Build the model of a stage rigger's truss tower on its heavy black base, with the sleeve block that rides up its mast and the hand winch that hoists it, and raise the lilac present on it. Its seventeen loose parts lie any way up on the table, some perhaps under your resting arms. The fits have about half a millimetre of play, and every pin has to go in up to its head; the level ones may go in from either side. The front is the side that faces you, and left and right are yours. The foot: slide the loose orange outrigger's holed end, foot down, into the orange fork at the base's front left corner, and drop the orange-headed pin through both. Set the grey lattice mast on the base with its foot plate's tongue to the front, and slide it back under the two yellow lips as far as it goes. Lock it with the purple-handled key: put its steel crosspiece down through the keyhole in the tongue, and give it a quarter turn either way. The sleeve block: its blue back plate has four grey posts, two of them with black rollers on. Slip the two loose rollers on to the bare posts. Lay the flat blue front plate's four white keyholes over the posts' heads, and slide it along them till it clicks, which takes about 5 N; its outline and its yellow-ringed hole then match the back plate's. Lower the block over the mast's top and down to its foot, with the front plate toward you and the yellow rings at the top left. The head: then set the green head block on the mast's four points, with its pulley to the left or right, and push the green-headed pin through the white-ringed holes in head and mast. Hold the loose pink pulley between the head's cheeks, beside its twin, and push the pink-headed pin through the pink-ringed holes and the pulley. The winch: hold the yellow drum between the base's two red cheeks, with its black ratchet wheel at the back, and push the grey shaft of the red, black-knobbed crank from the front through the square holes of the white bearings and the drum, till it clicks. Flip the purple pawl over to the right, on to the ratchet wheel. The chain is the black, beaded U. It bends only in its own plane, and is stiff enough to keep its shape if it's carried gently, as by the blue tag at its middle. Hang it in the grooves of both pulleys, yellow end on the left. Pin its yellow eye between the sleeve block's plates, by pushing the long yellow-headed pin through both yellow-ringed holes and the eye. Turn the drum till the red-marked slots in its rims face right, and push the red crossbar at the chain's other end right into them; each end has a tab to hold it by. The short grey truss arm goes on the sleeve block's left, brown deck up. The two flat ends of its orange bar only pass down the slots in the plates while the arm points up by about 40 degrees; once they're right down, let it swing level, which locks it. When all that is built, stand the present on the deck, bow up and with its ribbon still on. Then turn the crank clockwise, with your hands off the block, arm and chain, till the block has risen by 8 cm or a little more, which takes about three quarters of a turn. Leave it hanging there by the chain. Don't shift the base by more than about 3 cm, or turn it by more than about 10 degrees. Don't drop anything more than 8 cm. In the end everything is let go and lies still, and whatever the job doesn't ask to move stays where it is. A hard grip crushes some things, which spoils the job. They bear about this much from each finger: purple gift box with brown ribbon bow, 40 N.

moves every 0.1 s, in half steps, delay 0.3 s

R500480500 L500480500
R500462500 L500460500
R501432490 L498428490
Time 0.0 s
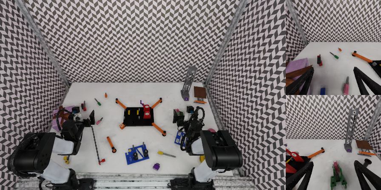C551 R557685377488511599599504512094 L411687375502516599600499498095

R502414486500500500500 L496406486501500501500
R504410469486500498460 L497400468489502501460
R505418453470498494460 L498408452473502503460
R504432433453496492460 L498422431456504504460
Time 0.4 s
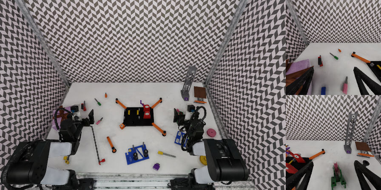C551 R557678375488509599599504512094 L411681373502515599600499498095

R502454421437494489460 L502440418441508506460
R497482408422492488460 L505466405427510507460
R493496397414490487475 L510482393418512507475
R489506384410490486493 L522494380415516507493
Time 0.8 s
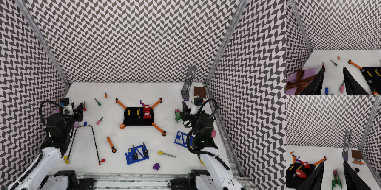C551 R558653369488509599599502512035 L411656367502515599600499498035

R482508373413488486500 L530498371415516507500
R479516371416488486500 L536506371418516507500
R479524374416488486500 L539512371423516508500
R484534380421492486500 L532524378427512509500
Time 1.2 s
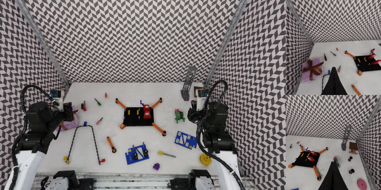C551 R558640356487538592599500514000 L412641354505541591600501494000

R489530384430494485500 L522526383432508509500
R493530394441496487500 L515524397444504508500
R501522406451500488500 L507518409452500508500
R507518433466504490500 L500516435468498506500
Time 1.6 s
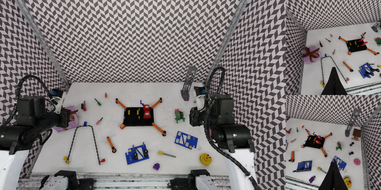C551 R553637342483566573598500522000 L419637338512568572599500483000

R508514456478504494500 L492510458480496504500
R509510473487504496500 L490506475490494502500
R508502483494504497500 L492500485
R505498488 L494494489
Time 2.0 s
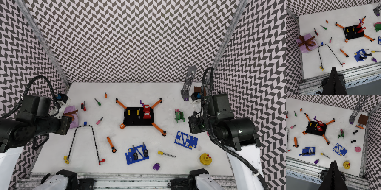C551 R552639331485581557597500524000 L422639328512582556598499480000

R502496491 L494494492
R501494493 L497492494
R501494496 L497494497
R501496499
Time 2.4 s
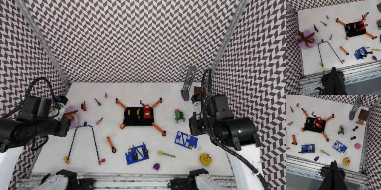C551 R553641329487584553597500523000 L421640326511584553598499481000

hold
hold
hold
L498498526496496502536
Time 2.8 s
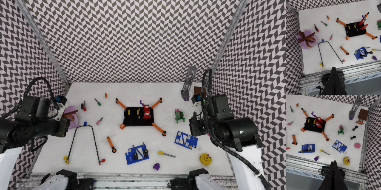C551 R553640328488584553597500523000 L421640325511584553598499482000

L494498551492490500536
L490502583486486501522
L487512604482482500500
L484522623480480498500
L480526636481478497500
L472534639481476497500
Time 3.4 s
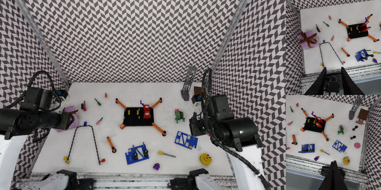C551 R553640328488584553597500523000 L420639333507587549599500487036

L466544639483476495500
L460560631481476497500
L455572624481476497500
L452582616481476497500
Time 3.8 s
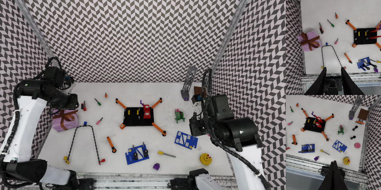C551 R553640328488584553597500523000 L416645356501593537600499499036

L450592609480476495500
L445604596480476495500
L443614586477476495500
L444622568477478495500
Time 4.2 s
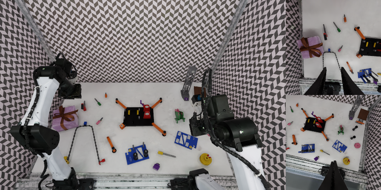C551 R553640328488584553597500523000 L409657377498596527599499512036

L446626559479478497500
L457618539481482497500
L466608531489486498500
L480592522493492499500
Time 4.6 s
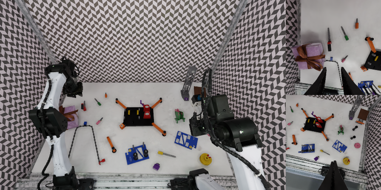C551 R553640328488584553597500523000 L400675392496599516597500523036

L488588516
L492572509
L494554503
L494536500
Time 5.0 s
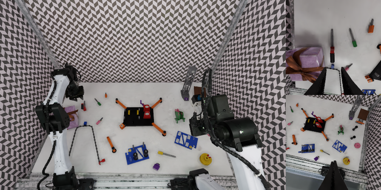C551 R553640328488584553597500523000 L395689397496599511596500529036

L494528497
L494528492493498499500
L497528489493498499500
L497526489493498499500
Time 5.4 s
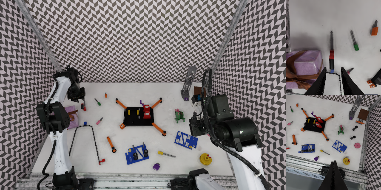C551 R553640328488584553597500523000 L395693398496599512596500529036

L495518493
L496506499
hold
hold
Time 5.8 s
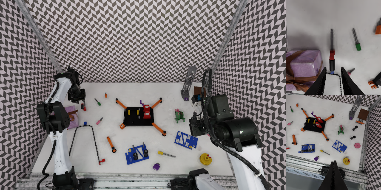C551 R553640328488584553597500523000 L395696397497600509596500530036

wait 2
L500510500
L499520499
L497528497
L496528499
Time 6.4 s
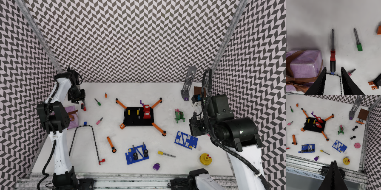C551 R553640328488584553597500523000 L394697397497600509595500530036

L497522506
L499522510
L499524510
L498528509
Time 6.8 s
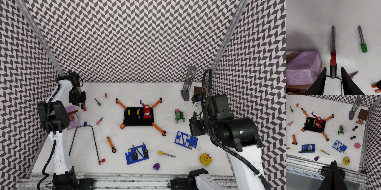C551 R553640328488584553597500523000 L394703396497600507595501530036

L498532509
L498534509
L496526507
L496526504
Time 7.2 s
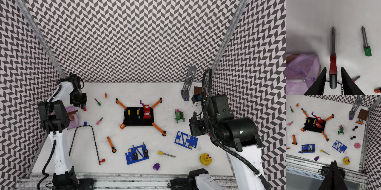C551 R553640328488584554597500523000 L394707397497600508595501530036

L496522504
L497522503
L499518501
L500518500
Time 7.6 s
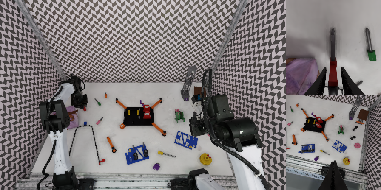C551 R553640328488584554597500523000 L394711398497600509595500531036

L500518500
L501520501
L501524501
L501518501
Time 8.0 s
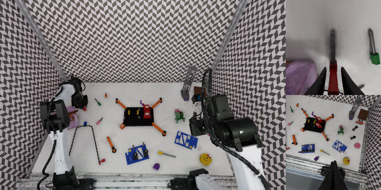C551 R553640328488584554597500523000 L393713398497600509595500531036

L501512499
L501506499
hold
L503502497
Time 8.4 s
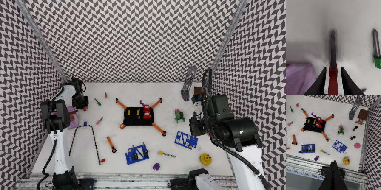C551 R553640328488584554597500523000 L393716399497600509595500531036

L501502496
L503502497
hold
hold
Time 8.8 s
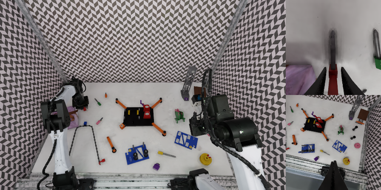C551 R553640328488584554597500523000 L393716399497599509595500531036

hold
L500498500501500501464
L500498500501500501464
L501498501500500500484
L501498501500500500484
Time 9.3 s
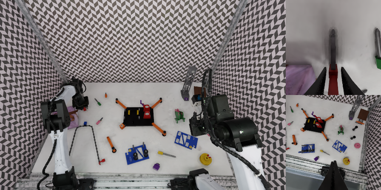C551 R553640328488584554597500523000 L393717398497600509595501531026

L500498500500500500484
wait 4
R476496511498492509538 L503472500
R453492522495482517538 L504448498
R425484535491472527523 L510414504503506500490
R403484545488464535500 L516386509507512498490
R382474547484454545500 L538368505516536501490
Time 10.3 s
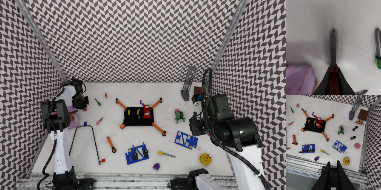C551 R552639328486583554597501523026 L393716398497600508595501531017

R365466545483446552500 L562362491520560502490
R360456541483442557500 L585362477524578503490
R360452533483440560500 L595364473529588504490
R374464521486450555500 L598378470531592504490
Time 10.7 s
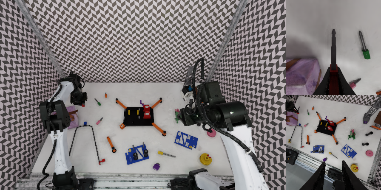C551 R539637337466583544591518537038 L395705399496599511597501523017

R383480513487456547500 L598392472533592505490
R402508503490470532500 L602404468533594505490
R417524506493482520500 L606410466536594505490
R445526501494492513500 L610414462537594504490
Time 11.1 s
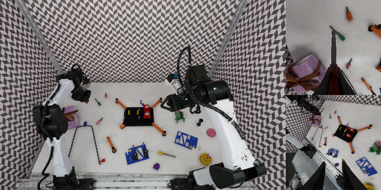C551 R521632346437573526572543554038 L408687393500598521598503483018

R469516502495496509500 L613416459541594502490
R486504501496498507500 L615420456544594502490
R490502496496498504500 L619424452545592501490
R491504492493498505500 L621428450547592499490
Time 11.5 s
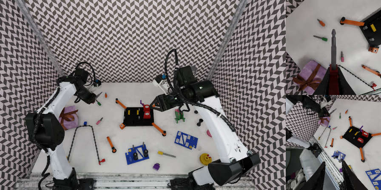C551 R510634347429568518563550560038 L424678385509595529581510442018

R492506490494496503500 L623430447547590496490
R494506492494496503500 L623432444549590493490
R495506493 L623434441551588492490
R497504494 L626432441553586489490
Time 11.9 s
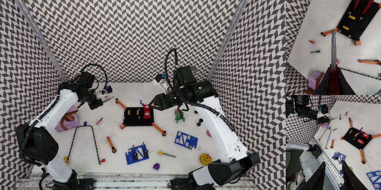C551 R509634347428567519563551559038 L441671375522590536547523415018

R498504496 L629428441557584487490
L633422445560582484490
L635416447563580481490
L634406456564572477490
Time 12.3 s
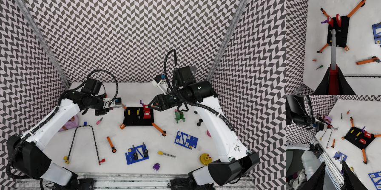C551 R508635347427566517561553559038 L458666364539584539508539408018

L631400465564566474490
L619398478560554473490
L606398488554544473490
L593400495548534474490
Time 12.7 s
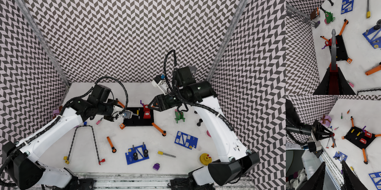C551 R508635346427566516561553559038 L477660355557573539476560423018

L587402503544528475490
L566416508534520477490
L544428508526514480490
L524440506518508484490
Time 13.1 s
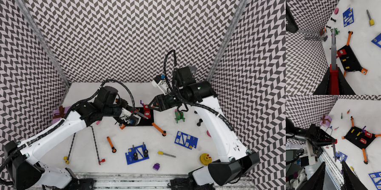C551 R508635346427566516561553559038 L491653352569560539466575443018

L521446503513508485490
L520448502513508485490
L520448502512506487490
L516456501511506488490
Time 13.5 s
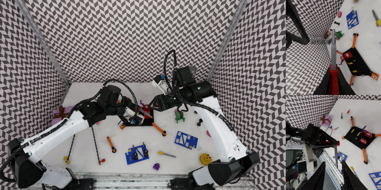C551 R508635346427566516561553559038 L496649353573556540466580451018

L513470498505506491490
L507488498503504494490
hold
hold
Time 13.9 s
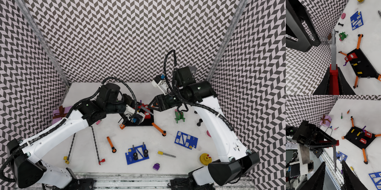C551 R508635346427566516561553559038 L498644353576550541469584455018

L499506499
L497506500
L497506500
L497506500
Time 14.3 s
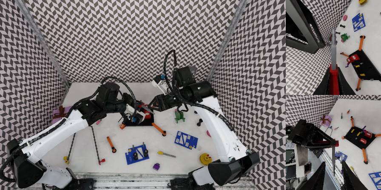C551 R508635346427566516561553559038 L499642353578548541470585457018

L497506500
L497506500
L497506500
L497506500
L497506500
L497506500
L499506499
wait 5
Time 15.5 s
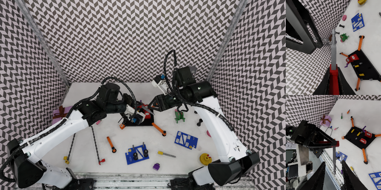C551 R508635346427566516561553559038 L499643353578549540470585456018

R493506502
R486514501
R480518504
R479518508
R478512515503504503500
R480508517504504504500
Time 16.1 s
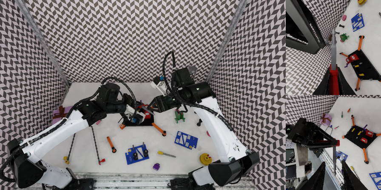C551 R507637345427567515561553559038 L499643353578549540470585456018

R481504518504504504500
R487500515504504504500
R487498515506504503500
R485502513504504501500
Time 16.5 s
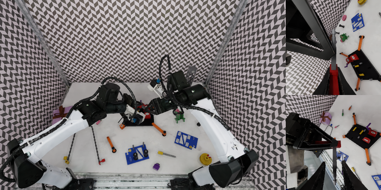C551 R504641345427567513560553559038 L499643353578549540470585456018

R482504514503504503500
R485504513503504503500
R489500515503504503500
R494496513503504503500
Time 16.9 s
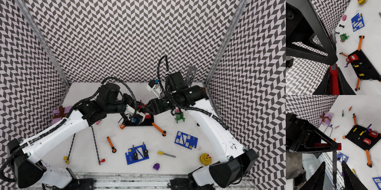C551 R502642346427567514560553560038 L499643353578549540470585456018

R495494512
R493496510
R495496509
R495498509
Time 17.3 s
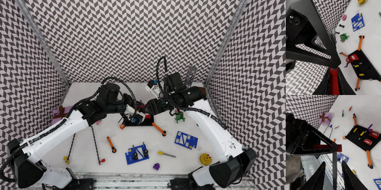C551 R501643346427567514560553560038 L499643353578549540470585456018

R497498506
R499500504
hold
hold
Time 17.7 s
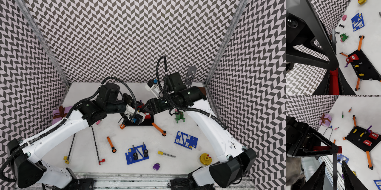C551 R501642347427566516561553559038 L499643353578549540470585456018

hold
R500502500500500500462
R499502501500500500462
R500502500500500500486
R499500499499500501492
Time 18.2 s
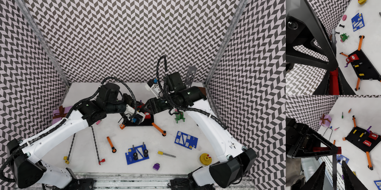C551 R501642347426566516561553559026 L498643353578548540470585456018

R499500499499500501492
R499500499499500501492
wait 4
L501498501500500500514
L501498501500500500514
L501498501500500500512
hold
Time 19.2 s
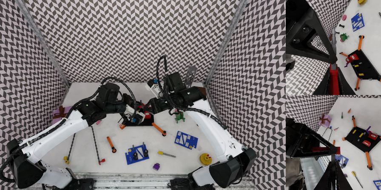C551 R501642348427566517561552559009 L498643353577549540470585456018

hold
hold
hold
hold
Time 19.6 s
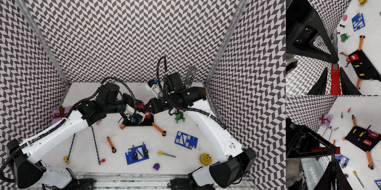C551 R501643348427566517562554558009 L498643353578548541470585457030

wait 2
L487494496
L474490493500498500500
L468486487
L465480482
L467484483
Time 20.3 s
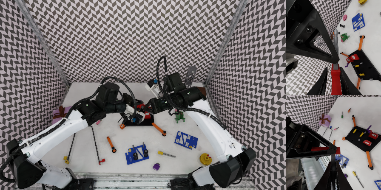C551 R501643348427566516561553558009 L498643353578548541470585456030

L470492486
L474496487
L474500484
L475500486
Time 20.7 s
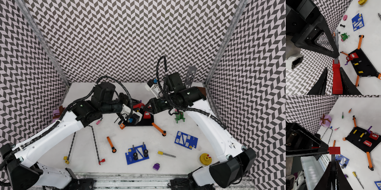C551 R501642348426565516560553559009 L495639351577547542471585457030

L477500484
L475500486
L477500484
L474498484
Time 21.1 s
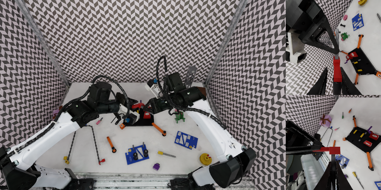C551 R501642348426565516560554559009 L492637350577547542472585456030

L475498483
L475498483
L474498482499504501500
L472498483
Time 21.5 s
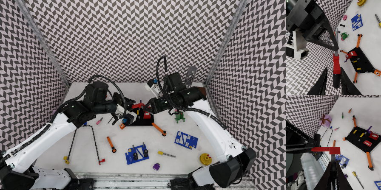C551 R501642348426566516560553559009 L489636349577547542472585456030

L471496482
L471496479
L469492477
L463488469493502499500
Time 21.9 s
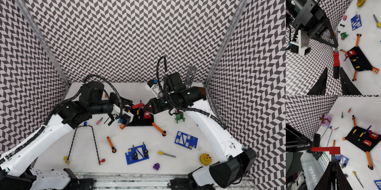C551 R501642347427566516561553559009 L486634347577547542472585456030

L457484464487498496500
L460480461477494490516
L464478462468488485516
R493494502514492499492 L471482463456484480508
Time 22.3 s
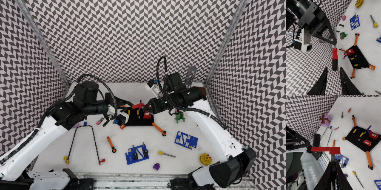C551 R501642347427566516561553559009 L482633345577548542472584454030

R485488502527484500492 L476488464448478474500
R484490497547470502492 L478492464433472469500
R487494494560462503492 L478490461422466461500
R496502486574452502492 L477486460413460459500
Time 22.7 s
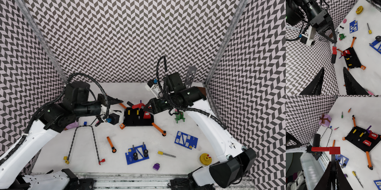C551 R501642347427566516560552560009 L477629341577548541482579442046

R499504483584446503492 L477484457410458456500
R495498476591440504492 L474480455407458457500
R490488472595436505492 L471480452404456457500
R483478468599434504492 L468480449404456457500
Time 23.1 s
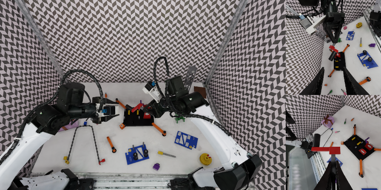C551 R500641345424561521548533581009 L474627336578549539507555417046

R479476467601436502492 L466482445403456458500
R472478469600438499492 L467486444405458459500
R464482468599438498492 L473488443406460461500
R456484471599438498492 L493500454416466467500
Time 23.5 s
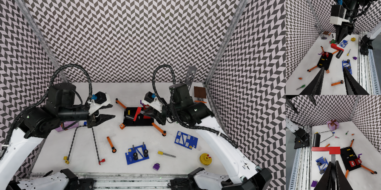C551 R500640340417551522521492597009 L470623330580548536535512407046

R452488473595440499492 L514512467428474472500
R451488474587446503492 L539526490451484483500
R451486477577452505492 L556538507471490490500
R454488480564458507492 L543534518486492495500
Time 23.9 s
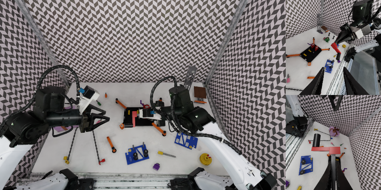C551 R496636335411542519493447584009 L466620324582548533551467421046

R455488481556462507492 L525520523494492497500
R466498490536472505492 L508506521501492499500
R477506498521482503492 L504504514504496498500
R487510502510490501492 L503504511
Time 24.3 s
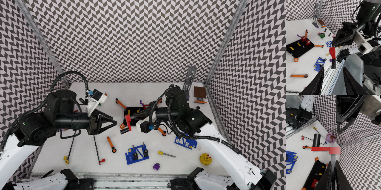C551 R489631330407534512478419555009 L473625321583549527552451430046

R490510502504494501492 L503506508
R490512502 L502508507
R490512502 L502508504
R492514500
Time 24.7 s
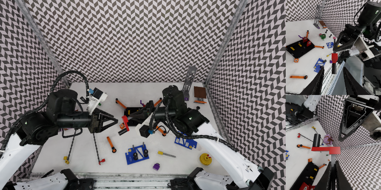C551 R487630329406532509475413542009 L473624323582548529553451431046

R494516500
R499512499
R500506500
hold
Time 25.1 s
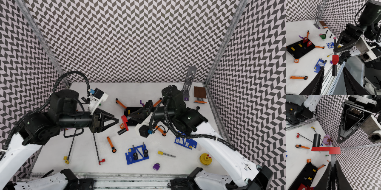C551 R486631330405531508475412541009 L474625324582548530554451432046

hold
hold
L506502500
L513504504
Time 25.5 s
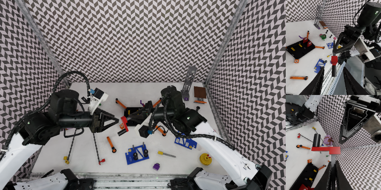C551 R486632330405531507474413542009 L474625324582548530554451431046

L520506505
L523508507500502500500
L525512512
L523514513
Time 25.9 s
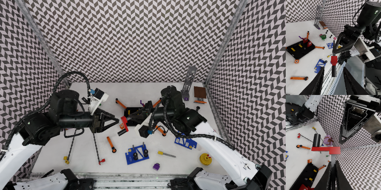C551 R486632330405531507474413542009 L474625324582548530553452430046

L523514513
L523512510
L522512512
L523512510
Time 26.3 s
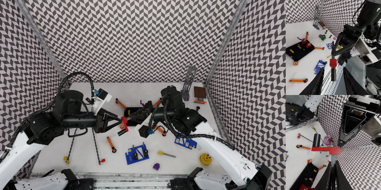C551 R486632330405531507474413542009 L477627324583548530553453429046

L518510510
L515506508
L510504507
L507504504
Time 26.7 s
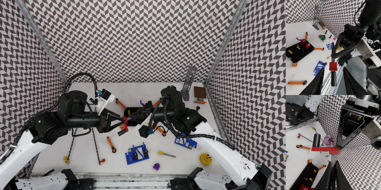C551 R486632330405531507474413542009 L480628325583548530552453429046

L507504504
L507506504
L506504503
L504502501
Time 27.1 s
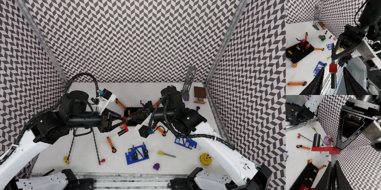C551 R486632330405531507474413542009 L480628326583548530553453429046

hold
hold
hold
hold
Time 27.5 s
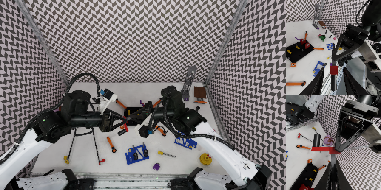C551 R486632330405531507474413542009 L481629326582548529553452430046

L500498500500500500460
L500498500500500500460
L500498500500500500476
L500498500500500500484
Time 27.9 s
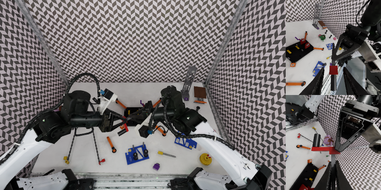C551 R486632330405531507474413542009 L481629326582548529553452430035

L500498500500500500484
L500498500500500500484
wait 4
R500500500500500500514
R500500500500500500514
R500500500500500500511
L497496497
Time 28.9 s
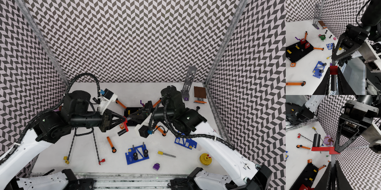C551 R486632330405531507474413542010 L481629326582548530553452431018

L497494497
L497496497
L497496497
L497496497
L497498497
L497496497
L497498497
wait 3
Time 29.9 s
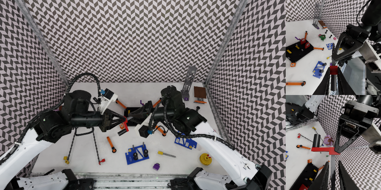C551 R486632330405531507474413542022 L481629326582549529553452431018

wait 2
R504498501
R509496502
R511496499
R513494498
R515492495
R517490493
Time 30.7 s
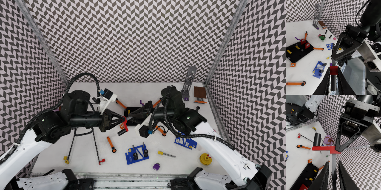C551 R486632330405531507474413542022 L481629326582548530553452430018

R518486492
R518484489
R518482489
R519480488
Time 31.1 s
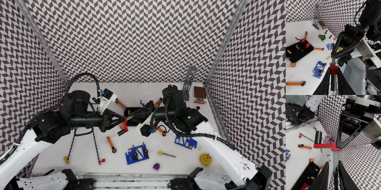C551 R487633331406532507474414544022 L481629326582548530553452430018

R521480489
R521480489
R521480489
R519480488506498503500
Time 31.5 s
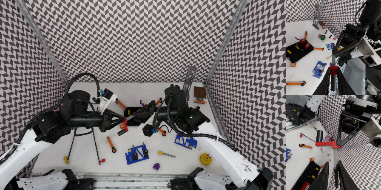C551 R489632330406532507474414544022 L481629326582548530553452430018

R522478485
R526478483
R530478481501498501500
R533480479497500500500
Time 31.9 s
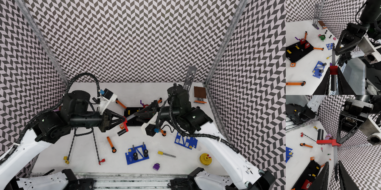C551 R492632330406532507474414544022 L481629326583548529553452430018

R547488478486508498540
R561496477473516494540
R577512483453532490536
R583526486436542488517
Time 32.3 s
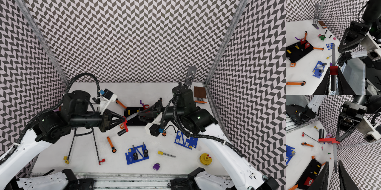C551 R496630330406533509475415546031 L481629326582548529553452431018

R584544490423552487509
R583558494416558486500
R582566496413564486500
R582568499413568486500
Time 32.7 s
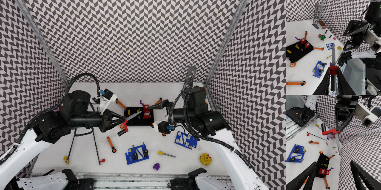C551 R508632330410539518482427566077 L481629326582548529553452431018

R582570499413570486500
R582572499414572487500
R582574499416574489500
R584576500416574489500
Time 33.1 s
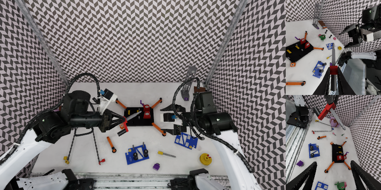C551 R521641332420554527505461592078 L481629326582548529553452431018

R585578496417576490500
R586582494417576490500
R586582489420576490500
R586586486419576491500
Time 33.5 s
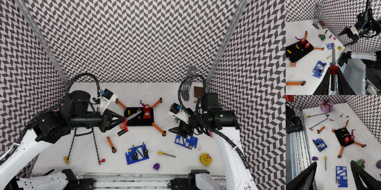C551 R534651334434569530540498592078 L481629326582548529553452431018

R587590481419578491500
R588590480422578491500
R589588476423578490500
R589588473425576491500
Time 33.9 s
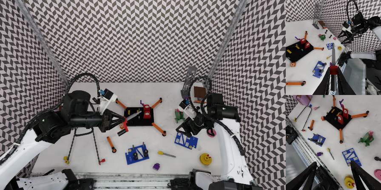C551 R546661336447580526569523569078 L481629326582548529553452431018

R589590467425576491500
R587590460425576491500
R587590452426574490500
R585590448427574488500
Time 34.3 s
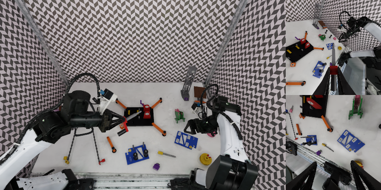C551 R562676336459590512590539517078 L481629326582548529553452431018

R581590441431572486500
R576588434431568486500
R562576432438560488500
R553564432443552489500
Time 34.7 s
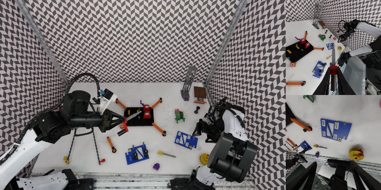C551 R576690331463593494588533467078 L481629326582548529553452431018

R539552433449542491500
R531544433452536494500
R516526447464522498500
R504512460476510500500
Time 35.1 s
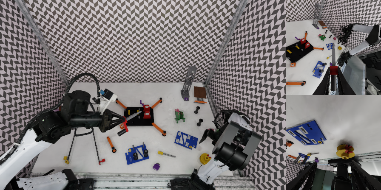C551 R586702323462590479573515433078 L481629326582548529553452431018

R496500472484502499500
R492498476487500502500
R490498475489498503500
R489496476489498503500
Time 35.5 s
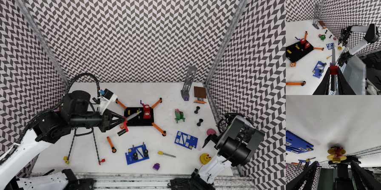C551 R590707319462588473564504423078 L481629326582548529553452431018

R490496478490498505500
R492494485492498503500
R492494488493498505500
R492496490496500504500
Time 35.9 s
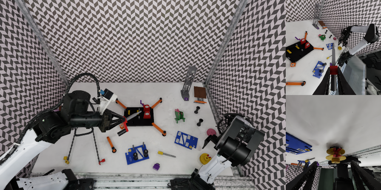C551 R590707317462588471563502423078 L481629326582548529553452431018

R494498495
R497498497
hold
hold
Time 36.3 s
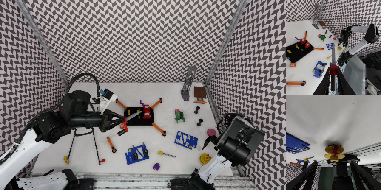C551 R589707316461587469564501423078 L481629326582548529553452431018

hold
hold
R499508499500498500500
R496514496499496499500
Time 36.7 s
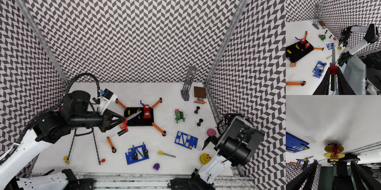C551 R589707315461586468564500423078 L481629326582548529553452431018

R494520495
R496524496501496496500
R497528500503496494500
R499532501504496493500
R499532504507496493500
R500530506507498493500
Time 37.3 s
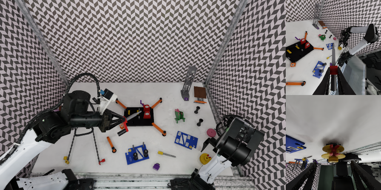C551 R587708313459585466564500423078 L481629326582548529553452431018

R502528507507498493500
R502526510507498493500
R500524508505498494500
R500524508505498494500
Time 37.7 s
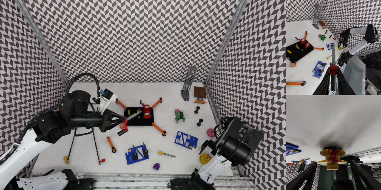C551 R585712311459585465564499423078 L481629326582548529553452431018

R500522508505498494500
R502516510505498494500
R503512511504498496500
R506510511504500496500
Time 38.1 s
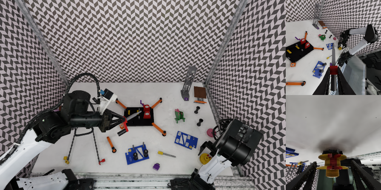C551 R585714311460585466565500424078 L481629326582548529553452431018

R506508511504500496500
R506508511504500496500
R505506510
R503504506
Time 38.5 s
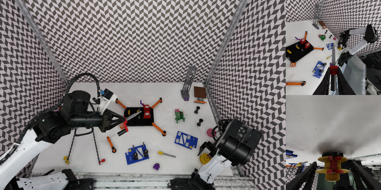C551 R585715310460585466565500424078 L481629326582548529553452431018

R502502504
hold
hold
hold
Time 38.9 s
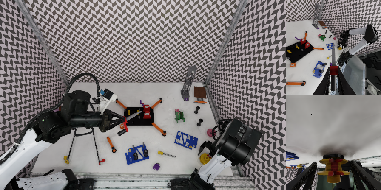C551 R585716312462586467565500424078 L481629326582548529553452431018

R500500500500500500460
R499500499500498500460
R499500499500500500460
R499500499500500500460
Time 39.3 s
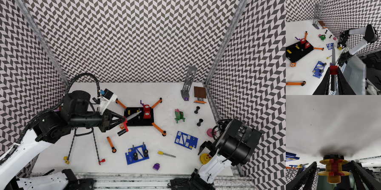C551 R585716312462587467565500424068 L481629326582548529553452431018

R499500499500500500460
hold
hold
hold
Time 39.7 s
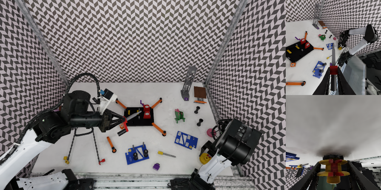C551 R585716312462587467565499424059 L481629326582548529553452431018

hold
R500474500
R501448499
R491430519508496485490
R479418541517490469490
R467426570537486456490
R460440586553488451490
R465456598567496450490
R471468609577500451490
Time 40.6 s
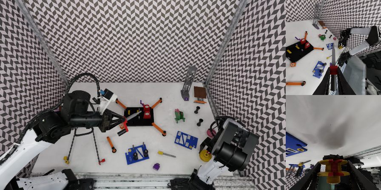C551 R583709316473592471569498428059 L481629326582548529553452431018

R482472624584506455490
R489466638593508457490
R499460647596512460490
R505452653600514461490
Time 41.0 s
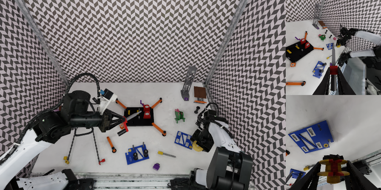C551 R574702327497600499577502436059 L481629326582548529553452431018

R515452648596516460490
R520448639590518460490
R528450625580518459490
R533454613573520458490
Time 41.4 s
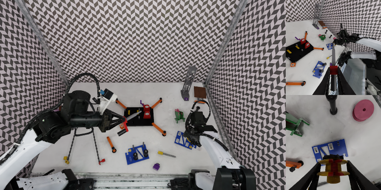C551 R570703341515593535580509440059 L481629326582548529553452431018

R536464592559518459490
R535466578552516461490
R532462566545512465490
R526460558540510471490
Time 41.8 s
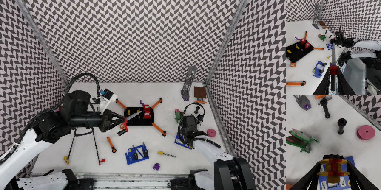C551 R572706353533576555580508441059 L481629326582548529553452431018

R520460553534508477490
R517464547530506479490
R513470542526506483490
R510476539523506486490
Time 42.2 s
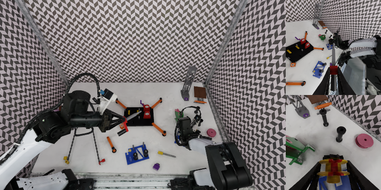C551 R575709357546565561579501439059 L481629326582548529553452431018

R508476539522504490490
R508478539522504493490
R506480535522504496490
R507484531522504496490
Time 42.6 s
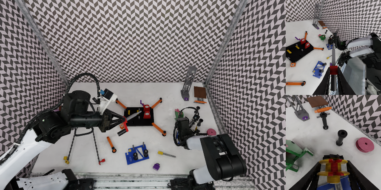C551 R576711360551560562579496438059 L481629326582548529553452431018

R507486525521504498490
R507486525520504496490
R505484524518504498490
R505482521515504498490
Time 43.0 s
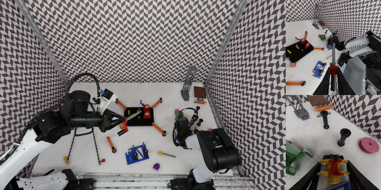C551 R576714361552558563579496439059 L481629326582548529553452431018

R504482517513502498490
R504484514510502498490
R504482514510502498490
R504484514510502498490
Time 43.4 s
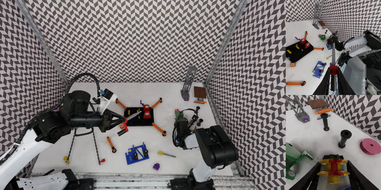C551 R577714363553555565578498438059 L481629326582548529553452431018

R504484514510502498490
R505484512510502498490
R505484510508502500490
R503488506506502500490
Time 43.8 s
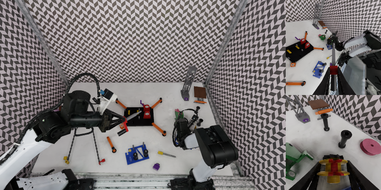C551 R577714363553555565578498438059 L481629326582548529553452431018

R502492504
R500494503
R500496503
R500496503
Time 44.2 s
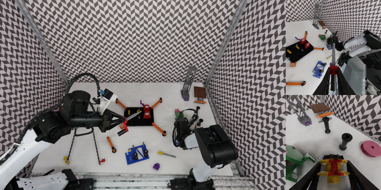C551 R577712364553552567578500438059 L481629326582548529553452431018

R500496503
R499496501
R499496501
R499496501
R500496503
R499496501
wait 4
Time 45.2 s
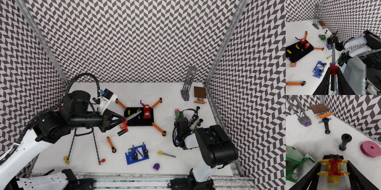C551 R577712364553552567578500437059 L481629326582548529553452431018

hold
R501504501
R504508501
R504512501
R504514501500502500490
R501518501
R501520501
R501514501
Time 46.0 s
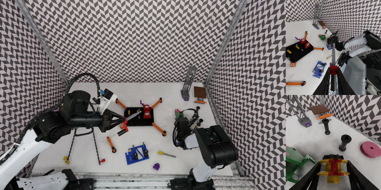C551 R577712365554551567578501437059 L481629326582548529553452431018

R501510501
R501506501
R503508500
R501508499
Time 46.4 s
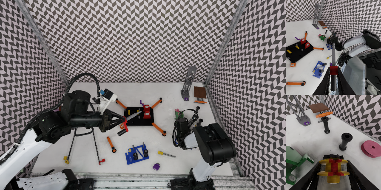C551 R577713365554552567578500437059 L481629326582548529553452431018

R501508499
R501508499
R501506499
R501504499
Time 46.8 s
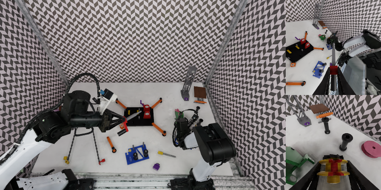C551 R577713365554551567578501437059 L481629326582548529553452431018

hold
R503502497
R503502497
R503502497
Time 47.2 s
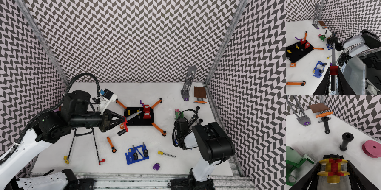C551 R577714365554551567578501437059 L481629326582548529553452431018

hold
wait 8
R499502499500500500526
R499502499500500500526
R499502499500500500522
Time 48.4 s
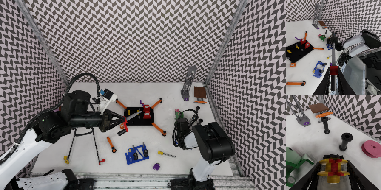C551 R578714365554551567577501437059 L481629326582548529553452431018

hold
hold
hold
hold
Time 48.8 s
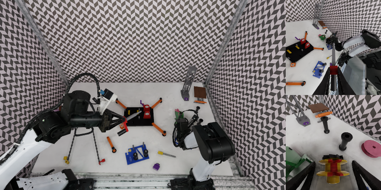C551 R578714365554551567577501437084 L481629326582548529553452431018

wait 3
R494496495
R488492492
R485490489
R487486488
R489486488
R492488488
R491490486
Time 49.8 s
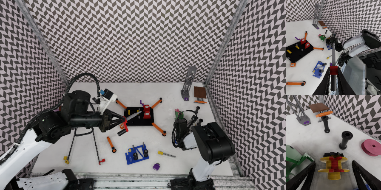C551 R576714364554551567577500437084 L481629326582548529553452431018

R492490485
R492488488
R492490488
R491490486
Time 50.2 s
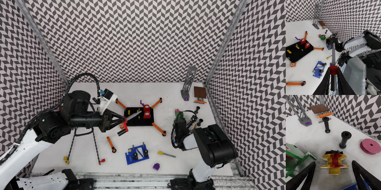C551 R575712363554551567577501436084 L481629326582548529553452431018

R491490486
R492488485
R491488483
R491488481
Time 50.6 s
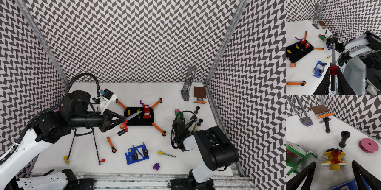C551 R574711362554551567577501436084 L481629326582548529553452431018

R489486479
R489480479500500500500
R489472479501502499500
R491460483500504500494
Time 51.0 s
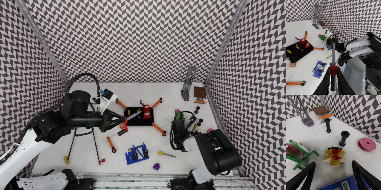C551 R573709360554550567577502437084 L481629326582548529553452431018

R495452488499504501494
R505442488492502506500
R508436488483500509500
R510452477468494514500
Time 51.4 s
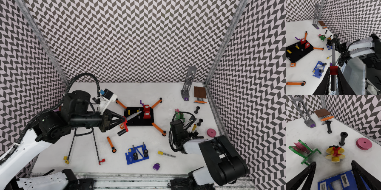C551 R571705358554550568577503437080 L481629326582548529553452431018

R508474467453488519500
R502500459431484529500
R494514456415480537500
R486516474413484548500
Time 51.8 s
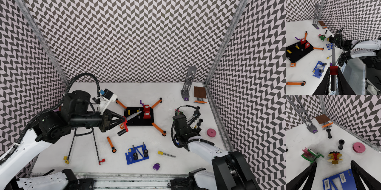C551 R572694359552554566576506435078 L481629326582548529553452431018

R481522483412488555500
R483540495428492556500
R483548504445496552500
R484564497464496540500
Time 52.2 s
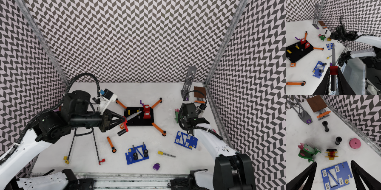C551 R575691359540579546577499436078 L481629326582548529553452431018

R484568497479494527500
R483542495490492518500
R484520497496492510500
R489504498499494507500
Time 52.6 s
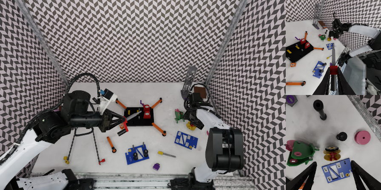C551 R576700362522595522575498434078 L481629326582548529553452431018

R490500496499496507500
R491502492496496507500
R491502492496496507500
R492500490496496504500
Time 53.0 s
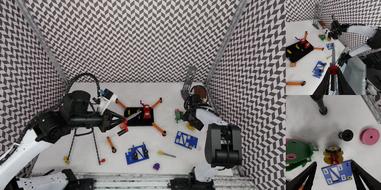C551 R576704363519596521576499435078 L481629326582548529553452431018

R495500490
R497500492
R498500493
R500498494
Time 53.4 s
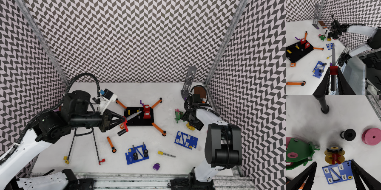C551 R575704363516596522577501437078 L481629326582548529553452431018

hold
hold
hold
hold
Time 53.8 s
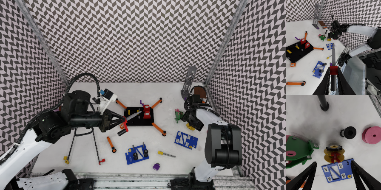C551 R574705362516597520578501437078 L481629326582548529553452431018

hold
hold
hold
R500496503
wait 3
R503506503
R503514506
R505520507
R506524508503502497500
R508530512
R509536514
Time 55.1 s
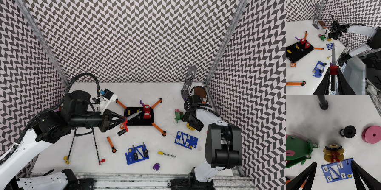C551 R574705361515597520578500437078 L481629326582548529553452431018

R511538515
R511538512
R509534511
R509532511
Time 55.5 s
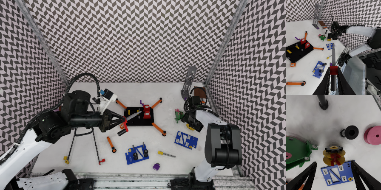C551 R574707362516596521578501437078 L481629326582548529553452431018

R509532511
R510534509
R509530508
R507524507
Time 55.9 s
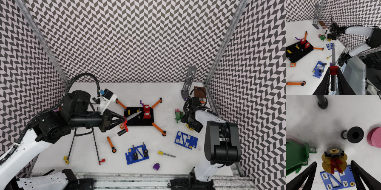C551 R575710363516596522577501437078 L481629326582548529553452431018

R506520505
R506518503
R506518503
R506516500
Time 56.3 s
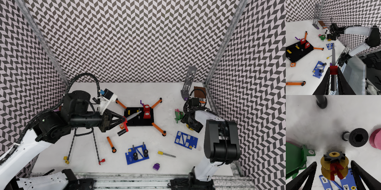C551 R575712363516596522577501437078 L481629326582548529553452431018

R503510500
hold
hold
hold
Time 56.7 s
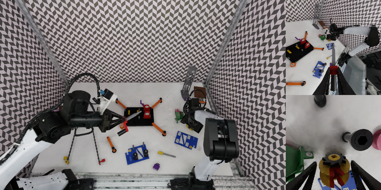C551 R576714364517596521577500436078 L481629326582548529553452431018

hold
hold
R500500500499500501460
R500500500499500501460
R500500500499500501460
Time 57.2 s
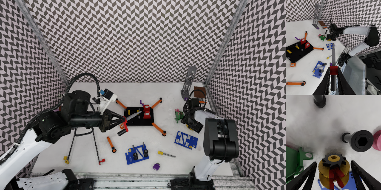C551 R576715364517596521577500436078 L481629326582548529553452431018

R500498500499500501460
R500498500499500501460
hold
hold
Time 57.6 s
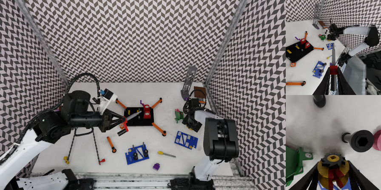C551 R576715364517596521577500436059 L481629326582548529553452431018

hold
hold
hold
hold
hold
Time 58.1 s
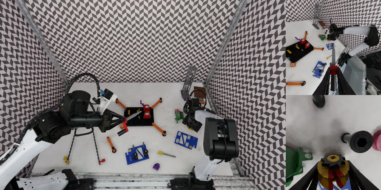C551 R577715364517596520577500436059 L481629326582548529553452431018

hold
hold
hold
R499474501 L512520511499494507490
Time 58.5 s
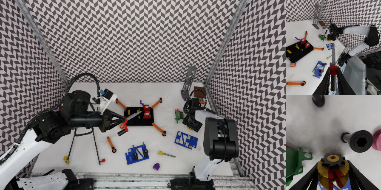C551 R576715363517597520577500436059 L481629326582548529553452431018

R499448501 L522540520495490514490
R499412501 L541566535490480523490
R499384501 L550580546490472529490
R468372506509490511490 L564586558492458533490
R435376506511480524490 L573582566497448533490
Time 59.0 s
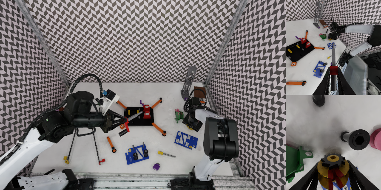C551 R576712363516597518577499436059 L483632327580552530556453432018

R397408507516466542490 L574578570504436528490
R367434507520456553490 L572576573510426522490
R352454517526450561490 L560584565518420516490
R347456532530448565490 L554588560525418514490
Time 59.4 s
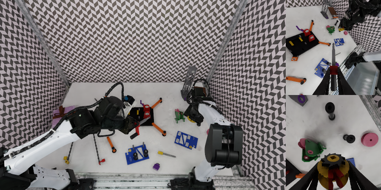C551 R572694367509597524579508440059 L496650332562570535574463444018

R347458550536448568490 L538592548533422511490
R347460561539448567490 L528592541540426506490
R348472576536450570490 L510580533543436504490
R350480583532450572490 L497574527543446504490
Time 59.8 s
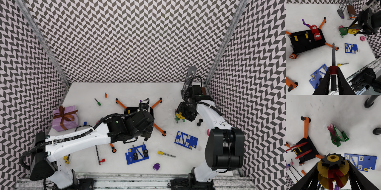C551 R553688370477592531584535459059 L508669338537575555592478467018

R361478579529456569490 L481570524539456508490
R372464576529462567490 L474566523537464509490
R392456556528470555490 L470552524532472513490
R410458540524476546490 L467542524526478513490
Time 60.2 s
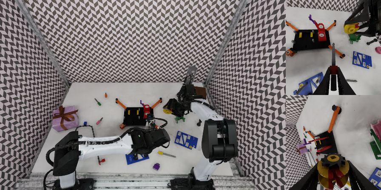C551 R533690379443576530574564480059 L513685341518566573598487488018

R429466522517482535490 L469532526522482514490
R438476514516486528490 L466530526519486515490
R450488511512490519490 L465532527514488518490
R456500506511492515490 L463534526511492521490
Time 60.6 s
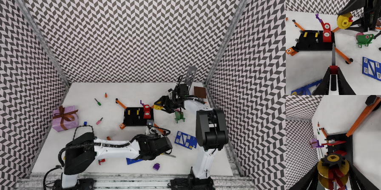C551 R520690386423559526559580492059 L512693343507557582600491498018

R462510503509494511490 L466526534508492521490
R466518499506494508490 L466522537507494519490
R472512499506496508490 L471516547507494517490
R477504498507496507490 L473512554505494515490
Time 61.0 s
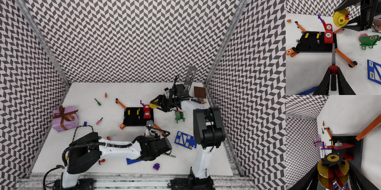C551 R514690388419552526554584497059 L510697346504553585600493500018

R483496498506496505490 L477514541504496514490
R486494498506496505490 L481514524502498513490
R486494498506496505490 L489512506501500511490
R486494498506496505490 L489514501501500511490
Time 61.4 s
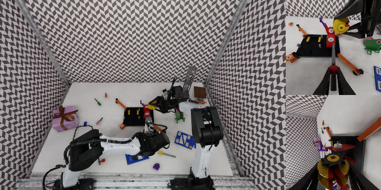C551 R512693388418551525553585497059 L508697353501551586600495502018

R489496498504496504490 L487516499501498511490
R493496496 L487516499501498511490
R497498497 L487516499499498510490
L487512499500498508490
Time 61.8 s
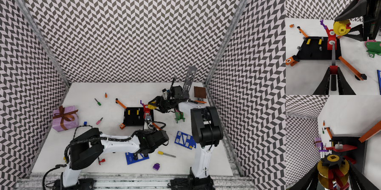C551 R511692388418551526552585499059 L508697355500551586600496502018

L490506499502498507490
L490502499500498506490
L492502500
L494502500
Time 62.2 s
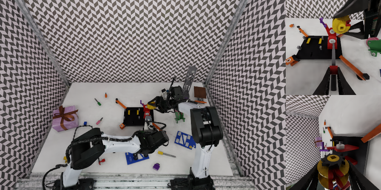C551 R510692388417549525551586501059 L507699355499551586600498502018

hold
hold
hold
hold
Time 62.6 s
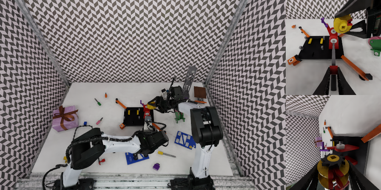C551 R510692388417549525551586501059 L506699355498551586600501502018

hold
R497504500
R496508499
R491512498
R490514496
R493512499
R497508503
R500506506
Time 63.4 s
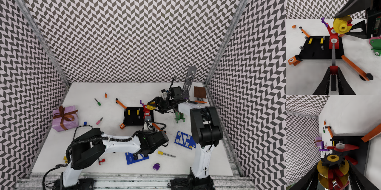C551 R509693387416549525551586501059 L506699355497551586600501502018

R500506506
R500506506
R500506506
R502506504
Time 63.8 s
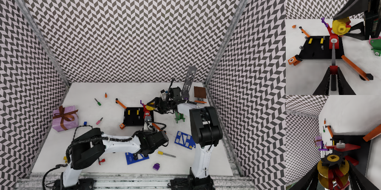C551 R509693387416549525550586501059 L506699355497551586600501502018

R502504504
hold
hold
hold
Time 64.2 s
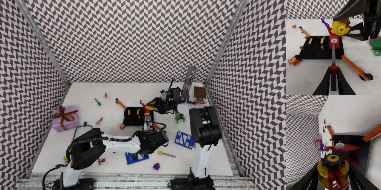C551 R509694387416549525550586501059 L506699355497551586600501502018

hold
hold
hold
R499500499501498501490
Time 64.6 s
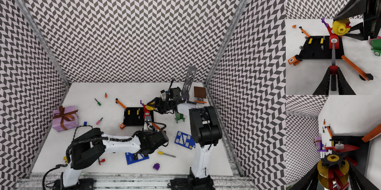C551 R509694387417549525551586501059 L506699355497551586600501502018

R497500497
R494502497
R494504497
R493506496
R494508495
R496506496
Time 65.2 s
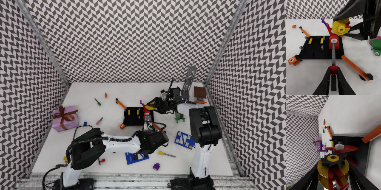C551 R508694388417549526551586501059 L506699355497551586600501502018

R496508496
R496510496
R496512496
R496514496
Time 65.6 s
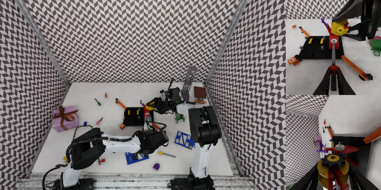C551 R508694388416548526550586502059 L506699355497551586600501502018

R495514493
R495516493
R500500500500500500490
hold
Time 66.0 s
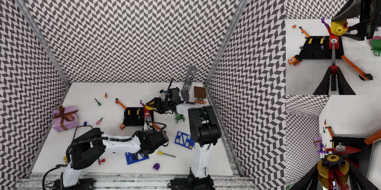C551 R507694388416548526550587503059 L506699355497551586600501502018

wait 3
R501500499
R501502496
R500502494
R500502494
R500502492
R498502490
R498502490
R501502487
R504500487
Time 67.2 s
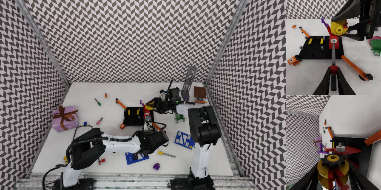C551 R507694388416547526550587503059 L506699355498551586600501502018

R504498487
R504498487
R505498488
R505498491
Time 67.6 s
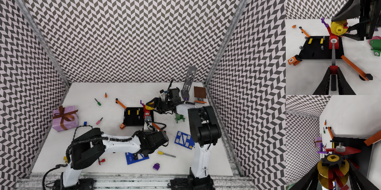C551 R507695388416547527550587504059 L506699355498551586600501502018

R507496493
R507496495
R507496495
R507496495
R507498495
R507498495
R500500500500500500490
R500500500
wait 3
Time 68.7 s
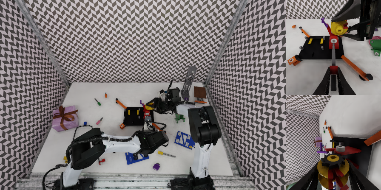C551 R507695388416547526550587505059 L506699355498551586600501502018

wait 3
R503502497496502499490
R505506494491502498490
R501508493491502498490
R495510490491500498490
R494512492493500499490
R497512494493502499490
R497514494493502499490
R495516493493502499490
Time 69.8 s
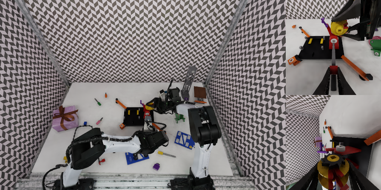C551 R507695388416547526550587504059 L506699355498551586600501502018

R494518495493502499490
R493518493493502499490
R493520493
R491522495
R490524493
R487526494
R484530494
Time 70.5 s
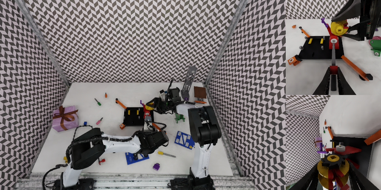C551 R507695388416547526550587503059 L506699355498551586600501502018

R484534494
R500500500500500500490
hold
R501500499
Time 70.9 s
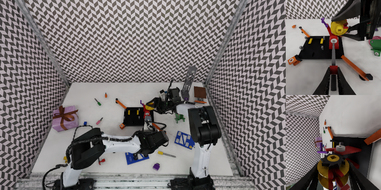C551 R507694388416547526549587502059 L506699355498551586600501502018

hold
R500500497
R500500494
R498500493
R498500490
R497502489
R496502486
R499502489
R500502492
R500496500
R498492511507502501490
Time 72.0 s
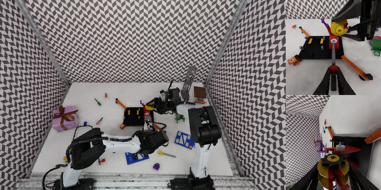C551 R507695387416547526549587502059 L506699355498551586600501502018

R497494516507502501490
R494496519509502502490
R491498522509502502490
R490500523509500502490
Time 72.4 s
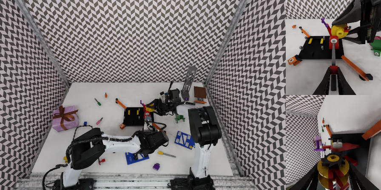C551 R508696386416549524550587499059 L506699355498551586600501502018

R489502527509500502490
R486500530510500501490
R486496528511500502490
R483498522511500502490
R481500515511500502490
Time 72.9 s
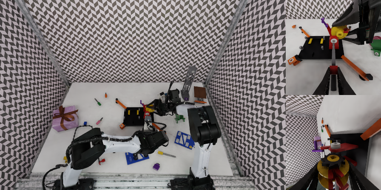C551 R508698386416549524550587497059 L506699355498551586600501502018

R479500511511500502490
R482504508510500504490
R483508504509500502490
R488508505507500501490
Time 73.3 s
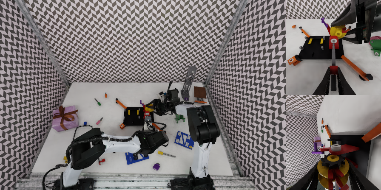C551 R506698387416549524550586498059 L506699355498551586600501502018

R486508506507500501490
R486510506506500503490
R485512505506500503490
R500500500500500500490
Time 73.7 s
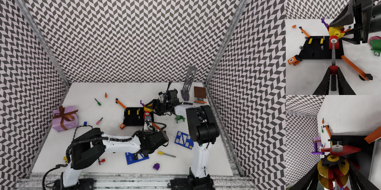C551 R505698387416549525550586500059 L506699355498551586600501502018

R500500500
hold
hold
hold
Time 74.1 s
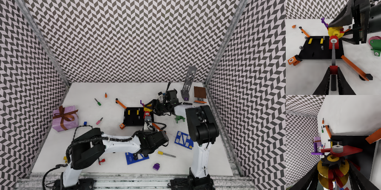C551 R505698387416549525550586500059 L506699355498551586600501502018

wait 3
R494502500501498501490
R493508499503496503490
R492510500
R487514499
R484518499
R484520499
R482520500
R482520500
R482516500
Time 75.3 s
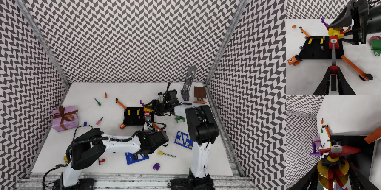C551 R505699387417549525551586500059 L506699355498551586600501502018

R486514501
R489512501
R490512499
R490512499
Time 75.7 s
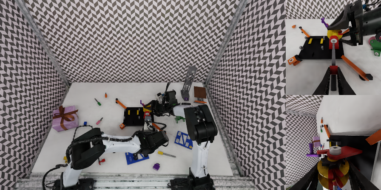C551 R504701387416549524551586500059 L506699355498551586600501502018

R490512499
R492510500
R494504500
hold
hold
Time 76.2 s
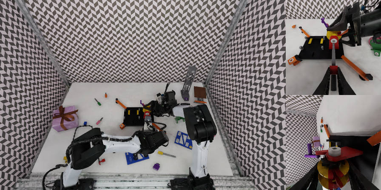C551 R503702387416549524550586501059 L506699355498551586600501502018

hold
R503498503
R509498505500502500490
R509498505
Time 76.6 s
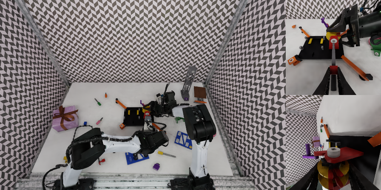C551 R502703387416548525550587501059 L506699355498551586600501502018

R507498504
R509498505
R507498504
R507498504
R509498505
R507498504
R503498503
R503498503
R503498503
R503498503
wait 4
L500500503
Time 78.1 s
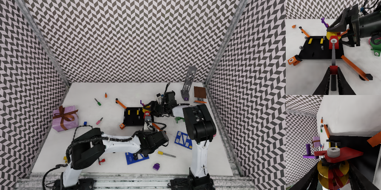C551 R503702387416548525550587501059 L506699355498551586600501502018

L499500507
L500500508501500499490
L501500511
L501502511
L498504509
L497504506
L499502504
L497502506
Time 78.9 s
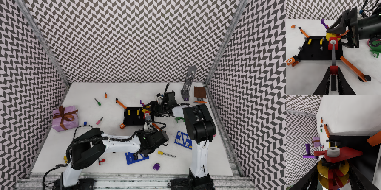C551 R503703387416548524550587501059 L507699355498550586600499502018

L499502504
L499502504
hold
hold
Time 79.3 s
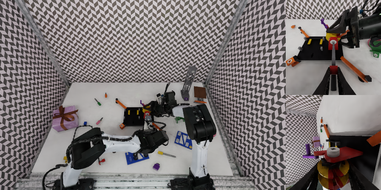C551 R503703387416548524550587500059 L507699356498550586600499502018

hold
hold
hold
hold
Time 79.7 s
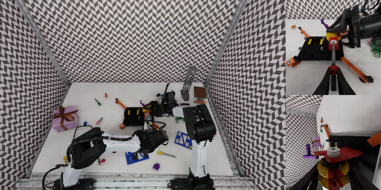C551 R503702387416548524550587501059 L506699356498551586600500502018

hold
L499500501
L499502501
L499502501
L499502501
hold
L497502503
L497502503
L497502503
hold
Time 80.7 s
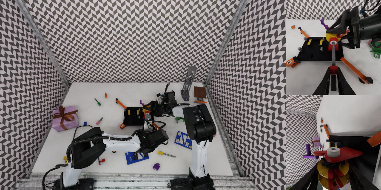C551 R503702387416548524550587501059 L507699357498550586600500502018

L499502501
hold
L497502503
L499502504
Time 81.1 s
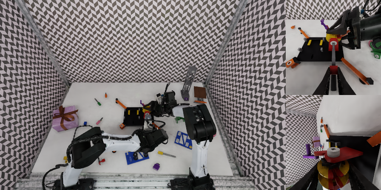C551 R503702387416548524550587501059 L506699357498550586600500502018

L499502504
hold
hold
hold
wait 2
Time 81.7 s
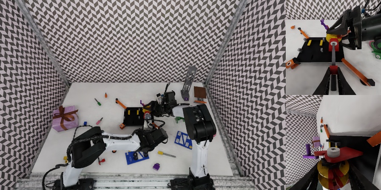C551 R503702387416548524550587501059 L506699358498551586600500502018

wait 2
L502498504
L502498507
L500498508
L502496510
L501498511
L502498513
L502498513
L502498513
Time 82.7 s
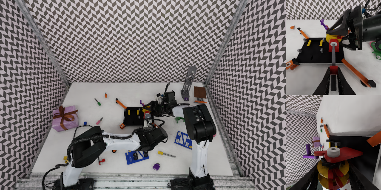C551 R503702387416548524550587501059 L506699359498551586600500502018

L502498513
L501498514
L501496517
L501498517
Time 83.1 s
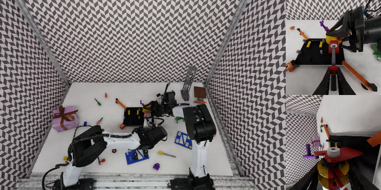C551 R503702387416548524550587501059 L506699360498551586600500502018

L501498517
L501498517
L501498517
L501498517
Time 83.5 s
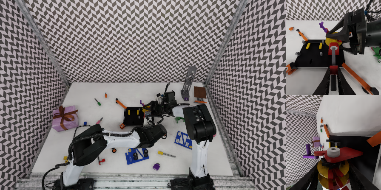C551 R503702387416548524550587501059 L506699363498551586600500502018

L501498517
L499498516
L499500516
L499498516
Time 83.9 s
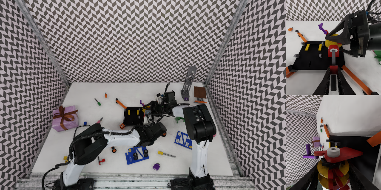C551 R503702387416548524550587501059 L506699365498551586600500502018

L499498516
L501500511
L500500508
L500500506
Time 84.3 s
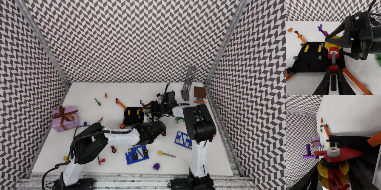C551 R503702387416548524550587501059 L506699367498551586600500502018

L500500506
L500500506
L500500506
L500500506
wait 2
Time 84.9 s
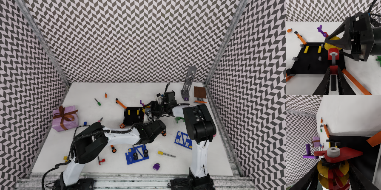C551 R503702387416548524550587501059 L506699368498551586600500502018

hold
hold
L498500496
L498500496
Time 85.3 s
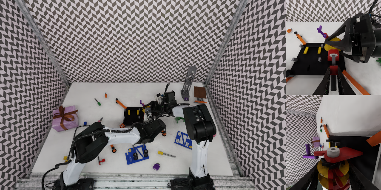C551 R503703387416548524550587501059 L506699369498551586600500502018

R500500500501500501522 L498500496
R500500500501500501522 L498500496
R500500500501500501519 L498500496
R501506493 L498500496
R502510489493500499500
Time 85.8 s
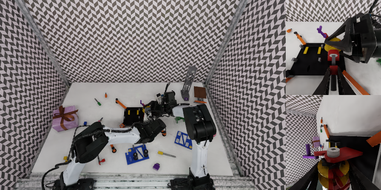C551 R503702388416548525550587502070 L506699369498551586600500502018

R502510489491500498500
R502510489491500498500
R502510489493500499500
R502508491493500499500
R501506493
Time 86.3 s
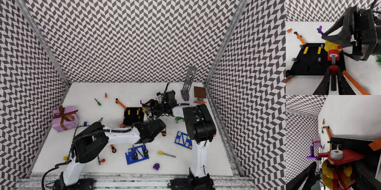C551 R502701388416547526549587504080 L506699369498551586600500502018

R501506493
R501502496
hold
hold
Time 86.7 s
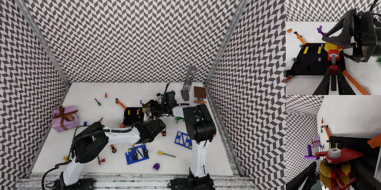C551 R503702388416548525550587502080 L506699369498551586600500502018

hold
hold
L499500501500498503508
L497500503
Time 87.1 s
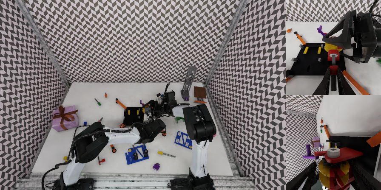C551 R503702387416548525550587501080 L506699369498551586600500502018

L498500509
L498500511
L499500513
L498500517
L500500521
L498500526
L499500528
L499500531
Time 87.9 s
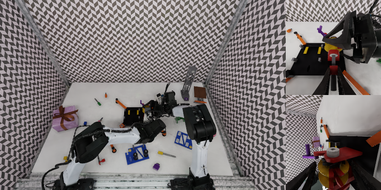C551 R503703387416548525550587501080 L506699369498550586600500502018

L500500533
L499500534
L500500535
L500500535
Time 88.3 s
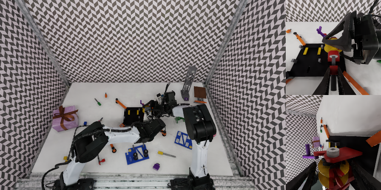C551 R503703387416548525550587501080 L506699370499551586600500502018

L499500537
L500500535
L500500535
L499500537
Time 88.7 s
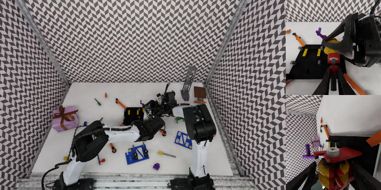C551 R503703387416548525550587501080 L506699372499552586600500501018

L499500537
L500500500500500500500
hold
hold
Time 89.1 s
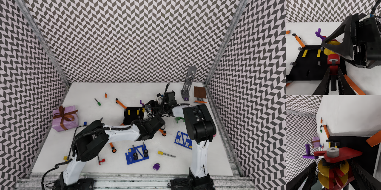C551 R503703387416548525550587501080 L506699372498552585600501501018

hold
L501502501501498501500
L506502500503496503500
L503502506503494503500
L499502513503494503500
L495502517503494503500
L500502518503494503500
L500502521503494503500
L498502526503494503500
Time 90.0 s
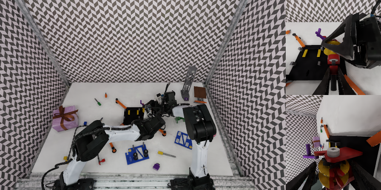C551 R503702387416548525550587501080 L506699372498552585600501502018

L500502530504494501500
L500502533504494501500
L499502537504494501500
L499500537503496500500
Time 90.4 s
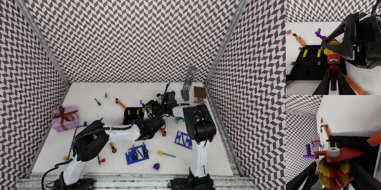C551 R503702387416548525550587501080 L506699372498552585600502502018

L499500534
L499500528
L499500528
L500500527
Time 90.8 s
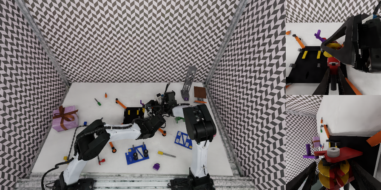C551 R503702387416548525550587501080 L506699374497552585600502503018

L500500527
L500500527
L498500523
L499500513
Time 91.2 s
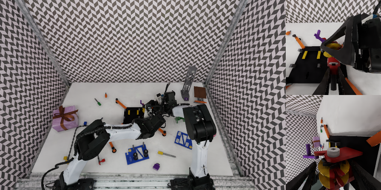C551 R503702387416548525550587501080 L506699375497552585600503502018

L499500513
L500500500500500500500
hold
hold
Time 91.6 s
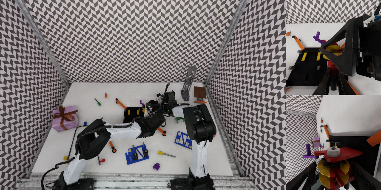C551 R503702387416548525550587501080 L506699376496552585600503503018

hold
L499500501500500500526
L499500501500500500526
L501500499500500500515
L511500491
L511500491
L510500492
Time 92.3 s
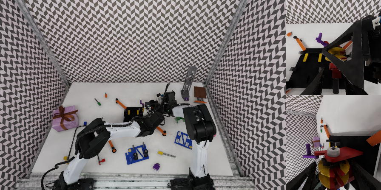C551 R503702387416548525550587501080 L505699378495552585600504504043

R521488495 L505500494
R541478491 L505500494
R559462491503502500500 L505500494
R566452492501502501500 L504500496
R557434511505508507500 L503500497
R551420530508512512500
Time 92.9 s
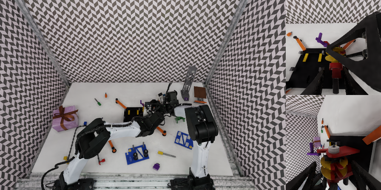C551 R507700387416547527549587502080 L505699378495552585600504504043

R545408543509514517500 L504486474
R542396552512516519500 L509474449500502500500
R538394548516514518500 L503450438497504500500
R535398542516512518500 L490424440496506499500
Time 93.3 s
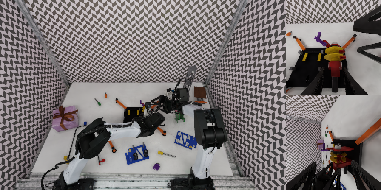C551 R517689390416543534546588503080 L505699377495552585600504503043

R530408532515510513500 L441392487496500499500
R530416530513508512500 L401378529494496500500
R518438522509506508500 L379400571487490502495
R508458515506502505500 L371434591482490505495
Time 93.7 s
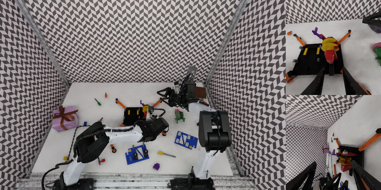C551 R525675397417533544540592506080 L508695368498554584600506499043

R499476510 L408476587478496504495
R496482510 L444498574477504498495
R496484510 L483510555478510494495
R496484510 L508532542480514493495
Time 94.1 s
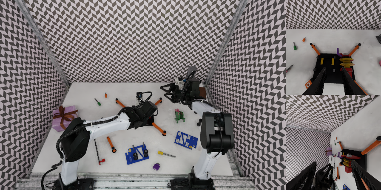C551 R528668399417529548537593508080 L491680381490556582600505508038

R498490509 L517550529481514494495
R499496504 L521552522483514495495
L514542523488510495495
R499504501 L509530532494508495495
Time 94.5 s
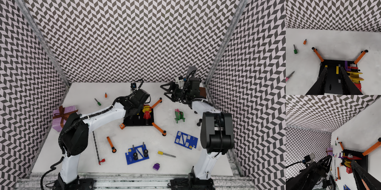C551 R528666400417528548536593509080 L486680391492562578600503508031

R499504501 L503514524497506494495
R499504501 L504502520500504494495
R501504501 L505492512501504493495
R501506501 L506490511501504493495
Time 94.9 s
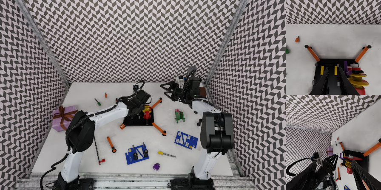C551 R528666400417527548536593509080 L488689394494567574600503505024

R501506501 L505492510501504493495
R499506501 L503492508503504494495
R499506501 L500492508501502496495
R500506500 L500494506501502496495
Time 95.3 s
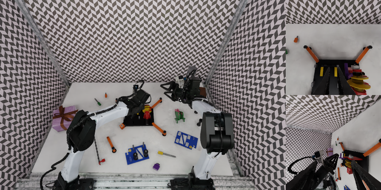C551 R528665400417527548536593509080 L488689394495568574600503504017

R501504501 L499496501500500497495
R501506501 L500496500501500499495
R500506500 L499496499500500500495
R500504500
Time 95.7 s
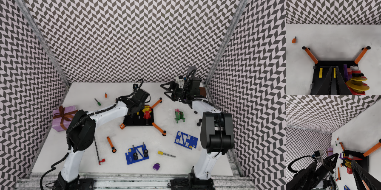C551 R528665400417527548536593509080 L488689396497567574600501503009

R500504500
R500504500
hold
hold
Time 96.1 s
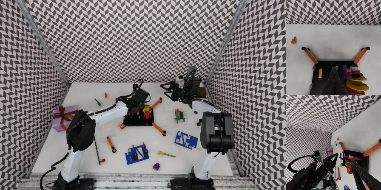C551 R528666400417527548536593509080 L488689396498567574600500503000

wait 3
L499502501
L499506507
L499508510
L499512513
L501514517
L504516517
L507520519
L509528519
L509532519
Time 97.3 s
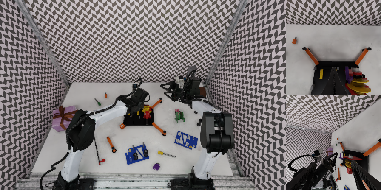C551 R528666400417527548536593509080 L487688397497567574600501503000

L509530514
L509524511
L515518508
L520518507
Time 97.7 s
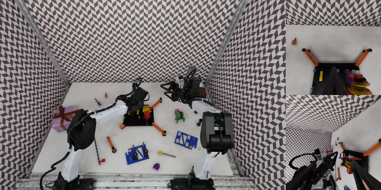C551 R528666400417527548536593509080 L487689398497567574600501503000

L526518504500502500500
L528522501
L526524502
L528526499
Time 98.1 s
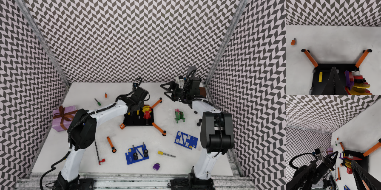C551 R528666400417527548536593509080 L488689399498567574600500503000

L527526497
L527526494
L527526494
L522526496
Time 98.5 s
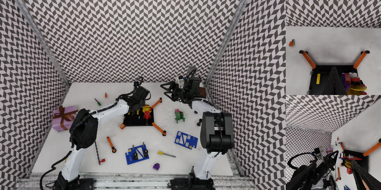C551 R528666400417527548536593509080 L490689400499566575600499503000

L522526496
L521528495
L520528496
L521528495
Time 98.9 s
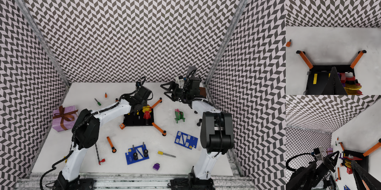C551 R528666400417527548536593509080 L493688400500566575600499502000

L522528496
L521528495
L521528495
L521528495
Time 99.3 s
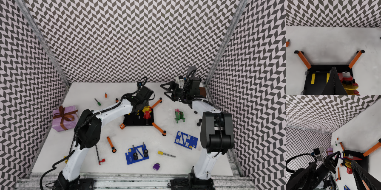C551 R528666400417527548536593509080 L495689400500567575600499502000

L520528496
L515528495
L510530495
L507528495
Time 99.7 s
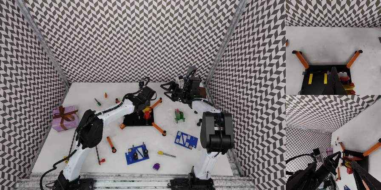C551 R528666400417527548536593509080 L498688400500566575600499502000

L507528495
L507528495
L508528497
L507526495
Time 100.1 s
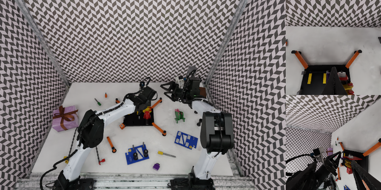C551 R528666400417527548536593509080 L499689400499567575600499502000

L504516496
L499506499
L496502502
L496500502
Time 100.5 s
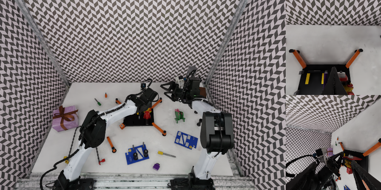C551 R528666400417527548536593509080 L500692400498567574600500502000

L496500502
L496502502
L496502502
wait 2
L499480480
L499460459
L480438463506498503500
L459416471510498504500
L444410484510498501500
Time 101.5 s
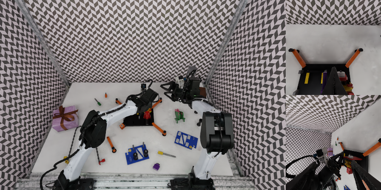C551 R528666400417527548536593509080 L500692399498567574600500502000

L439416493511500499500
L446444494506500497500
L453470492503500494500
L474484493501502490500
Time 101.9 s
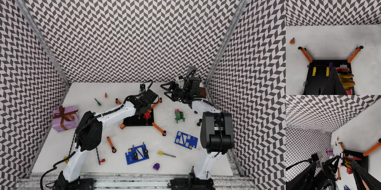C551 R528666400417527548536593509080 L496686394495566575600504503000

L487490488501504487500
L500488494502506486500
L504484501503506484500
L507476504505506483500
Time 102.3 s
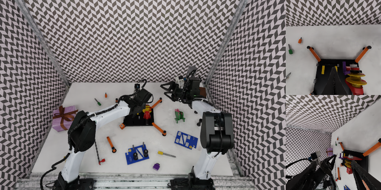C551 R528666400417527548536593509080 L488686393491567574600507505000

L506476508505506486500
L506478511504506487500
L506480514505506488500
L506484514504506490500
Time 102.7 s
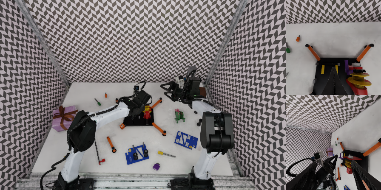C551 R528666400417527548536593509080 L488689393492568573600506505000

L508488515504506490500
L509490511502506491500
L509492508502506491500
L512492505501506493500
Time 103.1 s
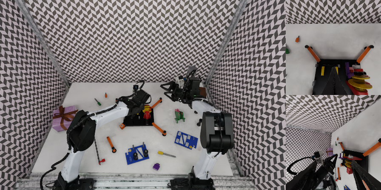C551 R528666400417527548536593509080 L487689394493568573600505505000

L509492505501504493500
L510492504501504493500
L510492504501504493500
L509492505501504493500
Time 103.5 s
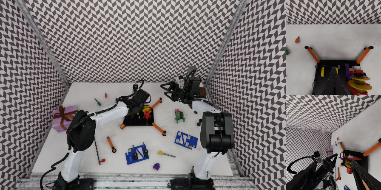C551 R528666400417527548536593509080 L487689395494567574600504505000

L506492505503504494500
L503494503
L501494501
L500498497
L497498494
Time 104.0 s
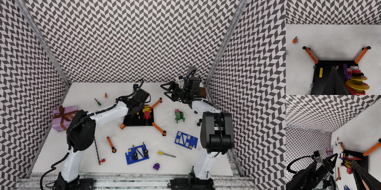C551 R528666400417527548536593509080 L488689395497567574600502503000

L497500494
L497498494
L499492499
L500490500
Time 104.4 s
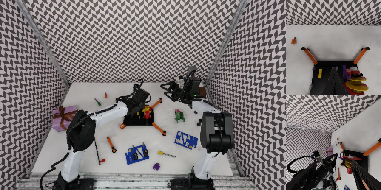C551 R528666400417527548536593509080 L489689396498567574600501502000

L500488500
L500488500
L500490500
L500492500
L500494500
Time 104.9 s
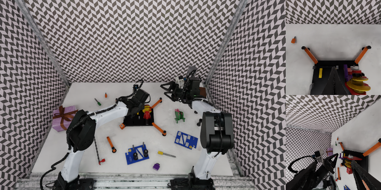C551 R528666400417527548536593509080 L488690395497567574600501502000

hold
hold
hold
L500504503
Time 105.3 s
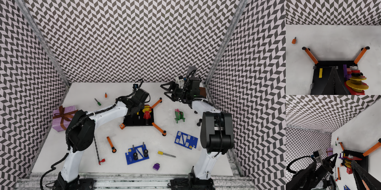C551 R528666400417527548536593509080 L488688395498567574600501502000

L500508508
L501510511
L499514516
L501518520
L501520523
L504526522
L507530525
L508536524
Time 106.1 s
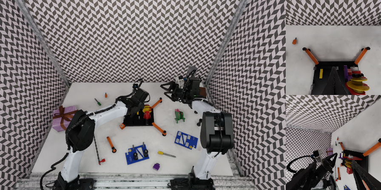C551 R528666400417527548536593509080 L488688396498566575600501502000

L508538521
L506538514
L512534511
L519530509
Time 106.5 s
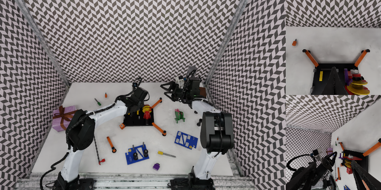C551 R528666400417527548536593509080 L488688398498566575600500503000

L525532509
L526534504
L524538503494500503500
L525540499493500505500
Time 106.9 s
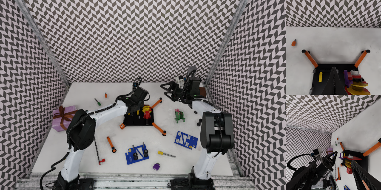C551 R528666400417527548536593509080 L488688399498565576600500503000

L524540497493500505500
L524540497493500505500
L521540498493500505500
L520540499493498505500
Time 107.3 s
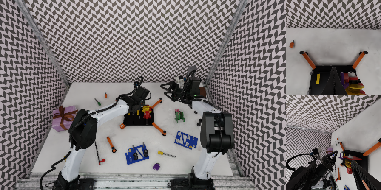C551 R528666400417527548536593509080 L491687400499565576600499502000

L521542498493498505500
L524542497493498505500
L521542498493498505500
L521542498493498505500
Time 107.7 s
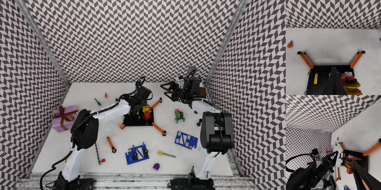C551 R528666400417527548536593509080 L493687400500565576600499501000

L520542499495498506500
L518542498495496506500
L520542499495496506500
L521542498493496507500
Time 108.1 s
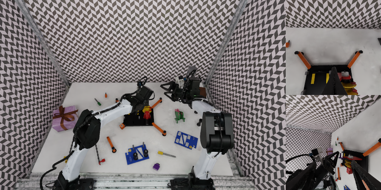C551 R528666400417527548536593509080 L496687400501565576600498501000

L518542498495498506500
L511542497493498507500
L504544496493498507500
L503544497493496507500
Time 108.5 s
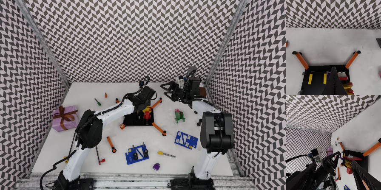C551 R528666400417527548536593509080 L499687400501565576600498501000

L504542498495496506500
L506542500495496506500
L506538497495498506500
L503524497
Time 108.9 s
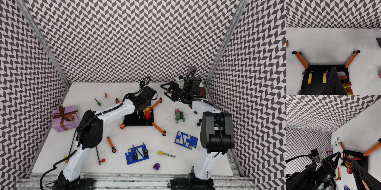C551 R528666400417527548536593509080 L499687400500566575600498501000

L499508499
L496500502
L494500503
L494500503
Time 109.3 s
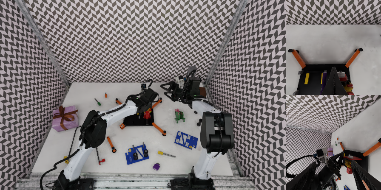C551 R528666400417527548536593509080 L500692399498567574600501502000

L496500502
hold
L500484482
L499468462
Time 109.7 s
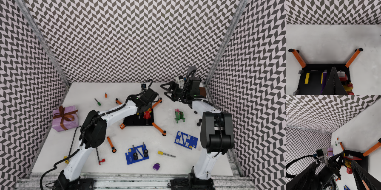C551 R528666400417527548536593509080 L500692399498567574600501502000

L484446464503498503500
L472424469507500504500
L455412481510498501500
L446410491511498499500
L447432493508500500500
L449458494504500498500
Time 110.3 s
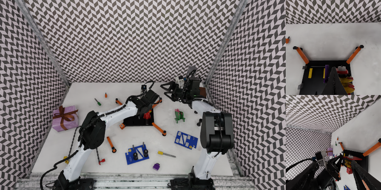C551 R528666400417527548536593509080 L499690395495567574600504503000

L459478492501500496500
L473486491501502490500
L487486491502504486500
L497484492503504484500
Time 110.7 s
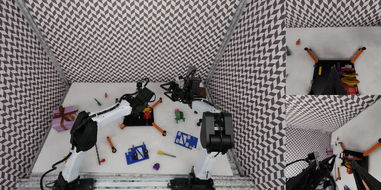C551 R528666400417527548536593509080 L491684394493566575600506504000

L503482500503504484500
L506482505505504486500
L506480505504504487500
L503486508504504490500
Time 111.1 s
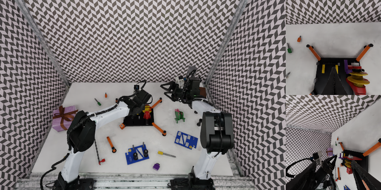C551 R528666400417527548536593509080 L488688392492568573600507505000

L503490508504504490500
L503494511502504491500
L502500513501504493500
L503504511500506494500
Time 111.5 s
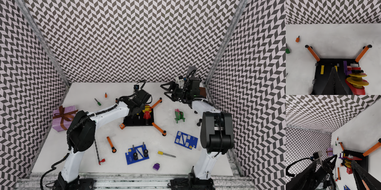C551 R528666400417527548536593509080 L488688393493568573600505505000

L505504510500506494500
L507504507500506494500
L507504504500506494500
L507504504500506494500
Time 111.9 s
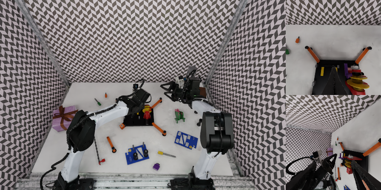C551 R528666400417527548536593509080 L488687395494567574600503505000

L507504504500506494500
L506506503498504496500
L503506500
L501506499
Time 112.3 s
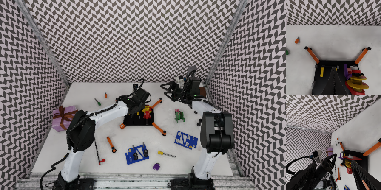C551 R528666400417527548536593509080 L488687395495567574600502505000

L501506499
hold
hold
hold
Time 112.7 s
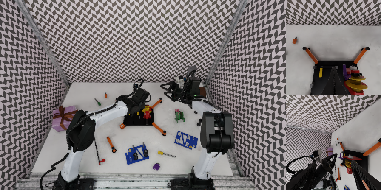C551 R528666400417527548536593509080 L489688395497567574600501503000

hold
L499504504
L498508509
L498510511
L501512514
L504510514
L505508515
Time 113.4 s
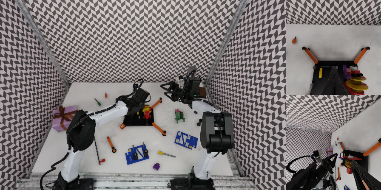C551 R528666400417527548536593509080 L488689396497568574600501503000

L507502517
L507498519
L507496519
L509490517506502497500
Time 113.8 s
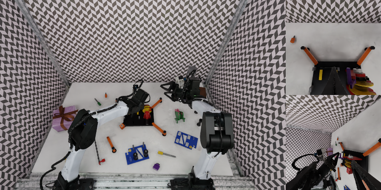C551 R528666400417527548536593509080 L488692397496569573600502503000

L509484514506502497500
L518480510507502495500
L522482506504502496500
L526482504504502496500
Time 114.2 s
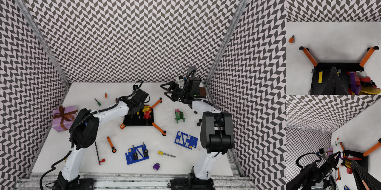C551 R528666400417527548536593509080 L487695398496569572600503503000

L530484503
L530484503
L533484500
L530486497
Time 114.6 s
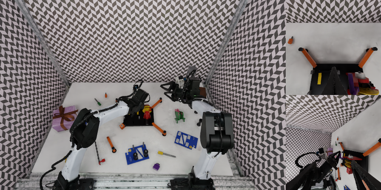C551 R528666400417527548536593509080 L488694399496568573600502503000

L529488494
L527488494
L525488496
L525488496
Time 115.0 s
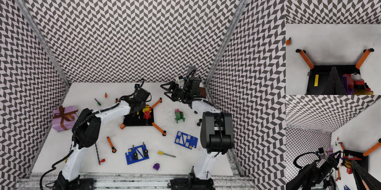C551 R528666400417527548536593509080 L490694400498568574600501502000

L527488494
L524488495
L524488495
L524488495
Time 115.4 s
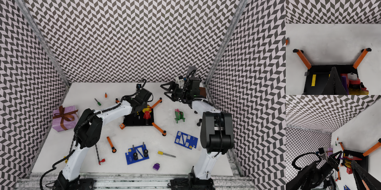C551 R528666400417527548536593509080 L493694400498568573600501501000

L521486498
L525488496
L525488493
L522488493
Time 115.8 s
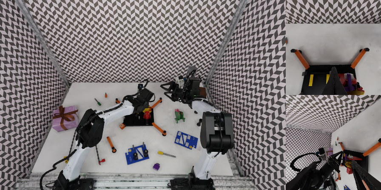C551 R528666400417527548536593509080 L495694400498568573600501501000

L517488493
L511488494
L507488495
L507488495
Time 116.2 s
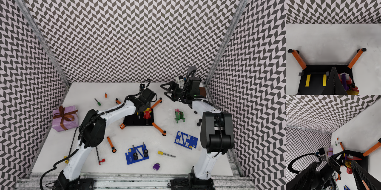C551 R528666400417527548536593509080 L498694400499568573600501501000

L507488495
L507490495
L506494497
hold
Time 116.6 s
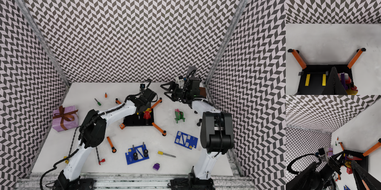C551 R528666400417527548536593509080 L499694400498568573600501502000

hold
hold
hold
hold
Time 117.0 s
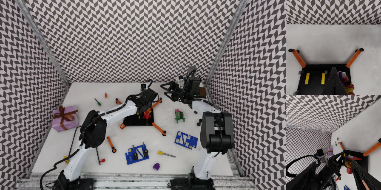C551 R528666400417527548536593509080 L500692400498567574600501502000

hold
R514510518511506494481 L500482482
R526520534521512489481 L501466463
R548530546533520479490 L501466463
R569540552538526473500 L497466470
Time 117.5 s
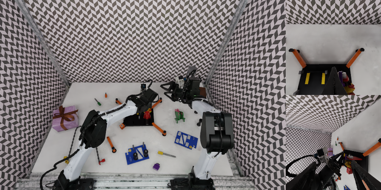C551 R528666400417527548536593509075 L499693400497567574600501503000

R598540553549534461500 L493466481
R616532551557540452500 L489470488
R621530548562544443500 L490468491
R623526549565546440500 L490468491
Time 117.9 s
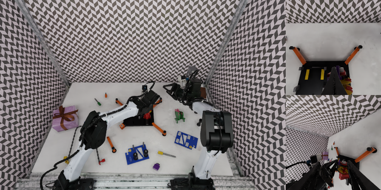C551 R534670405424527559545587518061 L501692396497568573600502502000

R617526552563546436500 L490472493
R614528552563548433500 L494478497
R606526544556548438500 L497490500
R597520536551546441500
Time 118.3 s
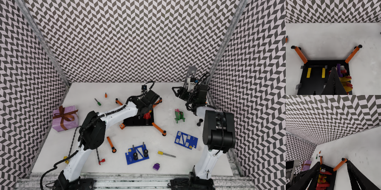C551 R552677411445526580570566527061 L500690395497568573600502502000

R583512527544542448500 L500508500
R573504520540538455500 L500506500
R562504515535534461500 L499504501
R554508511530532467500 L500504500
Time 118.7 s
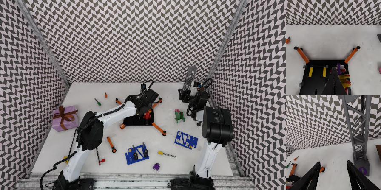C551 R566685416469519593590537523061 L500688395498567574600501502000

R547510508524528470500 L500504500
R540510506520526475500
R533512511517522478500
R526512516516518479500
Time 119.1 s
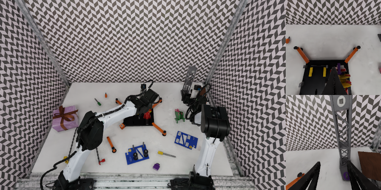C551 R574688419486509599598516513061 L500688395498567574600501502000

R520506529513514485500
R513494539512510489500
R508482548511506494500
R503484554508504497500
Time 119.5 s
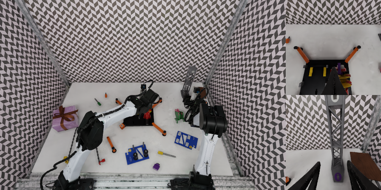C551 R578692420495505600600505505061 L500688395498567574600501502000

R499496540
R497510521
R498520509493502502500
R497520506493502502500
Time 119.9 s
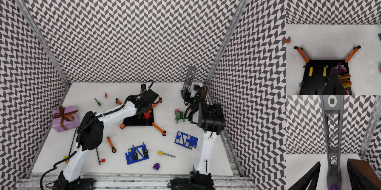C551 R580689427498498600600501502061 L500688395498567574600501502000

R497520506494502500500
R497516506
R497514506
R499508504
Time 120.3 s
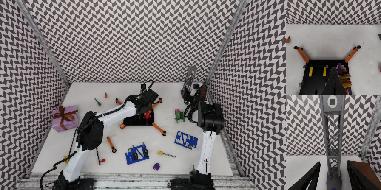C551 R580688428498498600600501502061 L500688395498567574600501502000

hold
hold
hold
hold
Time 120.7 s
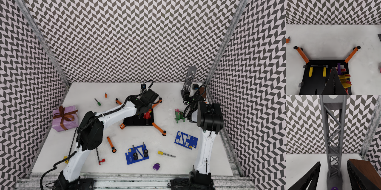C551 R580691429499500600600501501061 L500688395498567574600501502000

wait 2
R500500508
R502502515
R501502520
R500506521
R498506526
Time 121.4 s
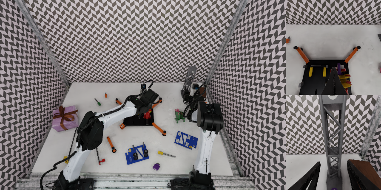C551 R580690429499499600600501501061 L500688395498567574600501502000

R497506530
R499506531
R499508531
R501508520
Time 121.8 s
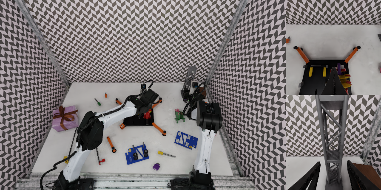C551 R580690434499498600600501501061 L500688395498567574600501502000

R500510518
R499510516
R498508520
R499506513
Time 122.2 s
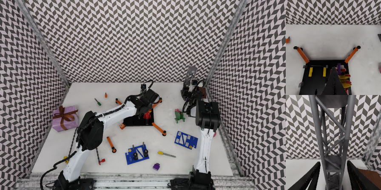C551 R580690438499498600600501501061 L500688395498567574600501502000

R499506513
R501506514
R501506517
R499508516
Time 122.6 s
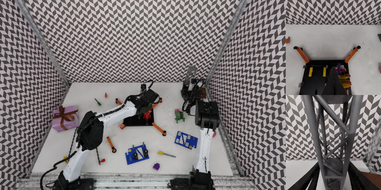C551 R580690441499499600600501501061 L500688395498567574600501502000

R499508510
R499508504
R500506500
R500504500
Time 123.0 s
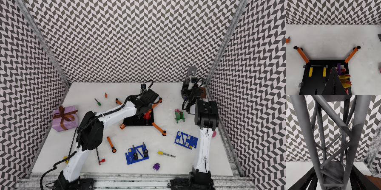C551 R580690443499499600600501501061 L500688395498567574600501502000

hold
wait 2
R500502500500498500460
R500502500500500500460
R500502500500498500460
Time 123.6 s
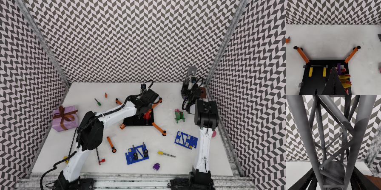C551 R580691444499499600600501501061 L500688395498567574600501502000

R500502500500498500460
R500502500500498500460
hold
hold
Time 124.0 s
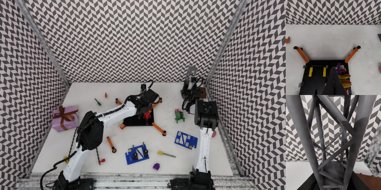C551 R580691444499499600600501501042 L500688395498567574600501502000

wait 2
R501472499 L478490518498498490500
R504444498500500500490 L457480536496496480500
R470418497500498506490 L435476539488498465500
R435394495503496511490 L417462538483500453500
R392372491512492514490 L430452506473510438500
R356352489523490516490 L456452477467520427500
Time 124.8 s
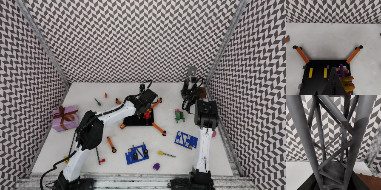C551 R580691444499501600600501501042 L496691397498569572600499504000

R343348482531490517490 L479468457462534420500
R351352473532494518490 L489484450460542418500
R365356464534500520490 L479508451461544421500
R376348455537502522490 L464518454463544421500
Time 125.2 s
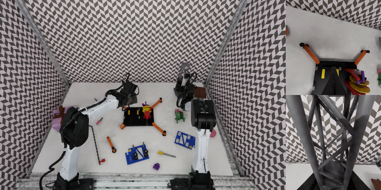C551 R562683445492502600600506508042 L479690399514578560597476509000

R378342444538504524490 L455524451466538424500
R379338434538504524490 L453522447469532424500
R383344421538506524490 L471516449472524429500
R385352412535508524490 L483518450474518436500
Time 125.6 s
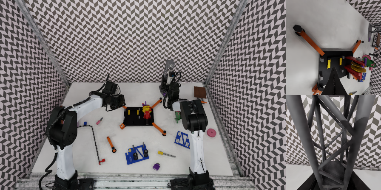C551 R535675442486496599598510515042 L467698393547580538584446510000

R393368401528510523490 L499524453473512443500
R398380392524512521490 L503532455469508451500
R412396380516514518490 L512518465477506463500
R421408372513516515490 L513498482487506472500
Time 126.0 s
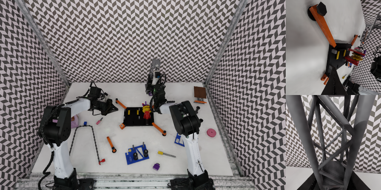C551 R512667434483488598597514518042 L457703388568569526567428518000

R440436367506520508490 L514486491496506480500
R453456364501522501490 L512484495499506483500
R478488364495524493490 L510488495499504486500
R495510366491526489490 L508490494498504487500
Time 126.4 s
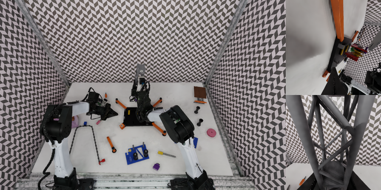C551 R487663415483487598597515519042 L456709382578560517555421527000

R518520384492526488490 L505494494498504490500
R533522401494526489490 L504498496497502494500
R540504431500522494490 L503500497
R542482454504520501490
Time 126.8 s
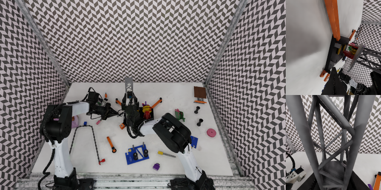C551 R476672393487497599599505514042 L457707382581557516552418526000

R533460473509514511490
R527456479511512515490
R520456481511508515490
R516458482511506515490
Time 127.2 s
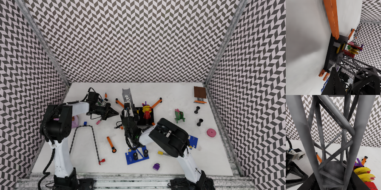C551 R479683382494505600600493507042 L458707382582555515550418526000

R512462484511504515490
R509466487511504515490
R511472491509504514490
R512480492508504512490
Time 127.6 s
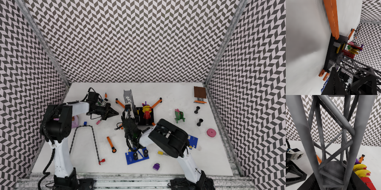C551 R480683380496504600600494504042 L458707382582555515550418526000

R511490494506504508490
R511498494506504508490
R512504492505504507490
R512502492505504507490
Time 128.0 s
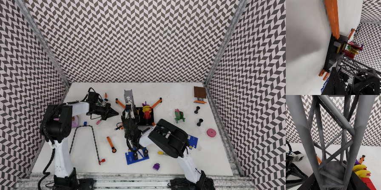C551 R480682380496501600600497504042 L458707382582555515550418527000

R512502492506504508490
R511502494505504510490
R511496494505504510490
R511492494505504507490
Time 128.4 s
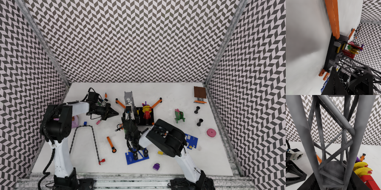C551 R480686380496502600600496504042 L458707381582555515550418527000

R510492492503502506490
R510490492
R510490492
R510490492
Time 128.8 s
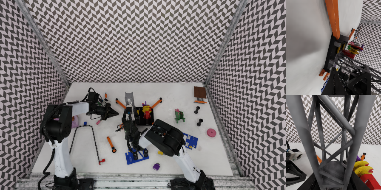C551 R480686380497500600600498503042 L458707382582555515550418527000

R508490494
R507492495
R503492497
R503492497
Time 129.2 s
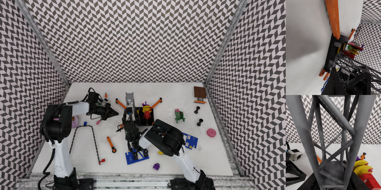C551 R481686380497499600600499503042 L458707382582555515550418527000

R501492499
R500492500
R500492500
R499492501
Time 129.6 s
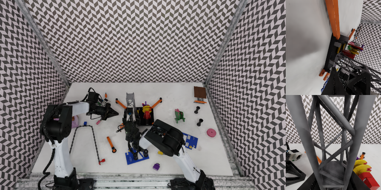C551 R481686379498499600600500502042 L458707382582555515550418527000

R499492501
R499492501
R499492501
R499492501
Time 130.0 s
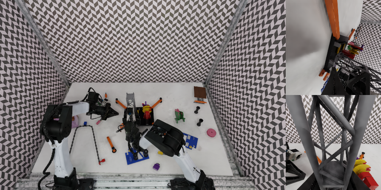C551 R482686379498499600600499502042 L458707382582555515550418527000

R497492500
R499494501
R499494501
R497494500
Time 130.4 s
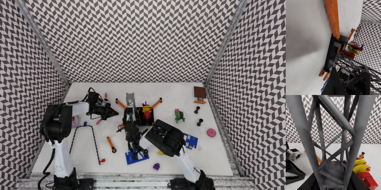C551 R482686379498500600600499502042 L458707382582555515550418527000

R499494501
R499494501
R497494500
R500496506
R501498511
R502500513
R502498515500502506490
R498500517
R499502516
R501506514
R503512511
R502512510
R502512510
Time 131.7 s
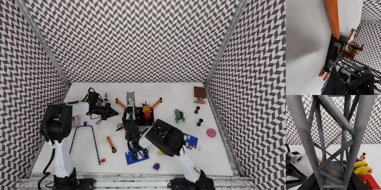C551 R481685380498499600600502502042 L458707382582555515550418527000

R502512510
R500512508
R500514506
R499514501
R499514501
R499514501
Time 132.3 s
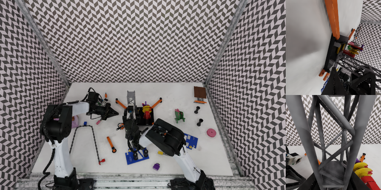C551 R482684381499498600600503501042 L458707382582555515550418527000

R499514501
R499514501
R499512501
R499512501
R499512501
R494506495
R491500489498496496490
R492502485
R495504479
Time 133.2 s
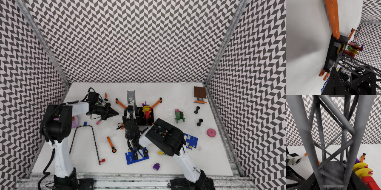C551 R482684382499498600600503501042 L458707382582555515550418527000

R496506480
R496510480
R501512484
R504514487
R501516484
R499516486
R499516486
R499516486
R502514486
R504504487
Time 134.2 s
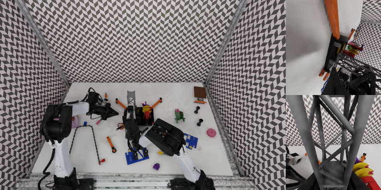C551 R481684381498498600600503502042 L458707382582555515550418527000

R504500487
R504500487
R502500489
R502500491
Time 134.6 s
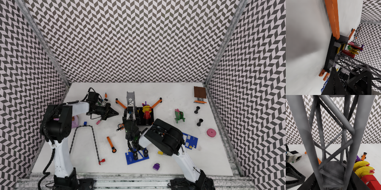C551 R481686381498499600600502502042 L458707382582555515550418527000

R501500493
hold
hold
hold
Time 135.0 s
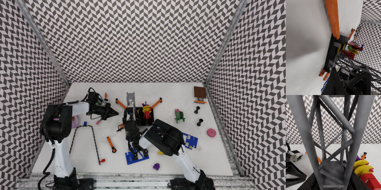C551 R481686380497498600600502503042 L458707382582555515550418527000

R504500501
R503500503
R503498503
R503498503
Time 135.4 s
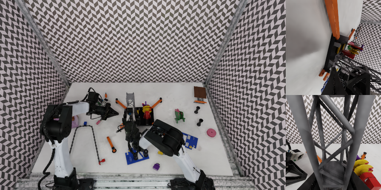C551 R481687379496499600600501504042 L458707382582555515550418527000

R503500503
R503500503
R503498503
hold
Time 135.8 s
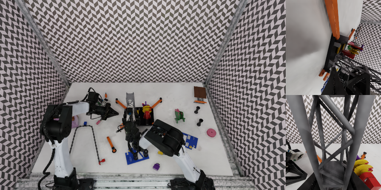C551 R481687379496499600600501504042 L458707382582555515550418527000

hold
R503500503501502501490
R506500505503504500490
R505500507
R505500507
R500500508
R498500509
R499500510
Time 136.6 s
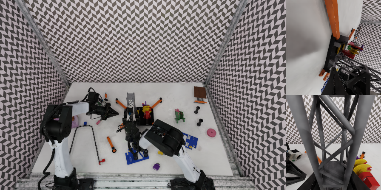C551 R481687379498499600600501502042 L458707382582555515550418527000

R498500511
R499498513
R498498514
R498498514
R496500513
R495498512
R493498510
R493498510
R493500505
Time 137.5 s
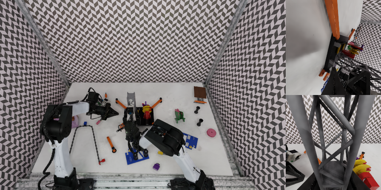C551 R482687380499499600600500501042 L458707382582555515550418527000

R494500500
R496500499
R496500499
R496500499
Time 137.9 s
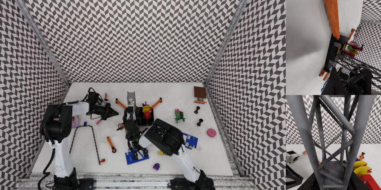C551 R482687381500499600600500500042 L458707382582555515550418527000

R496500499
hold
hold
hold
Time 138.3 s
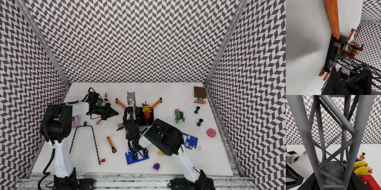C551 R482686381499498600600501501042 L458707382582555515550418527000

R495498493
R494498489
R495498490
R498498487497498500490
R496498483
R496498483
R498498485
R498498485
R498498485
R499498486
R499498486
R499498489
R501498493
R504498498
R504498501
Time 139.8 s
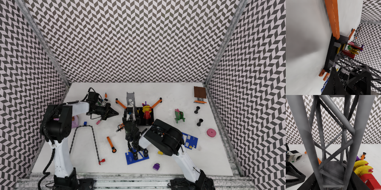C551 R481686380497498600600501503042 L458707382582555515550418527000

hold
hold
hold
hold
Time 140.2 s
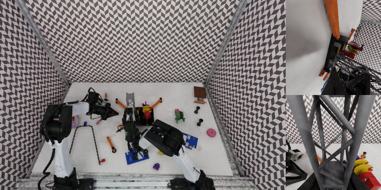C551 R481687379497499600600501503042 L458707382582555515550418527000

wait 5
R505498507
R508498512500502500490
R509498514
R508498515500502500490
R507498519
R507498517
R505498515
R502498513
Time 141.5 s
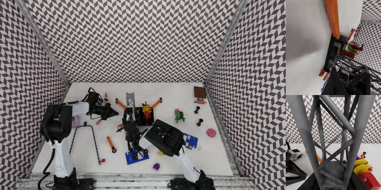C551 R481687380497500600600501503042 L458707382582555515550418527000

R501498511
R501498511
R501498511
R499498510
R497498506
R496498502
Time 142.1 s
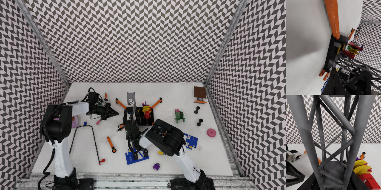C551 R482687381498500600600500502042 L458707382582555515550418527000

R494498500
R496498499
R496498499
R496498499
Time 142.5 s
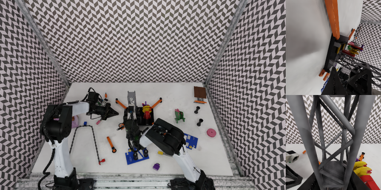C551 R483687382499500600600500501042 L458707382582555515550418527000

R496498499
hold
hold
hold
hold
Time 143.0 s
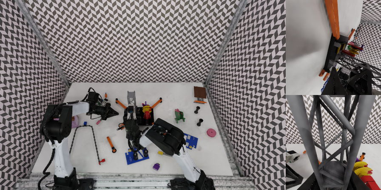C551 R482686382498500600600500502042 L458707382582555515550418527000

R496500496
R491502495501498501490
R493502496
R494500495
R494500495
R494500495
R494500495
R494500495
R496500496
hold
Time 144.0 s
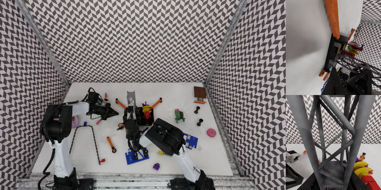C551 R482687382498500600600500502042 L458707382582555515550418527000

hold
hold
hold
R504500504501502499490
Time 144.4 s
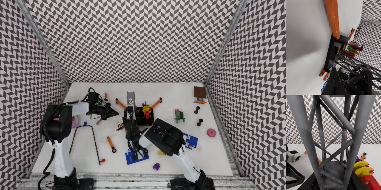C551 R481686381498499600600501502042 L458707382582555515550418527000

R507500507
R506500508
R506500508
R506500508
R506500508
R506500508
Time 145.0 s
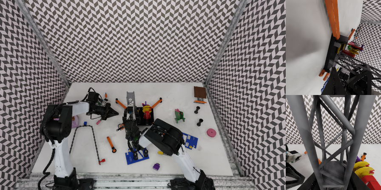C551 R481686381498499600600501502042 L458707382582555515550418527000

R506500508
R505500510
R505500510
R505500510
R505502507
R503502508
R503502508
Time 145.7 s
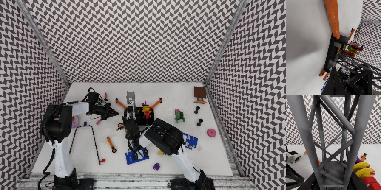C551 R481686382498498600600501502042 L458707382582555515550418527000

R502502507
R503500508
R503500506
R503500506
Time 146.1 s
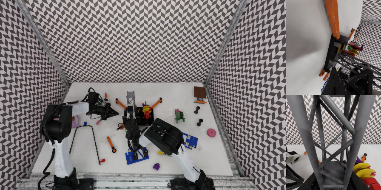C551 R481686383498498600600501502042 L458707382582555515550418527000

R503500506
R503500506
R503500503
hold
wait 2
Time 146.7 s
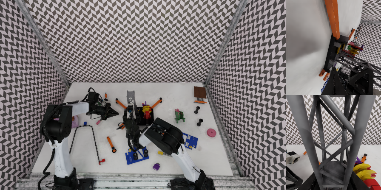C551 R481686383498498600600500502042 L458707382582555515550418527000

R500500503
R500500506
R500500508
R500500508
R500500508
R502500507
R501500511
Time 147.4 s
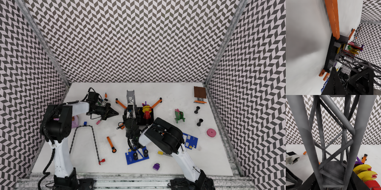C551 R481686384498499600600500502042 L458707382582555515550418527000

R501500514
R501500517
R499500516
R501500517
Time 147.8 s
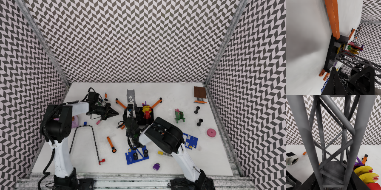C551 R481686386498499600600500502042 L458707382582555515550418527000

R499500516
R500500518
R500500518
R501500517
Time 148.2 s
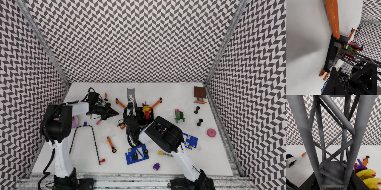C551 R481686388498499600600500502042 L458707382582555515550418527000

R499500510
R500500506
R500500506
R502500504
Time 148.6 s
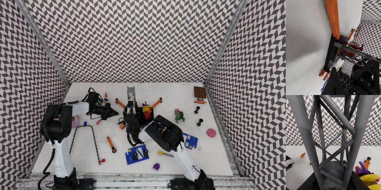C551 R481686391498499600600500502042 L458707382582555515550418527000

R502500504
R502500504
R502500504
hold
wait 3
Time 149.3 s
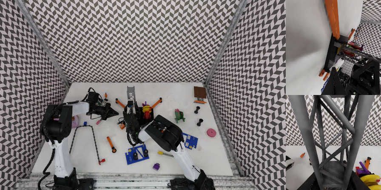C551 R481687391498499600600500502042 L458707382582555515550418527000

R501500501501500501526
R501500501501500501526
R500500500501500501523
R495508493
R491514489
R492514490
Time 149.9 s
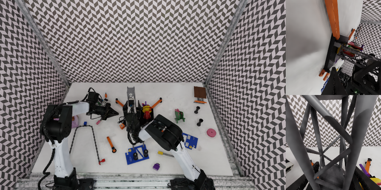C551 R482685393499497600600502501067 L458707382582555515550418527000

R490512469497498494500
R489510452497498494500
R494510444497500494500
R503500449
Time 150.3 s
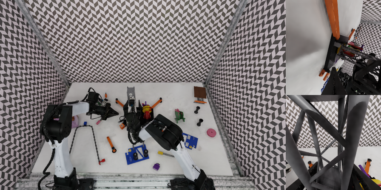C551 R482685393499497600600503501067 L458707382582555515550418527000

R513486455
R516478458502506504500
R519468452502506504500
R520456448503504506500
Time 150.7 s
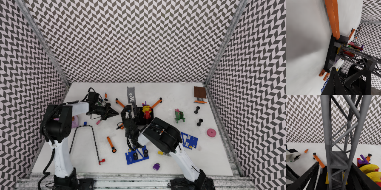C551 R479690385495500600600498505067 L458707382582555515550418527000

R531442447501500501500 L509480487502500507540
R544436451498498496500 L518460474502500515540
R563434463494496489500 L523436454504498525530
R572442474491494481500 L532414435506496532508
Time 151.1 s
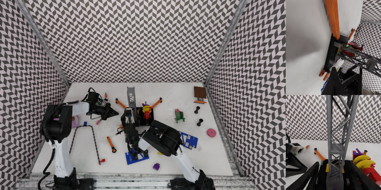C551 R480691377494502600600496506067 L458707382582555515551418527008

R583462480486490474500 L534408412509494543500
R588480486480488468500 L532418396510492555500
R603502488470484465500 L525440383510490563500
R613514486461480465500 L516456377513488566500
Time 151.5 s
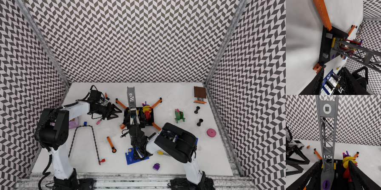C551 R488681370491504600599493509067 L463698375576563517560423523047

R621532485453480471500 L509476376519488566500
R621548485446480476500 L505484381525486565500
R616554489440482486500 L514494389534488558500
R610552489437486495500 L523500400542490552500
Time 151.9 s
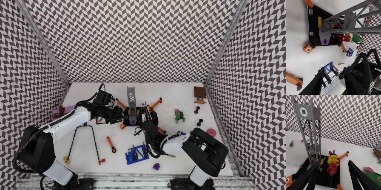C551 R506676370487516598597482516067 L473684357558579522578439512047

R593538481442488504500 L532510411547492540500
R572518477450490514500 L543514423553492531500
R553506462459490522500 L550518430555494520500
R544504451466490526500 L562522435557496511500
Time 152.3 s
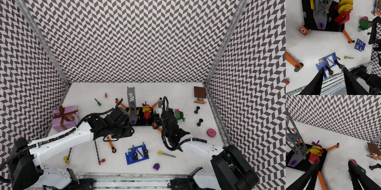C551 R527679372487539591596482522067 L484682334539587532592460497047

R522506455476492521500 L563534430557498506500
R505504467485492513500 L563538425557502500500
R495504479490494508500 L555540421556504494500
R496500486493496505500 L550540418558506490500
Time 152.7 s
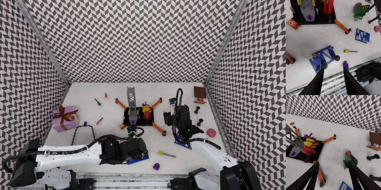C551 R539680369482554582597495524067 L496687315533582548594474480047

R501494490 L539544422557508487500
R502490491 L530548425559510486500
R501486496 L522546461552506487500
R503486500 L522540493543504488500
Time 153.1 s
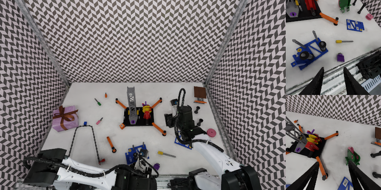C551 R538682366477558578596500528067 L506698297538570561591484463047

R503490503 L526522537532496488500
R503494503 L529512564524492489500
L521496557517492491500
L508490539514494494500
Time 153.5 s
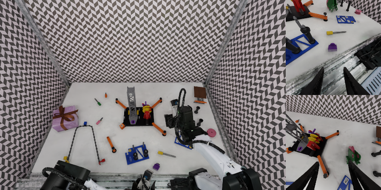C551 R538681365476558578596501528067 L510710286545556570587491451047

L498488517511496497500
L492492512511496499500
L489494512510496501500
L489496512510496501500
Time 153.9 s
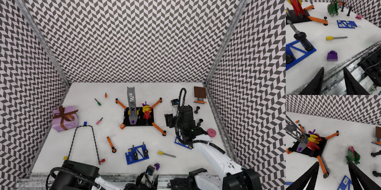C551 R538680366476558578596501528067 L514711293546551573587489453047

L488496511509496502500
L490498508506496503500
L496498504
L496500502
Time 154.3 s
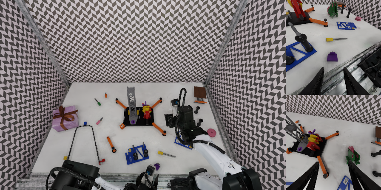C551 R538680366476558578596501528067 L514711294546549574588490453047

hold
hold
hold
hold
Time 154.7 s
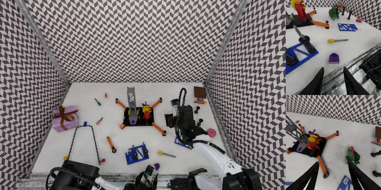C551 R538680366476558578596501528067 L513710295544548576588491454047

hold
hold
L504500498
L504500498
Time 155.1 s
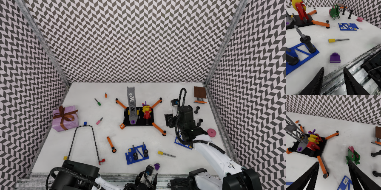C551 R538680366476558578596501528067 L513710295544548576588493454047

L504500498
L504500498
L504500498
L504500498
L504498498
L504498498
L504498498
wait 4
L505504507
L506508514
L511512518
L511514521
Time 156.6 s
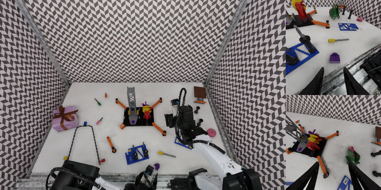C551 R538680366476558578596501528067 L513710295544548576588492454047

L508510518
L508506515
L511504515
L509506514
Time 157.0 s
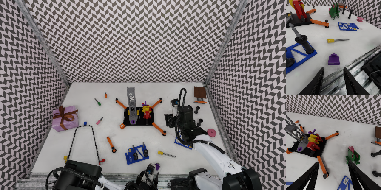C551 R538680366476558578596501528067 L515712296544548576588491454047

L509508517
L509508517
L509506517
L506504514
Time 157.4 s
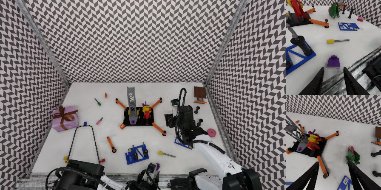C551 R538680366476558578596501528067 L516713298544548576588491454047

L505500510
L503500506
L500500506
L500500506
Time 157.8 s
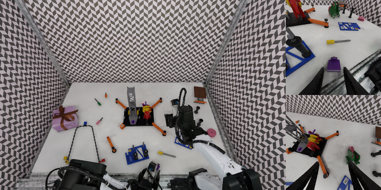C551 R538680366476558578596501528067 L517714299544548576588491454047

L500500506
L500500506
hold
hold
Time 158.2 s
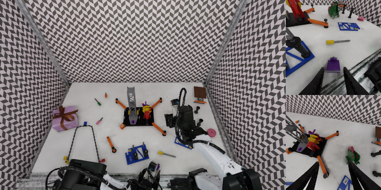C551 R538680366476558578596501528067 L517714299545548575588491453047

hold
hold
L500500500499500499460
L500500500499500499460
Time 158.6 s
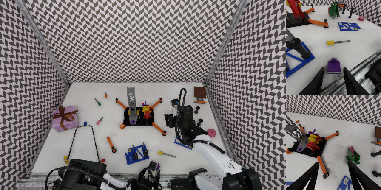C551 R538680366476558578596501528067 L517714300544548575588492453047

L500500500499500499473
L500500500499500499472
L497500500500500500472
hold
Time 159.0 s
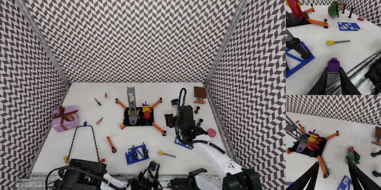C551 R538680366476558578596501528067 L517714300545548575588492453029

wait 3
R479492500506494511490 L500482497
R456482498511486521490 L501464496
R429470492516474533494 L497448497499502501490
R409468485516464542500 L496432502
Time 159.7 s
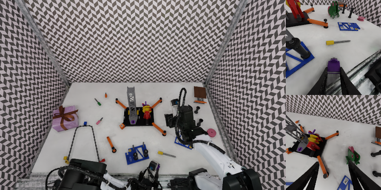C551 R538680366476557578596501528065 L517714300545549575588491453029

R389462467514452550500 L486428501492508500490
R377452454516444557500 L473436503488512505490
R379440434517434559500 L449456503479518511490
R385434418519430560500 L428476499473524518490
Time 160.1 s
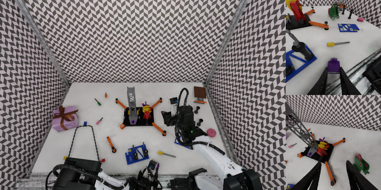C551 R530673366461545580592512538057 L516709300545550574588492453029

R401430397518424557500 L415494490467530519490
R412428380520420553500 L413502483463534517490
R429434363519416544500 L417512473462536512490
R443440349519412539500 L422516467462538509490
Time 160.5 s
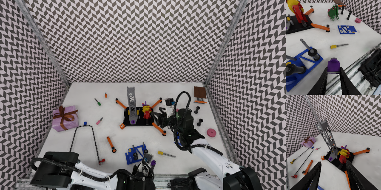C551 R514664359430522568571530564057 L509701302549558565584487448029

R457456339518412527500 L430518461463538505490
R463470335519414520500 L437516459463540499490
R459482355516426512500 L447508457466540490490
R450492379513440506500 L453504457467540486490
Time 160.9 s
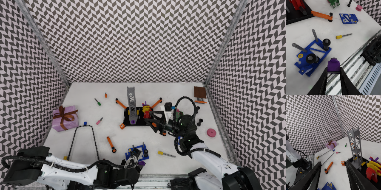C551 R504653343407497538534535587057 L495701301554570546578480440029

R438500422504462501500 L467484462472542475490
R430508461497480497500 L479466467476544464490
R451510491494494497500 L493436483485542454490
R472514510493504496500 L510410495494542446490
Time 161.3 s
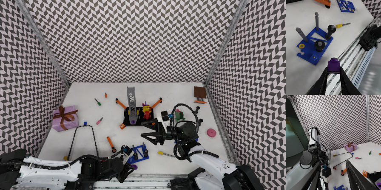C551 R496647322401486500497525597057 L485703298563573526567465435029

R489522515491508495500 L520380513508540443490
R492522512493506493500 L521360524521538441490
R492522509493504493500 L516342536533534443490
R492522506493502493500 L516318544544532443490
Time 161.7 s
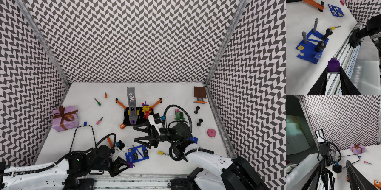C551 R489646318401485493489523597057 L481695300578561512552448432029

R493520505491502495500 L509316543551530446490
R494516503493500496500 L502326537553530453490
R499512501 L495360520548526465490
R500508500 L495386509541524472490
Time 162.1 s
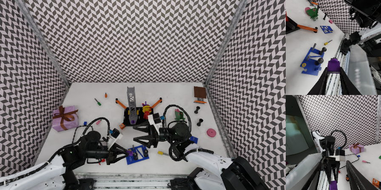C551 R489647319401486495491524597057 L481677310591541512534446423029

R501504499 L497410500536522478490
R501504499 L494424500530520481490
R501504499 L494428500529518483490
R501504499 L494428500528516484490
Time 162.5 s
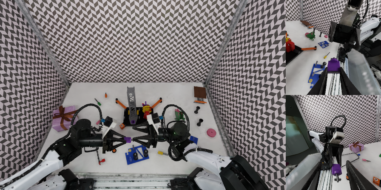C551 R488648319401487495492526596057 L480660317596524512522457412029

R501504499 L494430497529516486490
R501502499 L494432497528514487490
R501502499 L497446494524512489490
L501460490517512491490
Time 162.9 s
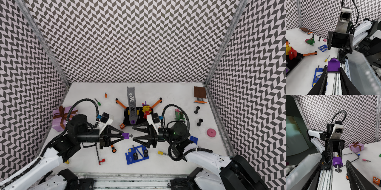C551 R488648319401487495492526596057 L478654320598519509516463408029

L502468489512510492490
L501470490511508494490
L502468491512506492490
L501468493511506494490
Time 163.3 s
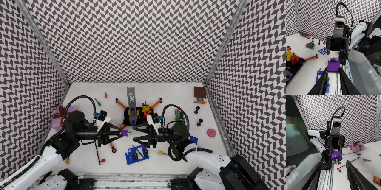C551 R488649319401487495492527596057 L478650320598516508512468406029

L501472493511504494490
L500478494508504494490
L498488496506502497490
L500494497
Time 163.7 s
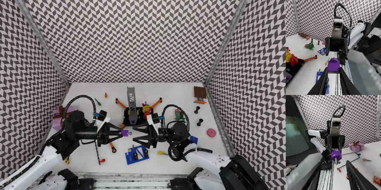C551 R488648319401487495492527596057 L478648320599515506510470405029

hold
hold
hold
hold
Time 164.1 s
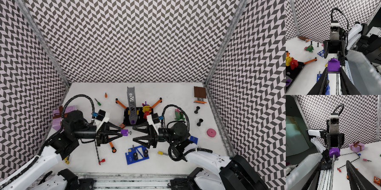C551 R488648319401487495491527596057 L478646319599513505508473404029

R491500498
R483498498
R476496500499502501500
R472490504
R471482509500506503500
R471476511504506504500
R474474511504506504500
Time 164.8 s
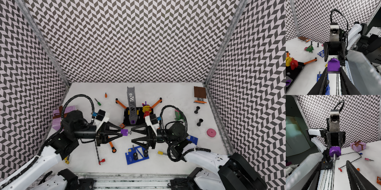C551 R486650318401488493490529595057 L478646319599512505508473404029

R479482511503506503500
R481484509503506503500
R479484508503506503500
R476482508504506501500
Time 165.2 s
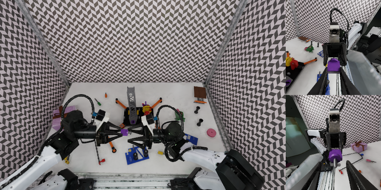C551 R483649318401487494490530595057 L478646319599512505508473404029

R476480508504504501500
R482482511504504501500
R488484511504504501500
R490488508
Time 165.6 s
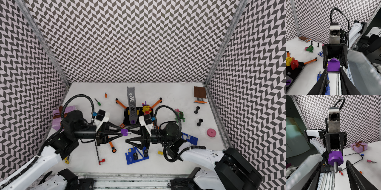C551 R480649317401487494491530595057 L478646319599512505509473404029

R492486506
R492486506
R492486506
R495488506
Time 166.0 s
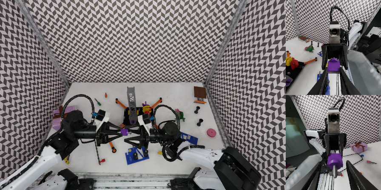C551 R479649318401487495491529595057 L478646319599513505509473404029

R496494504
hold
hold
hold
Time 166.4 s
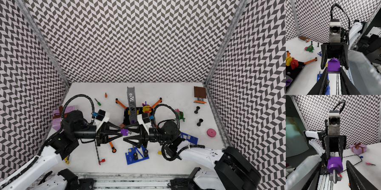C551 R479647319401487496492528596057 L478646319599513505509473404029

hold
hold
R501498499499500501460
R501498499499500501460
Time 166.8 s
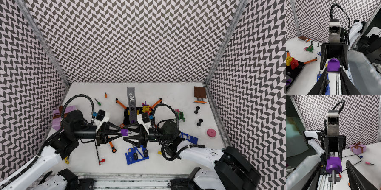C551 R478647319401487496493528596057 L478646319599513505509473404029

R501498499499500501463
R500498497500500500472
R500498497500500500472
R501498499500500500472
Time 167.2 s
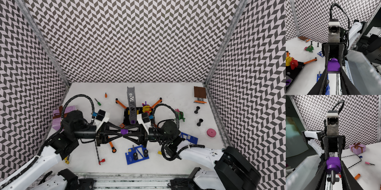C551 R478647319401487497493528596029 L478646319599513505508473404029

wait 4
L500502500500500500514
L500502500500500500514
L500502500500500500512
hold
hold
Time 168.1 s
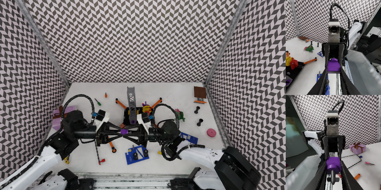C551 R478647319401487496493528596029 L478646319599513505509473404035

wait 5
L474498498
L450494498
L438474500487492499500
L440458497477488498500
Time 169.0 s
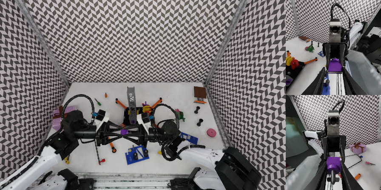C551 R478647319401487496493528596029 L478646319599513506509473404041

L470438500455480497500
L490434508433472496500
R507488517499504501490 L507442519413464494495
R513478536496512504490 L513454531405456492495
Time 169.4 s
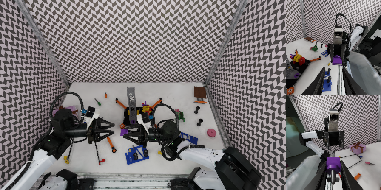C551 R478647319401487497493528596029 L469640322598511513516471406041

R530472559494518503490 L515466537399452490500
R543470574493522502490 L515474540396448490500
R548464587487524499490 L512482540395444488500
R547462591482522500490 L509486538396442487500
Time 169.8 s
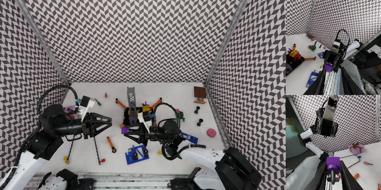C551 R480646322401486500496529596029 L470626322597511523525443422037

R528458582480518501490 L502496534397438488500
R511456572479514502490 L495502533399436490500
R484458548485504502490 L485510535406432491500
R468464536487498502490 L478518537411428495500
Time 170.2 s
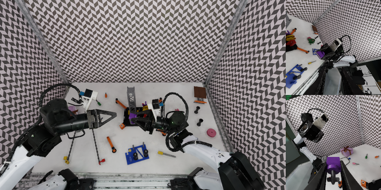C551 R488638336403484516510531595029 L474620326591519536533414462037

R473486524489498498490 L486530552426432495500
R481504515489500498490 L493534564440436495500
R489514509490500496490 L511546569462454498500
R491516510490502496490 L526548564476470500500
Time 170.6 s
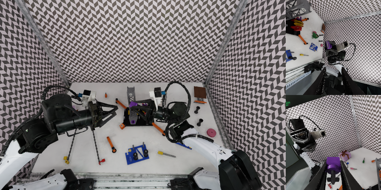C551 R487628343404481518511534594029 L475616329581532549531405509037

R491514510491502498490 L522532541487482499500
R492514509494502497490 L514514523496490499500
R493510507 L505504510499494499500
R496508507 L502504507
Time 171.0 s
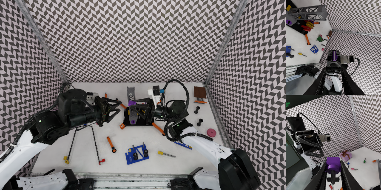C551 R486627344403482518511535593029 L477622338570542557527410534037

R499502504 L500506506
L500506506
L502506504
L502508504
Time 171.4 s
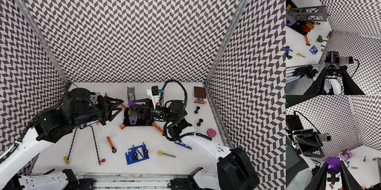C551 R486629345403483519512538592029 L478623339569542559525410535037

L503508503
L501508501
L501506501
L500506500
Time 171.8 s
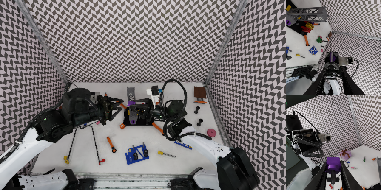C551 R486629345403483519512538592029 L478623340569542560524410535037

L500504500
hold
hold
hold
L504506504
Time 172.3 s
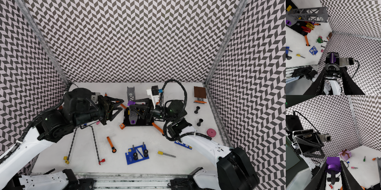C551 R486629345403483519512538592029 L478623340568542560525410536037

L512512508501500499500
L518516513
L519514515
L522506517
L519500517504498496500
L518500516504498496500
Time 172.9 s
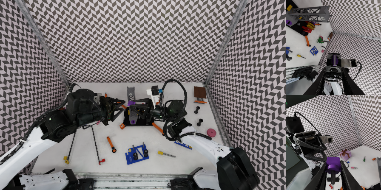C551 R485629345403483519512538592029 L480626341568543559526410536037

L512498511
L510498509
L510498509
L513500512
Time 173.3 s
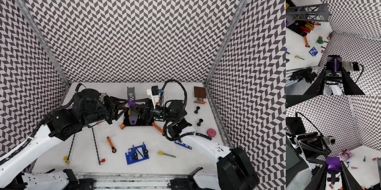C551 R485629345403483519512538592029 L483628344568543559525410536037

L515504513
L510502509
L504496504
L501494501
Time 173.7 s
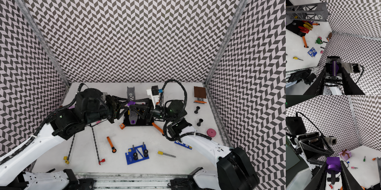C551 R485629345403483519512538592029 L484628345568542560524410535037

L500494500
L500494500
L500494500
L500496500
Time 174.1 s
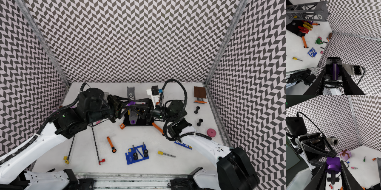C551 R486629345403483519512538592029 L485629346568542560524410535037

L500496500
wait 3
L500498500500500500463
L500498500500500500463
L500498500500500500486
L499500499500502500493
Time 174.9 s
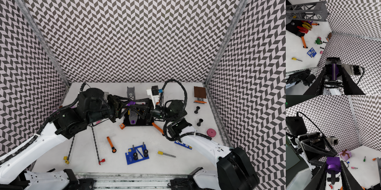C551 R486629345403483519512538592029 L486629346568541560524409535026

L499500499500502500493
L499500499500502500493
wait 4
R500500500500500500514
R500500500500500500514
R500500500500500500512
hold
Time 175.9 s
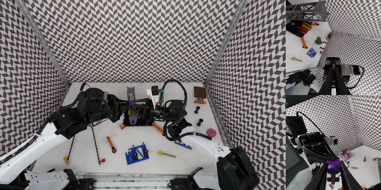C551 R485629345403483519511538592030 L486628346568541560524409535008

hold
hold
hold
hold
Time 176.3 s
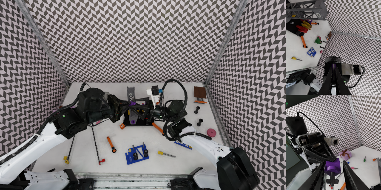C551 R486629345403483519511537592042 L486628346569541559524409535009

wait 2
R525506496
R551512492500502500500
R569534484493500496500
R574554475486498495500
R554598482471498487500
R533632484458496481500
R518654489449498476500
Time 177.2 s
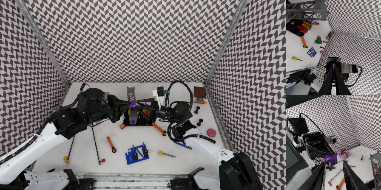C551 R493631345404483521514537592042 L486629346569541559524409535009

R514664494443502473500
R513670498445508469500 L506520511505500512493
R511676499443512465500 L511542524507500525493
R514680505446518459500 L514576532514500545493
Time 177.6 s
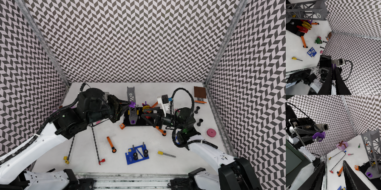C551 R499648344403496524519551584042 L486629346569541559524409534009

R520680507447522455500 L515606540517500559493
R525676509451524453500 L505632534523500572493
R529672507454524450500 L493650529527502581493
R530652503459520452500 L486654530533504586493
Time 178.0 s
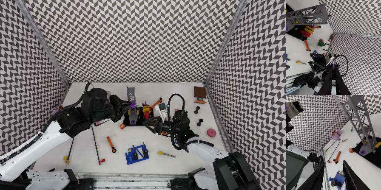C551 R501671345406518529534567566042 L487634348564546561534411530009

R531632501464518457500 L484646539537506587493
R531604501470512465500 L490632553538508589493
R530586500473508470500 L495620565539510592493
R522558496482504481500 L498612579536510592493
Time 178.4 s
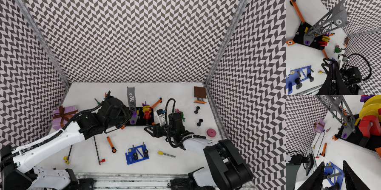C551 R505695348417546533556569545042 L486658351545562564568430520009

R515536492489502488500 L496612585534510593493
R511518491494500495500 L491598581529506578493
R507512493496500496500 L488578578526502564493
R505510491 L488544564523498540493
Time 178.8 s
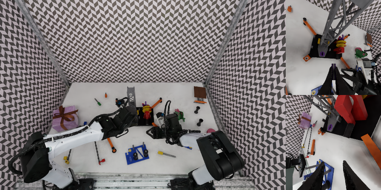C551 R508706348426560530567566535042 L485680359520568570594466507009

R505510491 L486526555521492522493
R504508493 L491518540518492510493
R503506494 L496526526513494506493
R503504494 L496542513507494507493
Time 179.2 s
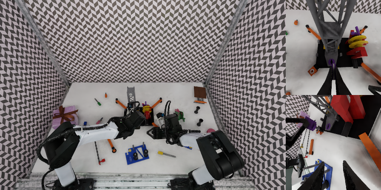C551 R508707348427561530568565534042 L484696367503566575600497500009

R501504496 L493552507505494507493
L492544506502494507493
L492530503503496506493
L493518505502496504493
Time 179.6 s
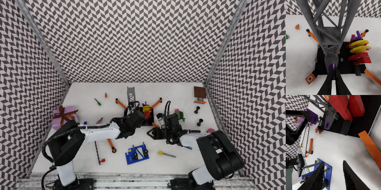C551 R509708348427562529569565533042 L484697370501562578600497500009

L492516503502496504493
L492516503500494506493
L492516503500494506493
L492516503500496506493
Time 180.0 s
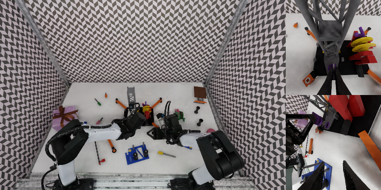C551 R509708347427562529569565533042 L484700371501562579600498500009

L494510503
L496502502
hold
hold
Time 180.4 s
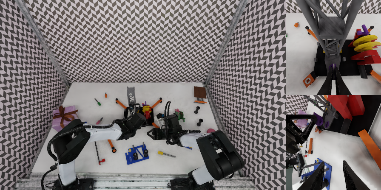C551 R509708347427563528569565533042 L483702371499562579600500501009

hold
hold
L499504501
L497508500
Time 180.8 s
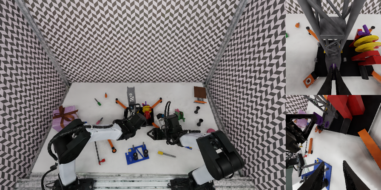C551 R509708347427563528569565533042 L483702371498561579600500502009

L496512502500498500493
L496516502
L496514502
L497510500
L497506500
L499504499
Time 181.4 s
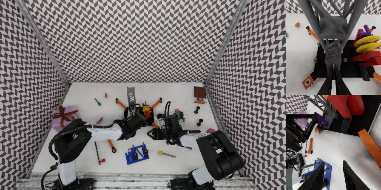C551 R509708347427563528569565533042 L483703372498561579600500503009

L497506497
L497506497
L497504497
hold
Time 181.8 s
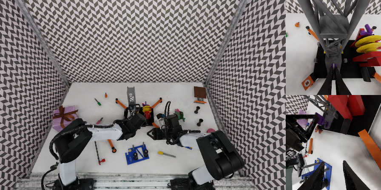C551 R509708347427562529569565533042 L483703372498561579600500503009

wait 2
L503502497
L507504493501502499493
L505504494
L503504497500500500493
L504500501
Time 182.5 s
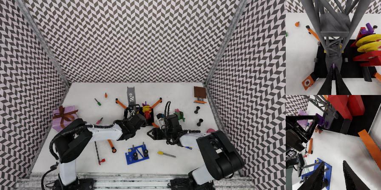C551 R509708347427562529569565533042 L482704371498561579600500503009

L506500500
L507502498
L507502498
L507502498
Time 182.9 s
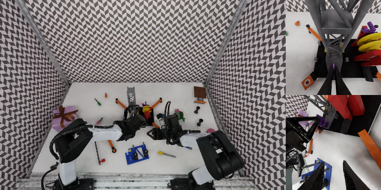C551 R509708347427562529569565533042 L482705371498561579600500503009

L504502498
L504502498
L506502497
L506502497
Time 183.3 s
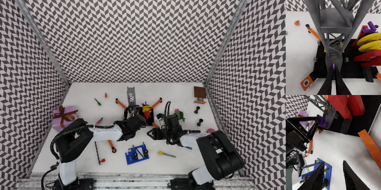C551 R509708347427562529569565533042 L482705371498561579600499504009

hold
hold
hold
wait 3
L500496500
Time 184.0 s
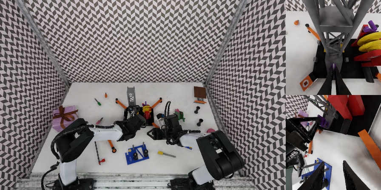C551 R509708347427562529569565533042 L482706371497561579600500504009

L500496500
L500496500
L500496500
L500496500
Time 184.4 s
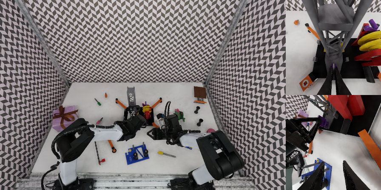C551 R509708347427562529569565533042 L482706371497561579600500504009

L500496500
L500496500
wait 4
L503500500
L504504498501502501493
L503504500
L500508500
L500510500
L500512500
L501514501
L501516501
L500522500
L500528500
L500526500
L500522500
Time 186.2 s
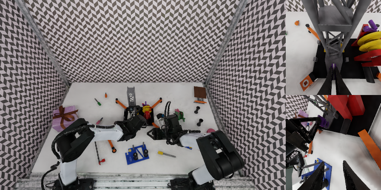C551 R509708347427562529569565533042 L482706371497561579600501504009

L499520499
L499518499
L499518499
L499518499
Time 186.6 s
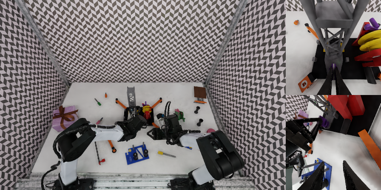C551 R509708347427562529569565533042 L483707372497561580600501504009

L499516499
L499512499
L500506500
L501504499
L503504497
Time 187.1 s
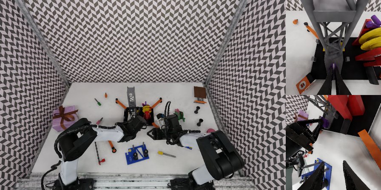C551 R509708347427562529569565533042 L483708371497560580600501503009

L503504497
L500504497
L500504497
L501504499
L501504499
L501504499
L501504499
L501504499
L501504499
L501504499
L501504499
L501504499
L501504499
L501504499
hold
L497502500500512500493
L497502500500526500493
L497502500500536500493
L500502500499544501493
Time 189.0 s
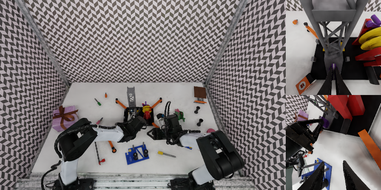C551 R509708347427562529569565533042 L483708372497560580600501503009

L500502500500548503493
L500502500499548504493
L500502500500550503493
L500502500499550504493
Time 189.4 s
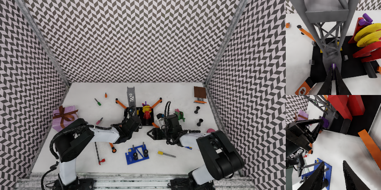C551 R509708347427562529569565533042 L483708372510559580599500487009

L501502499502550504493
L501502499502548504493
L500502497503548503493
L500502497503548503493
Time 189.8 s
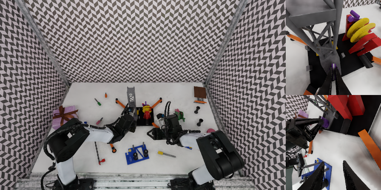C551 R509708347427562529569565533042 L483708372529560575594499465009

L499502499503548503493
L499502499503548503493
L500500500500500500493
L500500500500500500493
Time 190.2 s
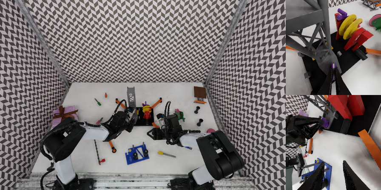C551 R509708347427562529569565533042 L483708371545560566583499444009

L494500503501494501493
L493500505
L496500502
L496500502501512501493
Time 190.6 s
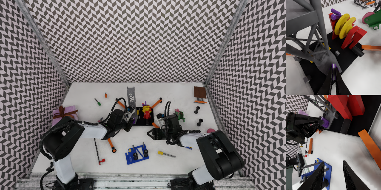C551 R509708347427562529569565533042 L483708371552560561577498436009

L496502502501524501493
L497502500500536503493
L499502501502542504493
L499502501502544504493
L499502501502544504493
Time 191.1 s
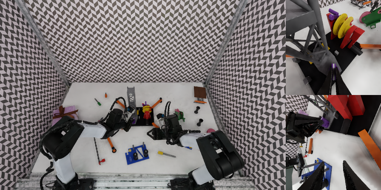C551 R509708347427562529569565533042 L483708371556560557572497431009

L497502500503546506493
L497502500503546506493
L497502500504546504493
L497502500504546504493
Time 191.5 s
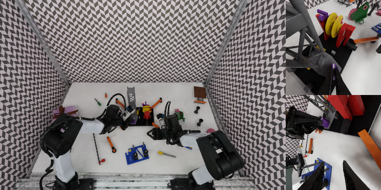C551 R509708347427562529569565533042 L483708371568560543556497417009

L497502500504544504493
L497502500504544504493
L497502500504544504493
L497502500504546504493
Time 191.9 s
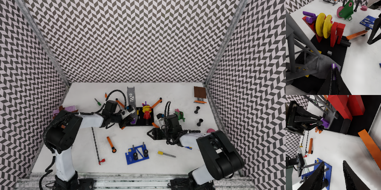C551 R509708347427562529569565533042 L483708371576560525534496406009

L496502499506546503493
L496502499506546503493
L496502499507532501493
L496502499507518501493
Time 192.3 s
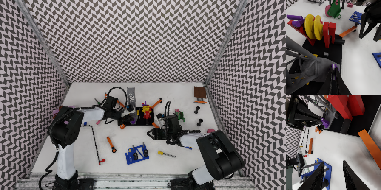C551 R509708347427562529569565533042 L483708371580560507512495401008

L496502502507508501493
L496502502
L496502502
L496502502
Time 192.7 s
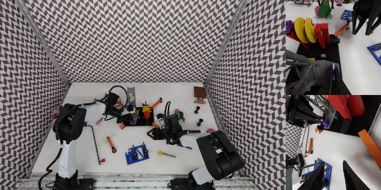C551 R509708347427562529569565533042 L483708371580560495496497400008

L497502503
L497502503
L497502503
L497502503
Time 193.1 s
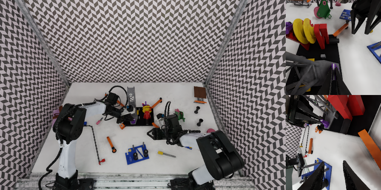C551 R509708347427562529569565533042 L483708371580560495495498400008

L497502503
L497502503
L497502503
L497502503
L497502503
L497502503
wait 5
L499500501499500501526
L499500501500500500526
L500498500500500500519
L508484500503502494500
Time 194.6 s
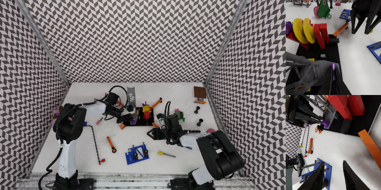C551 R509708347427562529569565533042 L483709371580560495495498400011

L511478499504504493500
L511478499502504491500
L495468490504504493500
L478456483504502493500
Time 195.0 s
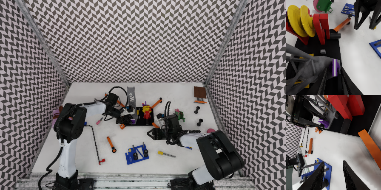C551 R509708347427562529569565533042 L481711371577563495497496400033

L459446471504502493500
L444438460503500494500
L450436442494488503500
L464442424486478512500
L473456416478456521500
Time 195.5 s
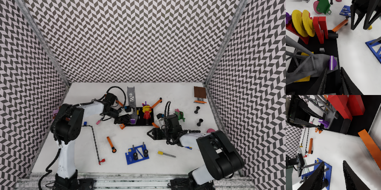C551 R509708347427562529569565533042 L478708369578562496497497400033

L479468425473438530500
L481486437470424530500
L478496456469414528500
L472508469467404524500
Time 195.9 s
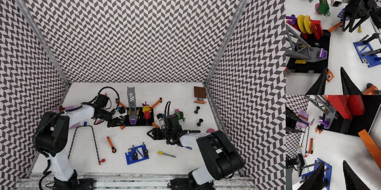C551 R509708347427562529569565533042 L471699358575566501510491401033

L470512473467400521500
L469512475467398516500
L466510475468396514500
L463510475467394513500
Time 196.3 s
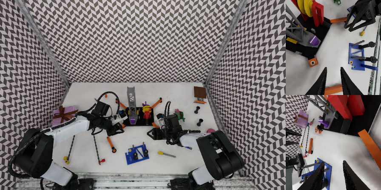C551 R509708347427562529569565533042 L469697347561578514546480413033

L460512469465394514500
L458514462463394517500
L454514456463396520500
L452502454464396524500
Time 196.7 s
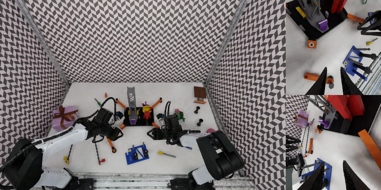C551 R509708347427562529569565533042 L467698341546586524580473446033

L455486460467396527500
L457476464472398531500
L451480459472400537500
L444500463478410542500
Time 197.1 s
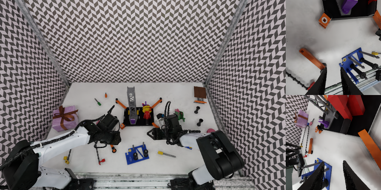C551 R509708347427562529569565533042 L464700333526594521597475492033

L441510473487420542500
L444538490495442533500
L451558504501462523500
L462546506504480517500
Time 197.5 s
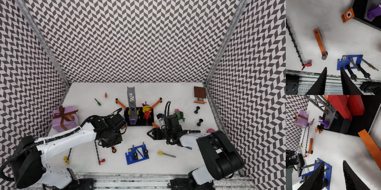C551 R509708347427562529569565533042 L462697328505599515593490536033

L471532506505488512500
L482512511506492508500
L481506509506494508500
L478508507505494510500
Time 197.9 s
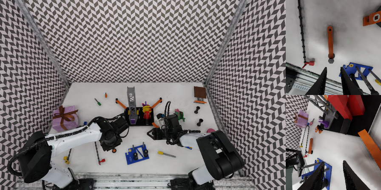C551 R509708347427562529569565533042 L458703326494599511586499551033

L478508504503496511500
L480506501503496508500
L486504501502498507500
L490504499
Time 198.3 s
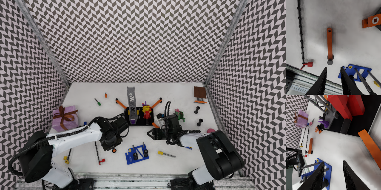C551 R509708347427562529569565533042 L458704327494599512585498553033

L494500500
hold
hold
hold
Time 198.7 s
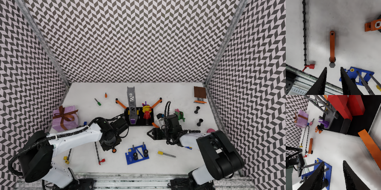C551 R509708347427562529569565533042 L456704328491599514584500554033

hold
L498508496
L497516497
L497524497497502500500
L501526501
L505526507
L508528510
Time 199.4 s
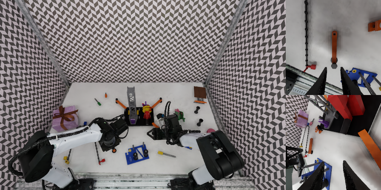C551 R509708347427562529569565533042 L454706327489599513584502554033

L509528511
L509530511501504496500
L512526511503504494500
L510524509503504494500
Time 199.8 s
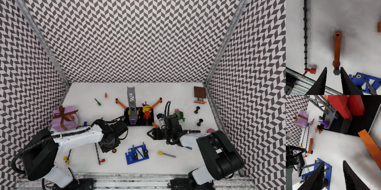C551 R509708347427562529569565533042 L453710327488599511584504555033

L510520509503504494500
L510518509503504494500
L510518509503504494500
L510518509501504496500
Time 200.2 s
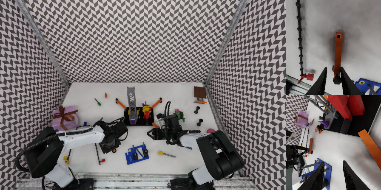C551 R509708347427562529569565533042 L452714327488599511584504555033

L509514508
L510508507
L512504505503502494500
L510502504
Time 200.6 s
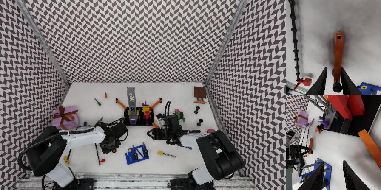C551 R509708347427562529569565533042 L452717328488599511584504554033

L509502502
L509500502
L509500502
L507498501
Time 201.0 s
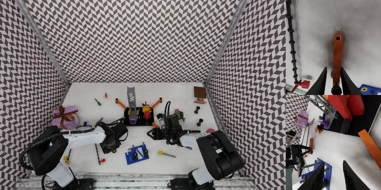C551 R509708347427562529569565533042 L453718328488599512584503554033

L506498500
hold
hold
hold
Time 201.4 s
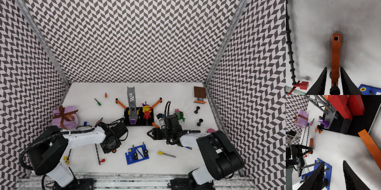C551 R509708347427562529569565533042 L453718329490599513584502554033

hold
L500498500500500500467
L500498500500500500467
L500498500500500500486
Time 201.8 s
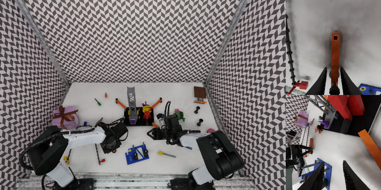C551 R509708347427562529569565533042 L454718329490599512584502554033

L500498500500500500486
L500498500500500500486
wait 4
R493482507513492501500 L500472497
R487466515528486501500 L500446494499502501490
R486450522547476502500 L496432507500520503490
R487434529562470503500 L493430523503538503490
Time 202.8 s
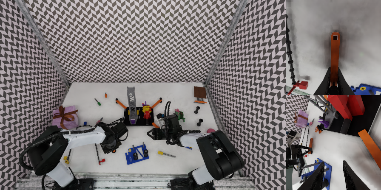C551 R509708347427562529569565533042 L453718328490599512584502554016

R498432526578462498500 L480452531504562504490
R511438521590456493500 L469470537506578503490
R528462514595456484500 L468486538508588500490
R536486508595456475500 L472498534508594497490
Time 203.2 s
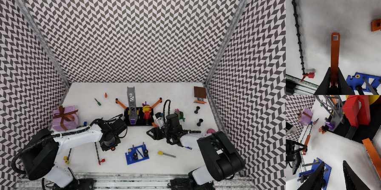C551 R508704349425558531565557550042 L453709330492599514590501545016

R529498513598458470500 L479512524510596495490
R520500523602458465500 L486516525511598491490
R494498524603458464500 L491520522512590489490
R476500524602460465500 L495518523514582491490
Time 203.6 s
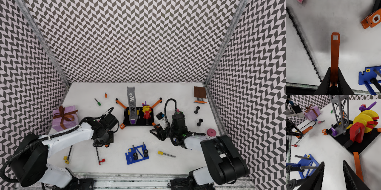C551 R513701351422550538555526579042 L446707334497599516600501508016

R471496520593466468500 L504516522514570491490
R471494520586472470500 L507512522515560492490
R485498519576482472500 L510510522515548492490
R495504520569488474500 L508510521512540492490
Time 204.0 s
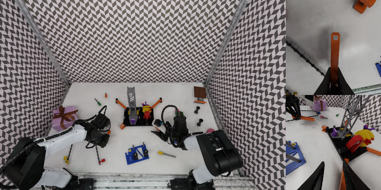C551 R514703353422545542540485590042 L442711334506599515596499473016

R502504515549494482500 L508508521511532494490
R502496513532498488500 L508508521511526494490
R499486510521500495500 L508512518508522497490
R499490507513500498500 L507516517506520497490
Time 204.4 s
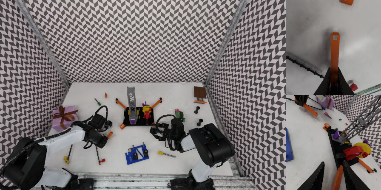C551 R510706355422540547522447582042 L441714335511598516585498448016

R500494503507500498500 L509518519504518498490
L514522521504518498490
L523518529504514498490
L529512537504510498490
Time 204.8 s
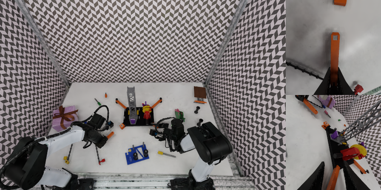C551 R510705356422538550519439577042 L441715336513598516579499439016

L542504549506506497490
L551496563510504495490
L542496549510502495490
L527496535510500495490
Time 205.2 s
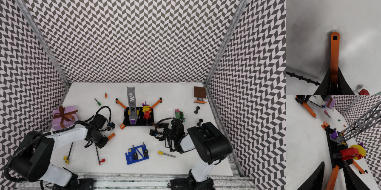C551 R510705356422538550519438576042 L441718337512598513576499435016

L514496523507498495490
L512496522507498495490
L512496522507498495490
L512496522507498495490
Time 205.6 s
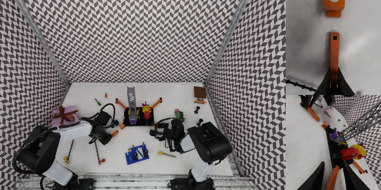C551 R511705356422538551519438576042 L445718341513598514574500433016

L512498519506498497490
L509498514
L506498508
L503498503
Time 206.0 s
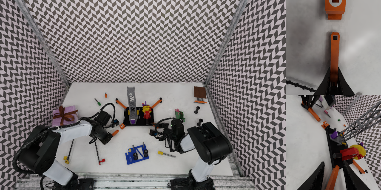C551 R510705356422538551519438576042 L446718343513598515574500433016

hold
hold
hold
hold
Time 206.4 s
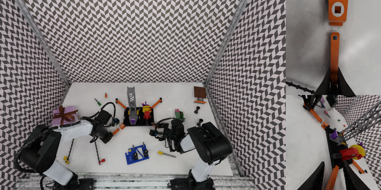C551 R510704356422538551519437576042 L447718344514598517575501433016

L503502503
L506502505
L510500509
L510500509
L507500507
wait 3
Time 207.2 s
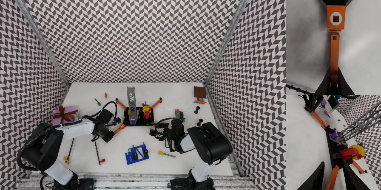C551 R510704356422538551519437576042 L449718346514597517574501433016

hold
L499500501501500501508
L500500503
L503500503
L504500504
L505500507
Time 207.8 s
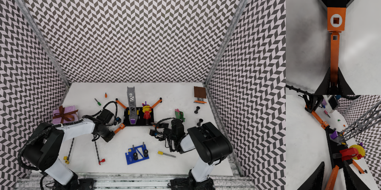C551 R510704356422538551519437576042 L449718346514598517574501433016

L505498507
L506498508
L508498510
L509500511
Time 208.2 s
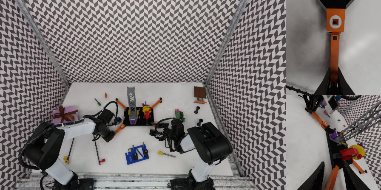C551 R510704356422538551519437576042 L449718346514598517574501433016

L511498512
L514498518
L518496522504502496500
L518496522505502494500
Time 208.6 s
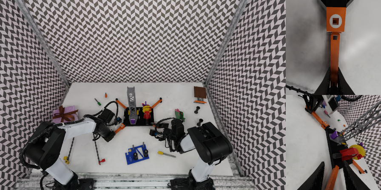C551 R510704356422538551519437576042 L449718346512598516574501433016

L500500500500500500500
hold
hold
hold
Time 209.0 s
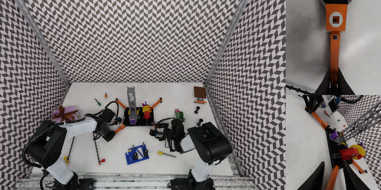C551 R510704356422537551519437576042 L449718346511598514574501433016

L496500499500500500490
L490500496
L488500495
L488500495
L493500493
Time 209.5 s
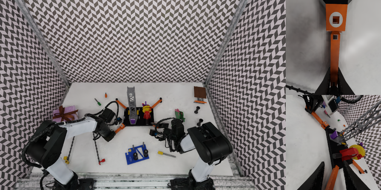C551 R510704356422537551519437576042 L449718346511598514574501433016

L493500493
L493500493
L493500493
L493500493
L493500493
L493500493
L494500495
L496500496
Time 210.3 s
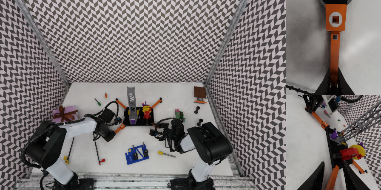C551 R510704356422538551519437576042 L449718346511598514574501433016

L498500496
L498500496
hold
hold
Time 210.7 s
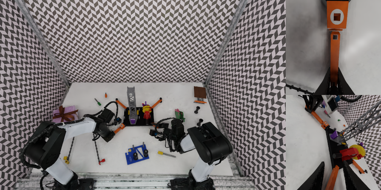C551 R510704356422538551519437576042 L448718346511598514574501433016

hold
hold
hold
hold
L506498503504500501490
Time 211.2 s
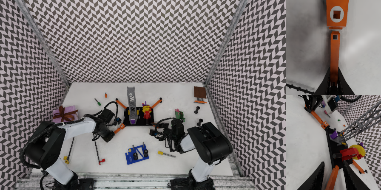C551 R510704356422538551519437576042 L448718345511598514574501433016

L510496507507502504490
L512496508507502504490
L509494508507500504490
L508494510506500503490
L508496510
L508496510
L508494510
L508494510
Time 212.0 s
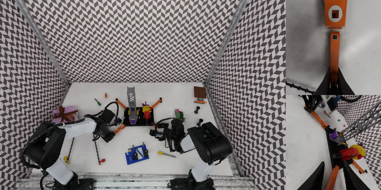C551 R510704356422538551519437576042 L448718345509599514574503432016

L508496510
L508496510
L508496510
L505496510
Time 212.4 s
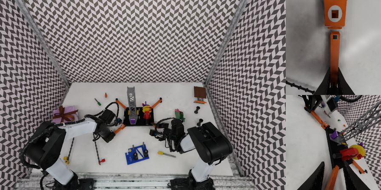C551 R510704356422538551519437576042 L448718345508599515574504432016

L505498507
hold
hold
hold
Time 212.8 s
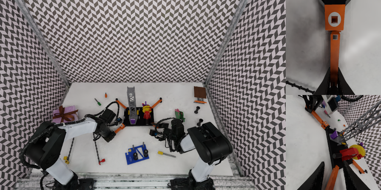C551 R510704356422538551519437576042 L449718346509598516574504433016

hold
L500502500500500500508
L501504501
L503504503
L504504504
L506504505
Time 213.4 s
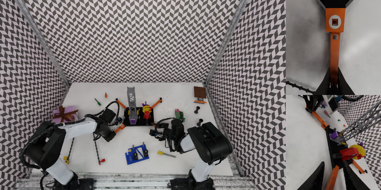C551 R510704356422538551519437576042 L449718346509598517574505433016

L507504507
L507504507
L508502510
L509502511
L509502511
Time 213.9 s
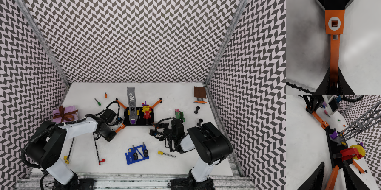C551 R510704356422538551519437576042 L450718347509598516574504433016

L512502514
L515502516
L515502516
L500500500500500500500
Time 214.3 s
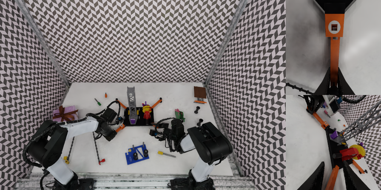C551 R510704356422538551519437576042 L451718347509598516574504433016

L500500500
hold
hold
L499500504499500499500
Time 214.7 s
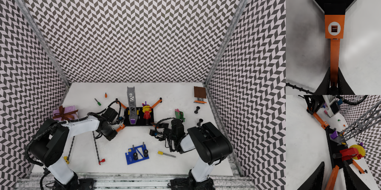C551 R510704356422538551519437576042 L451718348508599515574504433016

L496500507499498499500
L502500510
L510500509
L512500511
L515502516
L517502520
L517502520
L517502520504500496500
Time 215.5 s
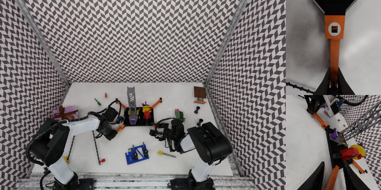C551 R510704356422538551519437576042 L451718348507599513574504433016

L515500519505502494500
L514500518505502494500
L514500518504502496500
L514500518504500496500
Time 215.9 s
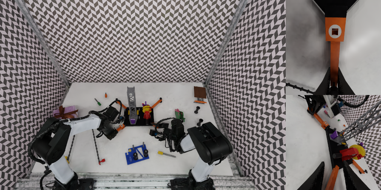C551 R510704356422538551519437576042 L451718348506599512574503433016

L512500516504500496500
L512498514505500494500
L506498508
L503498503
L503498503
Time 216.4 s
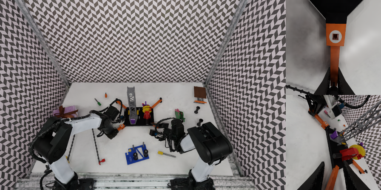C551 R510704356422538551519437576042 L452718350507599513574503433016

L503498503501500499526
L503498503501500499526
L497500494499500501515
L488506481492500506500
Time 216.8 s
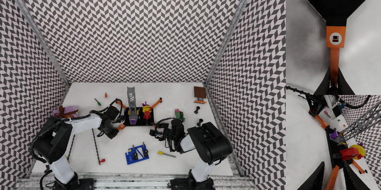C551 R510704356422538551519437576042 L453718350508599514574503433021

L485508478490500508500
L485506478490500508500
L483482480490500508500
L484456482492498506500
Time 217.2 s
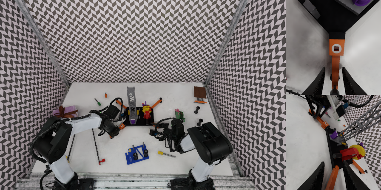C551 R510704356422538551519437576042 L455717353511598518575504433041

L487422499499496501500
L492394515507494498500
L472386540517476496500
L451392558522460496500
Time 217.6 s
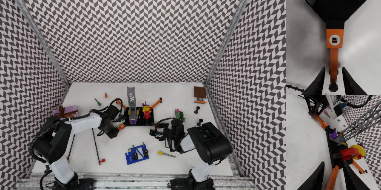C551 R510704356422538551519437576042 L453715350508599512574502433041

L423430582525442499495
L412462601528432501495
L420496619533430503495
L433514636540432501500
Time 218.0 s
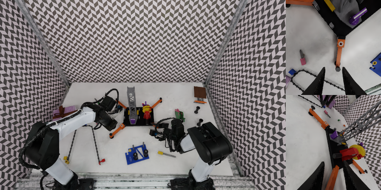C551 R510704356422538551519437576042 L451699357511597522581505442040

L448528653544436499500
L456528662549438496500
L461516672556442492500
L462506679562442488500
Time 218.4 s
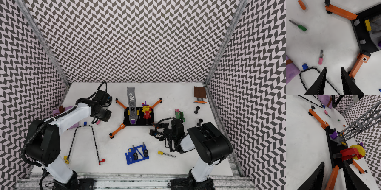C551 R510704356422538551519437576042 L440699372500593536595511471035

L463498675563446487500
L463494669563450484500
L462490649556458486500
L460490634550464486500
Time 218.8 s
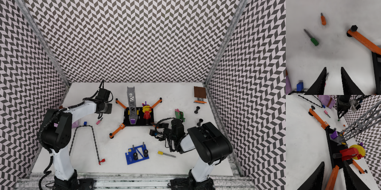C551 R510704356422538551519437576042 L435707394490585552599512500035

L462500611538474491500
L466512594528482496500
L473510562517488499500
L479504538513492501500
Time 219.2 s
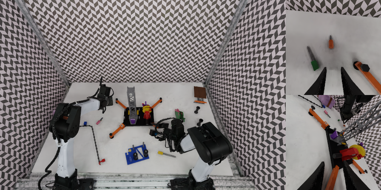C551 R510704356422538551519437576042 L432710414484573567598504519035

L484494523510492501500
L485490519510494501500
L485492519510494501500
L485494516510494501500
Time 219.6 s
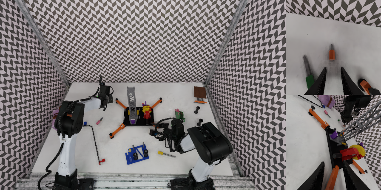C551 R510704356422538551519437576042 L430713421483570570597501523035

L487496515507494501500
L488500511504494501500
L493502505
hold
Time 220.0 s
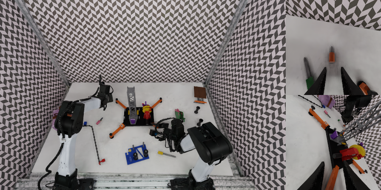C551 R510704356422538551519437576042 L429711423482568572597500524035

hold
hold
hold
L500506503
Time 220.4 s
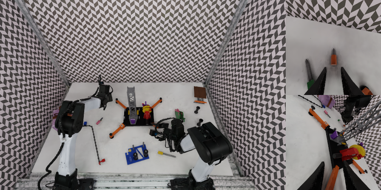C551 R510704356422538551519437576042 L428711424480566572597500526035

L499510507500502500500
L498514511
L498516514500504500500
L498510511
L502502507
L504498504
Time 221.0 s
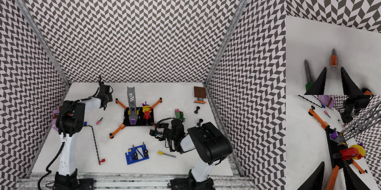C551 R510704356422538551519437576042 L427713425480566572596500527035

L507496504
L507498504
L507500507
L505502507
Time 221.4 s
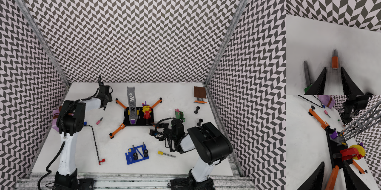C551 R510704356422538551519437576042 L426714425479566572596500527035

L502506507
L500508506
L499510504
L497510506
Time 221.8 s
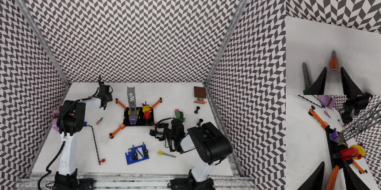C551 R510704356422538551519437576042 L427714426481566573597500526035

L498510509
L496512510
L496512510
L498514509
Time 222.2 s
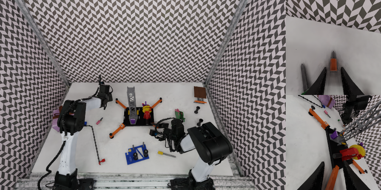C551 R510704356422538551519437576042 L427715427481566573597500525035

L499512510
L500512508
L499510507
L500508503
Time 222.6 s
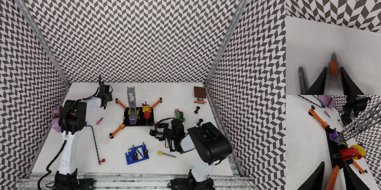C551 R510704356422538551519437576042 L426716429481566573597500525035

L499504501
hold
hold
hold
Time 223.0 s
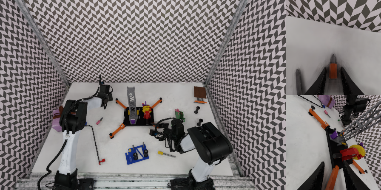C551 R510704356422538551519437576042 L426717430481566573597500525035

L501504499
L501504499
L501504499
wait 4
L499500499499500501465
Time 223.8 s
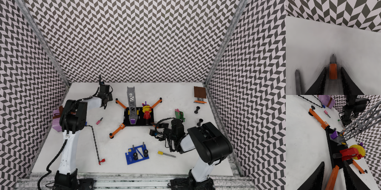C551 R510704356422538551519437576042 L426718430482566573597500525035

L499502499499500501465
L500502497499500501485
L500502497499500501485
L499502499499500501485
hold
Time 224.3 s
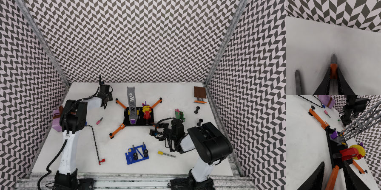C551 R510704356422538551519437576042 L426717430482566573597500524016

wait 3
R476488500503492503500 L503488497
R453476501504484504500 L507474498500502500490
R428456499510474504500 L506462497
R418442501511468502500 L504452498
R410456513512462492500 L506438497
R407472529512460484500 L508424497
R408504527513464482500 L508410491501500496490
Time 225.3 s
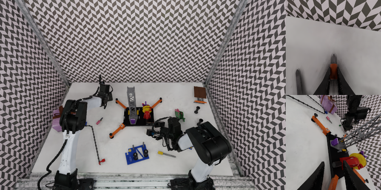C551 R503701356417535544513436575042 L426717430481567572597501524016

R413540516510468482500 L508398491502500491490
R427562494508470483500 L512390475498498485490
R436552488515472487500 L519390458493496475490
R459526495515480492500 L532408429480492466490
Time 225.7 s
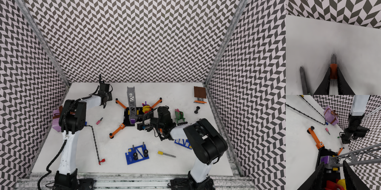C551 R486692361411532531497427568042 L426715428481570568597503524016

R479512500511488497500 L542426406468490458490
R493508505506494497500 L555448383455486451490
R497510506 L564466364445484448490
R497510506 L576476350438484449490
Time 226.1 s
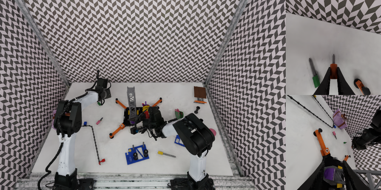C551 R477698359409537521484425564042 L428705422486577563596496526016

R497510506 L584480344432482450490
R497510506 L588474343430480453490
R500508503 L590466344427478456490
R500504503 L591458345423476460490
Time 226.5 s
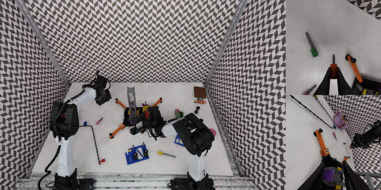C551 R477698359409537520483423562042 L435703406500592540592484537016

L591456345419474462490
L590462350415474466490
L586474348409472472490
L575488360414472482490
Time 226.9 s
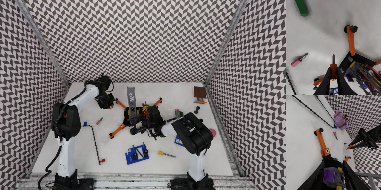C551 R476699359409538519482424562042 L448699388517598510584480550016

L566492371420472490490
L542516406443478494490
L521538438462484498490
L506534457474488498490
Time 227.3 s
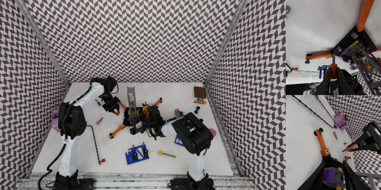C551 R476699359409538519482424562042 L460696373531593481576488564016

L504522469482492500490
L505506477487494499490
L505500477487496499490
L503500476487496499490
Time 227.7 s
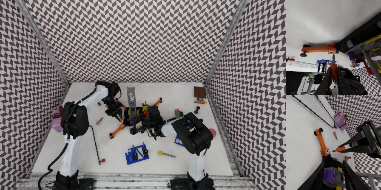C551 R476699359409538519482424562042 L464700365533589469572498570016

L502500474486496501490
L500500476486496501490
L498500479489498501490
L498500485492498500490
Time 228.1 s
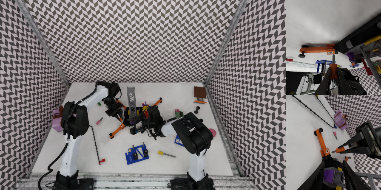C551 R476699359409538519482424562042 L465701366534589469571497571016

L499502489
L500500494
L499498499
hold
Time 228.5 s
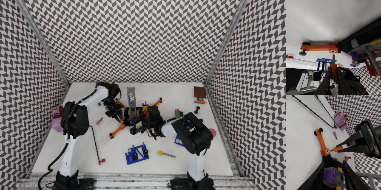C551 R476699359409538519482424562042 L465701363535587465570500572016

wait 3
L500502503
L500506503
L500508503501500499490
L500512503
L502510504
L505506507
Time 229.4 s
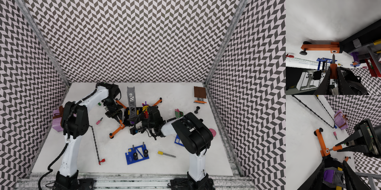C551 R476699359409538519482424562042 L464701362535587464569502572016

L503504508504500496490
L503502508504500496490
L503504508
L503502508
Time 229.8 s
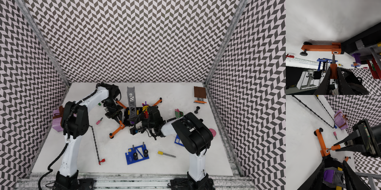C551 R476699359409538519482424562042 L464702362535586463569503572016

L502502507
L502502504
hold
hold
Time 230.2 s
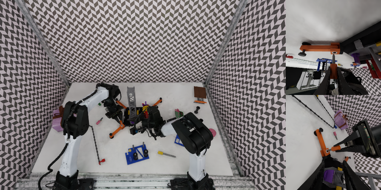C551 R476699359409538519482424562042 L465702362536586464569502572016

hold
hold
L497500500
hold
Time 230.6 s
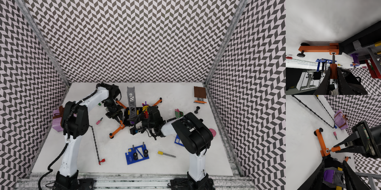C551 R476699359409538519482424562042 L465703363536586464569501572016

L499502499
hold
L500502497
L500502500
hold
L501500501
hold
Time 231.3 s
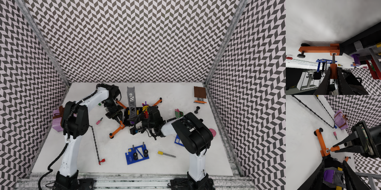C551 R476699359409538519482424562042 L465704362536586464570501572016

L501500501
L500502500
hold
hold
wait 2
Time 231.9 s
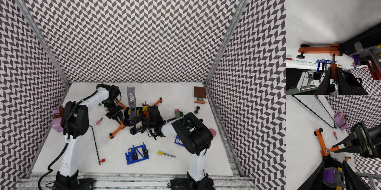C551 R476699359409538519482424562042 L465704362536586464570501572016

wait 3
L499502501
L497504503
L500506503
L501508501501502501490
L501512501
L501514501
L500518500
L500520500
L500522500
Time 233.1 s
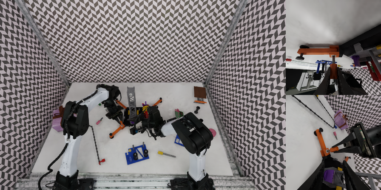C551 R476699359409538519482424562042 L465705363536586465570500572016

L501524501
L501522501
L501524501
L500528500
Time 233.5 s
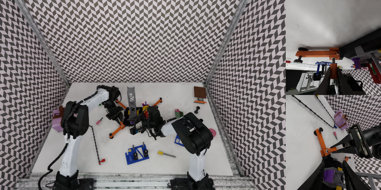C551 R476699359409538519482424562042 L465707363536586465570500572016

L500528500
L501524501
L501518501
L500518500
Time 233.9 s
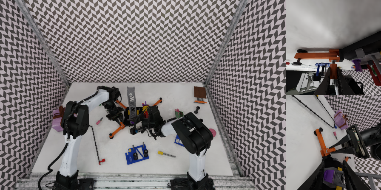C551 R476699359409538519482424562042 L465708363536587466570499572016

L500518500
L500516500
L500514500
L500508500
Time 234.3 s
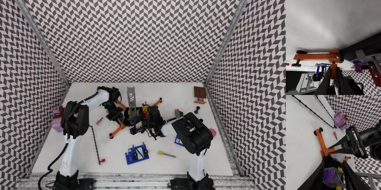C551 R476699359409538519482424562042 L465709363536587466570499572016

L499508501
L499508501500500500526
L499508501500500500526
L499506501500500500520
hold
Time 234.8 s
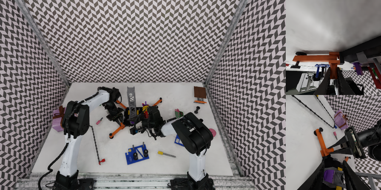C551 R476699359409538519482424562042 L465710363536586465570500572018

L499494501
L500494500
R516488509493506496500 L490474508
R531474517486510495500 L481452515
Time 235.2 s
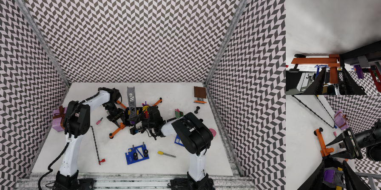C551 R476699359409538519482424562042 L465712363536586464570500572040

R555462523474518490500 L476436521
R572444525470522489500 L471428523
R593442519460526485500 L476450508
R611454511449530481500 L483474492493500502500
R628470505442534480500 L492492485492500503500
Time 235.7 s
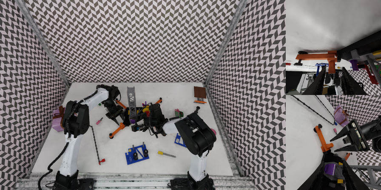C551 R481698363412542521483430569042 L463706366537587467570498571040

R637476497438536479500 L495496488493500502500
R640476497440538483500 L497496492
R642470499441540485500 L497496492
R642468504447544487500 L498496493
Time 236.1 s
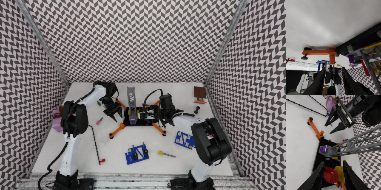C551 R499688370420553528493445583042 L461702367536587467570498572040

R642466510451548488500 L500496497
R644470514454550488500
R644478520455552487500 L500496503
R647494522455556487500 L502498504
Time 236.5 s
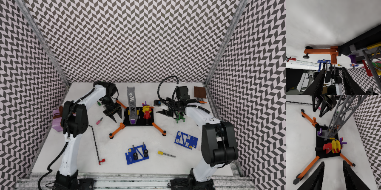C551 R522682377431565533512466593042 L461702366536587465570500572040

R647510520453558487500 L502498504
R648522515451560488500
R649524514453562487500
R648534507451566485500
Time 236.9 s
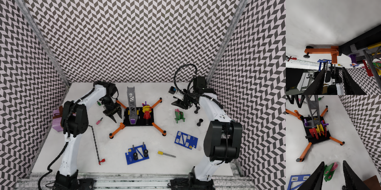C551 R546674385445573541538478590042 L461701366536587465570500572040

R646544500450568487500
R637560489447570487500
R629574482447570487500
R601588478453558487500
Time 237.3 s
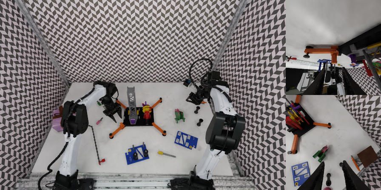C551 R571676392464583541565491575042 L461701366536587465570500572040

R574594478458546487500
R536590487471528490500
R510586498483514492500
R501556501493506493500
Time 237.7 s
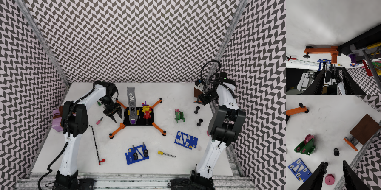C551 R590687393481593531586500551042 L461701366536587465570500572040

R497536497496502496500
R497520497
R497514494
R495514490494500497500
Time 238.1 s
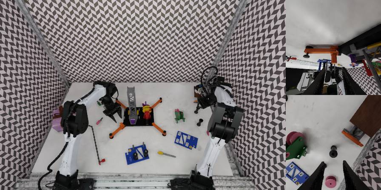C551 R593698393486596525590502543042 L461701366536586465570500572040

R495516488493500499500
R495514490493498499500
R497508492
R497506494
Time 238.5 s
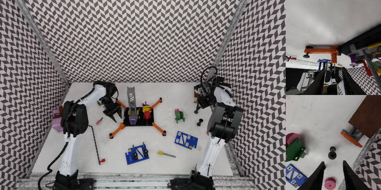C551 R594699393487596525590501543042 L461701366536586465570500572040

R497504494
R497504494
R498504496
hold
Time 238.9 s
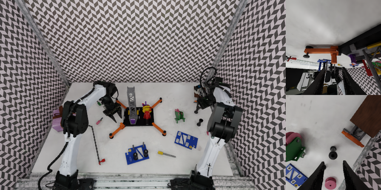C551 R593699393488596524590501543042 L461701366536586465570500572040

hold
hold
hold
hold
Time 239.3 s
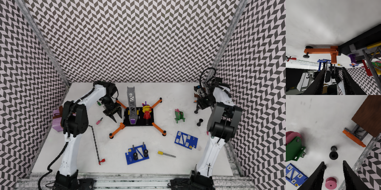C551 R593700392487597523590502543042 L461701366536587465570500572040

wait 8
R500504503
R500514503
R499520504
R497526506499502499500
R495530506
R495532506
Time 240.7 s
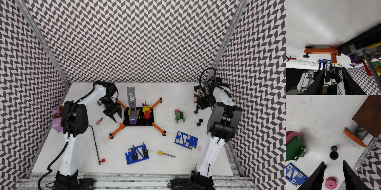C551 R593700392487597523590502543042 L461701366536587465570500572040

R496528504
R499528504
R499526504
R497528503
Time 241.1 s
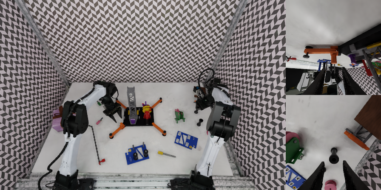C551 R592703393487597522590502544042 L461701366536587465570500572040

R497522503
R497518500
R499512501
R499510499
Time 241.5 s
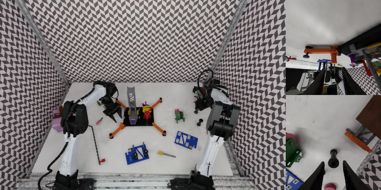C551 R592706394488597522590501544042 L461701366536587465570500572040

R499510499
R499510499
R499508499
R500504500
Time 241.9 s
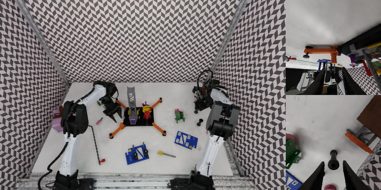C551 R592707394488597522590501544042 L461701366536587465570500572040

hold
hold
hold
hold
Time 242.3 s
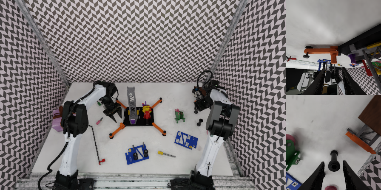C551 R592708394488597522590501543042 L461701366536587465570500572040

R500502497500500500460
R500502497500500500460
R499500499500500500478
R499500499500500500478
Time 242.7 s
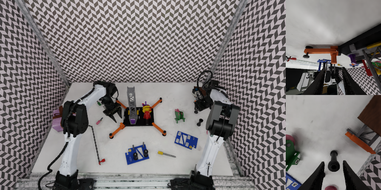C551 R592708394488597522590501543033 L461701366536587465570500572040

R499500499500500500478
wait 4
L499478486506504503500
L499456472509510505500
L495428452516516509500
L488398438525520512500
R501474499 L489372417535528512500
R503448497 L487364404540534515500
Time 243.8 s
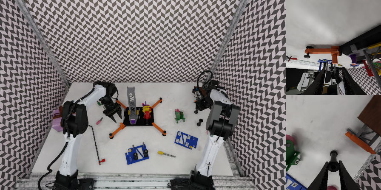C551 R592708394488597522590501543024 L460701365535587465570500571040

R484418491500498503490 L488374397549540517500
R465392488500496503490 L492388396553544519500
R436374464500498503490 L503412398560550520500
R415356439499500501490 L515428409567554518500
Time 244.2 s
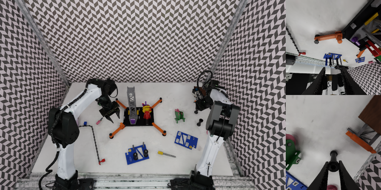C551 R592707394488597521590502543024 L460682354528593478579491560040

R399358414499502499490 L537456423573556515500
R397378396494504497490 L555474439574554510500
R396414382488506495490 L577498454575550506500
R398438381486506495490 L594510464575546500500
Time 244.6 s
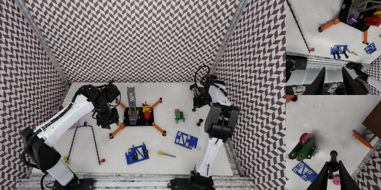C551 R582693390487597520590503544024 L464667335518598498594484531040

R396456382487504494490 L605524468575538495500
R395462386490504491490 L612526469573534488500
R393468392494500492490 L610532465571528484500
R392474399497498492490 L610532459570526479500
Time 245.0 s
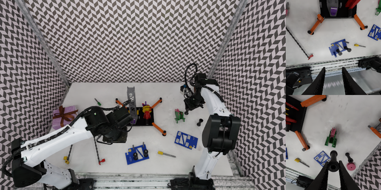C551 R563681373488598514589504546024 L476670320515596522599486492040

R389480408501494493490 L595548454568524481500
R388484415503492494490 L582564451567524482500
R386484424507490498490 L549578458562522491500
R385482428511488502490 L527580465561522496500
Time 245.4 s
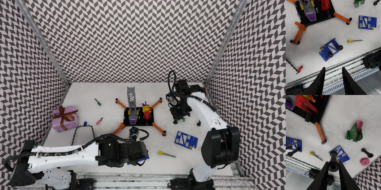C551 R543679356492599508585503552024 L491680308524587543593493464040

R383478432516488506490 L503566481551518500500
R381476438519486512490 L488556492545516503500
R394476450521490516490 L480540504536514505500
R409476461519492520490 L475536507531512507500
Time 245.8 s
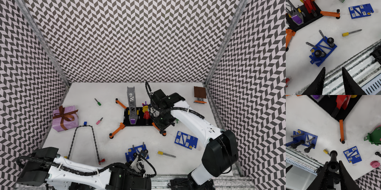C551 R521681342493600506577501563024 L496698298528576559585509447040

R435486479518498522490 L483516507523508502500
R451496491517500523490 L495500506517504496500
R472510504515502519490 L505486507512502492500
R481518512513504515490 L506484505511500491500
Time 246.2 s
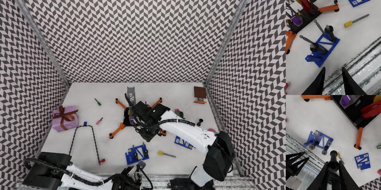C551 R504682331488599510570501572024 L491709297527570566578524442040

R484502518512504514490 L503486506511500494500
R484484518512502514490 L500486506511500494500
R484470518512502514490 L499490504508500494500
R487472515512502511490 L500492503507500495500
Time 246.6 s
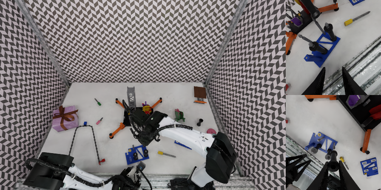C551 R501688328485598512570502572024 L491709297528568568577526442040

R491472513510502509490 L501492501
R492472512509500508490 L503492500
R493476510507500507490 L501496499
R496480507506500505490
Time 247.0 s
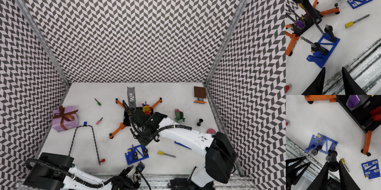C551 R500689329483598513570502571024 L490709298529565571578527443040

R495486506
R496490504
R496492504
R497494503
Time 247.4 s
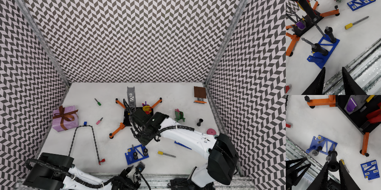C551 R500687330481597516570502571024 L491708298530564571578527443040

R499496501
hold
hold
hold
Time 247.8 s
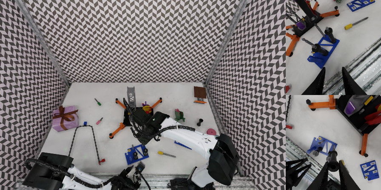C551 R499686330480596517570502571024 L491708298530564571578527443040

R499504501
R496510504
R495514506
R495518509
R497518506
R499520501
R500520500497500494490
R501520499497500494490
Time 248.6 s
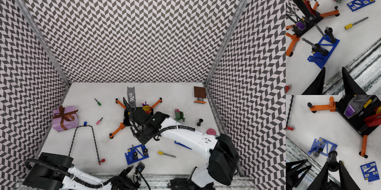C551 R498685331478596518570502571024 L491708298530564571578527443040

R503520500497500494490
R503522500497500494490
R503520500497500494490
R504516498
R504512498
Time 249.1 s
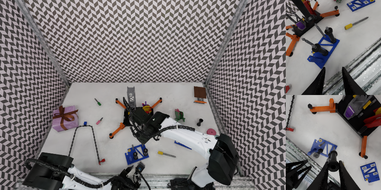C551 R498685332478596519570502571024 L491708298530564571578527443040

R504508498
R503506497
R503504497
hold
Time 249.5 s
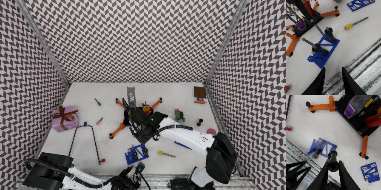C551 R498687332479596518570502571024 L491708298530564571578527443040

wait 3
R501502501
hold
R500502500
R499502499
R499502499
R500504500
hold
R499504501
hold
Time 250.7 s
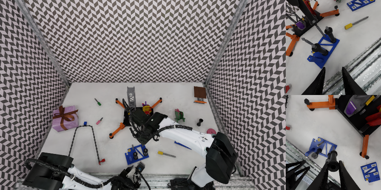C551 R499688331480596517570501571024 L491708297530564571578527443040

hold
R497502500
R497502500
R500504500
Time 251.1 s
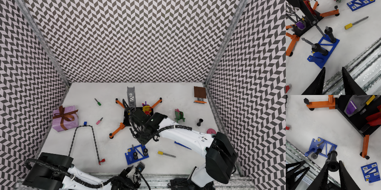C551 R499688331480596517570501571024 L491708297530564571578527443040

R500504500
hold
R500502500
hold
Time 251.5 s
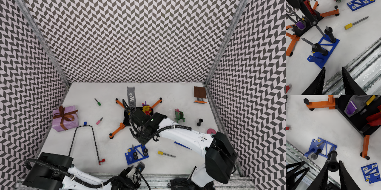C551 R498689331480596518570502571024 L491708297530564571578527443040

hold
hold
hold
hold
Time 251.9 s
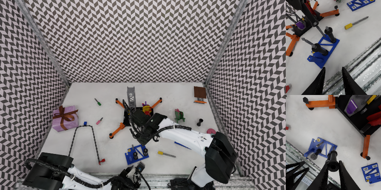C551 R499689331480596517570501571024 L491708297530564571578527443040

hold
R500502500
R501504501
R500508500
R500508500
R499510499
R500510500
R499514501
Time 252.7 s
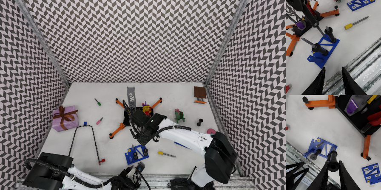C551 R499690331480596518570502571024 L491708297530564571578527443040

R499516501
R499518501
R497520500
R499520501
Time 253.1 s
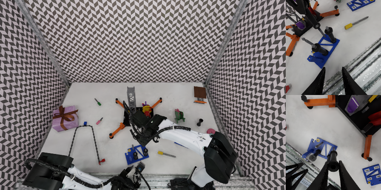C551 R499692331480596518570502571024 L491708297530564571578527443040

R499520501
R499516501
R496516502
R496516502
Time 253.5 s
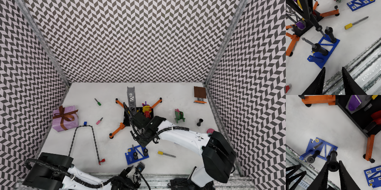C551 R499695331480596518570501571024 L491708297530564571578527443040

R499520501
R499516501
R497516503
R496516502
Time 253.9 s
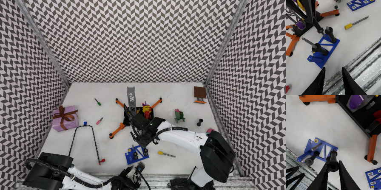C551 R499697331480596518570501571024 L491708297530564571578527443040

R496518502
R497516500
R497516503
R497516503
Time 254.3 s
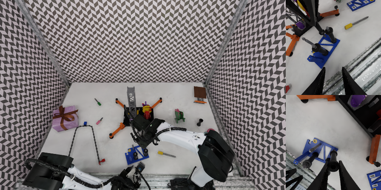C551 R499700331480596517570501571024 L491708297530564571578527443040

R497518503
R497516500
R497516500
R497516500
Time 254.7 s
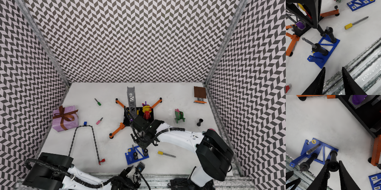C551 R499702331480596517570501571024 L491708297530564571578527443040

R497518503
R497516503
R499512501
R497506500
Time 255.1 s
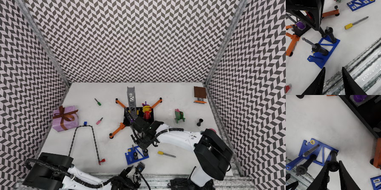C551 R499705331480596518570501571024 L491708297530564571578527443040

hold
hold
hold
R499502501499500501526
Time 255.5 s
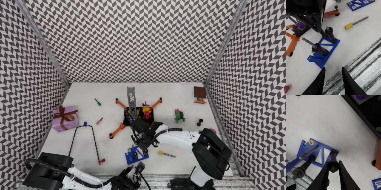C551 R499706331480596518570501571024 L491708297530564571578527443040

R499502501499500501526
R497502500499500499521
R501502499
hold
R500496500
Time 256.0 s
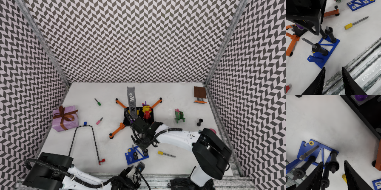C551 R498706331480596518570501571048 L491708297530564571578527443040

R504482496
R507470493500500500500
R508458491
R505446494
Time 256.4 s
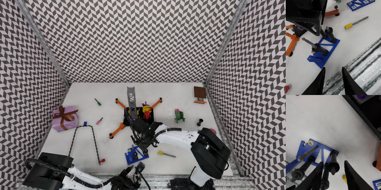C551 R499707331481597517570501571048 L491708297530564571578527443040

R503440497504500504500
R504442496504500504500
R508444497503504503500
R513444498503506503500
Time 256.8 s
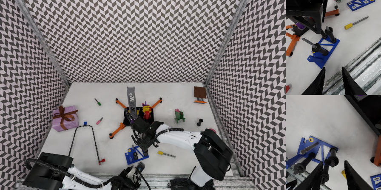C551 R500704330482597516570501571048 L491708297530564571578527443040

R519444506502512504500
R526446510502520504500
R539454516500528503493
R548460522500536503493
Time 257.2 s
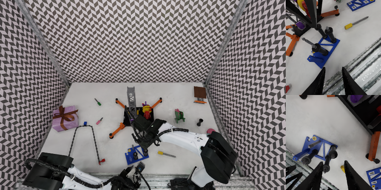C551 R501698330481597517570501571048 L491708297530564571578527443040

R568470532501552501500
R584474541503566500500
R606486547503580497500
R621498548503590494500
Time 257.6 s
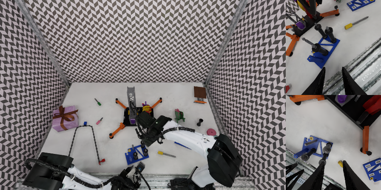C551 R506694332483597518579502561042 L491708297530564571578527443040

R631510546504596490500
R633512544504598487500
R631508546506600487500
R633506547509600484500
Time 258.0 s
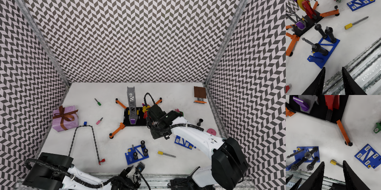C551 R522693341492597524597501526042 L491708297530564571578527443041

R637506546510600482500
R637502546513598482500
R638490550519596482500
R640482554522594482500
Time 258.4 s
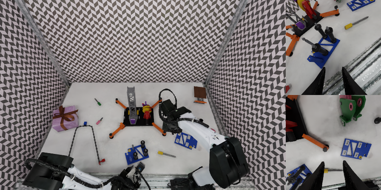C551 R542695349511596525597496476042 L491708297530564571578527443041

R642480555526590480500
R643480554527586482500
R625484556530570484500
R608484563533556487500
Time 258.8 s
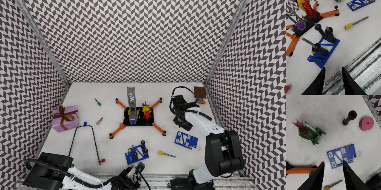C551 R564696356529594520573491433042 L491708297530564571578527443041

R578506554526534489500
R560528547519518491500
R537524531514508491500
R522514517508504491500
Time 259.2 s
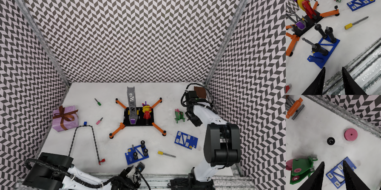C551 R582697363541590517545496411042 L491708297530564571578527443041

R512500508504502493500
R512496505504502493500
R511496502501502493500
R511496499501502493500
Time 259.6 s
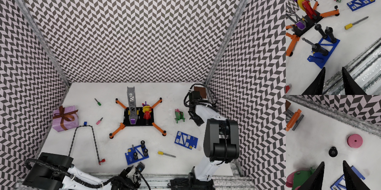C551 R587701368542588520540501409042 L491708297530564571578527443041

R510498498500502494500
R508500497
R506500497
R503502497
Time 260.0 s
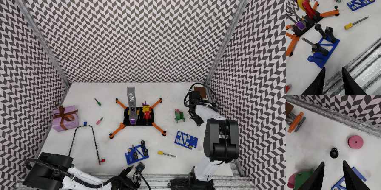C551 R588700368544587521540502408042 L491708297530564571578527443041

R500502497
hold
hold
hold
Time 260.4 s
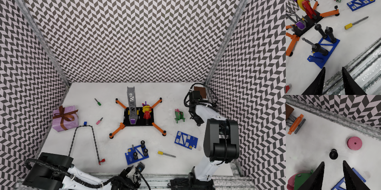C551 R588700368545587521540502408042 L491708297530564571578527443041

R503508500
R509514502
R512520505
R510520509
R509520511
R508520512
R508518512
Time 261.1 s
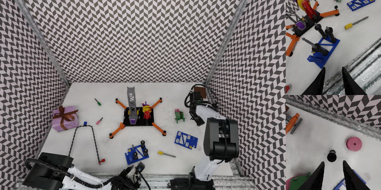C551 R590702368546587519539500408042 L491708297530564571578527443041

R508516512
R505514512
R503514511
R502516510
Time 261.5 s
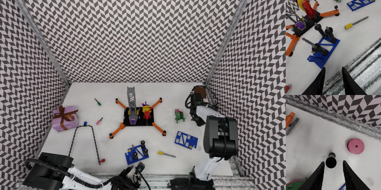C551 R592706368546587519539500408042 L491708297530564571578527443041

R502514510
R500510508
R498504509
R496502507
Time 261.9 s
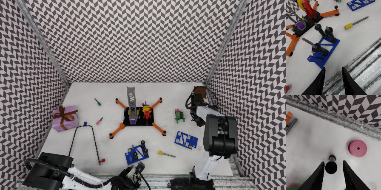C551 R593708369546586519539500408042 L491708297530564571578527443041

R495502506
R496502504
R496502504
R496502504
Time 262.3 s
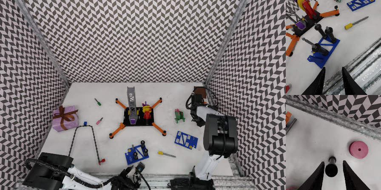C551 R594708370547586520539500408042 L491708297530564571578527443041

R494502503
R496502502
hold
hold
hold
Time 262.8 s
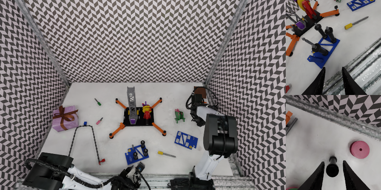C551 R593709370545587520540501408042 L491708297530564571578527443041

hold
R500500500500500497460
R500500500500500497460
R500500500500500497478
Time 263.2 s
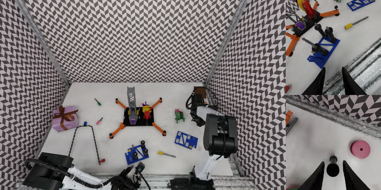C551 R593709370545587521540501408042 L491708297530564571578527443041

R503500500500502497477
R503500500500502497477
hold
hold
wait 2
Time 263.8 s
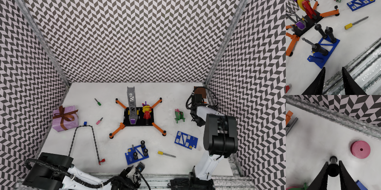C551 R593709370545587521540501408024 L491708297530564571578527443041

hold
hold
hold
R500474497
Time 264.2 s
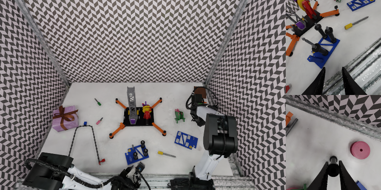C551 R594709370546586521539501408024 L491708297530564571578527443041

R500448497
R474432487493484502490
R448420483490470505490
R413418468489446506490
R389426459486428509490
R379442452485416511490
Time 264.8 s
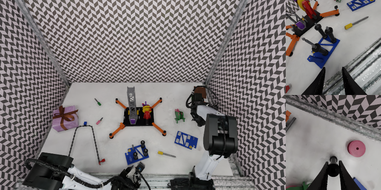C551 R592706368546587518541497409024 L491708297530564571578527443041

R375462444482410511490
R374474445482406511490
R373476450486404512490
R372472457492402512490
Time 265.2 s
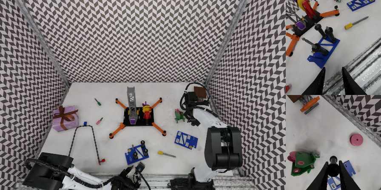C551 R576696364537589527569494428024 L491708297530564571578527443041

R372470460496402513490
R368468461499400513490
R366468463499402513490
R365466461502402513490
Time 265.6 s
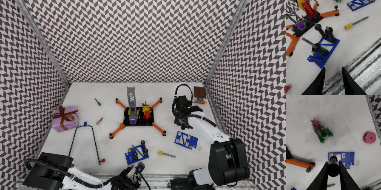C551 R557693357519592533594492467024 L491708297530564571578527443041

R363462460504402514490
R362452459505404515490
R359444459508404518490
R356436456509406519490
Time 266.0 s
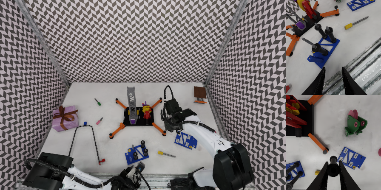C551 R538691351499594535599495514024 L491708297530564571578527443041

R356440451509408519490
R358448442508408518490
R362454435507408517490
R366456430505412518490
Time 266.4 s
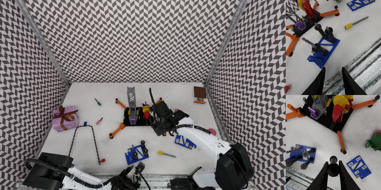C551 R520688346482593532585498552024 L491708297530564571578527443041

R369454427507414519490
R386464432507426522490
R399472439507434525490
R429498463505456524490
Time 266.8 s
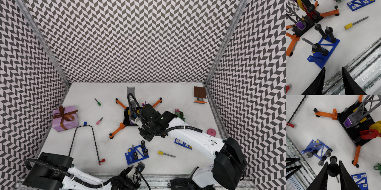C551 R498684336465591521550499586024 L491708297530564571578527443041

R451520483505472521490
R470518492502484518490
R476504494502488515490
R471480496502488518490
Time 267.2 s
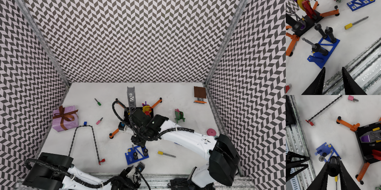C551 R486685328457589512525499597024 L491708297530564571578527443041

R471474496502490518490
R477476493499490516490
R481478491498490514490
R484480491498492511490
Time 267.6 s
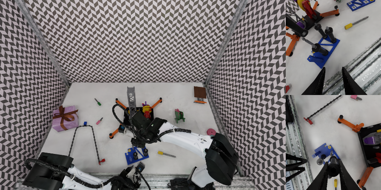C551 R486689328456589512523498597024 L491708297530564571578527443041

R488484495500494508490
R494486497500498506490
R497488500
R499488501
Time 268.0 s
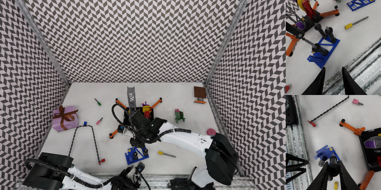C551 R484688327452587509520500598024 L491708297530564571578527443041

R500490503
R500492503
R500494503
R500496503
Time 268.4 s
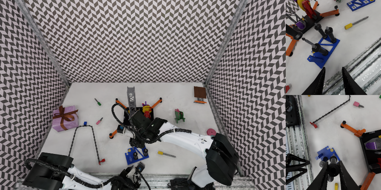C551 R483687327450586509519501598024 L491708297530564571578527443041

hold
hold
hold
hold
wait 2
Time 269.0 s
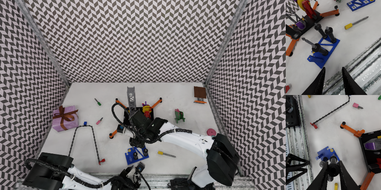C551 R483687327450586509519501598024 L491708297530564571578527443041

hold
R503506500
R501510499
R503514500
R504520498
R503520500
R504520498
R504518498
R504518498
R504518498
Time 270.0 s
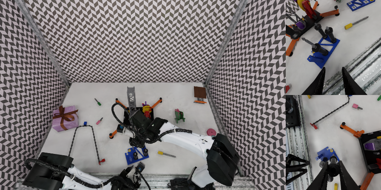C551 R483687327449586509519500598024 L491708297530564571578527443041

R504518498
R504516498
R503510500
R500504500
hold
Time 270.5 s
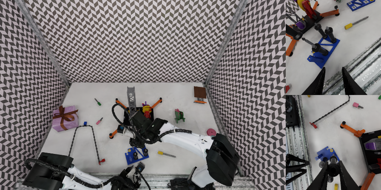C551 R483688327450586509519500598024 L491708297530564571578527443041

hold
hold
hold
hold
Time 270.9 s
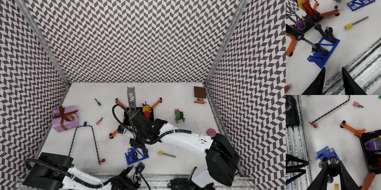C551 R483689327450586510519500598024 L491708297530564571578527443041

R500504497
R500504497
R500504497
R499504499
R499504499
R499504499
R499504499
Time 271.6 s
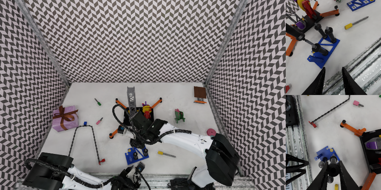C551 R483689327450586510519500598024 L491708297530564571578527443041

R497504500
R497504500
R497504500
R499506499
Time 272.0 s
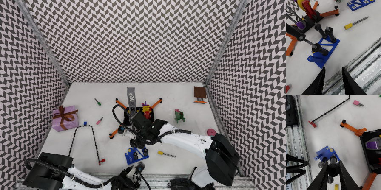C551 R483689327450586510519500598024 L491708297530564571578527443041

R499508499
R499508499
R499506499
R497506500
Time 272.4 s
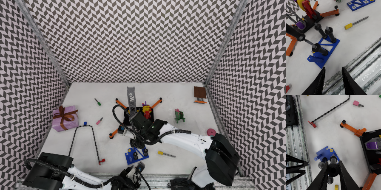C551 R483690327450586510519500598024 L491708297530564571578527443041

R499506499
R499506499
R499506499
R499506499
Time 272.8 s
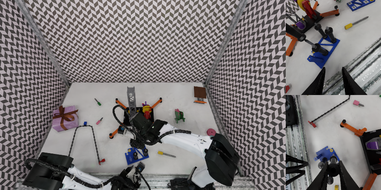C551 R483690327450586510519500598024 L491708297530564571578527443041

R499504499
R499504499
hold
hold
hold
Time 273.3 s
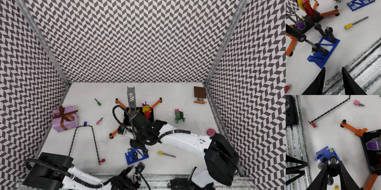C551 R483691327450586510519500598024 L491708297530564571578527443041

hold
R500502500
R500504503
R500506503
R501508501
R501510501
R501512501
R500514503
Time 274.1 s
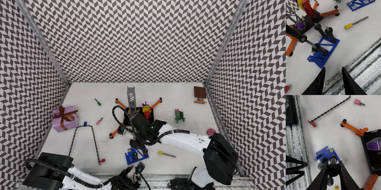C551 R483691327450586509519500598024 L491708297530564571578527443041

R499518501
R500518503
R500518503
R499516501
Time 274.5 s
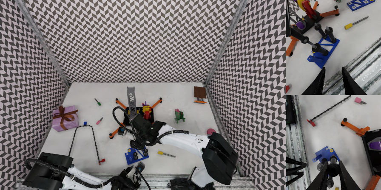C551 R483693326450586509519500598024 L491708297530564571578527443041

R500516503
R500514503
R500514503
R500514503
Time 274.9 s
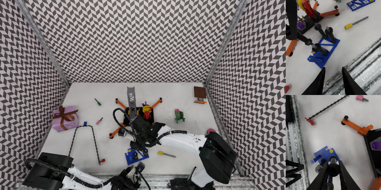C551 R483696326450586509519500598024 L491708297530564571578527443041

R500516503
R500514503
R500514503
R500516503
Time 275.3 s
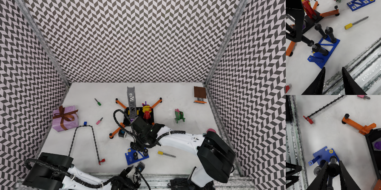C551 R483699326450586509519500598024 L491708297530564571578527443041

R500518503
R500514503
R500514503
R500514503
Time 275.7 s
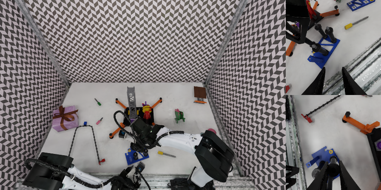C551 R483701326450586509519500598024 L491708297530564571578527443041

R500516503
R500514503
R500514503
R500514503
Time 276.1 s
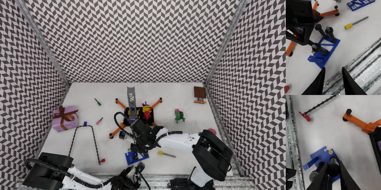C551 R483704326450586509519500598024 L491708297530564571578527443041

R500518503
R500520503
R501518501
R501512501
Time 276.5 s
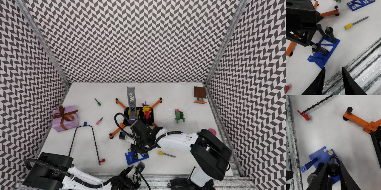C551 R483705326450586510519500598024 L491708297530564571578527443041

hold
hold
hold
R501500501501500499514
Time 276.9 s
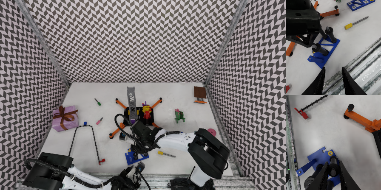C551 R483708326450586509519501598024 L491708297530564571578527443041

R501500501501500499514
R501500501501500499512
hold
hold
hold
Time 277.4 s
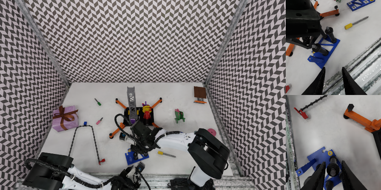C551 R483708327450586510519500598036 L491708297530564571578527443041

R515476498
R528452496499502501500
R539414495494508503500
R544384496492516509500
R549384509475540513500
R555394517460562515500
R566428522447580511540
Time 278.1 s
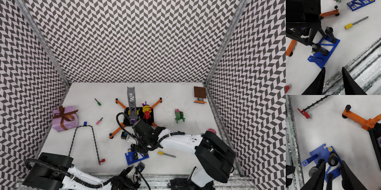C551 R487702326451586511521500598036 L491708297530564571578527443041

R573452520440588510540
R576470517440592510537
R576478517440596510518
R576482517442598510509
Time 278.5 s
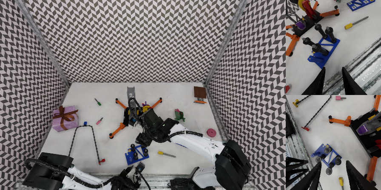C551 R495687332449584515549515586066 L491708297530564571578527443041

R577488519445598510500
R579494517448600510500
R580498516451600510500
R583506510451600510500
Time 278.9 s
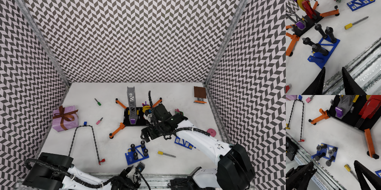C551 R508687337455588515582535545093 L491708297530564571578527443041

R587514506449602508500
R588524498451602507500
R587528493451602507500
R589532488451602507500
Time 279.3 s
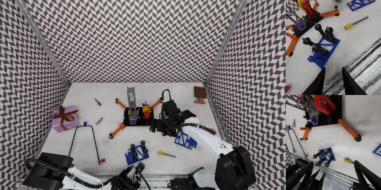C551 R521689342461590517591541491093 L491708297530564571578527443041

R589534488452602505500
R587536484452604505500
R587540481452604505500
R588540477455606505500
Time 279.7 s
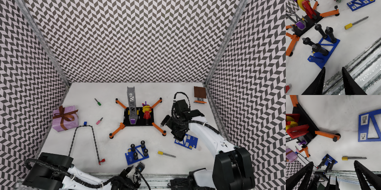C551 R535693344467593517570536439093 L491708297530564571578527443041

R587540476455606505500
R584540476458604505500
R581540479461604505500
R571538484468592503500
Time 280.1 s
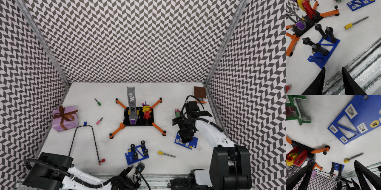C551 R549699344471595514527522406093 L491708297530564571578527443041

R561536493475582504500
R530550500485554502500
R504564501489532501500
R494550497493516499500
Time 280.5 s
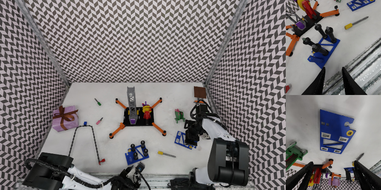C551 R562705342475596511478506403093 L491708297530564571578527443041

R496524502496510499500
R503502503500506497500
R504500498
R504500493
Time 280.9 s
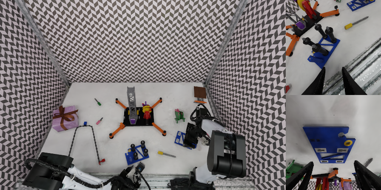C551 R563713342476596510462500407093 L491708297530564571578527443041

R502500491496504499500
R501500490
R501500490
R500500492
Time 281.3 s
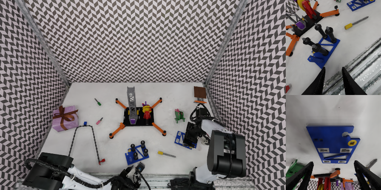C551 R563714344476596512461502408093 L491708297530564571578527443041

R500500492
R498500493
R500498494
hold
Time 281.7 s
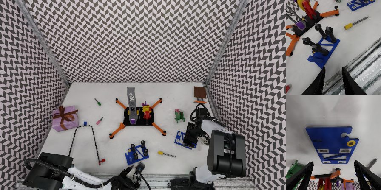C551 R564714343477597511460501408093 L491708297530564571578527443041

hold
hold
hold
hold
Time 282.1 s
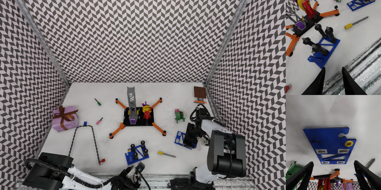C551 R564714342477597510460500409093 L491708297530564571578527443041

hold
hold
hold
R497508503
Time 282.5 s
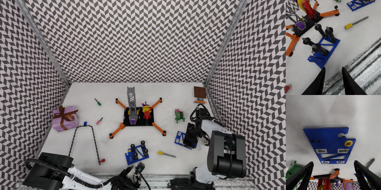C551 R564714342477597510460500409093 L491708297530564571578527443041

R494516503
R495520506
R493520510
R495516512
R496512510
R498510509
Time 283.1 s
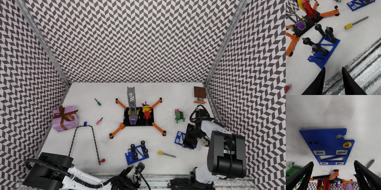C551 R563715342477597510460500408093 L491708297530564571578527443041

R498510509
R496512507
R496514507
R497514506
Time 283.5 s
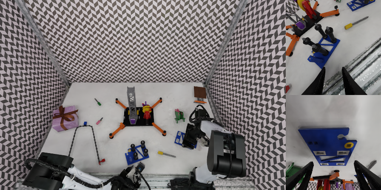C551 R563715342477597511460500408093 L491708297530564571578527443041

R497512506
R497512506
R497512506
R497514506
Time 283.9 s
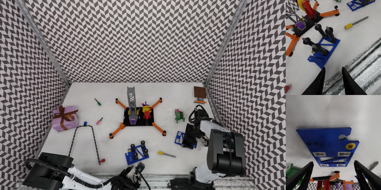C551 R563716343477597510460500408093 L491708297530564571578527443041

R496514504
R497512503
R499508504
R499506504
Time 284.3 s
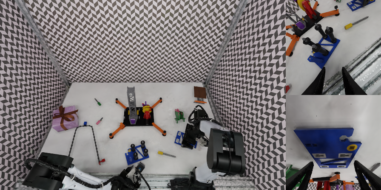C551 R562718343477597511460500408093 L491708297530564571578527443041

R499506504
R499506504
R500504503
hold
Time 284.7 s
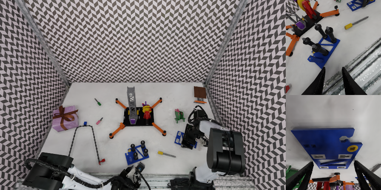C551 R562718343477597511460500408093 L491708297530564571578527443041

hold
hold
R500500500499500499460
R500500500499500499460
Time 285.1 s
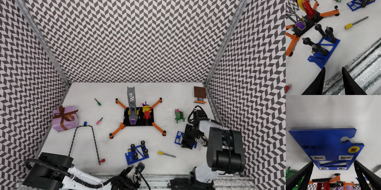C551 R562719343477597510460500408093 L491708297530564571578527443041

R500500500500498500460
R500500500500498500460
R500500500500498500460
hold
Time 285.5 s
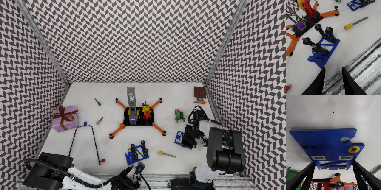C551 R562719343477597510460500409085 L491708297530564571578527443041

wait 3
R500474500 L495490490505506510500
R501448499500500500490 L491482481512512519500
R487426499501482499490 L482476478521514533500
R470410500507460498490 L479472481530516541500
R452414494508434497490 L464478495540514555500
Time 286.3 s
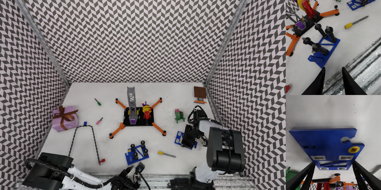C551 R562718343477597509460499408085 L490708297529564571576529442041

R443424483508416497490 L449490503544514567500
R441436476507404495490 L440492510539510570500
R442440475508400497490 L438486512530508568500
R444444476510396498490 L443478521521504560500
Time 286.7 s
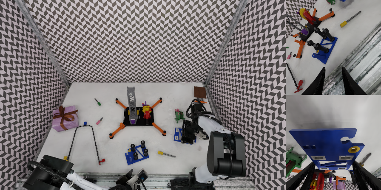C551 R557707345477597507480503402085 L489705292526561575565547440041

R445448477510396498490 L450474528516500557500
R446456476510394498490 L462482525512500543500
R446462476507394498490 L474490517509500532500
R448468474507394498490 L478498512505500521500
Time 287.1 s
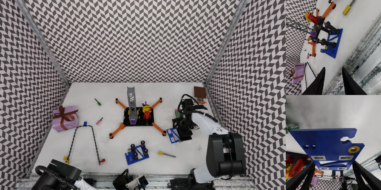C551 R547700343477597499531507405085 L482704292512557581545570445041

R448468474506394500490 L485500511504498517500
R449470476507394501490 L489500509504498514500
R448470477506394500490 L490500508502498513500
R448474477504394501490 L492500506502498510500
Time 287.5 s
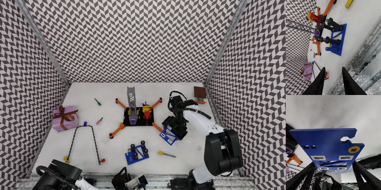C551 R537695340481598491576509436085 L479702294507555583536576446041

R449474476503394500490 L494500503
R452476476503394500490
R453478474503394500490
R453480474501394499490
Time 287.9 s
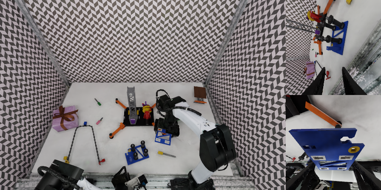C551 R527692337488598485598510485085 L478702295503554584533579448041

R453480474500394497490
R454482477498394496490
R455482475498394496490
R456484474498394493490
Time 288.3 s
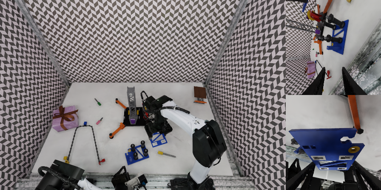C551 R517690334498598482592509539085 L478702295502554584532579448041

R458484472500394492490
R458484472499394489490
R458486472499394489490
R461488475501396487490
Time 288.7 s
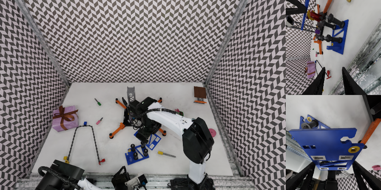C551 R507689331511598485557506582085 L478702295502554584532579448041

R461492478502400486490
R464502483505412488490
R465510488507424493490
R480532498506452497490
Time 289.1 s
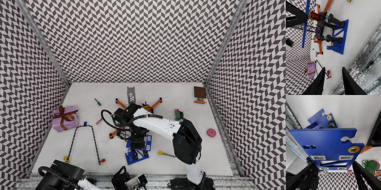C551 R497689326521598496507503600085 L478702295502554584532579448041

R490554508503474500490
R502548510500490500490
R500528508
R496508507
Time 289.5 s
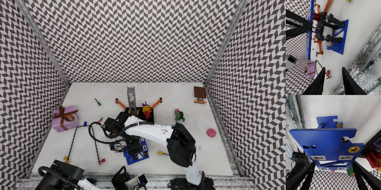C551 R492691323524597506472501596085 L478702295502554584532579448041

R499500504
R503498503
R507498501
R507498501
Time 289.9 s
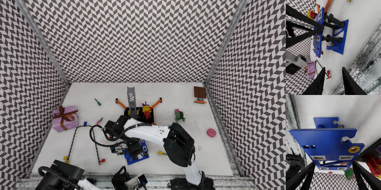C551 R491697324524597508467501594085 L478702295502554584532579448041

R506498500
R503496500
R501494499
R499494499
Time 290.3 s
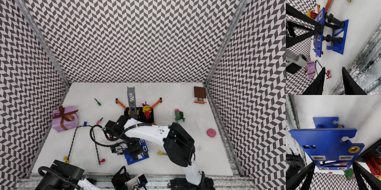C551 R492698324525597508467501594085 L478702295502554584532579448041

R499494499
R500494500
R500494500
R500494500
R499494499
R499496499
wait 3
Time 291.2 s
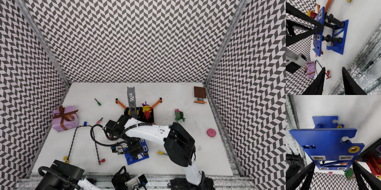C551 R492697324524597508467501594085 L478702295502554584532579448041

R501504499
R501508499
R501512499
R501512499
R500510500
R497506500
R496502502
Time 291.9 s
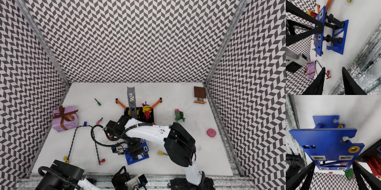C551 R493698324525597507467501594085 L478702295502554584532579448041

hold
hold
hold
R497502500
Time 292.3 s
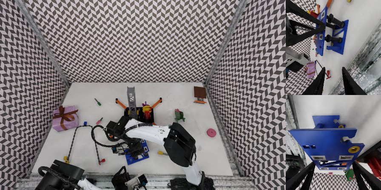C551 R493699324524597507467501594085 L478702295502554584532579448041

R497504500
R499504499
R500506500
R501508499
R501508499
R501508499
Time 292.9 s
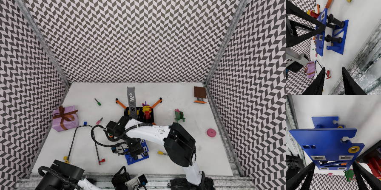C551 R492699324524597508467500595085 L478702295502554584532579448041

R500508500
R501510499
R501512499
R501516499
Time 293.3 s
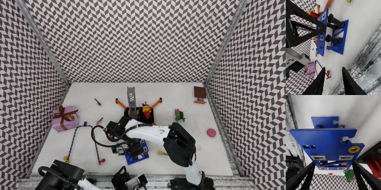C551 R492700324524597508467500595085 L478702295502554584532579448041

R500518500
R500518500
R500514500
R500510500
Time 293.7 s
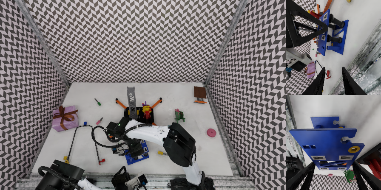C551 R492701324524597508467500595085 L478702295502554584532579448041

R500508500
R500508500
R500508500
R500508500
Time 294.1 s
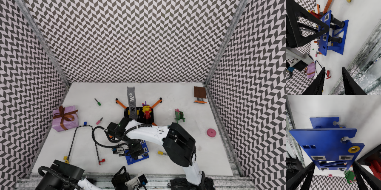C551 R492702324523597508467500595085 L478702295502554584532579448041

R500508500
R500508500
R501508499
R501508499
R501506499
R501504499
R501504499
R500504500
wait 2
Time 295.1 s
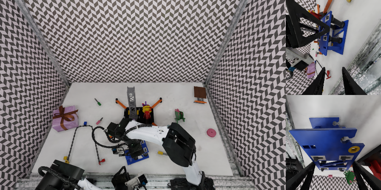C551 R492702324523597508467500595085 L478702295502554584532579448041

R500502500500498497514
R500502500500498497510
R500502500501500499509
R501496501
R500492503
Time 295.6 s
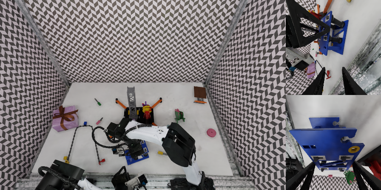C551 R492703324524597508467501595089 L478702295502554584532579448041

R500492503
R491466498
R484440494502500504500
R478432494495502512500
R482442490485502516500
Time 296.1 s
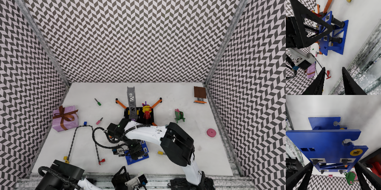C551 R493704324525597507467501594094 L478702295502554584532579448041

R491468486477502520500
R489484488474500525500
R488488492479500527495
R484488491483498525495
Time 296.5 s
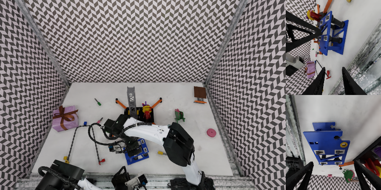C551 R488697324520598505468501595094 L478702295502554584532579448041

R482494490487496523500
R481498491490496520500
R487502494492496517500
R487504494495496514500
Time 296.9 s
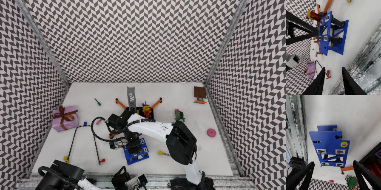C551 R488696324511599495470508595089 L478702295502554584532579448041

R490502493498498511500
R491502495498498511500
R490502496501498511500
R491500495499498510500
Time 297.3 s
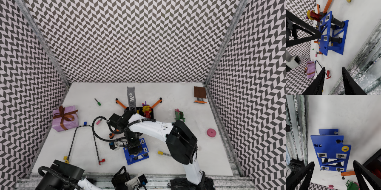C551 R487698323508599491469511594089 L478702295502554584532579448041

R491496498500498508500
R491490498500498508500
R493490496500498508500
R493490496500498508500
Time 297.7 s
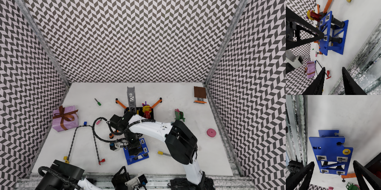C551 R487700323507599491468511594089 L478702295502554584532579448041

R494490497500498508500
R494490497499498507500
R497494497
R497498497
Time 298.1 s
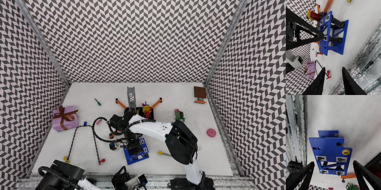C551 R487700323506599491468510594089 L478702295502554584532579448041

hold
hold
hold
hold
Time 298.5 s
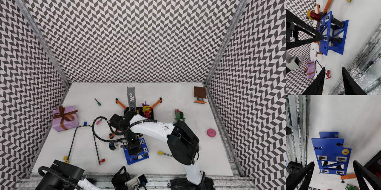C551 R486699323503600491467509594089 L478702295502554584532579448041

R504506501
R504512504500502500500
R504512504
R500510503
R497510503
R497510500
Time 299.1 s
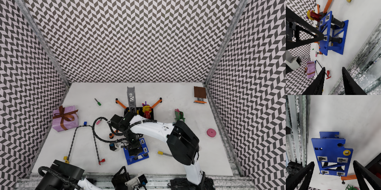C551 R486700322504599491467510594089 L478702295502554584532579448041

R497510500
R497506500
R496506502
R496504502
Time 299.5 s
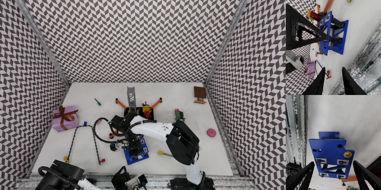C551 R487702322503600491467510594089 L478702295502554584532579448041

R499502501
hold
hold
R499502499
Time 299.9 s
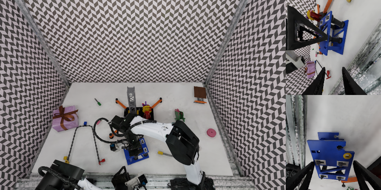C551 R486703322503600491467509594089 L478702295502554584532579448041

R500502497
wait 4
R500502500501500499473
R500502500500498500473
R500502500500498500486
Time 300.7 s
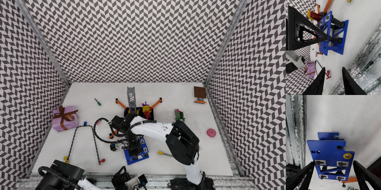C551 R486703322503600491468509594089 L478702295502554584532579448041

R499502501501498499494
R499502501501498499494
R499502501501498499494
R499502501501498499504
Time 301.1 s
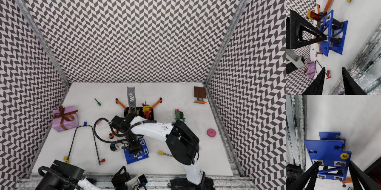C551 R486703322503600491468510594068 L478702295502554584532579448041

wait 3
R499502501500500500514
R499502501500500500514
R499502501500500500509
hold
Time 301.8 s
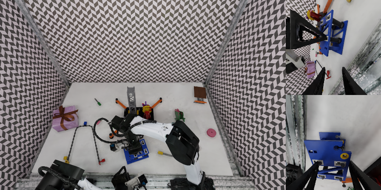C551 R486703322503600491468509594068 L478702295502554584532579448041

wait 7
R499474504
R496448507
R498432511495502520500
R508430510491504537500
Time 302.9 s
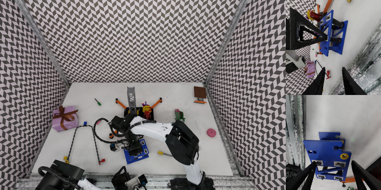C551 R486703323503600491468509594081 L478702295502554584532579448041

R542444511485508559513
R557444517484510580513
R553456510486504587507
R530466506490496585500
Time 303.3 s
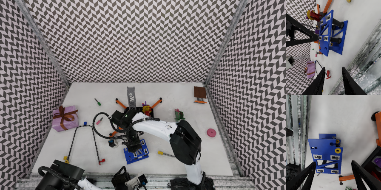C551 R485696325493599490468507594084 L478702295502554584532579448041

R504478496494490575500
R494482486495486565500
R488484481496488555500
R485486478495490550500
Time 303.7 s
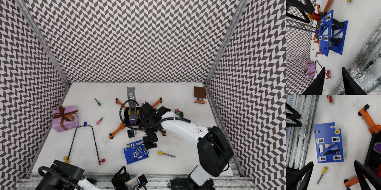C551 R499693328459590484475506597094 L478702295502554584532579448041

R480494477498492538500
R473500476497492530500
R469500480498496523500
R468502485500498518500
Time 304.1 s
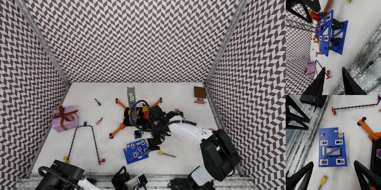C551 R499695325441578479470504595094 L478702295502554584532579448041

R469508483498498511500
R471514484496500510500
R480510487496502507500
R488506489495502506500
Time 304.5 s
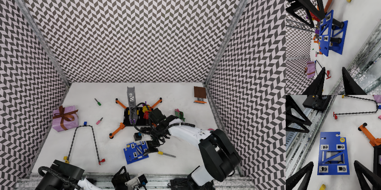C551 R496696324436574478468501595094 L478702295502554584532579448041

R494500492495502506500
R495498493495502506500
R498498490494502503500
R498498490494502503500
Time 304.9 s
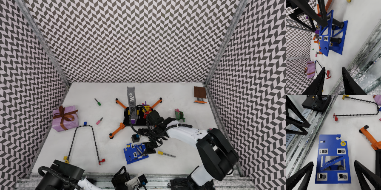C551 R493698323435573478467500594094 L478702295502554584532579448041

R499498489494500503500
R500498492
R498496496
R499496499
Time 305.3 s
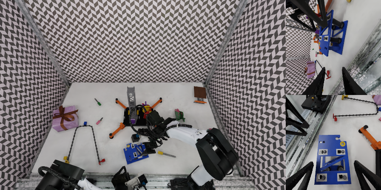C551 R493699323434572478468501595094 L478702295502554584532579448041

hold
hold
hold
R496504499
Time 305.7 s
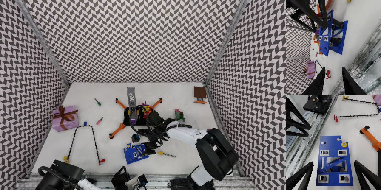C551 R493698322434571476468502595094 L478702295502554584532579448041

R491510498
R487514496
R487516499499500501500
R490514502
R494514503
R497512503
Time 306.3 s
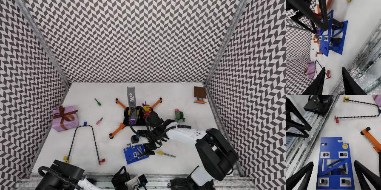C551 R491699321433570476467501594094 L478702295502554584532579448041

R499510501
R497512500
R497512500
R496512499
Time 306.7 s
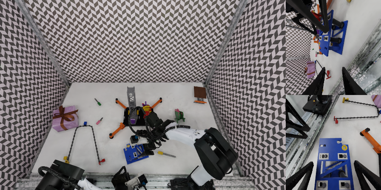C551 R490699321432570476467500595094 L478702295502554584532579448041

R496510499
R496508499
R496510499
R496510499
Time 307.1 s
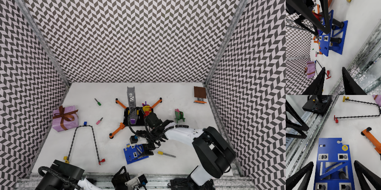C551 R490701321433570476467501595094 L478702295502554584532579448041

R493512499
R493514499
R492516500
R492516500
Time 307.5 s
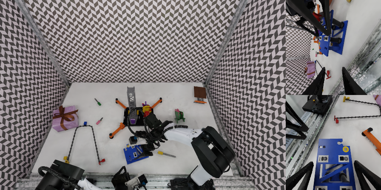C551 R489701320433570475467502594094 L478702295502554584532579448041

R490516502
R489516501
R487516502
R493514505
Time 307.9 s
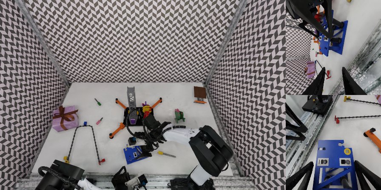C551 R487703319433569474467502594094 L478702295502554584532579448041

R497512506
R502510507504504496500
R502508507504502496500
R503508508504502496500
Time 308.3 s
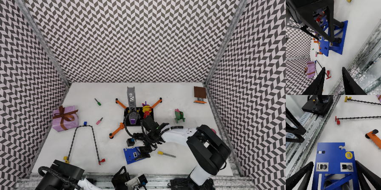C551 R485704319432569474466503594094 L478702295502554584532579448041

R503508508504502496500
R503506508
R502504507
R502502504
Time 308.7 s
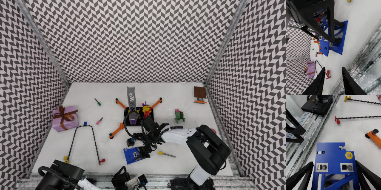C551 R485705319432569474467502594094 L478702295502554584532579448041

hold
hold
hold
R499498501500500500460
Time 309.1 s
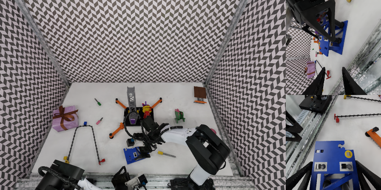C551 R486706319433570476468502595094 L478702295502554584532579448041

R499498501500500500460
R500498500500500500460
R500498500500500500460
R500498500500500500460
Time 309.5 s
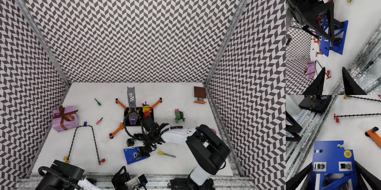C551 R486706319433571476468502595086 L478702295502554584532579448041

hold
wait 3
L490480508489494501540
L478462515479488502540
L469430523466484499534
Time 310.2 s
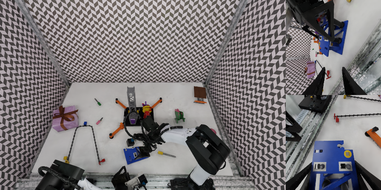C551 R486706319433571476468502595086 L478702295502554584532579448041

L464404522456484495514
L463380523446490489507
L457368523440496486500
L460364526439504478500
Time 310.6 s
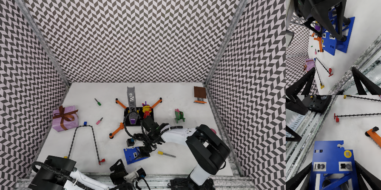C551 R486706319433571476468502595086 L475696298497562578538573443090

L467366527442510472500
R499474501 L482380532444518463500
R500448503 L498388536448522456500
R500420521515504508490 L516400544453526447500
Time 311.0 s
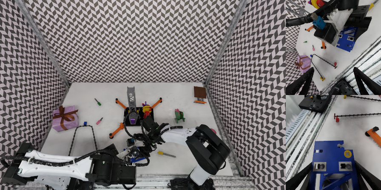C551 R486706319434571476468502595086 L470674306503581558554548431093

R498394538531506520490 L534404549457532440500
R497372554551508536490 L541408559466536434500
R499362567565512545490 L549408566474538428500
R499354567573512553490 L546406574483540423500
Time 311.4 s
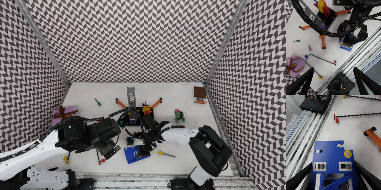C551 R487701320435572477469501595086 L465656318520591537564517425093

R499354561576512556490 L540400582493542418500
R499350564578512554490 L528390582506540416500
R498338571582514553490 L518382581517538416500
R500330581586516548490 L524392560522536422500
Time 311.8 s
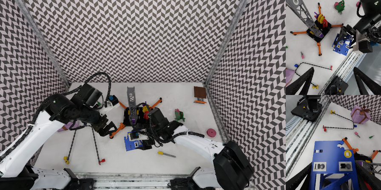C551 R488682328422562501477470593086 L464646333547586521563485424093

R501328582587518544490 L532402545526534429500
R501338574581516538490 L559434521523530448500
R500342565577516537490 L578458509522526463500
R497340548573512536490 L565472502517520475500
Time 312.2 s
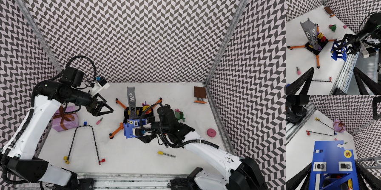C551 R489665337413543523491439579086 L461636348573566517550465421093

R493334537570510536490 L545476501515514481500
R496354526558508531490 L524470503515508484500
R498378517548506527490 L519474503512508487500
R502402510537504522490 L517474499512508487500
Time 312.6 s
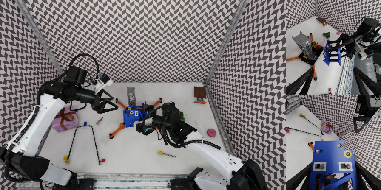C551 R489654345411528537501422563086 L469633349582555513538462416093

R502412507532504521490 L515474498511508488500
R503416506529504521490 L513476498509506490500
R503416506528504520490 L508482497507506493500
R502420504526502518490 L504488496505504494500
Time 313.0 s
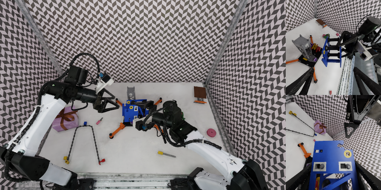C551 R489648347411521541505416554086 L470633350584553513537463415093

R500430503523502516490 L503492494
R500448503519500515490 L501496496
R500468503513500509490 L498496496
R499486501506500505490
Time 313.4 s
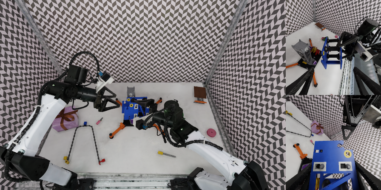C551 R489643347411515543509413549086 L471631351586549513533464413093

R499496499
hold
R500506500
R500506500
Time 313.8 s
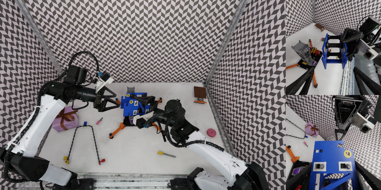C551 R489637348410507544514411543086 L471630350587548513533465412093

R500506500
R500506500
R499506499
R500506500
R500506500
R500506500
R499506499
R500506500
R500506500
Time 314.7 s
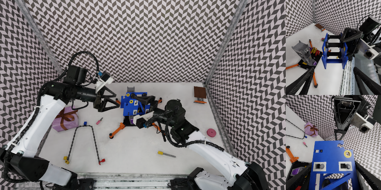C551 R489637348410507544514410542086 L471630350587548513533465412093

R500506500
R500506500 L508504500
R500506500 L517508499
R500506500 L521510500500502500500
R500506500 L522510506
R500506500 L520508513
R500506500 L523512516
R499506499 L526512518503494500500
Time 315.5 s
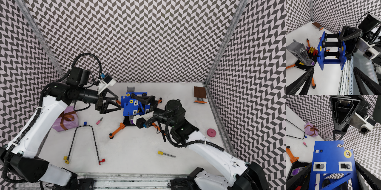C551 R489637348410507544514411542086 L474631348587549510531464412093

R499506499 L528510520504494498500
R500504500 L527512521504494498500
R500504500 L527510521504494498500
R500504500 L518504522504494498500
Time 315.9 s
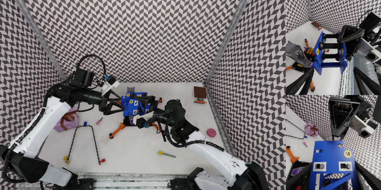C551 R489637348410507544514411543086 L478634348587549509530464412093

L517504520504494498500
L517506520503494500500
L519510520503494500500
L519510520
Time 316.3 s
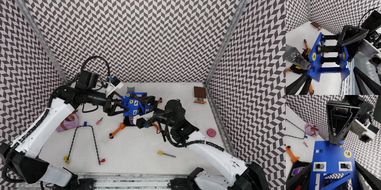C551 R489637348410507544514411543086 L481635348587549510530464411093

L519514520
L520514523
L517512520
L512508522
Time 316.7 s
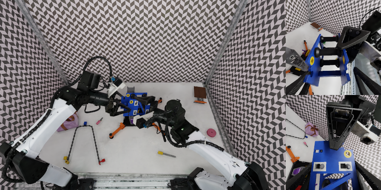C551 R489637348410507544514411543086 L483636349587549510530465411093

L508508521
L507508519
L507510519
L507510519
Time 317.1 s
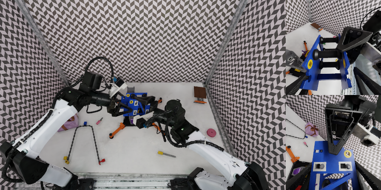C551 R489637348410507544514411543086 L485636349587548511530466411093

L505510518
L505510512
L502504507
hold
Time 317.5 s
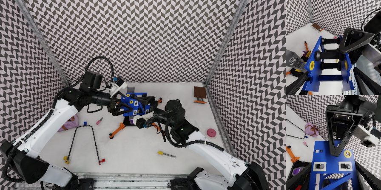C551 R489637348410507544514411543086 L485637350587548512531466411093

hold
hold
L499500499500500500460
L499500499500500500460
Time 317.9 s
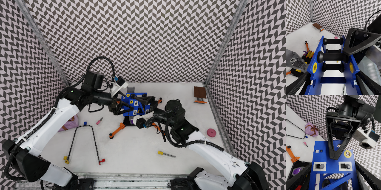C551 R489637348410507544514411543086 L486638351587548513532466412093

L499500499500500500460
L500498497500502500460
L500498497500502500460
L500498497500502500460
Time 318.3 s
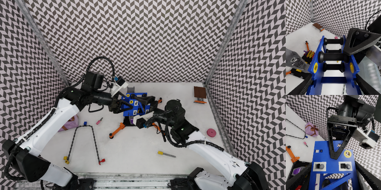C551 R489637348410507544514411543086 L486638352586549513533466412070

hold
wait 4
R500500500500500500514
R500500500500500500509
R500500500500500500509
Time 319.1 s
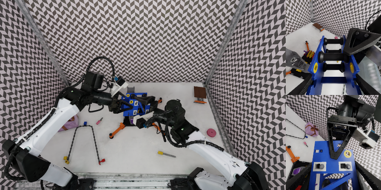C551 R489637348410507544514411543086 L486638352586549513533466412070

L500492500
L501492501
L501492501
L501492501
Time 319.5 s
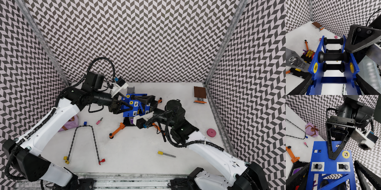C551 R489637347410507543513411543094 L485639351586550512532465412070

L501492501
L501492501
L501492501
L501492501
L501492501
L501494501
L501494501
L501494501
L501494501
L501494501
L501494501
L501494501
L501496501
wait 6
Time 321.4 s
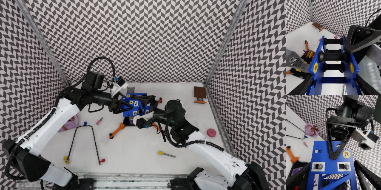C551 R489637347410507543514411543094 L486638351586549512532465412070

hold
R518500492
R537500485
R553500475499502499500
R559508470
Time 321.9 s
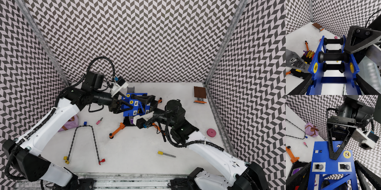C551 R489637347410507543514411543094 L486638351586549512532466412070

R554516468493498496500 L494506497
R548526471488498495500 L494508497
R547532475481498494500 L494506497
R551534479474500493500 L496504499
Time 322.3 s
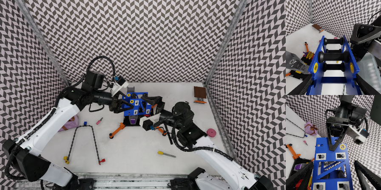C551 R497634345411505546516410541094 L486637352587548512531466411070

R556522489473502497500
R555510493472502501500
R551500509473504506500 L478496507496500502490
R549490520474504508500 L457494515490500505490
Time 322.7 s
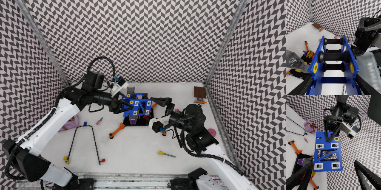C551 R507633342413507549517411543094 L486638351586549512532465412070

R544498556472504513500 L446462530497506497490
R540510587468502514500 L448438539504512490490
R524534619465500517500 L466440561517528481490
R512546632467496519500 L481452577528538474490
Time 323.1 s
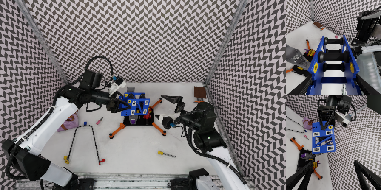C551 R518631345417509555524416549094 L482636353585551513534466412070

R491546626473492521500 L491486584531542474490
R476536622477488522500 L494514581530540476490
R457536610480484525500 L495526563526536477490
R444546601479480524500 L495522550524532479490
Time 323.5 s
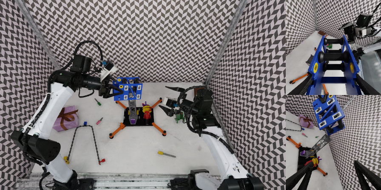C551 R523640366419515556532431565094 L475625367590542514525477406070

R431548570480474522500 L492516539523526480490
R423544544481468521500 L490514534522520482490
R425532511485464519500 L490518520515516484490
R429526492487460518500 L491524516509512487490
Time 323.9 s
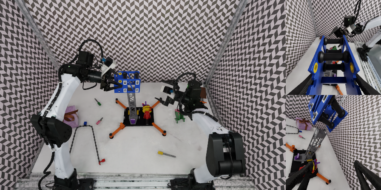C551 R518650386415515550535445576094 L473630381593535508511492401070

R451514485492470512500 L499528507504510490490
R471506487496480507500 L504540501497510492490
R485500489499488504500 L504536498492508490490
R490502493497490503500 L503520494492506490490
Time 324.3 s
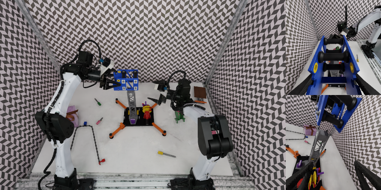C551 R508657390407511536528455585094 L471632386595531507506503400070

R491506495497492503500 L502504491495506490490
R491508495497494500500 L502490489495506490490
R491512498 L502486486495506490490
R493510499 L502486486495506490490
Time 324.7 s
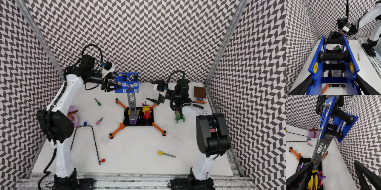C551 R506656389406509532525456586094 L471638387595531506506503400070

R497508500 L501488487494506492490
R500506500 L499492489494504495490
R500504500 L500496492496502496490
L497498494
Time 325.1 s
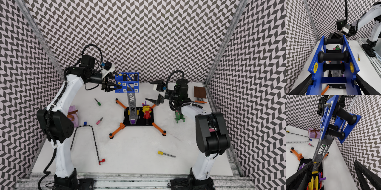C551 R505656389405509530523456587094 L472638387596529505504503400070

L497500497
L497498497
L499496499
L500496497
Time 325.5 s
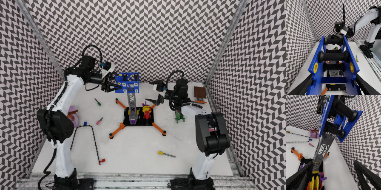C551 R505657388405509529523457587094 L472638386596527503502501400070

hold
hold
hold
hold
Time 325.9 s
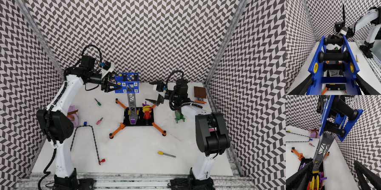C551 R505657388405509529523457588094 L472637386596527503503501400070

L501504501
L501504501
L500504503
hold
hold
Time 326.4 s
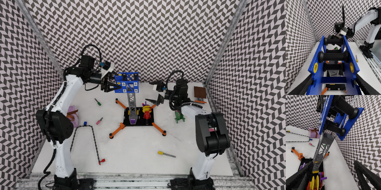C551 R505657388405509529523457587094 L472637386596527503503501400070

L497504503
L494508503
L494512503
L494516503
L496512504
L497504503
hold
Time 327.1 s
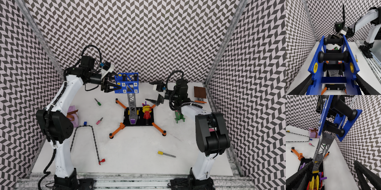C551 R505657389405509529523457587094 L471638386596527503503500400070

hold
hold
L499504501
L499508501
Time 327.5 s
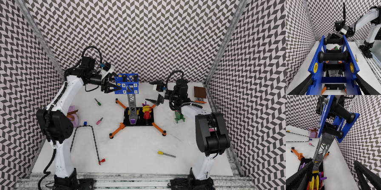C551 R505657389405509529523457587094 L471639386596527503503499400070

L499512501
L499510501
L499510501
L499508499
L499510499
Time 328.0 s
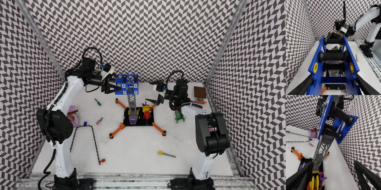C551 R505657389405509529523457587094 L471641386596527503503499400070

L499512501
L499512501
L499514501
L499512501
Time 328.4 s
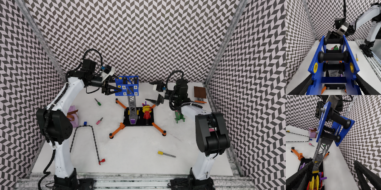C551 R505657389405509529523457587094 L471643386596527503503499400070

L499506501
hold
L499504501
L499510501
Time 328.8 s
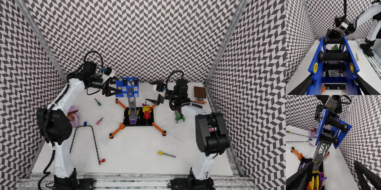C551 R505657389405509529523457587094 L471646386596527502503499400070

L499516501
L499514501
L499514501
L499512501
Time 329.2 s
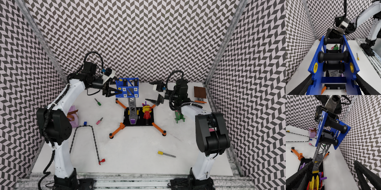C551 R505657389405509529523457587094 L471647386596527503503500400070

L499514501
L499512501
L499512501
L499512501
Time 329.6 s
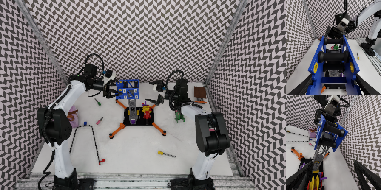C551 R505657389405509529523457587094 L471650386596527502503499400070

L499512501
L499512501
L499512501
L499512501
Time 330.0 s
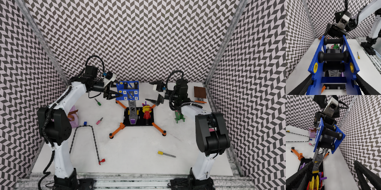C551 R505657389405509529523457587094 L471653386596527502503499400070

L499514501
L499512501
L499512501
L499512501
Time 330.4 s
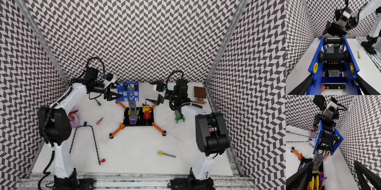C551 R505657389405509529523457587094 L471656386596527502503499400070

L499514501
L499514501
L500514503
L500514503
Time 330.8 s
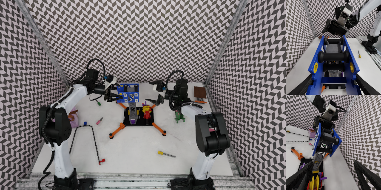C551 R505657389405509529523457587094 L471658386596527503503499400070

L500518503
L499516501
L499516501
L500516503
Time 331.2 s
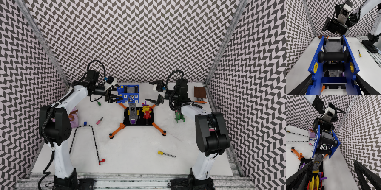C551 R505657389405509529523457587094 L471661386596527503503500400070

L500520503
L500518503
L500520503
L500522503
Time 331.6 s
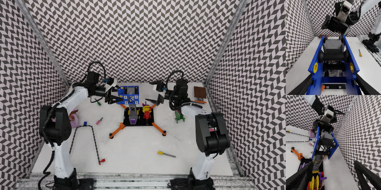C551 R505657389405509529523457587094 L471663386596527503503500400070

L500526503
L500522503
L499516504
L499514504
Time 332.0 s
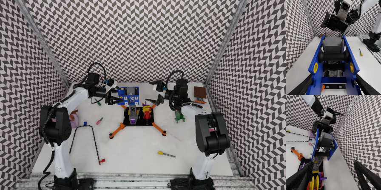C551 R505657389405509529523457587094 L471665385596526503503501400070

L499512504
L500514503
L500514503
L500512503
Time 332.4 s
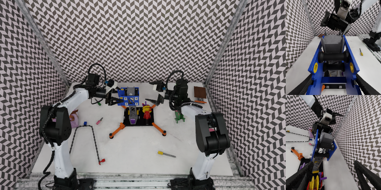C551 R505657389405509529523457587094 L471666385596526503503502400070

L500512503
L500512503
L500512503
L500512503
L500512503
L500510503
L500510503
L500506500
hold
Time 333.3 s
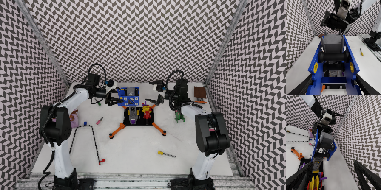C551 R505657389405509529523457587094 L471666386596526503503502400070

hold
hold
hold
L500504500
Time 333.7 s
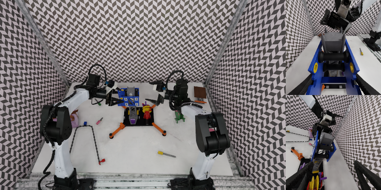C551 R505657389405509529523457587094 L471667386596527503503501400070

L500510500
L500514500
L500514503
L500514503
L500518503
L500522503
L500520503
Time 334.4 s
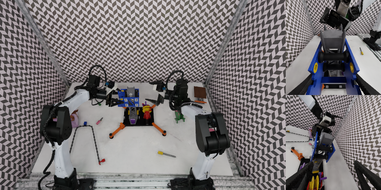C551 R505657389405509529523457587094 L471669385596527503503501400070

L500520503
L500518503
L500520503
L500518503
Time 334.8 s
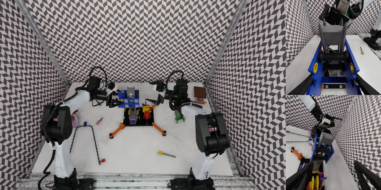C551 R505657389405509529523457587094 L471672385596527503503501400070

L500518503
L500520503
L500522503
L500520503
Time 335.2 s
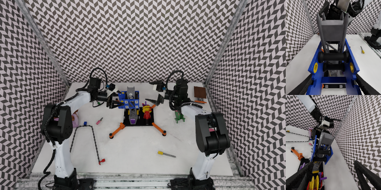C551 R505657389405509529523457587094 L471674385596527503503501400070

L500518503
L500518503
L500520503
L500518503
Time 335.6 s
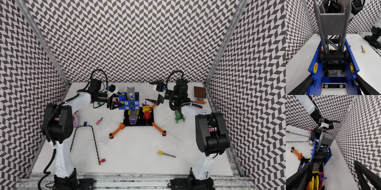C551 R505657389405509529523457587094 L471677385596527503503501400070

L500520503
L501520501
L501522501
L500518503
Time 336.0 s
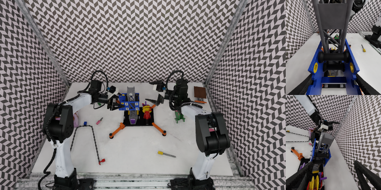C551 R505657389405509529523457587094 L471679386596527503503501400070

L500520503
L500520503
L501522501
L501520501
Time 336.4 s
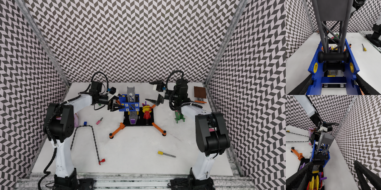C551 R505657389405509529523457587094 L471681386596527503503501400070

L501518501
L500518503
L500520503
L501520501
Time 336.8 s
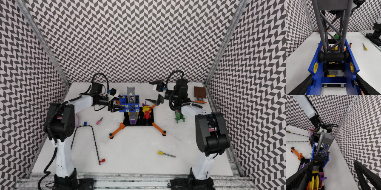C551 R505657389405509529523457587094 L471684386596527503503501400070

L501520501
L501520501
L501522501
L501520501
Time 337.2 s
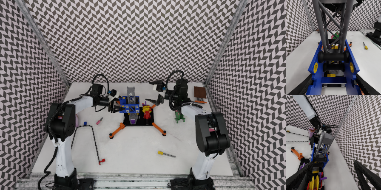C551 R505657389405509529523457587094 L471686386596527503503501400070

L501520501
L501520501
L501522501
L501520501
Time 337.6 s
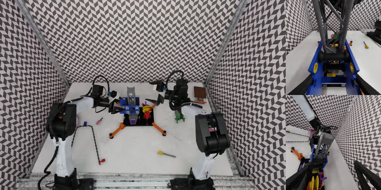C551 R505657389405509529523457587094 L471689386596527503503501400070

L501520501
L501520501
L501522501
L501518501
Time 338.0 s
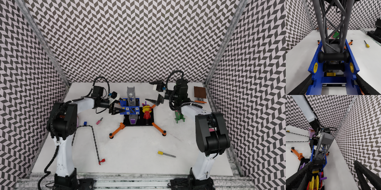C551 R505657389405509529523457587094 L471691386596527503503501400070

L501518501
L501518501
L501522501
L501518501
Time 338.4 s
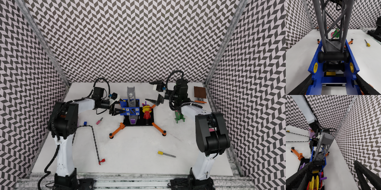C551 R505657389405509529523457587094 L471694386596527503503501400070

L501520501
L501518501
L501522501
L501518501
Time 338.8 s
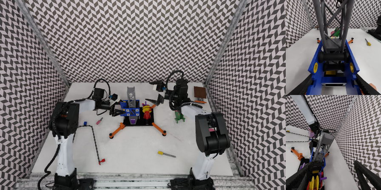C551 R505657389405509529523457587094 L471696386596527503503501400070

L501514501
L501508501
L501504501
L501504501
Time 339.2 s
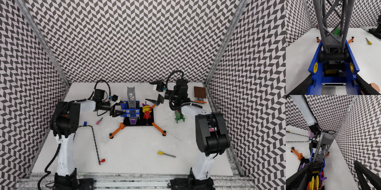C551 R505657389405509529523457587094 L471698386596527503503501400070

L501504501
L501504501
hold
hold
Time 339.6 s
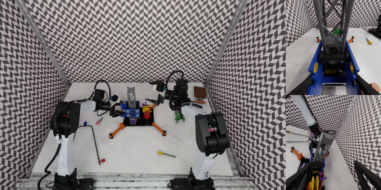C551 R505657389405509529523457587094 L471699386596527503503501400070

hold
hold
hold
L500500500500500500526
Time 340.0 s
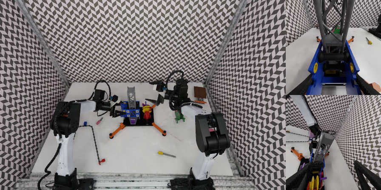C551 R505657389405509529523457587094 L471699386596527503503500400070

L500500500500500500526
L500500500500500500522
hold
L500504497
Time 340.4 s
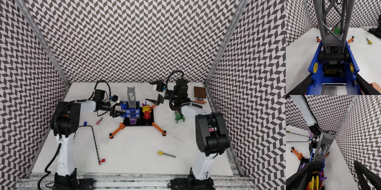C551 R505657389405509529523457587094 L471699386596526503503501400083

L500504497
R516508512489512498460 L487488496
R530516524477522495460 L474472498
R548530533461538492471 L465454500
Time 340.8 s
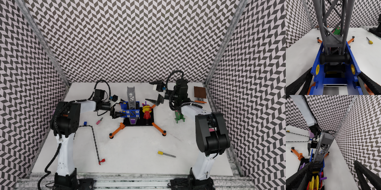C551 R505657389405509529523457587094 L471699386597526503503503400094

R563536538451548491490 L459436503
R587542535441560487495 L472442499
R602550530434568486500 L487452494
R615560515430574482500 L497462492
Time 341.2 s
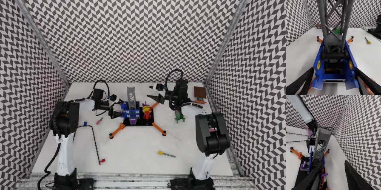C551 R507661391408515537530466589048 L468698386596527503503499400094

R623568501427576480500 L498468496
R631568478427576477500 L499468499
R634566459428574475500 L500468500506500500500
R636558439431572472500 L499470501507500498500
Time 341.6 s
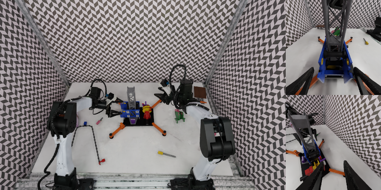C551 R521667396425535556556488582045 L465695386596527503503498400094

R635550422432570471500 L500478503
R631548408436566469500 L500490503
R627548399437564468500
R605562414446554473500 L499504501
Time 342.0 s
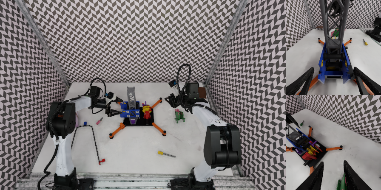C551 R539676391452562562581504559045 L465692386596527503503500400094

R583572435455544475500 L499504501
R551578471469528483500 L499504501
R527588494480516490500 L499504501
R513578498484510494500 L500504500
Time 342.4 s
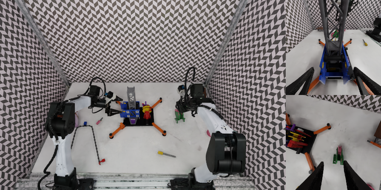C551 R555682380479583552595504532045 L466690386596526503503501400094

R510552498490506496500 L500504500
R507518498 L500504500
R504510498 L500504500
R504510496 L500504500
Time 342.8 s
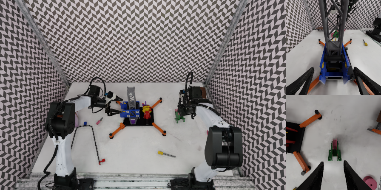C551 R559692378488589544597502523045 L466690386596526503503502400094

R504512496 L499504499
R503512494 L499504499
R503510494 L499504499
R501508496 L499504499
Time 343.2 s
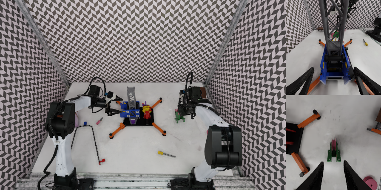C551 R559692379489588545597501522045 L466690386596526503503502400094

R501506496 L499504499
R500506497 L499504499
R501504499 L499504499
L499504499
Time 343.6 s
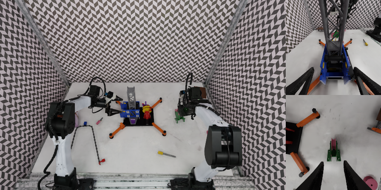C551 R560693378489589545597501522045 L466690386596526503503502400094

L501504499
L501504499
L501504499
L501504499
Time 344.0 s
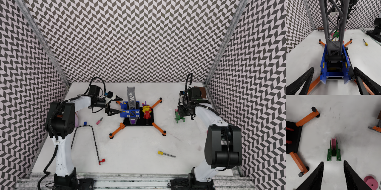C551 R560694378489589544597501522045 L465690386596526503503502400094

L501504499
L501504499
L501504499
L501504499
L501504499
L501504499
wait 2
R497508506
R498520509
R497526516
R497528519
R495528517
R495530517
R494532516
R492534515
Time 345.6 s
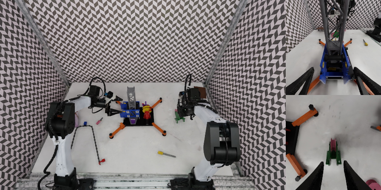C551 R560698380489590543597501522045 L465691386596526503503501400094

R491534513
R491532516
R491532516
R492532515
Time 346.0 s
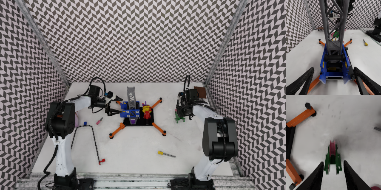C551 R559702382489590543597501522045 L465691386596526503503501400094

R493522510
R495520509
R493520507
R493524507
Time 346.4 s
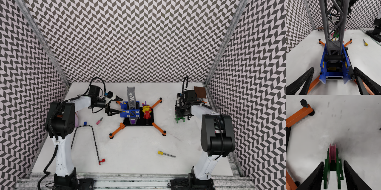C551 R559707385489590543597501523045 L465691386596526503503501400094

R492526506
R492524506
R495522506
R495520506
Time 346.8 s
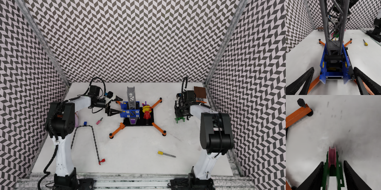C551 R559709386489589544597501523045 L465691386596526503503501400094

R494514503
R494510500
R496506499
R496506499
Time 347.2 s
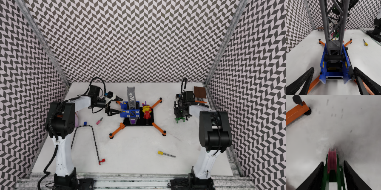C551 R558712387489589544597501523045 L465691386596526503503501400094

R494506497
R496506496
R496506496
R498506496
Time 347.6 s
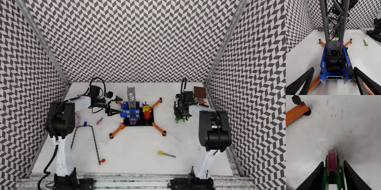C551 R558712388489589544597501523045 L465691386596526503503501400094

hold
hold
hold
hold
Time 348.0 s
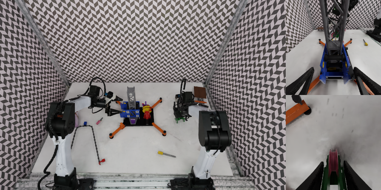C551 R558713388489589544597501522045 L465691386596526503503501400094

R500500500500500500460
R500500500500500500460
R500500500500500500470
R500500500500500500470
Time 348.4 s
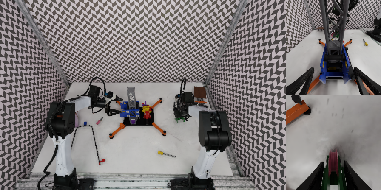C551 R558713388489589544598501522038 L465691386596526503503501400094

R500500500500500500470
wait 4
R501474499 L486478498500498494500
R503448500 L473458497497496489500
R485414505502492504490 L456432492497486489500
R467380513505482507490 L440406492498478493500
R434346513512464516490 L474384472508482494500
R407330502515448525490 L516370461519488493500
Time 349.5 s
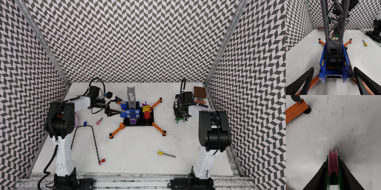C551 R558713387489590542598501522031 L464691386597525504505498400094

R390334481516438530490 L544384454524496492500
R384340468516434533490 L557400457524504492500
R383344462519434536490 L540408477528500490500
R382338461523436537490 L519410488532496491500
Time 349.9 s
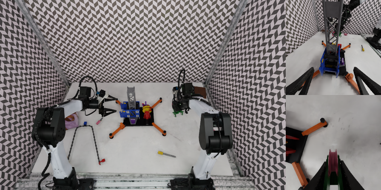C551 R549695390477587543593506536031 L459680380597522513514497401094

R382330466529438540490 L506426497529494494500
R384322468532438542490 L502438504524494497500
R384320470535440542490 L503454506517496499500
R384322470535440542490 L503466503513496501500
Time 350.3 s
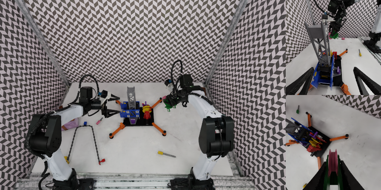C551 R533677389453579539577516561031 L465671374598517512512503401094

R380336472532440542490 L503466500511498499500
R378352476529440542490 L503466500514498499500
R379378479525442541490 L503468500511498499500
R379390479523442540490 L503478500508500500500
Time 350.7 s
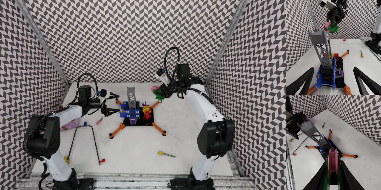C551 R515652388430561536555515582031 L465668375598516514513507401094

R391410480522448536490 L501490501
R404422481521452533490
R424440480518460527490
R437448483517466523490
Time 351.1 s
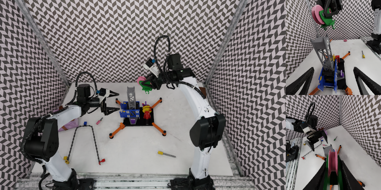C551 R496637388413544521529512595031 L466664375598515516514512402094

R447460484517470520490
R451466483515474519490
R458474484515476516490
R461480486515480516490
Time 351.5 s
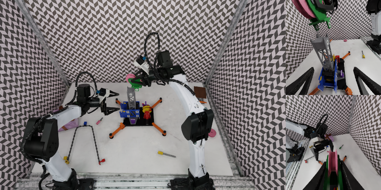C551 R483633388406534507511510599031 L466664375598515516514512402094

R477482490515484513490
R491488492513490512490 L500506500
R498496493510492509490 L500506500
R502500491507494507490 L500504500
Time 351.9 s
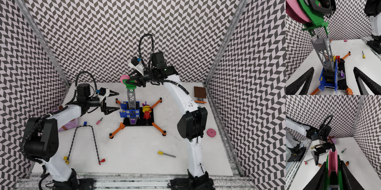C551 R476634387405530501503508600031 L466663375598515516514513402094

R504472487512494508490 L500504500
R508474488509496505490 L500504500
R507474490507498504490 L500504500
R507474490507498504490
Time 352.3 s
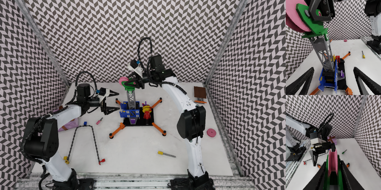C551 R474638388404527498500507600031 L466663375598515516514512402094

R507474490507498504490
R508474488507498504490
R508476488507498504490
R507476490507498504490
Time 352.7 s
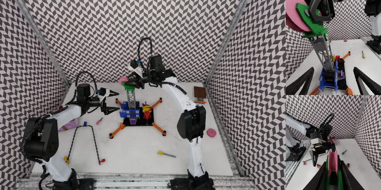C551 R474638388404527498499506600031 L466663375598515516514513402094

R504476493507498504490
R504476493507498504490
R503480494506498503490
R501484496
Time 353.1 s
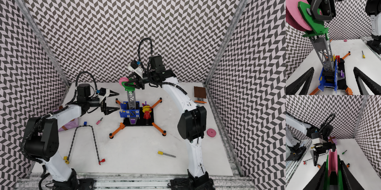C551 R474638387404527498499506600031 L466664375598515516514512402094

R500490497
R500494500
R500494500
hold
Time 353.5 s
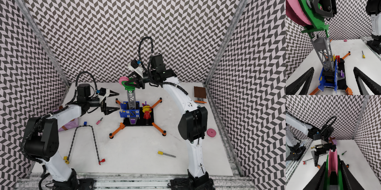C551 R475636386403526498498503600031 L466664375598515516514512402094

hold
R499506501
R499508501
R500508503
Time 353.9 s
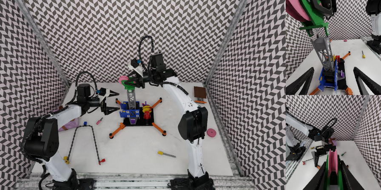C551 R475634386403525498498501600031 L466664375598515516514512402094

R500508503
R500508503
R499506501
R499506501
R499506501
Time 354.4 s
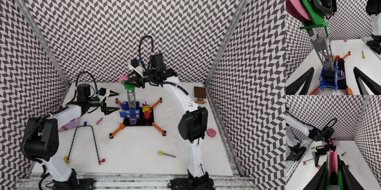C551 R475634386403525497498502600031 L466664375598515516514512402094

R502510504
R503512506
R502518504
R503524506499500501490
R503522506
R503514506
R503498503
R503496503
R504498501
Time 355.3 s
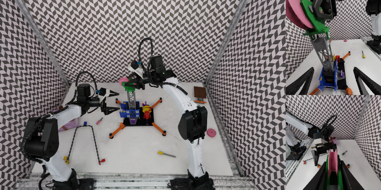C551 R475637386403526497498504600031 L466664375598515516514512402094

hold
hold
R501494499
R500490497
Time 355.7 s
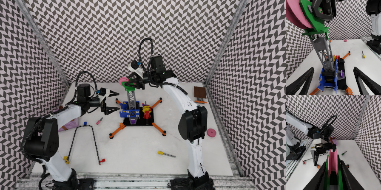C551 R475638386403525497497503600031 L466664375598515516514512402094

R501490496
R501492496
R500494497
hold
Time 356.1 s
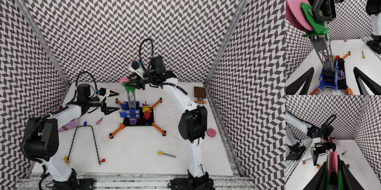C551 R475638387403525497498503600031 L466664375598515516514512402094

hold
hold
hold
R497504497
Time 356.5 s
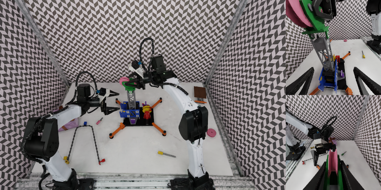C551 R475637386403524497498502600031 L466664375598515516514512402094

R494506495
R497508497
R500506500
R501502501
R500504500
R500506500
R499506499
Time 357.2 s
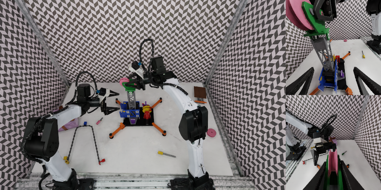C551 R475638386403525497498503600031 L466664375598515516514512402094

R500504500
R500504500
R500504500
R499504499
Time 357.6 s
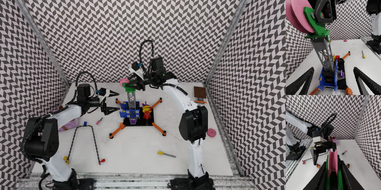C551 R475640386403525497498504600031 L466664375598515516514512402094

R499504499
R500502500
R501502499
R501504499
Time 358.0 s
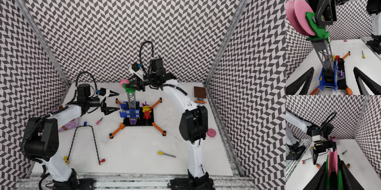C551 R475641386403525497498504600031 L466664375598515516514512402094

R499508499
R499512499
R500512500
R500508500
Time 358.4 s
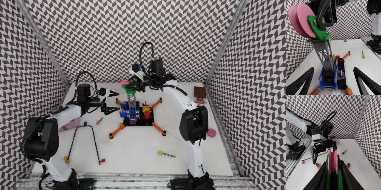C551 R475642386403525497498503600031 L466664375598515516514512402094

R499506501
R499506501
R500504500
R500504500
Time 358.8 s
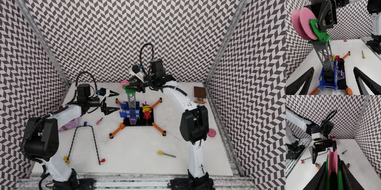C551 R475643386403524497498502600031 L466664375598515516514512402094

R500504500
R500504500
R500504500
R500504500
R499504501
R499504501
R500504500
R499504501
R499504501
R500504500
R501504501
R500504500
R500504500
R500504500
hold
R500504500
R500504500
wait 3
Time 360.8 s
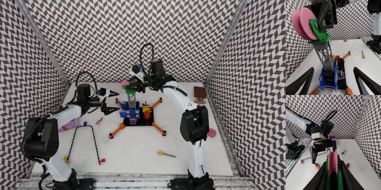C551 R475643386403524498498502600031 L466664375598515516514512402094

R499504501500500497526
R500504500500500497526
R499502501499500499522
R499496501
R497494503
R497494503
R511476502 L491512519493486505460
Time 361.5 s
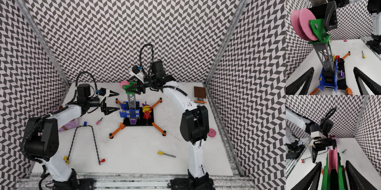C551 R476645386403526498499504600055 L466664375598515516514512402094

R523460502 L479524538488474511460
R533452503 L466532561481458515460
R540454501 L457536577475446518479
R533478500 L438534595470430519490
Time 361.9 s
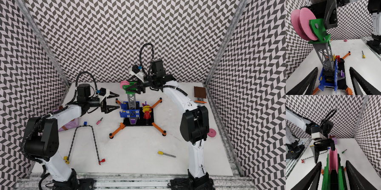C551 R476642386403526498499502600055 L466664376597516517515512402065

R520504499492498500500 L423528609466418520500
R507522498490498499500 L407520612463410517500
R503524500490498499500 L398512613463406515500
R503518500492498500500 L393512600462402512500
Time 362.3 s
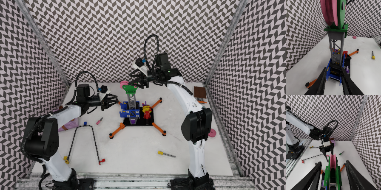C551 R480632386403524500499498600055 L461670384590526536536503407035

R503516500493498502500 L394520587461400510500
R503516500494498500500 L393534568461398508500
R501508501 L394542555461398508500
L400554533462396506500
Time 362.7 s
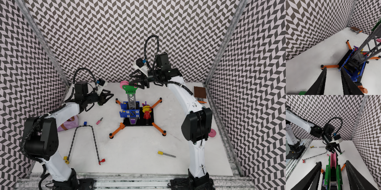C551 R481634386403525499499500600055 L449673398566542563571493430035

L412560520464396507500
R502498504 L424566501468396509500
R502498504 L429570489474394511500
L439568478485394516500
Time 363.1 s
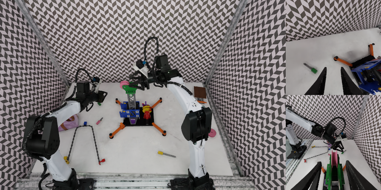C551 R481635386403525498498502600055 L435682405531559575595486472035

L447564469495394520500
L460556469511398524500
L465550471523400529500
L455548497527418527500
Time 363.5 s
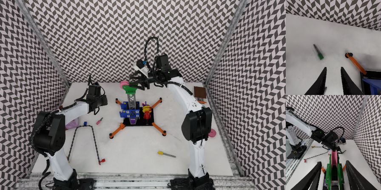C551 R481635386403525498498502600055 L430695402494571570598491518035

L444542523530434524500
L436520550529454518500
L431502564527468511500
L445480552523478507500
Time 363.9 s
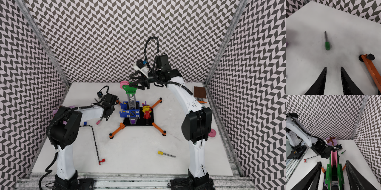C551 R481635386403524498498502600055 L430710397461568562585502552035

L462468536519486506500
L481466521515490508500
L487470515510492509500
L486474512508492510500
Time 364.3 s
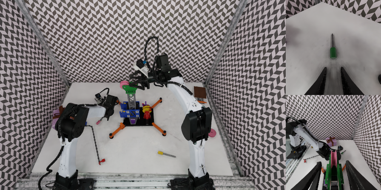C551 R481635386403524498498502600055 L423717403451562561578500563035

L488474511508492510500
L489480509506494508500
L492490503502496507500
L496498499
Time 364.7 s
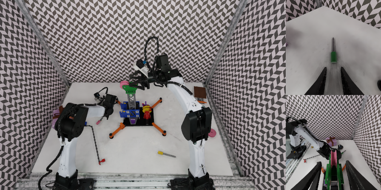C551 R481635386403524498498502600055 L422715405449559562576498564035

L499500499
hold
L500504497
L501504499
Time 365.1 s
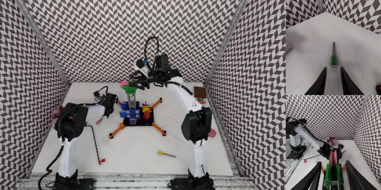C551 R481635386403524498498502600055 L420712406446556562575499566035

L501504499
L501504499
hold
hold
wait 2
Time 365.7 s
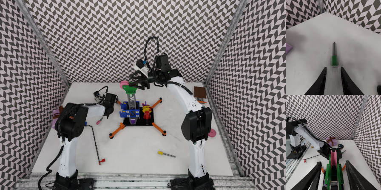C551 R481635386403524498498502600055 L420712406445556562575500566035

L495508509
L488514516
L490512518
L494506513
L493496510504500496500
L496494510507500495500
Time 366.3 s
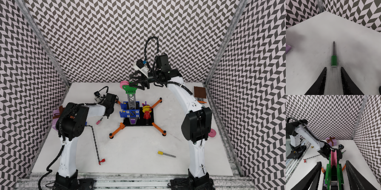C551 R481635386403524498498502600055 L420714406445557561575502566035

L498494509507500495500
L496494510506500497500
L495498509
L495500506
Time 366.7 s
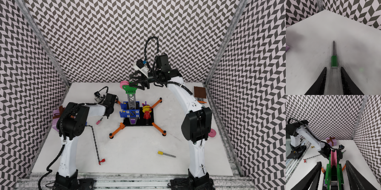C551 R481635386403524498498502600055 L420715406445557561576502565035

L495502506
L497504506
L496506507
L496508507
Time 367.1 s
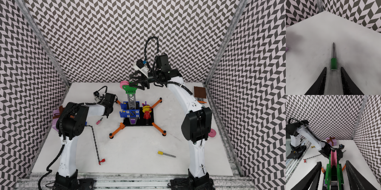C551 R481635386403524498498502600055 L419714408446556562575500566035

L495510509
L495510512
L494510513
L494510513
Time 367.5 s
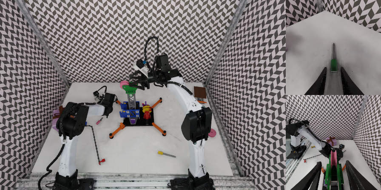C551 R481635386403524498498502600055 L418715408446557562575500566035

L492508512
L493508510
L498506509
L499504507
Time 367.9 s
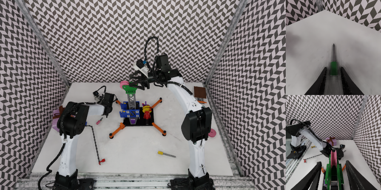C551 R481635386403524498498502600055 L417717410446557562575500566035

L502502504
hold
hold
hold
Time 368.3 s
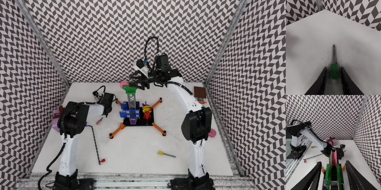C551 R481635386403524498498502600055 L416717411446557562575500566035

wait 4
L500500500501500499466
L500500500500500500466
L500500500500500500485
L500500500500500500485
L499500499500498500485
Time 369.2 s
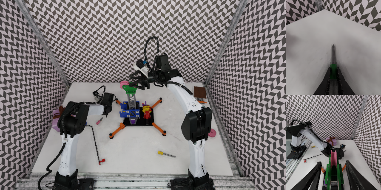C551 R481635386403524498498502600055 L417717411446557563576499565016

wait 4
R504478487507500501500 L500474500
R510456474514498505500 L503446500500500500490
R542452462521500503500 L513422482504504487490
R574448448527504503500 L524398465509506475490
R605488449524506500500 L552382434515512460490
R618530459521508498500 L576388410516516450490
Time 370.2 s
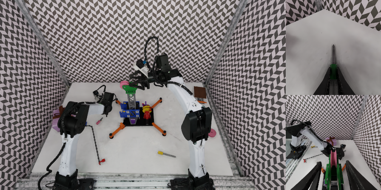C551 R481635386403524498498500600055 L417717411446558562576501565016

R586584486514504494500 L599408393513520450490
R549620509509500490500 L616422389512524454490
R505620518508494491500 L619426389509526463490
R477614520507492490500 L613424390510526468490
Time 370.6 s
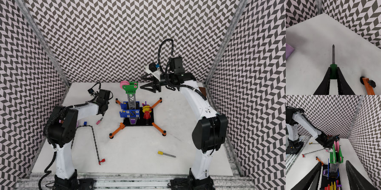C551 R498635381404526508505491599055 L422700402459561568576483562016

R462594506508490491500 L607418394513524477490
R450572487512486492500 L604416394513524482490
R461540481511488497500 L598418395514526488490
R478522486508492497500 L590418395515524492490
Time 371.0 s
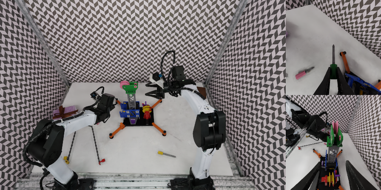C551 R501652385405531508505488599055 L441687387480562576580465549016

R493516493 L581420393517524496490
R497518494 L577418394517524496490
R498516493 L573420399518526498490
R498516493 L572420406518526498490
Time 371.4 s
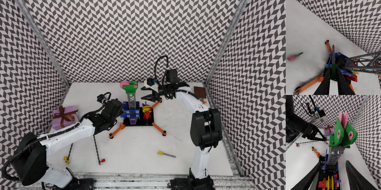C551 R496657383406533505500483598055 L461673371500555583583454531016

R498516493 L566426436517524499490
R498514493 L563430463516524501490
R497510494 L532446515513514501490
R497506494 L507468552509506502490
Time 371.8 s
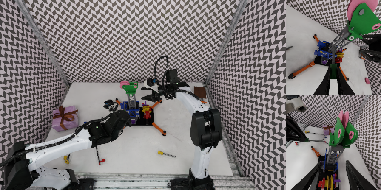C551 R496657383406533506499481598055 L475664357514550586586451514016

R497502494 L501486547506502503490
R498500496 L503488527504504501490
L511480502506508497490
L513474498505508494490
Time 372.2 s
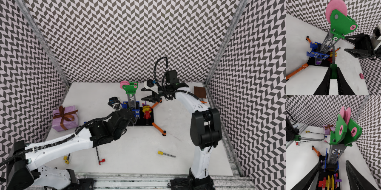C551 R496659383406533505499483599055 L482657357520545587587452505016

L511474497505506494490
L510474495505506494490
L508476497505504494490
L506482497504504496490
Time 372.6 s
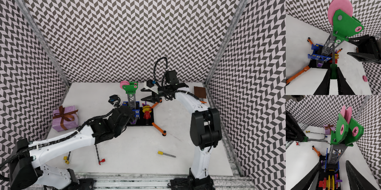C551 R496660383406534504499483599055 L481658360519546587588454506016

L501484496504502496490
L501486496
L498490496
hold
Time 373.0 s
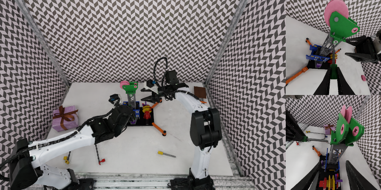C551 R496660383406534504499484599055 L482657360521545587588452503016

L497504500
L497506500
L497506500
L499506499
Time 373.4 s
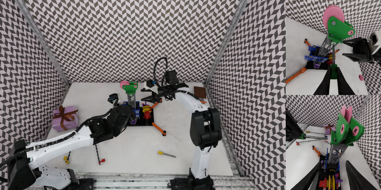C551 R496660383406534504499484599055 L483655360522543587587451502016

L499506499
L497506500
L497506500
L497506500
L499506499
L499506499
L499506499
L497506500
L497504500
L500502500
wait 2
L497500506
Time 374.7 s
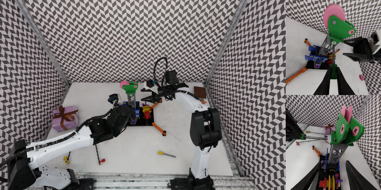C551 R496660383406534504499484599055 L483655360522543587587451502016

L498500511
L498500514
L504500514
L504500514
L505500512
L506500511
L506500511
L505498510
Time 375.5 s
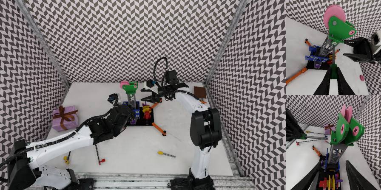C551 R496660383406534504499484599055 L482655360522543587587451502016

L505496507
L504492504
L503492503
L501496501
hold
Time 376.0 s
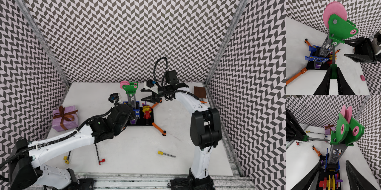C551 R496660383406534504499484599055 L482656361522544587588452502016

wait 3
L500502503
hold
L499502504
hold
L500498503
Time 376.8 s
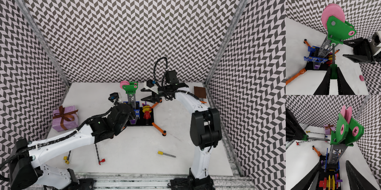C551 R496660383406534504499484599055 L483655361523543587587451502016

L500498503
hold
L502498504
hold
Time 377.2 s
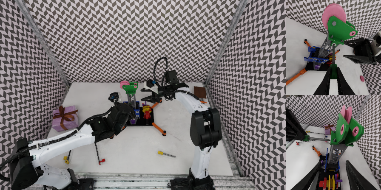C551 R496660383406534504499483599055 L483655362522544587587451502016

L500500503
L500500503
hold
hold
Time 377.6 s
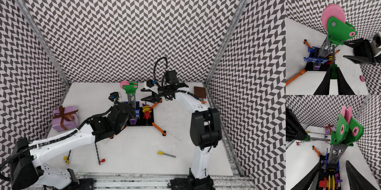C551 R496660383406534504499483599055 L483655362522543587587451502016

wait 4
L499500501499500499490
L499500504
L499500507
L499502507
L499500507
L498500509
L499500513
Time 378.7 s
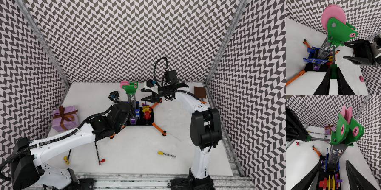C551 R496659383406534504499483599055 L483655364523544587587450502016

L499500516
L499500516
L499500516
L499500516
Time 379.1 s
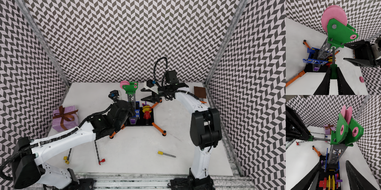C551 R496659383406534504499483599055 L483655365523544587587450502016

L501500514
L499500516
L499500516
L498500514
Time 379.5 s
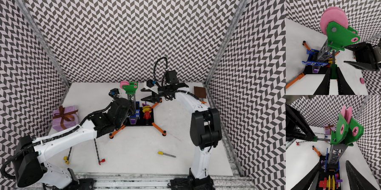C551 R496659383406534504499483599055 L483655368523544587587450502016

L499500516
L499500516
L499500516
L499500516
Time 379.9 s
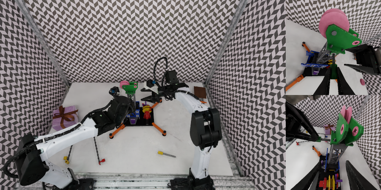C551 R496659383406534504499483599055 L483655370523544587587450502016

L499500516
L501500514
L499500516
L499500516
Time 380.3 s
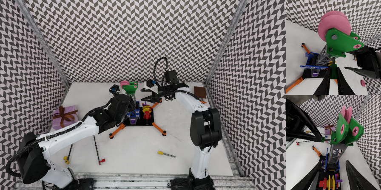C551 R496659383406534504499483599055 L482655373523544587587450503016

L499500516
L499500516
L501500517
L499500516
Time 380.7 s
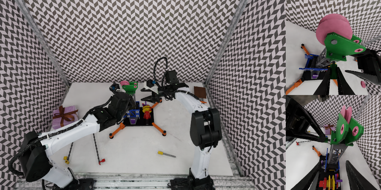C551 R496659383406534504499483599055 L482655376523544587587450503016

L499500510
L499500507
L499500507
L499500507
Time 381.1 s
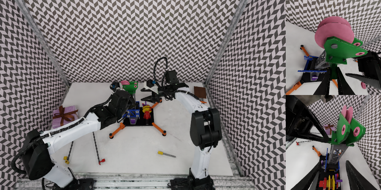C551 R496659383406534504499483599055 L483655377523544587587450502016

L499500507
L499500507
L499500507
L500500500
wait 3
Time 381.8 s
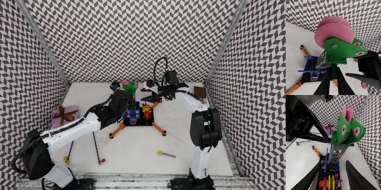C551 R496659383406534504499483599055 L483655377523545586587451502016

L500500500500500500526
L500500500500500500526
L500500500500500500520
L501502496
L501502496
L501504496
R523514513494512495516 L500494476
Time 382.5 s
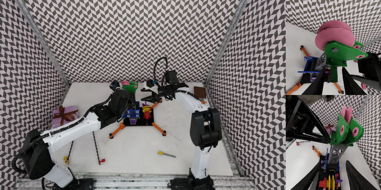C551 R496659383406534504499483599055 L482655378523544587587450502041

R544526526488522489516 L499486456
R574544537478536483509 L490478442
R600562547469546475500 L481472432
R623582546459558471500 L473482449
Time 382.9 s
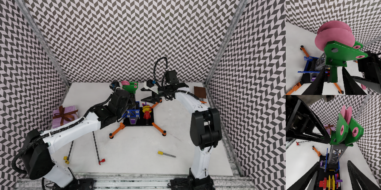C551 R496659383406534505499484599067 L482655378523544587587450502041

R637594543452564467500 L474500469497496503500
R647600528447568466500 L481518483493496505500
R654598521446570464500 L484526485492498506500
R659596503446570464500 L485522487493498505500
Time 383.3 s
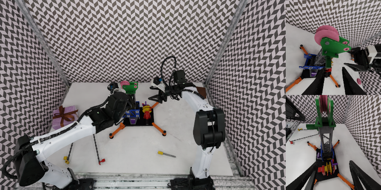C551 R510665390412543520519493598072 L483648371526541587586448499041

R660592493444570466500 L485518487496498504500
R663588475443570467500 L488514489
R664584465445570469500 L491502492
R663580445445570469500 L496494496
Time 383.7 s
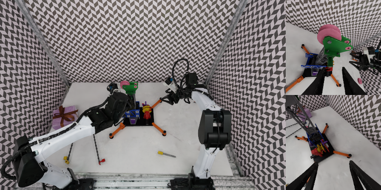C551 R533676395429561535550509586072 L482650370525543587587450501041

R661574435443570470500 L500494497
R657568418443570470500
R654564410443570470500
R648560393442570472500
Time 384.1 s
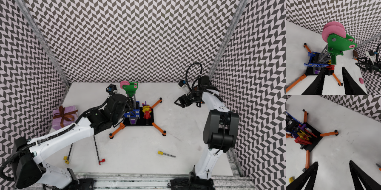C551 R557685392451578539577518561072 L480651369523544587587451502041

R644554385442568472500
R624548383445562474500
R609544385449554476500
R588542391454546480500
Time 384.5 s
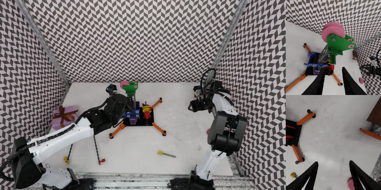C551 R580691382473591533594518527072 L480650369523544587587450502041

R577538394457542482500
R567538402461538484500
R559540408464534483500
R544548421468528487500
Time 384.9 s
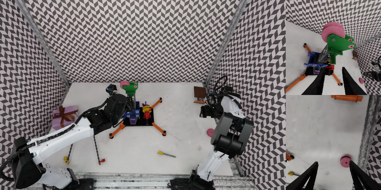C551 R597695369489597520599511499072 L480650369523544587587450502041

R536554433473522489500
R526570451478516491500
R518586465484510494500
R514572475488506495500
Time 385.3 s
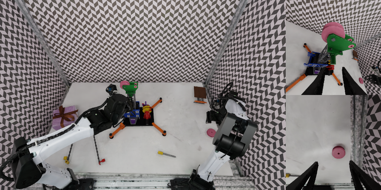C551 R605699359497600508598504483072 L480650369523544587587450502041

R515556481488506495500
R513538482488506495500
R512532481487506496500
R509532475486504498500
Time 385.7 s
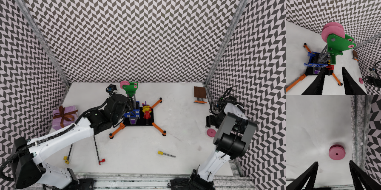C551 R605706356499600505598502480072 L480650369523544587587450502041

R507532474486504498500
R506528476487504499500
R503518481492502500500
R502508491
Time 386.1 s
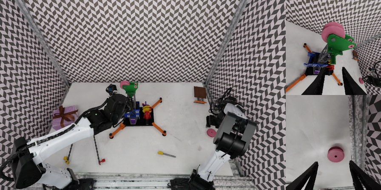C551 R607708357500600505598501479072 L480650369523544587587450502041

R501502496
hold
hold
hold
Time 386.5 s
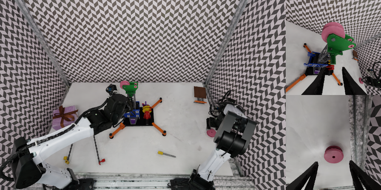C551 R607711354501600501597499478072 L480650369523544587587450502041

hold
R497508497
R497516497
R499520499
R500522503499500501500
R503520506
R503518508
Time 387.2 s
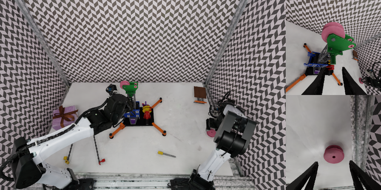C551 R607712353500600500597500478072 L480651369523544587587451502041

R503514508
R502514507
R503516506
R503516506
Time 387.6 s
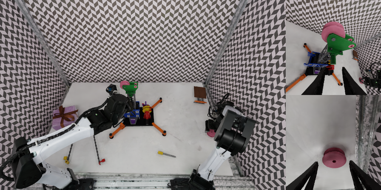C551 R607716353499600498597500477072 L480651369523544587587451502041

R502510507
R503504508
R502500507
R502500507
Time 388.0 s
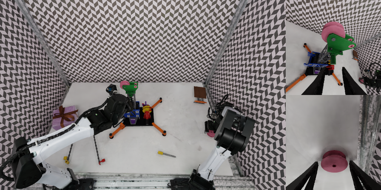C551 R607718353499600498597500477072 L480651369523544587587451502041

R502500504
R502500504
hold
hold
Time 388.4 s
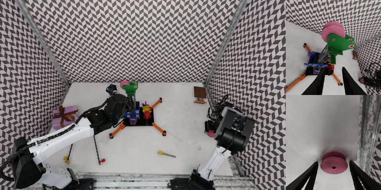C551 R607719353500600499597500477072 L480651369523544587587451502041

hold
hold
R499500501500500500460
R499500501500500500460
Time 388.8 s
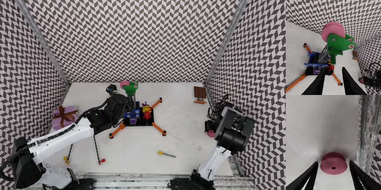C551 R607719353500600500597500477072 L480651369523544587587451502041

R500500500500500500460
R499498501500500500460
R499498501500500500460
hold
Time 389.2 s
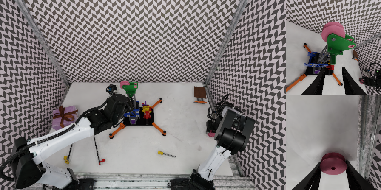C551 R607719353500600500597500477053 L480651369523544587587451502041

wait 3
R499474499 L516494479500504497500
R497448497 L532490462501510493500
R466426499503498503490 L552500445501508487500
R437408505509496505490 L558508439502502480500
R391400510520498510490 L570504429506498473500
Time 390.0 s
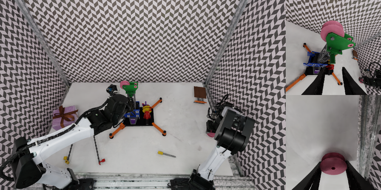C551 R607718353500600499597500477053 L482651367525544586587451500041

R359402513526498518490 L580500421508498467500
R342414505527504530490 L582496418508500467500
R339420502527510538490 L578494422507502469500
R343418504524516546490 L565490449507500471500
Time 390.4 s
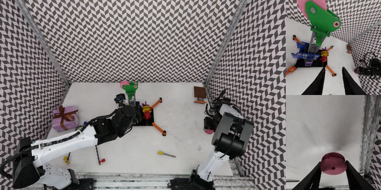C551 R598707355498600504598503480053 L495653355534542584583445493041

R344412505522518553490 L557486473507500474500
R350400510516522557490 L542494519505494480500
R353394510510522560490 L531500552505492486500
R355386512500522559490 L518492549502494489500
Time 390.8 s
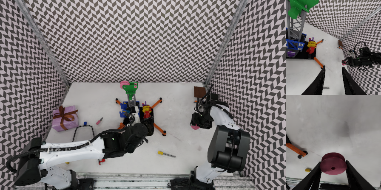C551 R573696356482597517596521481053 L509654341544534583576436486041

R355374517497520557490 L507476536502496489500
R356374513493514553490 L504462517502498489500
R357382506488508549490 L506462508502500489500
R372402495488500543490 L506468508502500491500
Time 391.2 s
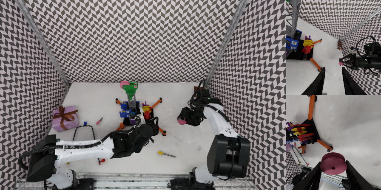C551 R552683358460589521585545473053 L514659345543532584575435487041

R386420492489496539490 L502476507501500493500
R406434485492496533490 L500486506
R416434486496494531490 L497494503
R443446492500496524490 L497496500
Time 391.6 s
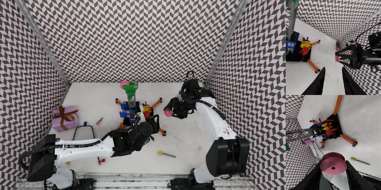C551 R530667360443580519574560471053 L515656346544530585572432486041

R467456500504498517490
R485468505506498511490
R488472508509498508490
R489472506509498508490
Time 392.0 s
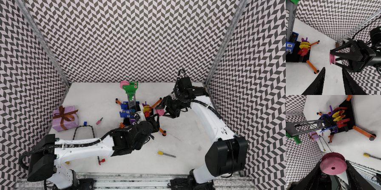C551 R520662357434574514568567468053 L515655347544529585571431486041

R489474506509498508490
R489476506509498505490
R493482505507498504490
R494488503506498503490
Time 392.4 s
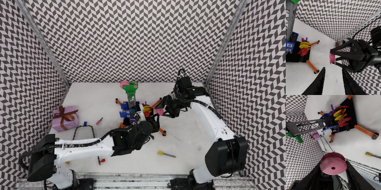C551 R519661357432572514566568468053 L515655347544529585571431486041

R497494500
hold
hold
hold
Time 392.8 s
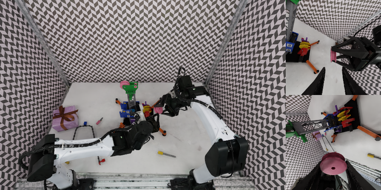C551 R518659358431571515565570470053 L515655347544529585571431487041

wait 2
L503504511
L507506519
L511508526
L517512529
L524522527
L527530524
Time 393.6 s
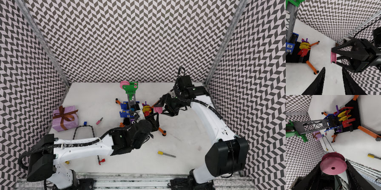C551 R518658358430570515565570471053 L514654348544529585571430487041

L524530521
L521524516
L519520515
L521518516
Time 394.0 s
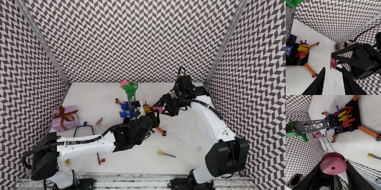C551 R518658358430570515565571471053 L515654352544529585570430488041

L524520519
L522522520
L519522515
L516520509
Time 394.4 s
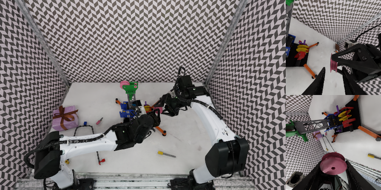C551 R518658358430570515565571471053 L516655354544529585570430488041

L516518506
L513518506
L512518505
L506512503
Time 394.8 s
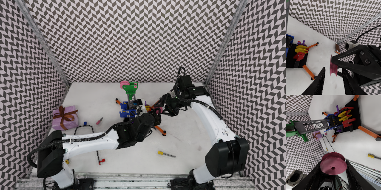C551 R518658358430570515565571471053 L517655355544529585570430488041

L501504501
hold
hold
hold
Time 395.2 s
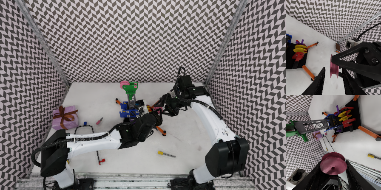C551 R518658358430570515565571471053 L519658356544529585571431487041

hold
L499504499500500500460
L499504499500500500460
L499504499500500500483
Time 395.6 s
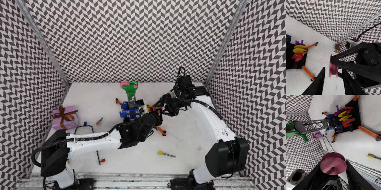C551 R518658358430570515565571471053 L519657356545529585571431487041

L499504499500500500485
L499504499500500500485
L499504499500500500484
hold
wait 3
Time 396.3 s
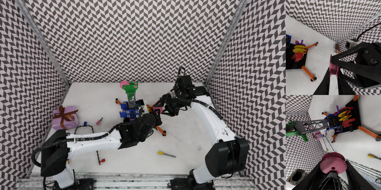C551 R518658358431570516565570471053 L519657356545529585571431486017

hold
R500500500500500500514
R500500500500500500514
R500500500500500500512
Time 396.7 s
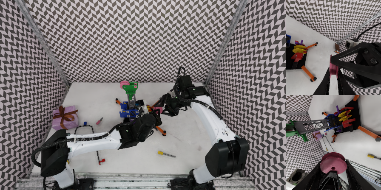C551 R518658358431570516565570471053 L519657356545528585570430486017

hold
hold
hold
hold
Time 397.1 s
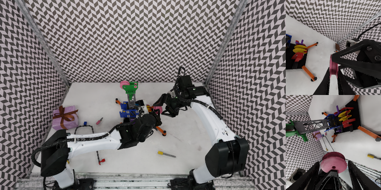C551 R518658358431570516565570471065 L519658356545529585571431486017

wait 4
L501496501
L501496501
L501496501
L501496501
L501496501
L501496501
L501496501
L501496501
L501496501
L501496501
L501496501
L501496501
L501496501
L500496500
hold
hold
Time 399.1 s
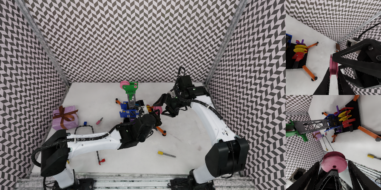C551 R518658358431570516565570471065 L519658356544529585571431487017

hold
R515488498
R528474496
R536454493503502500500
R539436492506502503500
R519412482519494506500
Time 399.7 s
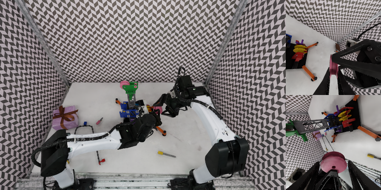C551 R518658358431571515565570471065 L519658356545529585571431486017

R500392470529486510500
R463372464538476518517 L478500515
R437362465541468523517 L458502529504500501490
R418366469540464528508 L431498535509510508490
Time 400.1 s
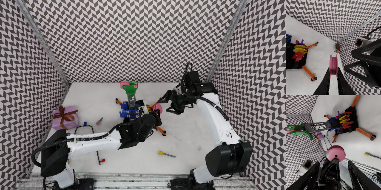C551 R523649358431569520565572475065 L519658356545529585571431486017

R414372476537464528500 L414492530515520513490
R422394488534470525500 L415464507525540520490
R426410498531476523500 L426438484534558522490
R430460515518486516500 L440416468545568525490
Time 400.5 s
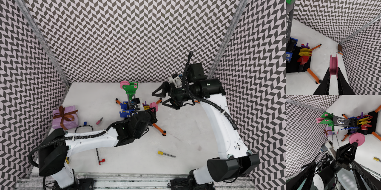C551 R514628352421557523559581501082 L511661361544531585573433487017

R431494526509494511500 L451404461552572526490
R451508531505500507500 L457400470559568527490
R472512534 L459406477564562528490
R489504533501506501500 L469424477562556527490
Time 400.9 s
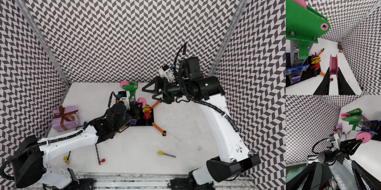C551 R502616349413546519549585521082 L495651363557525578574443464017

R493502529 L482430475561552525490
R494504524 L502430464558550520490
R495502523 L513424455556548513490
R497500519 L520428445553544507490
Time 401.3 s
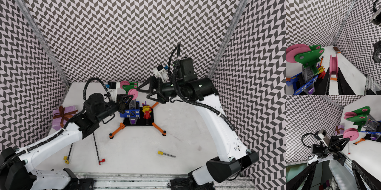C551 R498616350412544518547585522082 L486637365573512567566465434017

R498496511 L520434445548538503490
R500492506 L521438441545534501490
R500494503 L521436441544532499490
R501496501 L513444453535524497490
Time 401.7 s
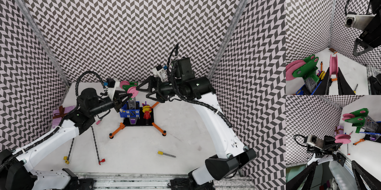C551 R497618352412545519548585521082 L486630361585506552553485416017

L508452464528516496490
L503464476520510496490
L502468480515506495490
L499470483512504495490
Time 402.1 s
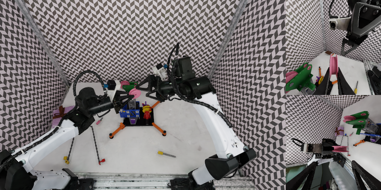C551 R497617353412544520547585522082 L489626356591501542542498409017

L501470484512504495490
L499474486510502495490
L501482490507502498490
L503492494
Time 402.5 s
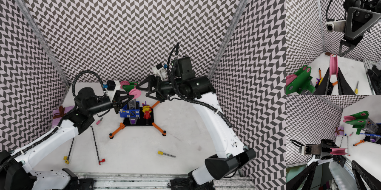C551 R497617353412544520547585522082 L489625355592499540540501408017

hold
L501504501
L501506501
L501506501
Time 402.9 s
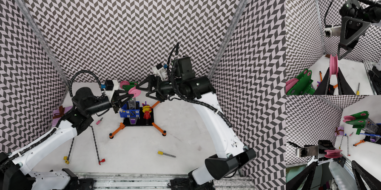C551 R497617353412544520547585522082 L489621353592495539539504408017

L501506501
L500506503
L500506503
L500506503
L500506503
L499506501
L499506501
L500506503
L500506503
L499504501
L499504501
L499504501
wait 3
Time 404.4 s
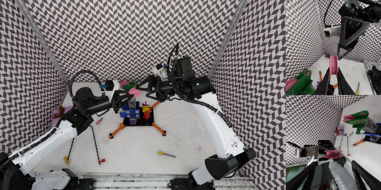C551 R497617352412544519548585522082 L489621353592496538539504408017

R492502500
R486506501
R480508504500502503500
R475510507
R474516511
R475512513
R478512512
R484512512
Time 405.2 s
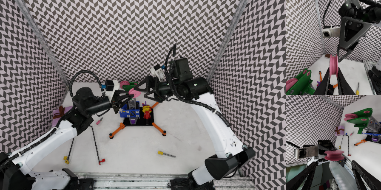C551 R495618352412544518547586522082 L489622353592496538539504408017

R485514513
R482514514
R479518514
R479520514
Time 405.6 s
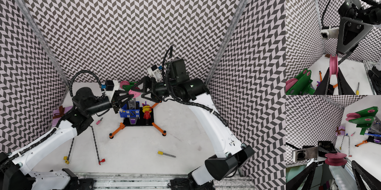C551 R492619352412543518546586522082 L489622353592496538539504408017

R485518513
R489514512
R493510510
R495510509
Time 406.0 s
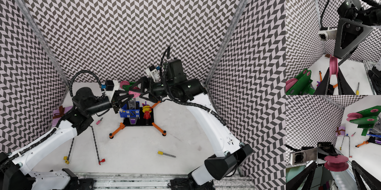C551 R490620353412543518546586523082 L489622353592496538539504408017

R495512509
R493512507
R495510506
R497504503
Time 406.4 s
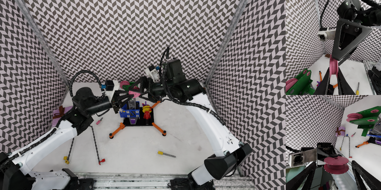C551 R489620354412543519546586522082 L489622353592496538538504408017

hold
hold
hold
hold
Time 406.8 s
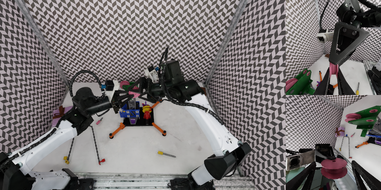C551 R489621354412543520547586521082 L489622353592496538538504408017

hold
R501498499500500500460
R501498499500500500460
R501500499500500500460
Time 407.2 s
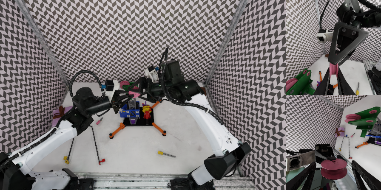C551 R489621355412543520547586521082 L489622353592496538538504408017

R500498497500498500460
R500498497500498500460
R500498497500500500460
hold
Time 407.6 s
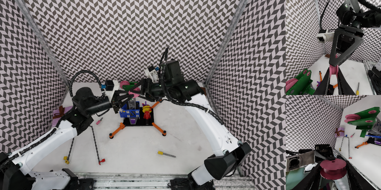C551 R489621355412543521547586521053 L489621353592496538538504408017

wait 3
L501502501500500500514
L501502501500500500514
L501502501500500500512
hold
hold
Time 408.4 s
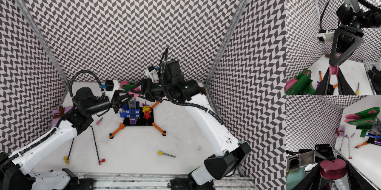C551 R489621355412543520547586521053 L489621353592496538538504408023

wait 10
L473502491
L444504484
L422520488496492504500
L409520493495488506500
L415556523488478513500
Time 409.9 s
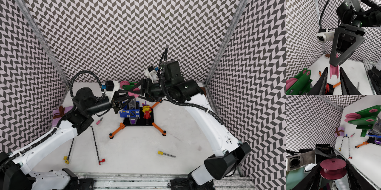C551 R488622354412544520547586521053 L489622353592496538538504408029

L425594551478472521500
L430626566470466527505
L427638572468462530505
L418644566468460533500
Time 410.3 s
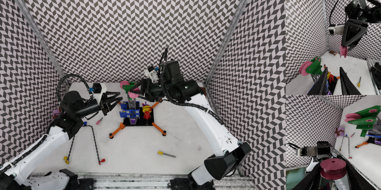C551 R488622354412544520547586521053 L475626354589498545545503411029

L411644560468460536500
L403644545466462537500
L400642533466464537500
L395644515464466537500
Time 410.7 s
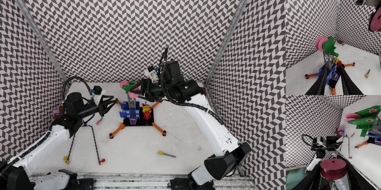C551 R488622354412544520547586521053 L462648366577520561563496422034

L391644504462468539500
L389642486459470539500
L387640473458472538500
L390636457457476536500
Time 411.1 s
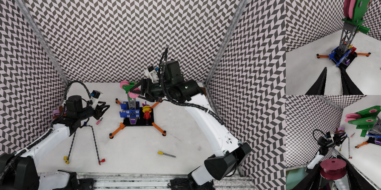C551 R489621354412544520547586521053 L447670372559543568577496436034

L394632447454478533500
L414620449458484529500
L434608454462488525500
L469592480474494517500
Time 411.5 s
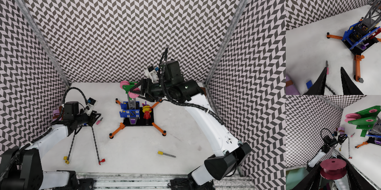C551 R489621354412544520547586521053 L430690369539565565587498450034

L497578506485498511500
L505548512495500506500
L505518512
L500496508
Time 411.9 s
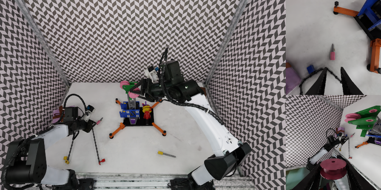C551 R489621354412544520547586521053 L421707364528579554590499456034

L500494506
L501496501
hold
hold
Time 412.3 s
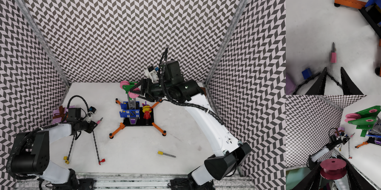C551 R489621354412544520547586521053 L421711365526580553590500456034

hold
hold
L505508507
L508514512499502501500
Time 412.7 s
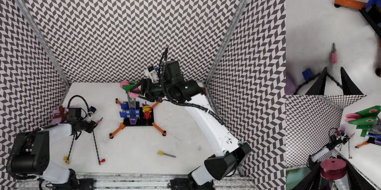C551 R489621354412544520547586521053 L421711366526580554590501456034

L508518515
L507520519
L505512524
L504508525
L504506528
L503506530
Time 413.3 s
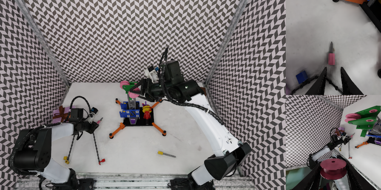C551 R489621354412544520547586521053 L422715365526582551589500455034

L503506530
L501502525
L500498521
L500496518
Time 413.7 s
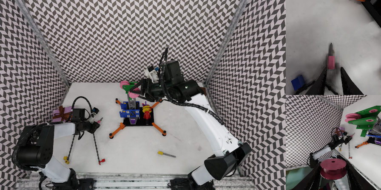C551 R488621354412543520547586521053 L423717367526582551589500455034

L501496517
L499496516
L499498513
L500498508
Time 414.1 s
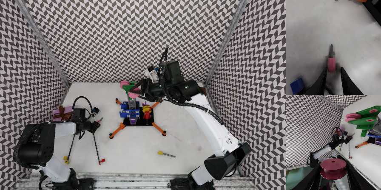C551 R488621354412543520547586521053 L423718368526582552589500455034

hold
hold
hold
hold
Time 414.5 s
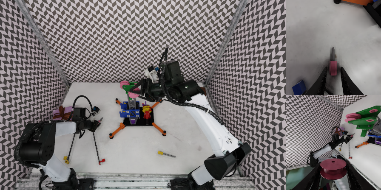C551 R488621354412543520547586521053 L423717370526581553589501455034

L500500500500500500466
L500500500500500500466
L500500500500500500485
L501500499500500500485
L500500500500500500485
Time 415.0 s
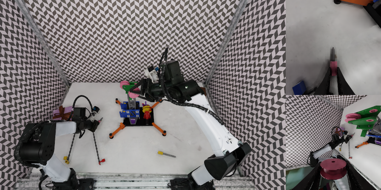C551 R488621354412543520547586521053 L423717370526581553589501455016

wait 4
R508508524500506497490 L499476499
R515516546501514493490 L497450497
R523526572501522487490 L518420495500494494490
R529544593499528480490 L541398491501486487490
R544564615497534473490 L572388477502478477490
R559576626496538469490 L589392462500472470490
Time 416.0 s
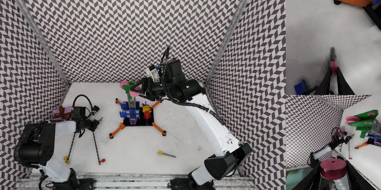C551 R490620356413543523548585521053 L423715370525581553590501456016

R571576624496538469490 L589396449500466465490
R575574617496538469490 L585396445502462459490
R550572594496530472490 L579394445502462453490
R526570575496524475490 L577394445502462448490
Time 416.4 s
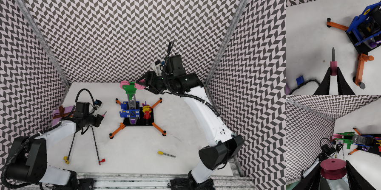C551 R497625372422550537558581513053 L437697368530575558592494461016

R488566549496516480490 L572396447497464444490
R462560530496510486490 L573394450497464441490
R461544519498506490490 L573386458495466437490
R475534518498506493490 L573380464494468432490
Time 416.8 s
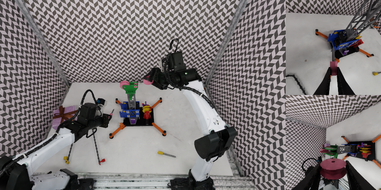C551 R504632385434559547567574503053 L454679359540565565592473471016

R497534524497508494490 L574380475489470431490
R500534524497508494490 L579380485486472428490
R500532524496506496490 L584386509482474430490
R498532523496506496490 L591400531480476433490
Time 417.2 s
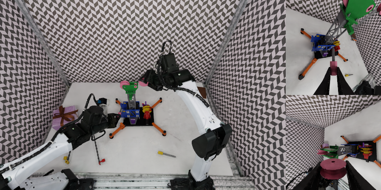C551 R499634385436561547570572503053 L470663351551552568582446481016

R500530518497504497490 L570426563482478446490
R501520511 L548444581488482457490
R502508504 L519462587496488472490
L502468588500492482490
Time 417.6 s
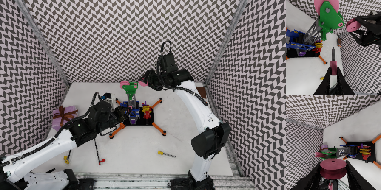C551 R499637387438562548571571501053 L486648352559541569562422493016

L496472558502498489490
L499472528505502491490
L502476507505502494490
L500478503505502494490
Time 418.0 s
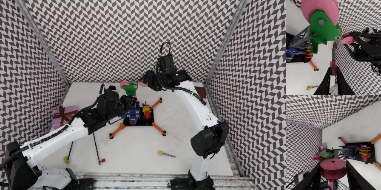C551 R499639388439562548571570500053 L490645364558539571553415502016

L499478504505500494490
L499478504505500494490
L496480504506500497490
L496482504
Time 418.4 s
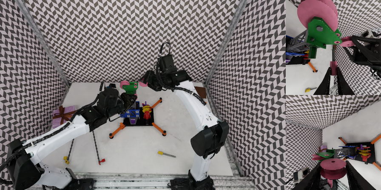C551 R499639388438562548571570500053 L490645367559538571551414503016

L494488503
L496492502
L497496500
L499498499
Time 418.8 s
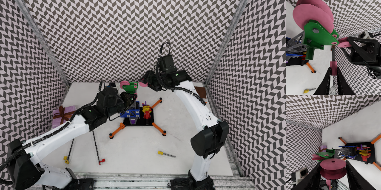C551 R499639388439562548571570500053 L491643368560536572550413501016

hold
hold
hold
hold
hold
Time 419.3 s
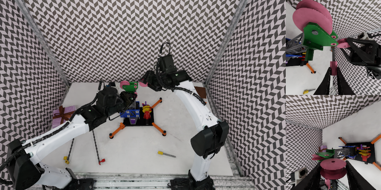C551 R499639388439562548571570500053 L490642368560535572550413501016

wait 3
R494500497
R490502496
R487504496
R484502497
R486498498
R490494502
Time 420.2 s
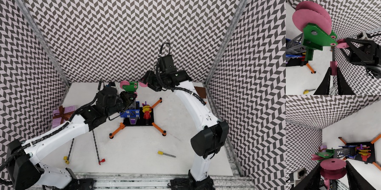C551 R499640388439563548571570500053 L490642368560535572550413500016

R496494504
R496492504
R496494504
R497494503
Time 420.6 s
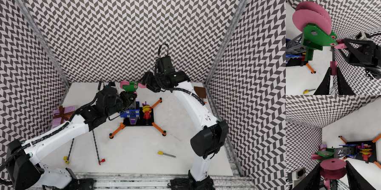C551 R498640387438563547571570500053 L490642368560535572550413500016

R497494503
R500496503
hold
hold
hold
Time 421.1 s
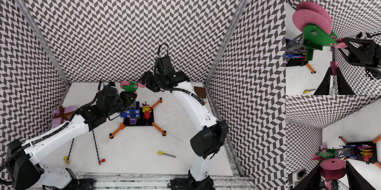C551 R497640387438563548571570500053 L490642368560535572550413500016

R497498500
R494500500
R493500499
R492502500
R489504501
R489506501
R486508501
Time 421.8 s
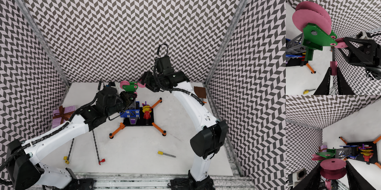C551 R496640387439562548571570500053 L490642368560535572550413500016

R486512501
R485514502
R485516502
R487518502
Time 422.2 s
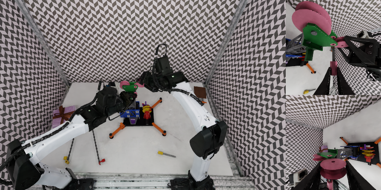C551 R495639387438562549571570501053 L490642368560535572550413500016

R489520503
R490522505
R489522503
R489524503
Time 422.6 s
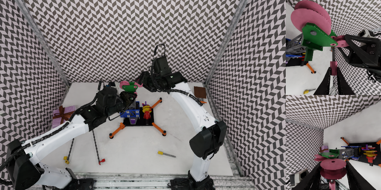C551 R493639387438561550571571501053 L490642368560535572550413501016

R486526504494500497490
R483528504494500497490
R480530504494500497490
R478532504494498497490
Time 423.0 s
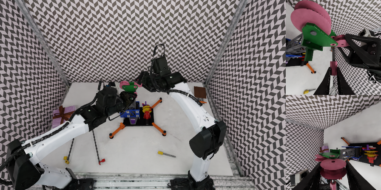C551 R493638387438561550571571501053 L490642368560535572550413501016

R478536504491498498490
R476538505491498498490
R475540504491498498490
R480536504491498498490
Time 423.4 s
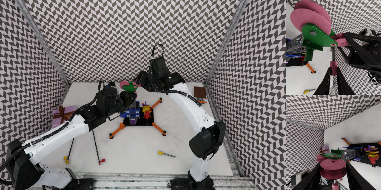C551 R491638387438560551571571502053 L490642368560535572550413501016

R486534504493498496490
R490534505493498496490
R490534505493498496490
R490534505491498498490
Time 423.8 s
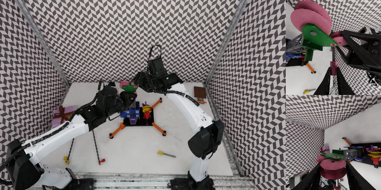C551 R489639387438560551570571502053 L490642368560535572550413501016

R490534505491498498490
R492530503493498496490
R496522502494498497490
R499510499
R503502497
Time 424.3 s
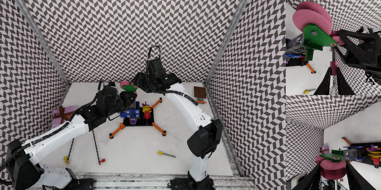C551 R488640387438561550571571501053 L490642368560535572550413501016

R504502498
R504502498
R504502498
R504502498
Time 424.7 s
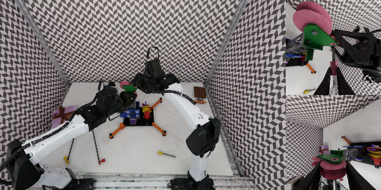C551 R487643387438562549571570500053 L490642368560535572550413501016

R504502498
R504500498
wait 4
R504498501
R507498501501502501490
R506500500
R506496503
R506490500
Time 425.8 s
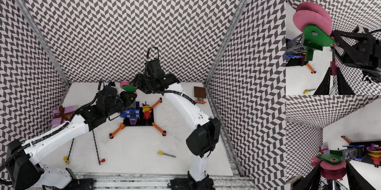C551 R487643387439563548571570500053 L490642368560535572550413501016

R506490500
R506490500
R506490500
R506490500
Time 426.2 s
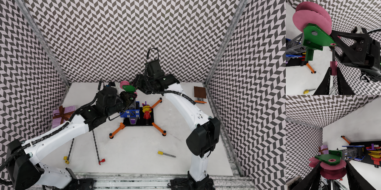C551 R487644387438563548571570500053 L490642368560535572550413501016

R504490498
R504490498
R503492500
R501492501
R501492501
R501492501
R501492501
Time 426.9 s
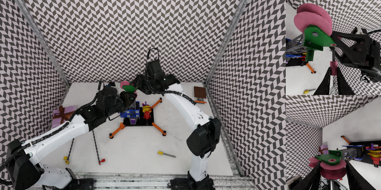C551 R487644387439563548571570500053 L490642368560535572550413501016

R501492501
R501492501
R500494500
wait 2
R496502502
R496502502
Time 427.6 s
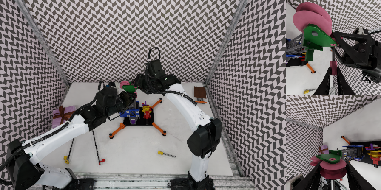C551 R488643387439562549571570500053 L490642368560535572550413501016

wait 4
R496500499
R493500496
R494500497
R494500497
R494500497
R494500497
R494500497
R494500497
R494500497
R496500499
hold
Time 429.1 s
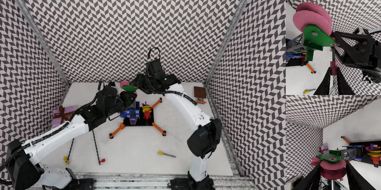C551 R488643387439562549571570499053 L490642368560535572550413501016

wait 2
L497500506
L498502511
L498502511
L498502511
L500502508
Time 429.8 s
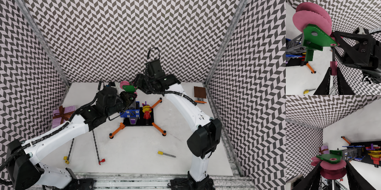C551 R488643387439562549571570499053 L490642368560535572550413501016

L500502508
L500502508
L500502508
L502502507
L502504507
L502504504
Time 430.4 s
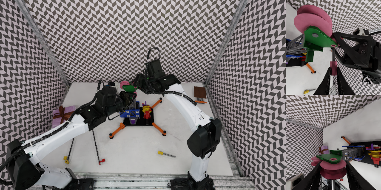C551 R488643387439562549571570500053 L490642368560535572550413501016

hold
hold
hold
hold
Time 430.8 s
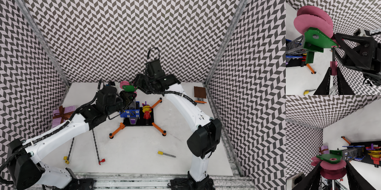C551 R487643387439562549571570500053 L490642369560535572550413501016

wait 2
L506498497
L508498494499502499490
L508498494
L507498495
L505502494
L504504496
L504506496
L504506496
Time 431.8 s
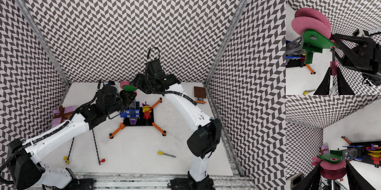C551 R487643387439562549571570500053 L490641369560535572550413500016

L504506496
L503506497
L503504497
L503504497
L501504496
L501504496
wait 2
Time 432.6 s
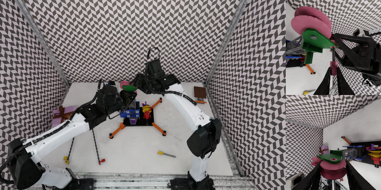C551 R487643387439562549571570500053 L490642369560535572549413501016

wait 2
L496500504
L493500507500498500490
L493500507
L495500509
L496500507
L496500507
L496500510
L496500510
L496498510
L495496512
L495494512
L495494512
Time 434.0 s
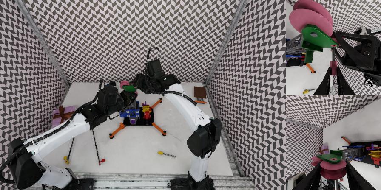C551 R487643387439562549571570500053 L491643369561536571550413502016

L493496510
L493494510
L492496509
L493496507
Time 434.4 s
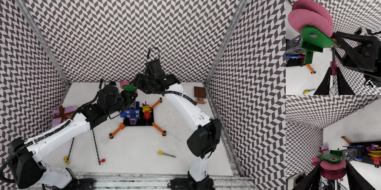C551 R487643387439562549571570500053 L491643369561536571550413502016

L493496507
L495496506
L495496506
L495496506
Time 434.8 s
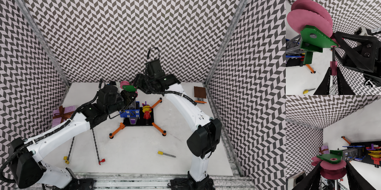C551 R487643387439562549571570500053 L491643369561536570549413502016

L495496506
L495496506
L497496506
L497496506
L496496504
L496496504
L497496503
L497496503
L497496503
L497496503
L497496503
L497496503
L500500500500500500490
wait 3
L503500494
L505500488
L506500484
L506500481
L506500478
L509502475499506499490
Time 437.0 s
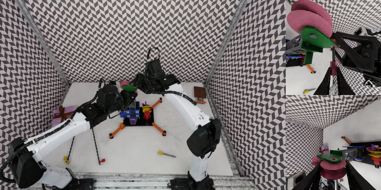C551 R487643387439562550571570500053 L491643370561536570550413501016

L511502473497508497490
L511504473497510497490
L511504473497510497490
L511504473496510499490
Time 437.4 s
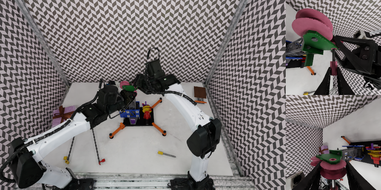C551 R487643387439562549571570499053 L490642370558536573550414502016

L511506473496510499490
L510506474496510499490
L507506477496508499490
L509508481496508499490
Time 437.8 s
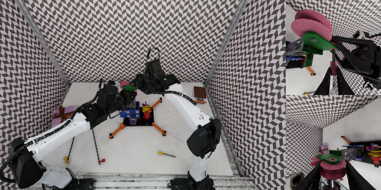C551 R487643387439562549571570499053 L490642370559535573550413502016

L509510487496506502490
L507512493
L504512496
L501510499
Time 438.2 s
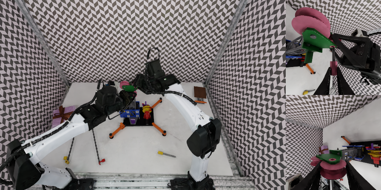C551 R487643387439562549571570499053 L490641368560534572549413500016

L500510500
L501508501
L501506501
L501504501
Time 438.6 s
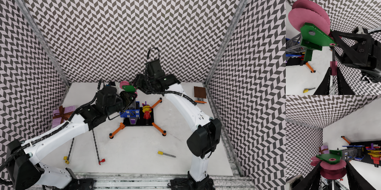C551 R487643387439562549571570499053 L490642367561535571550413501016

L500504503
L500504503
L500502503
L500502503
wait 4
L497500506
L492498509501498499490
L491496510
L492496509
L492496512503498500490
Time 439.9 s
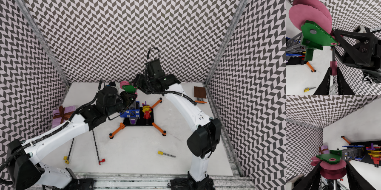C551 R487643387439562549571570499053 L491643367561537570550414501016

L492496512
L493496510
L495494509
L495492509
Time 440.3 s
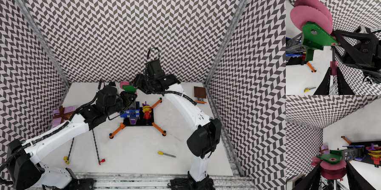C551 R487643387439562549571570500053 L490643368561537570550414501016

L493492507
L496492507
L499492504
L500492503
L501492501
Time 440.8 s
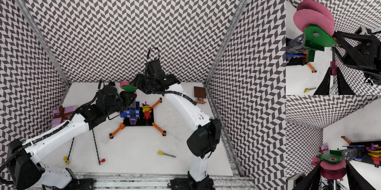C551 R487643387439562549571570500053 L490643368560537571550414502016

L501492501
L501494501
L500496500
hold
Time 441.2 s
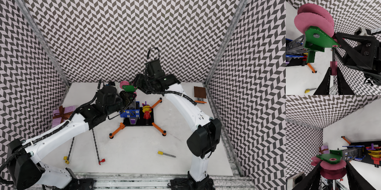C551 R487643387439562549571570500053 L490643369560537571551414501016

hold
hold
hold
L503498497
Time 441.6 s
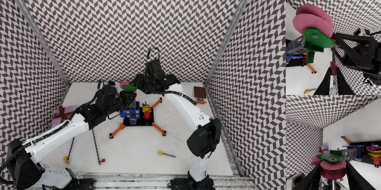C551 R487643387439562549571570500053 L490642369560536571550414501016

L507496495501502499490
L507496495
L507496495
L504498496
L504500496
L504500496
L504500496
L503500497
hold
L499500501
L495502506
L496502507
L497502506
L496502507
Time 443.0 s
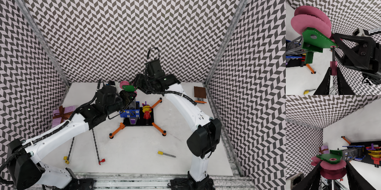C551 R487643387439562549571570500053 L490642369561535571550413500016

L496502507
L496502510
L496502510
L496500510
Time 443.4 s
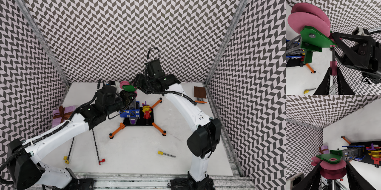C551 R487643387439562549571570500053 L490642369562535570549413500016

L498498509
L499496507
L497494506
L497494506
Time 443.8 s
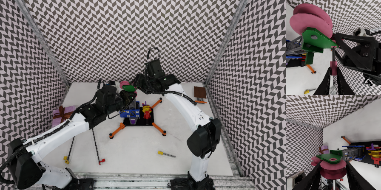C551 R487643387439562549571570500053 L490643369562535570550413500016

L499494504
L500496503
hold
hold
hold
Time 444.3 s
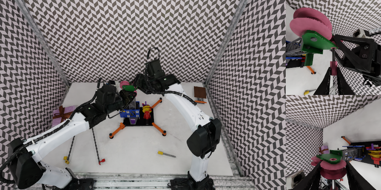C551 R487643387439562549571570500053 L490642370561535571550413500016

hold
L503500500
L501500501
L500500503
L499500504
L499500504
L499500507
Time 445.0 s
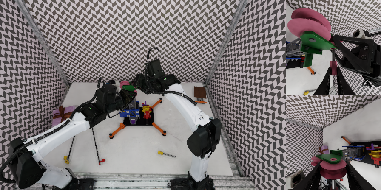C551 R487643387439562549571570500053 L490642370561535571550413500016

L499500507
L499500507
L499498507
L500498508
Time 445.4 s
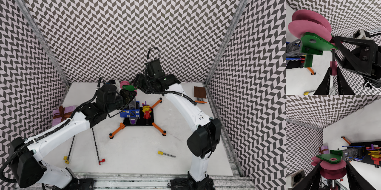C551 R487643387439562549571570500053 L490642371561535571550413500016

L500498508
L500498506
hold
hold
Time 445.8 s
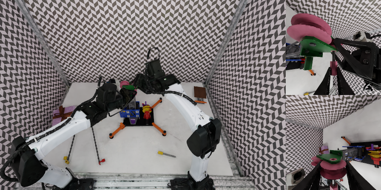C551 R487643387439562549571570500053 L490642373561535571550413500016

hold
R500502497500498500522
R500502497500498500522
R501502499500498500519
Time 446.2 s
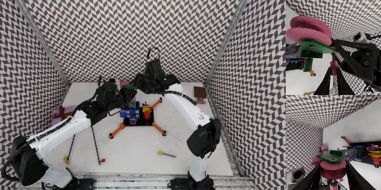C551 R487643387439562549571570500053 L490642373561535571550413500016

hold
hold
hold
hold
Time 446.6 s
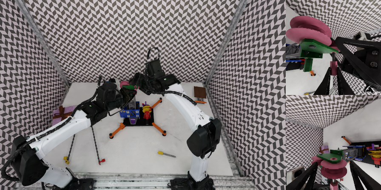C551 R487643387438562549571571500073 L490642373561535571550413500016

hold
R501496501
hold
hold
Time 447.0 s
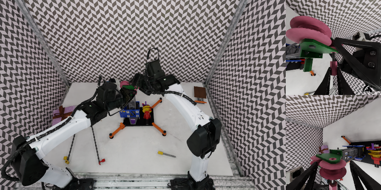C551 R487644387438562548571570500073 L490642373561535571550413500016

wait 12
L500500500
L500500503
L500500506
L499500510
L499500513
L499500516
L499500516
L499500516
L498500514
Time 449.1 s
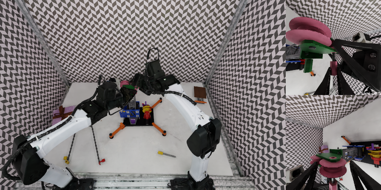C551 R487644387438562548571570500073 L490642374562535570550413500016

L498500514
L499500516
L499500516
L498500517
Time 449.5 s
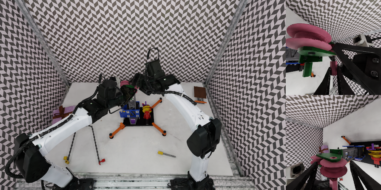C551 R487643387438562548571570500073 L490642376562535570550413500016

L498500517
L497500519
L497500521
L497500521
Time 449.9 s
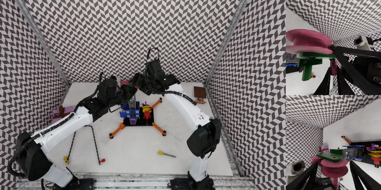C551 R487643387438562549571570500073 L490642378562536570550413500016

L500500500500500500490
hold
hold
hold
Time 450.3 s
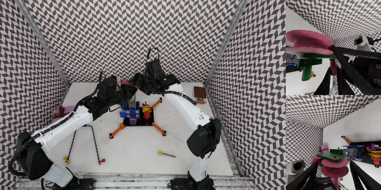C551 R487643387438562549571570500073 L490642378563537569550413501016

L501498499503496500490
L505498494506494500490
L505498491506496500490
L501498493504496498490
L501498493
L501498493
L501498493
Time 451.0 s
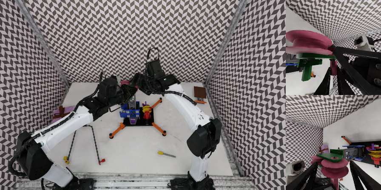C551 R487643387438562549571570500073 L490642378562537569550414501016

L501498493
L500498492
L500496492
L498496493
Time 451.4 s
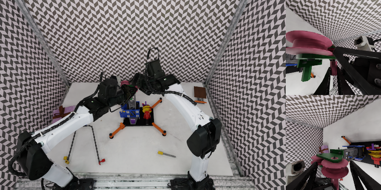C551 R487643387438562549571570500073 L491642378561536570550414501016

L500496494
L501498496
L501498496
hold
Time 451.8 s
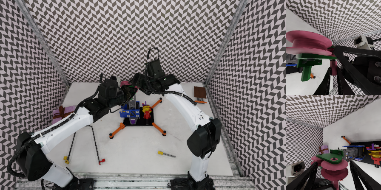C551 R487643387438562549571570500073 L490642377561535571550413500016

hold
L497500503500500500508
L495502509501498501500
L493502510
L495502514
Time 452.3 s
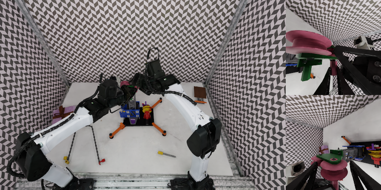C551 R487643387438562549571570500073 L490642377561535571550413500016

L494502519
L494500522
L496502526
L498500523
L498500523
L500500521
L500500521
L498500523
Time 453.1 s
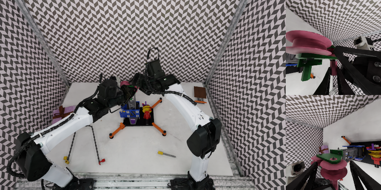C551 R487643387438562549571570500073 L490642377561535571550413500016

L498500523
L500500518
L499502513
L499500507
L499500507
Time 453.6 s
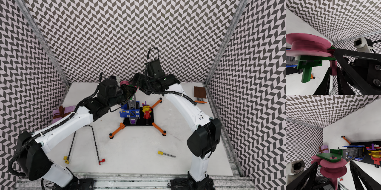C551 R487643387438562549571570500073 L490642379561535571549413500016

L499500507
L497500506
L497498506
L497498506
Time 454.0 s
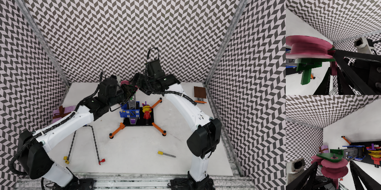C551 R487643387438562549571570500073 L490642379562535570550413500016

L497498506
L497498506503498500526
L499498504503498500526
R500504497 L500498500501498499515
R495516493494498497500 L503496494
R495518490494498497500 L501498493
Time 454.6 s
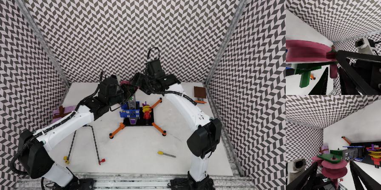C551 R488642387438561550571571501073 L490642380561535571550414500034

R495518490494498497500 L501498493
R509506484494498497500 L500500494
R524492476494498497500 L498500496
R537480468494500497500 L498500496
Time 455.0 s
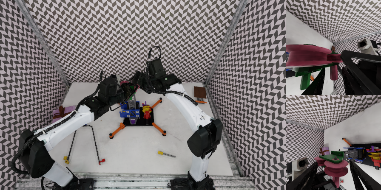C551 R488641388438560551570571501073 L490642381561535572550414499041

R545472462496500496500 L498500496
R535478473 L498502496
R523488486 L498506493
R515498498 L483500471496502502500
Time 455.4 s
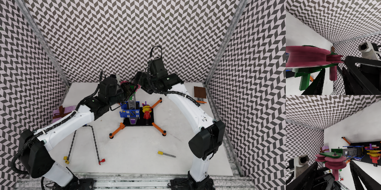C551 R490639385439561550570571500073 L490642381560533573550413499041

R510502504 L465492449494504503500
R512500505 L437494432493502507500
R509496508 L418506426494500513500
R509494508 L396560436490500532500
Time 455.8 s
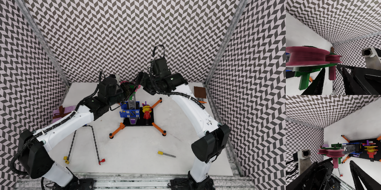C551 R492637381439562549571570500073 L489640380560532573549413499041

R506494508 L380608451490498550500
R503494506 L375646468488498564495
R500494503 L381660473487500571495
R499494501 L381658479487502571495
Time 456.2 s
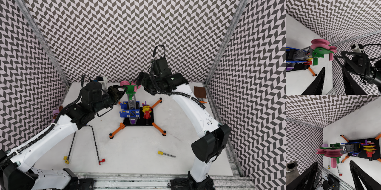C551 R493637382439563549572570499073 L475635369557531576551414496041

R497494503 L380652481487504571500
R499494501 L377644484487504571500
R499494501 L379640482485504570500
R499496501 L376636479482506567500
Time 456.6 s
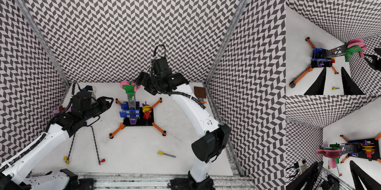C551 R494637382440563549572570499073 L455654367542548577574432502036

R499496501 L371632478479506565500
R499496501 L370628474478508561500
R499496501 L374628470475510558500
L382630469470512551500
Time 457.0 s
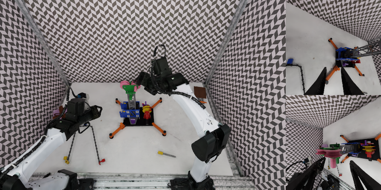C551 R494637382440563549572570499073 L435672366523562575591458507035

L390632473470512545500
L411624485472512534500
L433614493476512527500
L468596514485512516500
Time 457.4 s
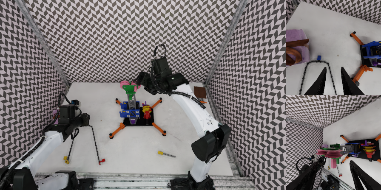C551 R494637382439562549571570500073 L413689363504572569598484512035

L490584529492512509500
L500560521496508504500
L503538508496506502500
L503520497496504502500
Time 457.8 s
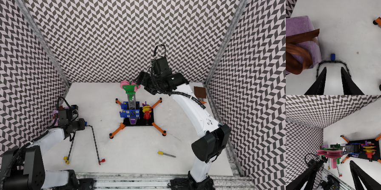C551 R494637382439562550571570500073 L402704364496579561599497510035

L502522489492504500500
L503526484490504499500
L505528483489504501500
L505528483489504498500
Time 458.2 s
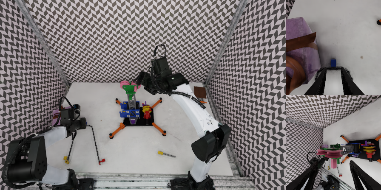C551 R494637382439562550571570500073 L402707367496577563600499509035

L503524484490502499500
L502516486493502499500
L504510490
L503506494
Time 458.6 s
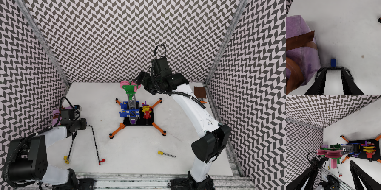C551 R494637382439562550571570500073 L402709367496578562600500508035

L503502497
hold
hold
hold
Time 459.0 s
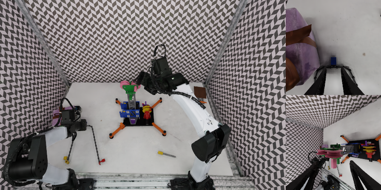C551 R494637382439562550571570500073 L402710365496580560600500507035

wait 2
L499506507
L498512511499498501500
L497516516
L495512523
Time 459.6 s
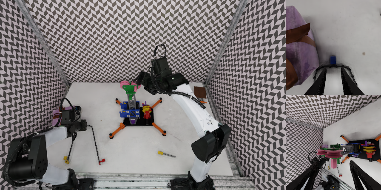C551 R494637382439562550571570500073 L402710365497580560600499507035

L490504532507496501500
L490498534509496502500
L491494537510496504500
L492494536510496504500
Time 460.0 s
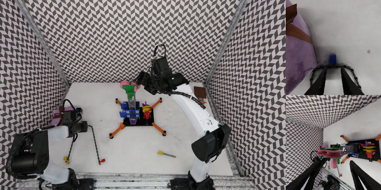C551 R494637382439562550571570500073 L403716364497583555600499507035

L492500533509496502500
L496504529507496501500
L495506523
L496508513
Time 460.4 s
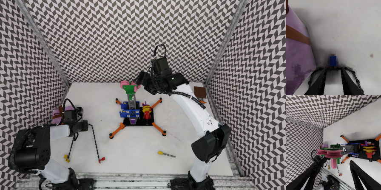C551 R494637382439562550571570500073 L402717367497582557600499507035

L499508507
L499508504
L499508501
L499508501
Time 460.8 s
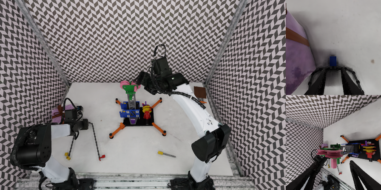C551 R494637382439562550571570500073 L402717370496580560600500507035

L499508501
L500508500
L500508497
L500508497
L500508497496498499465
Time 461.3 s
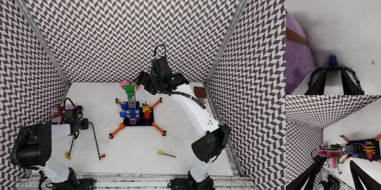C551 R494637382439562550571570500073 L401717371496579561600500507035

L500508497496498499465
L500510494494500500484
L500504497
L501504496
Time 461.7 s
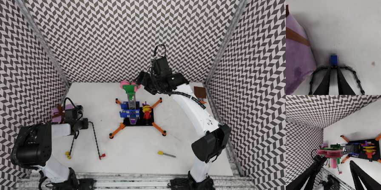C551 R494637382439562550571570500073 L401717371495579561600500508009

L501502496
L501502496
L501504496
L501502499
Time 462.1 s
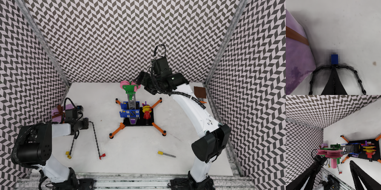C551 R494637382439562550571570500073 L401717371495580560600500508000

hold
L501502499499500499534
L500502500500500500534
L499500501500500500521
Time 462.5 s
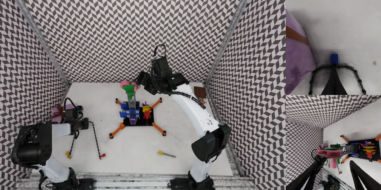C551 R494637382439562550571570500073 L401717371495580559600500508000

L497494506
L497492506
L496494504
L497494506
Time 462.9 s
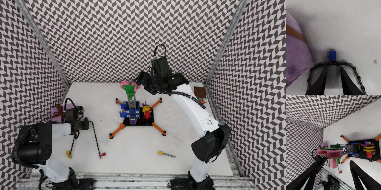C551 R494637382439562550571570500073 L402718370496582558600500508034

L497494506
L497494506
L497494506
L497494506
L499494504
L499494504
L499494504
L499494504
L499494504
L499494504
L499494504
L499494504
L500494503
L500496503
L500496503
L500496503
L500496503
L500496503
L500496503
L500496503
L499496501
L499496501
L500496503
L500496503
L498486490
L496474480499498499500
L500466470
L499470459
L499492462491498498500
L500512465489498498500
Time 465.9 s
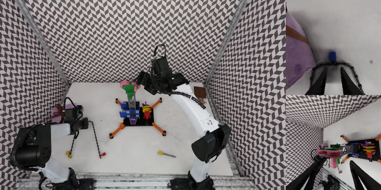C551 R494637382439562550571570500073 L402714371496580560600500508034

L498526469486498498500
L499528472489498498500
L499526475489498498500
L499524477490498499500
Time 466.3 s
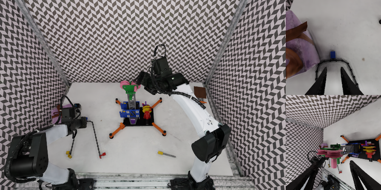C551 R494637382439562550571570500073 L402708369495578562600500508034

L499520480491498498500
L499516486494498497500
L500510492
L501504496
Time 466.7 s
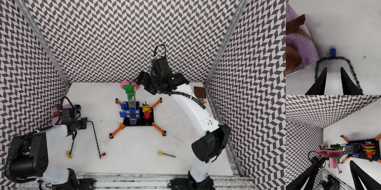C551 R494637382439562550571570500073 L402710367496580560600500508034

hold
hold
hold
L510496495
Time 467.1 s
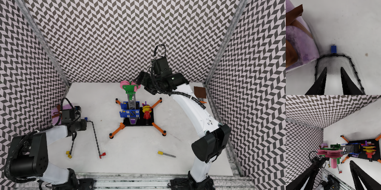C551 R494637382439562550571570500073 L401712366495581558600499509034

L519490491500502500500
L526482483
L529474480
L526472480
L523476478
L521480476
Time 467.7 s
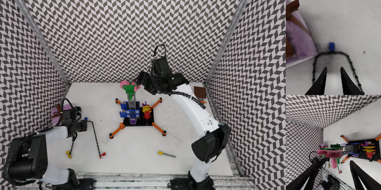C551 R494637382439562550571570500073 L403711364496582557600498509034

L521482476
L513488482
L507494490
L500498494
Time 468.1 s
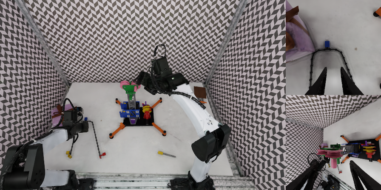C551 R494637382439562550571570500073 L408707361497581558600498508034

L501498499
L501496499
L503494500
L501494501
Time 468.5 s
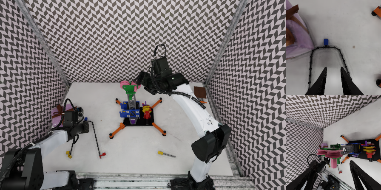C551 R494637382439562550571570500073 L409706359497582558600498508034

L501496501
hold
hold
hold
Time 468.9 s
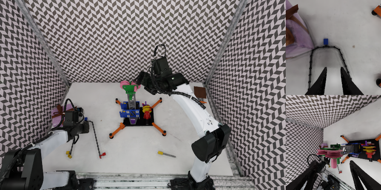C551 R494637382439562550571570500073 L409706359496582558600499508034

R524496489503500494500 L509474505500504500467
R547492475506500487500 L519452509499506499467
R576488458510498477500 L525418512500510500488
R593494444511498470500 L528390517503512500500
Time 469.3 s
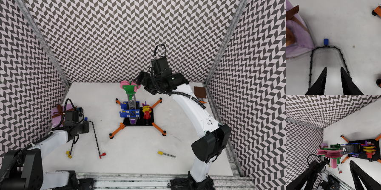C551 R494637382439562550571570500073 L409706359496582557600499508023

R613506429511496458460 L530370497500514500500
R622522416507494450460 L534364477494514500500
R628534406504492445460 L533364452489516501500
R629540399504490442466 L532370432486516501500
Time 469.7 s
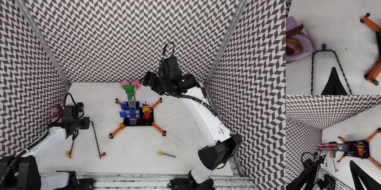C551 R504630376444562555576565505064 L413693361499580560600499503000

R625548392500488441476 L525382410485516502500
R618554388497486441500 L523392394482518502500
R609560388493486442500 L515404382482516502500
R603564389492486444500 L511410378483516504500
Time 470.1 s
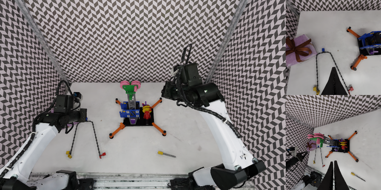C551 R524629361457568559588546510001 L418668357503578562600499496000

R588564399487486448500 L507430382483516504500
R576562410486486453500 L502444391483514504500
R561560423485486460500 L498462404486512504500
R553560432483486463500 L498470412486510504500
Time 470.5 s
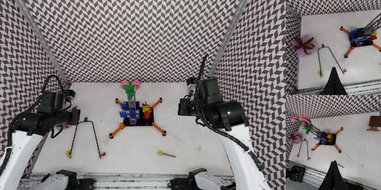C551 R541632343472574561596523516000 L422648342508579560599499488000

R535548456483490474500 L498484439489508503500
R519536476484492482500 L498492466492504503500
R508530491487496488500 L497502489493502502500
R506528500488498492500 L498500496
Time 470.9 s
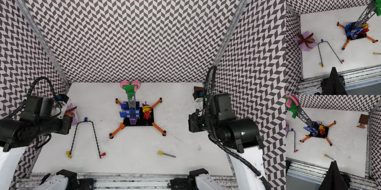C551 R551636330482578560598506520000 L422640328511581557598500482000

R503526503488498495500
R501526501488498495500 L502496504
R500522503490498496500 L502496504
R499516501491498498500 L502496504
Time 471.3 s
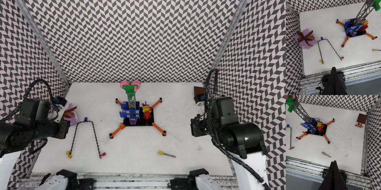C551 R552637328485579559598502522000 L421640324510583555598500481000

R500508500
hold
hold
hold
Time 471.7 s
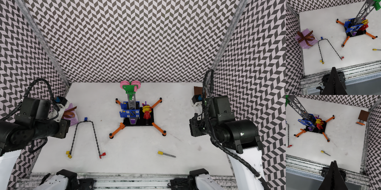C551 R552640328486583555597501523000 L421640325510583555598500481000

hold
L497506524493496502540
L494512548487494502540
L494522573480492504532
L496530582478494504509
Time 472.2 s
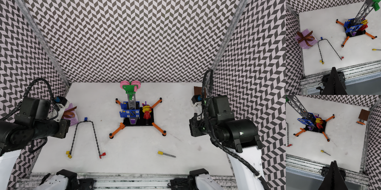C551 R552640328486583554597501523000 L421639325511583555598500481008

L499522564485498502500
L497524562487498502500
L493520561489496501500
L491528575485494502500
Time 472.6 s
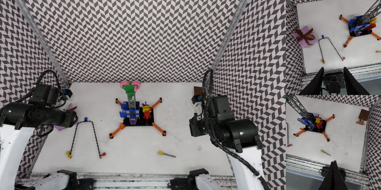C551 R553640328486583554597501523000 L420644336506590543599500485048

L495528563487496502500
L493536558486496501500
L490536556486496501500
L485542567485494502500
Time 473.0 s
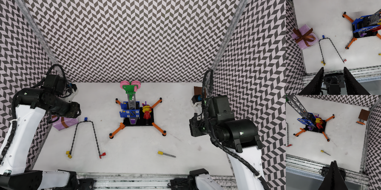C551 R553640328486583554597501523000 L419649346504594535599500488048

L490538553486496501500
L488544549485496502500
L484546548483496501500
L480554558480494501500
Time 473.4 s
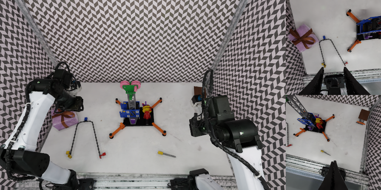C551 R553640328486583554597501523000 L417655356502597526600500491048

L484552542483496501500
L485556535480496501500
L483558531480496501500
L479566541479494500500
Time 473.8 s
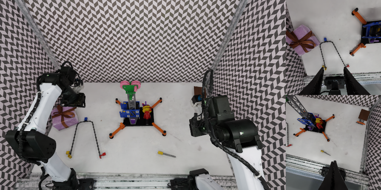C551 R553640328486583554597501523000 L414663365501598518600500494048

L482562529479496500500
L481566524479496500500
L483566522479496500500
L480574525479496500500
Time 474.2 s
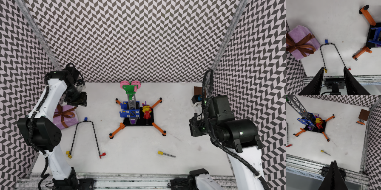C551 R553640328486583554597501523000 L411672372500600509600500497048

L482566516479496500500
L483572509479496500500
L483574509480496498500
L482580514480496498500
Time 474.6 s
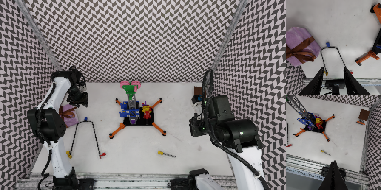C551 R553640328486583554597501523000 L408682378500600500600500500048

L486564509484498499500
L490560502487498499500
L496552496490498499500
L497554492490498499500
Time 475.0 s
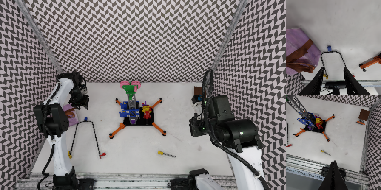C551 R553640328486583554597501523000 L404693381501600492600499502048

L496560486487498499500
L500562482486500498500
L503554481487500499500
L505546483490500499500
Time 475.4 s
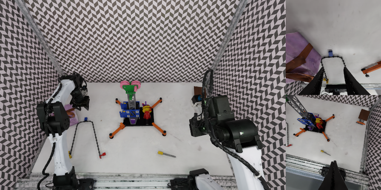C551 R553640328486583554597501523000 L403699383501600492600499503048

L506542481490500499500
L506542481490500499500
L506540481490500499500
L507538480490500499500
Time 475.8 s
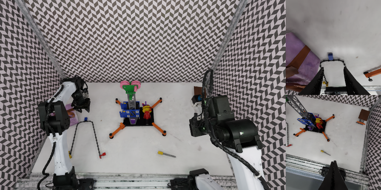C551 R553640328486583554597501523000 L403704383501600491600499503048

L507534480490502499500
L506528478489500501500
L506522481490500499500
L507520480489500501500
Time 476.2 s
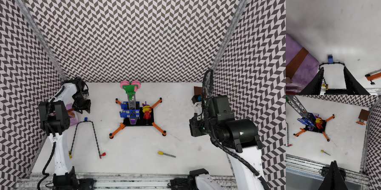C551 R553640328486583554597501523000 L403707383501600491600499503048

L506520478489500501500
L507520477487500499500
L505518480489500501500
L503514484492500500500
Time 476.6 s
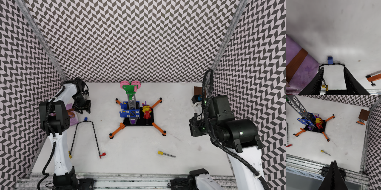C551 R553640328486583554597501523000 L403708383501600491600499503048

L502508486493500499500
L501502490
L501500496
hold
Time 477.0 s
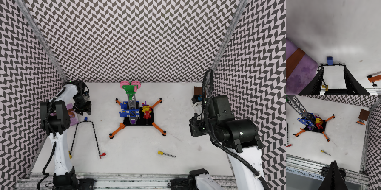C551 R553640328486583554597501523000 L403710381502599488600499503048

hold
hold
hold
hold
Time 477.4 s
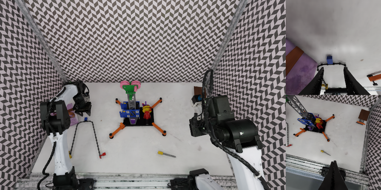C551 R553640328486583554597501523000 L403710380502599486600499503048

L501508501
L504520498499500501500
L504530498
L504534498497498503500
L503528503
L502520504
L499516504
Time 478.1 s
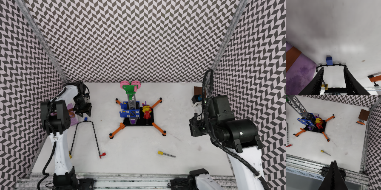C551 R553640328486583554597501523000 L403713379502599484600499503048

L499516504
L499518504
L499518504
L499520501
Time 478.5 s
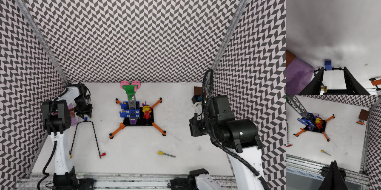C551 R553640328486583554597501523000 L404715378502598483600499504048

L499514504
L499510504
L497506506
L499504504
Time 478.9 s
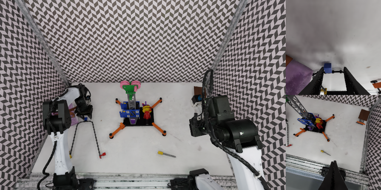C551 R553640328486583554597501523000 L404718378502599483600499504048

L499504504
L499504504
L497504503
hold
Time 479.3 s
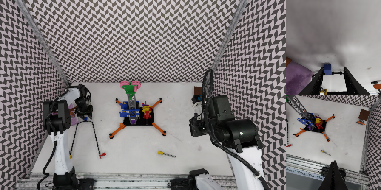C551 R553640328486583554597501523000 L404718378502599483600499504048

hold
hold
hold
hold
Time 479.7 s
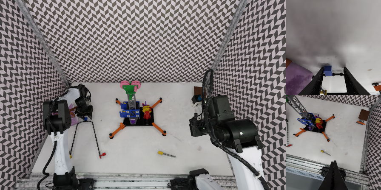C551 R553640328486583554597501523000 L403719378501599484600499504048

hold
L503498500500500500460
L503498500500500500460
L503500500499500499473
L501498499499500499486
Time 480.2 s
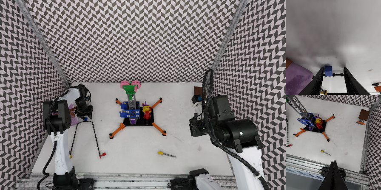C551 R553640328486583554597501523000 L403719379501599484600500504038

L500498500499500499486
L500498500499500499486
hold
hold
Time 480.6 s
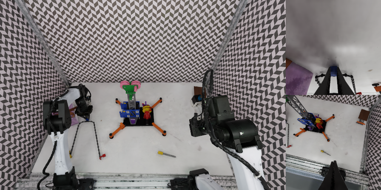C551 R553640328486583554597501523000 L403719379501599484600500504015

hold
hold
hold
hold
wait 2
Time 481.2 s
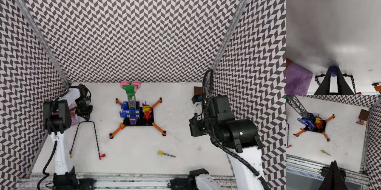C551 R553640328486583554597501523000 L403719379501599484600500504015

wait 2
R486494525503498506500 L500484503
R470488548503496511500 L500468503
R449484583507494519500 L507454501
R432482608510494525500 L513446498500502500490
R412482630513492533500 L525436496503504503490
R398474642516490539500 L540426498507506504490
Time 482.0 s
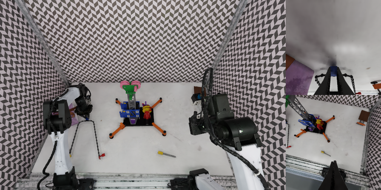C551 R551639331485582555597503523000 L403717379501599484600500504015

R389474650518490543500 L552410502516506506490
R381470649521488546500 L558390507523506507490
R377476642521486546500 L559378510532504510490
R375480638519484544500 L557376508536504508490
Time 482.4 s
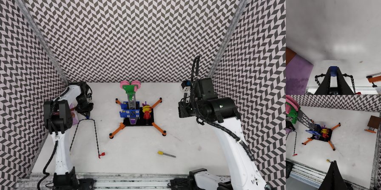C551 R540640350474580554596514526000 L407712379500598482600500502015

R384482622518484543500 L554382503536502508490
R392484607516486539500 L554390497536502508490
R404484586514486535500 L554398494537500507490
R412486574514486532500 L553400492537500507490
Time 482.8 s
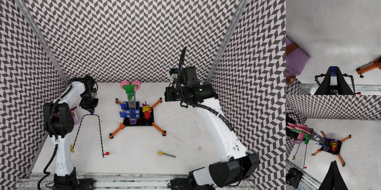C551 R525641372457571556590530531000 L418697381497600495600503497015

R436484547511488524500 L553402489540500504490
R458484529509492517500 L553404489543500504490
R472480513508494510500 L552404487544500502490
R476482508506494508500 L553402492547500499490
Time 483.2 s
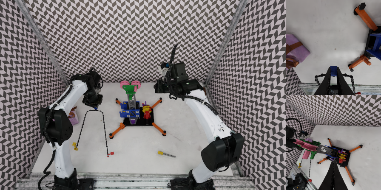C551 R513643385445562556584541536000 L428683379494599509600507494015

R479488505505494507500 L552402493551500497490
R480494504503494506500 L551404492552500496490
R483500504 L552402490554500494490
R489502503 L553400492555500493490
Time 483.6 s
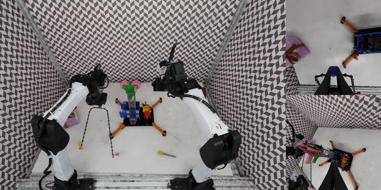C551 R511641387442558557582543538000 L438671375494596526599509491015

R494502503 L552398493558500490490
L551398492559500489490
L549396493560498487490
L549392496563498484490
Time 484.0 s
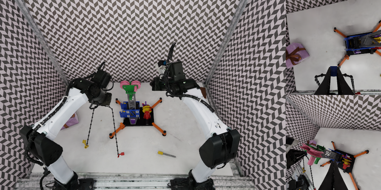C551 R508641387440556557580544540000 L447661372496590542599510489015

L551392497564496483490
L548390498564496480490
L550388499565494478490
L548384500567492477490
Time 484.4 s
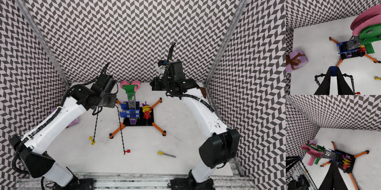C551 R508641388440556557580545541000 L457648367502577563598510485015

L547382499567488477490
L545380501567486474490
L541378502567482474490
L537378504565480473490
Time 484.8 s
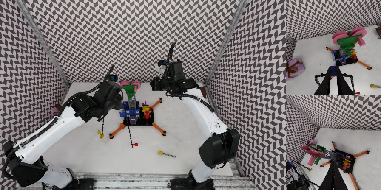C551 R508640388440556557580545541000 L468638364507560580598510484015

L530382514561476474490
L527390524554474476490
L512414546543474479490
L502426561535476483490
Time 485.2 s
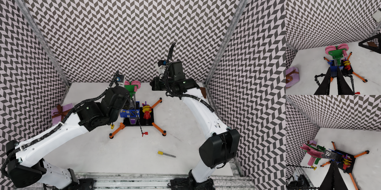C551 R508640388440556557580545541000 L477627363509537592599507488015

L489430563527482482490
L479430562525486482490
L479436556520490483490
L487444550518496484490
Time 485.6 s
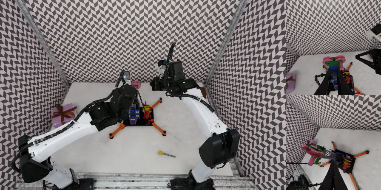C551 R508640388440556557580545541000 L483622369502523597600507497015

L496454531515500484490
L499458516513502485490
L500458506512502487490
L500456503515500487490
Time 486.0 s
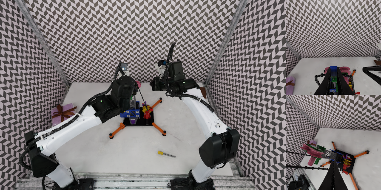C551 R508640388440556557580545541000 L480618378496519598600505503015

L497458503514500488490
L496462502514500488490
L496466502511500488490
L494470500509500490490
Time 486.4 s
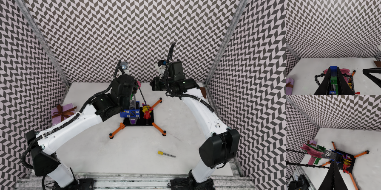C551 R508640388440556557580545541000 L480618380497519598600504502015

L494478500507500493490
L494482497505500494490
L496488496
L496492496
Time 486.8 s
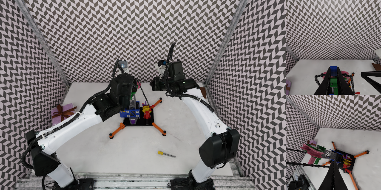C551 R508640388440556557580545541000 L481615380498515599600501502015

L496496496
L496498496
L497500497
L499504499
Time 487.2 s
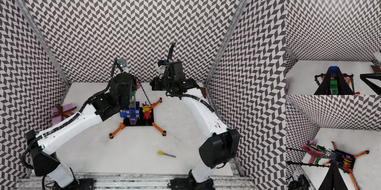C551 R508640388440556557580545541000 L480614380498513599600499502015

L500508500
L501508501
L501508501
L501508501
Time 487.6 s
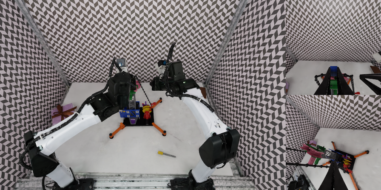C551 R508640388440556557580545541000 L480612380498513599600498502015

L500508500
L500506500
L500504500
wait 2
L500500506
L498500511
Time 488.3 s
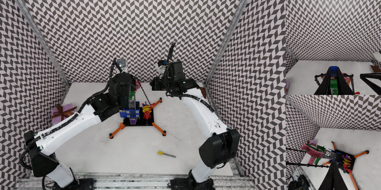C551 R508641388440556557580545541000 L480613380498513599600499502015

L498500517499498499490
L498498517
L504498520
L508498521500500497490
L511502526
L512508522
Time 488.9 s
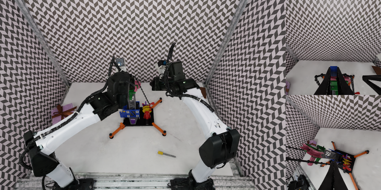C551 R508641388440556557580545541000 L478613381497513599600498503015

L514508523
L514506523500502497490
L513502528
L511502524
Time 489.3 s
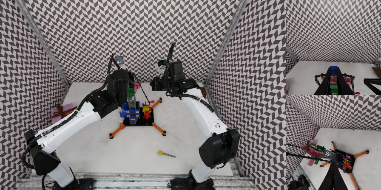C551 R508641388440556557580545541000 L478612384497513599600498503015

L511502518
L508502515
L508502515
L508502515
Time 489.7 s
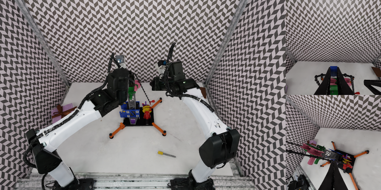C551 R508641388440556557580545541000 L478613385499514599600497502015

L506502514
L506504511
L504500504
L503494500
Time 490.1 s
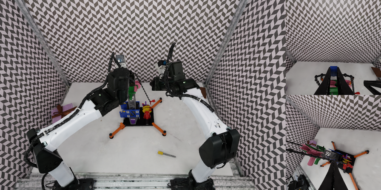C551 R508641388440556557580545541000 L478613386499514599600497501015

L501492499
L500494497
hold
hold
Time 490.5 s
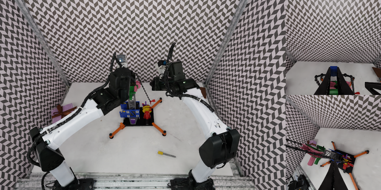C551 R508641388440556557580545541000 L479614387498514599600498502015

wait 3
L506502497
L511504494499502499490
L508504494
L510504495
L507504495
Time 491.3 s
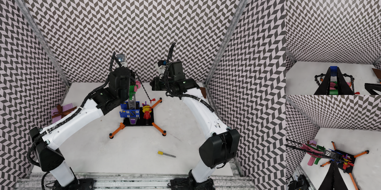C551 R508641388440556557580545541000 L479613387497513599600497503015

L506504497
L506504497
L506504497
L506504497
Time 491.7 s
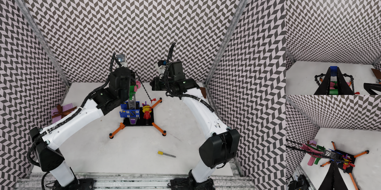C551 R508641388440556557580545541000 L479613387498513599600495503015

L504504498
L503504500
hold
hold
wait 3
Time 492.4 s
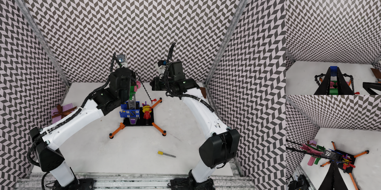C551 R508641388440556557580545541000 L480613387498513599600496502015

hold
hold
hold
hold
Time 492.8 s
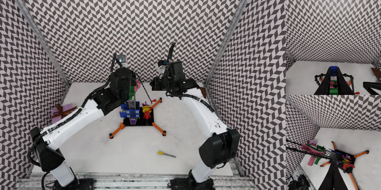C551 R508641388440556557580545541000 L480613387498514599600496502015

L500500500
L500504500
L501506499
L503510500501500499490
L503514500
L503518500
L503522500
L504520498
L501516499
L501516499
L501516499
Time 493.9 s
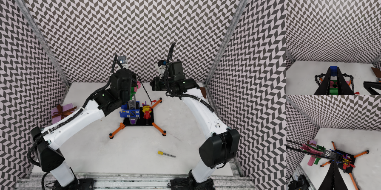C551 R508641388440556557580545541000 L480615387498514599600496502015

L500516497
L500514497
L499516499
L497514497
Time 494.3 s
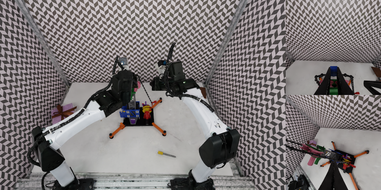C551 R508641388440556557580545541000 L481617387499514599600496502015

L497514497
L497512497
L497510497
L498510496
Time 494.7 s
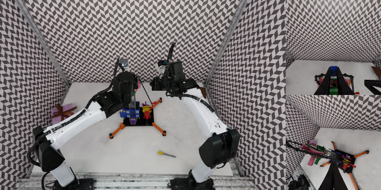C551 R508641388440556557580545541000 L481619387498514599600497502015

L498510496
L498510496
L496512496
L497512497
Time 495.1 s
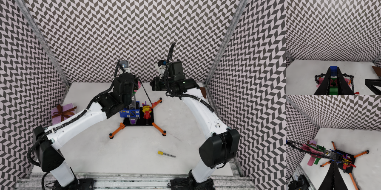C551 R508641388440556557580545541000 L482621387499514599600497502015

L498514496
L498510496
L498512496
L498512496
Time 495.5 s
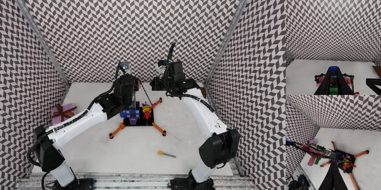C551 R508641388440556557580545541000 L482623387498514599600497502015

L500512494
L500510494
L500510494
L498510496
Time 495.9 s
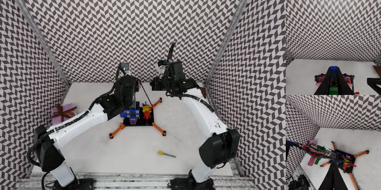C551 R508641388440556557580545541000 L482624388498514599600497503015

L496510496
L496510496
L498510496
L497510494
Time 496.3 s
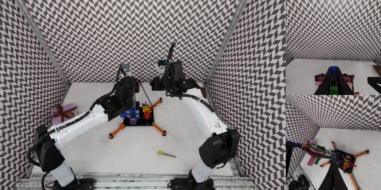C551 R508641388440556557580545541000 L482626388498514599600497502015

L497512494
L497514494
L497514494
L496512496
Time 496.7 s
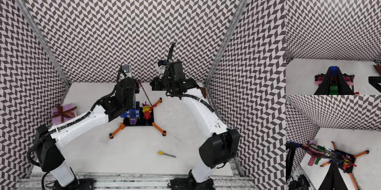C551 R508641388440556557580545541000 L482627388498514599600497503015

L496510496
L497508494
L497506494
L497506494
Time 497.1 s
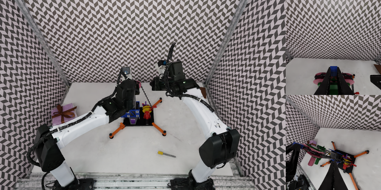C551 R508641388440556557580545541000 L482630388498515599600497503015

L497508494
L497506494
L497506494
L494504495
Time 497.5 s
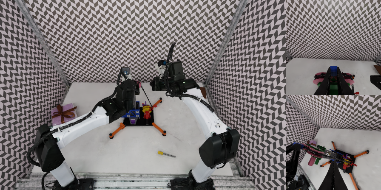C551 R508641388440556557580545541000 L482630388498514599600496503015

L494500495
L496500496
L497500497
hold
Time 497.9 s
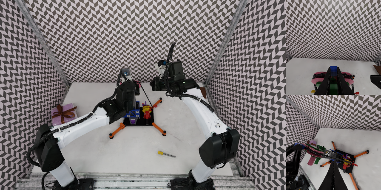C551 R508641388440556557580545541000 L482631387498513599600495503015

hold
hold
hold
hold
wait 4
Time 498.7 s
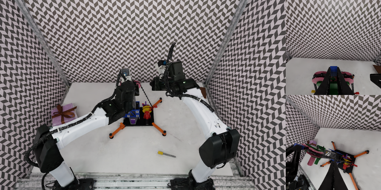C551 R508641388440556557580545541000 L482631387498513599600495502015

L499500501500500500526
L499500501500500500526
L500500500500500500520
hold
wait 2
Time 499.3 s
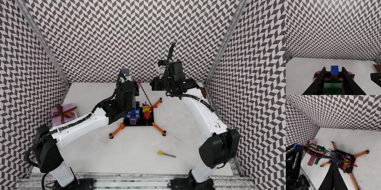C551 R508641388440556557580545541000 L482631387498514599600496502039

R500518482498496490534 L502494477
R502534462498494482534 L502492453
R511558437496488469521 L492486428501498496500
R524576419494484462500 L480478417501494496500
R541586405493478454500 L436506434490488505500
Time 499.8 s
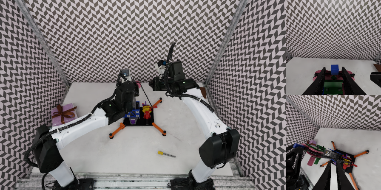C551 R508641387440557556580544541023 L482632386499514599600496502039

R550596394493474445500 L399540454481484515500
R550606388490466440500 L385576475470486527500
R547614386488460435500 L388594490463488534500
R541616386484454434500 L411592506462496536500
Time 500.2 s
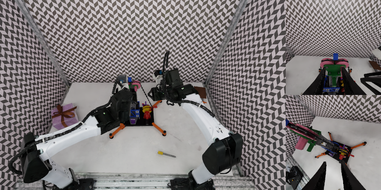C551 R509651378446568550583534545034 L481629374500514599600495500039

R535618386481450432500 L430586512462502536500
R528612385478446432500 L444574514468504530500
R528610385475446432500 L450566514469504526500
R530612384473444432500 L469546507478504518500
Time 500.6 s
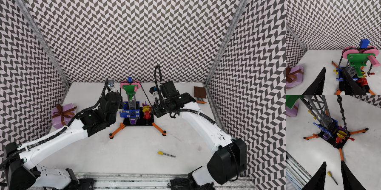C551 R514669359462586534579511561034 L461639371490529595599510508039

R535618384468444431500 L486528504488504511500
R542614385467446429500 L499516499492504506500
R547604389468448434500 L500510500496502504500
R549594404473454443500 L499506501
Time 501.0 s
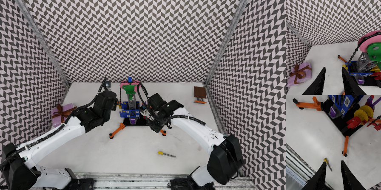C551 R514683343482597517559497581034 L453647373486540591598521506039

R551586420476460452500 L499504501
R551582449483476465500
R548580471489486476500
R536556487494494486500
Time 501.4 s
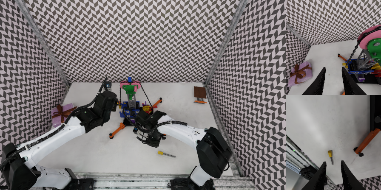C551 R515697329505600503537495593034 L453649373487541590597522504039

R525532493497496492500
R518514495497496494500
R522510490495498493500
R525510487494498492500
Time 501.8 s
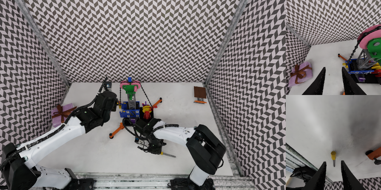C551 R519709323517599498527497596034 L453649373487541590597523504039

R528510484492498490500
R525506487494498492500
R518502492495500493500
R512500492497500494500
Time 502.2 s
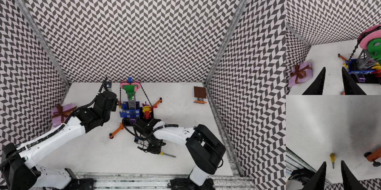C551 R519710323516599499526496596034 L453649373487541590597523504039

R508500494
R507500495
R504500496
hold
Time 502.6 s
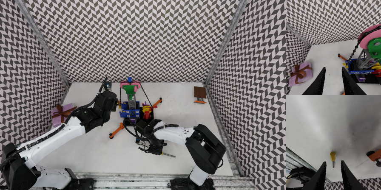C551 R521711323518598498525497597034 L453649373487541590597523504039

hold
hold
hold
R500508500
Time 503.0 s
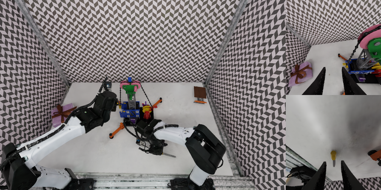C551 R522711322520598497525498597034 L453649373487541590597523504039

R503516500
R504524501
R500526506
R495520509
R493518510
R491520510
R493520510
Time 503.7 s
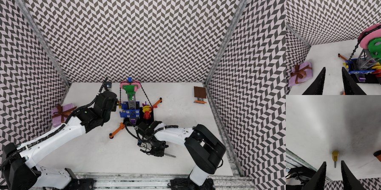C551 R524713320521598496526499597034 L453649373487541590597523504039

R495522509
R493520510
R493518510
R492514509
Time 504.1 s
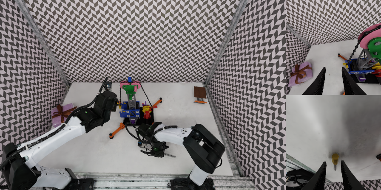C551 R524716320521598496526498597034 L453649373487541590597523504039

R492510509
R492508509
R492506509
R493506507
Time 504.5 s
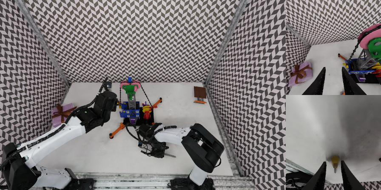C551 R525717321521598496526498597034 L453649373487541590597523504039

R495504506
R496502504
R497502503
hold
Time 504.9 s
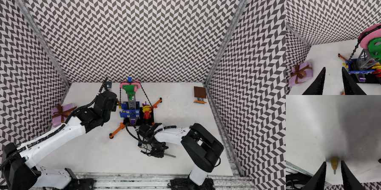C551 R524718321520598497526498597034 L453649373486541590597523504039

hold
hold
hold
R500498500499500499466
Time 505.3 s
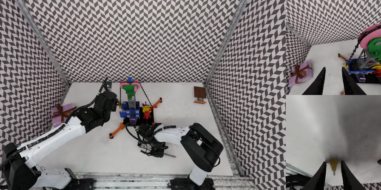C551 R524718322519598498525497597034 L453649373486541590597523504039

R500498500499500499466
R500498500499500499485
R500498500499500499485
R500498500499500499485
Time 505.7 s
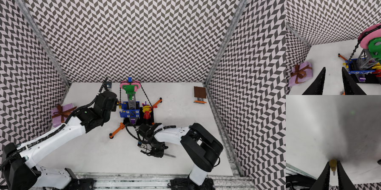C551 R524718322519598498525497597016 L453649373486541590597523504039

hold
hold
hold
hold
R499472499
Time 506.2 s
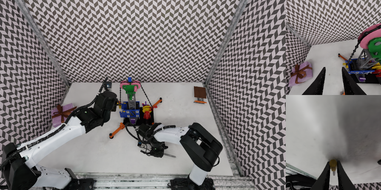C551 R524718322520598497525498597016 L453649373486541590597523504039

R497446497
R469426496499488516490
R442414493502476531490
R410414492503462551490
R385418487503450565490
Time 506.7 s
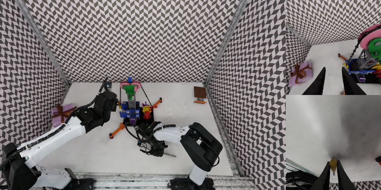C551 R523715322521598496525498597016 L453649373486541590597523504039

R371424488508444575490
R357424494513440581490
R347420502521438587490
R343414504526436591490
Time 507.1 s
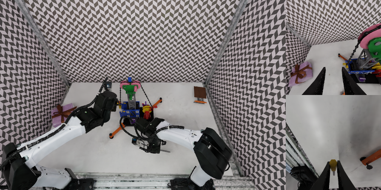C551 R512704322500600499509500600016 L453649373486541590597523504039

R345410511533436592490
R351408513539438592490
R359410516546438590490
R364410520551440589490
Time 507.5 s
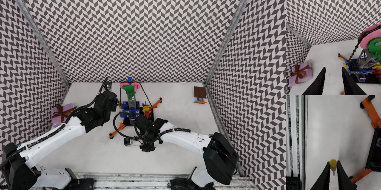C551 R495696323466594501483493598016 L453649373486541590597523504039

R373414528557444589490
R383422534562448586490
R404442537562456578490
R423448541563464570490
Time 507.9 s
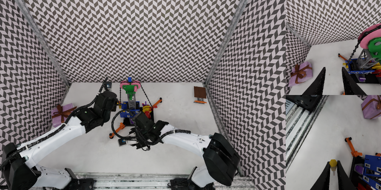C551 R479690325438578502466471590016 L453649373486541590597523504039

R440448537558472564490
R452448532554478557490
R464450524548482549490
R474456520543486542490
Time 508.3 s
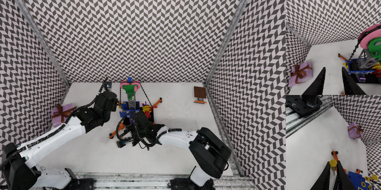C551 R466689332416554503463439570016 L453649373486541590597523504039

R481462515537488536490
R487468515534490534490
R491474513533492530490
R495474512531494528490
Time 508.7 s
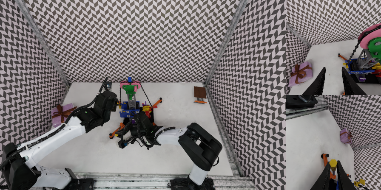C551 R462689337408540506470422555016 L453649373486541590597523504039

R496474510530494527490
R498474509530494527490
R499476510528496525490
R502476507528496525490
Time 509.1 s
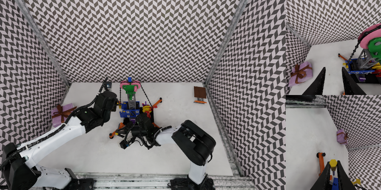C551 R462691340406533508475415547016 L453649373486541590597523504039

R502474507530498524490
R503474508530498524490
R505474507528498523490
R506474508528500523490
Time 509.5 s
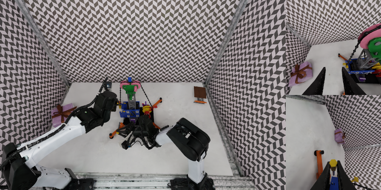C551 R462693342404527511479410539016 L453649373486541590597523504039

R507474507527500521490
R509472505527498521490
R509470505528500520490
R509470505526500518490
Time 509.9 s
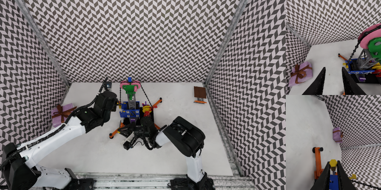C551 R463695345403522514484407532016 L453649373486541590597523504039

R509472502526500518490
R510472507526500518490
R513474506528502520490
R515472508532502521490
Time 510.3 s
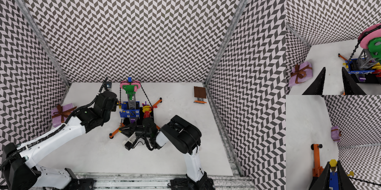C551 R465696347403518517487404525016 L453649373486541590597523504039

R515466508537502522490
R515460511538502524490
R512454505532500521490
R507454498526498518490
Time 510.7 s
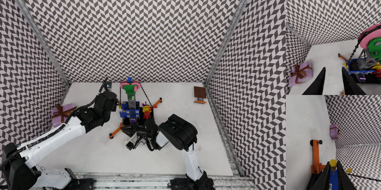C551 R467698349403513520491402518016 L453649373486541590597523504039

R502454491521496516490
R499460489516496515490
R501466490513496512490
R501468490512498511490
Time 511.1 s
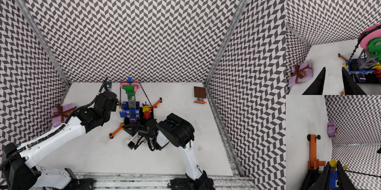C551 R468697352403507523495401509016 L453649373486541590597523504039

R501474490510498509490
R501478493509498508490
R501482496507498507490
R500488497
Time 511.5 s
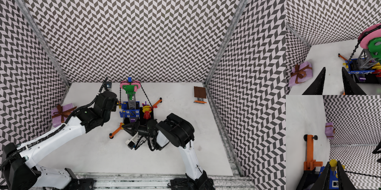C551 R468695351403504522497400505016 L453649373486541590597523504039

R500496497
hold
R500504500
R500504500
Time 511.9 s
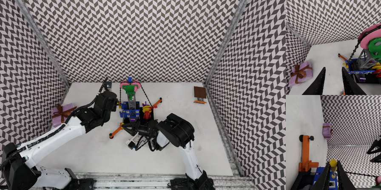C551 R468693351402500521501400501016 L453649373486541590597523504039

R500504500
R501504501
R500504503
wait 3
L493504510492496488487
L488510522486490474487
L480520525475484459493
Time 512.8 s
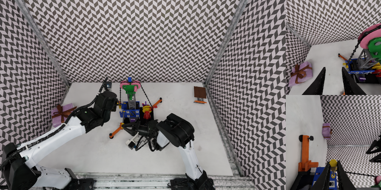C551 R468692351402499521501400501016 L453649373486541590597523504039

L481522521469482448500
L478534507457476437500
L474544496447470428500
L477554487440464424500
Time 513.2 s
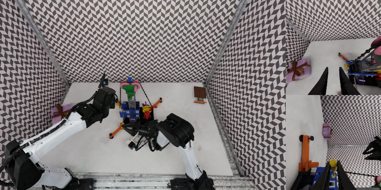C551 R468693351402500521501400501016 L449651377484549586599514510027

L482558478435460423500
L494556473434456421500
L503554470431452421500
L513548471431450421500
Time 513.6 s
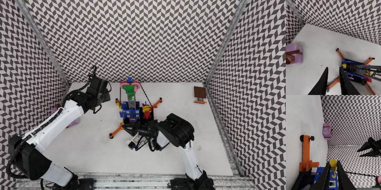C551 R468693351402500521500400502016 L442656381489570571595485529027

L517544472431448421500
L524540473430446423500
L528536474428444424500
L536530478428444424500
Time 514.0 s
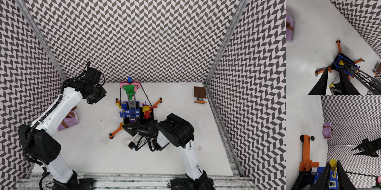C551 R468693351402500521500400502016 L439663382503588547573466559027

L542526481427444426500
L546520485427446426500
L548514489428446427500
L556510489436454434500
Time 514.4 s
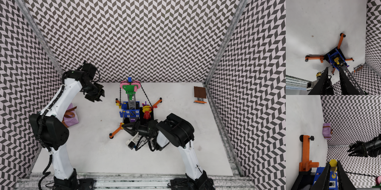C551 R468693351402500521500400501016 L439670384525594523539468586027

L563506490446460440500
L573514485461476457500
L577526483474486472500
L559524483482494481500
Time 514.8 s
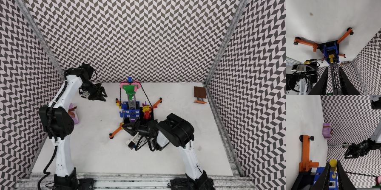C551 R468693351402500521500400501016 L443675388549587508507487599027

L546510485488498486500
L531488490494500489500
L519488488494500492500
L516488485494500492500
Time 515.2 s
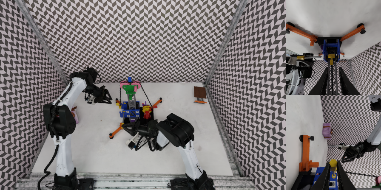C551 R468693351402500521500400502016 L450681387558581503497498600027

L515488484491500492500
L513490485493500493500
L511492485496502496500
L507494490
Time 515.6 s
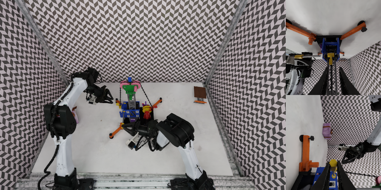C551 R468693351402500521500400502016 L452680387559581504497498600027

L504496493
L500496494
L500496497
L499496499
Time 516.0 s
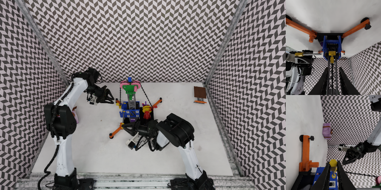C551 R468693351402500521500400502016 L453680387561579502497500600027

L500496500
hold
L508506500501502499500
L515516498501504499500
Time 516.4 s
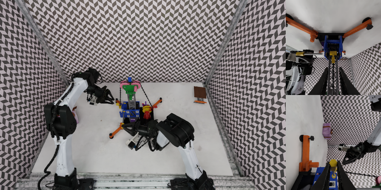C551 R468693351402500521500400502016 L453680386562579501497501600027

L514516499
L514518502
L514518505
L513522506
L516520506
L513512509
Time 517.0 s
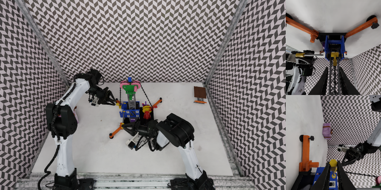C551 R468693351402500521500400502016 L456682385562579500499502600027

L512512508
L510514507
L510516507
L507510507
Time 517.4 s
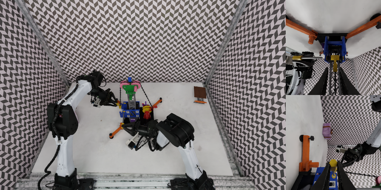C551 R468693351402500521500400502016 L458685385562579499500501600027

L505506507
L500504506
L499504504
L499504504
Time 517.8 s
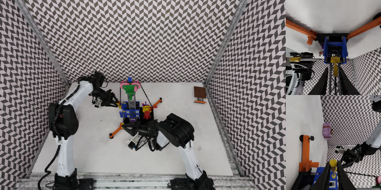C551 R468693351402500521500400502016 L459686385562578499500502600027

L500504503
hold
hold
hold
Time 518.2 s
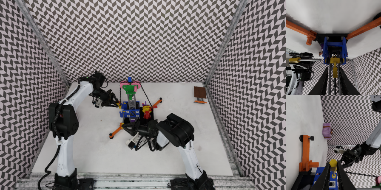C551 R468693351402500521500400502016 L459687385562578499499501600027

hold
L499498499501500501473
L499498499501502501473
L497498500501502501491
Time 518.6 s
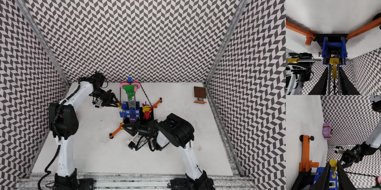C551 R468693351402500521500400502016 L460687385562578500499501600027

L499498501501502501493
L500498503501500501493
L500496503501500501493
L500496503
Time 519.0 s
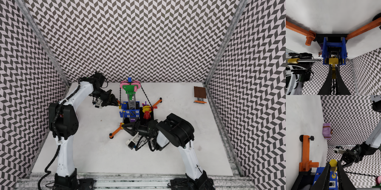C551 R468693351402500521500400502016 L459687385562578500499501600008

L500496503
L500496503
hold
hold
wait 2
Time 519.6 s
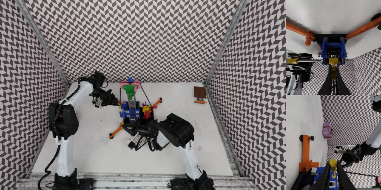C551 R468693351402500521500400502016 L459687386562579501498500600008

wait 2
L511504499500500494493
L518506500499500489493
L521508500501500487493
L524512497499500486493
L524510497499500486493
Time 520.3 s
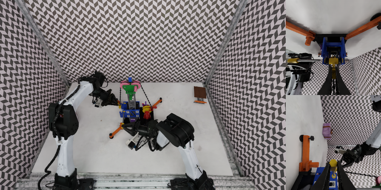C551 R468693351402500521500400502016 L459687386562579501499500600008

L524506500499500486493
L523504499499500486493
L521504498499500486493
L517506496497500489493
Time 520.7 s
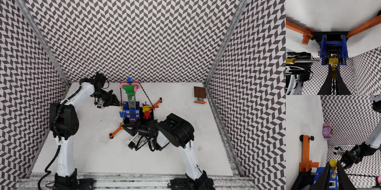C551 R468693351402500521500400502016 L462688386565576500499500600008

L511504497498500490493
L507502498498498493493
L506504497
L504504496
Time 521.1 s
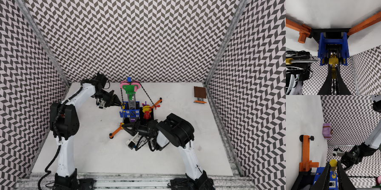C551 R468693351402500521500400502016 L465688386568573500499500600008

L504504496
L503502497
hold
hold
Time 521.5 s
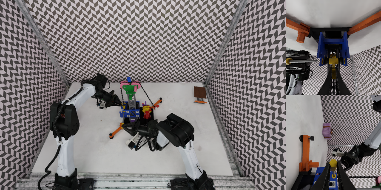C551 R468693351402500521500400502016 L465688386570572501499500600008

hold
hold
R500500503
R499500510
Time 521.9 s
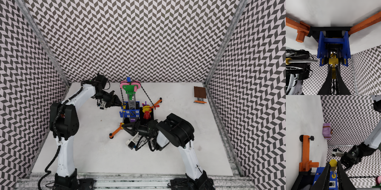C551 R468693351402500521500400502016 L466689386571571501499501600008

R499500513
R501502514501502499490
R502506510
R502508504
R502508504
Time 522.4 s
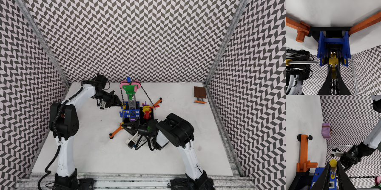C551 R468692352402499521501400500016 L466689386571571501498501600008

R502508504
R502508504
R502506504
R500504503
hold
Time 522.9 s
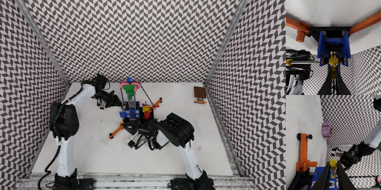C551 R468692352402499522501400501016 L466689386571571501498501600008

hold
hold
R501500501
hold
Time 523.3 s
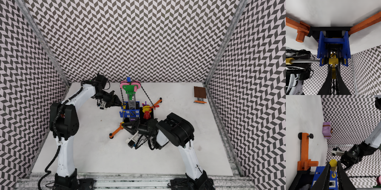C551 R468693353402500522500400501016 L466689386571571501498501600008

R502500504
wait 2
R501500501
R500500500
R500500503
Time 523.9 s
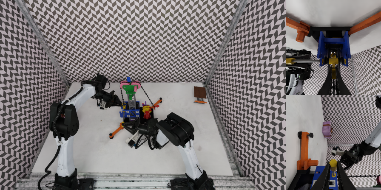C551 R468693353403500522500400501016 L466689386571571501498501600008

hold
R500500503
hold
R500502503
hold
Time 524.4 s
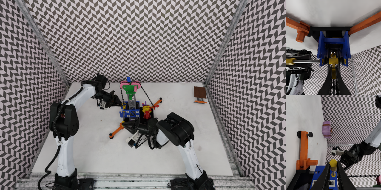C551 R468693354403500522500400500016 L466689386571571501498501600008

hold
hold
hold
hold
hold
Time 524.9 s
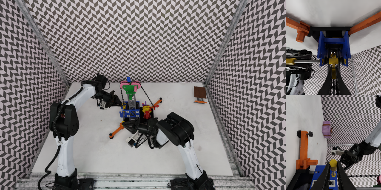C551 R468693354402500522500400501016 L466689386571571501498501600008

R500500503
R500500506
R500500508
R500500508
R501500511
R501500511
R499500513
R499500513
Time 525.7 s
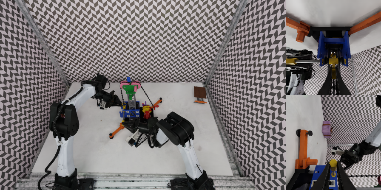C551 R468693355402500522500400500016 L466689386571571501498501600008

R501500511
R501500511
R500500508
R500500508
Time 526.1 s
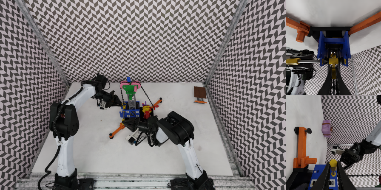C551 R468693357402500522500400500016 L466689386571571501498501600008

R500500508
R500500508
R500500508
R500500508
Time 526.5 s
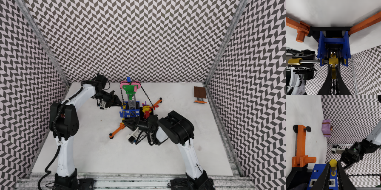C551 R468693359402500522500400500016 L466689386571571501498501600008

R500500508
R500500508
R499500510
R499500510
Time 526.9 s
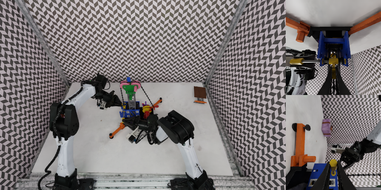C551 R468693360402500522500400500016 L466689386571571501498501600008

R501500514
R499500516
R499500513
R499500507
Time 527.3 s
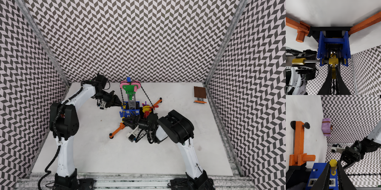C551 R468693361402500522500400500016 L466689386571571501498501600008

hold
hold
hold
L500500500500500500514
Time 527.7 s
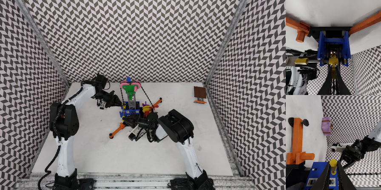C551 R468693363402500522500400500016 L466689386571571501498501600008

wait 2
L500500500500500500491
L500500500500500500490
L500500500500502500494
hold
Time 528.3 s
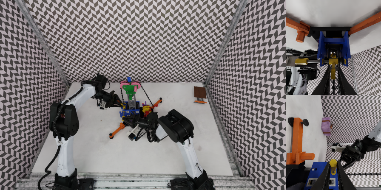C551 R468693363402500522500400500016 L466689386570571501498501600019

hold
hold
hold
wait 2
L502498504
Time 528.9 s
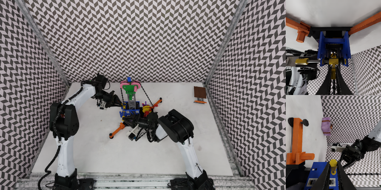C551 R468693363402500522500400501016 L466689385570571500499501600012

hold
hold
hold
L500504500
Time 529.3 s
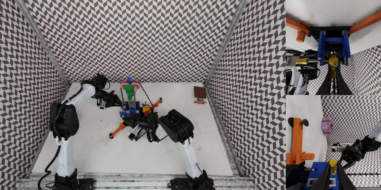C551 R468693363402500522500400501016 L466688386570571501499500600012

L500504500
L500504500
L500504500
L500504500
R501500501 L500504500
R502500504501498501490 L501504499
R500500508 L501504499
R501500511 L500504500
R501500511 L500504500
R501500511 L500504500
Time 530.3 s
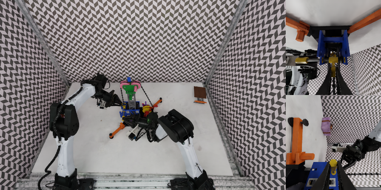C551 R468693363402500522500400501016 L466688386571571501499500600012

R501500511 L501504499
R501500511
R501500511
R501500511
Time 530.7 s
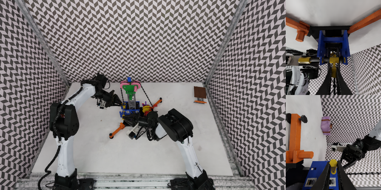C551 R468693366402499522501400500016 L466688386570571501499500600012

R501500514
R501500514
R499500513
R501500511
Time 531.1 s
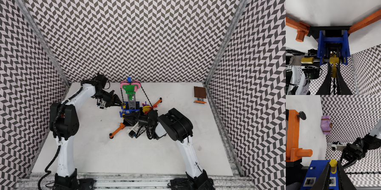C551 R468693367402499522501400500016 L466688386570571501499500600012

R501500511
R501500511
R501500511
R501500511
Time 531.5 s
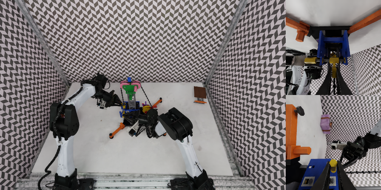C551 R468693370402499522501400500016 L466688386570571501499500600012

R499500513
R499500513
R499500513
R499500513
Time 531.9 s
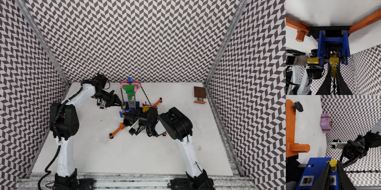C551 R468693372402499522501400500016 L466688386570571501499500600012

R499500513
R500500500
hold
hold
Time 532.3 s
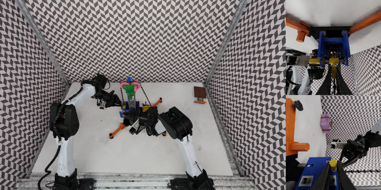C551 R468693372402499520501400500016 L466688386570571500499500600012

hold
R499500501500500500508
R497500503
R499500507500502500500
R499498513
R501498517
R500498521
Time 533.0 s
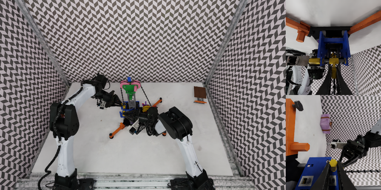C551 R468693372402499520501400500017 L466688386570571500499500600012

R498498520
R500498521
R500500500500500500500
hold
R501500499
hold
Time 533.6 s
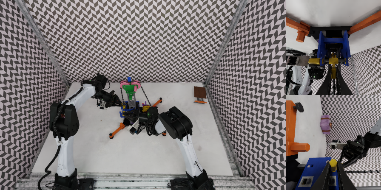C551 R468693372402499518501400500017 L466688386570571500499500600012

R501500499500500500526
R503500500500500500526
R501500501500502500515
hold
hold
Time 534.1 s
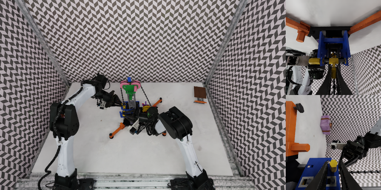C551 R468693371402499518501400500034 L466688386570571500499500600012

hold
R500500482 L482486502
R499500459500500500500 L465472503500498500500
R500498443 L453458504
R495482437506498503500 L447446508
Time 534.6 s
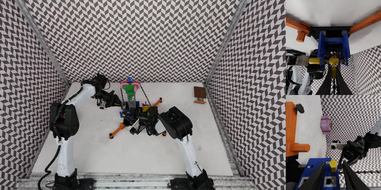C551 R468693371402499518501400501042 L466688385570571500499500600012

R484468431506498505500 L459454506
R477460430506500505500 L477470501
R466446439503510506500 L493484496
R461430454502520507500 L496484499
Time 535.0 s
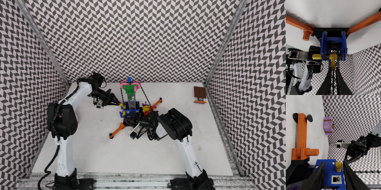C551 R469696365402501520499400503042 L460684386570571500498501600012

R463430475497530506495 L496484502
R470448492492538500495 L496484504
R481476507487548494495 L497484506
R488494513485554489495 L499486504
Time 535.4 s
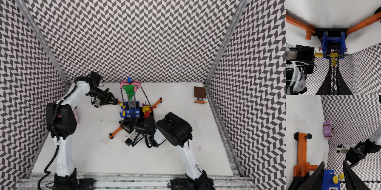C551 R463692355403501523500400504041 L458683385570571500498502600012

R499506516489560488495 L499492504
R509512519492564488495 L499496501
R521512519498566490495 L499496501
R529506518502568491495 L499496501
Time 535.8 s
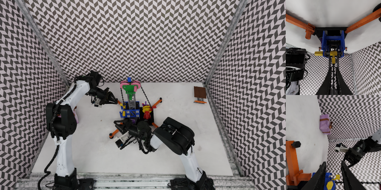C551 R458689353410506542498400509034 L459682386571571500499501600012

R538502515508568494495 L499496501
R543502512511568497495 L499496501
R550504510513572501495 L499496501
R556502510517576505495 L499496501
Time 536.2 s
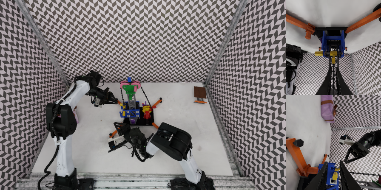C551 R458693354427512567494401511026 L459682386571571500499501600012

R554484533519570512495
R554468557519564517495
R539460576516546518495
R527462584512528514495
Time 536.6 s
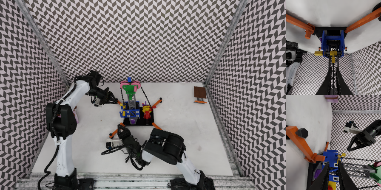C551 R464698354453511587492401508019 L459682386571571500499500600011

R517472559509514508495
R504480528506504505500
R494488503
R487490494
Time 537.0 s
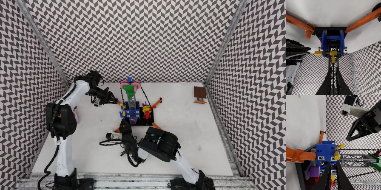C551 R470695365474503597499400503011 L458682386571571501499500600011

R487490494503496503500
R486488495503496503500
R488488495503496503500
R490490496
R496494499
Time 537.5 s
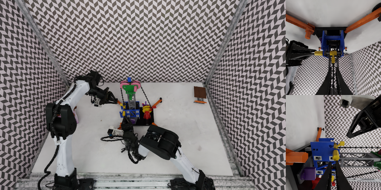C551 R471694368477502597499400502009 L458682386571571501499500600011

R497496500
hold
hold
hold
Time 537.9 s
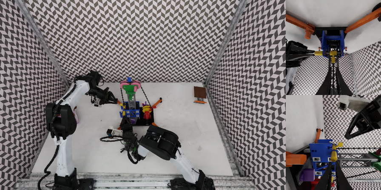C551 R470693368476501597500400501009 L458682386571571501499500600011

hold
R496502499
R493502499501498501500
R494502497
R497504497
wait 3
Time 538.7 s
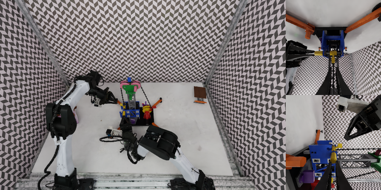C551 R469693368475500597501400501009 L458682386571571501499500600011

hold
R503502503
R505502507
R505502510
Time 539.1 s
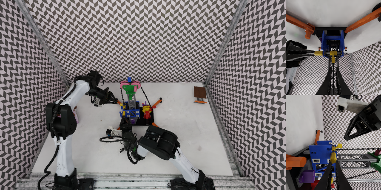C551 R469693368475500597501400500009 L458682386571571501499500600011

R506502511
R506502511
R505502512
R506500514
R508500515
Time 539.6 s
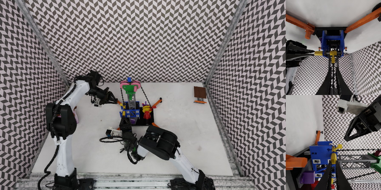C551 R468693367474500596501400500009 L458682386571571501499500600011

R508500515
R507500517
R507502517
R507502517
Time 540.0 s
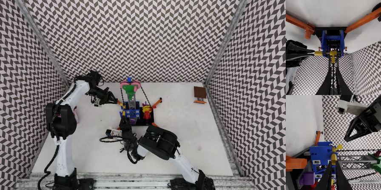C551 R468693368473500596501400500009 L458682386571571501499500600011

R508504515
R508504515
R508504515
R508506515
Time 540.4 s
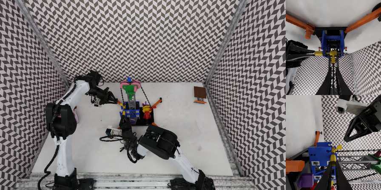C551 R468693369473499596502400500009 L458682386571571501499500600011

R508506518
R508506518
R509506517
R511506515497504497500
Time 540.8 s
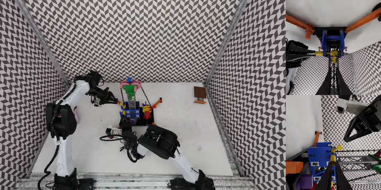C551 R468693369473499596502400500009 L458682386571571501499500600011

R511506515497506497500
R511506515497506497500
R511506515497506497500
R512506514
R511506512
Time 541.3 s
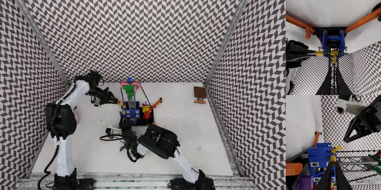C551 R467693370473499596502400500009 L458682386571571501499500600011

R500500500500500500500
hold
hold
hold
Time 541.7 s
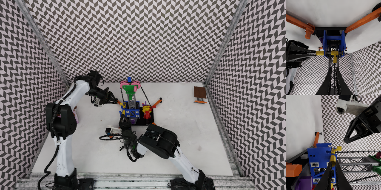C551 R467693370472499596502400500009 L458682386571571501499500600011

R500500497
R498500493
R498500490
R498500490
R498500487
R498500485
R498500482
R499500480
R499500480
R500500482
R502500483
R502500483
R501500484
R501500484
R498498485
R494494486
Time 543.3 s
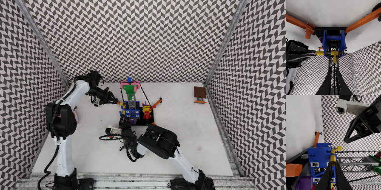C551 R467693370473500596502400500009 L458682386571571501499500600011

R492492490
R496490496
R499490499
R499492499
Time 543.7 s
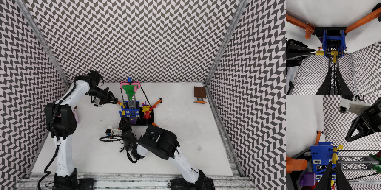C551 R468694368474501597500400501009 L458681386571571501499500600011

R499494499
R499494499
R499496499
R497496500
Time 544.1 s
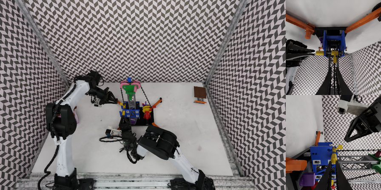C551 R468693368474500596502400500009 L458681386571571501499500600011

R497496500
R497494500
R500496500
R500496500
R500496500
R500496500
R500496500
R500496500
R500496500
R503498473
R506504446497502500500
R541494443492510506500
R579480458487518515500
R631474492483528528500
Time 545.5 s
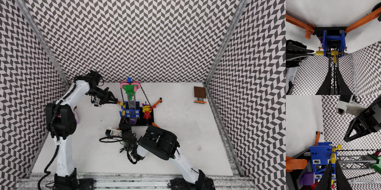C551 R468693366473500596501400500009 L458681386571571501499500600011

R659482515476534535500
R668518526469534540500
R664546527465532541500
R650566528464530546500
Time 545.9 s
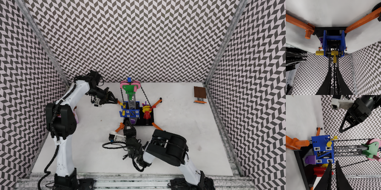C551 R479688357477503597508400505009 L458681386571571501499500600011

R639576531463526547500
R618564534468522547500
R602552533472518542500
R582544526476514538500
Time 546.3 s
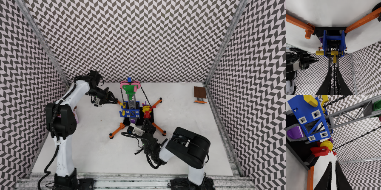C551 R507690362494513599531406514009 L458681386571571501499500600011

R572544516478512534500
R543540506481506524500
R520536499485502513500
R504528498489500506500
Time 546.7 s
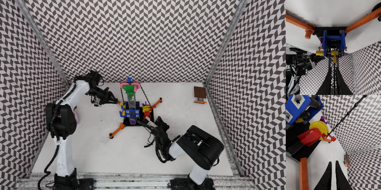C551 R524694368502523597552417518009 L458681386571571501499500600011

R503524497490500502500
R506522497492502500500
R507520498493502499500
R506516500
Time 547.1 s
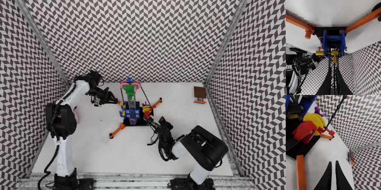C551 R528696368502527596559422521009 L458681386571571501499500600011

R503512500
R503510500
R503508500
R503506500
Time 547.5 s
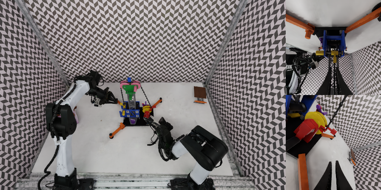C551 R528698368502529596560423522009 L458681386571571501499500600011

R503506500
R501504501
hold
hold
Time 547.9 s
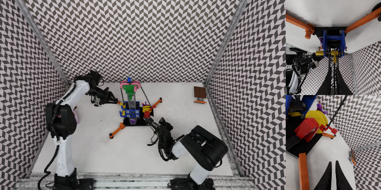C551 R528698368502530595559423523009 L458681386571571501499500600011

hold
hold
R503488511501504514517
R507476522501510528517
R512464535499516545509
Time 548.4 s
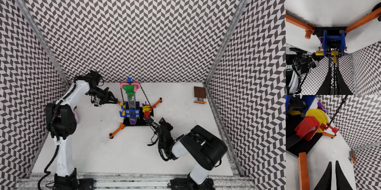C551 R528699368503530595559423523009 L458681386571571501499500600011

R511450545500520559500
R522454550494530570500
R534472549484536574500
R543498542470542575500
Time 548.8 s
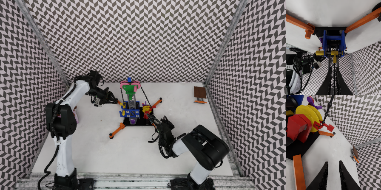C551 R531698371505532594569431520025 L458681386571571501499500600011

R548516530461544573500
R545528519453546570500
R540534509450546568500
R530534503447548568500
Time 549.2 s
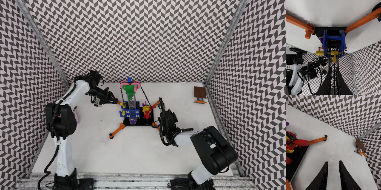C551 R538693381512541590591460506025 L458681386571571501499500600011

R522540496442550567500
R511540491438550568500
R502534486438552568500
R489518482438554568500
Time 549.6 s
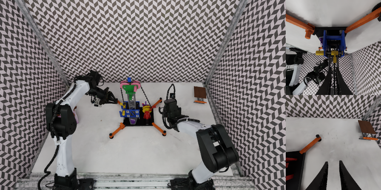C551 R545694387515562577599493486025 L458681386571571501499500600011

R481508480438556568500
R470496476437560570500
R466490472437562570500
R457482467435564568500
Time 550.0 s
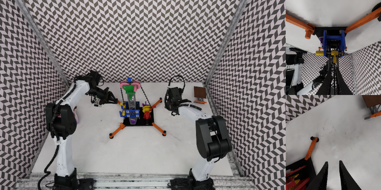C551 R547696391508583555589519459025 L458681386571571501499500600011

R451476461434564567500
R443468459432566563500
R440462456431566562500
R437460454428564559500
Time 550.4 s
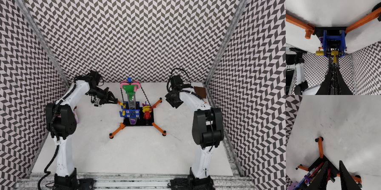C551 R542692394490594534562532429025 L458681386571571501499500600011

R434458451426562558500
R431474448432552549500
R428488446437544540500
R434520448452528526500
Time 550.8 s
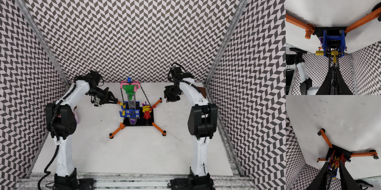C551 R534685395469594517527525407025 L458681386571571501499500600011

R439542461467516516500
R455538470479506508500
R469520480490502505500
R484502491
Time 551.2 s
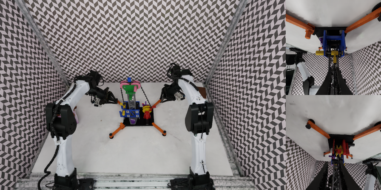C551 R526684392454589504503506400025 L458681386571571501499500600011

R491500489
R492496488
R492494485496498502500
R492494485
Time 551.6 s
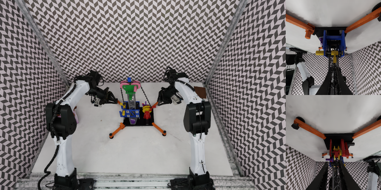C551 R522688390453588501500501400025 L458681386571571501499500600011

R494494486
R495494488
R498494490
R501494493
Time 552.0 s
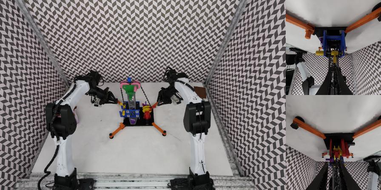C551 R522689390452588500500500400025 L458681386571571501499500600011

R503494497
R501492499
R501492501
R500492503
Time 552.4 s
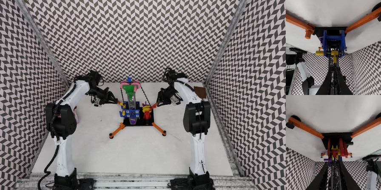C551 R521689389452588498501498400025 L458681386571571501499500600011

R500492503
R500494503
R500496503
hold
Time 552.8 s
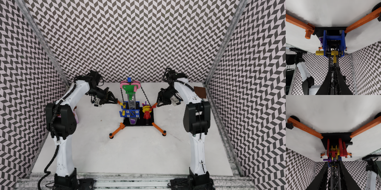C551 R521689388452588498501498400025 L458681386571571501499500600011

hold
hold
R497506503
R493512502
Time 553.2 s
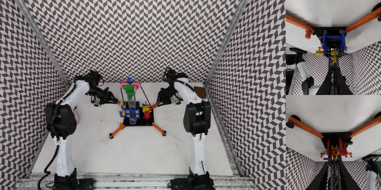C551 R521688388452588498501499400025 L458681386571571501499500600011

R490518502
R487522502503502500500
R486526504
R486524506
R486520509
R489520509
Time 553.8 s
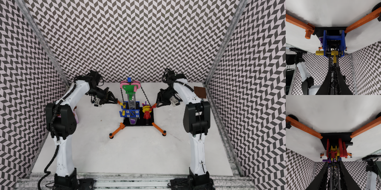C551 R520690388452588498501498400025 L458681386571571501499500600011

R490522508
R492524506
R493522505
R496518504
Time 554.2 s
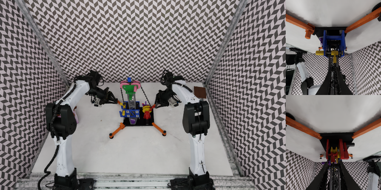C551 R518692388452587499500499400025 L458681386571571501499500600011

R497512506
R499510504
R499510504
R500510503
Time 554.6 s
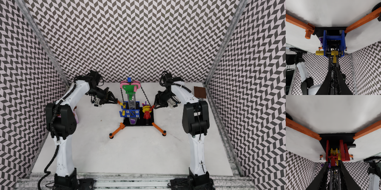C551 R517694388451587499500499400025 L458681386571571501499500600011

R501508501
R501506501
R501506499
R501504499
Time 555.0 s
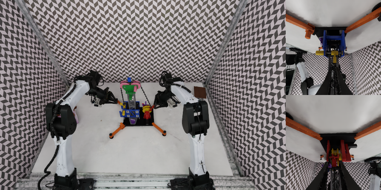C551 R517695389451587500500500400025 L458681386571571501499500600011

hold
hold
hold
R500502500500500500475
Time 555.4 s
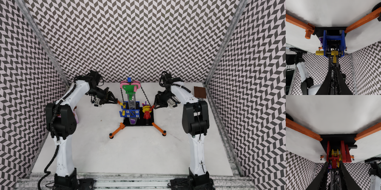C551 R517695389452588500500500400025 L458681386571571501499500600011

R500502500500500500475
R500502500500500500492
R500500500500500500493
R500500500500500500493
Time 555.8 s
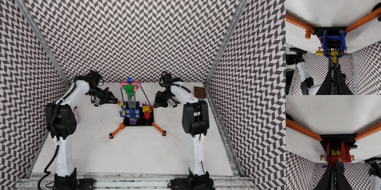C551 R517695388452588500500500400008 L458681386571571501499500600011

R501500501500500500493
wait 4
R503498497498500493493
R505496494496500486493
R505496494498500487493
R504498496498500490493
R504502496497500494493
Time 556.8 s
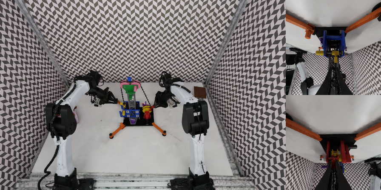C551 R517695388453588500500500400008 L458681386571571501499500600011

R501502496
hold
hold
hold
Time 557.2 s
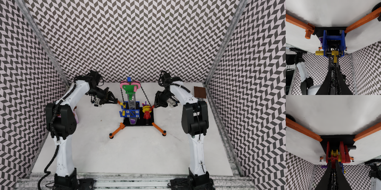C551 R517695388456590500500501400008 L458681386571571501499500600011

hold
hold
hold
hold
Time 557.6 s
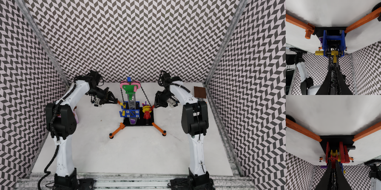C551 R518694388457590500501500400008 L458681386571571501499500600011

R499504501
R500506503
R500508503
R501508501
R501506501
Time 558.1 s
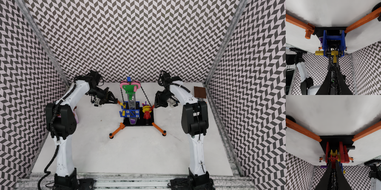C551 R518694388458591500501500400008 L458681386571571501499500600011

R501506501
R501506501
R501506501
R501506501
R501504501
R501504501
R500504500
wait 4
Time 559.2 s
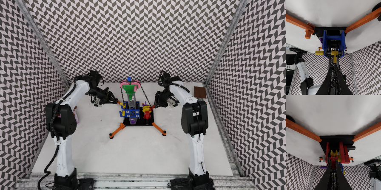C551 R517695388457590500501500400008 L458681386571571501499500600011

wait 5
R500502497497500500493
R497502497497500497493
R494502497
R494502497
R491500498
R490498499
R490498499
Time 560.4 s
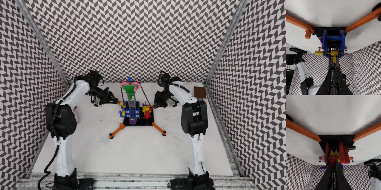C551 R517695388456590499501499400008 L458681386571571501499500600011

R490498502
R490496502
R487496502
R485496502
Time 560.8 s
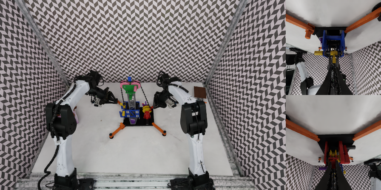C551 R516696387457590498501499400008 L458681386571571501499500600011

R485496502
R489494503
R490494505
R489494503
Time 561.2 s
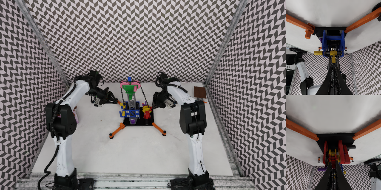C551 R514696387457590498501498400008 L458681386571571501499500600011

R489496503
R490496505
R492496503
R493496505
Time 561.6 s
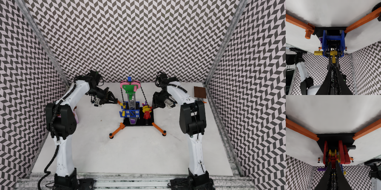C551 R514696387458591498501498400008 L458681386571571501499500600011

R493496505
R493496505
R493498502
R493498502
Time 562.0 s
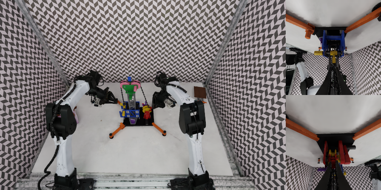C551 R514696387459591498501498400008 L458681386571571501499500600011

R493498502
R494498503500500503514
R494498503500500503510
R494498500500500503507
R503496497
R510492498
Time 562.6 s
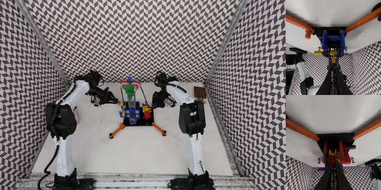C551 R513696387459591498500498400014 L458681386571571501499500600011

R510492498
R510492498
R515490498
R521488498501498496500
R521484498
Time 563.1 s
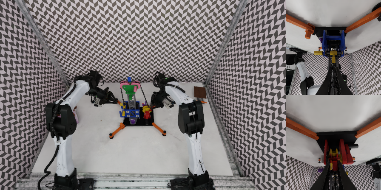C551 R512697388458591498499497400017 L458681386571571501499500600011

R521480498
R517476499
R514476499
R514474499
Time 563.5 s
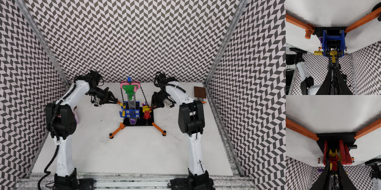C551 R513697387458591497501497400017 L458681386571571501499500600011

R516474501
R517472499
R518472500
R517472499
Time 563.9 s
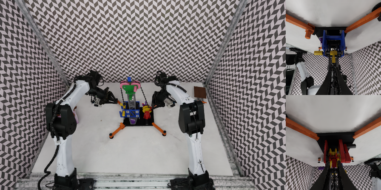C551 R513695387458591497501497400017 L458681386571571501499500600011

R517470499
R518466498
R521464498
R538460505505496494500
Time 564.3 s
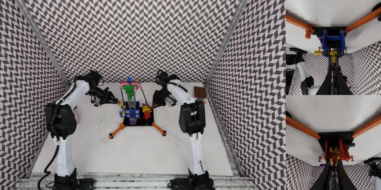C551 R515693388458591497501497400017 L458681386571571501499500600011

R554458511511492491500
R588476525525478482540
R614498535537464474540
R634514540546454464540
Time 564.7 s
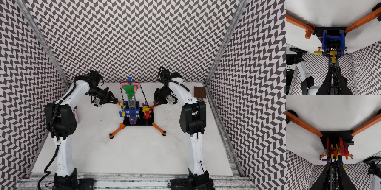C551 R517688389458591499502500400017 L458681386571571501499500600011

R642518545555446460538
R643510551560442457528
R643504557563440454509
R646502559561440450500
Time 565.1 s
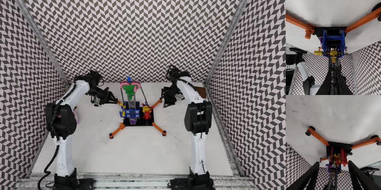C551 R533690393466594505516511402076 L458681386571571501499500600011

R647502561561442447500
R649498559559442443500
R649494559559442440500
R645480566561442436500
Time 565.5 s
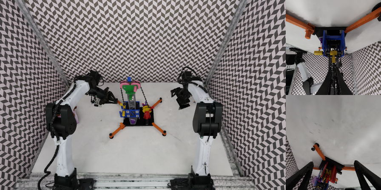C551 R555696397480596519544527414094 L458681386571571501499500600011

R642472572560440433500
R636462582562440429500
R629456587561440426500
R606454588555446431500
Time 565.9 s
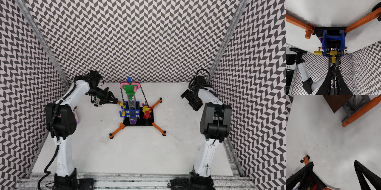C551 R577701401494593536571530436094 L458681386571571501499500600011

R588456588549452437500
R564472582538462449500
R549500571528470458500
R534522563517480472500
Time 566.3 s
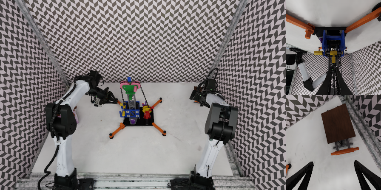C551 R595700410506582556592518464094 L458681386571571501499500600011

R527520562515486481500
R522508563515492487500
R517502561515496489500
R514496547515498492500
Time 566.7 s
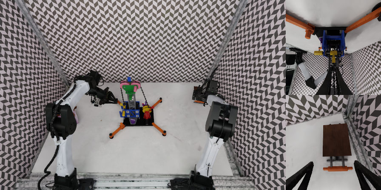C551 R601703417509576564598505480094 L458681386571571501499500600011

R512492535512500495500
R511488524511500494500
R510486522511500494500
R510486522511500497500
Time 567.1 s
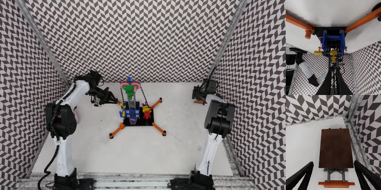C551 R602706423510574566598502483094 L458681386571571501499500600011

R511488521511502497500
R508490518508502497500
R505494512506500497500
R505496507
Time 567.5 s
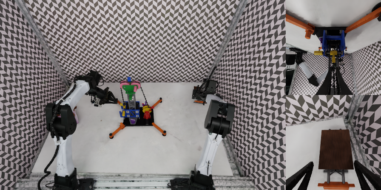C551 R602706423510574567599502483094 L458681386571571501499500600011

R503498503
hold
hold
hold
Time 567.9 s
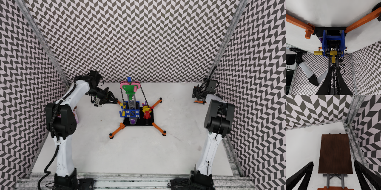C551 R603705426511571570599501483094 L458681386571571501499500600011

hold
R506506503
R512510505500502500500
R512516508
R512518508
R510512507
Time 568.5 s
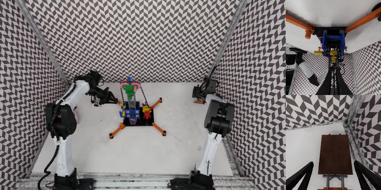C551 R603705427511571570599501483094 L458681386571571501499500600011

R509502502
R507496501
R507494501
R506496503
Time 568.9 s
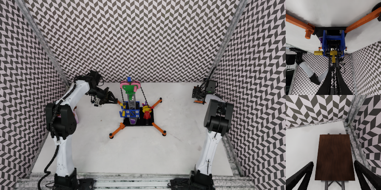C551 R604708428511571569599501483094 L458681386571571501499500600011

R503498503
R502502504
R502504504
R500506506
R500508506
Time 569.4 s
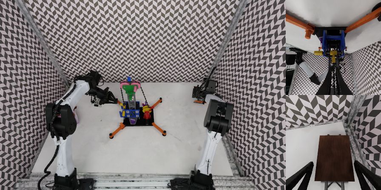C551 R604708428511571570599501483094 L458681386571571501499500600011

R499508507
R499508507
R500510508
R502510510
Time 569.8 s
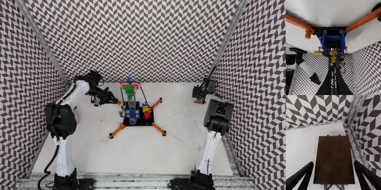C551 R605708429511571570599501483094 L458681386571571501499500600011

R501512511
R498512511
R496510507
R497506503
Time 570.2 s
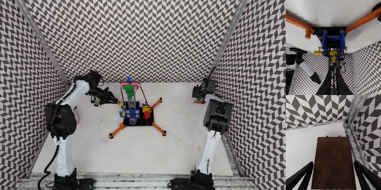C551 R605710431512571570599501483094 L458681386571571501499500600011

hold
hold
hold
R497502500500500500460
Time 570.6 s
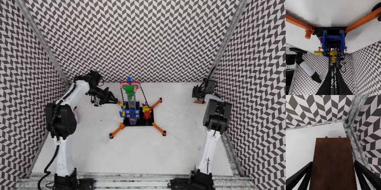C551 R605711432512571570599501483094 L458681386571571501499500600011

R500502500500502500460
R500500500500500500460
R499502499500500500460
R499500499500500500460
R499500499
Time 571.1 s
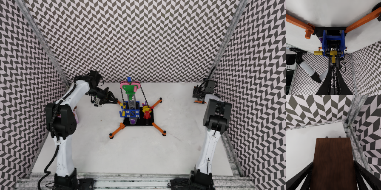C551 R606711432512571570598501483086 L458681386571571501499500600011

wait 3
R501490499 L495478493513504498540
R503480497 L491454486525510499540
R501476499 L481428470542518498540
R503472497 L471406460557524500522
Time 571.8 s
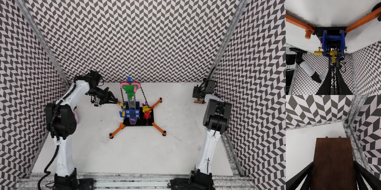C551 R606711432512571570598501482086 L458681386571571501499500600021

R503468497 L465394447570532504511
R503464497 L464390441580536510500
R501460499 L473392440586540513500
R501454499 L480392444590542514500
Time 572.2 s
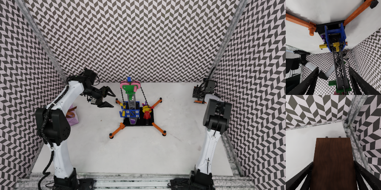C551 R606711432512571570598501482086 L455670380571570508507482598071

R501452499500500500490 L490392451591542512500
R499448499 L496394456593542511500
R494446500501500501490 L501394455594542507500
R490444499 L505390453596544501500
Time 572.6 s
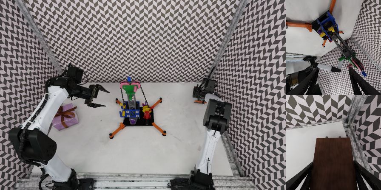C551 R606711431512572569598501482086 L452650368572565523525445580072

R487440499503498503490 L507392450596546498500
R484436499503496503490 L510394447597546494500
R477430498504494504490 L520406456589538494500
R473424497504494504490 L530418467580532495500
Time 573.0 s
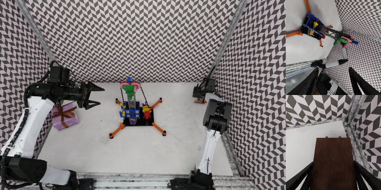C551 R605710431511573567598501482086 L451632358576554536538418542072

R457408494506490505490 L547450499558522496500
R443392492506486508490 L562478527538514497500
R418368483509478511490 L550496534524508497500
R397352474509472514490 L526498537515500498500
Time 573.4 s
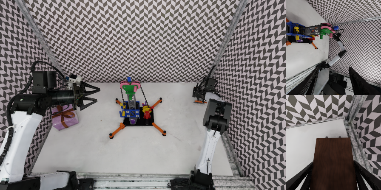C551 R604710430510575565598502482086 L453619349584537540539408502072

R379344461509466517490 L507494534514496499500
R368348446507462519490 L503494530511496499500
R363362430505460518490 L504498525510498501500
R364374420502460518490 L504498525508498500500
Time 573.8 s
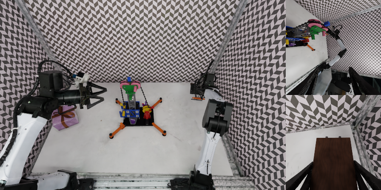C551 R594696429502574568599506491086 L460618349587532538538408491072

R367380412502460515490 L504500522507498501500
R369380409505458512490 L502500515
R372380403509458511490 L502498507
R375378400510458509490
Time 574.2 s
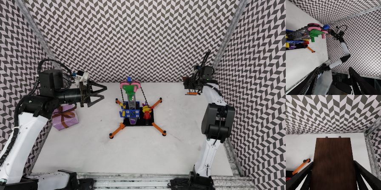C551 R575676423485570570599514508086 L460617352586531540538408489072

R376380396513458509490
R377382394515456508490
R381386390516456506490
R384388390520456505490
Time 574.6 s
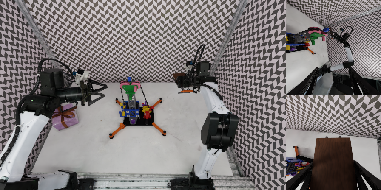C551 R556658412469565569595517526086 L460617354586530541538408488072

R384390390523458505490
R384392390526458504490
R380396391529458504490
R380402394530456503490
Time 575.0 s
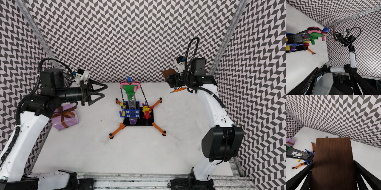C551 R537641399454557568587516546086 L460617353586530541538408488072

R376414399530456506490
R373420402531454507490
R373436402527454509490
R376452399525452509490
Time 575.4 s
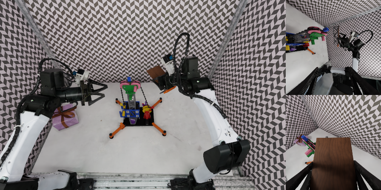C551 R517627385439548563575510565086 L460617353586530541538408487072

R396474403517456508490
R416486411513458506490
R439494418509464505490
R451494420506466505490
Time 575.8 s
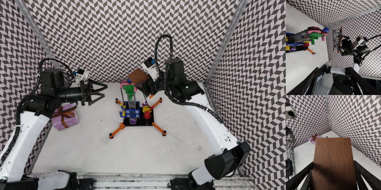C551 R494622372424541551557505582086 L460617353586530541538408488072

R471486439506474505490
R488476457507482507490
R501470472509490508490
R504470474510492507490
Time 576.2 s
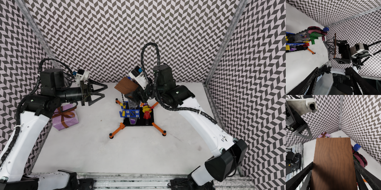C551 R483626362417542537543506590086 L460617353586531541538408488072

R506470476509492505490
R506470476509492505490
R505472477507494507490
R502482486504496504490
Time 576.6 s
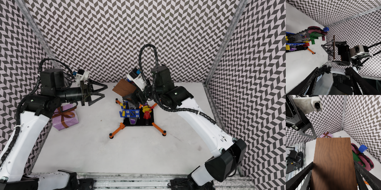C551 R482627360416541535540506591086 L460617353586531541538409488072

R500494494
R497504500
R497508503
R497508503
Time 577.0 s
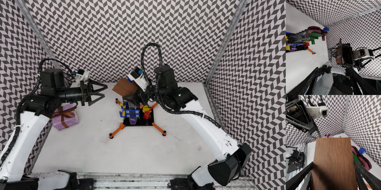C551 R483622357413537534538503593086 L460617353586531541538409488072

R497508503
R497508503
R499508504
R499508504
R499508504
R499506504
R499506504
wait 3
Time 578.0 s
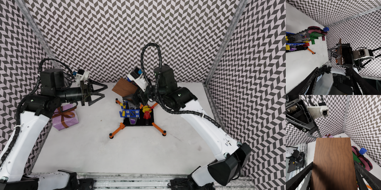C551 R482622357413537533537503593086 L460617353586531541538409488072

hold
L509502505
L518506510
L525508514500500497500
L525510523
L524514527
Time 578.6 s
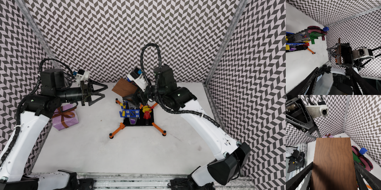C551 R482623358413537533537504593086 L461617353586531540538409487072

L526518528
L526518528
L526518528
L526518528
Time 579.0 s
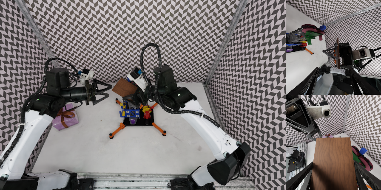C551 R482623358413537533537504593086 L465618354587530539538408486072

L526518528
L526518528
L526518528
L517516523
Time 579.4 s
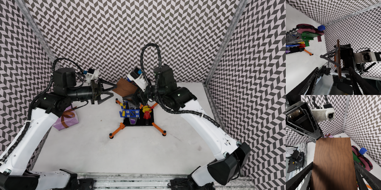C551 R482623358414537533537504593086 L470619356587530538538408486072

L515514522
L514514521
L517516520
L517518520
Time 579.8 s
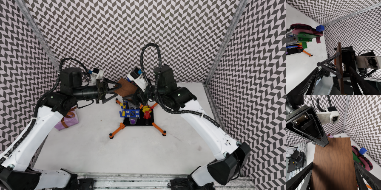C551 R482623358414537533537504593086 L474620358587530539538408486072

L515516522
L515516522
L512514519
L508512515
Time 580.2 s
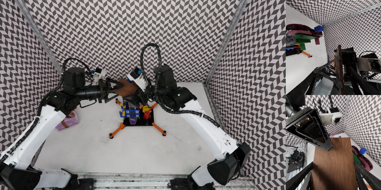C551 R482623358414537533537504593086 L476621359587530539538408486072

L504508514
L502508513
L501508511
L502508510
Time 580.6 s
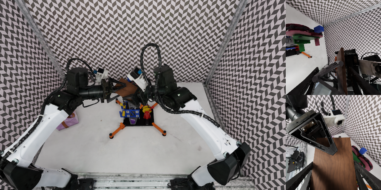C551 R482623358414538533537504593086 L478622361587530539538409487072

L500510508
L500510506
L500506503
hold
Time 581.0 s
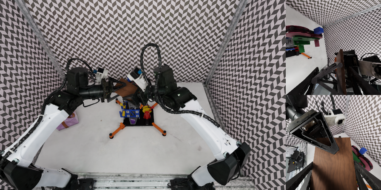C551 R482623358414538533537504593086 L478622361587530540538408487072

hold
hold
L500500500500502500460
L500500500500502500460
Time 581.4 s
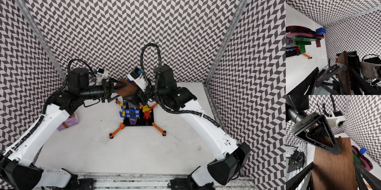C551 R482623358414538533537504593086 L478623362586530541538408488072

L500500500500502500460
L501498499501502499460
L501498499500502500460
L500498497500502500460
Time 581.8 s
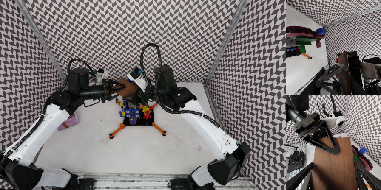C551 R482623358414538534538504593086 L478624362586530541538408488044

hold
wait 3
R500498500500500500514
R500498500501500501509
R500498500501500501509
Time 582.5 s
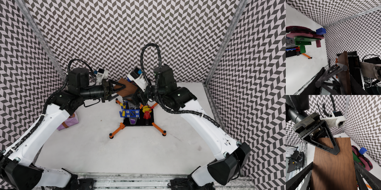C551 R482623358414538534538504593086 L478624362586530541538408488044

L500496500
L499492501
L497492503
L497492503
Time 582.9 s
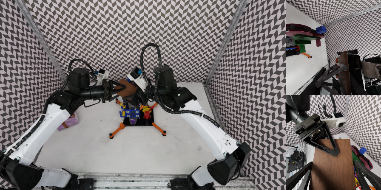C551 R482623358414538534538504593094 L479624362587531539538408488044

L497492503
L499494501
L499494501
R501504499
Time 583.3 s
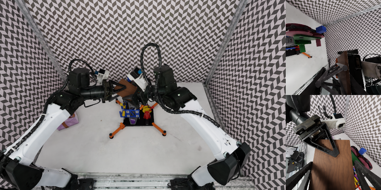C551 R482622358414537534538503593094 L479624362587531539538408488044

R501504496 L499496501
R501504496
hold
R503496497
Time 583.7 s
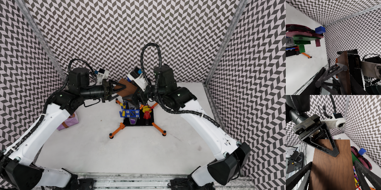C551 R482622358413537534538503593094 L479624362587530539538408488044

R501496499
hold
hold
hold
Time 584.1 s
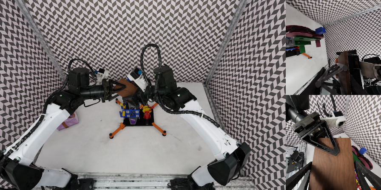C551 R482623358414537534538503593094 L478624362587530540538408488044

R524490492
R547480486
R565460467503500500500
R571446454506500500500
R538446410511490499500
R508448378515482498500
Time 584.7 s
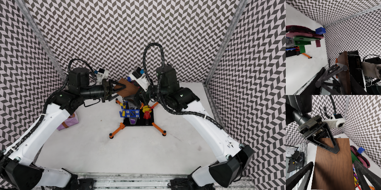C551 R485620357413536535538502592094 L478624362587530540538408488044

R475482361514478494500 L473500494507496501490
R455518365509478490500 L447500490514492505490
R442574397500488482500 L416514489510486507490
R433608428496498478500 L396530490505482507490
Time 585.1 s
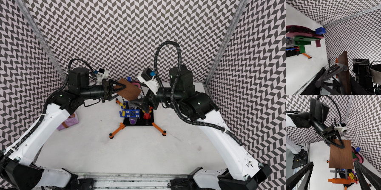C551 R491609342411530533533495594094 L478623362587530540538408488044

R427628464493512475500 L382562496492476506490
R428630484492522479500 L377592499480472504490
R434626510492532482500 L379614512478472504490
R433632529492538485500 L385620520480472504490
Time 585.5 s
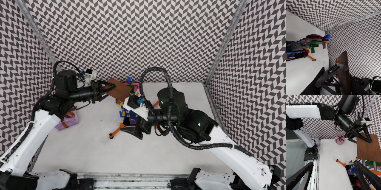C551 R481619318409537519517492598094 L464623362581529551541410486044

R439636550491544486500 L406622542491478510490
R446638559489548488500 L421622561502484515490
R460634569491552492500 L447610573512492522490
R467630572493552493500 L457608583515494525490
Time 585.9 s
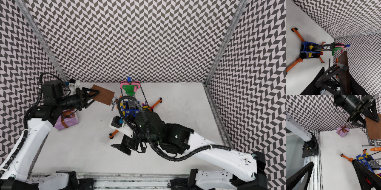C551 R471642314416550523524494597094 L443639365569537563543410505044

R479630580494556495500 L474596574517496526490
R487628588496558496500 L482584567518498527490
R500622592497558497500 L489572554517498523490
R510618596499558499500 L492566547514498521490
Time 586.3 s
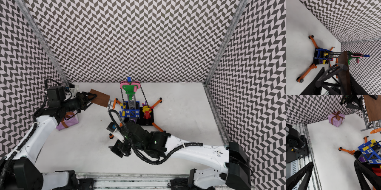C551 R466666322429560537543496590094 L434656375561542567551414508044

R516598593500554500500 L497558533509498517490
R519584587503550503500 L504552525506498514490
R515564579506546503500 L508548518503500511490
R514554577509546502500 L508548515500500508490
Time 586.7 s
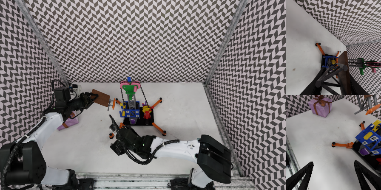C551 R466688332443565551564495577094 L431666384555544571559419504044

R511534556507534501500 L510548509499500507490
R508516539507524501500 L513548506
R501496528506516503500 L520544502
R500496524506512503500 L521542500
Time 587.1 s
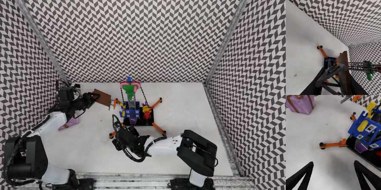C551 R468699342455565561577494563094 L432669387552544573563422502044

R500498521504510501500 L520538499
R501500520503508500500 L517536496
R501502517501508499500 L514536496
R502504510 L514536496
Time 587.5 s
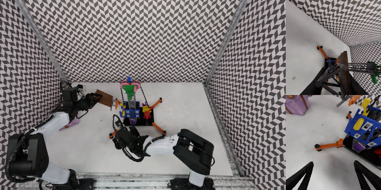C551 R469699344458564564581494559094 L435672388552545573564423501044

R502506504 L515538495493498499490
R504506498 L515538495493498499490
R503506497 L514540494493498499490
R503504497 L512538495494498500490
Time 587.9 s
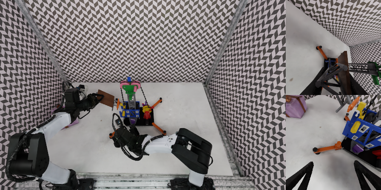C551 R468699346459562567583494556094 L437672388552544573564424501044

R503504497 L512538495
R503504497 L512536495
R501504499 L514536494493502499490
L512536492493502499490
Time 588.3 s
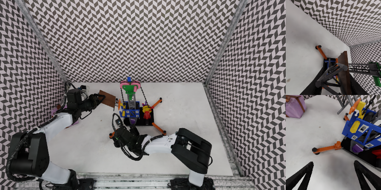C551 R469699346460562567583494555094 L438673389551544574564423501044

L512534492493502499490
L511534491493504499490
L512532489493504499490
L512532489494504497490
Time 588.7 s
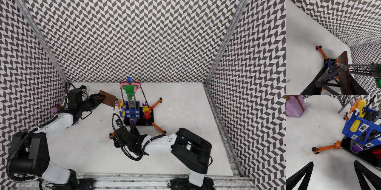C551 R469700346461563567583493555094 L438674389550544574565424502044

L512530489494504497490
L508518494
hold
L497494503
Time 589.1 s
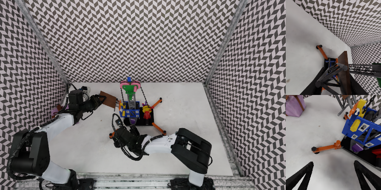C551 R469700346461563567583493555094 L439677388551546573565424503044

L496494502
L496496502
L496498502
hold
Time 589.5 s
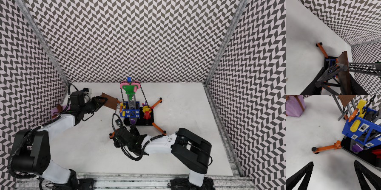C551 R469700346461563567583493555094 L440678388552546572564423503044

L503500503501502501490
L509502505503504500490
L507502507
L503502506
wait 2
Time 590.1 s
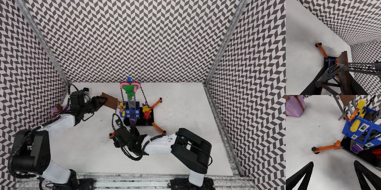C551 R469700346461563567583493556094 L441678388553545572564423502044

hold
hold
hold
L501500501
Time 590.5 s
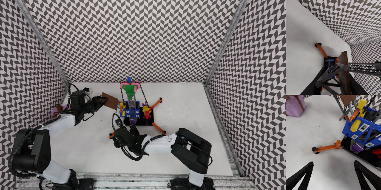C551 R469700346460563567583493556094 L441679388553545572563423502044

L503502503
L500502503
L497504503
L499504501
L499504501
L500506500
L500508500
L500510497
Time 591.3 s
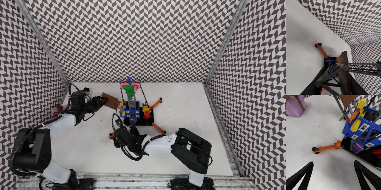C551 R469700346460563567583493556094 L441679389553545572564423501044

L500512497
L498514496
L498518496
L500524494
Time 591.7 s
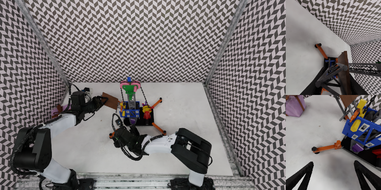C551 R469700346460563567583493556094 L441679389553544572564423500044

L500530494
L498530493
L500528492494500503490
L498528490492500503490
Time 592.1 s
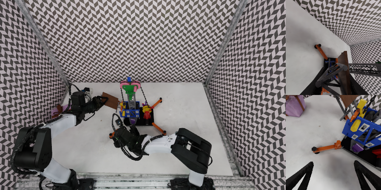C551 R469700346460563567583493556094 L441679390554543573563423499044

L499528489492500503490
L497528489492498503490
L498528490490498502490
L495528490490498502490
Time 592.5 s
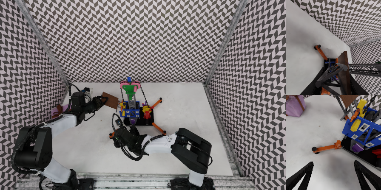C551 R469700346460563567583493556094 L441679390554542573563423498044

L500500500500500500490
hold
hold
hold
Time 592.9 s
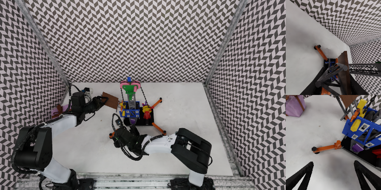C551 R469700346460563567583493556094 L441679390554541574563423497044

L499494501
L497488500
L497488500
L499488501
L500488500
L500488500
L501488499
L501488499
L501488499
L501488499
L501488499
L500490500
L500490500
L501490501
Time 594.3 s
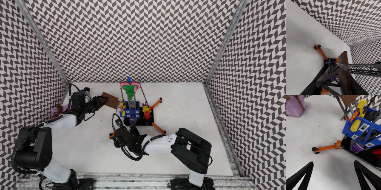C551 R469700346460563567583493556094 L441679390554542573564423498044

L500490503
L500490503
L500490503
L500490503
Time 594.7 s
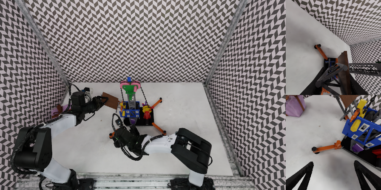C551 R469700346460563567583493556094 L441679389554543573564423498044

L500490503
L500492503
L500492503
L500492503
L500492503
L500492503
L500492503
L500492503
L500492503
L500494503
L499494504
L499494504
L500496503
L500496503
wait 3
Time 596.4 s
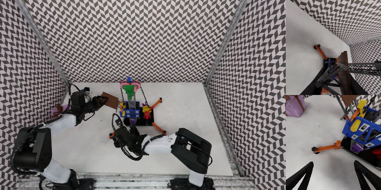C551 R469700346460563567583493556094 L442678389554542573564423497044

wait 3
L501506496494500500490
L504508490490500502490
L505512486487500502490
L502514486487500502490
L499518489487500502490
L500518492490500502490
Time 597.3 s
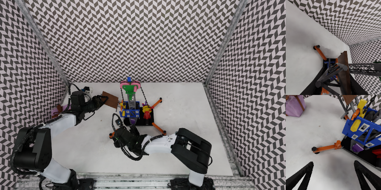C551 R469700346460563567583493556094 L442677390554542573564423497044

L501516493490500502490
L501516493492500500490
L501516493493500502490
L500514494493500502490
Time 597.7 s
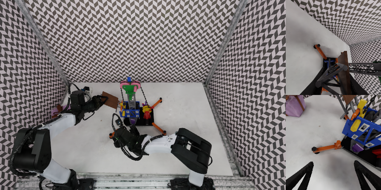C551 R469700346460563567583493556094 L442677389554543572564423499044

L501512496
L500508497
L501504499
hold
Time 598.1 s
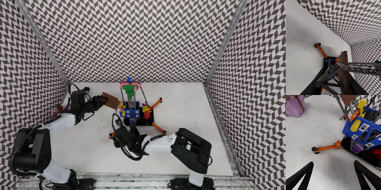C551 R469700346460563567583493556094 L441678388554545571564423501044

hold
hold
hold
hold
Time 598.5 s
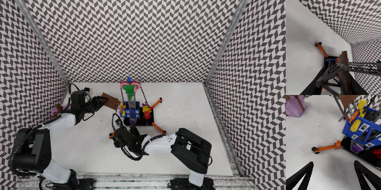C551 R469700346460563567583493556094 L441679388554547570564423502044

L500498503503500500490
L502494504506500500490
L502494504
L502494504
L500496503
L499496504
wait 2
L499504499
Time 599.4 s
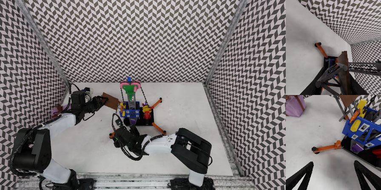C551 R469700346460563567583493556094 L442679388554546571564423501044

L500506497
L500508497
L498508496
L498508496
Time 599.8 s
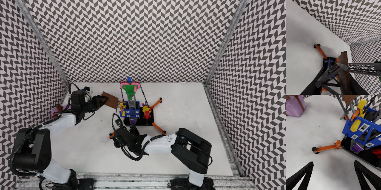C551 R469700346460563567583493556094 L442678389554544572564423499044

L498508496
L500508497
L500504497
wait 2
L497504500
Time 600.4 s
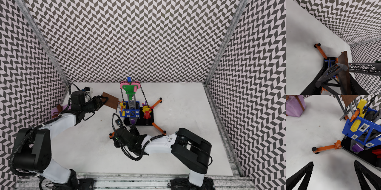C551 R469700346460563567583493556094 L442678389554544572564423500044

L497506500499498501490
L497506500
L497508500
L497508500
L499508501
L497508503
L499508504
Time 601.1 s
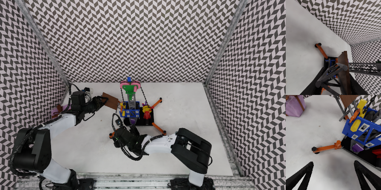C551 R469700346460563567583493556094 L442679388553545572564424500044

L499508504
L499510504
L497514503
L497518503
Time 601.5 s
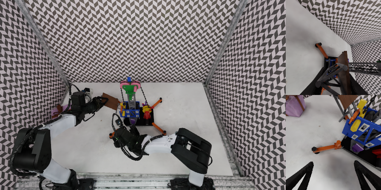C551 R469700346460563567583493556094 L442680388553545572564424500044

L499522504
L499526504
L499522504
L497516506
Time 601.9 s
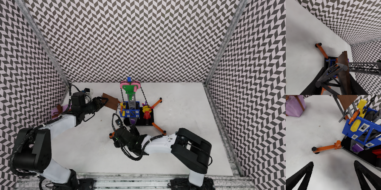C551 R469700346460563567583493556094 L442680388553545572564424500044

L497510506
L497508506
L499510504
L499510504
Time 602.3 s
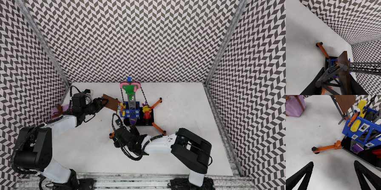C551 R469700346460563567583493556094 L442682388553545572564424500044

L500508503
L499506501
L499506501
L497506500
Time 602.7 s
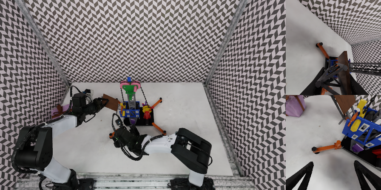C551 R469700346460563567583493556094 L442682389553545572564424500044

L500506500
L501506499
L499510499497500494490
L493514499497500489490
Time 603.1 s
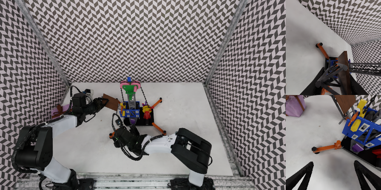C551 R469700346460563567583493556094 L442682389553544572564423499044

L491520498496500483490
L491520498498500482490
L493518496498500482490
L494518497498500482490
L494520497498500482490
L494520497498500482490
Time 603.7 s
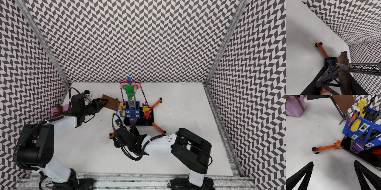C551 R469700346460563567583493556094 L441684389557540572558419500044

L494520495499500480490
L496520496498500482490
L496520496498500482490
L496520496498500482490
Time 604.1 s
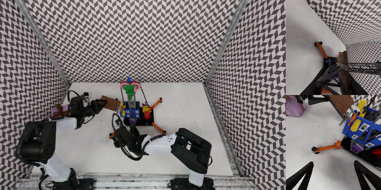C551 R469700346460563567583493556094 L439687389561535571550413500044

L497520494498500482490
L497520494498500482490
L497518494498500485490
L498520496498500482490
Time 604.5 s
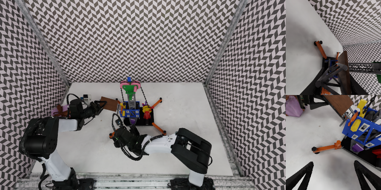C551 R469700346460563567583493556094 L439689389564529571541409500044

L498520496498500482490
L498522496498500482490
L498520496498500482490
L497520494499498483490
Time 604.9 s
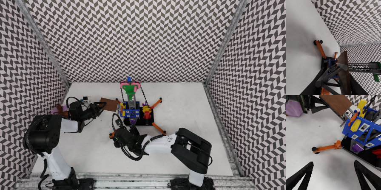C551 R469700346460563567583493556094 L438691389566524571534406500044

L498520496498498482490
L498520496498498482490
L498520496498500482490
L498520496498500482490
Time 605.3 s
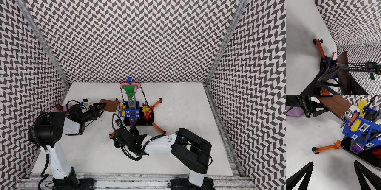C551 R469700346460563567583493556094 L438694389568516571523403500044

L498518496498500485490
L501514496497500489490
L501508496497500494490
L501506496
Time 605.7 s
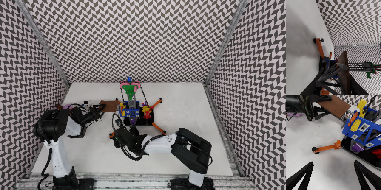C551 R469700346460563567583493556094 L437697389569509571513401500044

L498506496
L498506496
L500506497
L500504497
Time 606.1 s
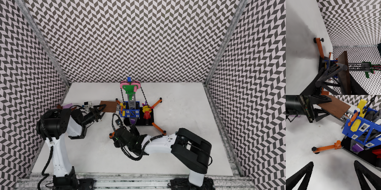C551 R469700346460563567583493556094 L437698389570507571510401500044

L500504497
L500504497
L500504497
hold
hold
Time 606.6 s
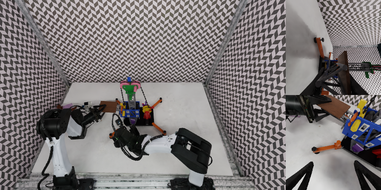C551 R469700346460563567583493556094 L437698389569507572510401500044

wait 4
L500504500500500500532
L500504500499500501532
L500502500500500500526
L499492504
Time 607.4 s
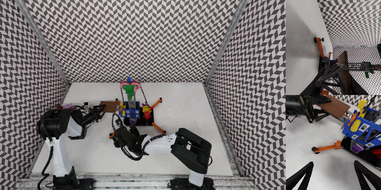C551 R469700346460563567583493556094 L437698389569507572510400501046

L500488506
L500488506
L500488506
L500488506
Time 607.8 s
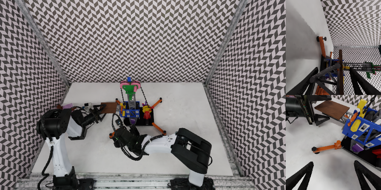C551 R469700346460563567583493556094 L437700388569509571510401503075

L499490504
L499492504
L500494503
L500496503
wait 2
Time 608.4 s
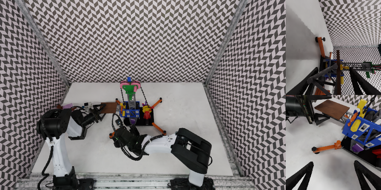C551 R469700346460563567583493556094 L437699389569508572510401501075

hold
hold
R498496509501508511460 L495500479
R494492519500518521460 L490498461
R491490527502530534460 L484496443
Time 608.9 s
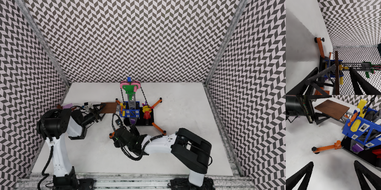C551 R469700346460563567583493556094 L437698389569507572510401500075

R493492534501540541460 L483488436
R493486534501548555464 L488474457507502501500
R493478531502554566483 L496466475510502501500
R498472523502556575500 L501470490510502501500
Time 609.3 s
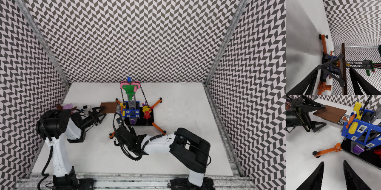C551 R467699348460559570587501549034 L436701383569510572509401505075

R507474517503558581500 L501478490507502501500
R510480509501554579500 L501482490
R513482509501552579500 L501482490
R516484533501544568500 L501484493
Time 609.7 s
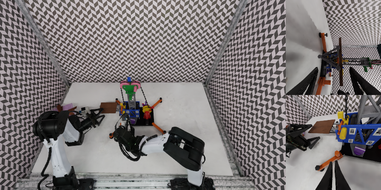C551 R466696354462547580592528527006 L435700380568509572509400503075

R518486554501536555500 L498490496
R515490567502524537500 L499498499
R510488579501516523500
R501486552502508515500
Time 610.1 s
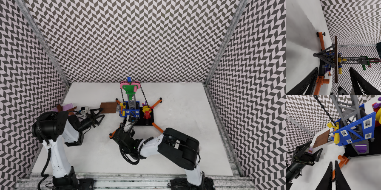C551 R466694356467534588581559507006 L435697379569507572510400501075

R493490523500500508500
R492500500
R488504495
R491504495
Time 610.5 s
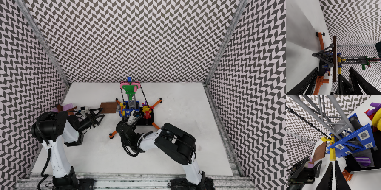C551 R470692368473529592573568500006 L435697379569507572509400501075

R491504495
R493504496
R493504496
R494502497
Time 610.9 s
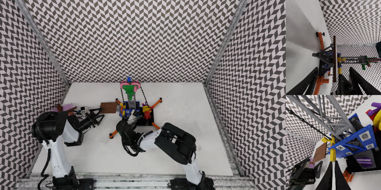C551 R469692368473529592573569500006 L435697379569507572510400501075

R497500497
hold
hold
hold
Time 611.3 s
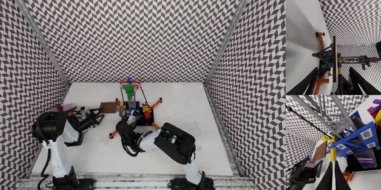C551 R468693368472529591573569500006 L435697379569507572510400501075

R500500503
R500500506
R500500508
R502502510
R503502511
R505502512
R503502511
R505502512
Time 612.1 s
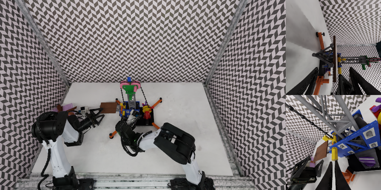C551 R468692368471529591572569501006 L435697379569507572510400501075

R506504514
R508504515
R508502515
R508502515
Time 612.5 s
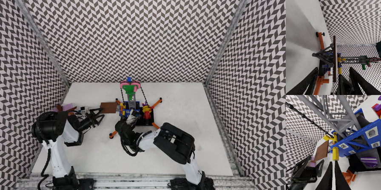C551 R467692368470529591572569501006 L435697379569507572510400501075

R508502515
R508502515
R509502517
R509502517
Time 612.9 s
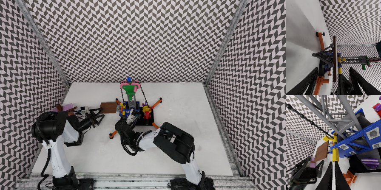C551 R467692369470529591572570501006 L435697379569507572510400501075

R509502517
R508504515
R509504514
R509504514
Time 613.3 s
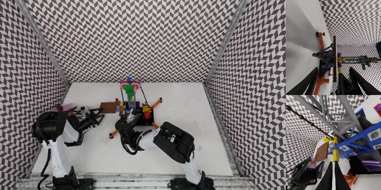C551 R467692370470529591571570501006 L435697379569507572510400501075

R512504514
R512502514
R511502512
R511502512
R500500500500500500500
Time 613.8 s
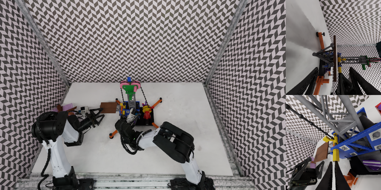C551 R466693370469529591572570502006 L435697379569507572510400501075

hold
hold
hold
R498500496
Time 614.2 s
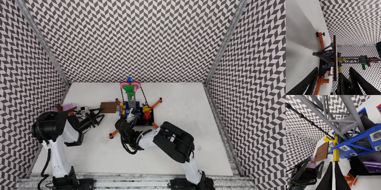C551 R466692370469529590572569502006 L435697379569507572510400501075

R497500492
R497500492
R497500489
R498500487
R498500485
R498500482
R498500479
R499502480
R502502483
R502500483
R501500484
R501502484
R501500484
R501502484
R499502486
R498500490
R497494494
R499492499
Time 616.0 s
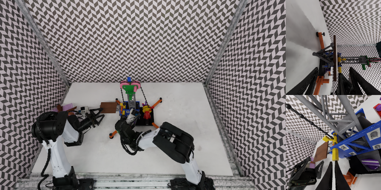C551 R467693369471529591572569501006 L435697379569507572510400501075

R499492499
R499494499
R499494499
R499494499
R499494499
R500494500
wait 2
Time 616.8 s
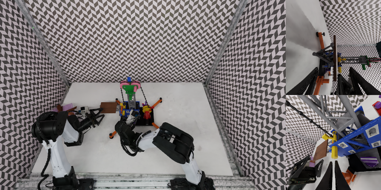C551 R466693368470530591572569501006 L435697379569507572510400501075

hold
hold
R500502482 L492494482506502508500
R501502463 L483490465511502515500
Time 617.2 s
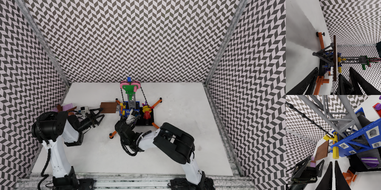C551 R466692368470529591572570501006 L435697379569507572510400501075

R500500467 L476480449517504523500
R499496483 L479462446527508527500
R504496501 L486446441539516535500
R509498505 L494446435543522539500
R507498507 L501440436546528542500
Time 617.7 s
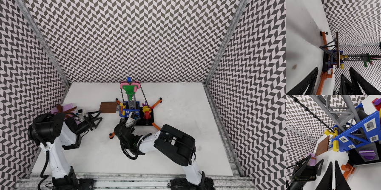C551 R466693363468530590572569503006 L431698374568511573516401500075

R507498507 L507436439549532544500
R506498505 L512426454549534541478
R504500504 L511422464545536540478
R503500503 L508422488531530534488
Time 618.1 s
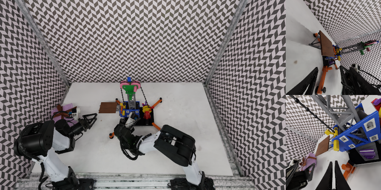C551 R466693363468530590572569503006 L428688366571508570533408478075

L499418507521522530500
L487436523503506524500
L476454530488494522500
L458480538471480523500
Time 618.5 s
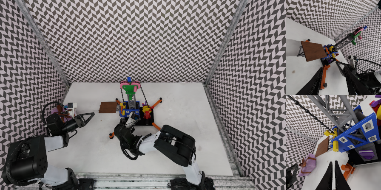C551 R466693363469529591572569502006 L429674363578508562546426452053

L441498544462468527500
L418520540454460536500
L404540532447456544500
L386562518439454550500
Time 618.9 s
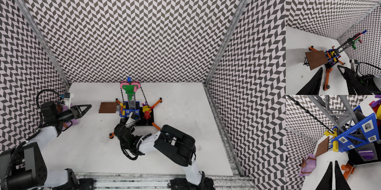C551 R466693363470529591572569502006 L424665370574519564557431455053

L376574506438456554500
L365572491438460560500
L359566483441466562500
L352552479445472564500
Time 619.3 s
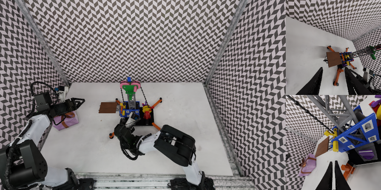C551 R466693363470529591572569502006 L409667378552547571578439484053

L346542477449476565500
L346534485458480564500
L348528495463484561500
L377532513477488549500
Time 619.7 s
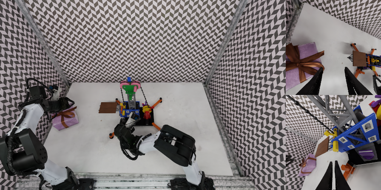C551 R466693363470529591572569502006 L387677379521576561593465513052

L400534531488490537500
L440544537495496523500
L463544550502498515500
L478520542506500511500
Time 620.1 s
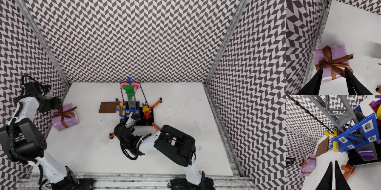C551 R466693363470529591572569502006 L366684380494588548597494524052

L487498532509500508500
L493484520509500505500
L497482516507500504500
L498484511
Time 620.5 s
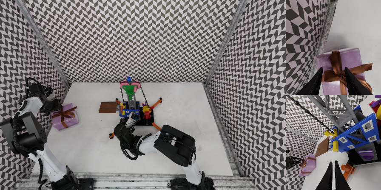C551 R466693363470529591572569502006 L360693383487589544597501526052

L499486510
L499486510
L500488508
L500488508
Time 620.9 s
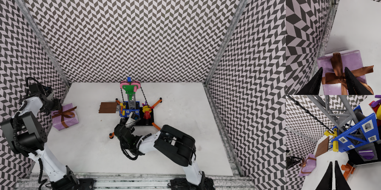C551 R466693363470529591572569502006 L359692384486588546597502526052

L502492504
L500494503
hold
hold
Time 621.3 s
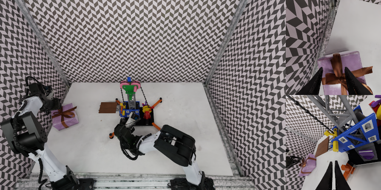C551 R466693363470529591572569502006 L359691385486587547597502526052

hold
hold
hold
L497512500503500500500
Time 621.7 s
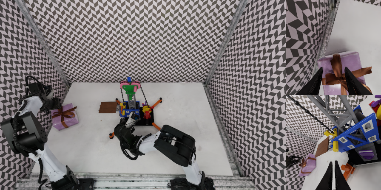C551 R466693363470529591572569502006 L359691386485587547597502526052

L494520503
L494524503504500498500
L500532500
L504538501
L507540501
L504544501496500496500
L506550503494502495500
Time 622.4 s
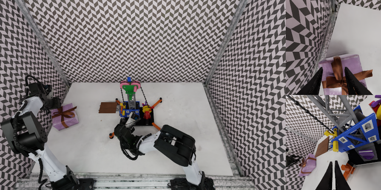C551 R466693363470529591572569502006 L358690388484585550597503526052

L506552503494502495500
L507546498494502495500
L508536497496500496500
L508530494496502496500
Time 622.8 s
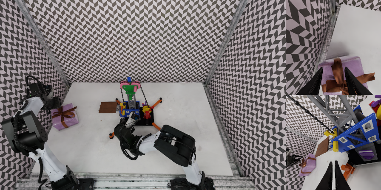C551 R466693363470529591572569502006 L358692389483584551597503526052

L510532492494500495500
L508532491494500495500
L508532491494500495500
L508530491494500495500
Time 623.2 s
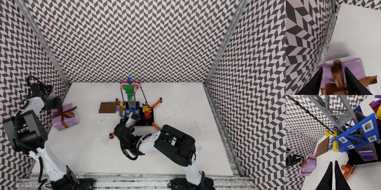C551 R466693363470529591572569502006 L357693390484584551597503526052

L505522494
L504510498
hold
hold
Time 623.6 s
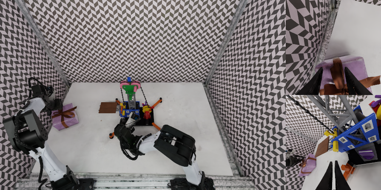C551 R466693363470529591572569502006 L358696389485586549597502526052

hold
L500500500500502500495
L500500500500502500495
L500500500500500500492
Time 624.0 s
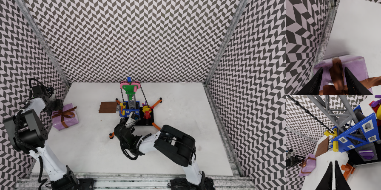C551 R466693363470529591572569502006 L358697389486586549597502526052

L500498500501500501492
L499500499501500501492
L499500499501500501492
L500496500501500501492
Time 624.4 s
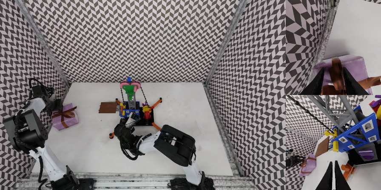C551 R466693363470529591572569502006 L359697389486586549597501526044

L499494501501500501492
L499494501501500501492
L499494501501500501492
L499494501500500500492
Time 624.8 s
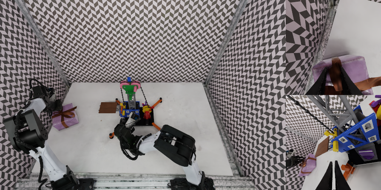C551 R466693363470529591572569502006 L359698388486586549597501526032

L499494501500500500495
L499494501500500500495
L499494501500500500506
L499494501
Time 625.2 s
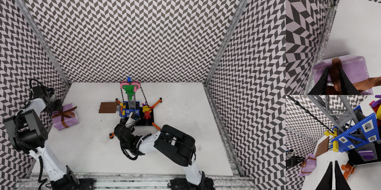C551 R466693363470529591572569502006 L359698388486586549597501526028

L499494501
L499494501
L499494501
L499496501
L499496501
hold
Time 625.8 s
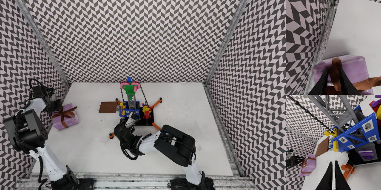C551 R466693363470529591572569502006 L359698388486586549597501526028

hold
L499484499
L497470497
L503456500499500499500
L511446502499502499500
L530442506497506497500
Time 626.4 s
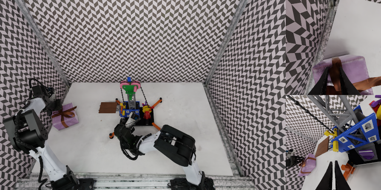C551 R466693363470529591572569502006 L359697389486586549597501526028

L547446505496508496500
L570444504493514496500
L579440502494516497500
L585434499493516499500
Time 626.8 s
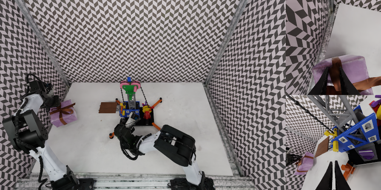C551 R466693363470529591572569502006 L360689391487586549597501524027

L585430493494516500500
L583430489494514503500
L580434483494514503500
L557450482494508503500
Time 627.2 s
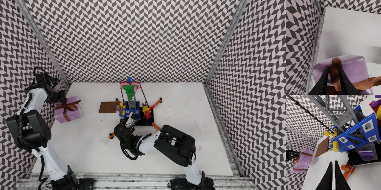C551 R466693363470529591572569502006 L372682394493588547599500514027

L557456482494508503500
L560458481494508503500
L550462483494506503500
L562460488496508502500
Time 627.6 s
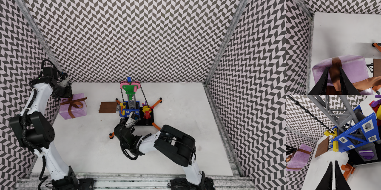C551 R466693363470529591572569502006 L385673395497589546600501504027

L566464490496508502500
L553474489496506502500
L562484491494508500500
L565492494493508499500
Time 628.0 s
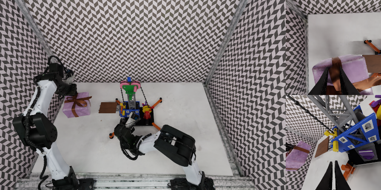C551 R466693363470529591572569502006 L395668395499589545600502498027

L552496496494504500500
L564504504493506499500
L567516507491506498500
L553520507491504498500
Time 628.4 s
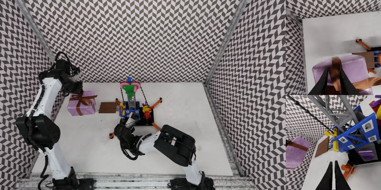C551 R466693363470529591572569502006 L406663395502589545600502491027

L559522510493504499500
L564520512494504497500
L553518513
L560520514497504497500
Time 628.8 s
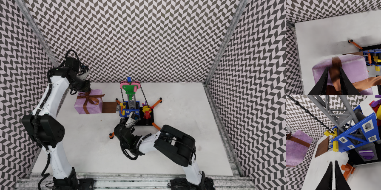C551 R466693363470529591572569502006 L417662396506590544599501485027

L557522514497502497500
L542520513
L543518515500500497500
L539518516503500497500
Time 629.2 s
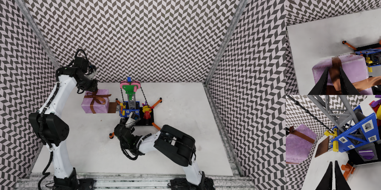C551 R466693363470529591572569502006 L427663398509590543598500481027

L534514520
L525522520504500498500
L514532518
L505536515503498500500
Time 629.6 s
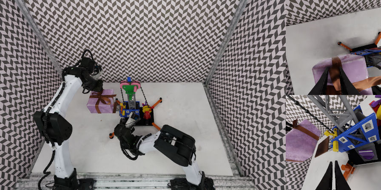C551 R466693363469529591572569502006 L434664399512589543598498478027

L502542510
L499536507
L499526507
L499520507
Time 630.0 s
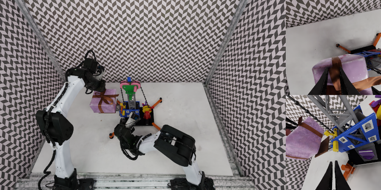C551 R466693363469529591572569502006 L437667401513589544597497477027

L496518504
L497510503
L496504502
L496500502
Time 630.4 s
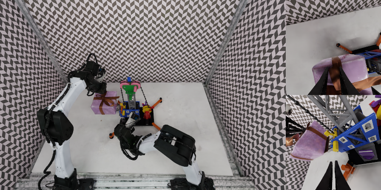C551 R466693363469529591572569502006 L437672401513589543597497477027

L496500499
L496500499
L494500497
L494496497
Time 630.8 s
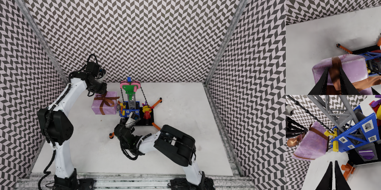C551 R466693363469529591572569502005 L437673402513589544597497477027

L496490499
L497490500
L497492500
hold
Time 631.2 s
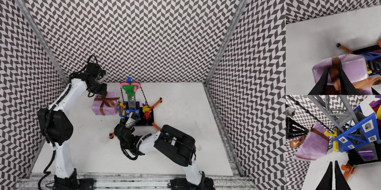C551 R466693363469529591572569502005 L437674402513589544597497478027

hold
hold
hold
L504506496497500500500
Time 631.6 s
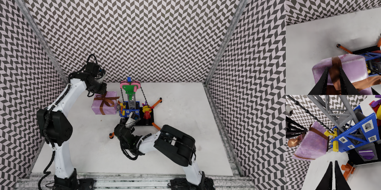C551 R466693363469529591572569502005 L437673402512588545598497478027

L508510494496502502500
L505512494494502503500
L504512496
L503516494
L503518494
L504520496
L504518496
L504514498
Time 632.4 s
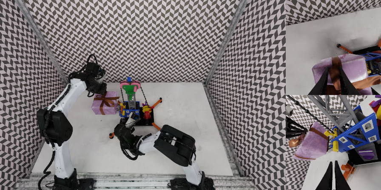C551 R466693363469529591572569502005 L437673402512589545598498478027

L504512498
L506512500
L504512498
L504512498
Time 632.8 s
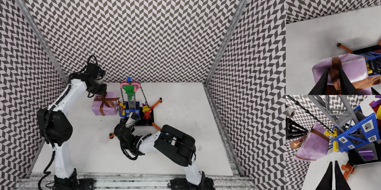C551 R466693363469529591572569502005 L437674401512589544598498478027

L504512498
L504512498
L504512498
L504512498
L504510498
L503510497
L501510499
L501510499497500500528
L501510499497500500528
L501508499497500500515
L496504502
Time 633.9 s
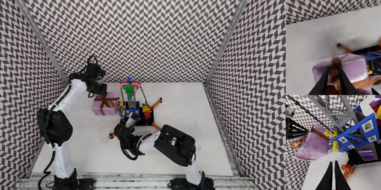C551 R466693363469529591572569502005 L437674401511589544598498478033

L494502503
L494502503
L494502503
L496500502
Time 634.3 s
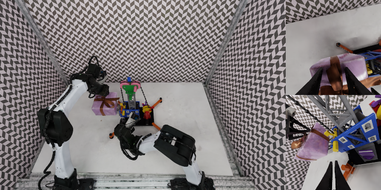C551 R466693363469529591572569502005 L438675401512589543597498477054

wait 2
R516506488499498486500 L494476492
R534514477499496472500 L489454482
R567522474499496456500 L486422471504500498500
R594524474497496446500 L485398463507502498500
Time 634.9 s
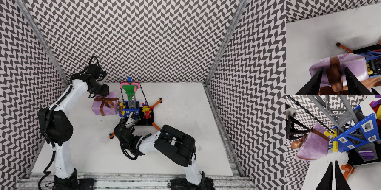C551 R466693363470529591572569502005 L438676401511590543597498477054

R621528480498496436527 L501380433515516492500
R638534487498496428527 L518360406525528487500
R647546493496498424514 L532374378532542483500
R640552492493498421500 L540402369536552481500
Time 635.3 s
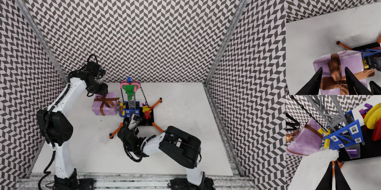C551 R475696359473536589584555504012 L437670398511590541597499477054

R613556497492498428500 L549456377537560483500
R595556502493498437500 L560488395539566484500
R564550525494500456500 L575516414540572482500
R542550540496500472500 L584524428542578481500
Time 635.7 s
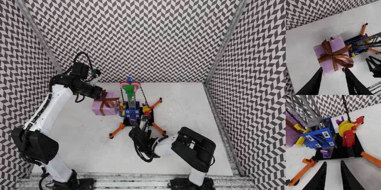C551 R495701359486545588597524503032 L439655379525584548592496460054

R523542531496500483500 L589530446544578481500
R504520517500496492500 L590530460544576481500
R492498506 L578526473542566484500
R489494503 L566520481540556485500
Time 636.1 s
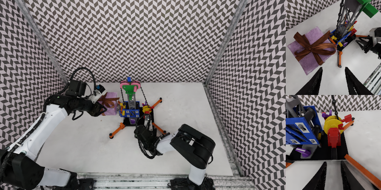C551 R506709363497550586600502502032 L447665362545578543574494433054

R493496502 L550516486539546487500
R494498500 L540520485535540488500
R496500499 L529520489532534491500
L524520489531528493500
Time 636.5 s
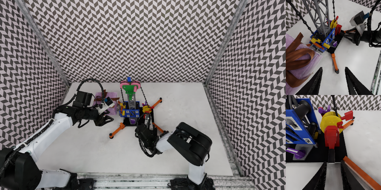C551 R506710365498551586600500503032 L456676356560572535550499414054

L518506495525522493500
R499504499 L515494498518514492500
R500504497 L516480501517510491500
R501504499 L514482499512508492500
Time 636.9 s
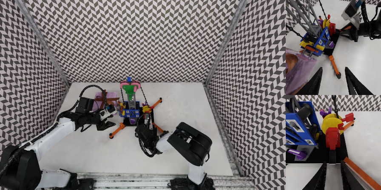C551 R506710365497550587600501503032 L458683354565568532538507408054

L512486495510508492500
L511486494507506493500
L510488492505506494500
L505488494504504496500
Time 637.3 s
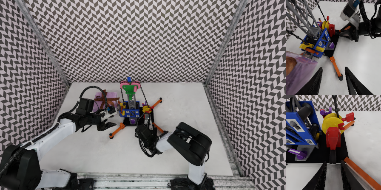C551 R505710365497550587600501503032 L459683355567566534535511407054

L504488496
L501490499
L500496500
hold
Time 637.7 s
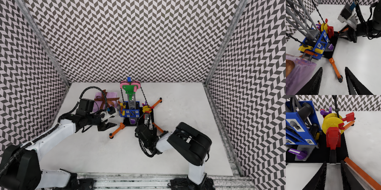C551 R505710365497550587600501503032 L460682354569564533533512406054

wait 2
R497506506
R495512512499500501500
R495514520
R494506524
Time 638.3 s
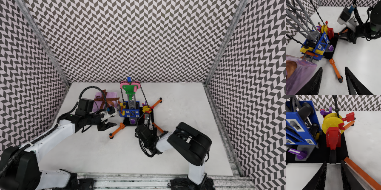C551 R505710365497550587600500504032 L460681354570563533533513406054

R494496527503502506500
R494492527506502505500
R494494527504502504500
R495494523
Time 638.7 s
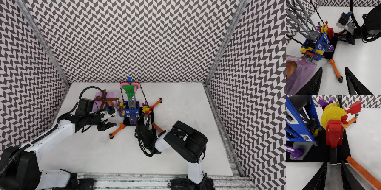C551 R505714366497552585600499504032 L460681354570563533533513406054

R497496521
R498498520
R499498516
R501496511
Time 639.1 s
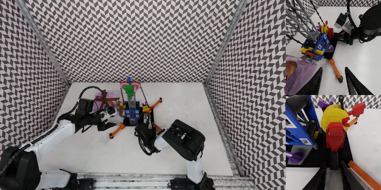C551 R504714368496551586600500504032 L460681354570563533533513406054

R502496510
R502498510
R502496510
R502496507
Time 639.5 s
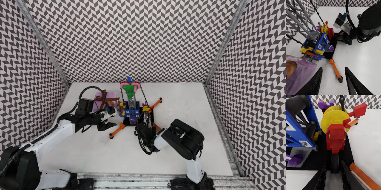C551 R504714369496550586600501504032 L460681354570563533533513406054

R500498503
hold
hold
R499500501500500500468
R500498500500500500468
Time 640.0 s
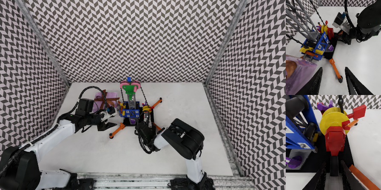C551 R504714370496550586600501504032 L460681354570563533533513406054

R500500500500500500485
R500500500500500500485
R500500500500500500485
hold
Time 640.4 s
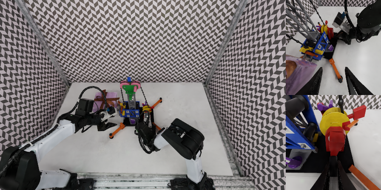C551 R504714370496550586600501504016 L460681354570563533533512406054

hold
hold
hold
hold
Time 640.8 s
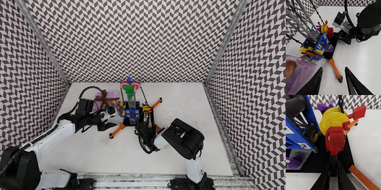C551 R504714370496550586600501504016 L460681354570563533533512406054

hold
hold
hold
R470492497500492506490
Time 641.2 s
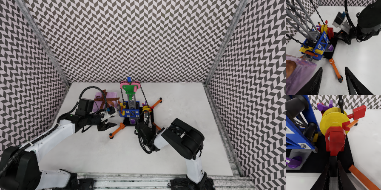C551 R504714370496550586600501504016 L460681354570563533533512406054

R442482493499486513490
R436480493501484514490
R432472495502486515490
R428462497505486518490
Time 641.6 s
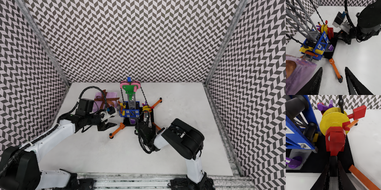C551 R504714370496550586600501504016 L460681354570563533533512406054

R425454500508488518490
R426448501508490518490
R429442504509492519490
R434436505511492521490
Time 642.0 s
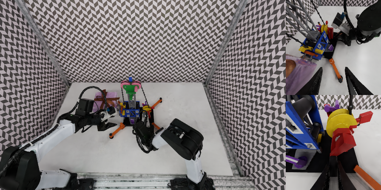C551 R501713370496551586600501504016 L460681354570563533533512406054

R438432506512494522490
R441424509515496522490
R442416510517498523490
R445408513518498525490
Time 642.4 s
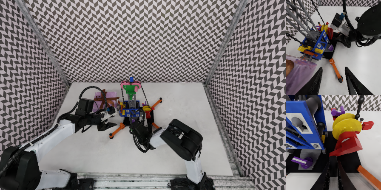C551 R498711370498551586600499503016 L460681354570563533533513406054

R453404514517500526490
R460396518518502527490
R466388520521504527490
R471382520524506527490
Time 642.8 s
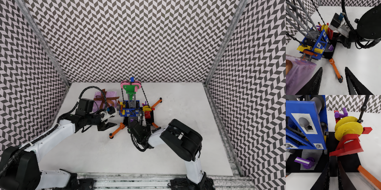C551 R497710370500552586600495503016 L460681354570563533533513406054

R480378522525510526490
R491374525527512524490
R504374525527514521490
R514376526526516518490
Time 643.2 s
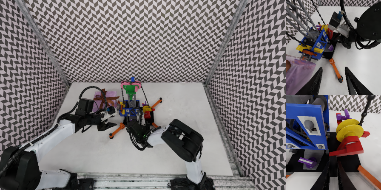C551 R496709370500553585600495503016 L460681354570563533533513406054

R525382526528520514490
R538390526527522509490
R549398526526524504490
R559404527523526502490
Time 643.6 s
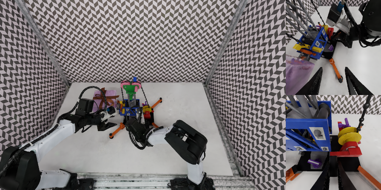C551 R494703370497552585600499504016 L460681354570563533533513406054

R568412526523526499490
R576420526521528498490
R586432524519528493490
R592440524519530493490
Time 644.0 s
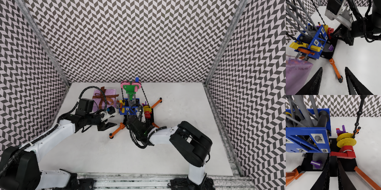C551 R495698370497551586600500504016 L460681354570563533533513406054

R599450522518530492490
R599458522515530489490
R600466520514532488490
R592472521514532488490
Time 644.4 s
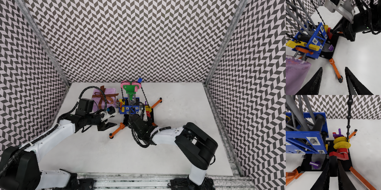C551 R498695370497551586600499503016 L460681354570563533533513406054

R590478520514530488490
R593482519512532487490
R597484518511532488490
R597490518509532487490
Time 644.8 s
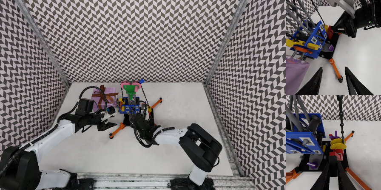C551 R501693370498550587600498503016 L460681354570563533533513406054

R599492516508532485490
R593494517509532487490
R589494515509532487490
R586494516508532488490
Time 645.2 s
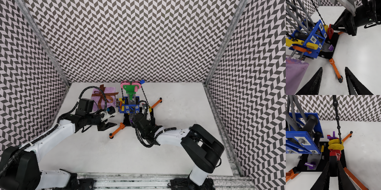C551 R503692370499550587600497503016 L460681354570563533533513406054

R584496517508532488490
R584496517508532488490
R586496516508532488490
R583494516508530488490
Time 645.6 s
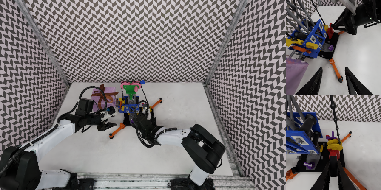C551 R504692370499550587600497503016 L460681354570563533533513406054

R584494517508532488490
R583496516508532488490
R583496516508530488490
R583496516508530488490
R607510513505532486490
R622522511502534483490
R625526511499534483490
R618536507496532480490
R611544503495528482490
R598542502495528485490
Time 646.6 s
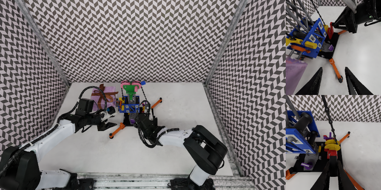C551 R507692371500549587600497502016 L460681354570563533533513406054

R589544500492524488490
R578540498494522489490
R576542493492522488490
R573538493492522488490
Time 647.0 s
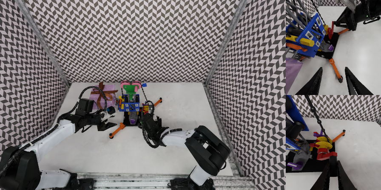C551 R513695371503551586600493501016 L460681354570563533533513406054

R572540492492520488490
R572546489491518486490
R570548488488518486490
R570550485488516484490
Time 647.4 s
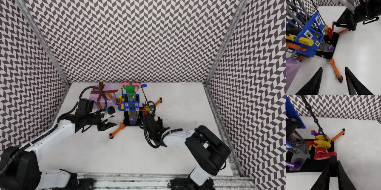C551 R514697371502551586600494501016 L460681354570563533533513406054

R569548487488516484490
R567548485488518484490
R566544487489518482490
R564544485488518481490
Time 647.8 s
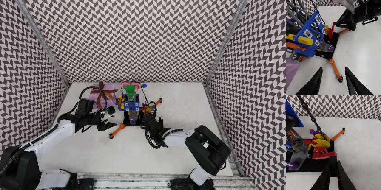C551 R515698371501551586600496501016 L460681354570563533533513406054

R566544484488518481490
R564544485488518481490
R564544485488518481490
R567544485488518481490
R566544487488518481490
R561562480485512484490
R558578474481508485490
R554588470478504486490
R549588466477502484490
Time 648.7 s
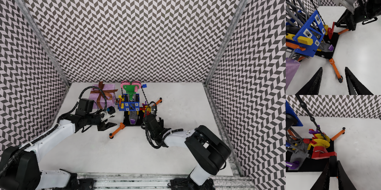C551 R515698371500552586600497502016 L460681354570563533533513406054

R545584465477500484490
R539580463477498484490
R535580461477498484490
R531578460475496483490
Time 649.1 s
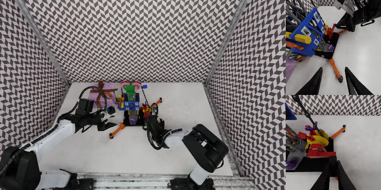C551 R516702371498552586600499502016 L460681354570563533533513406054

R528580460474494484490
R523580459474492484490
R522580458474492484490
R523576456474492484490
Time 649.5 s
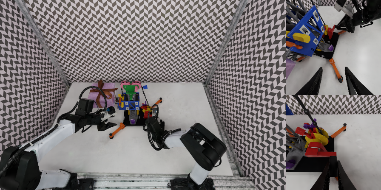C551 R516704371497552586600501503016 L460681354570563533533513406054

R525572458474492484490
R525570458474494484490
R525570458474494482490
R525570458474494482490
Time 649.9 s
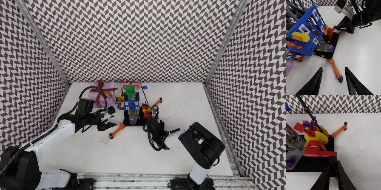C551 R516705371496552586600501503016 L460681354570563533533513406054

R525570458474494482490
R523566459475494483490
R523566459475494483490
R523566459475494483490
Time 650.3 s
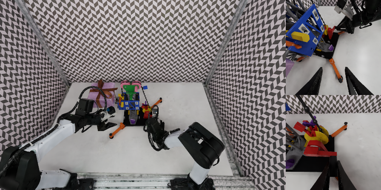C551 R516706371496552586600502504016 L460681354570563533533513406054

R525566458475494483490
R525564458475494483490
R525564458474494482490
R525564458475494480490
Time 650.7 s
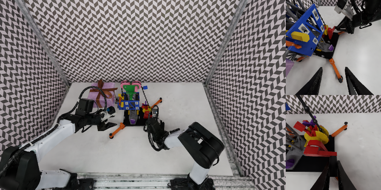C551 R516706371496552586600502504016 L460681354570563533533513406054

R526564459475494480490
R510542474485496487490
R497520489495496493490
R500506497500500494490
R507494504504504496490
R507492504503504497517
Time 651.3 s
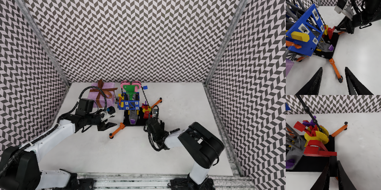C551 R516706371495552586600503504016 L460681354570563533533513406054

R506492503503504497517
R504494501503502497514
R502490504
R500486506
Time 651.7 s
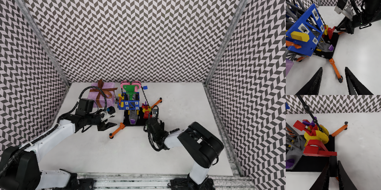C551 R516706371496552585600502504025 L460681354570563533533513406054

R500486506506502500500
R500486506504504501500
R500486506504504501500
R500486506506502503500
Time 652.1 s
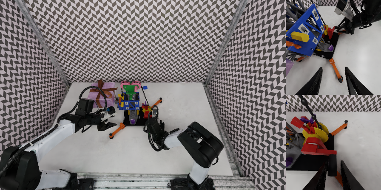C551 R516707370496553585600500504031 L460681354570563533533513406054

R499488504
R499488504
R496488504
R497490503
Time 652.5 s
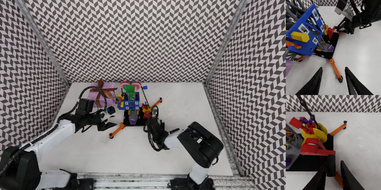C551 R517707371498552585600499503031 L460681354570563533533513406054

R497490503
R497492503
R499494501
R497496500
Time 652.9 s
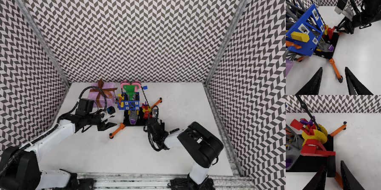C551 R517706371497551586600500503031 L460681354570563533533513406054

R500496500
hold
hold
hold
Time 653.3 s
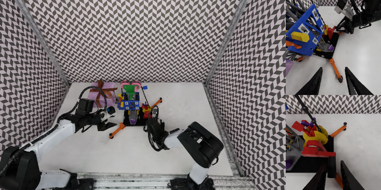C551 R517706371497551586600501503031 L460681354570563533533513406054

hold
hold
R498500490
R498496485
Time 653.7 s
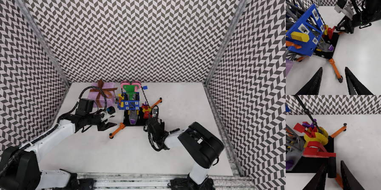C551 R516705371497550586600501503031 L460681354570563533533513406054

R500494479
R503496470
R507502463494500495500
R511506461494500495500
R509502463493502496500
R508502464494502497500
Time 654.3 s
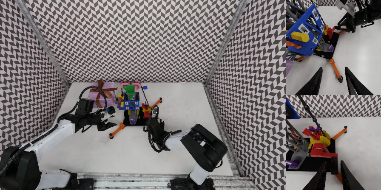C551 R515701370495548588600503504031 L460681354570563533533513406054

R502488474500502503500
R498476482507500507500
R486440498521498519500
R472404510534494531500
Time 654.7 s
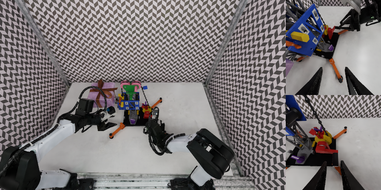C551 R515698366493547588600504505032 L460681354570563533533513406054

R467370513546494539500
R468354509550492543500
R476366500546492539500
R485380492541492535500
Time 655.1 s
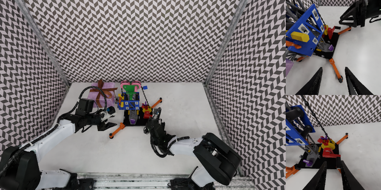C551 R512687366488536593599513508032 L460681354570563533533513406054

R491400486535492529500
R493414481531492525500
R492444485521494516500
R491472489512494508500
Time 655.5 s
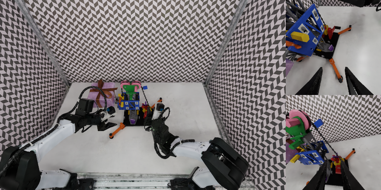C551 R510666367481509598594530515032 L460681354570563533533513406054

R493496493
R491506495
R491510495
R493512496
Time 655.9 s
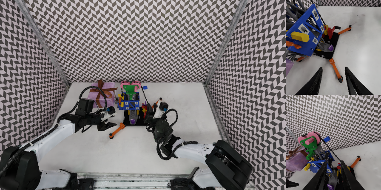C551 R510656366480496598591537520032 L460681354570563533533513406054

R493512496
R494510497
R493506499
R496506499
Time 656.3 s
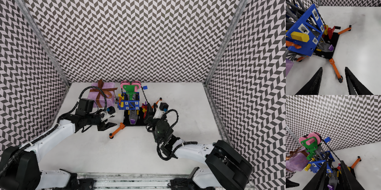C551 R510656366480495598591537520032 L460681354570563533533513406054

R497504500
R497506500
R499504501
R499504501
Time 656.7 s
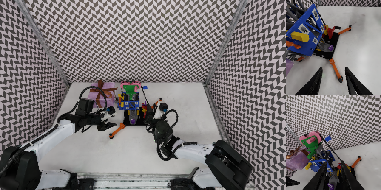C551 R509657365479496598591537521032 L460681354570563533533513406054

hold
hold
hold
hold
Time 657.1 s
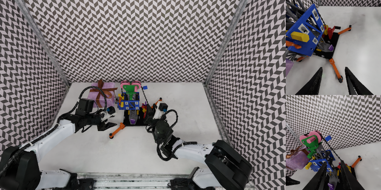C551 R509657365478496598591537522032 L460681354570563533533513406054

hold
hold
hold
hold
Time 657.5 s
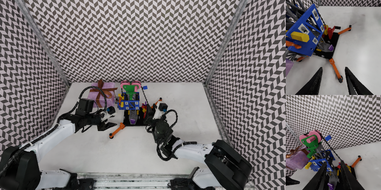C551 R509657365478496598591536522032 L460681354570563533533513406054

hold
hold
hold
hold
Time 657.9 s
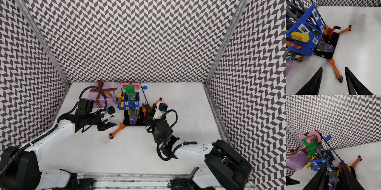C551 R509657365478496598591536522032 L460681354570563533533513406054

done
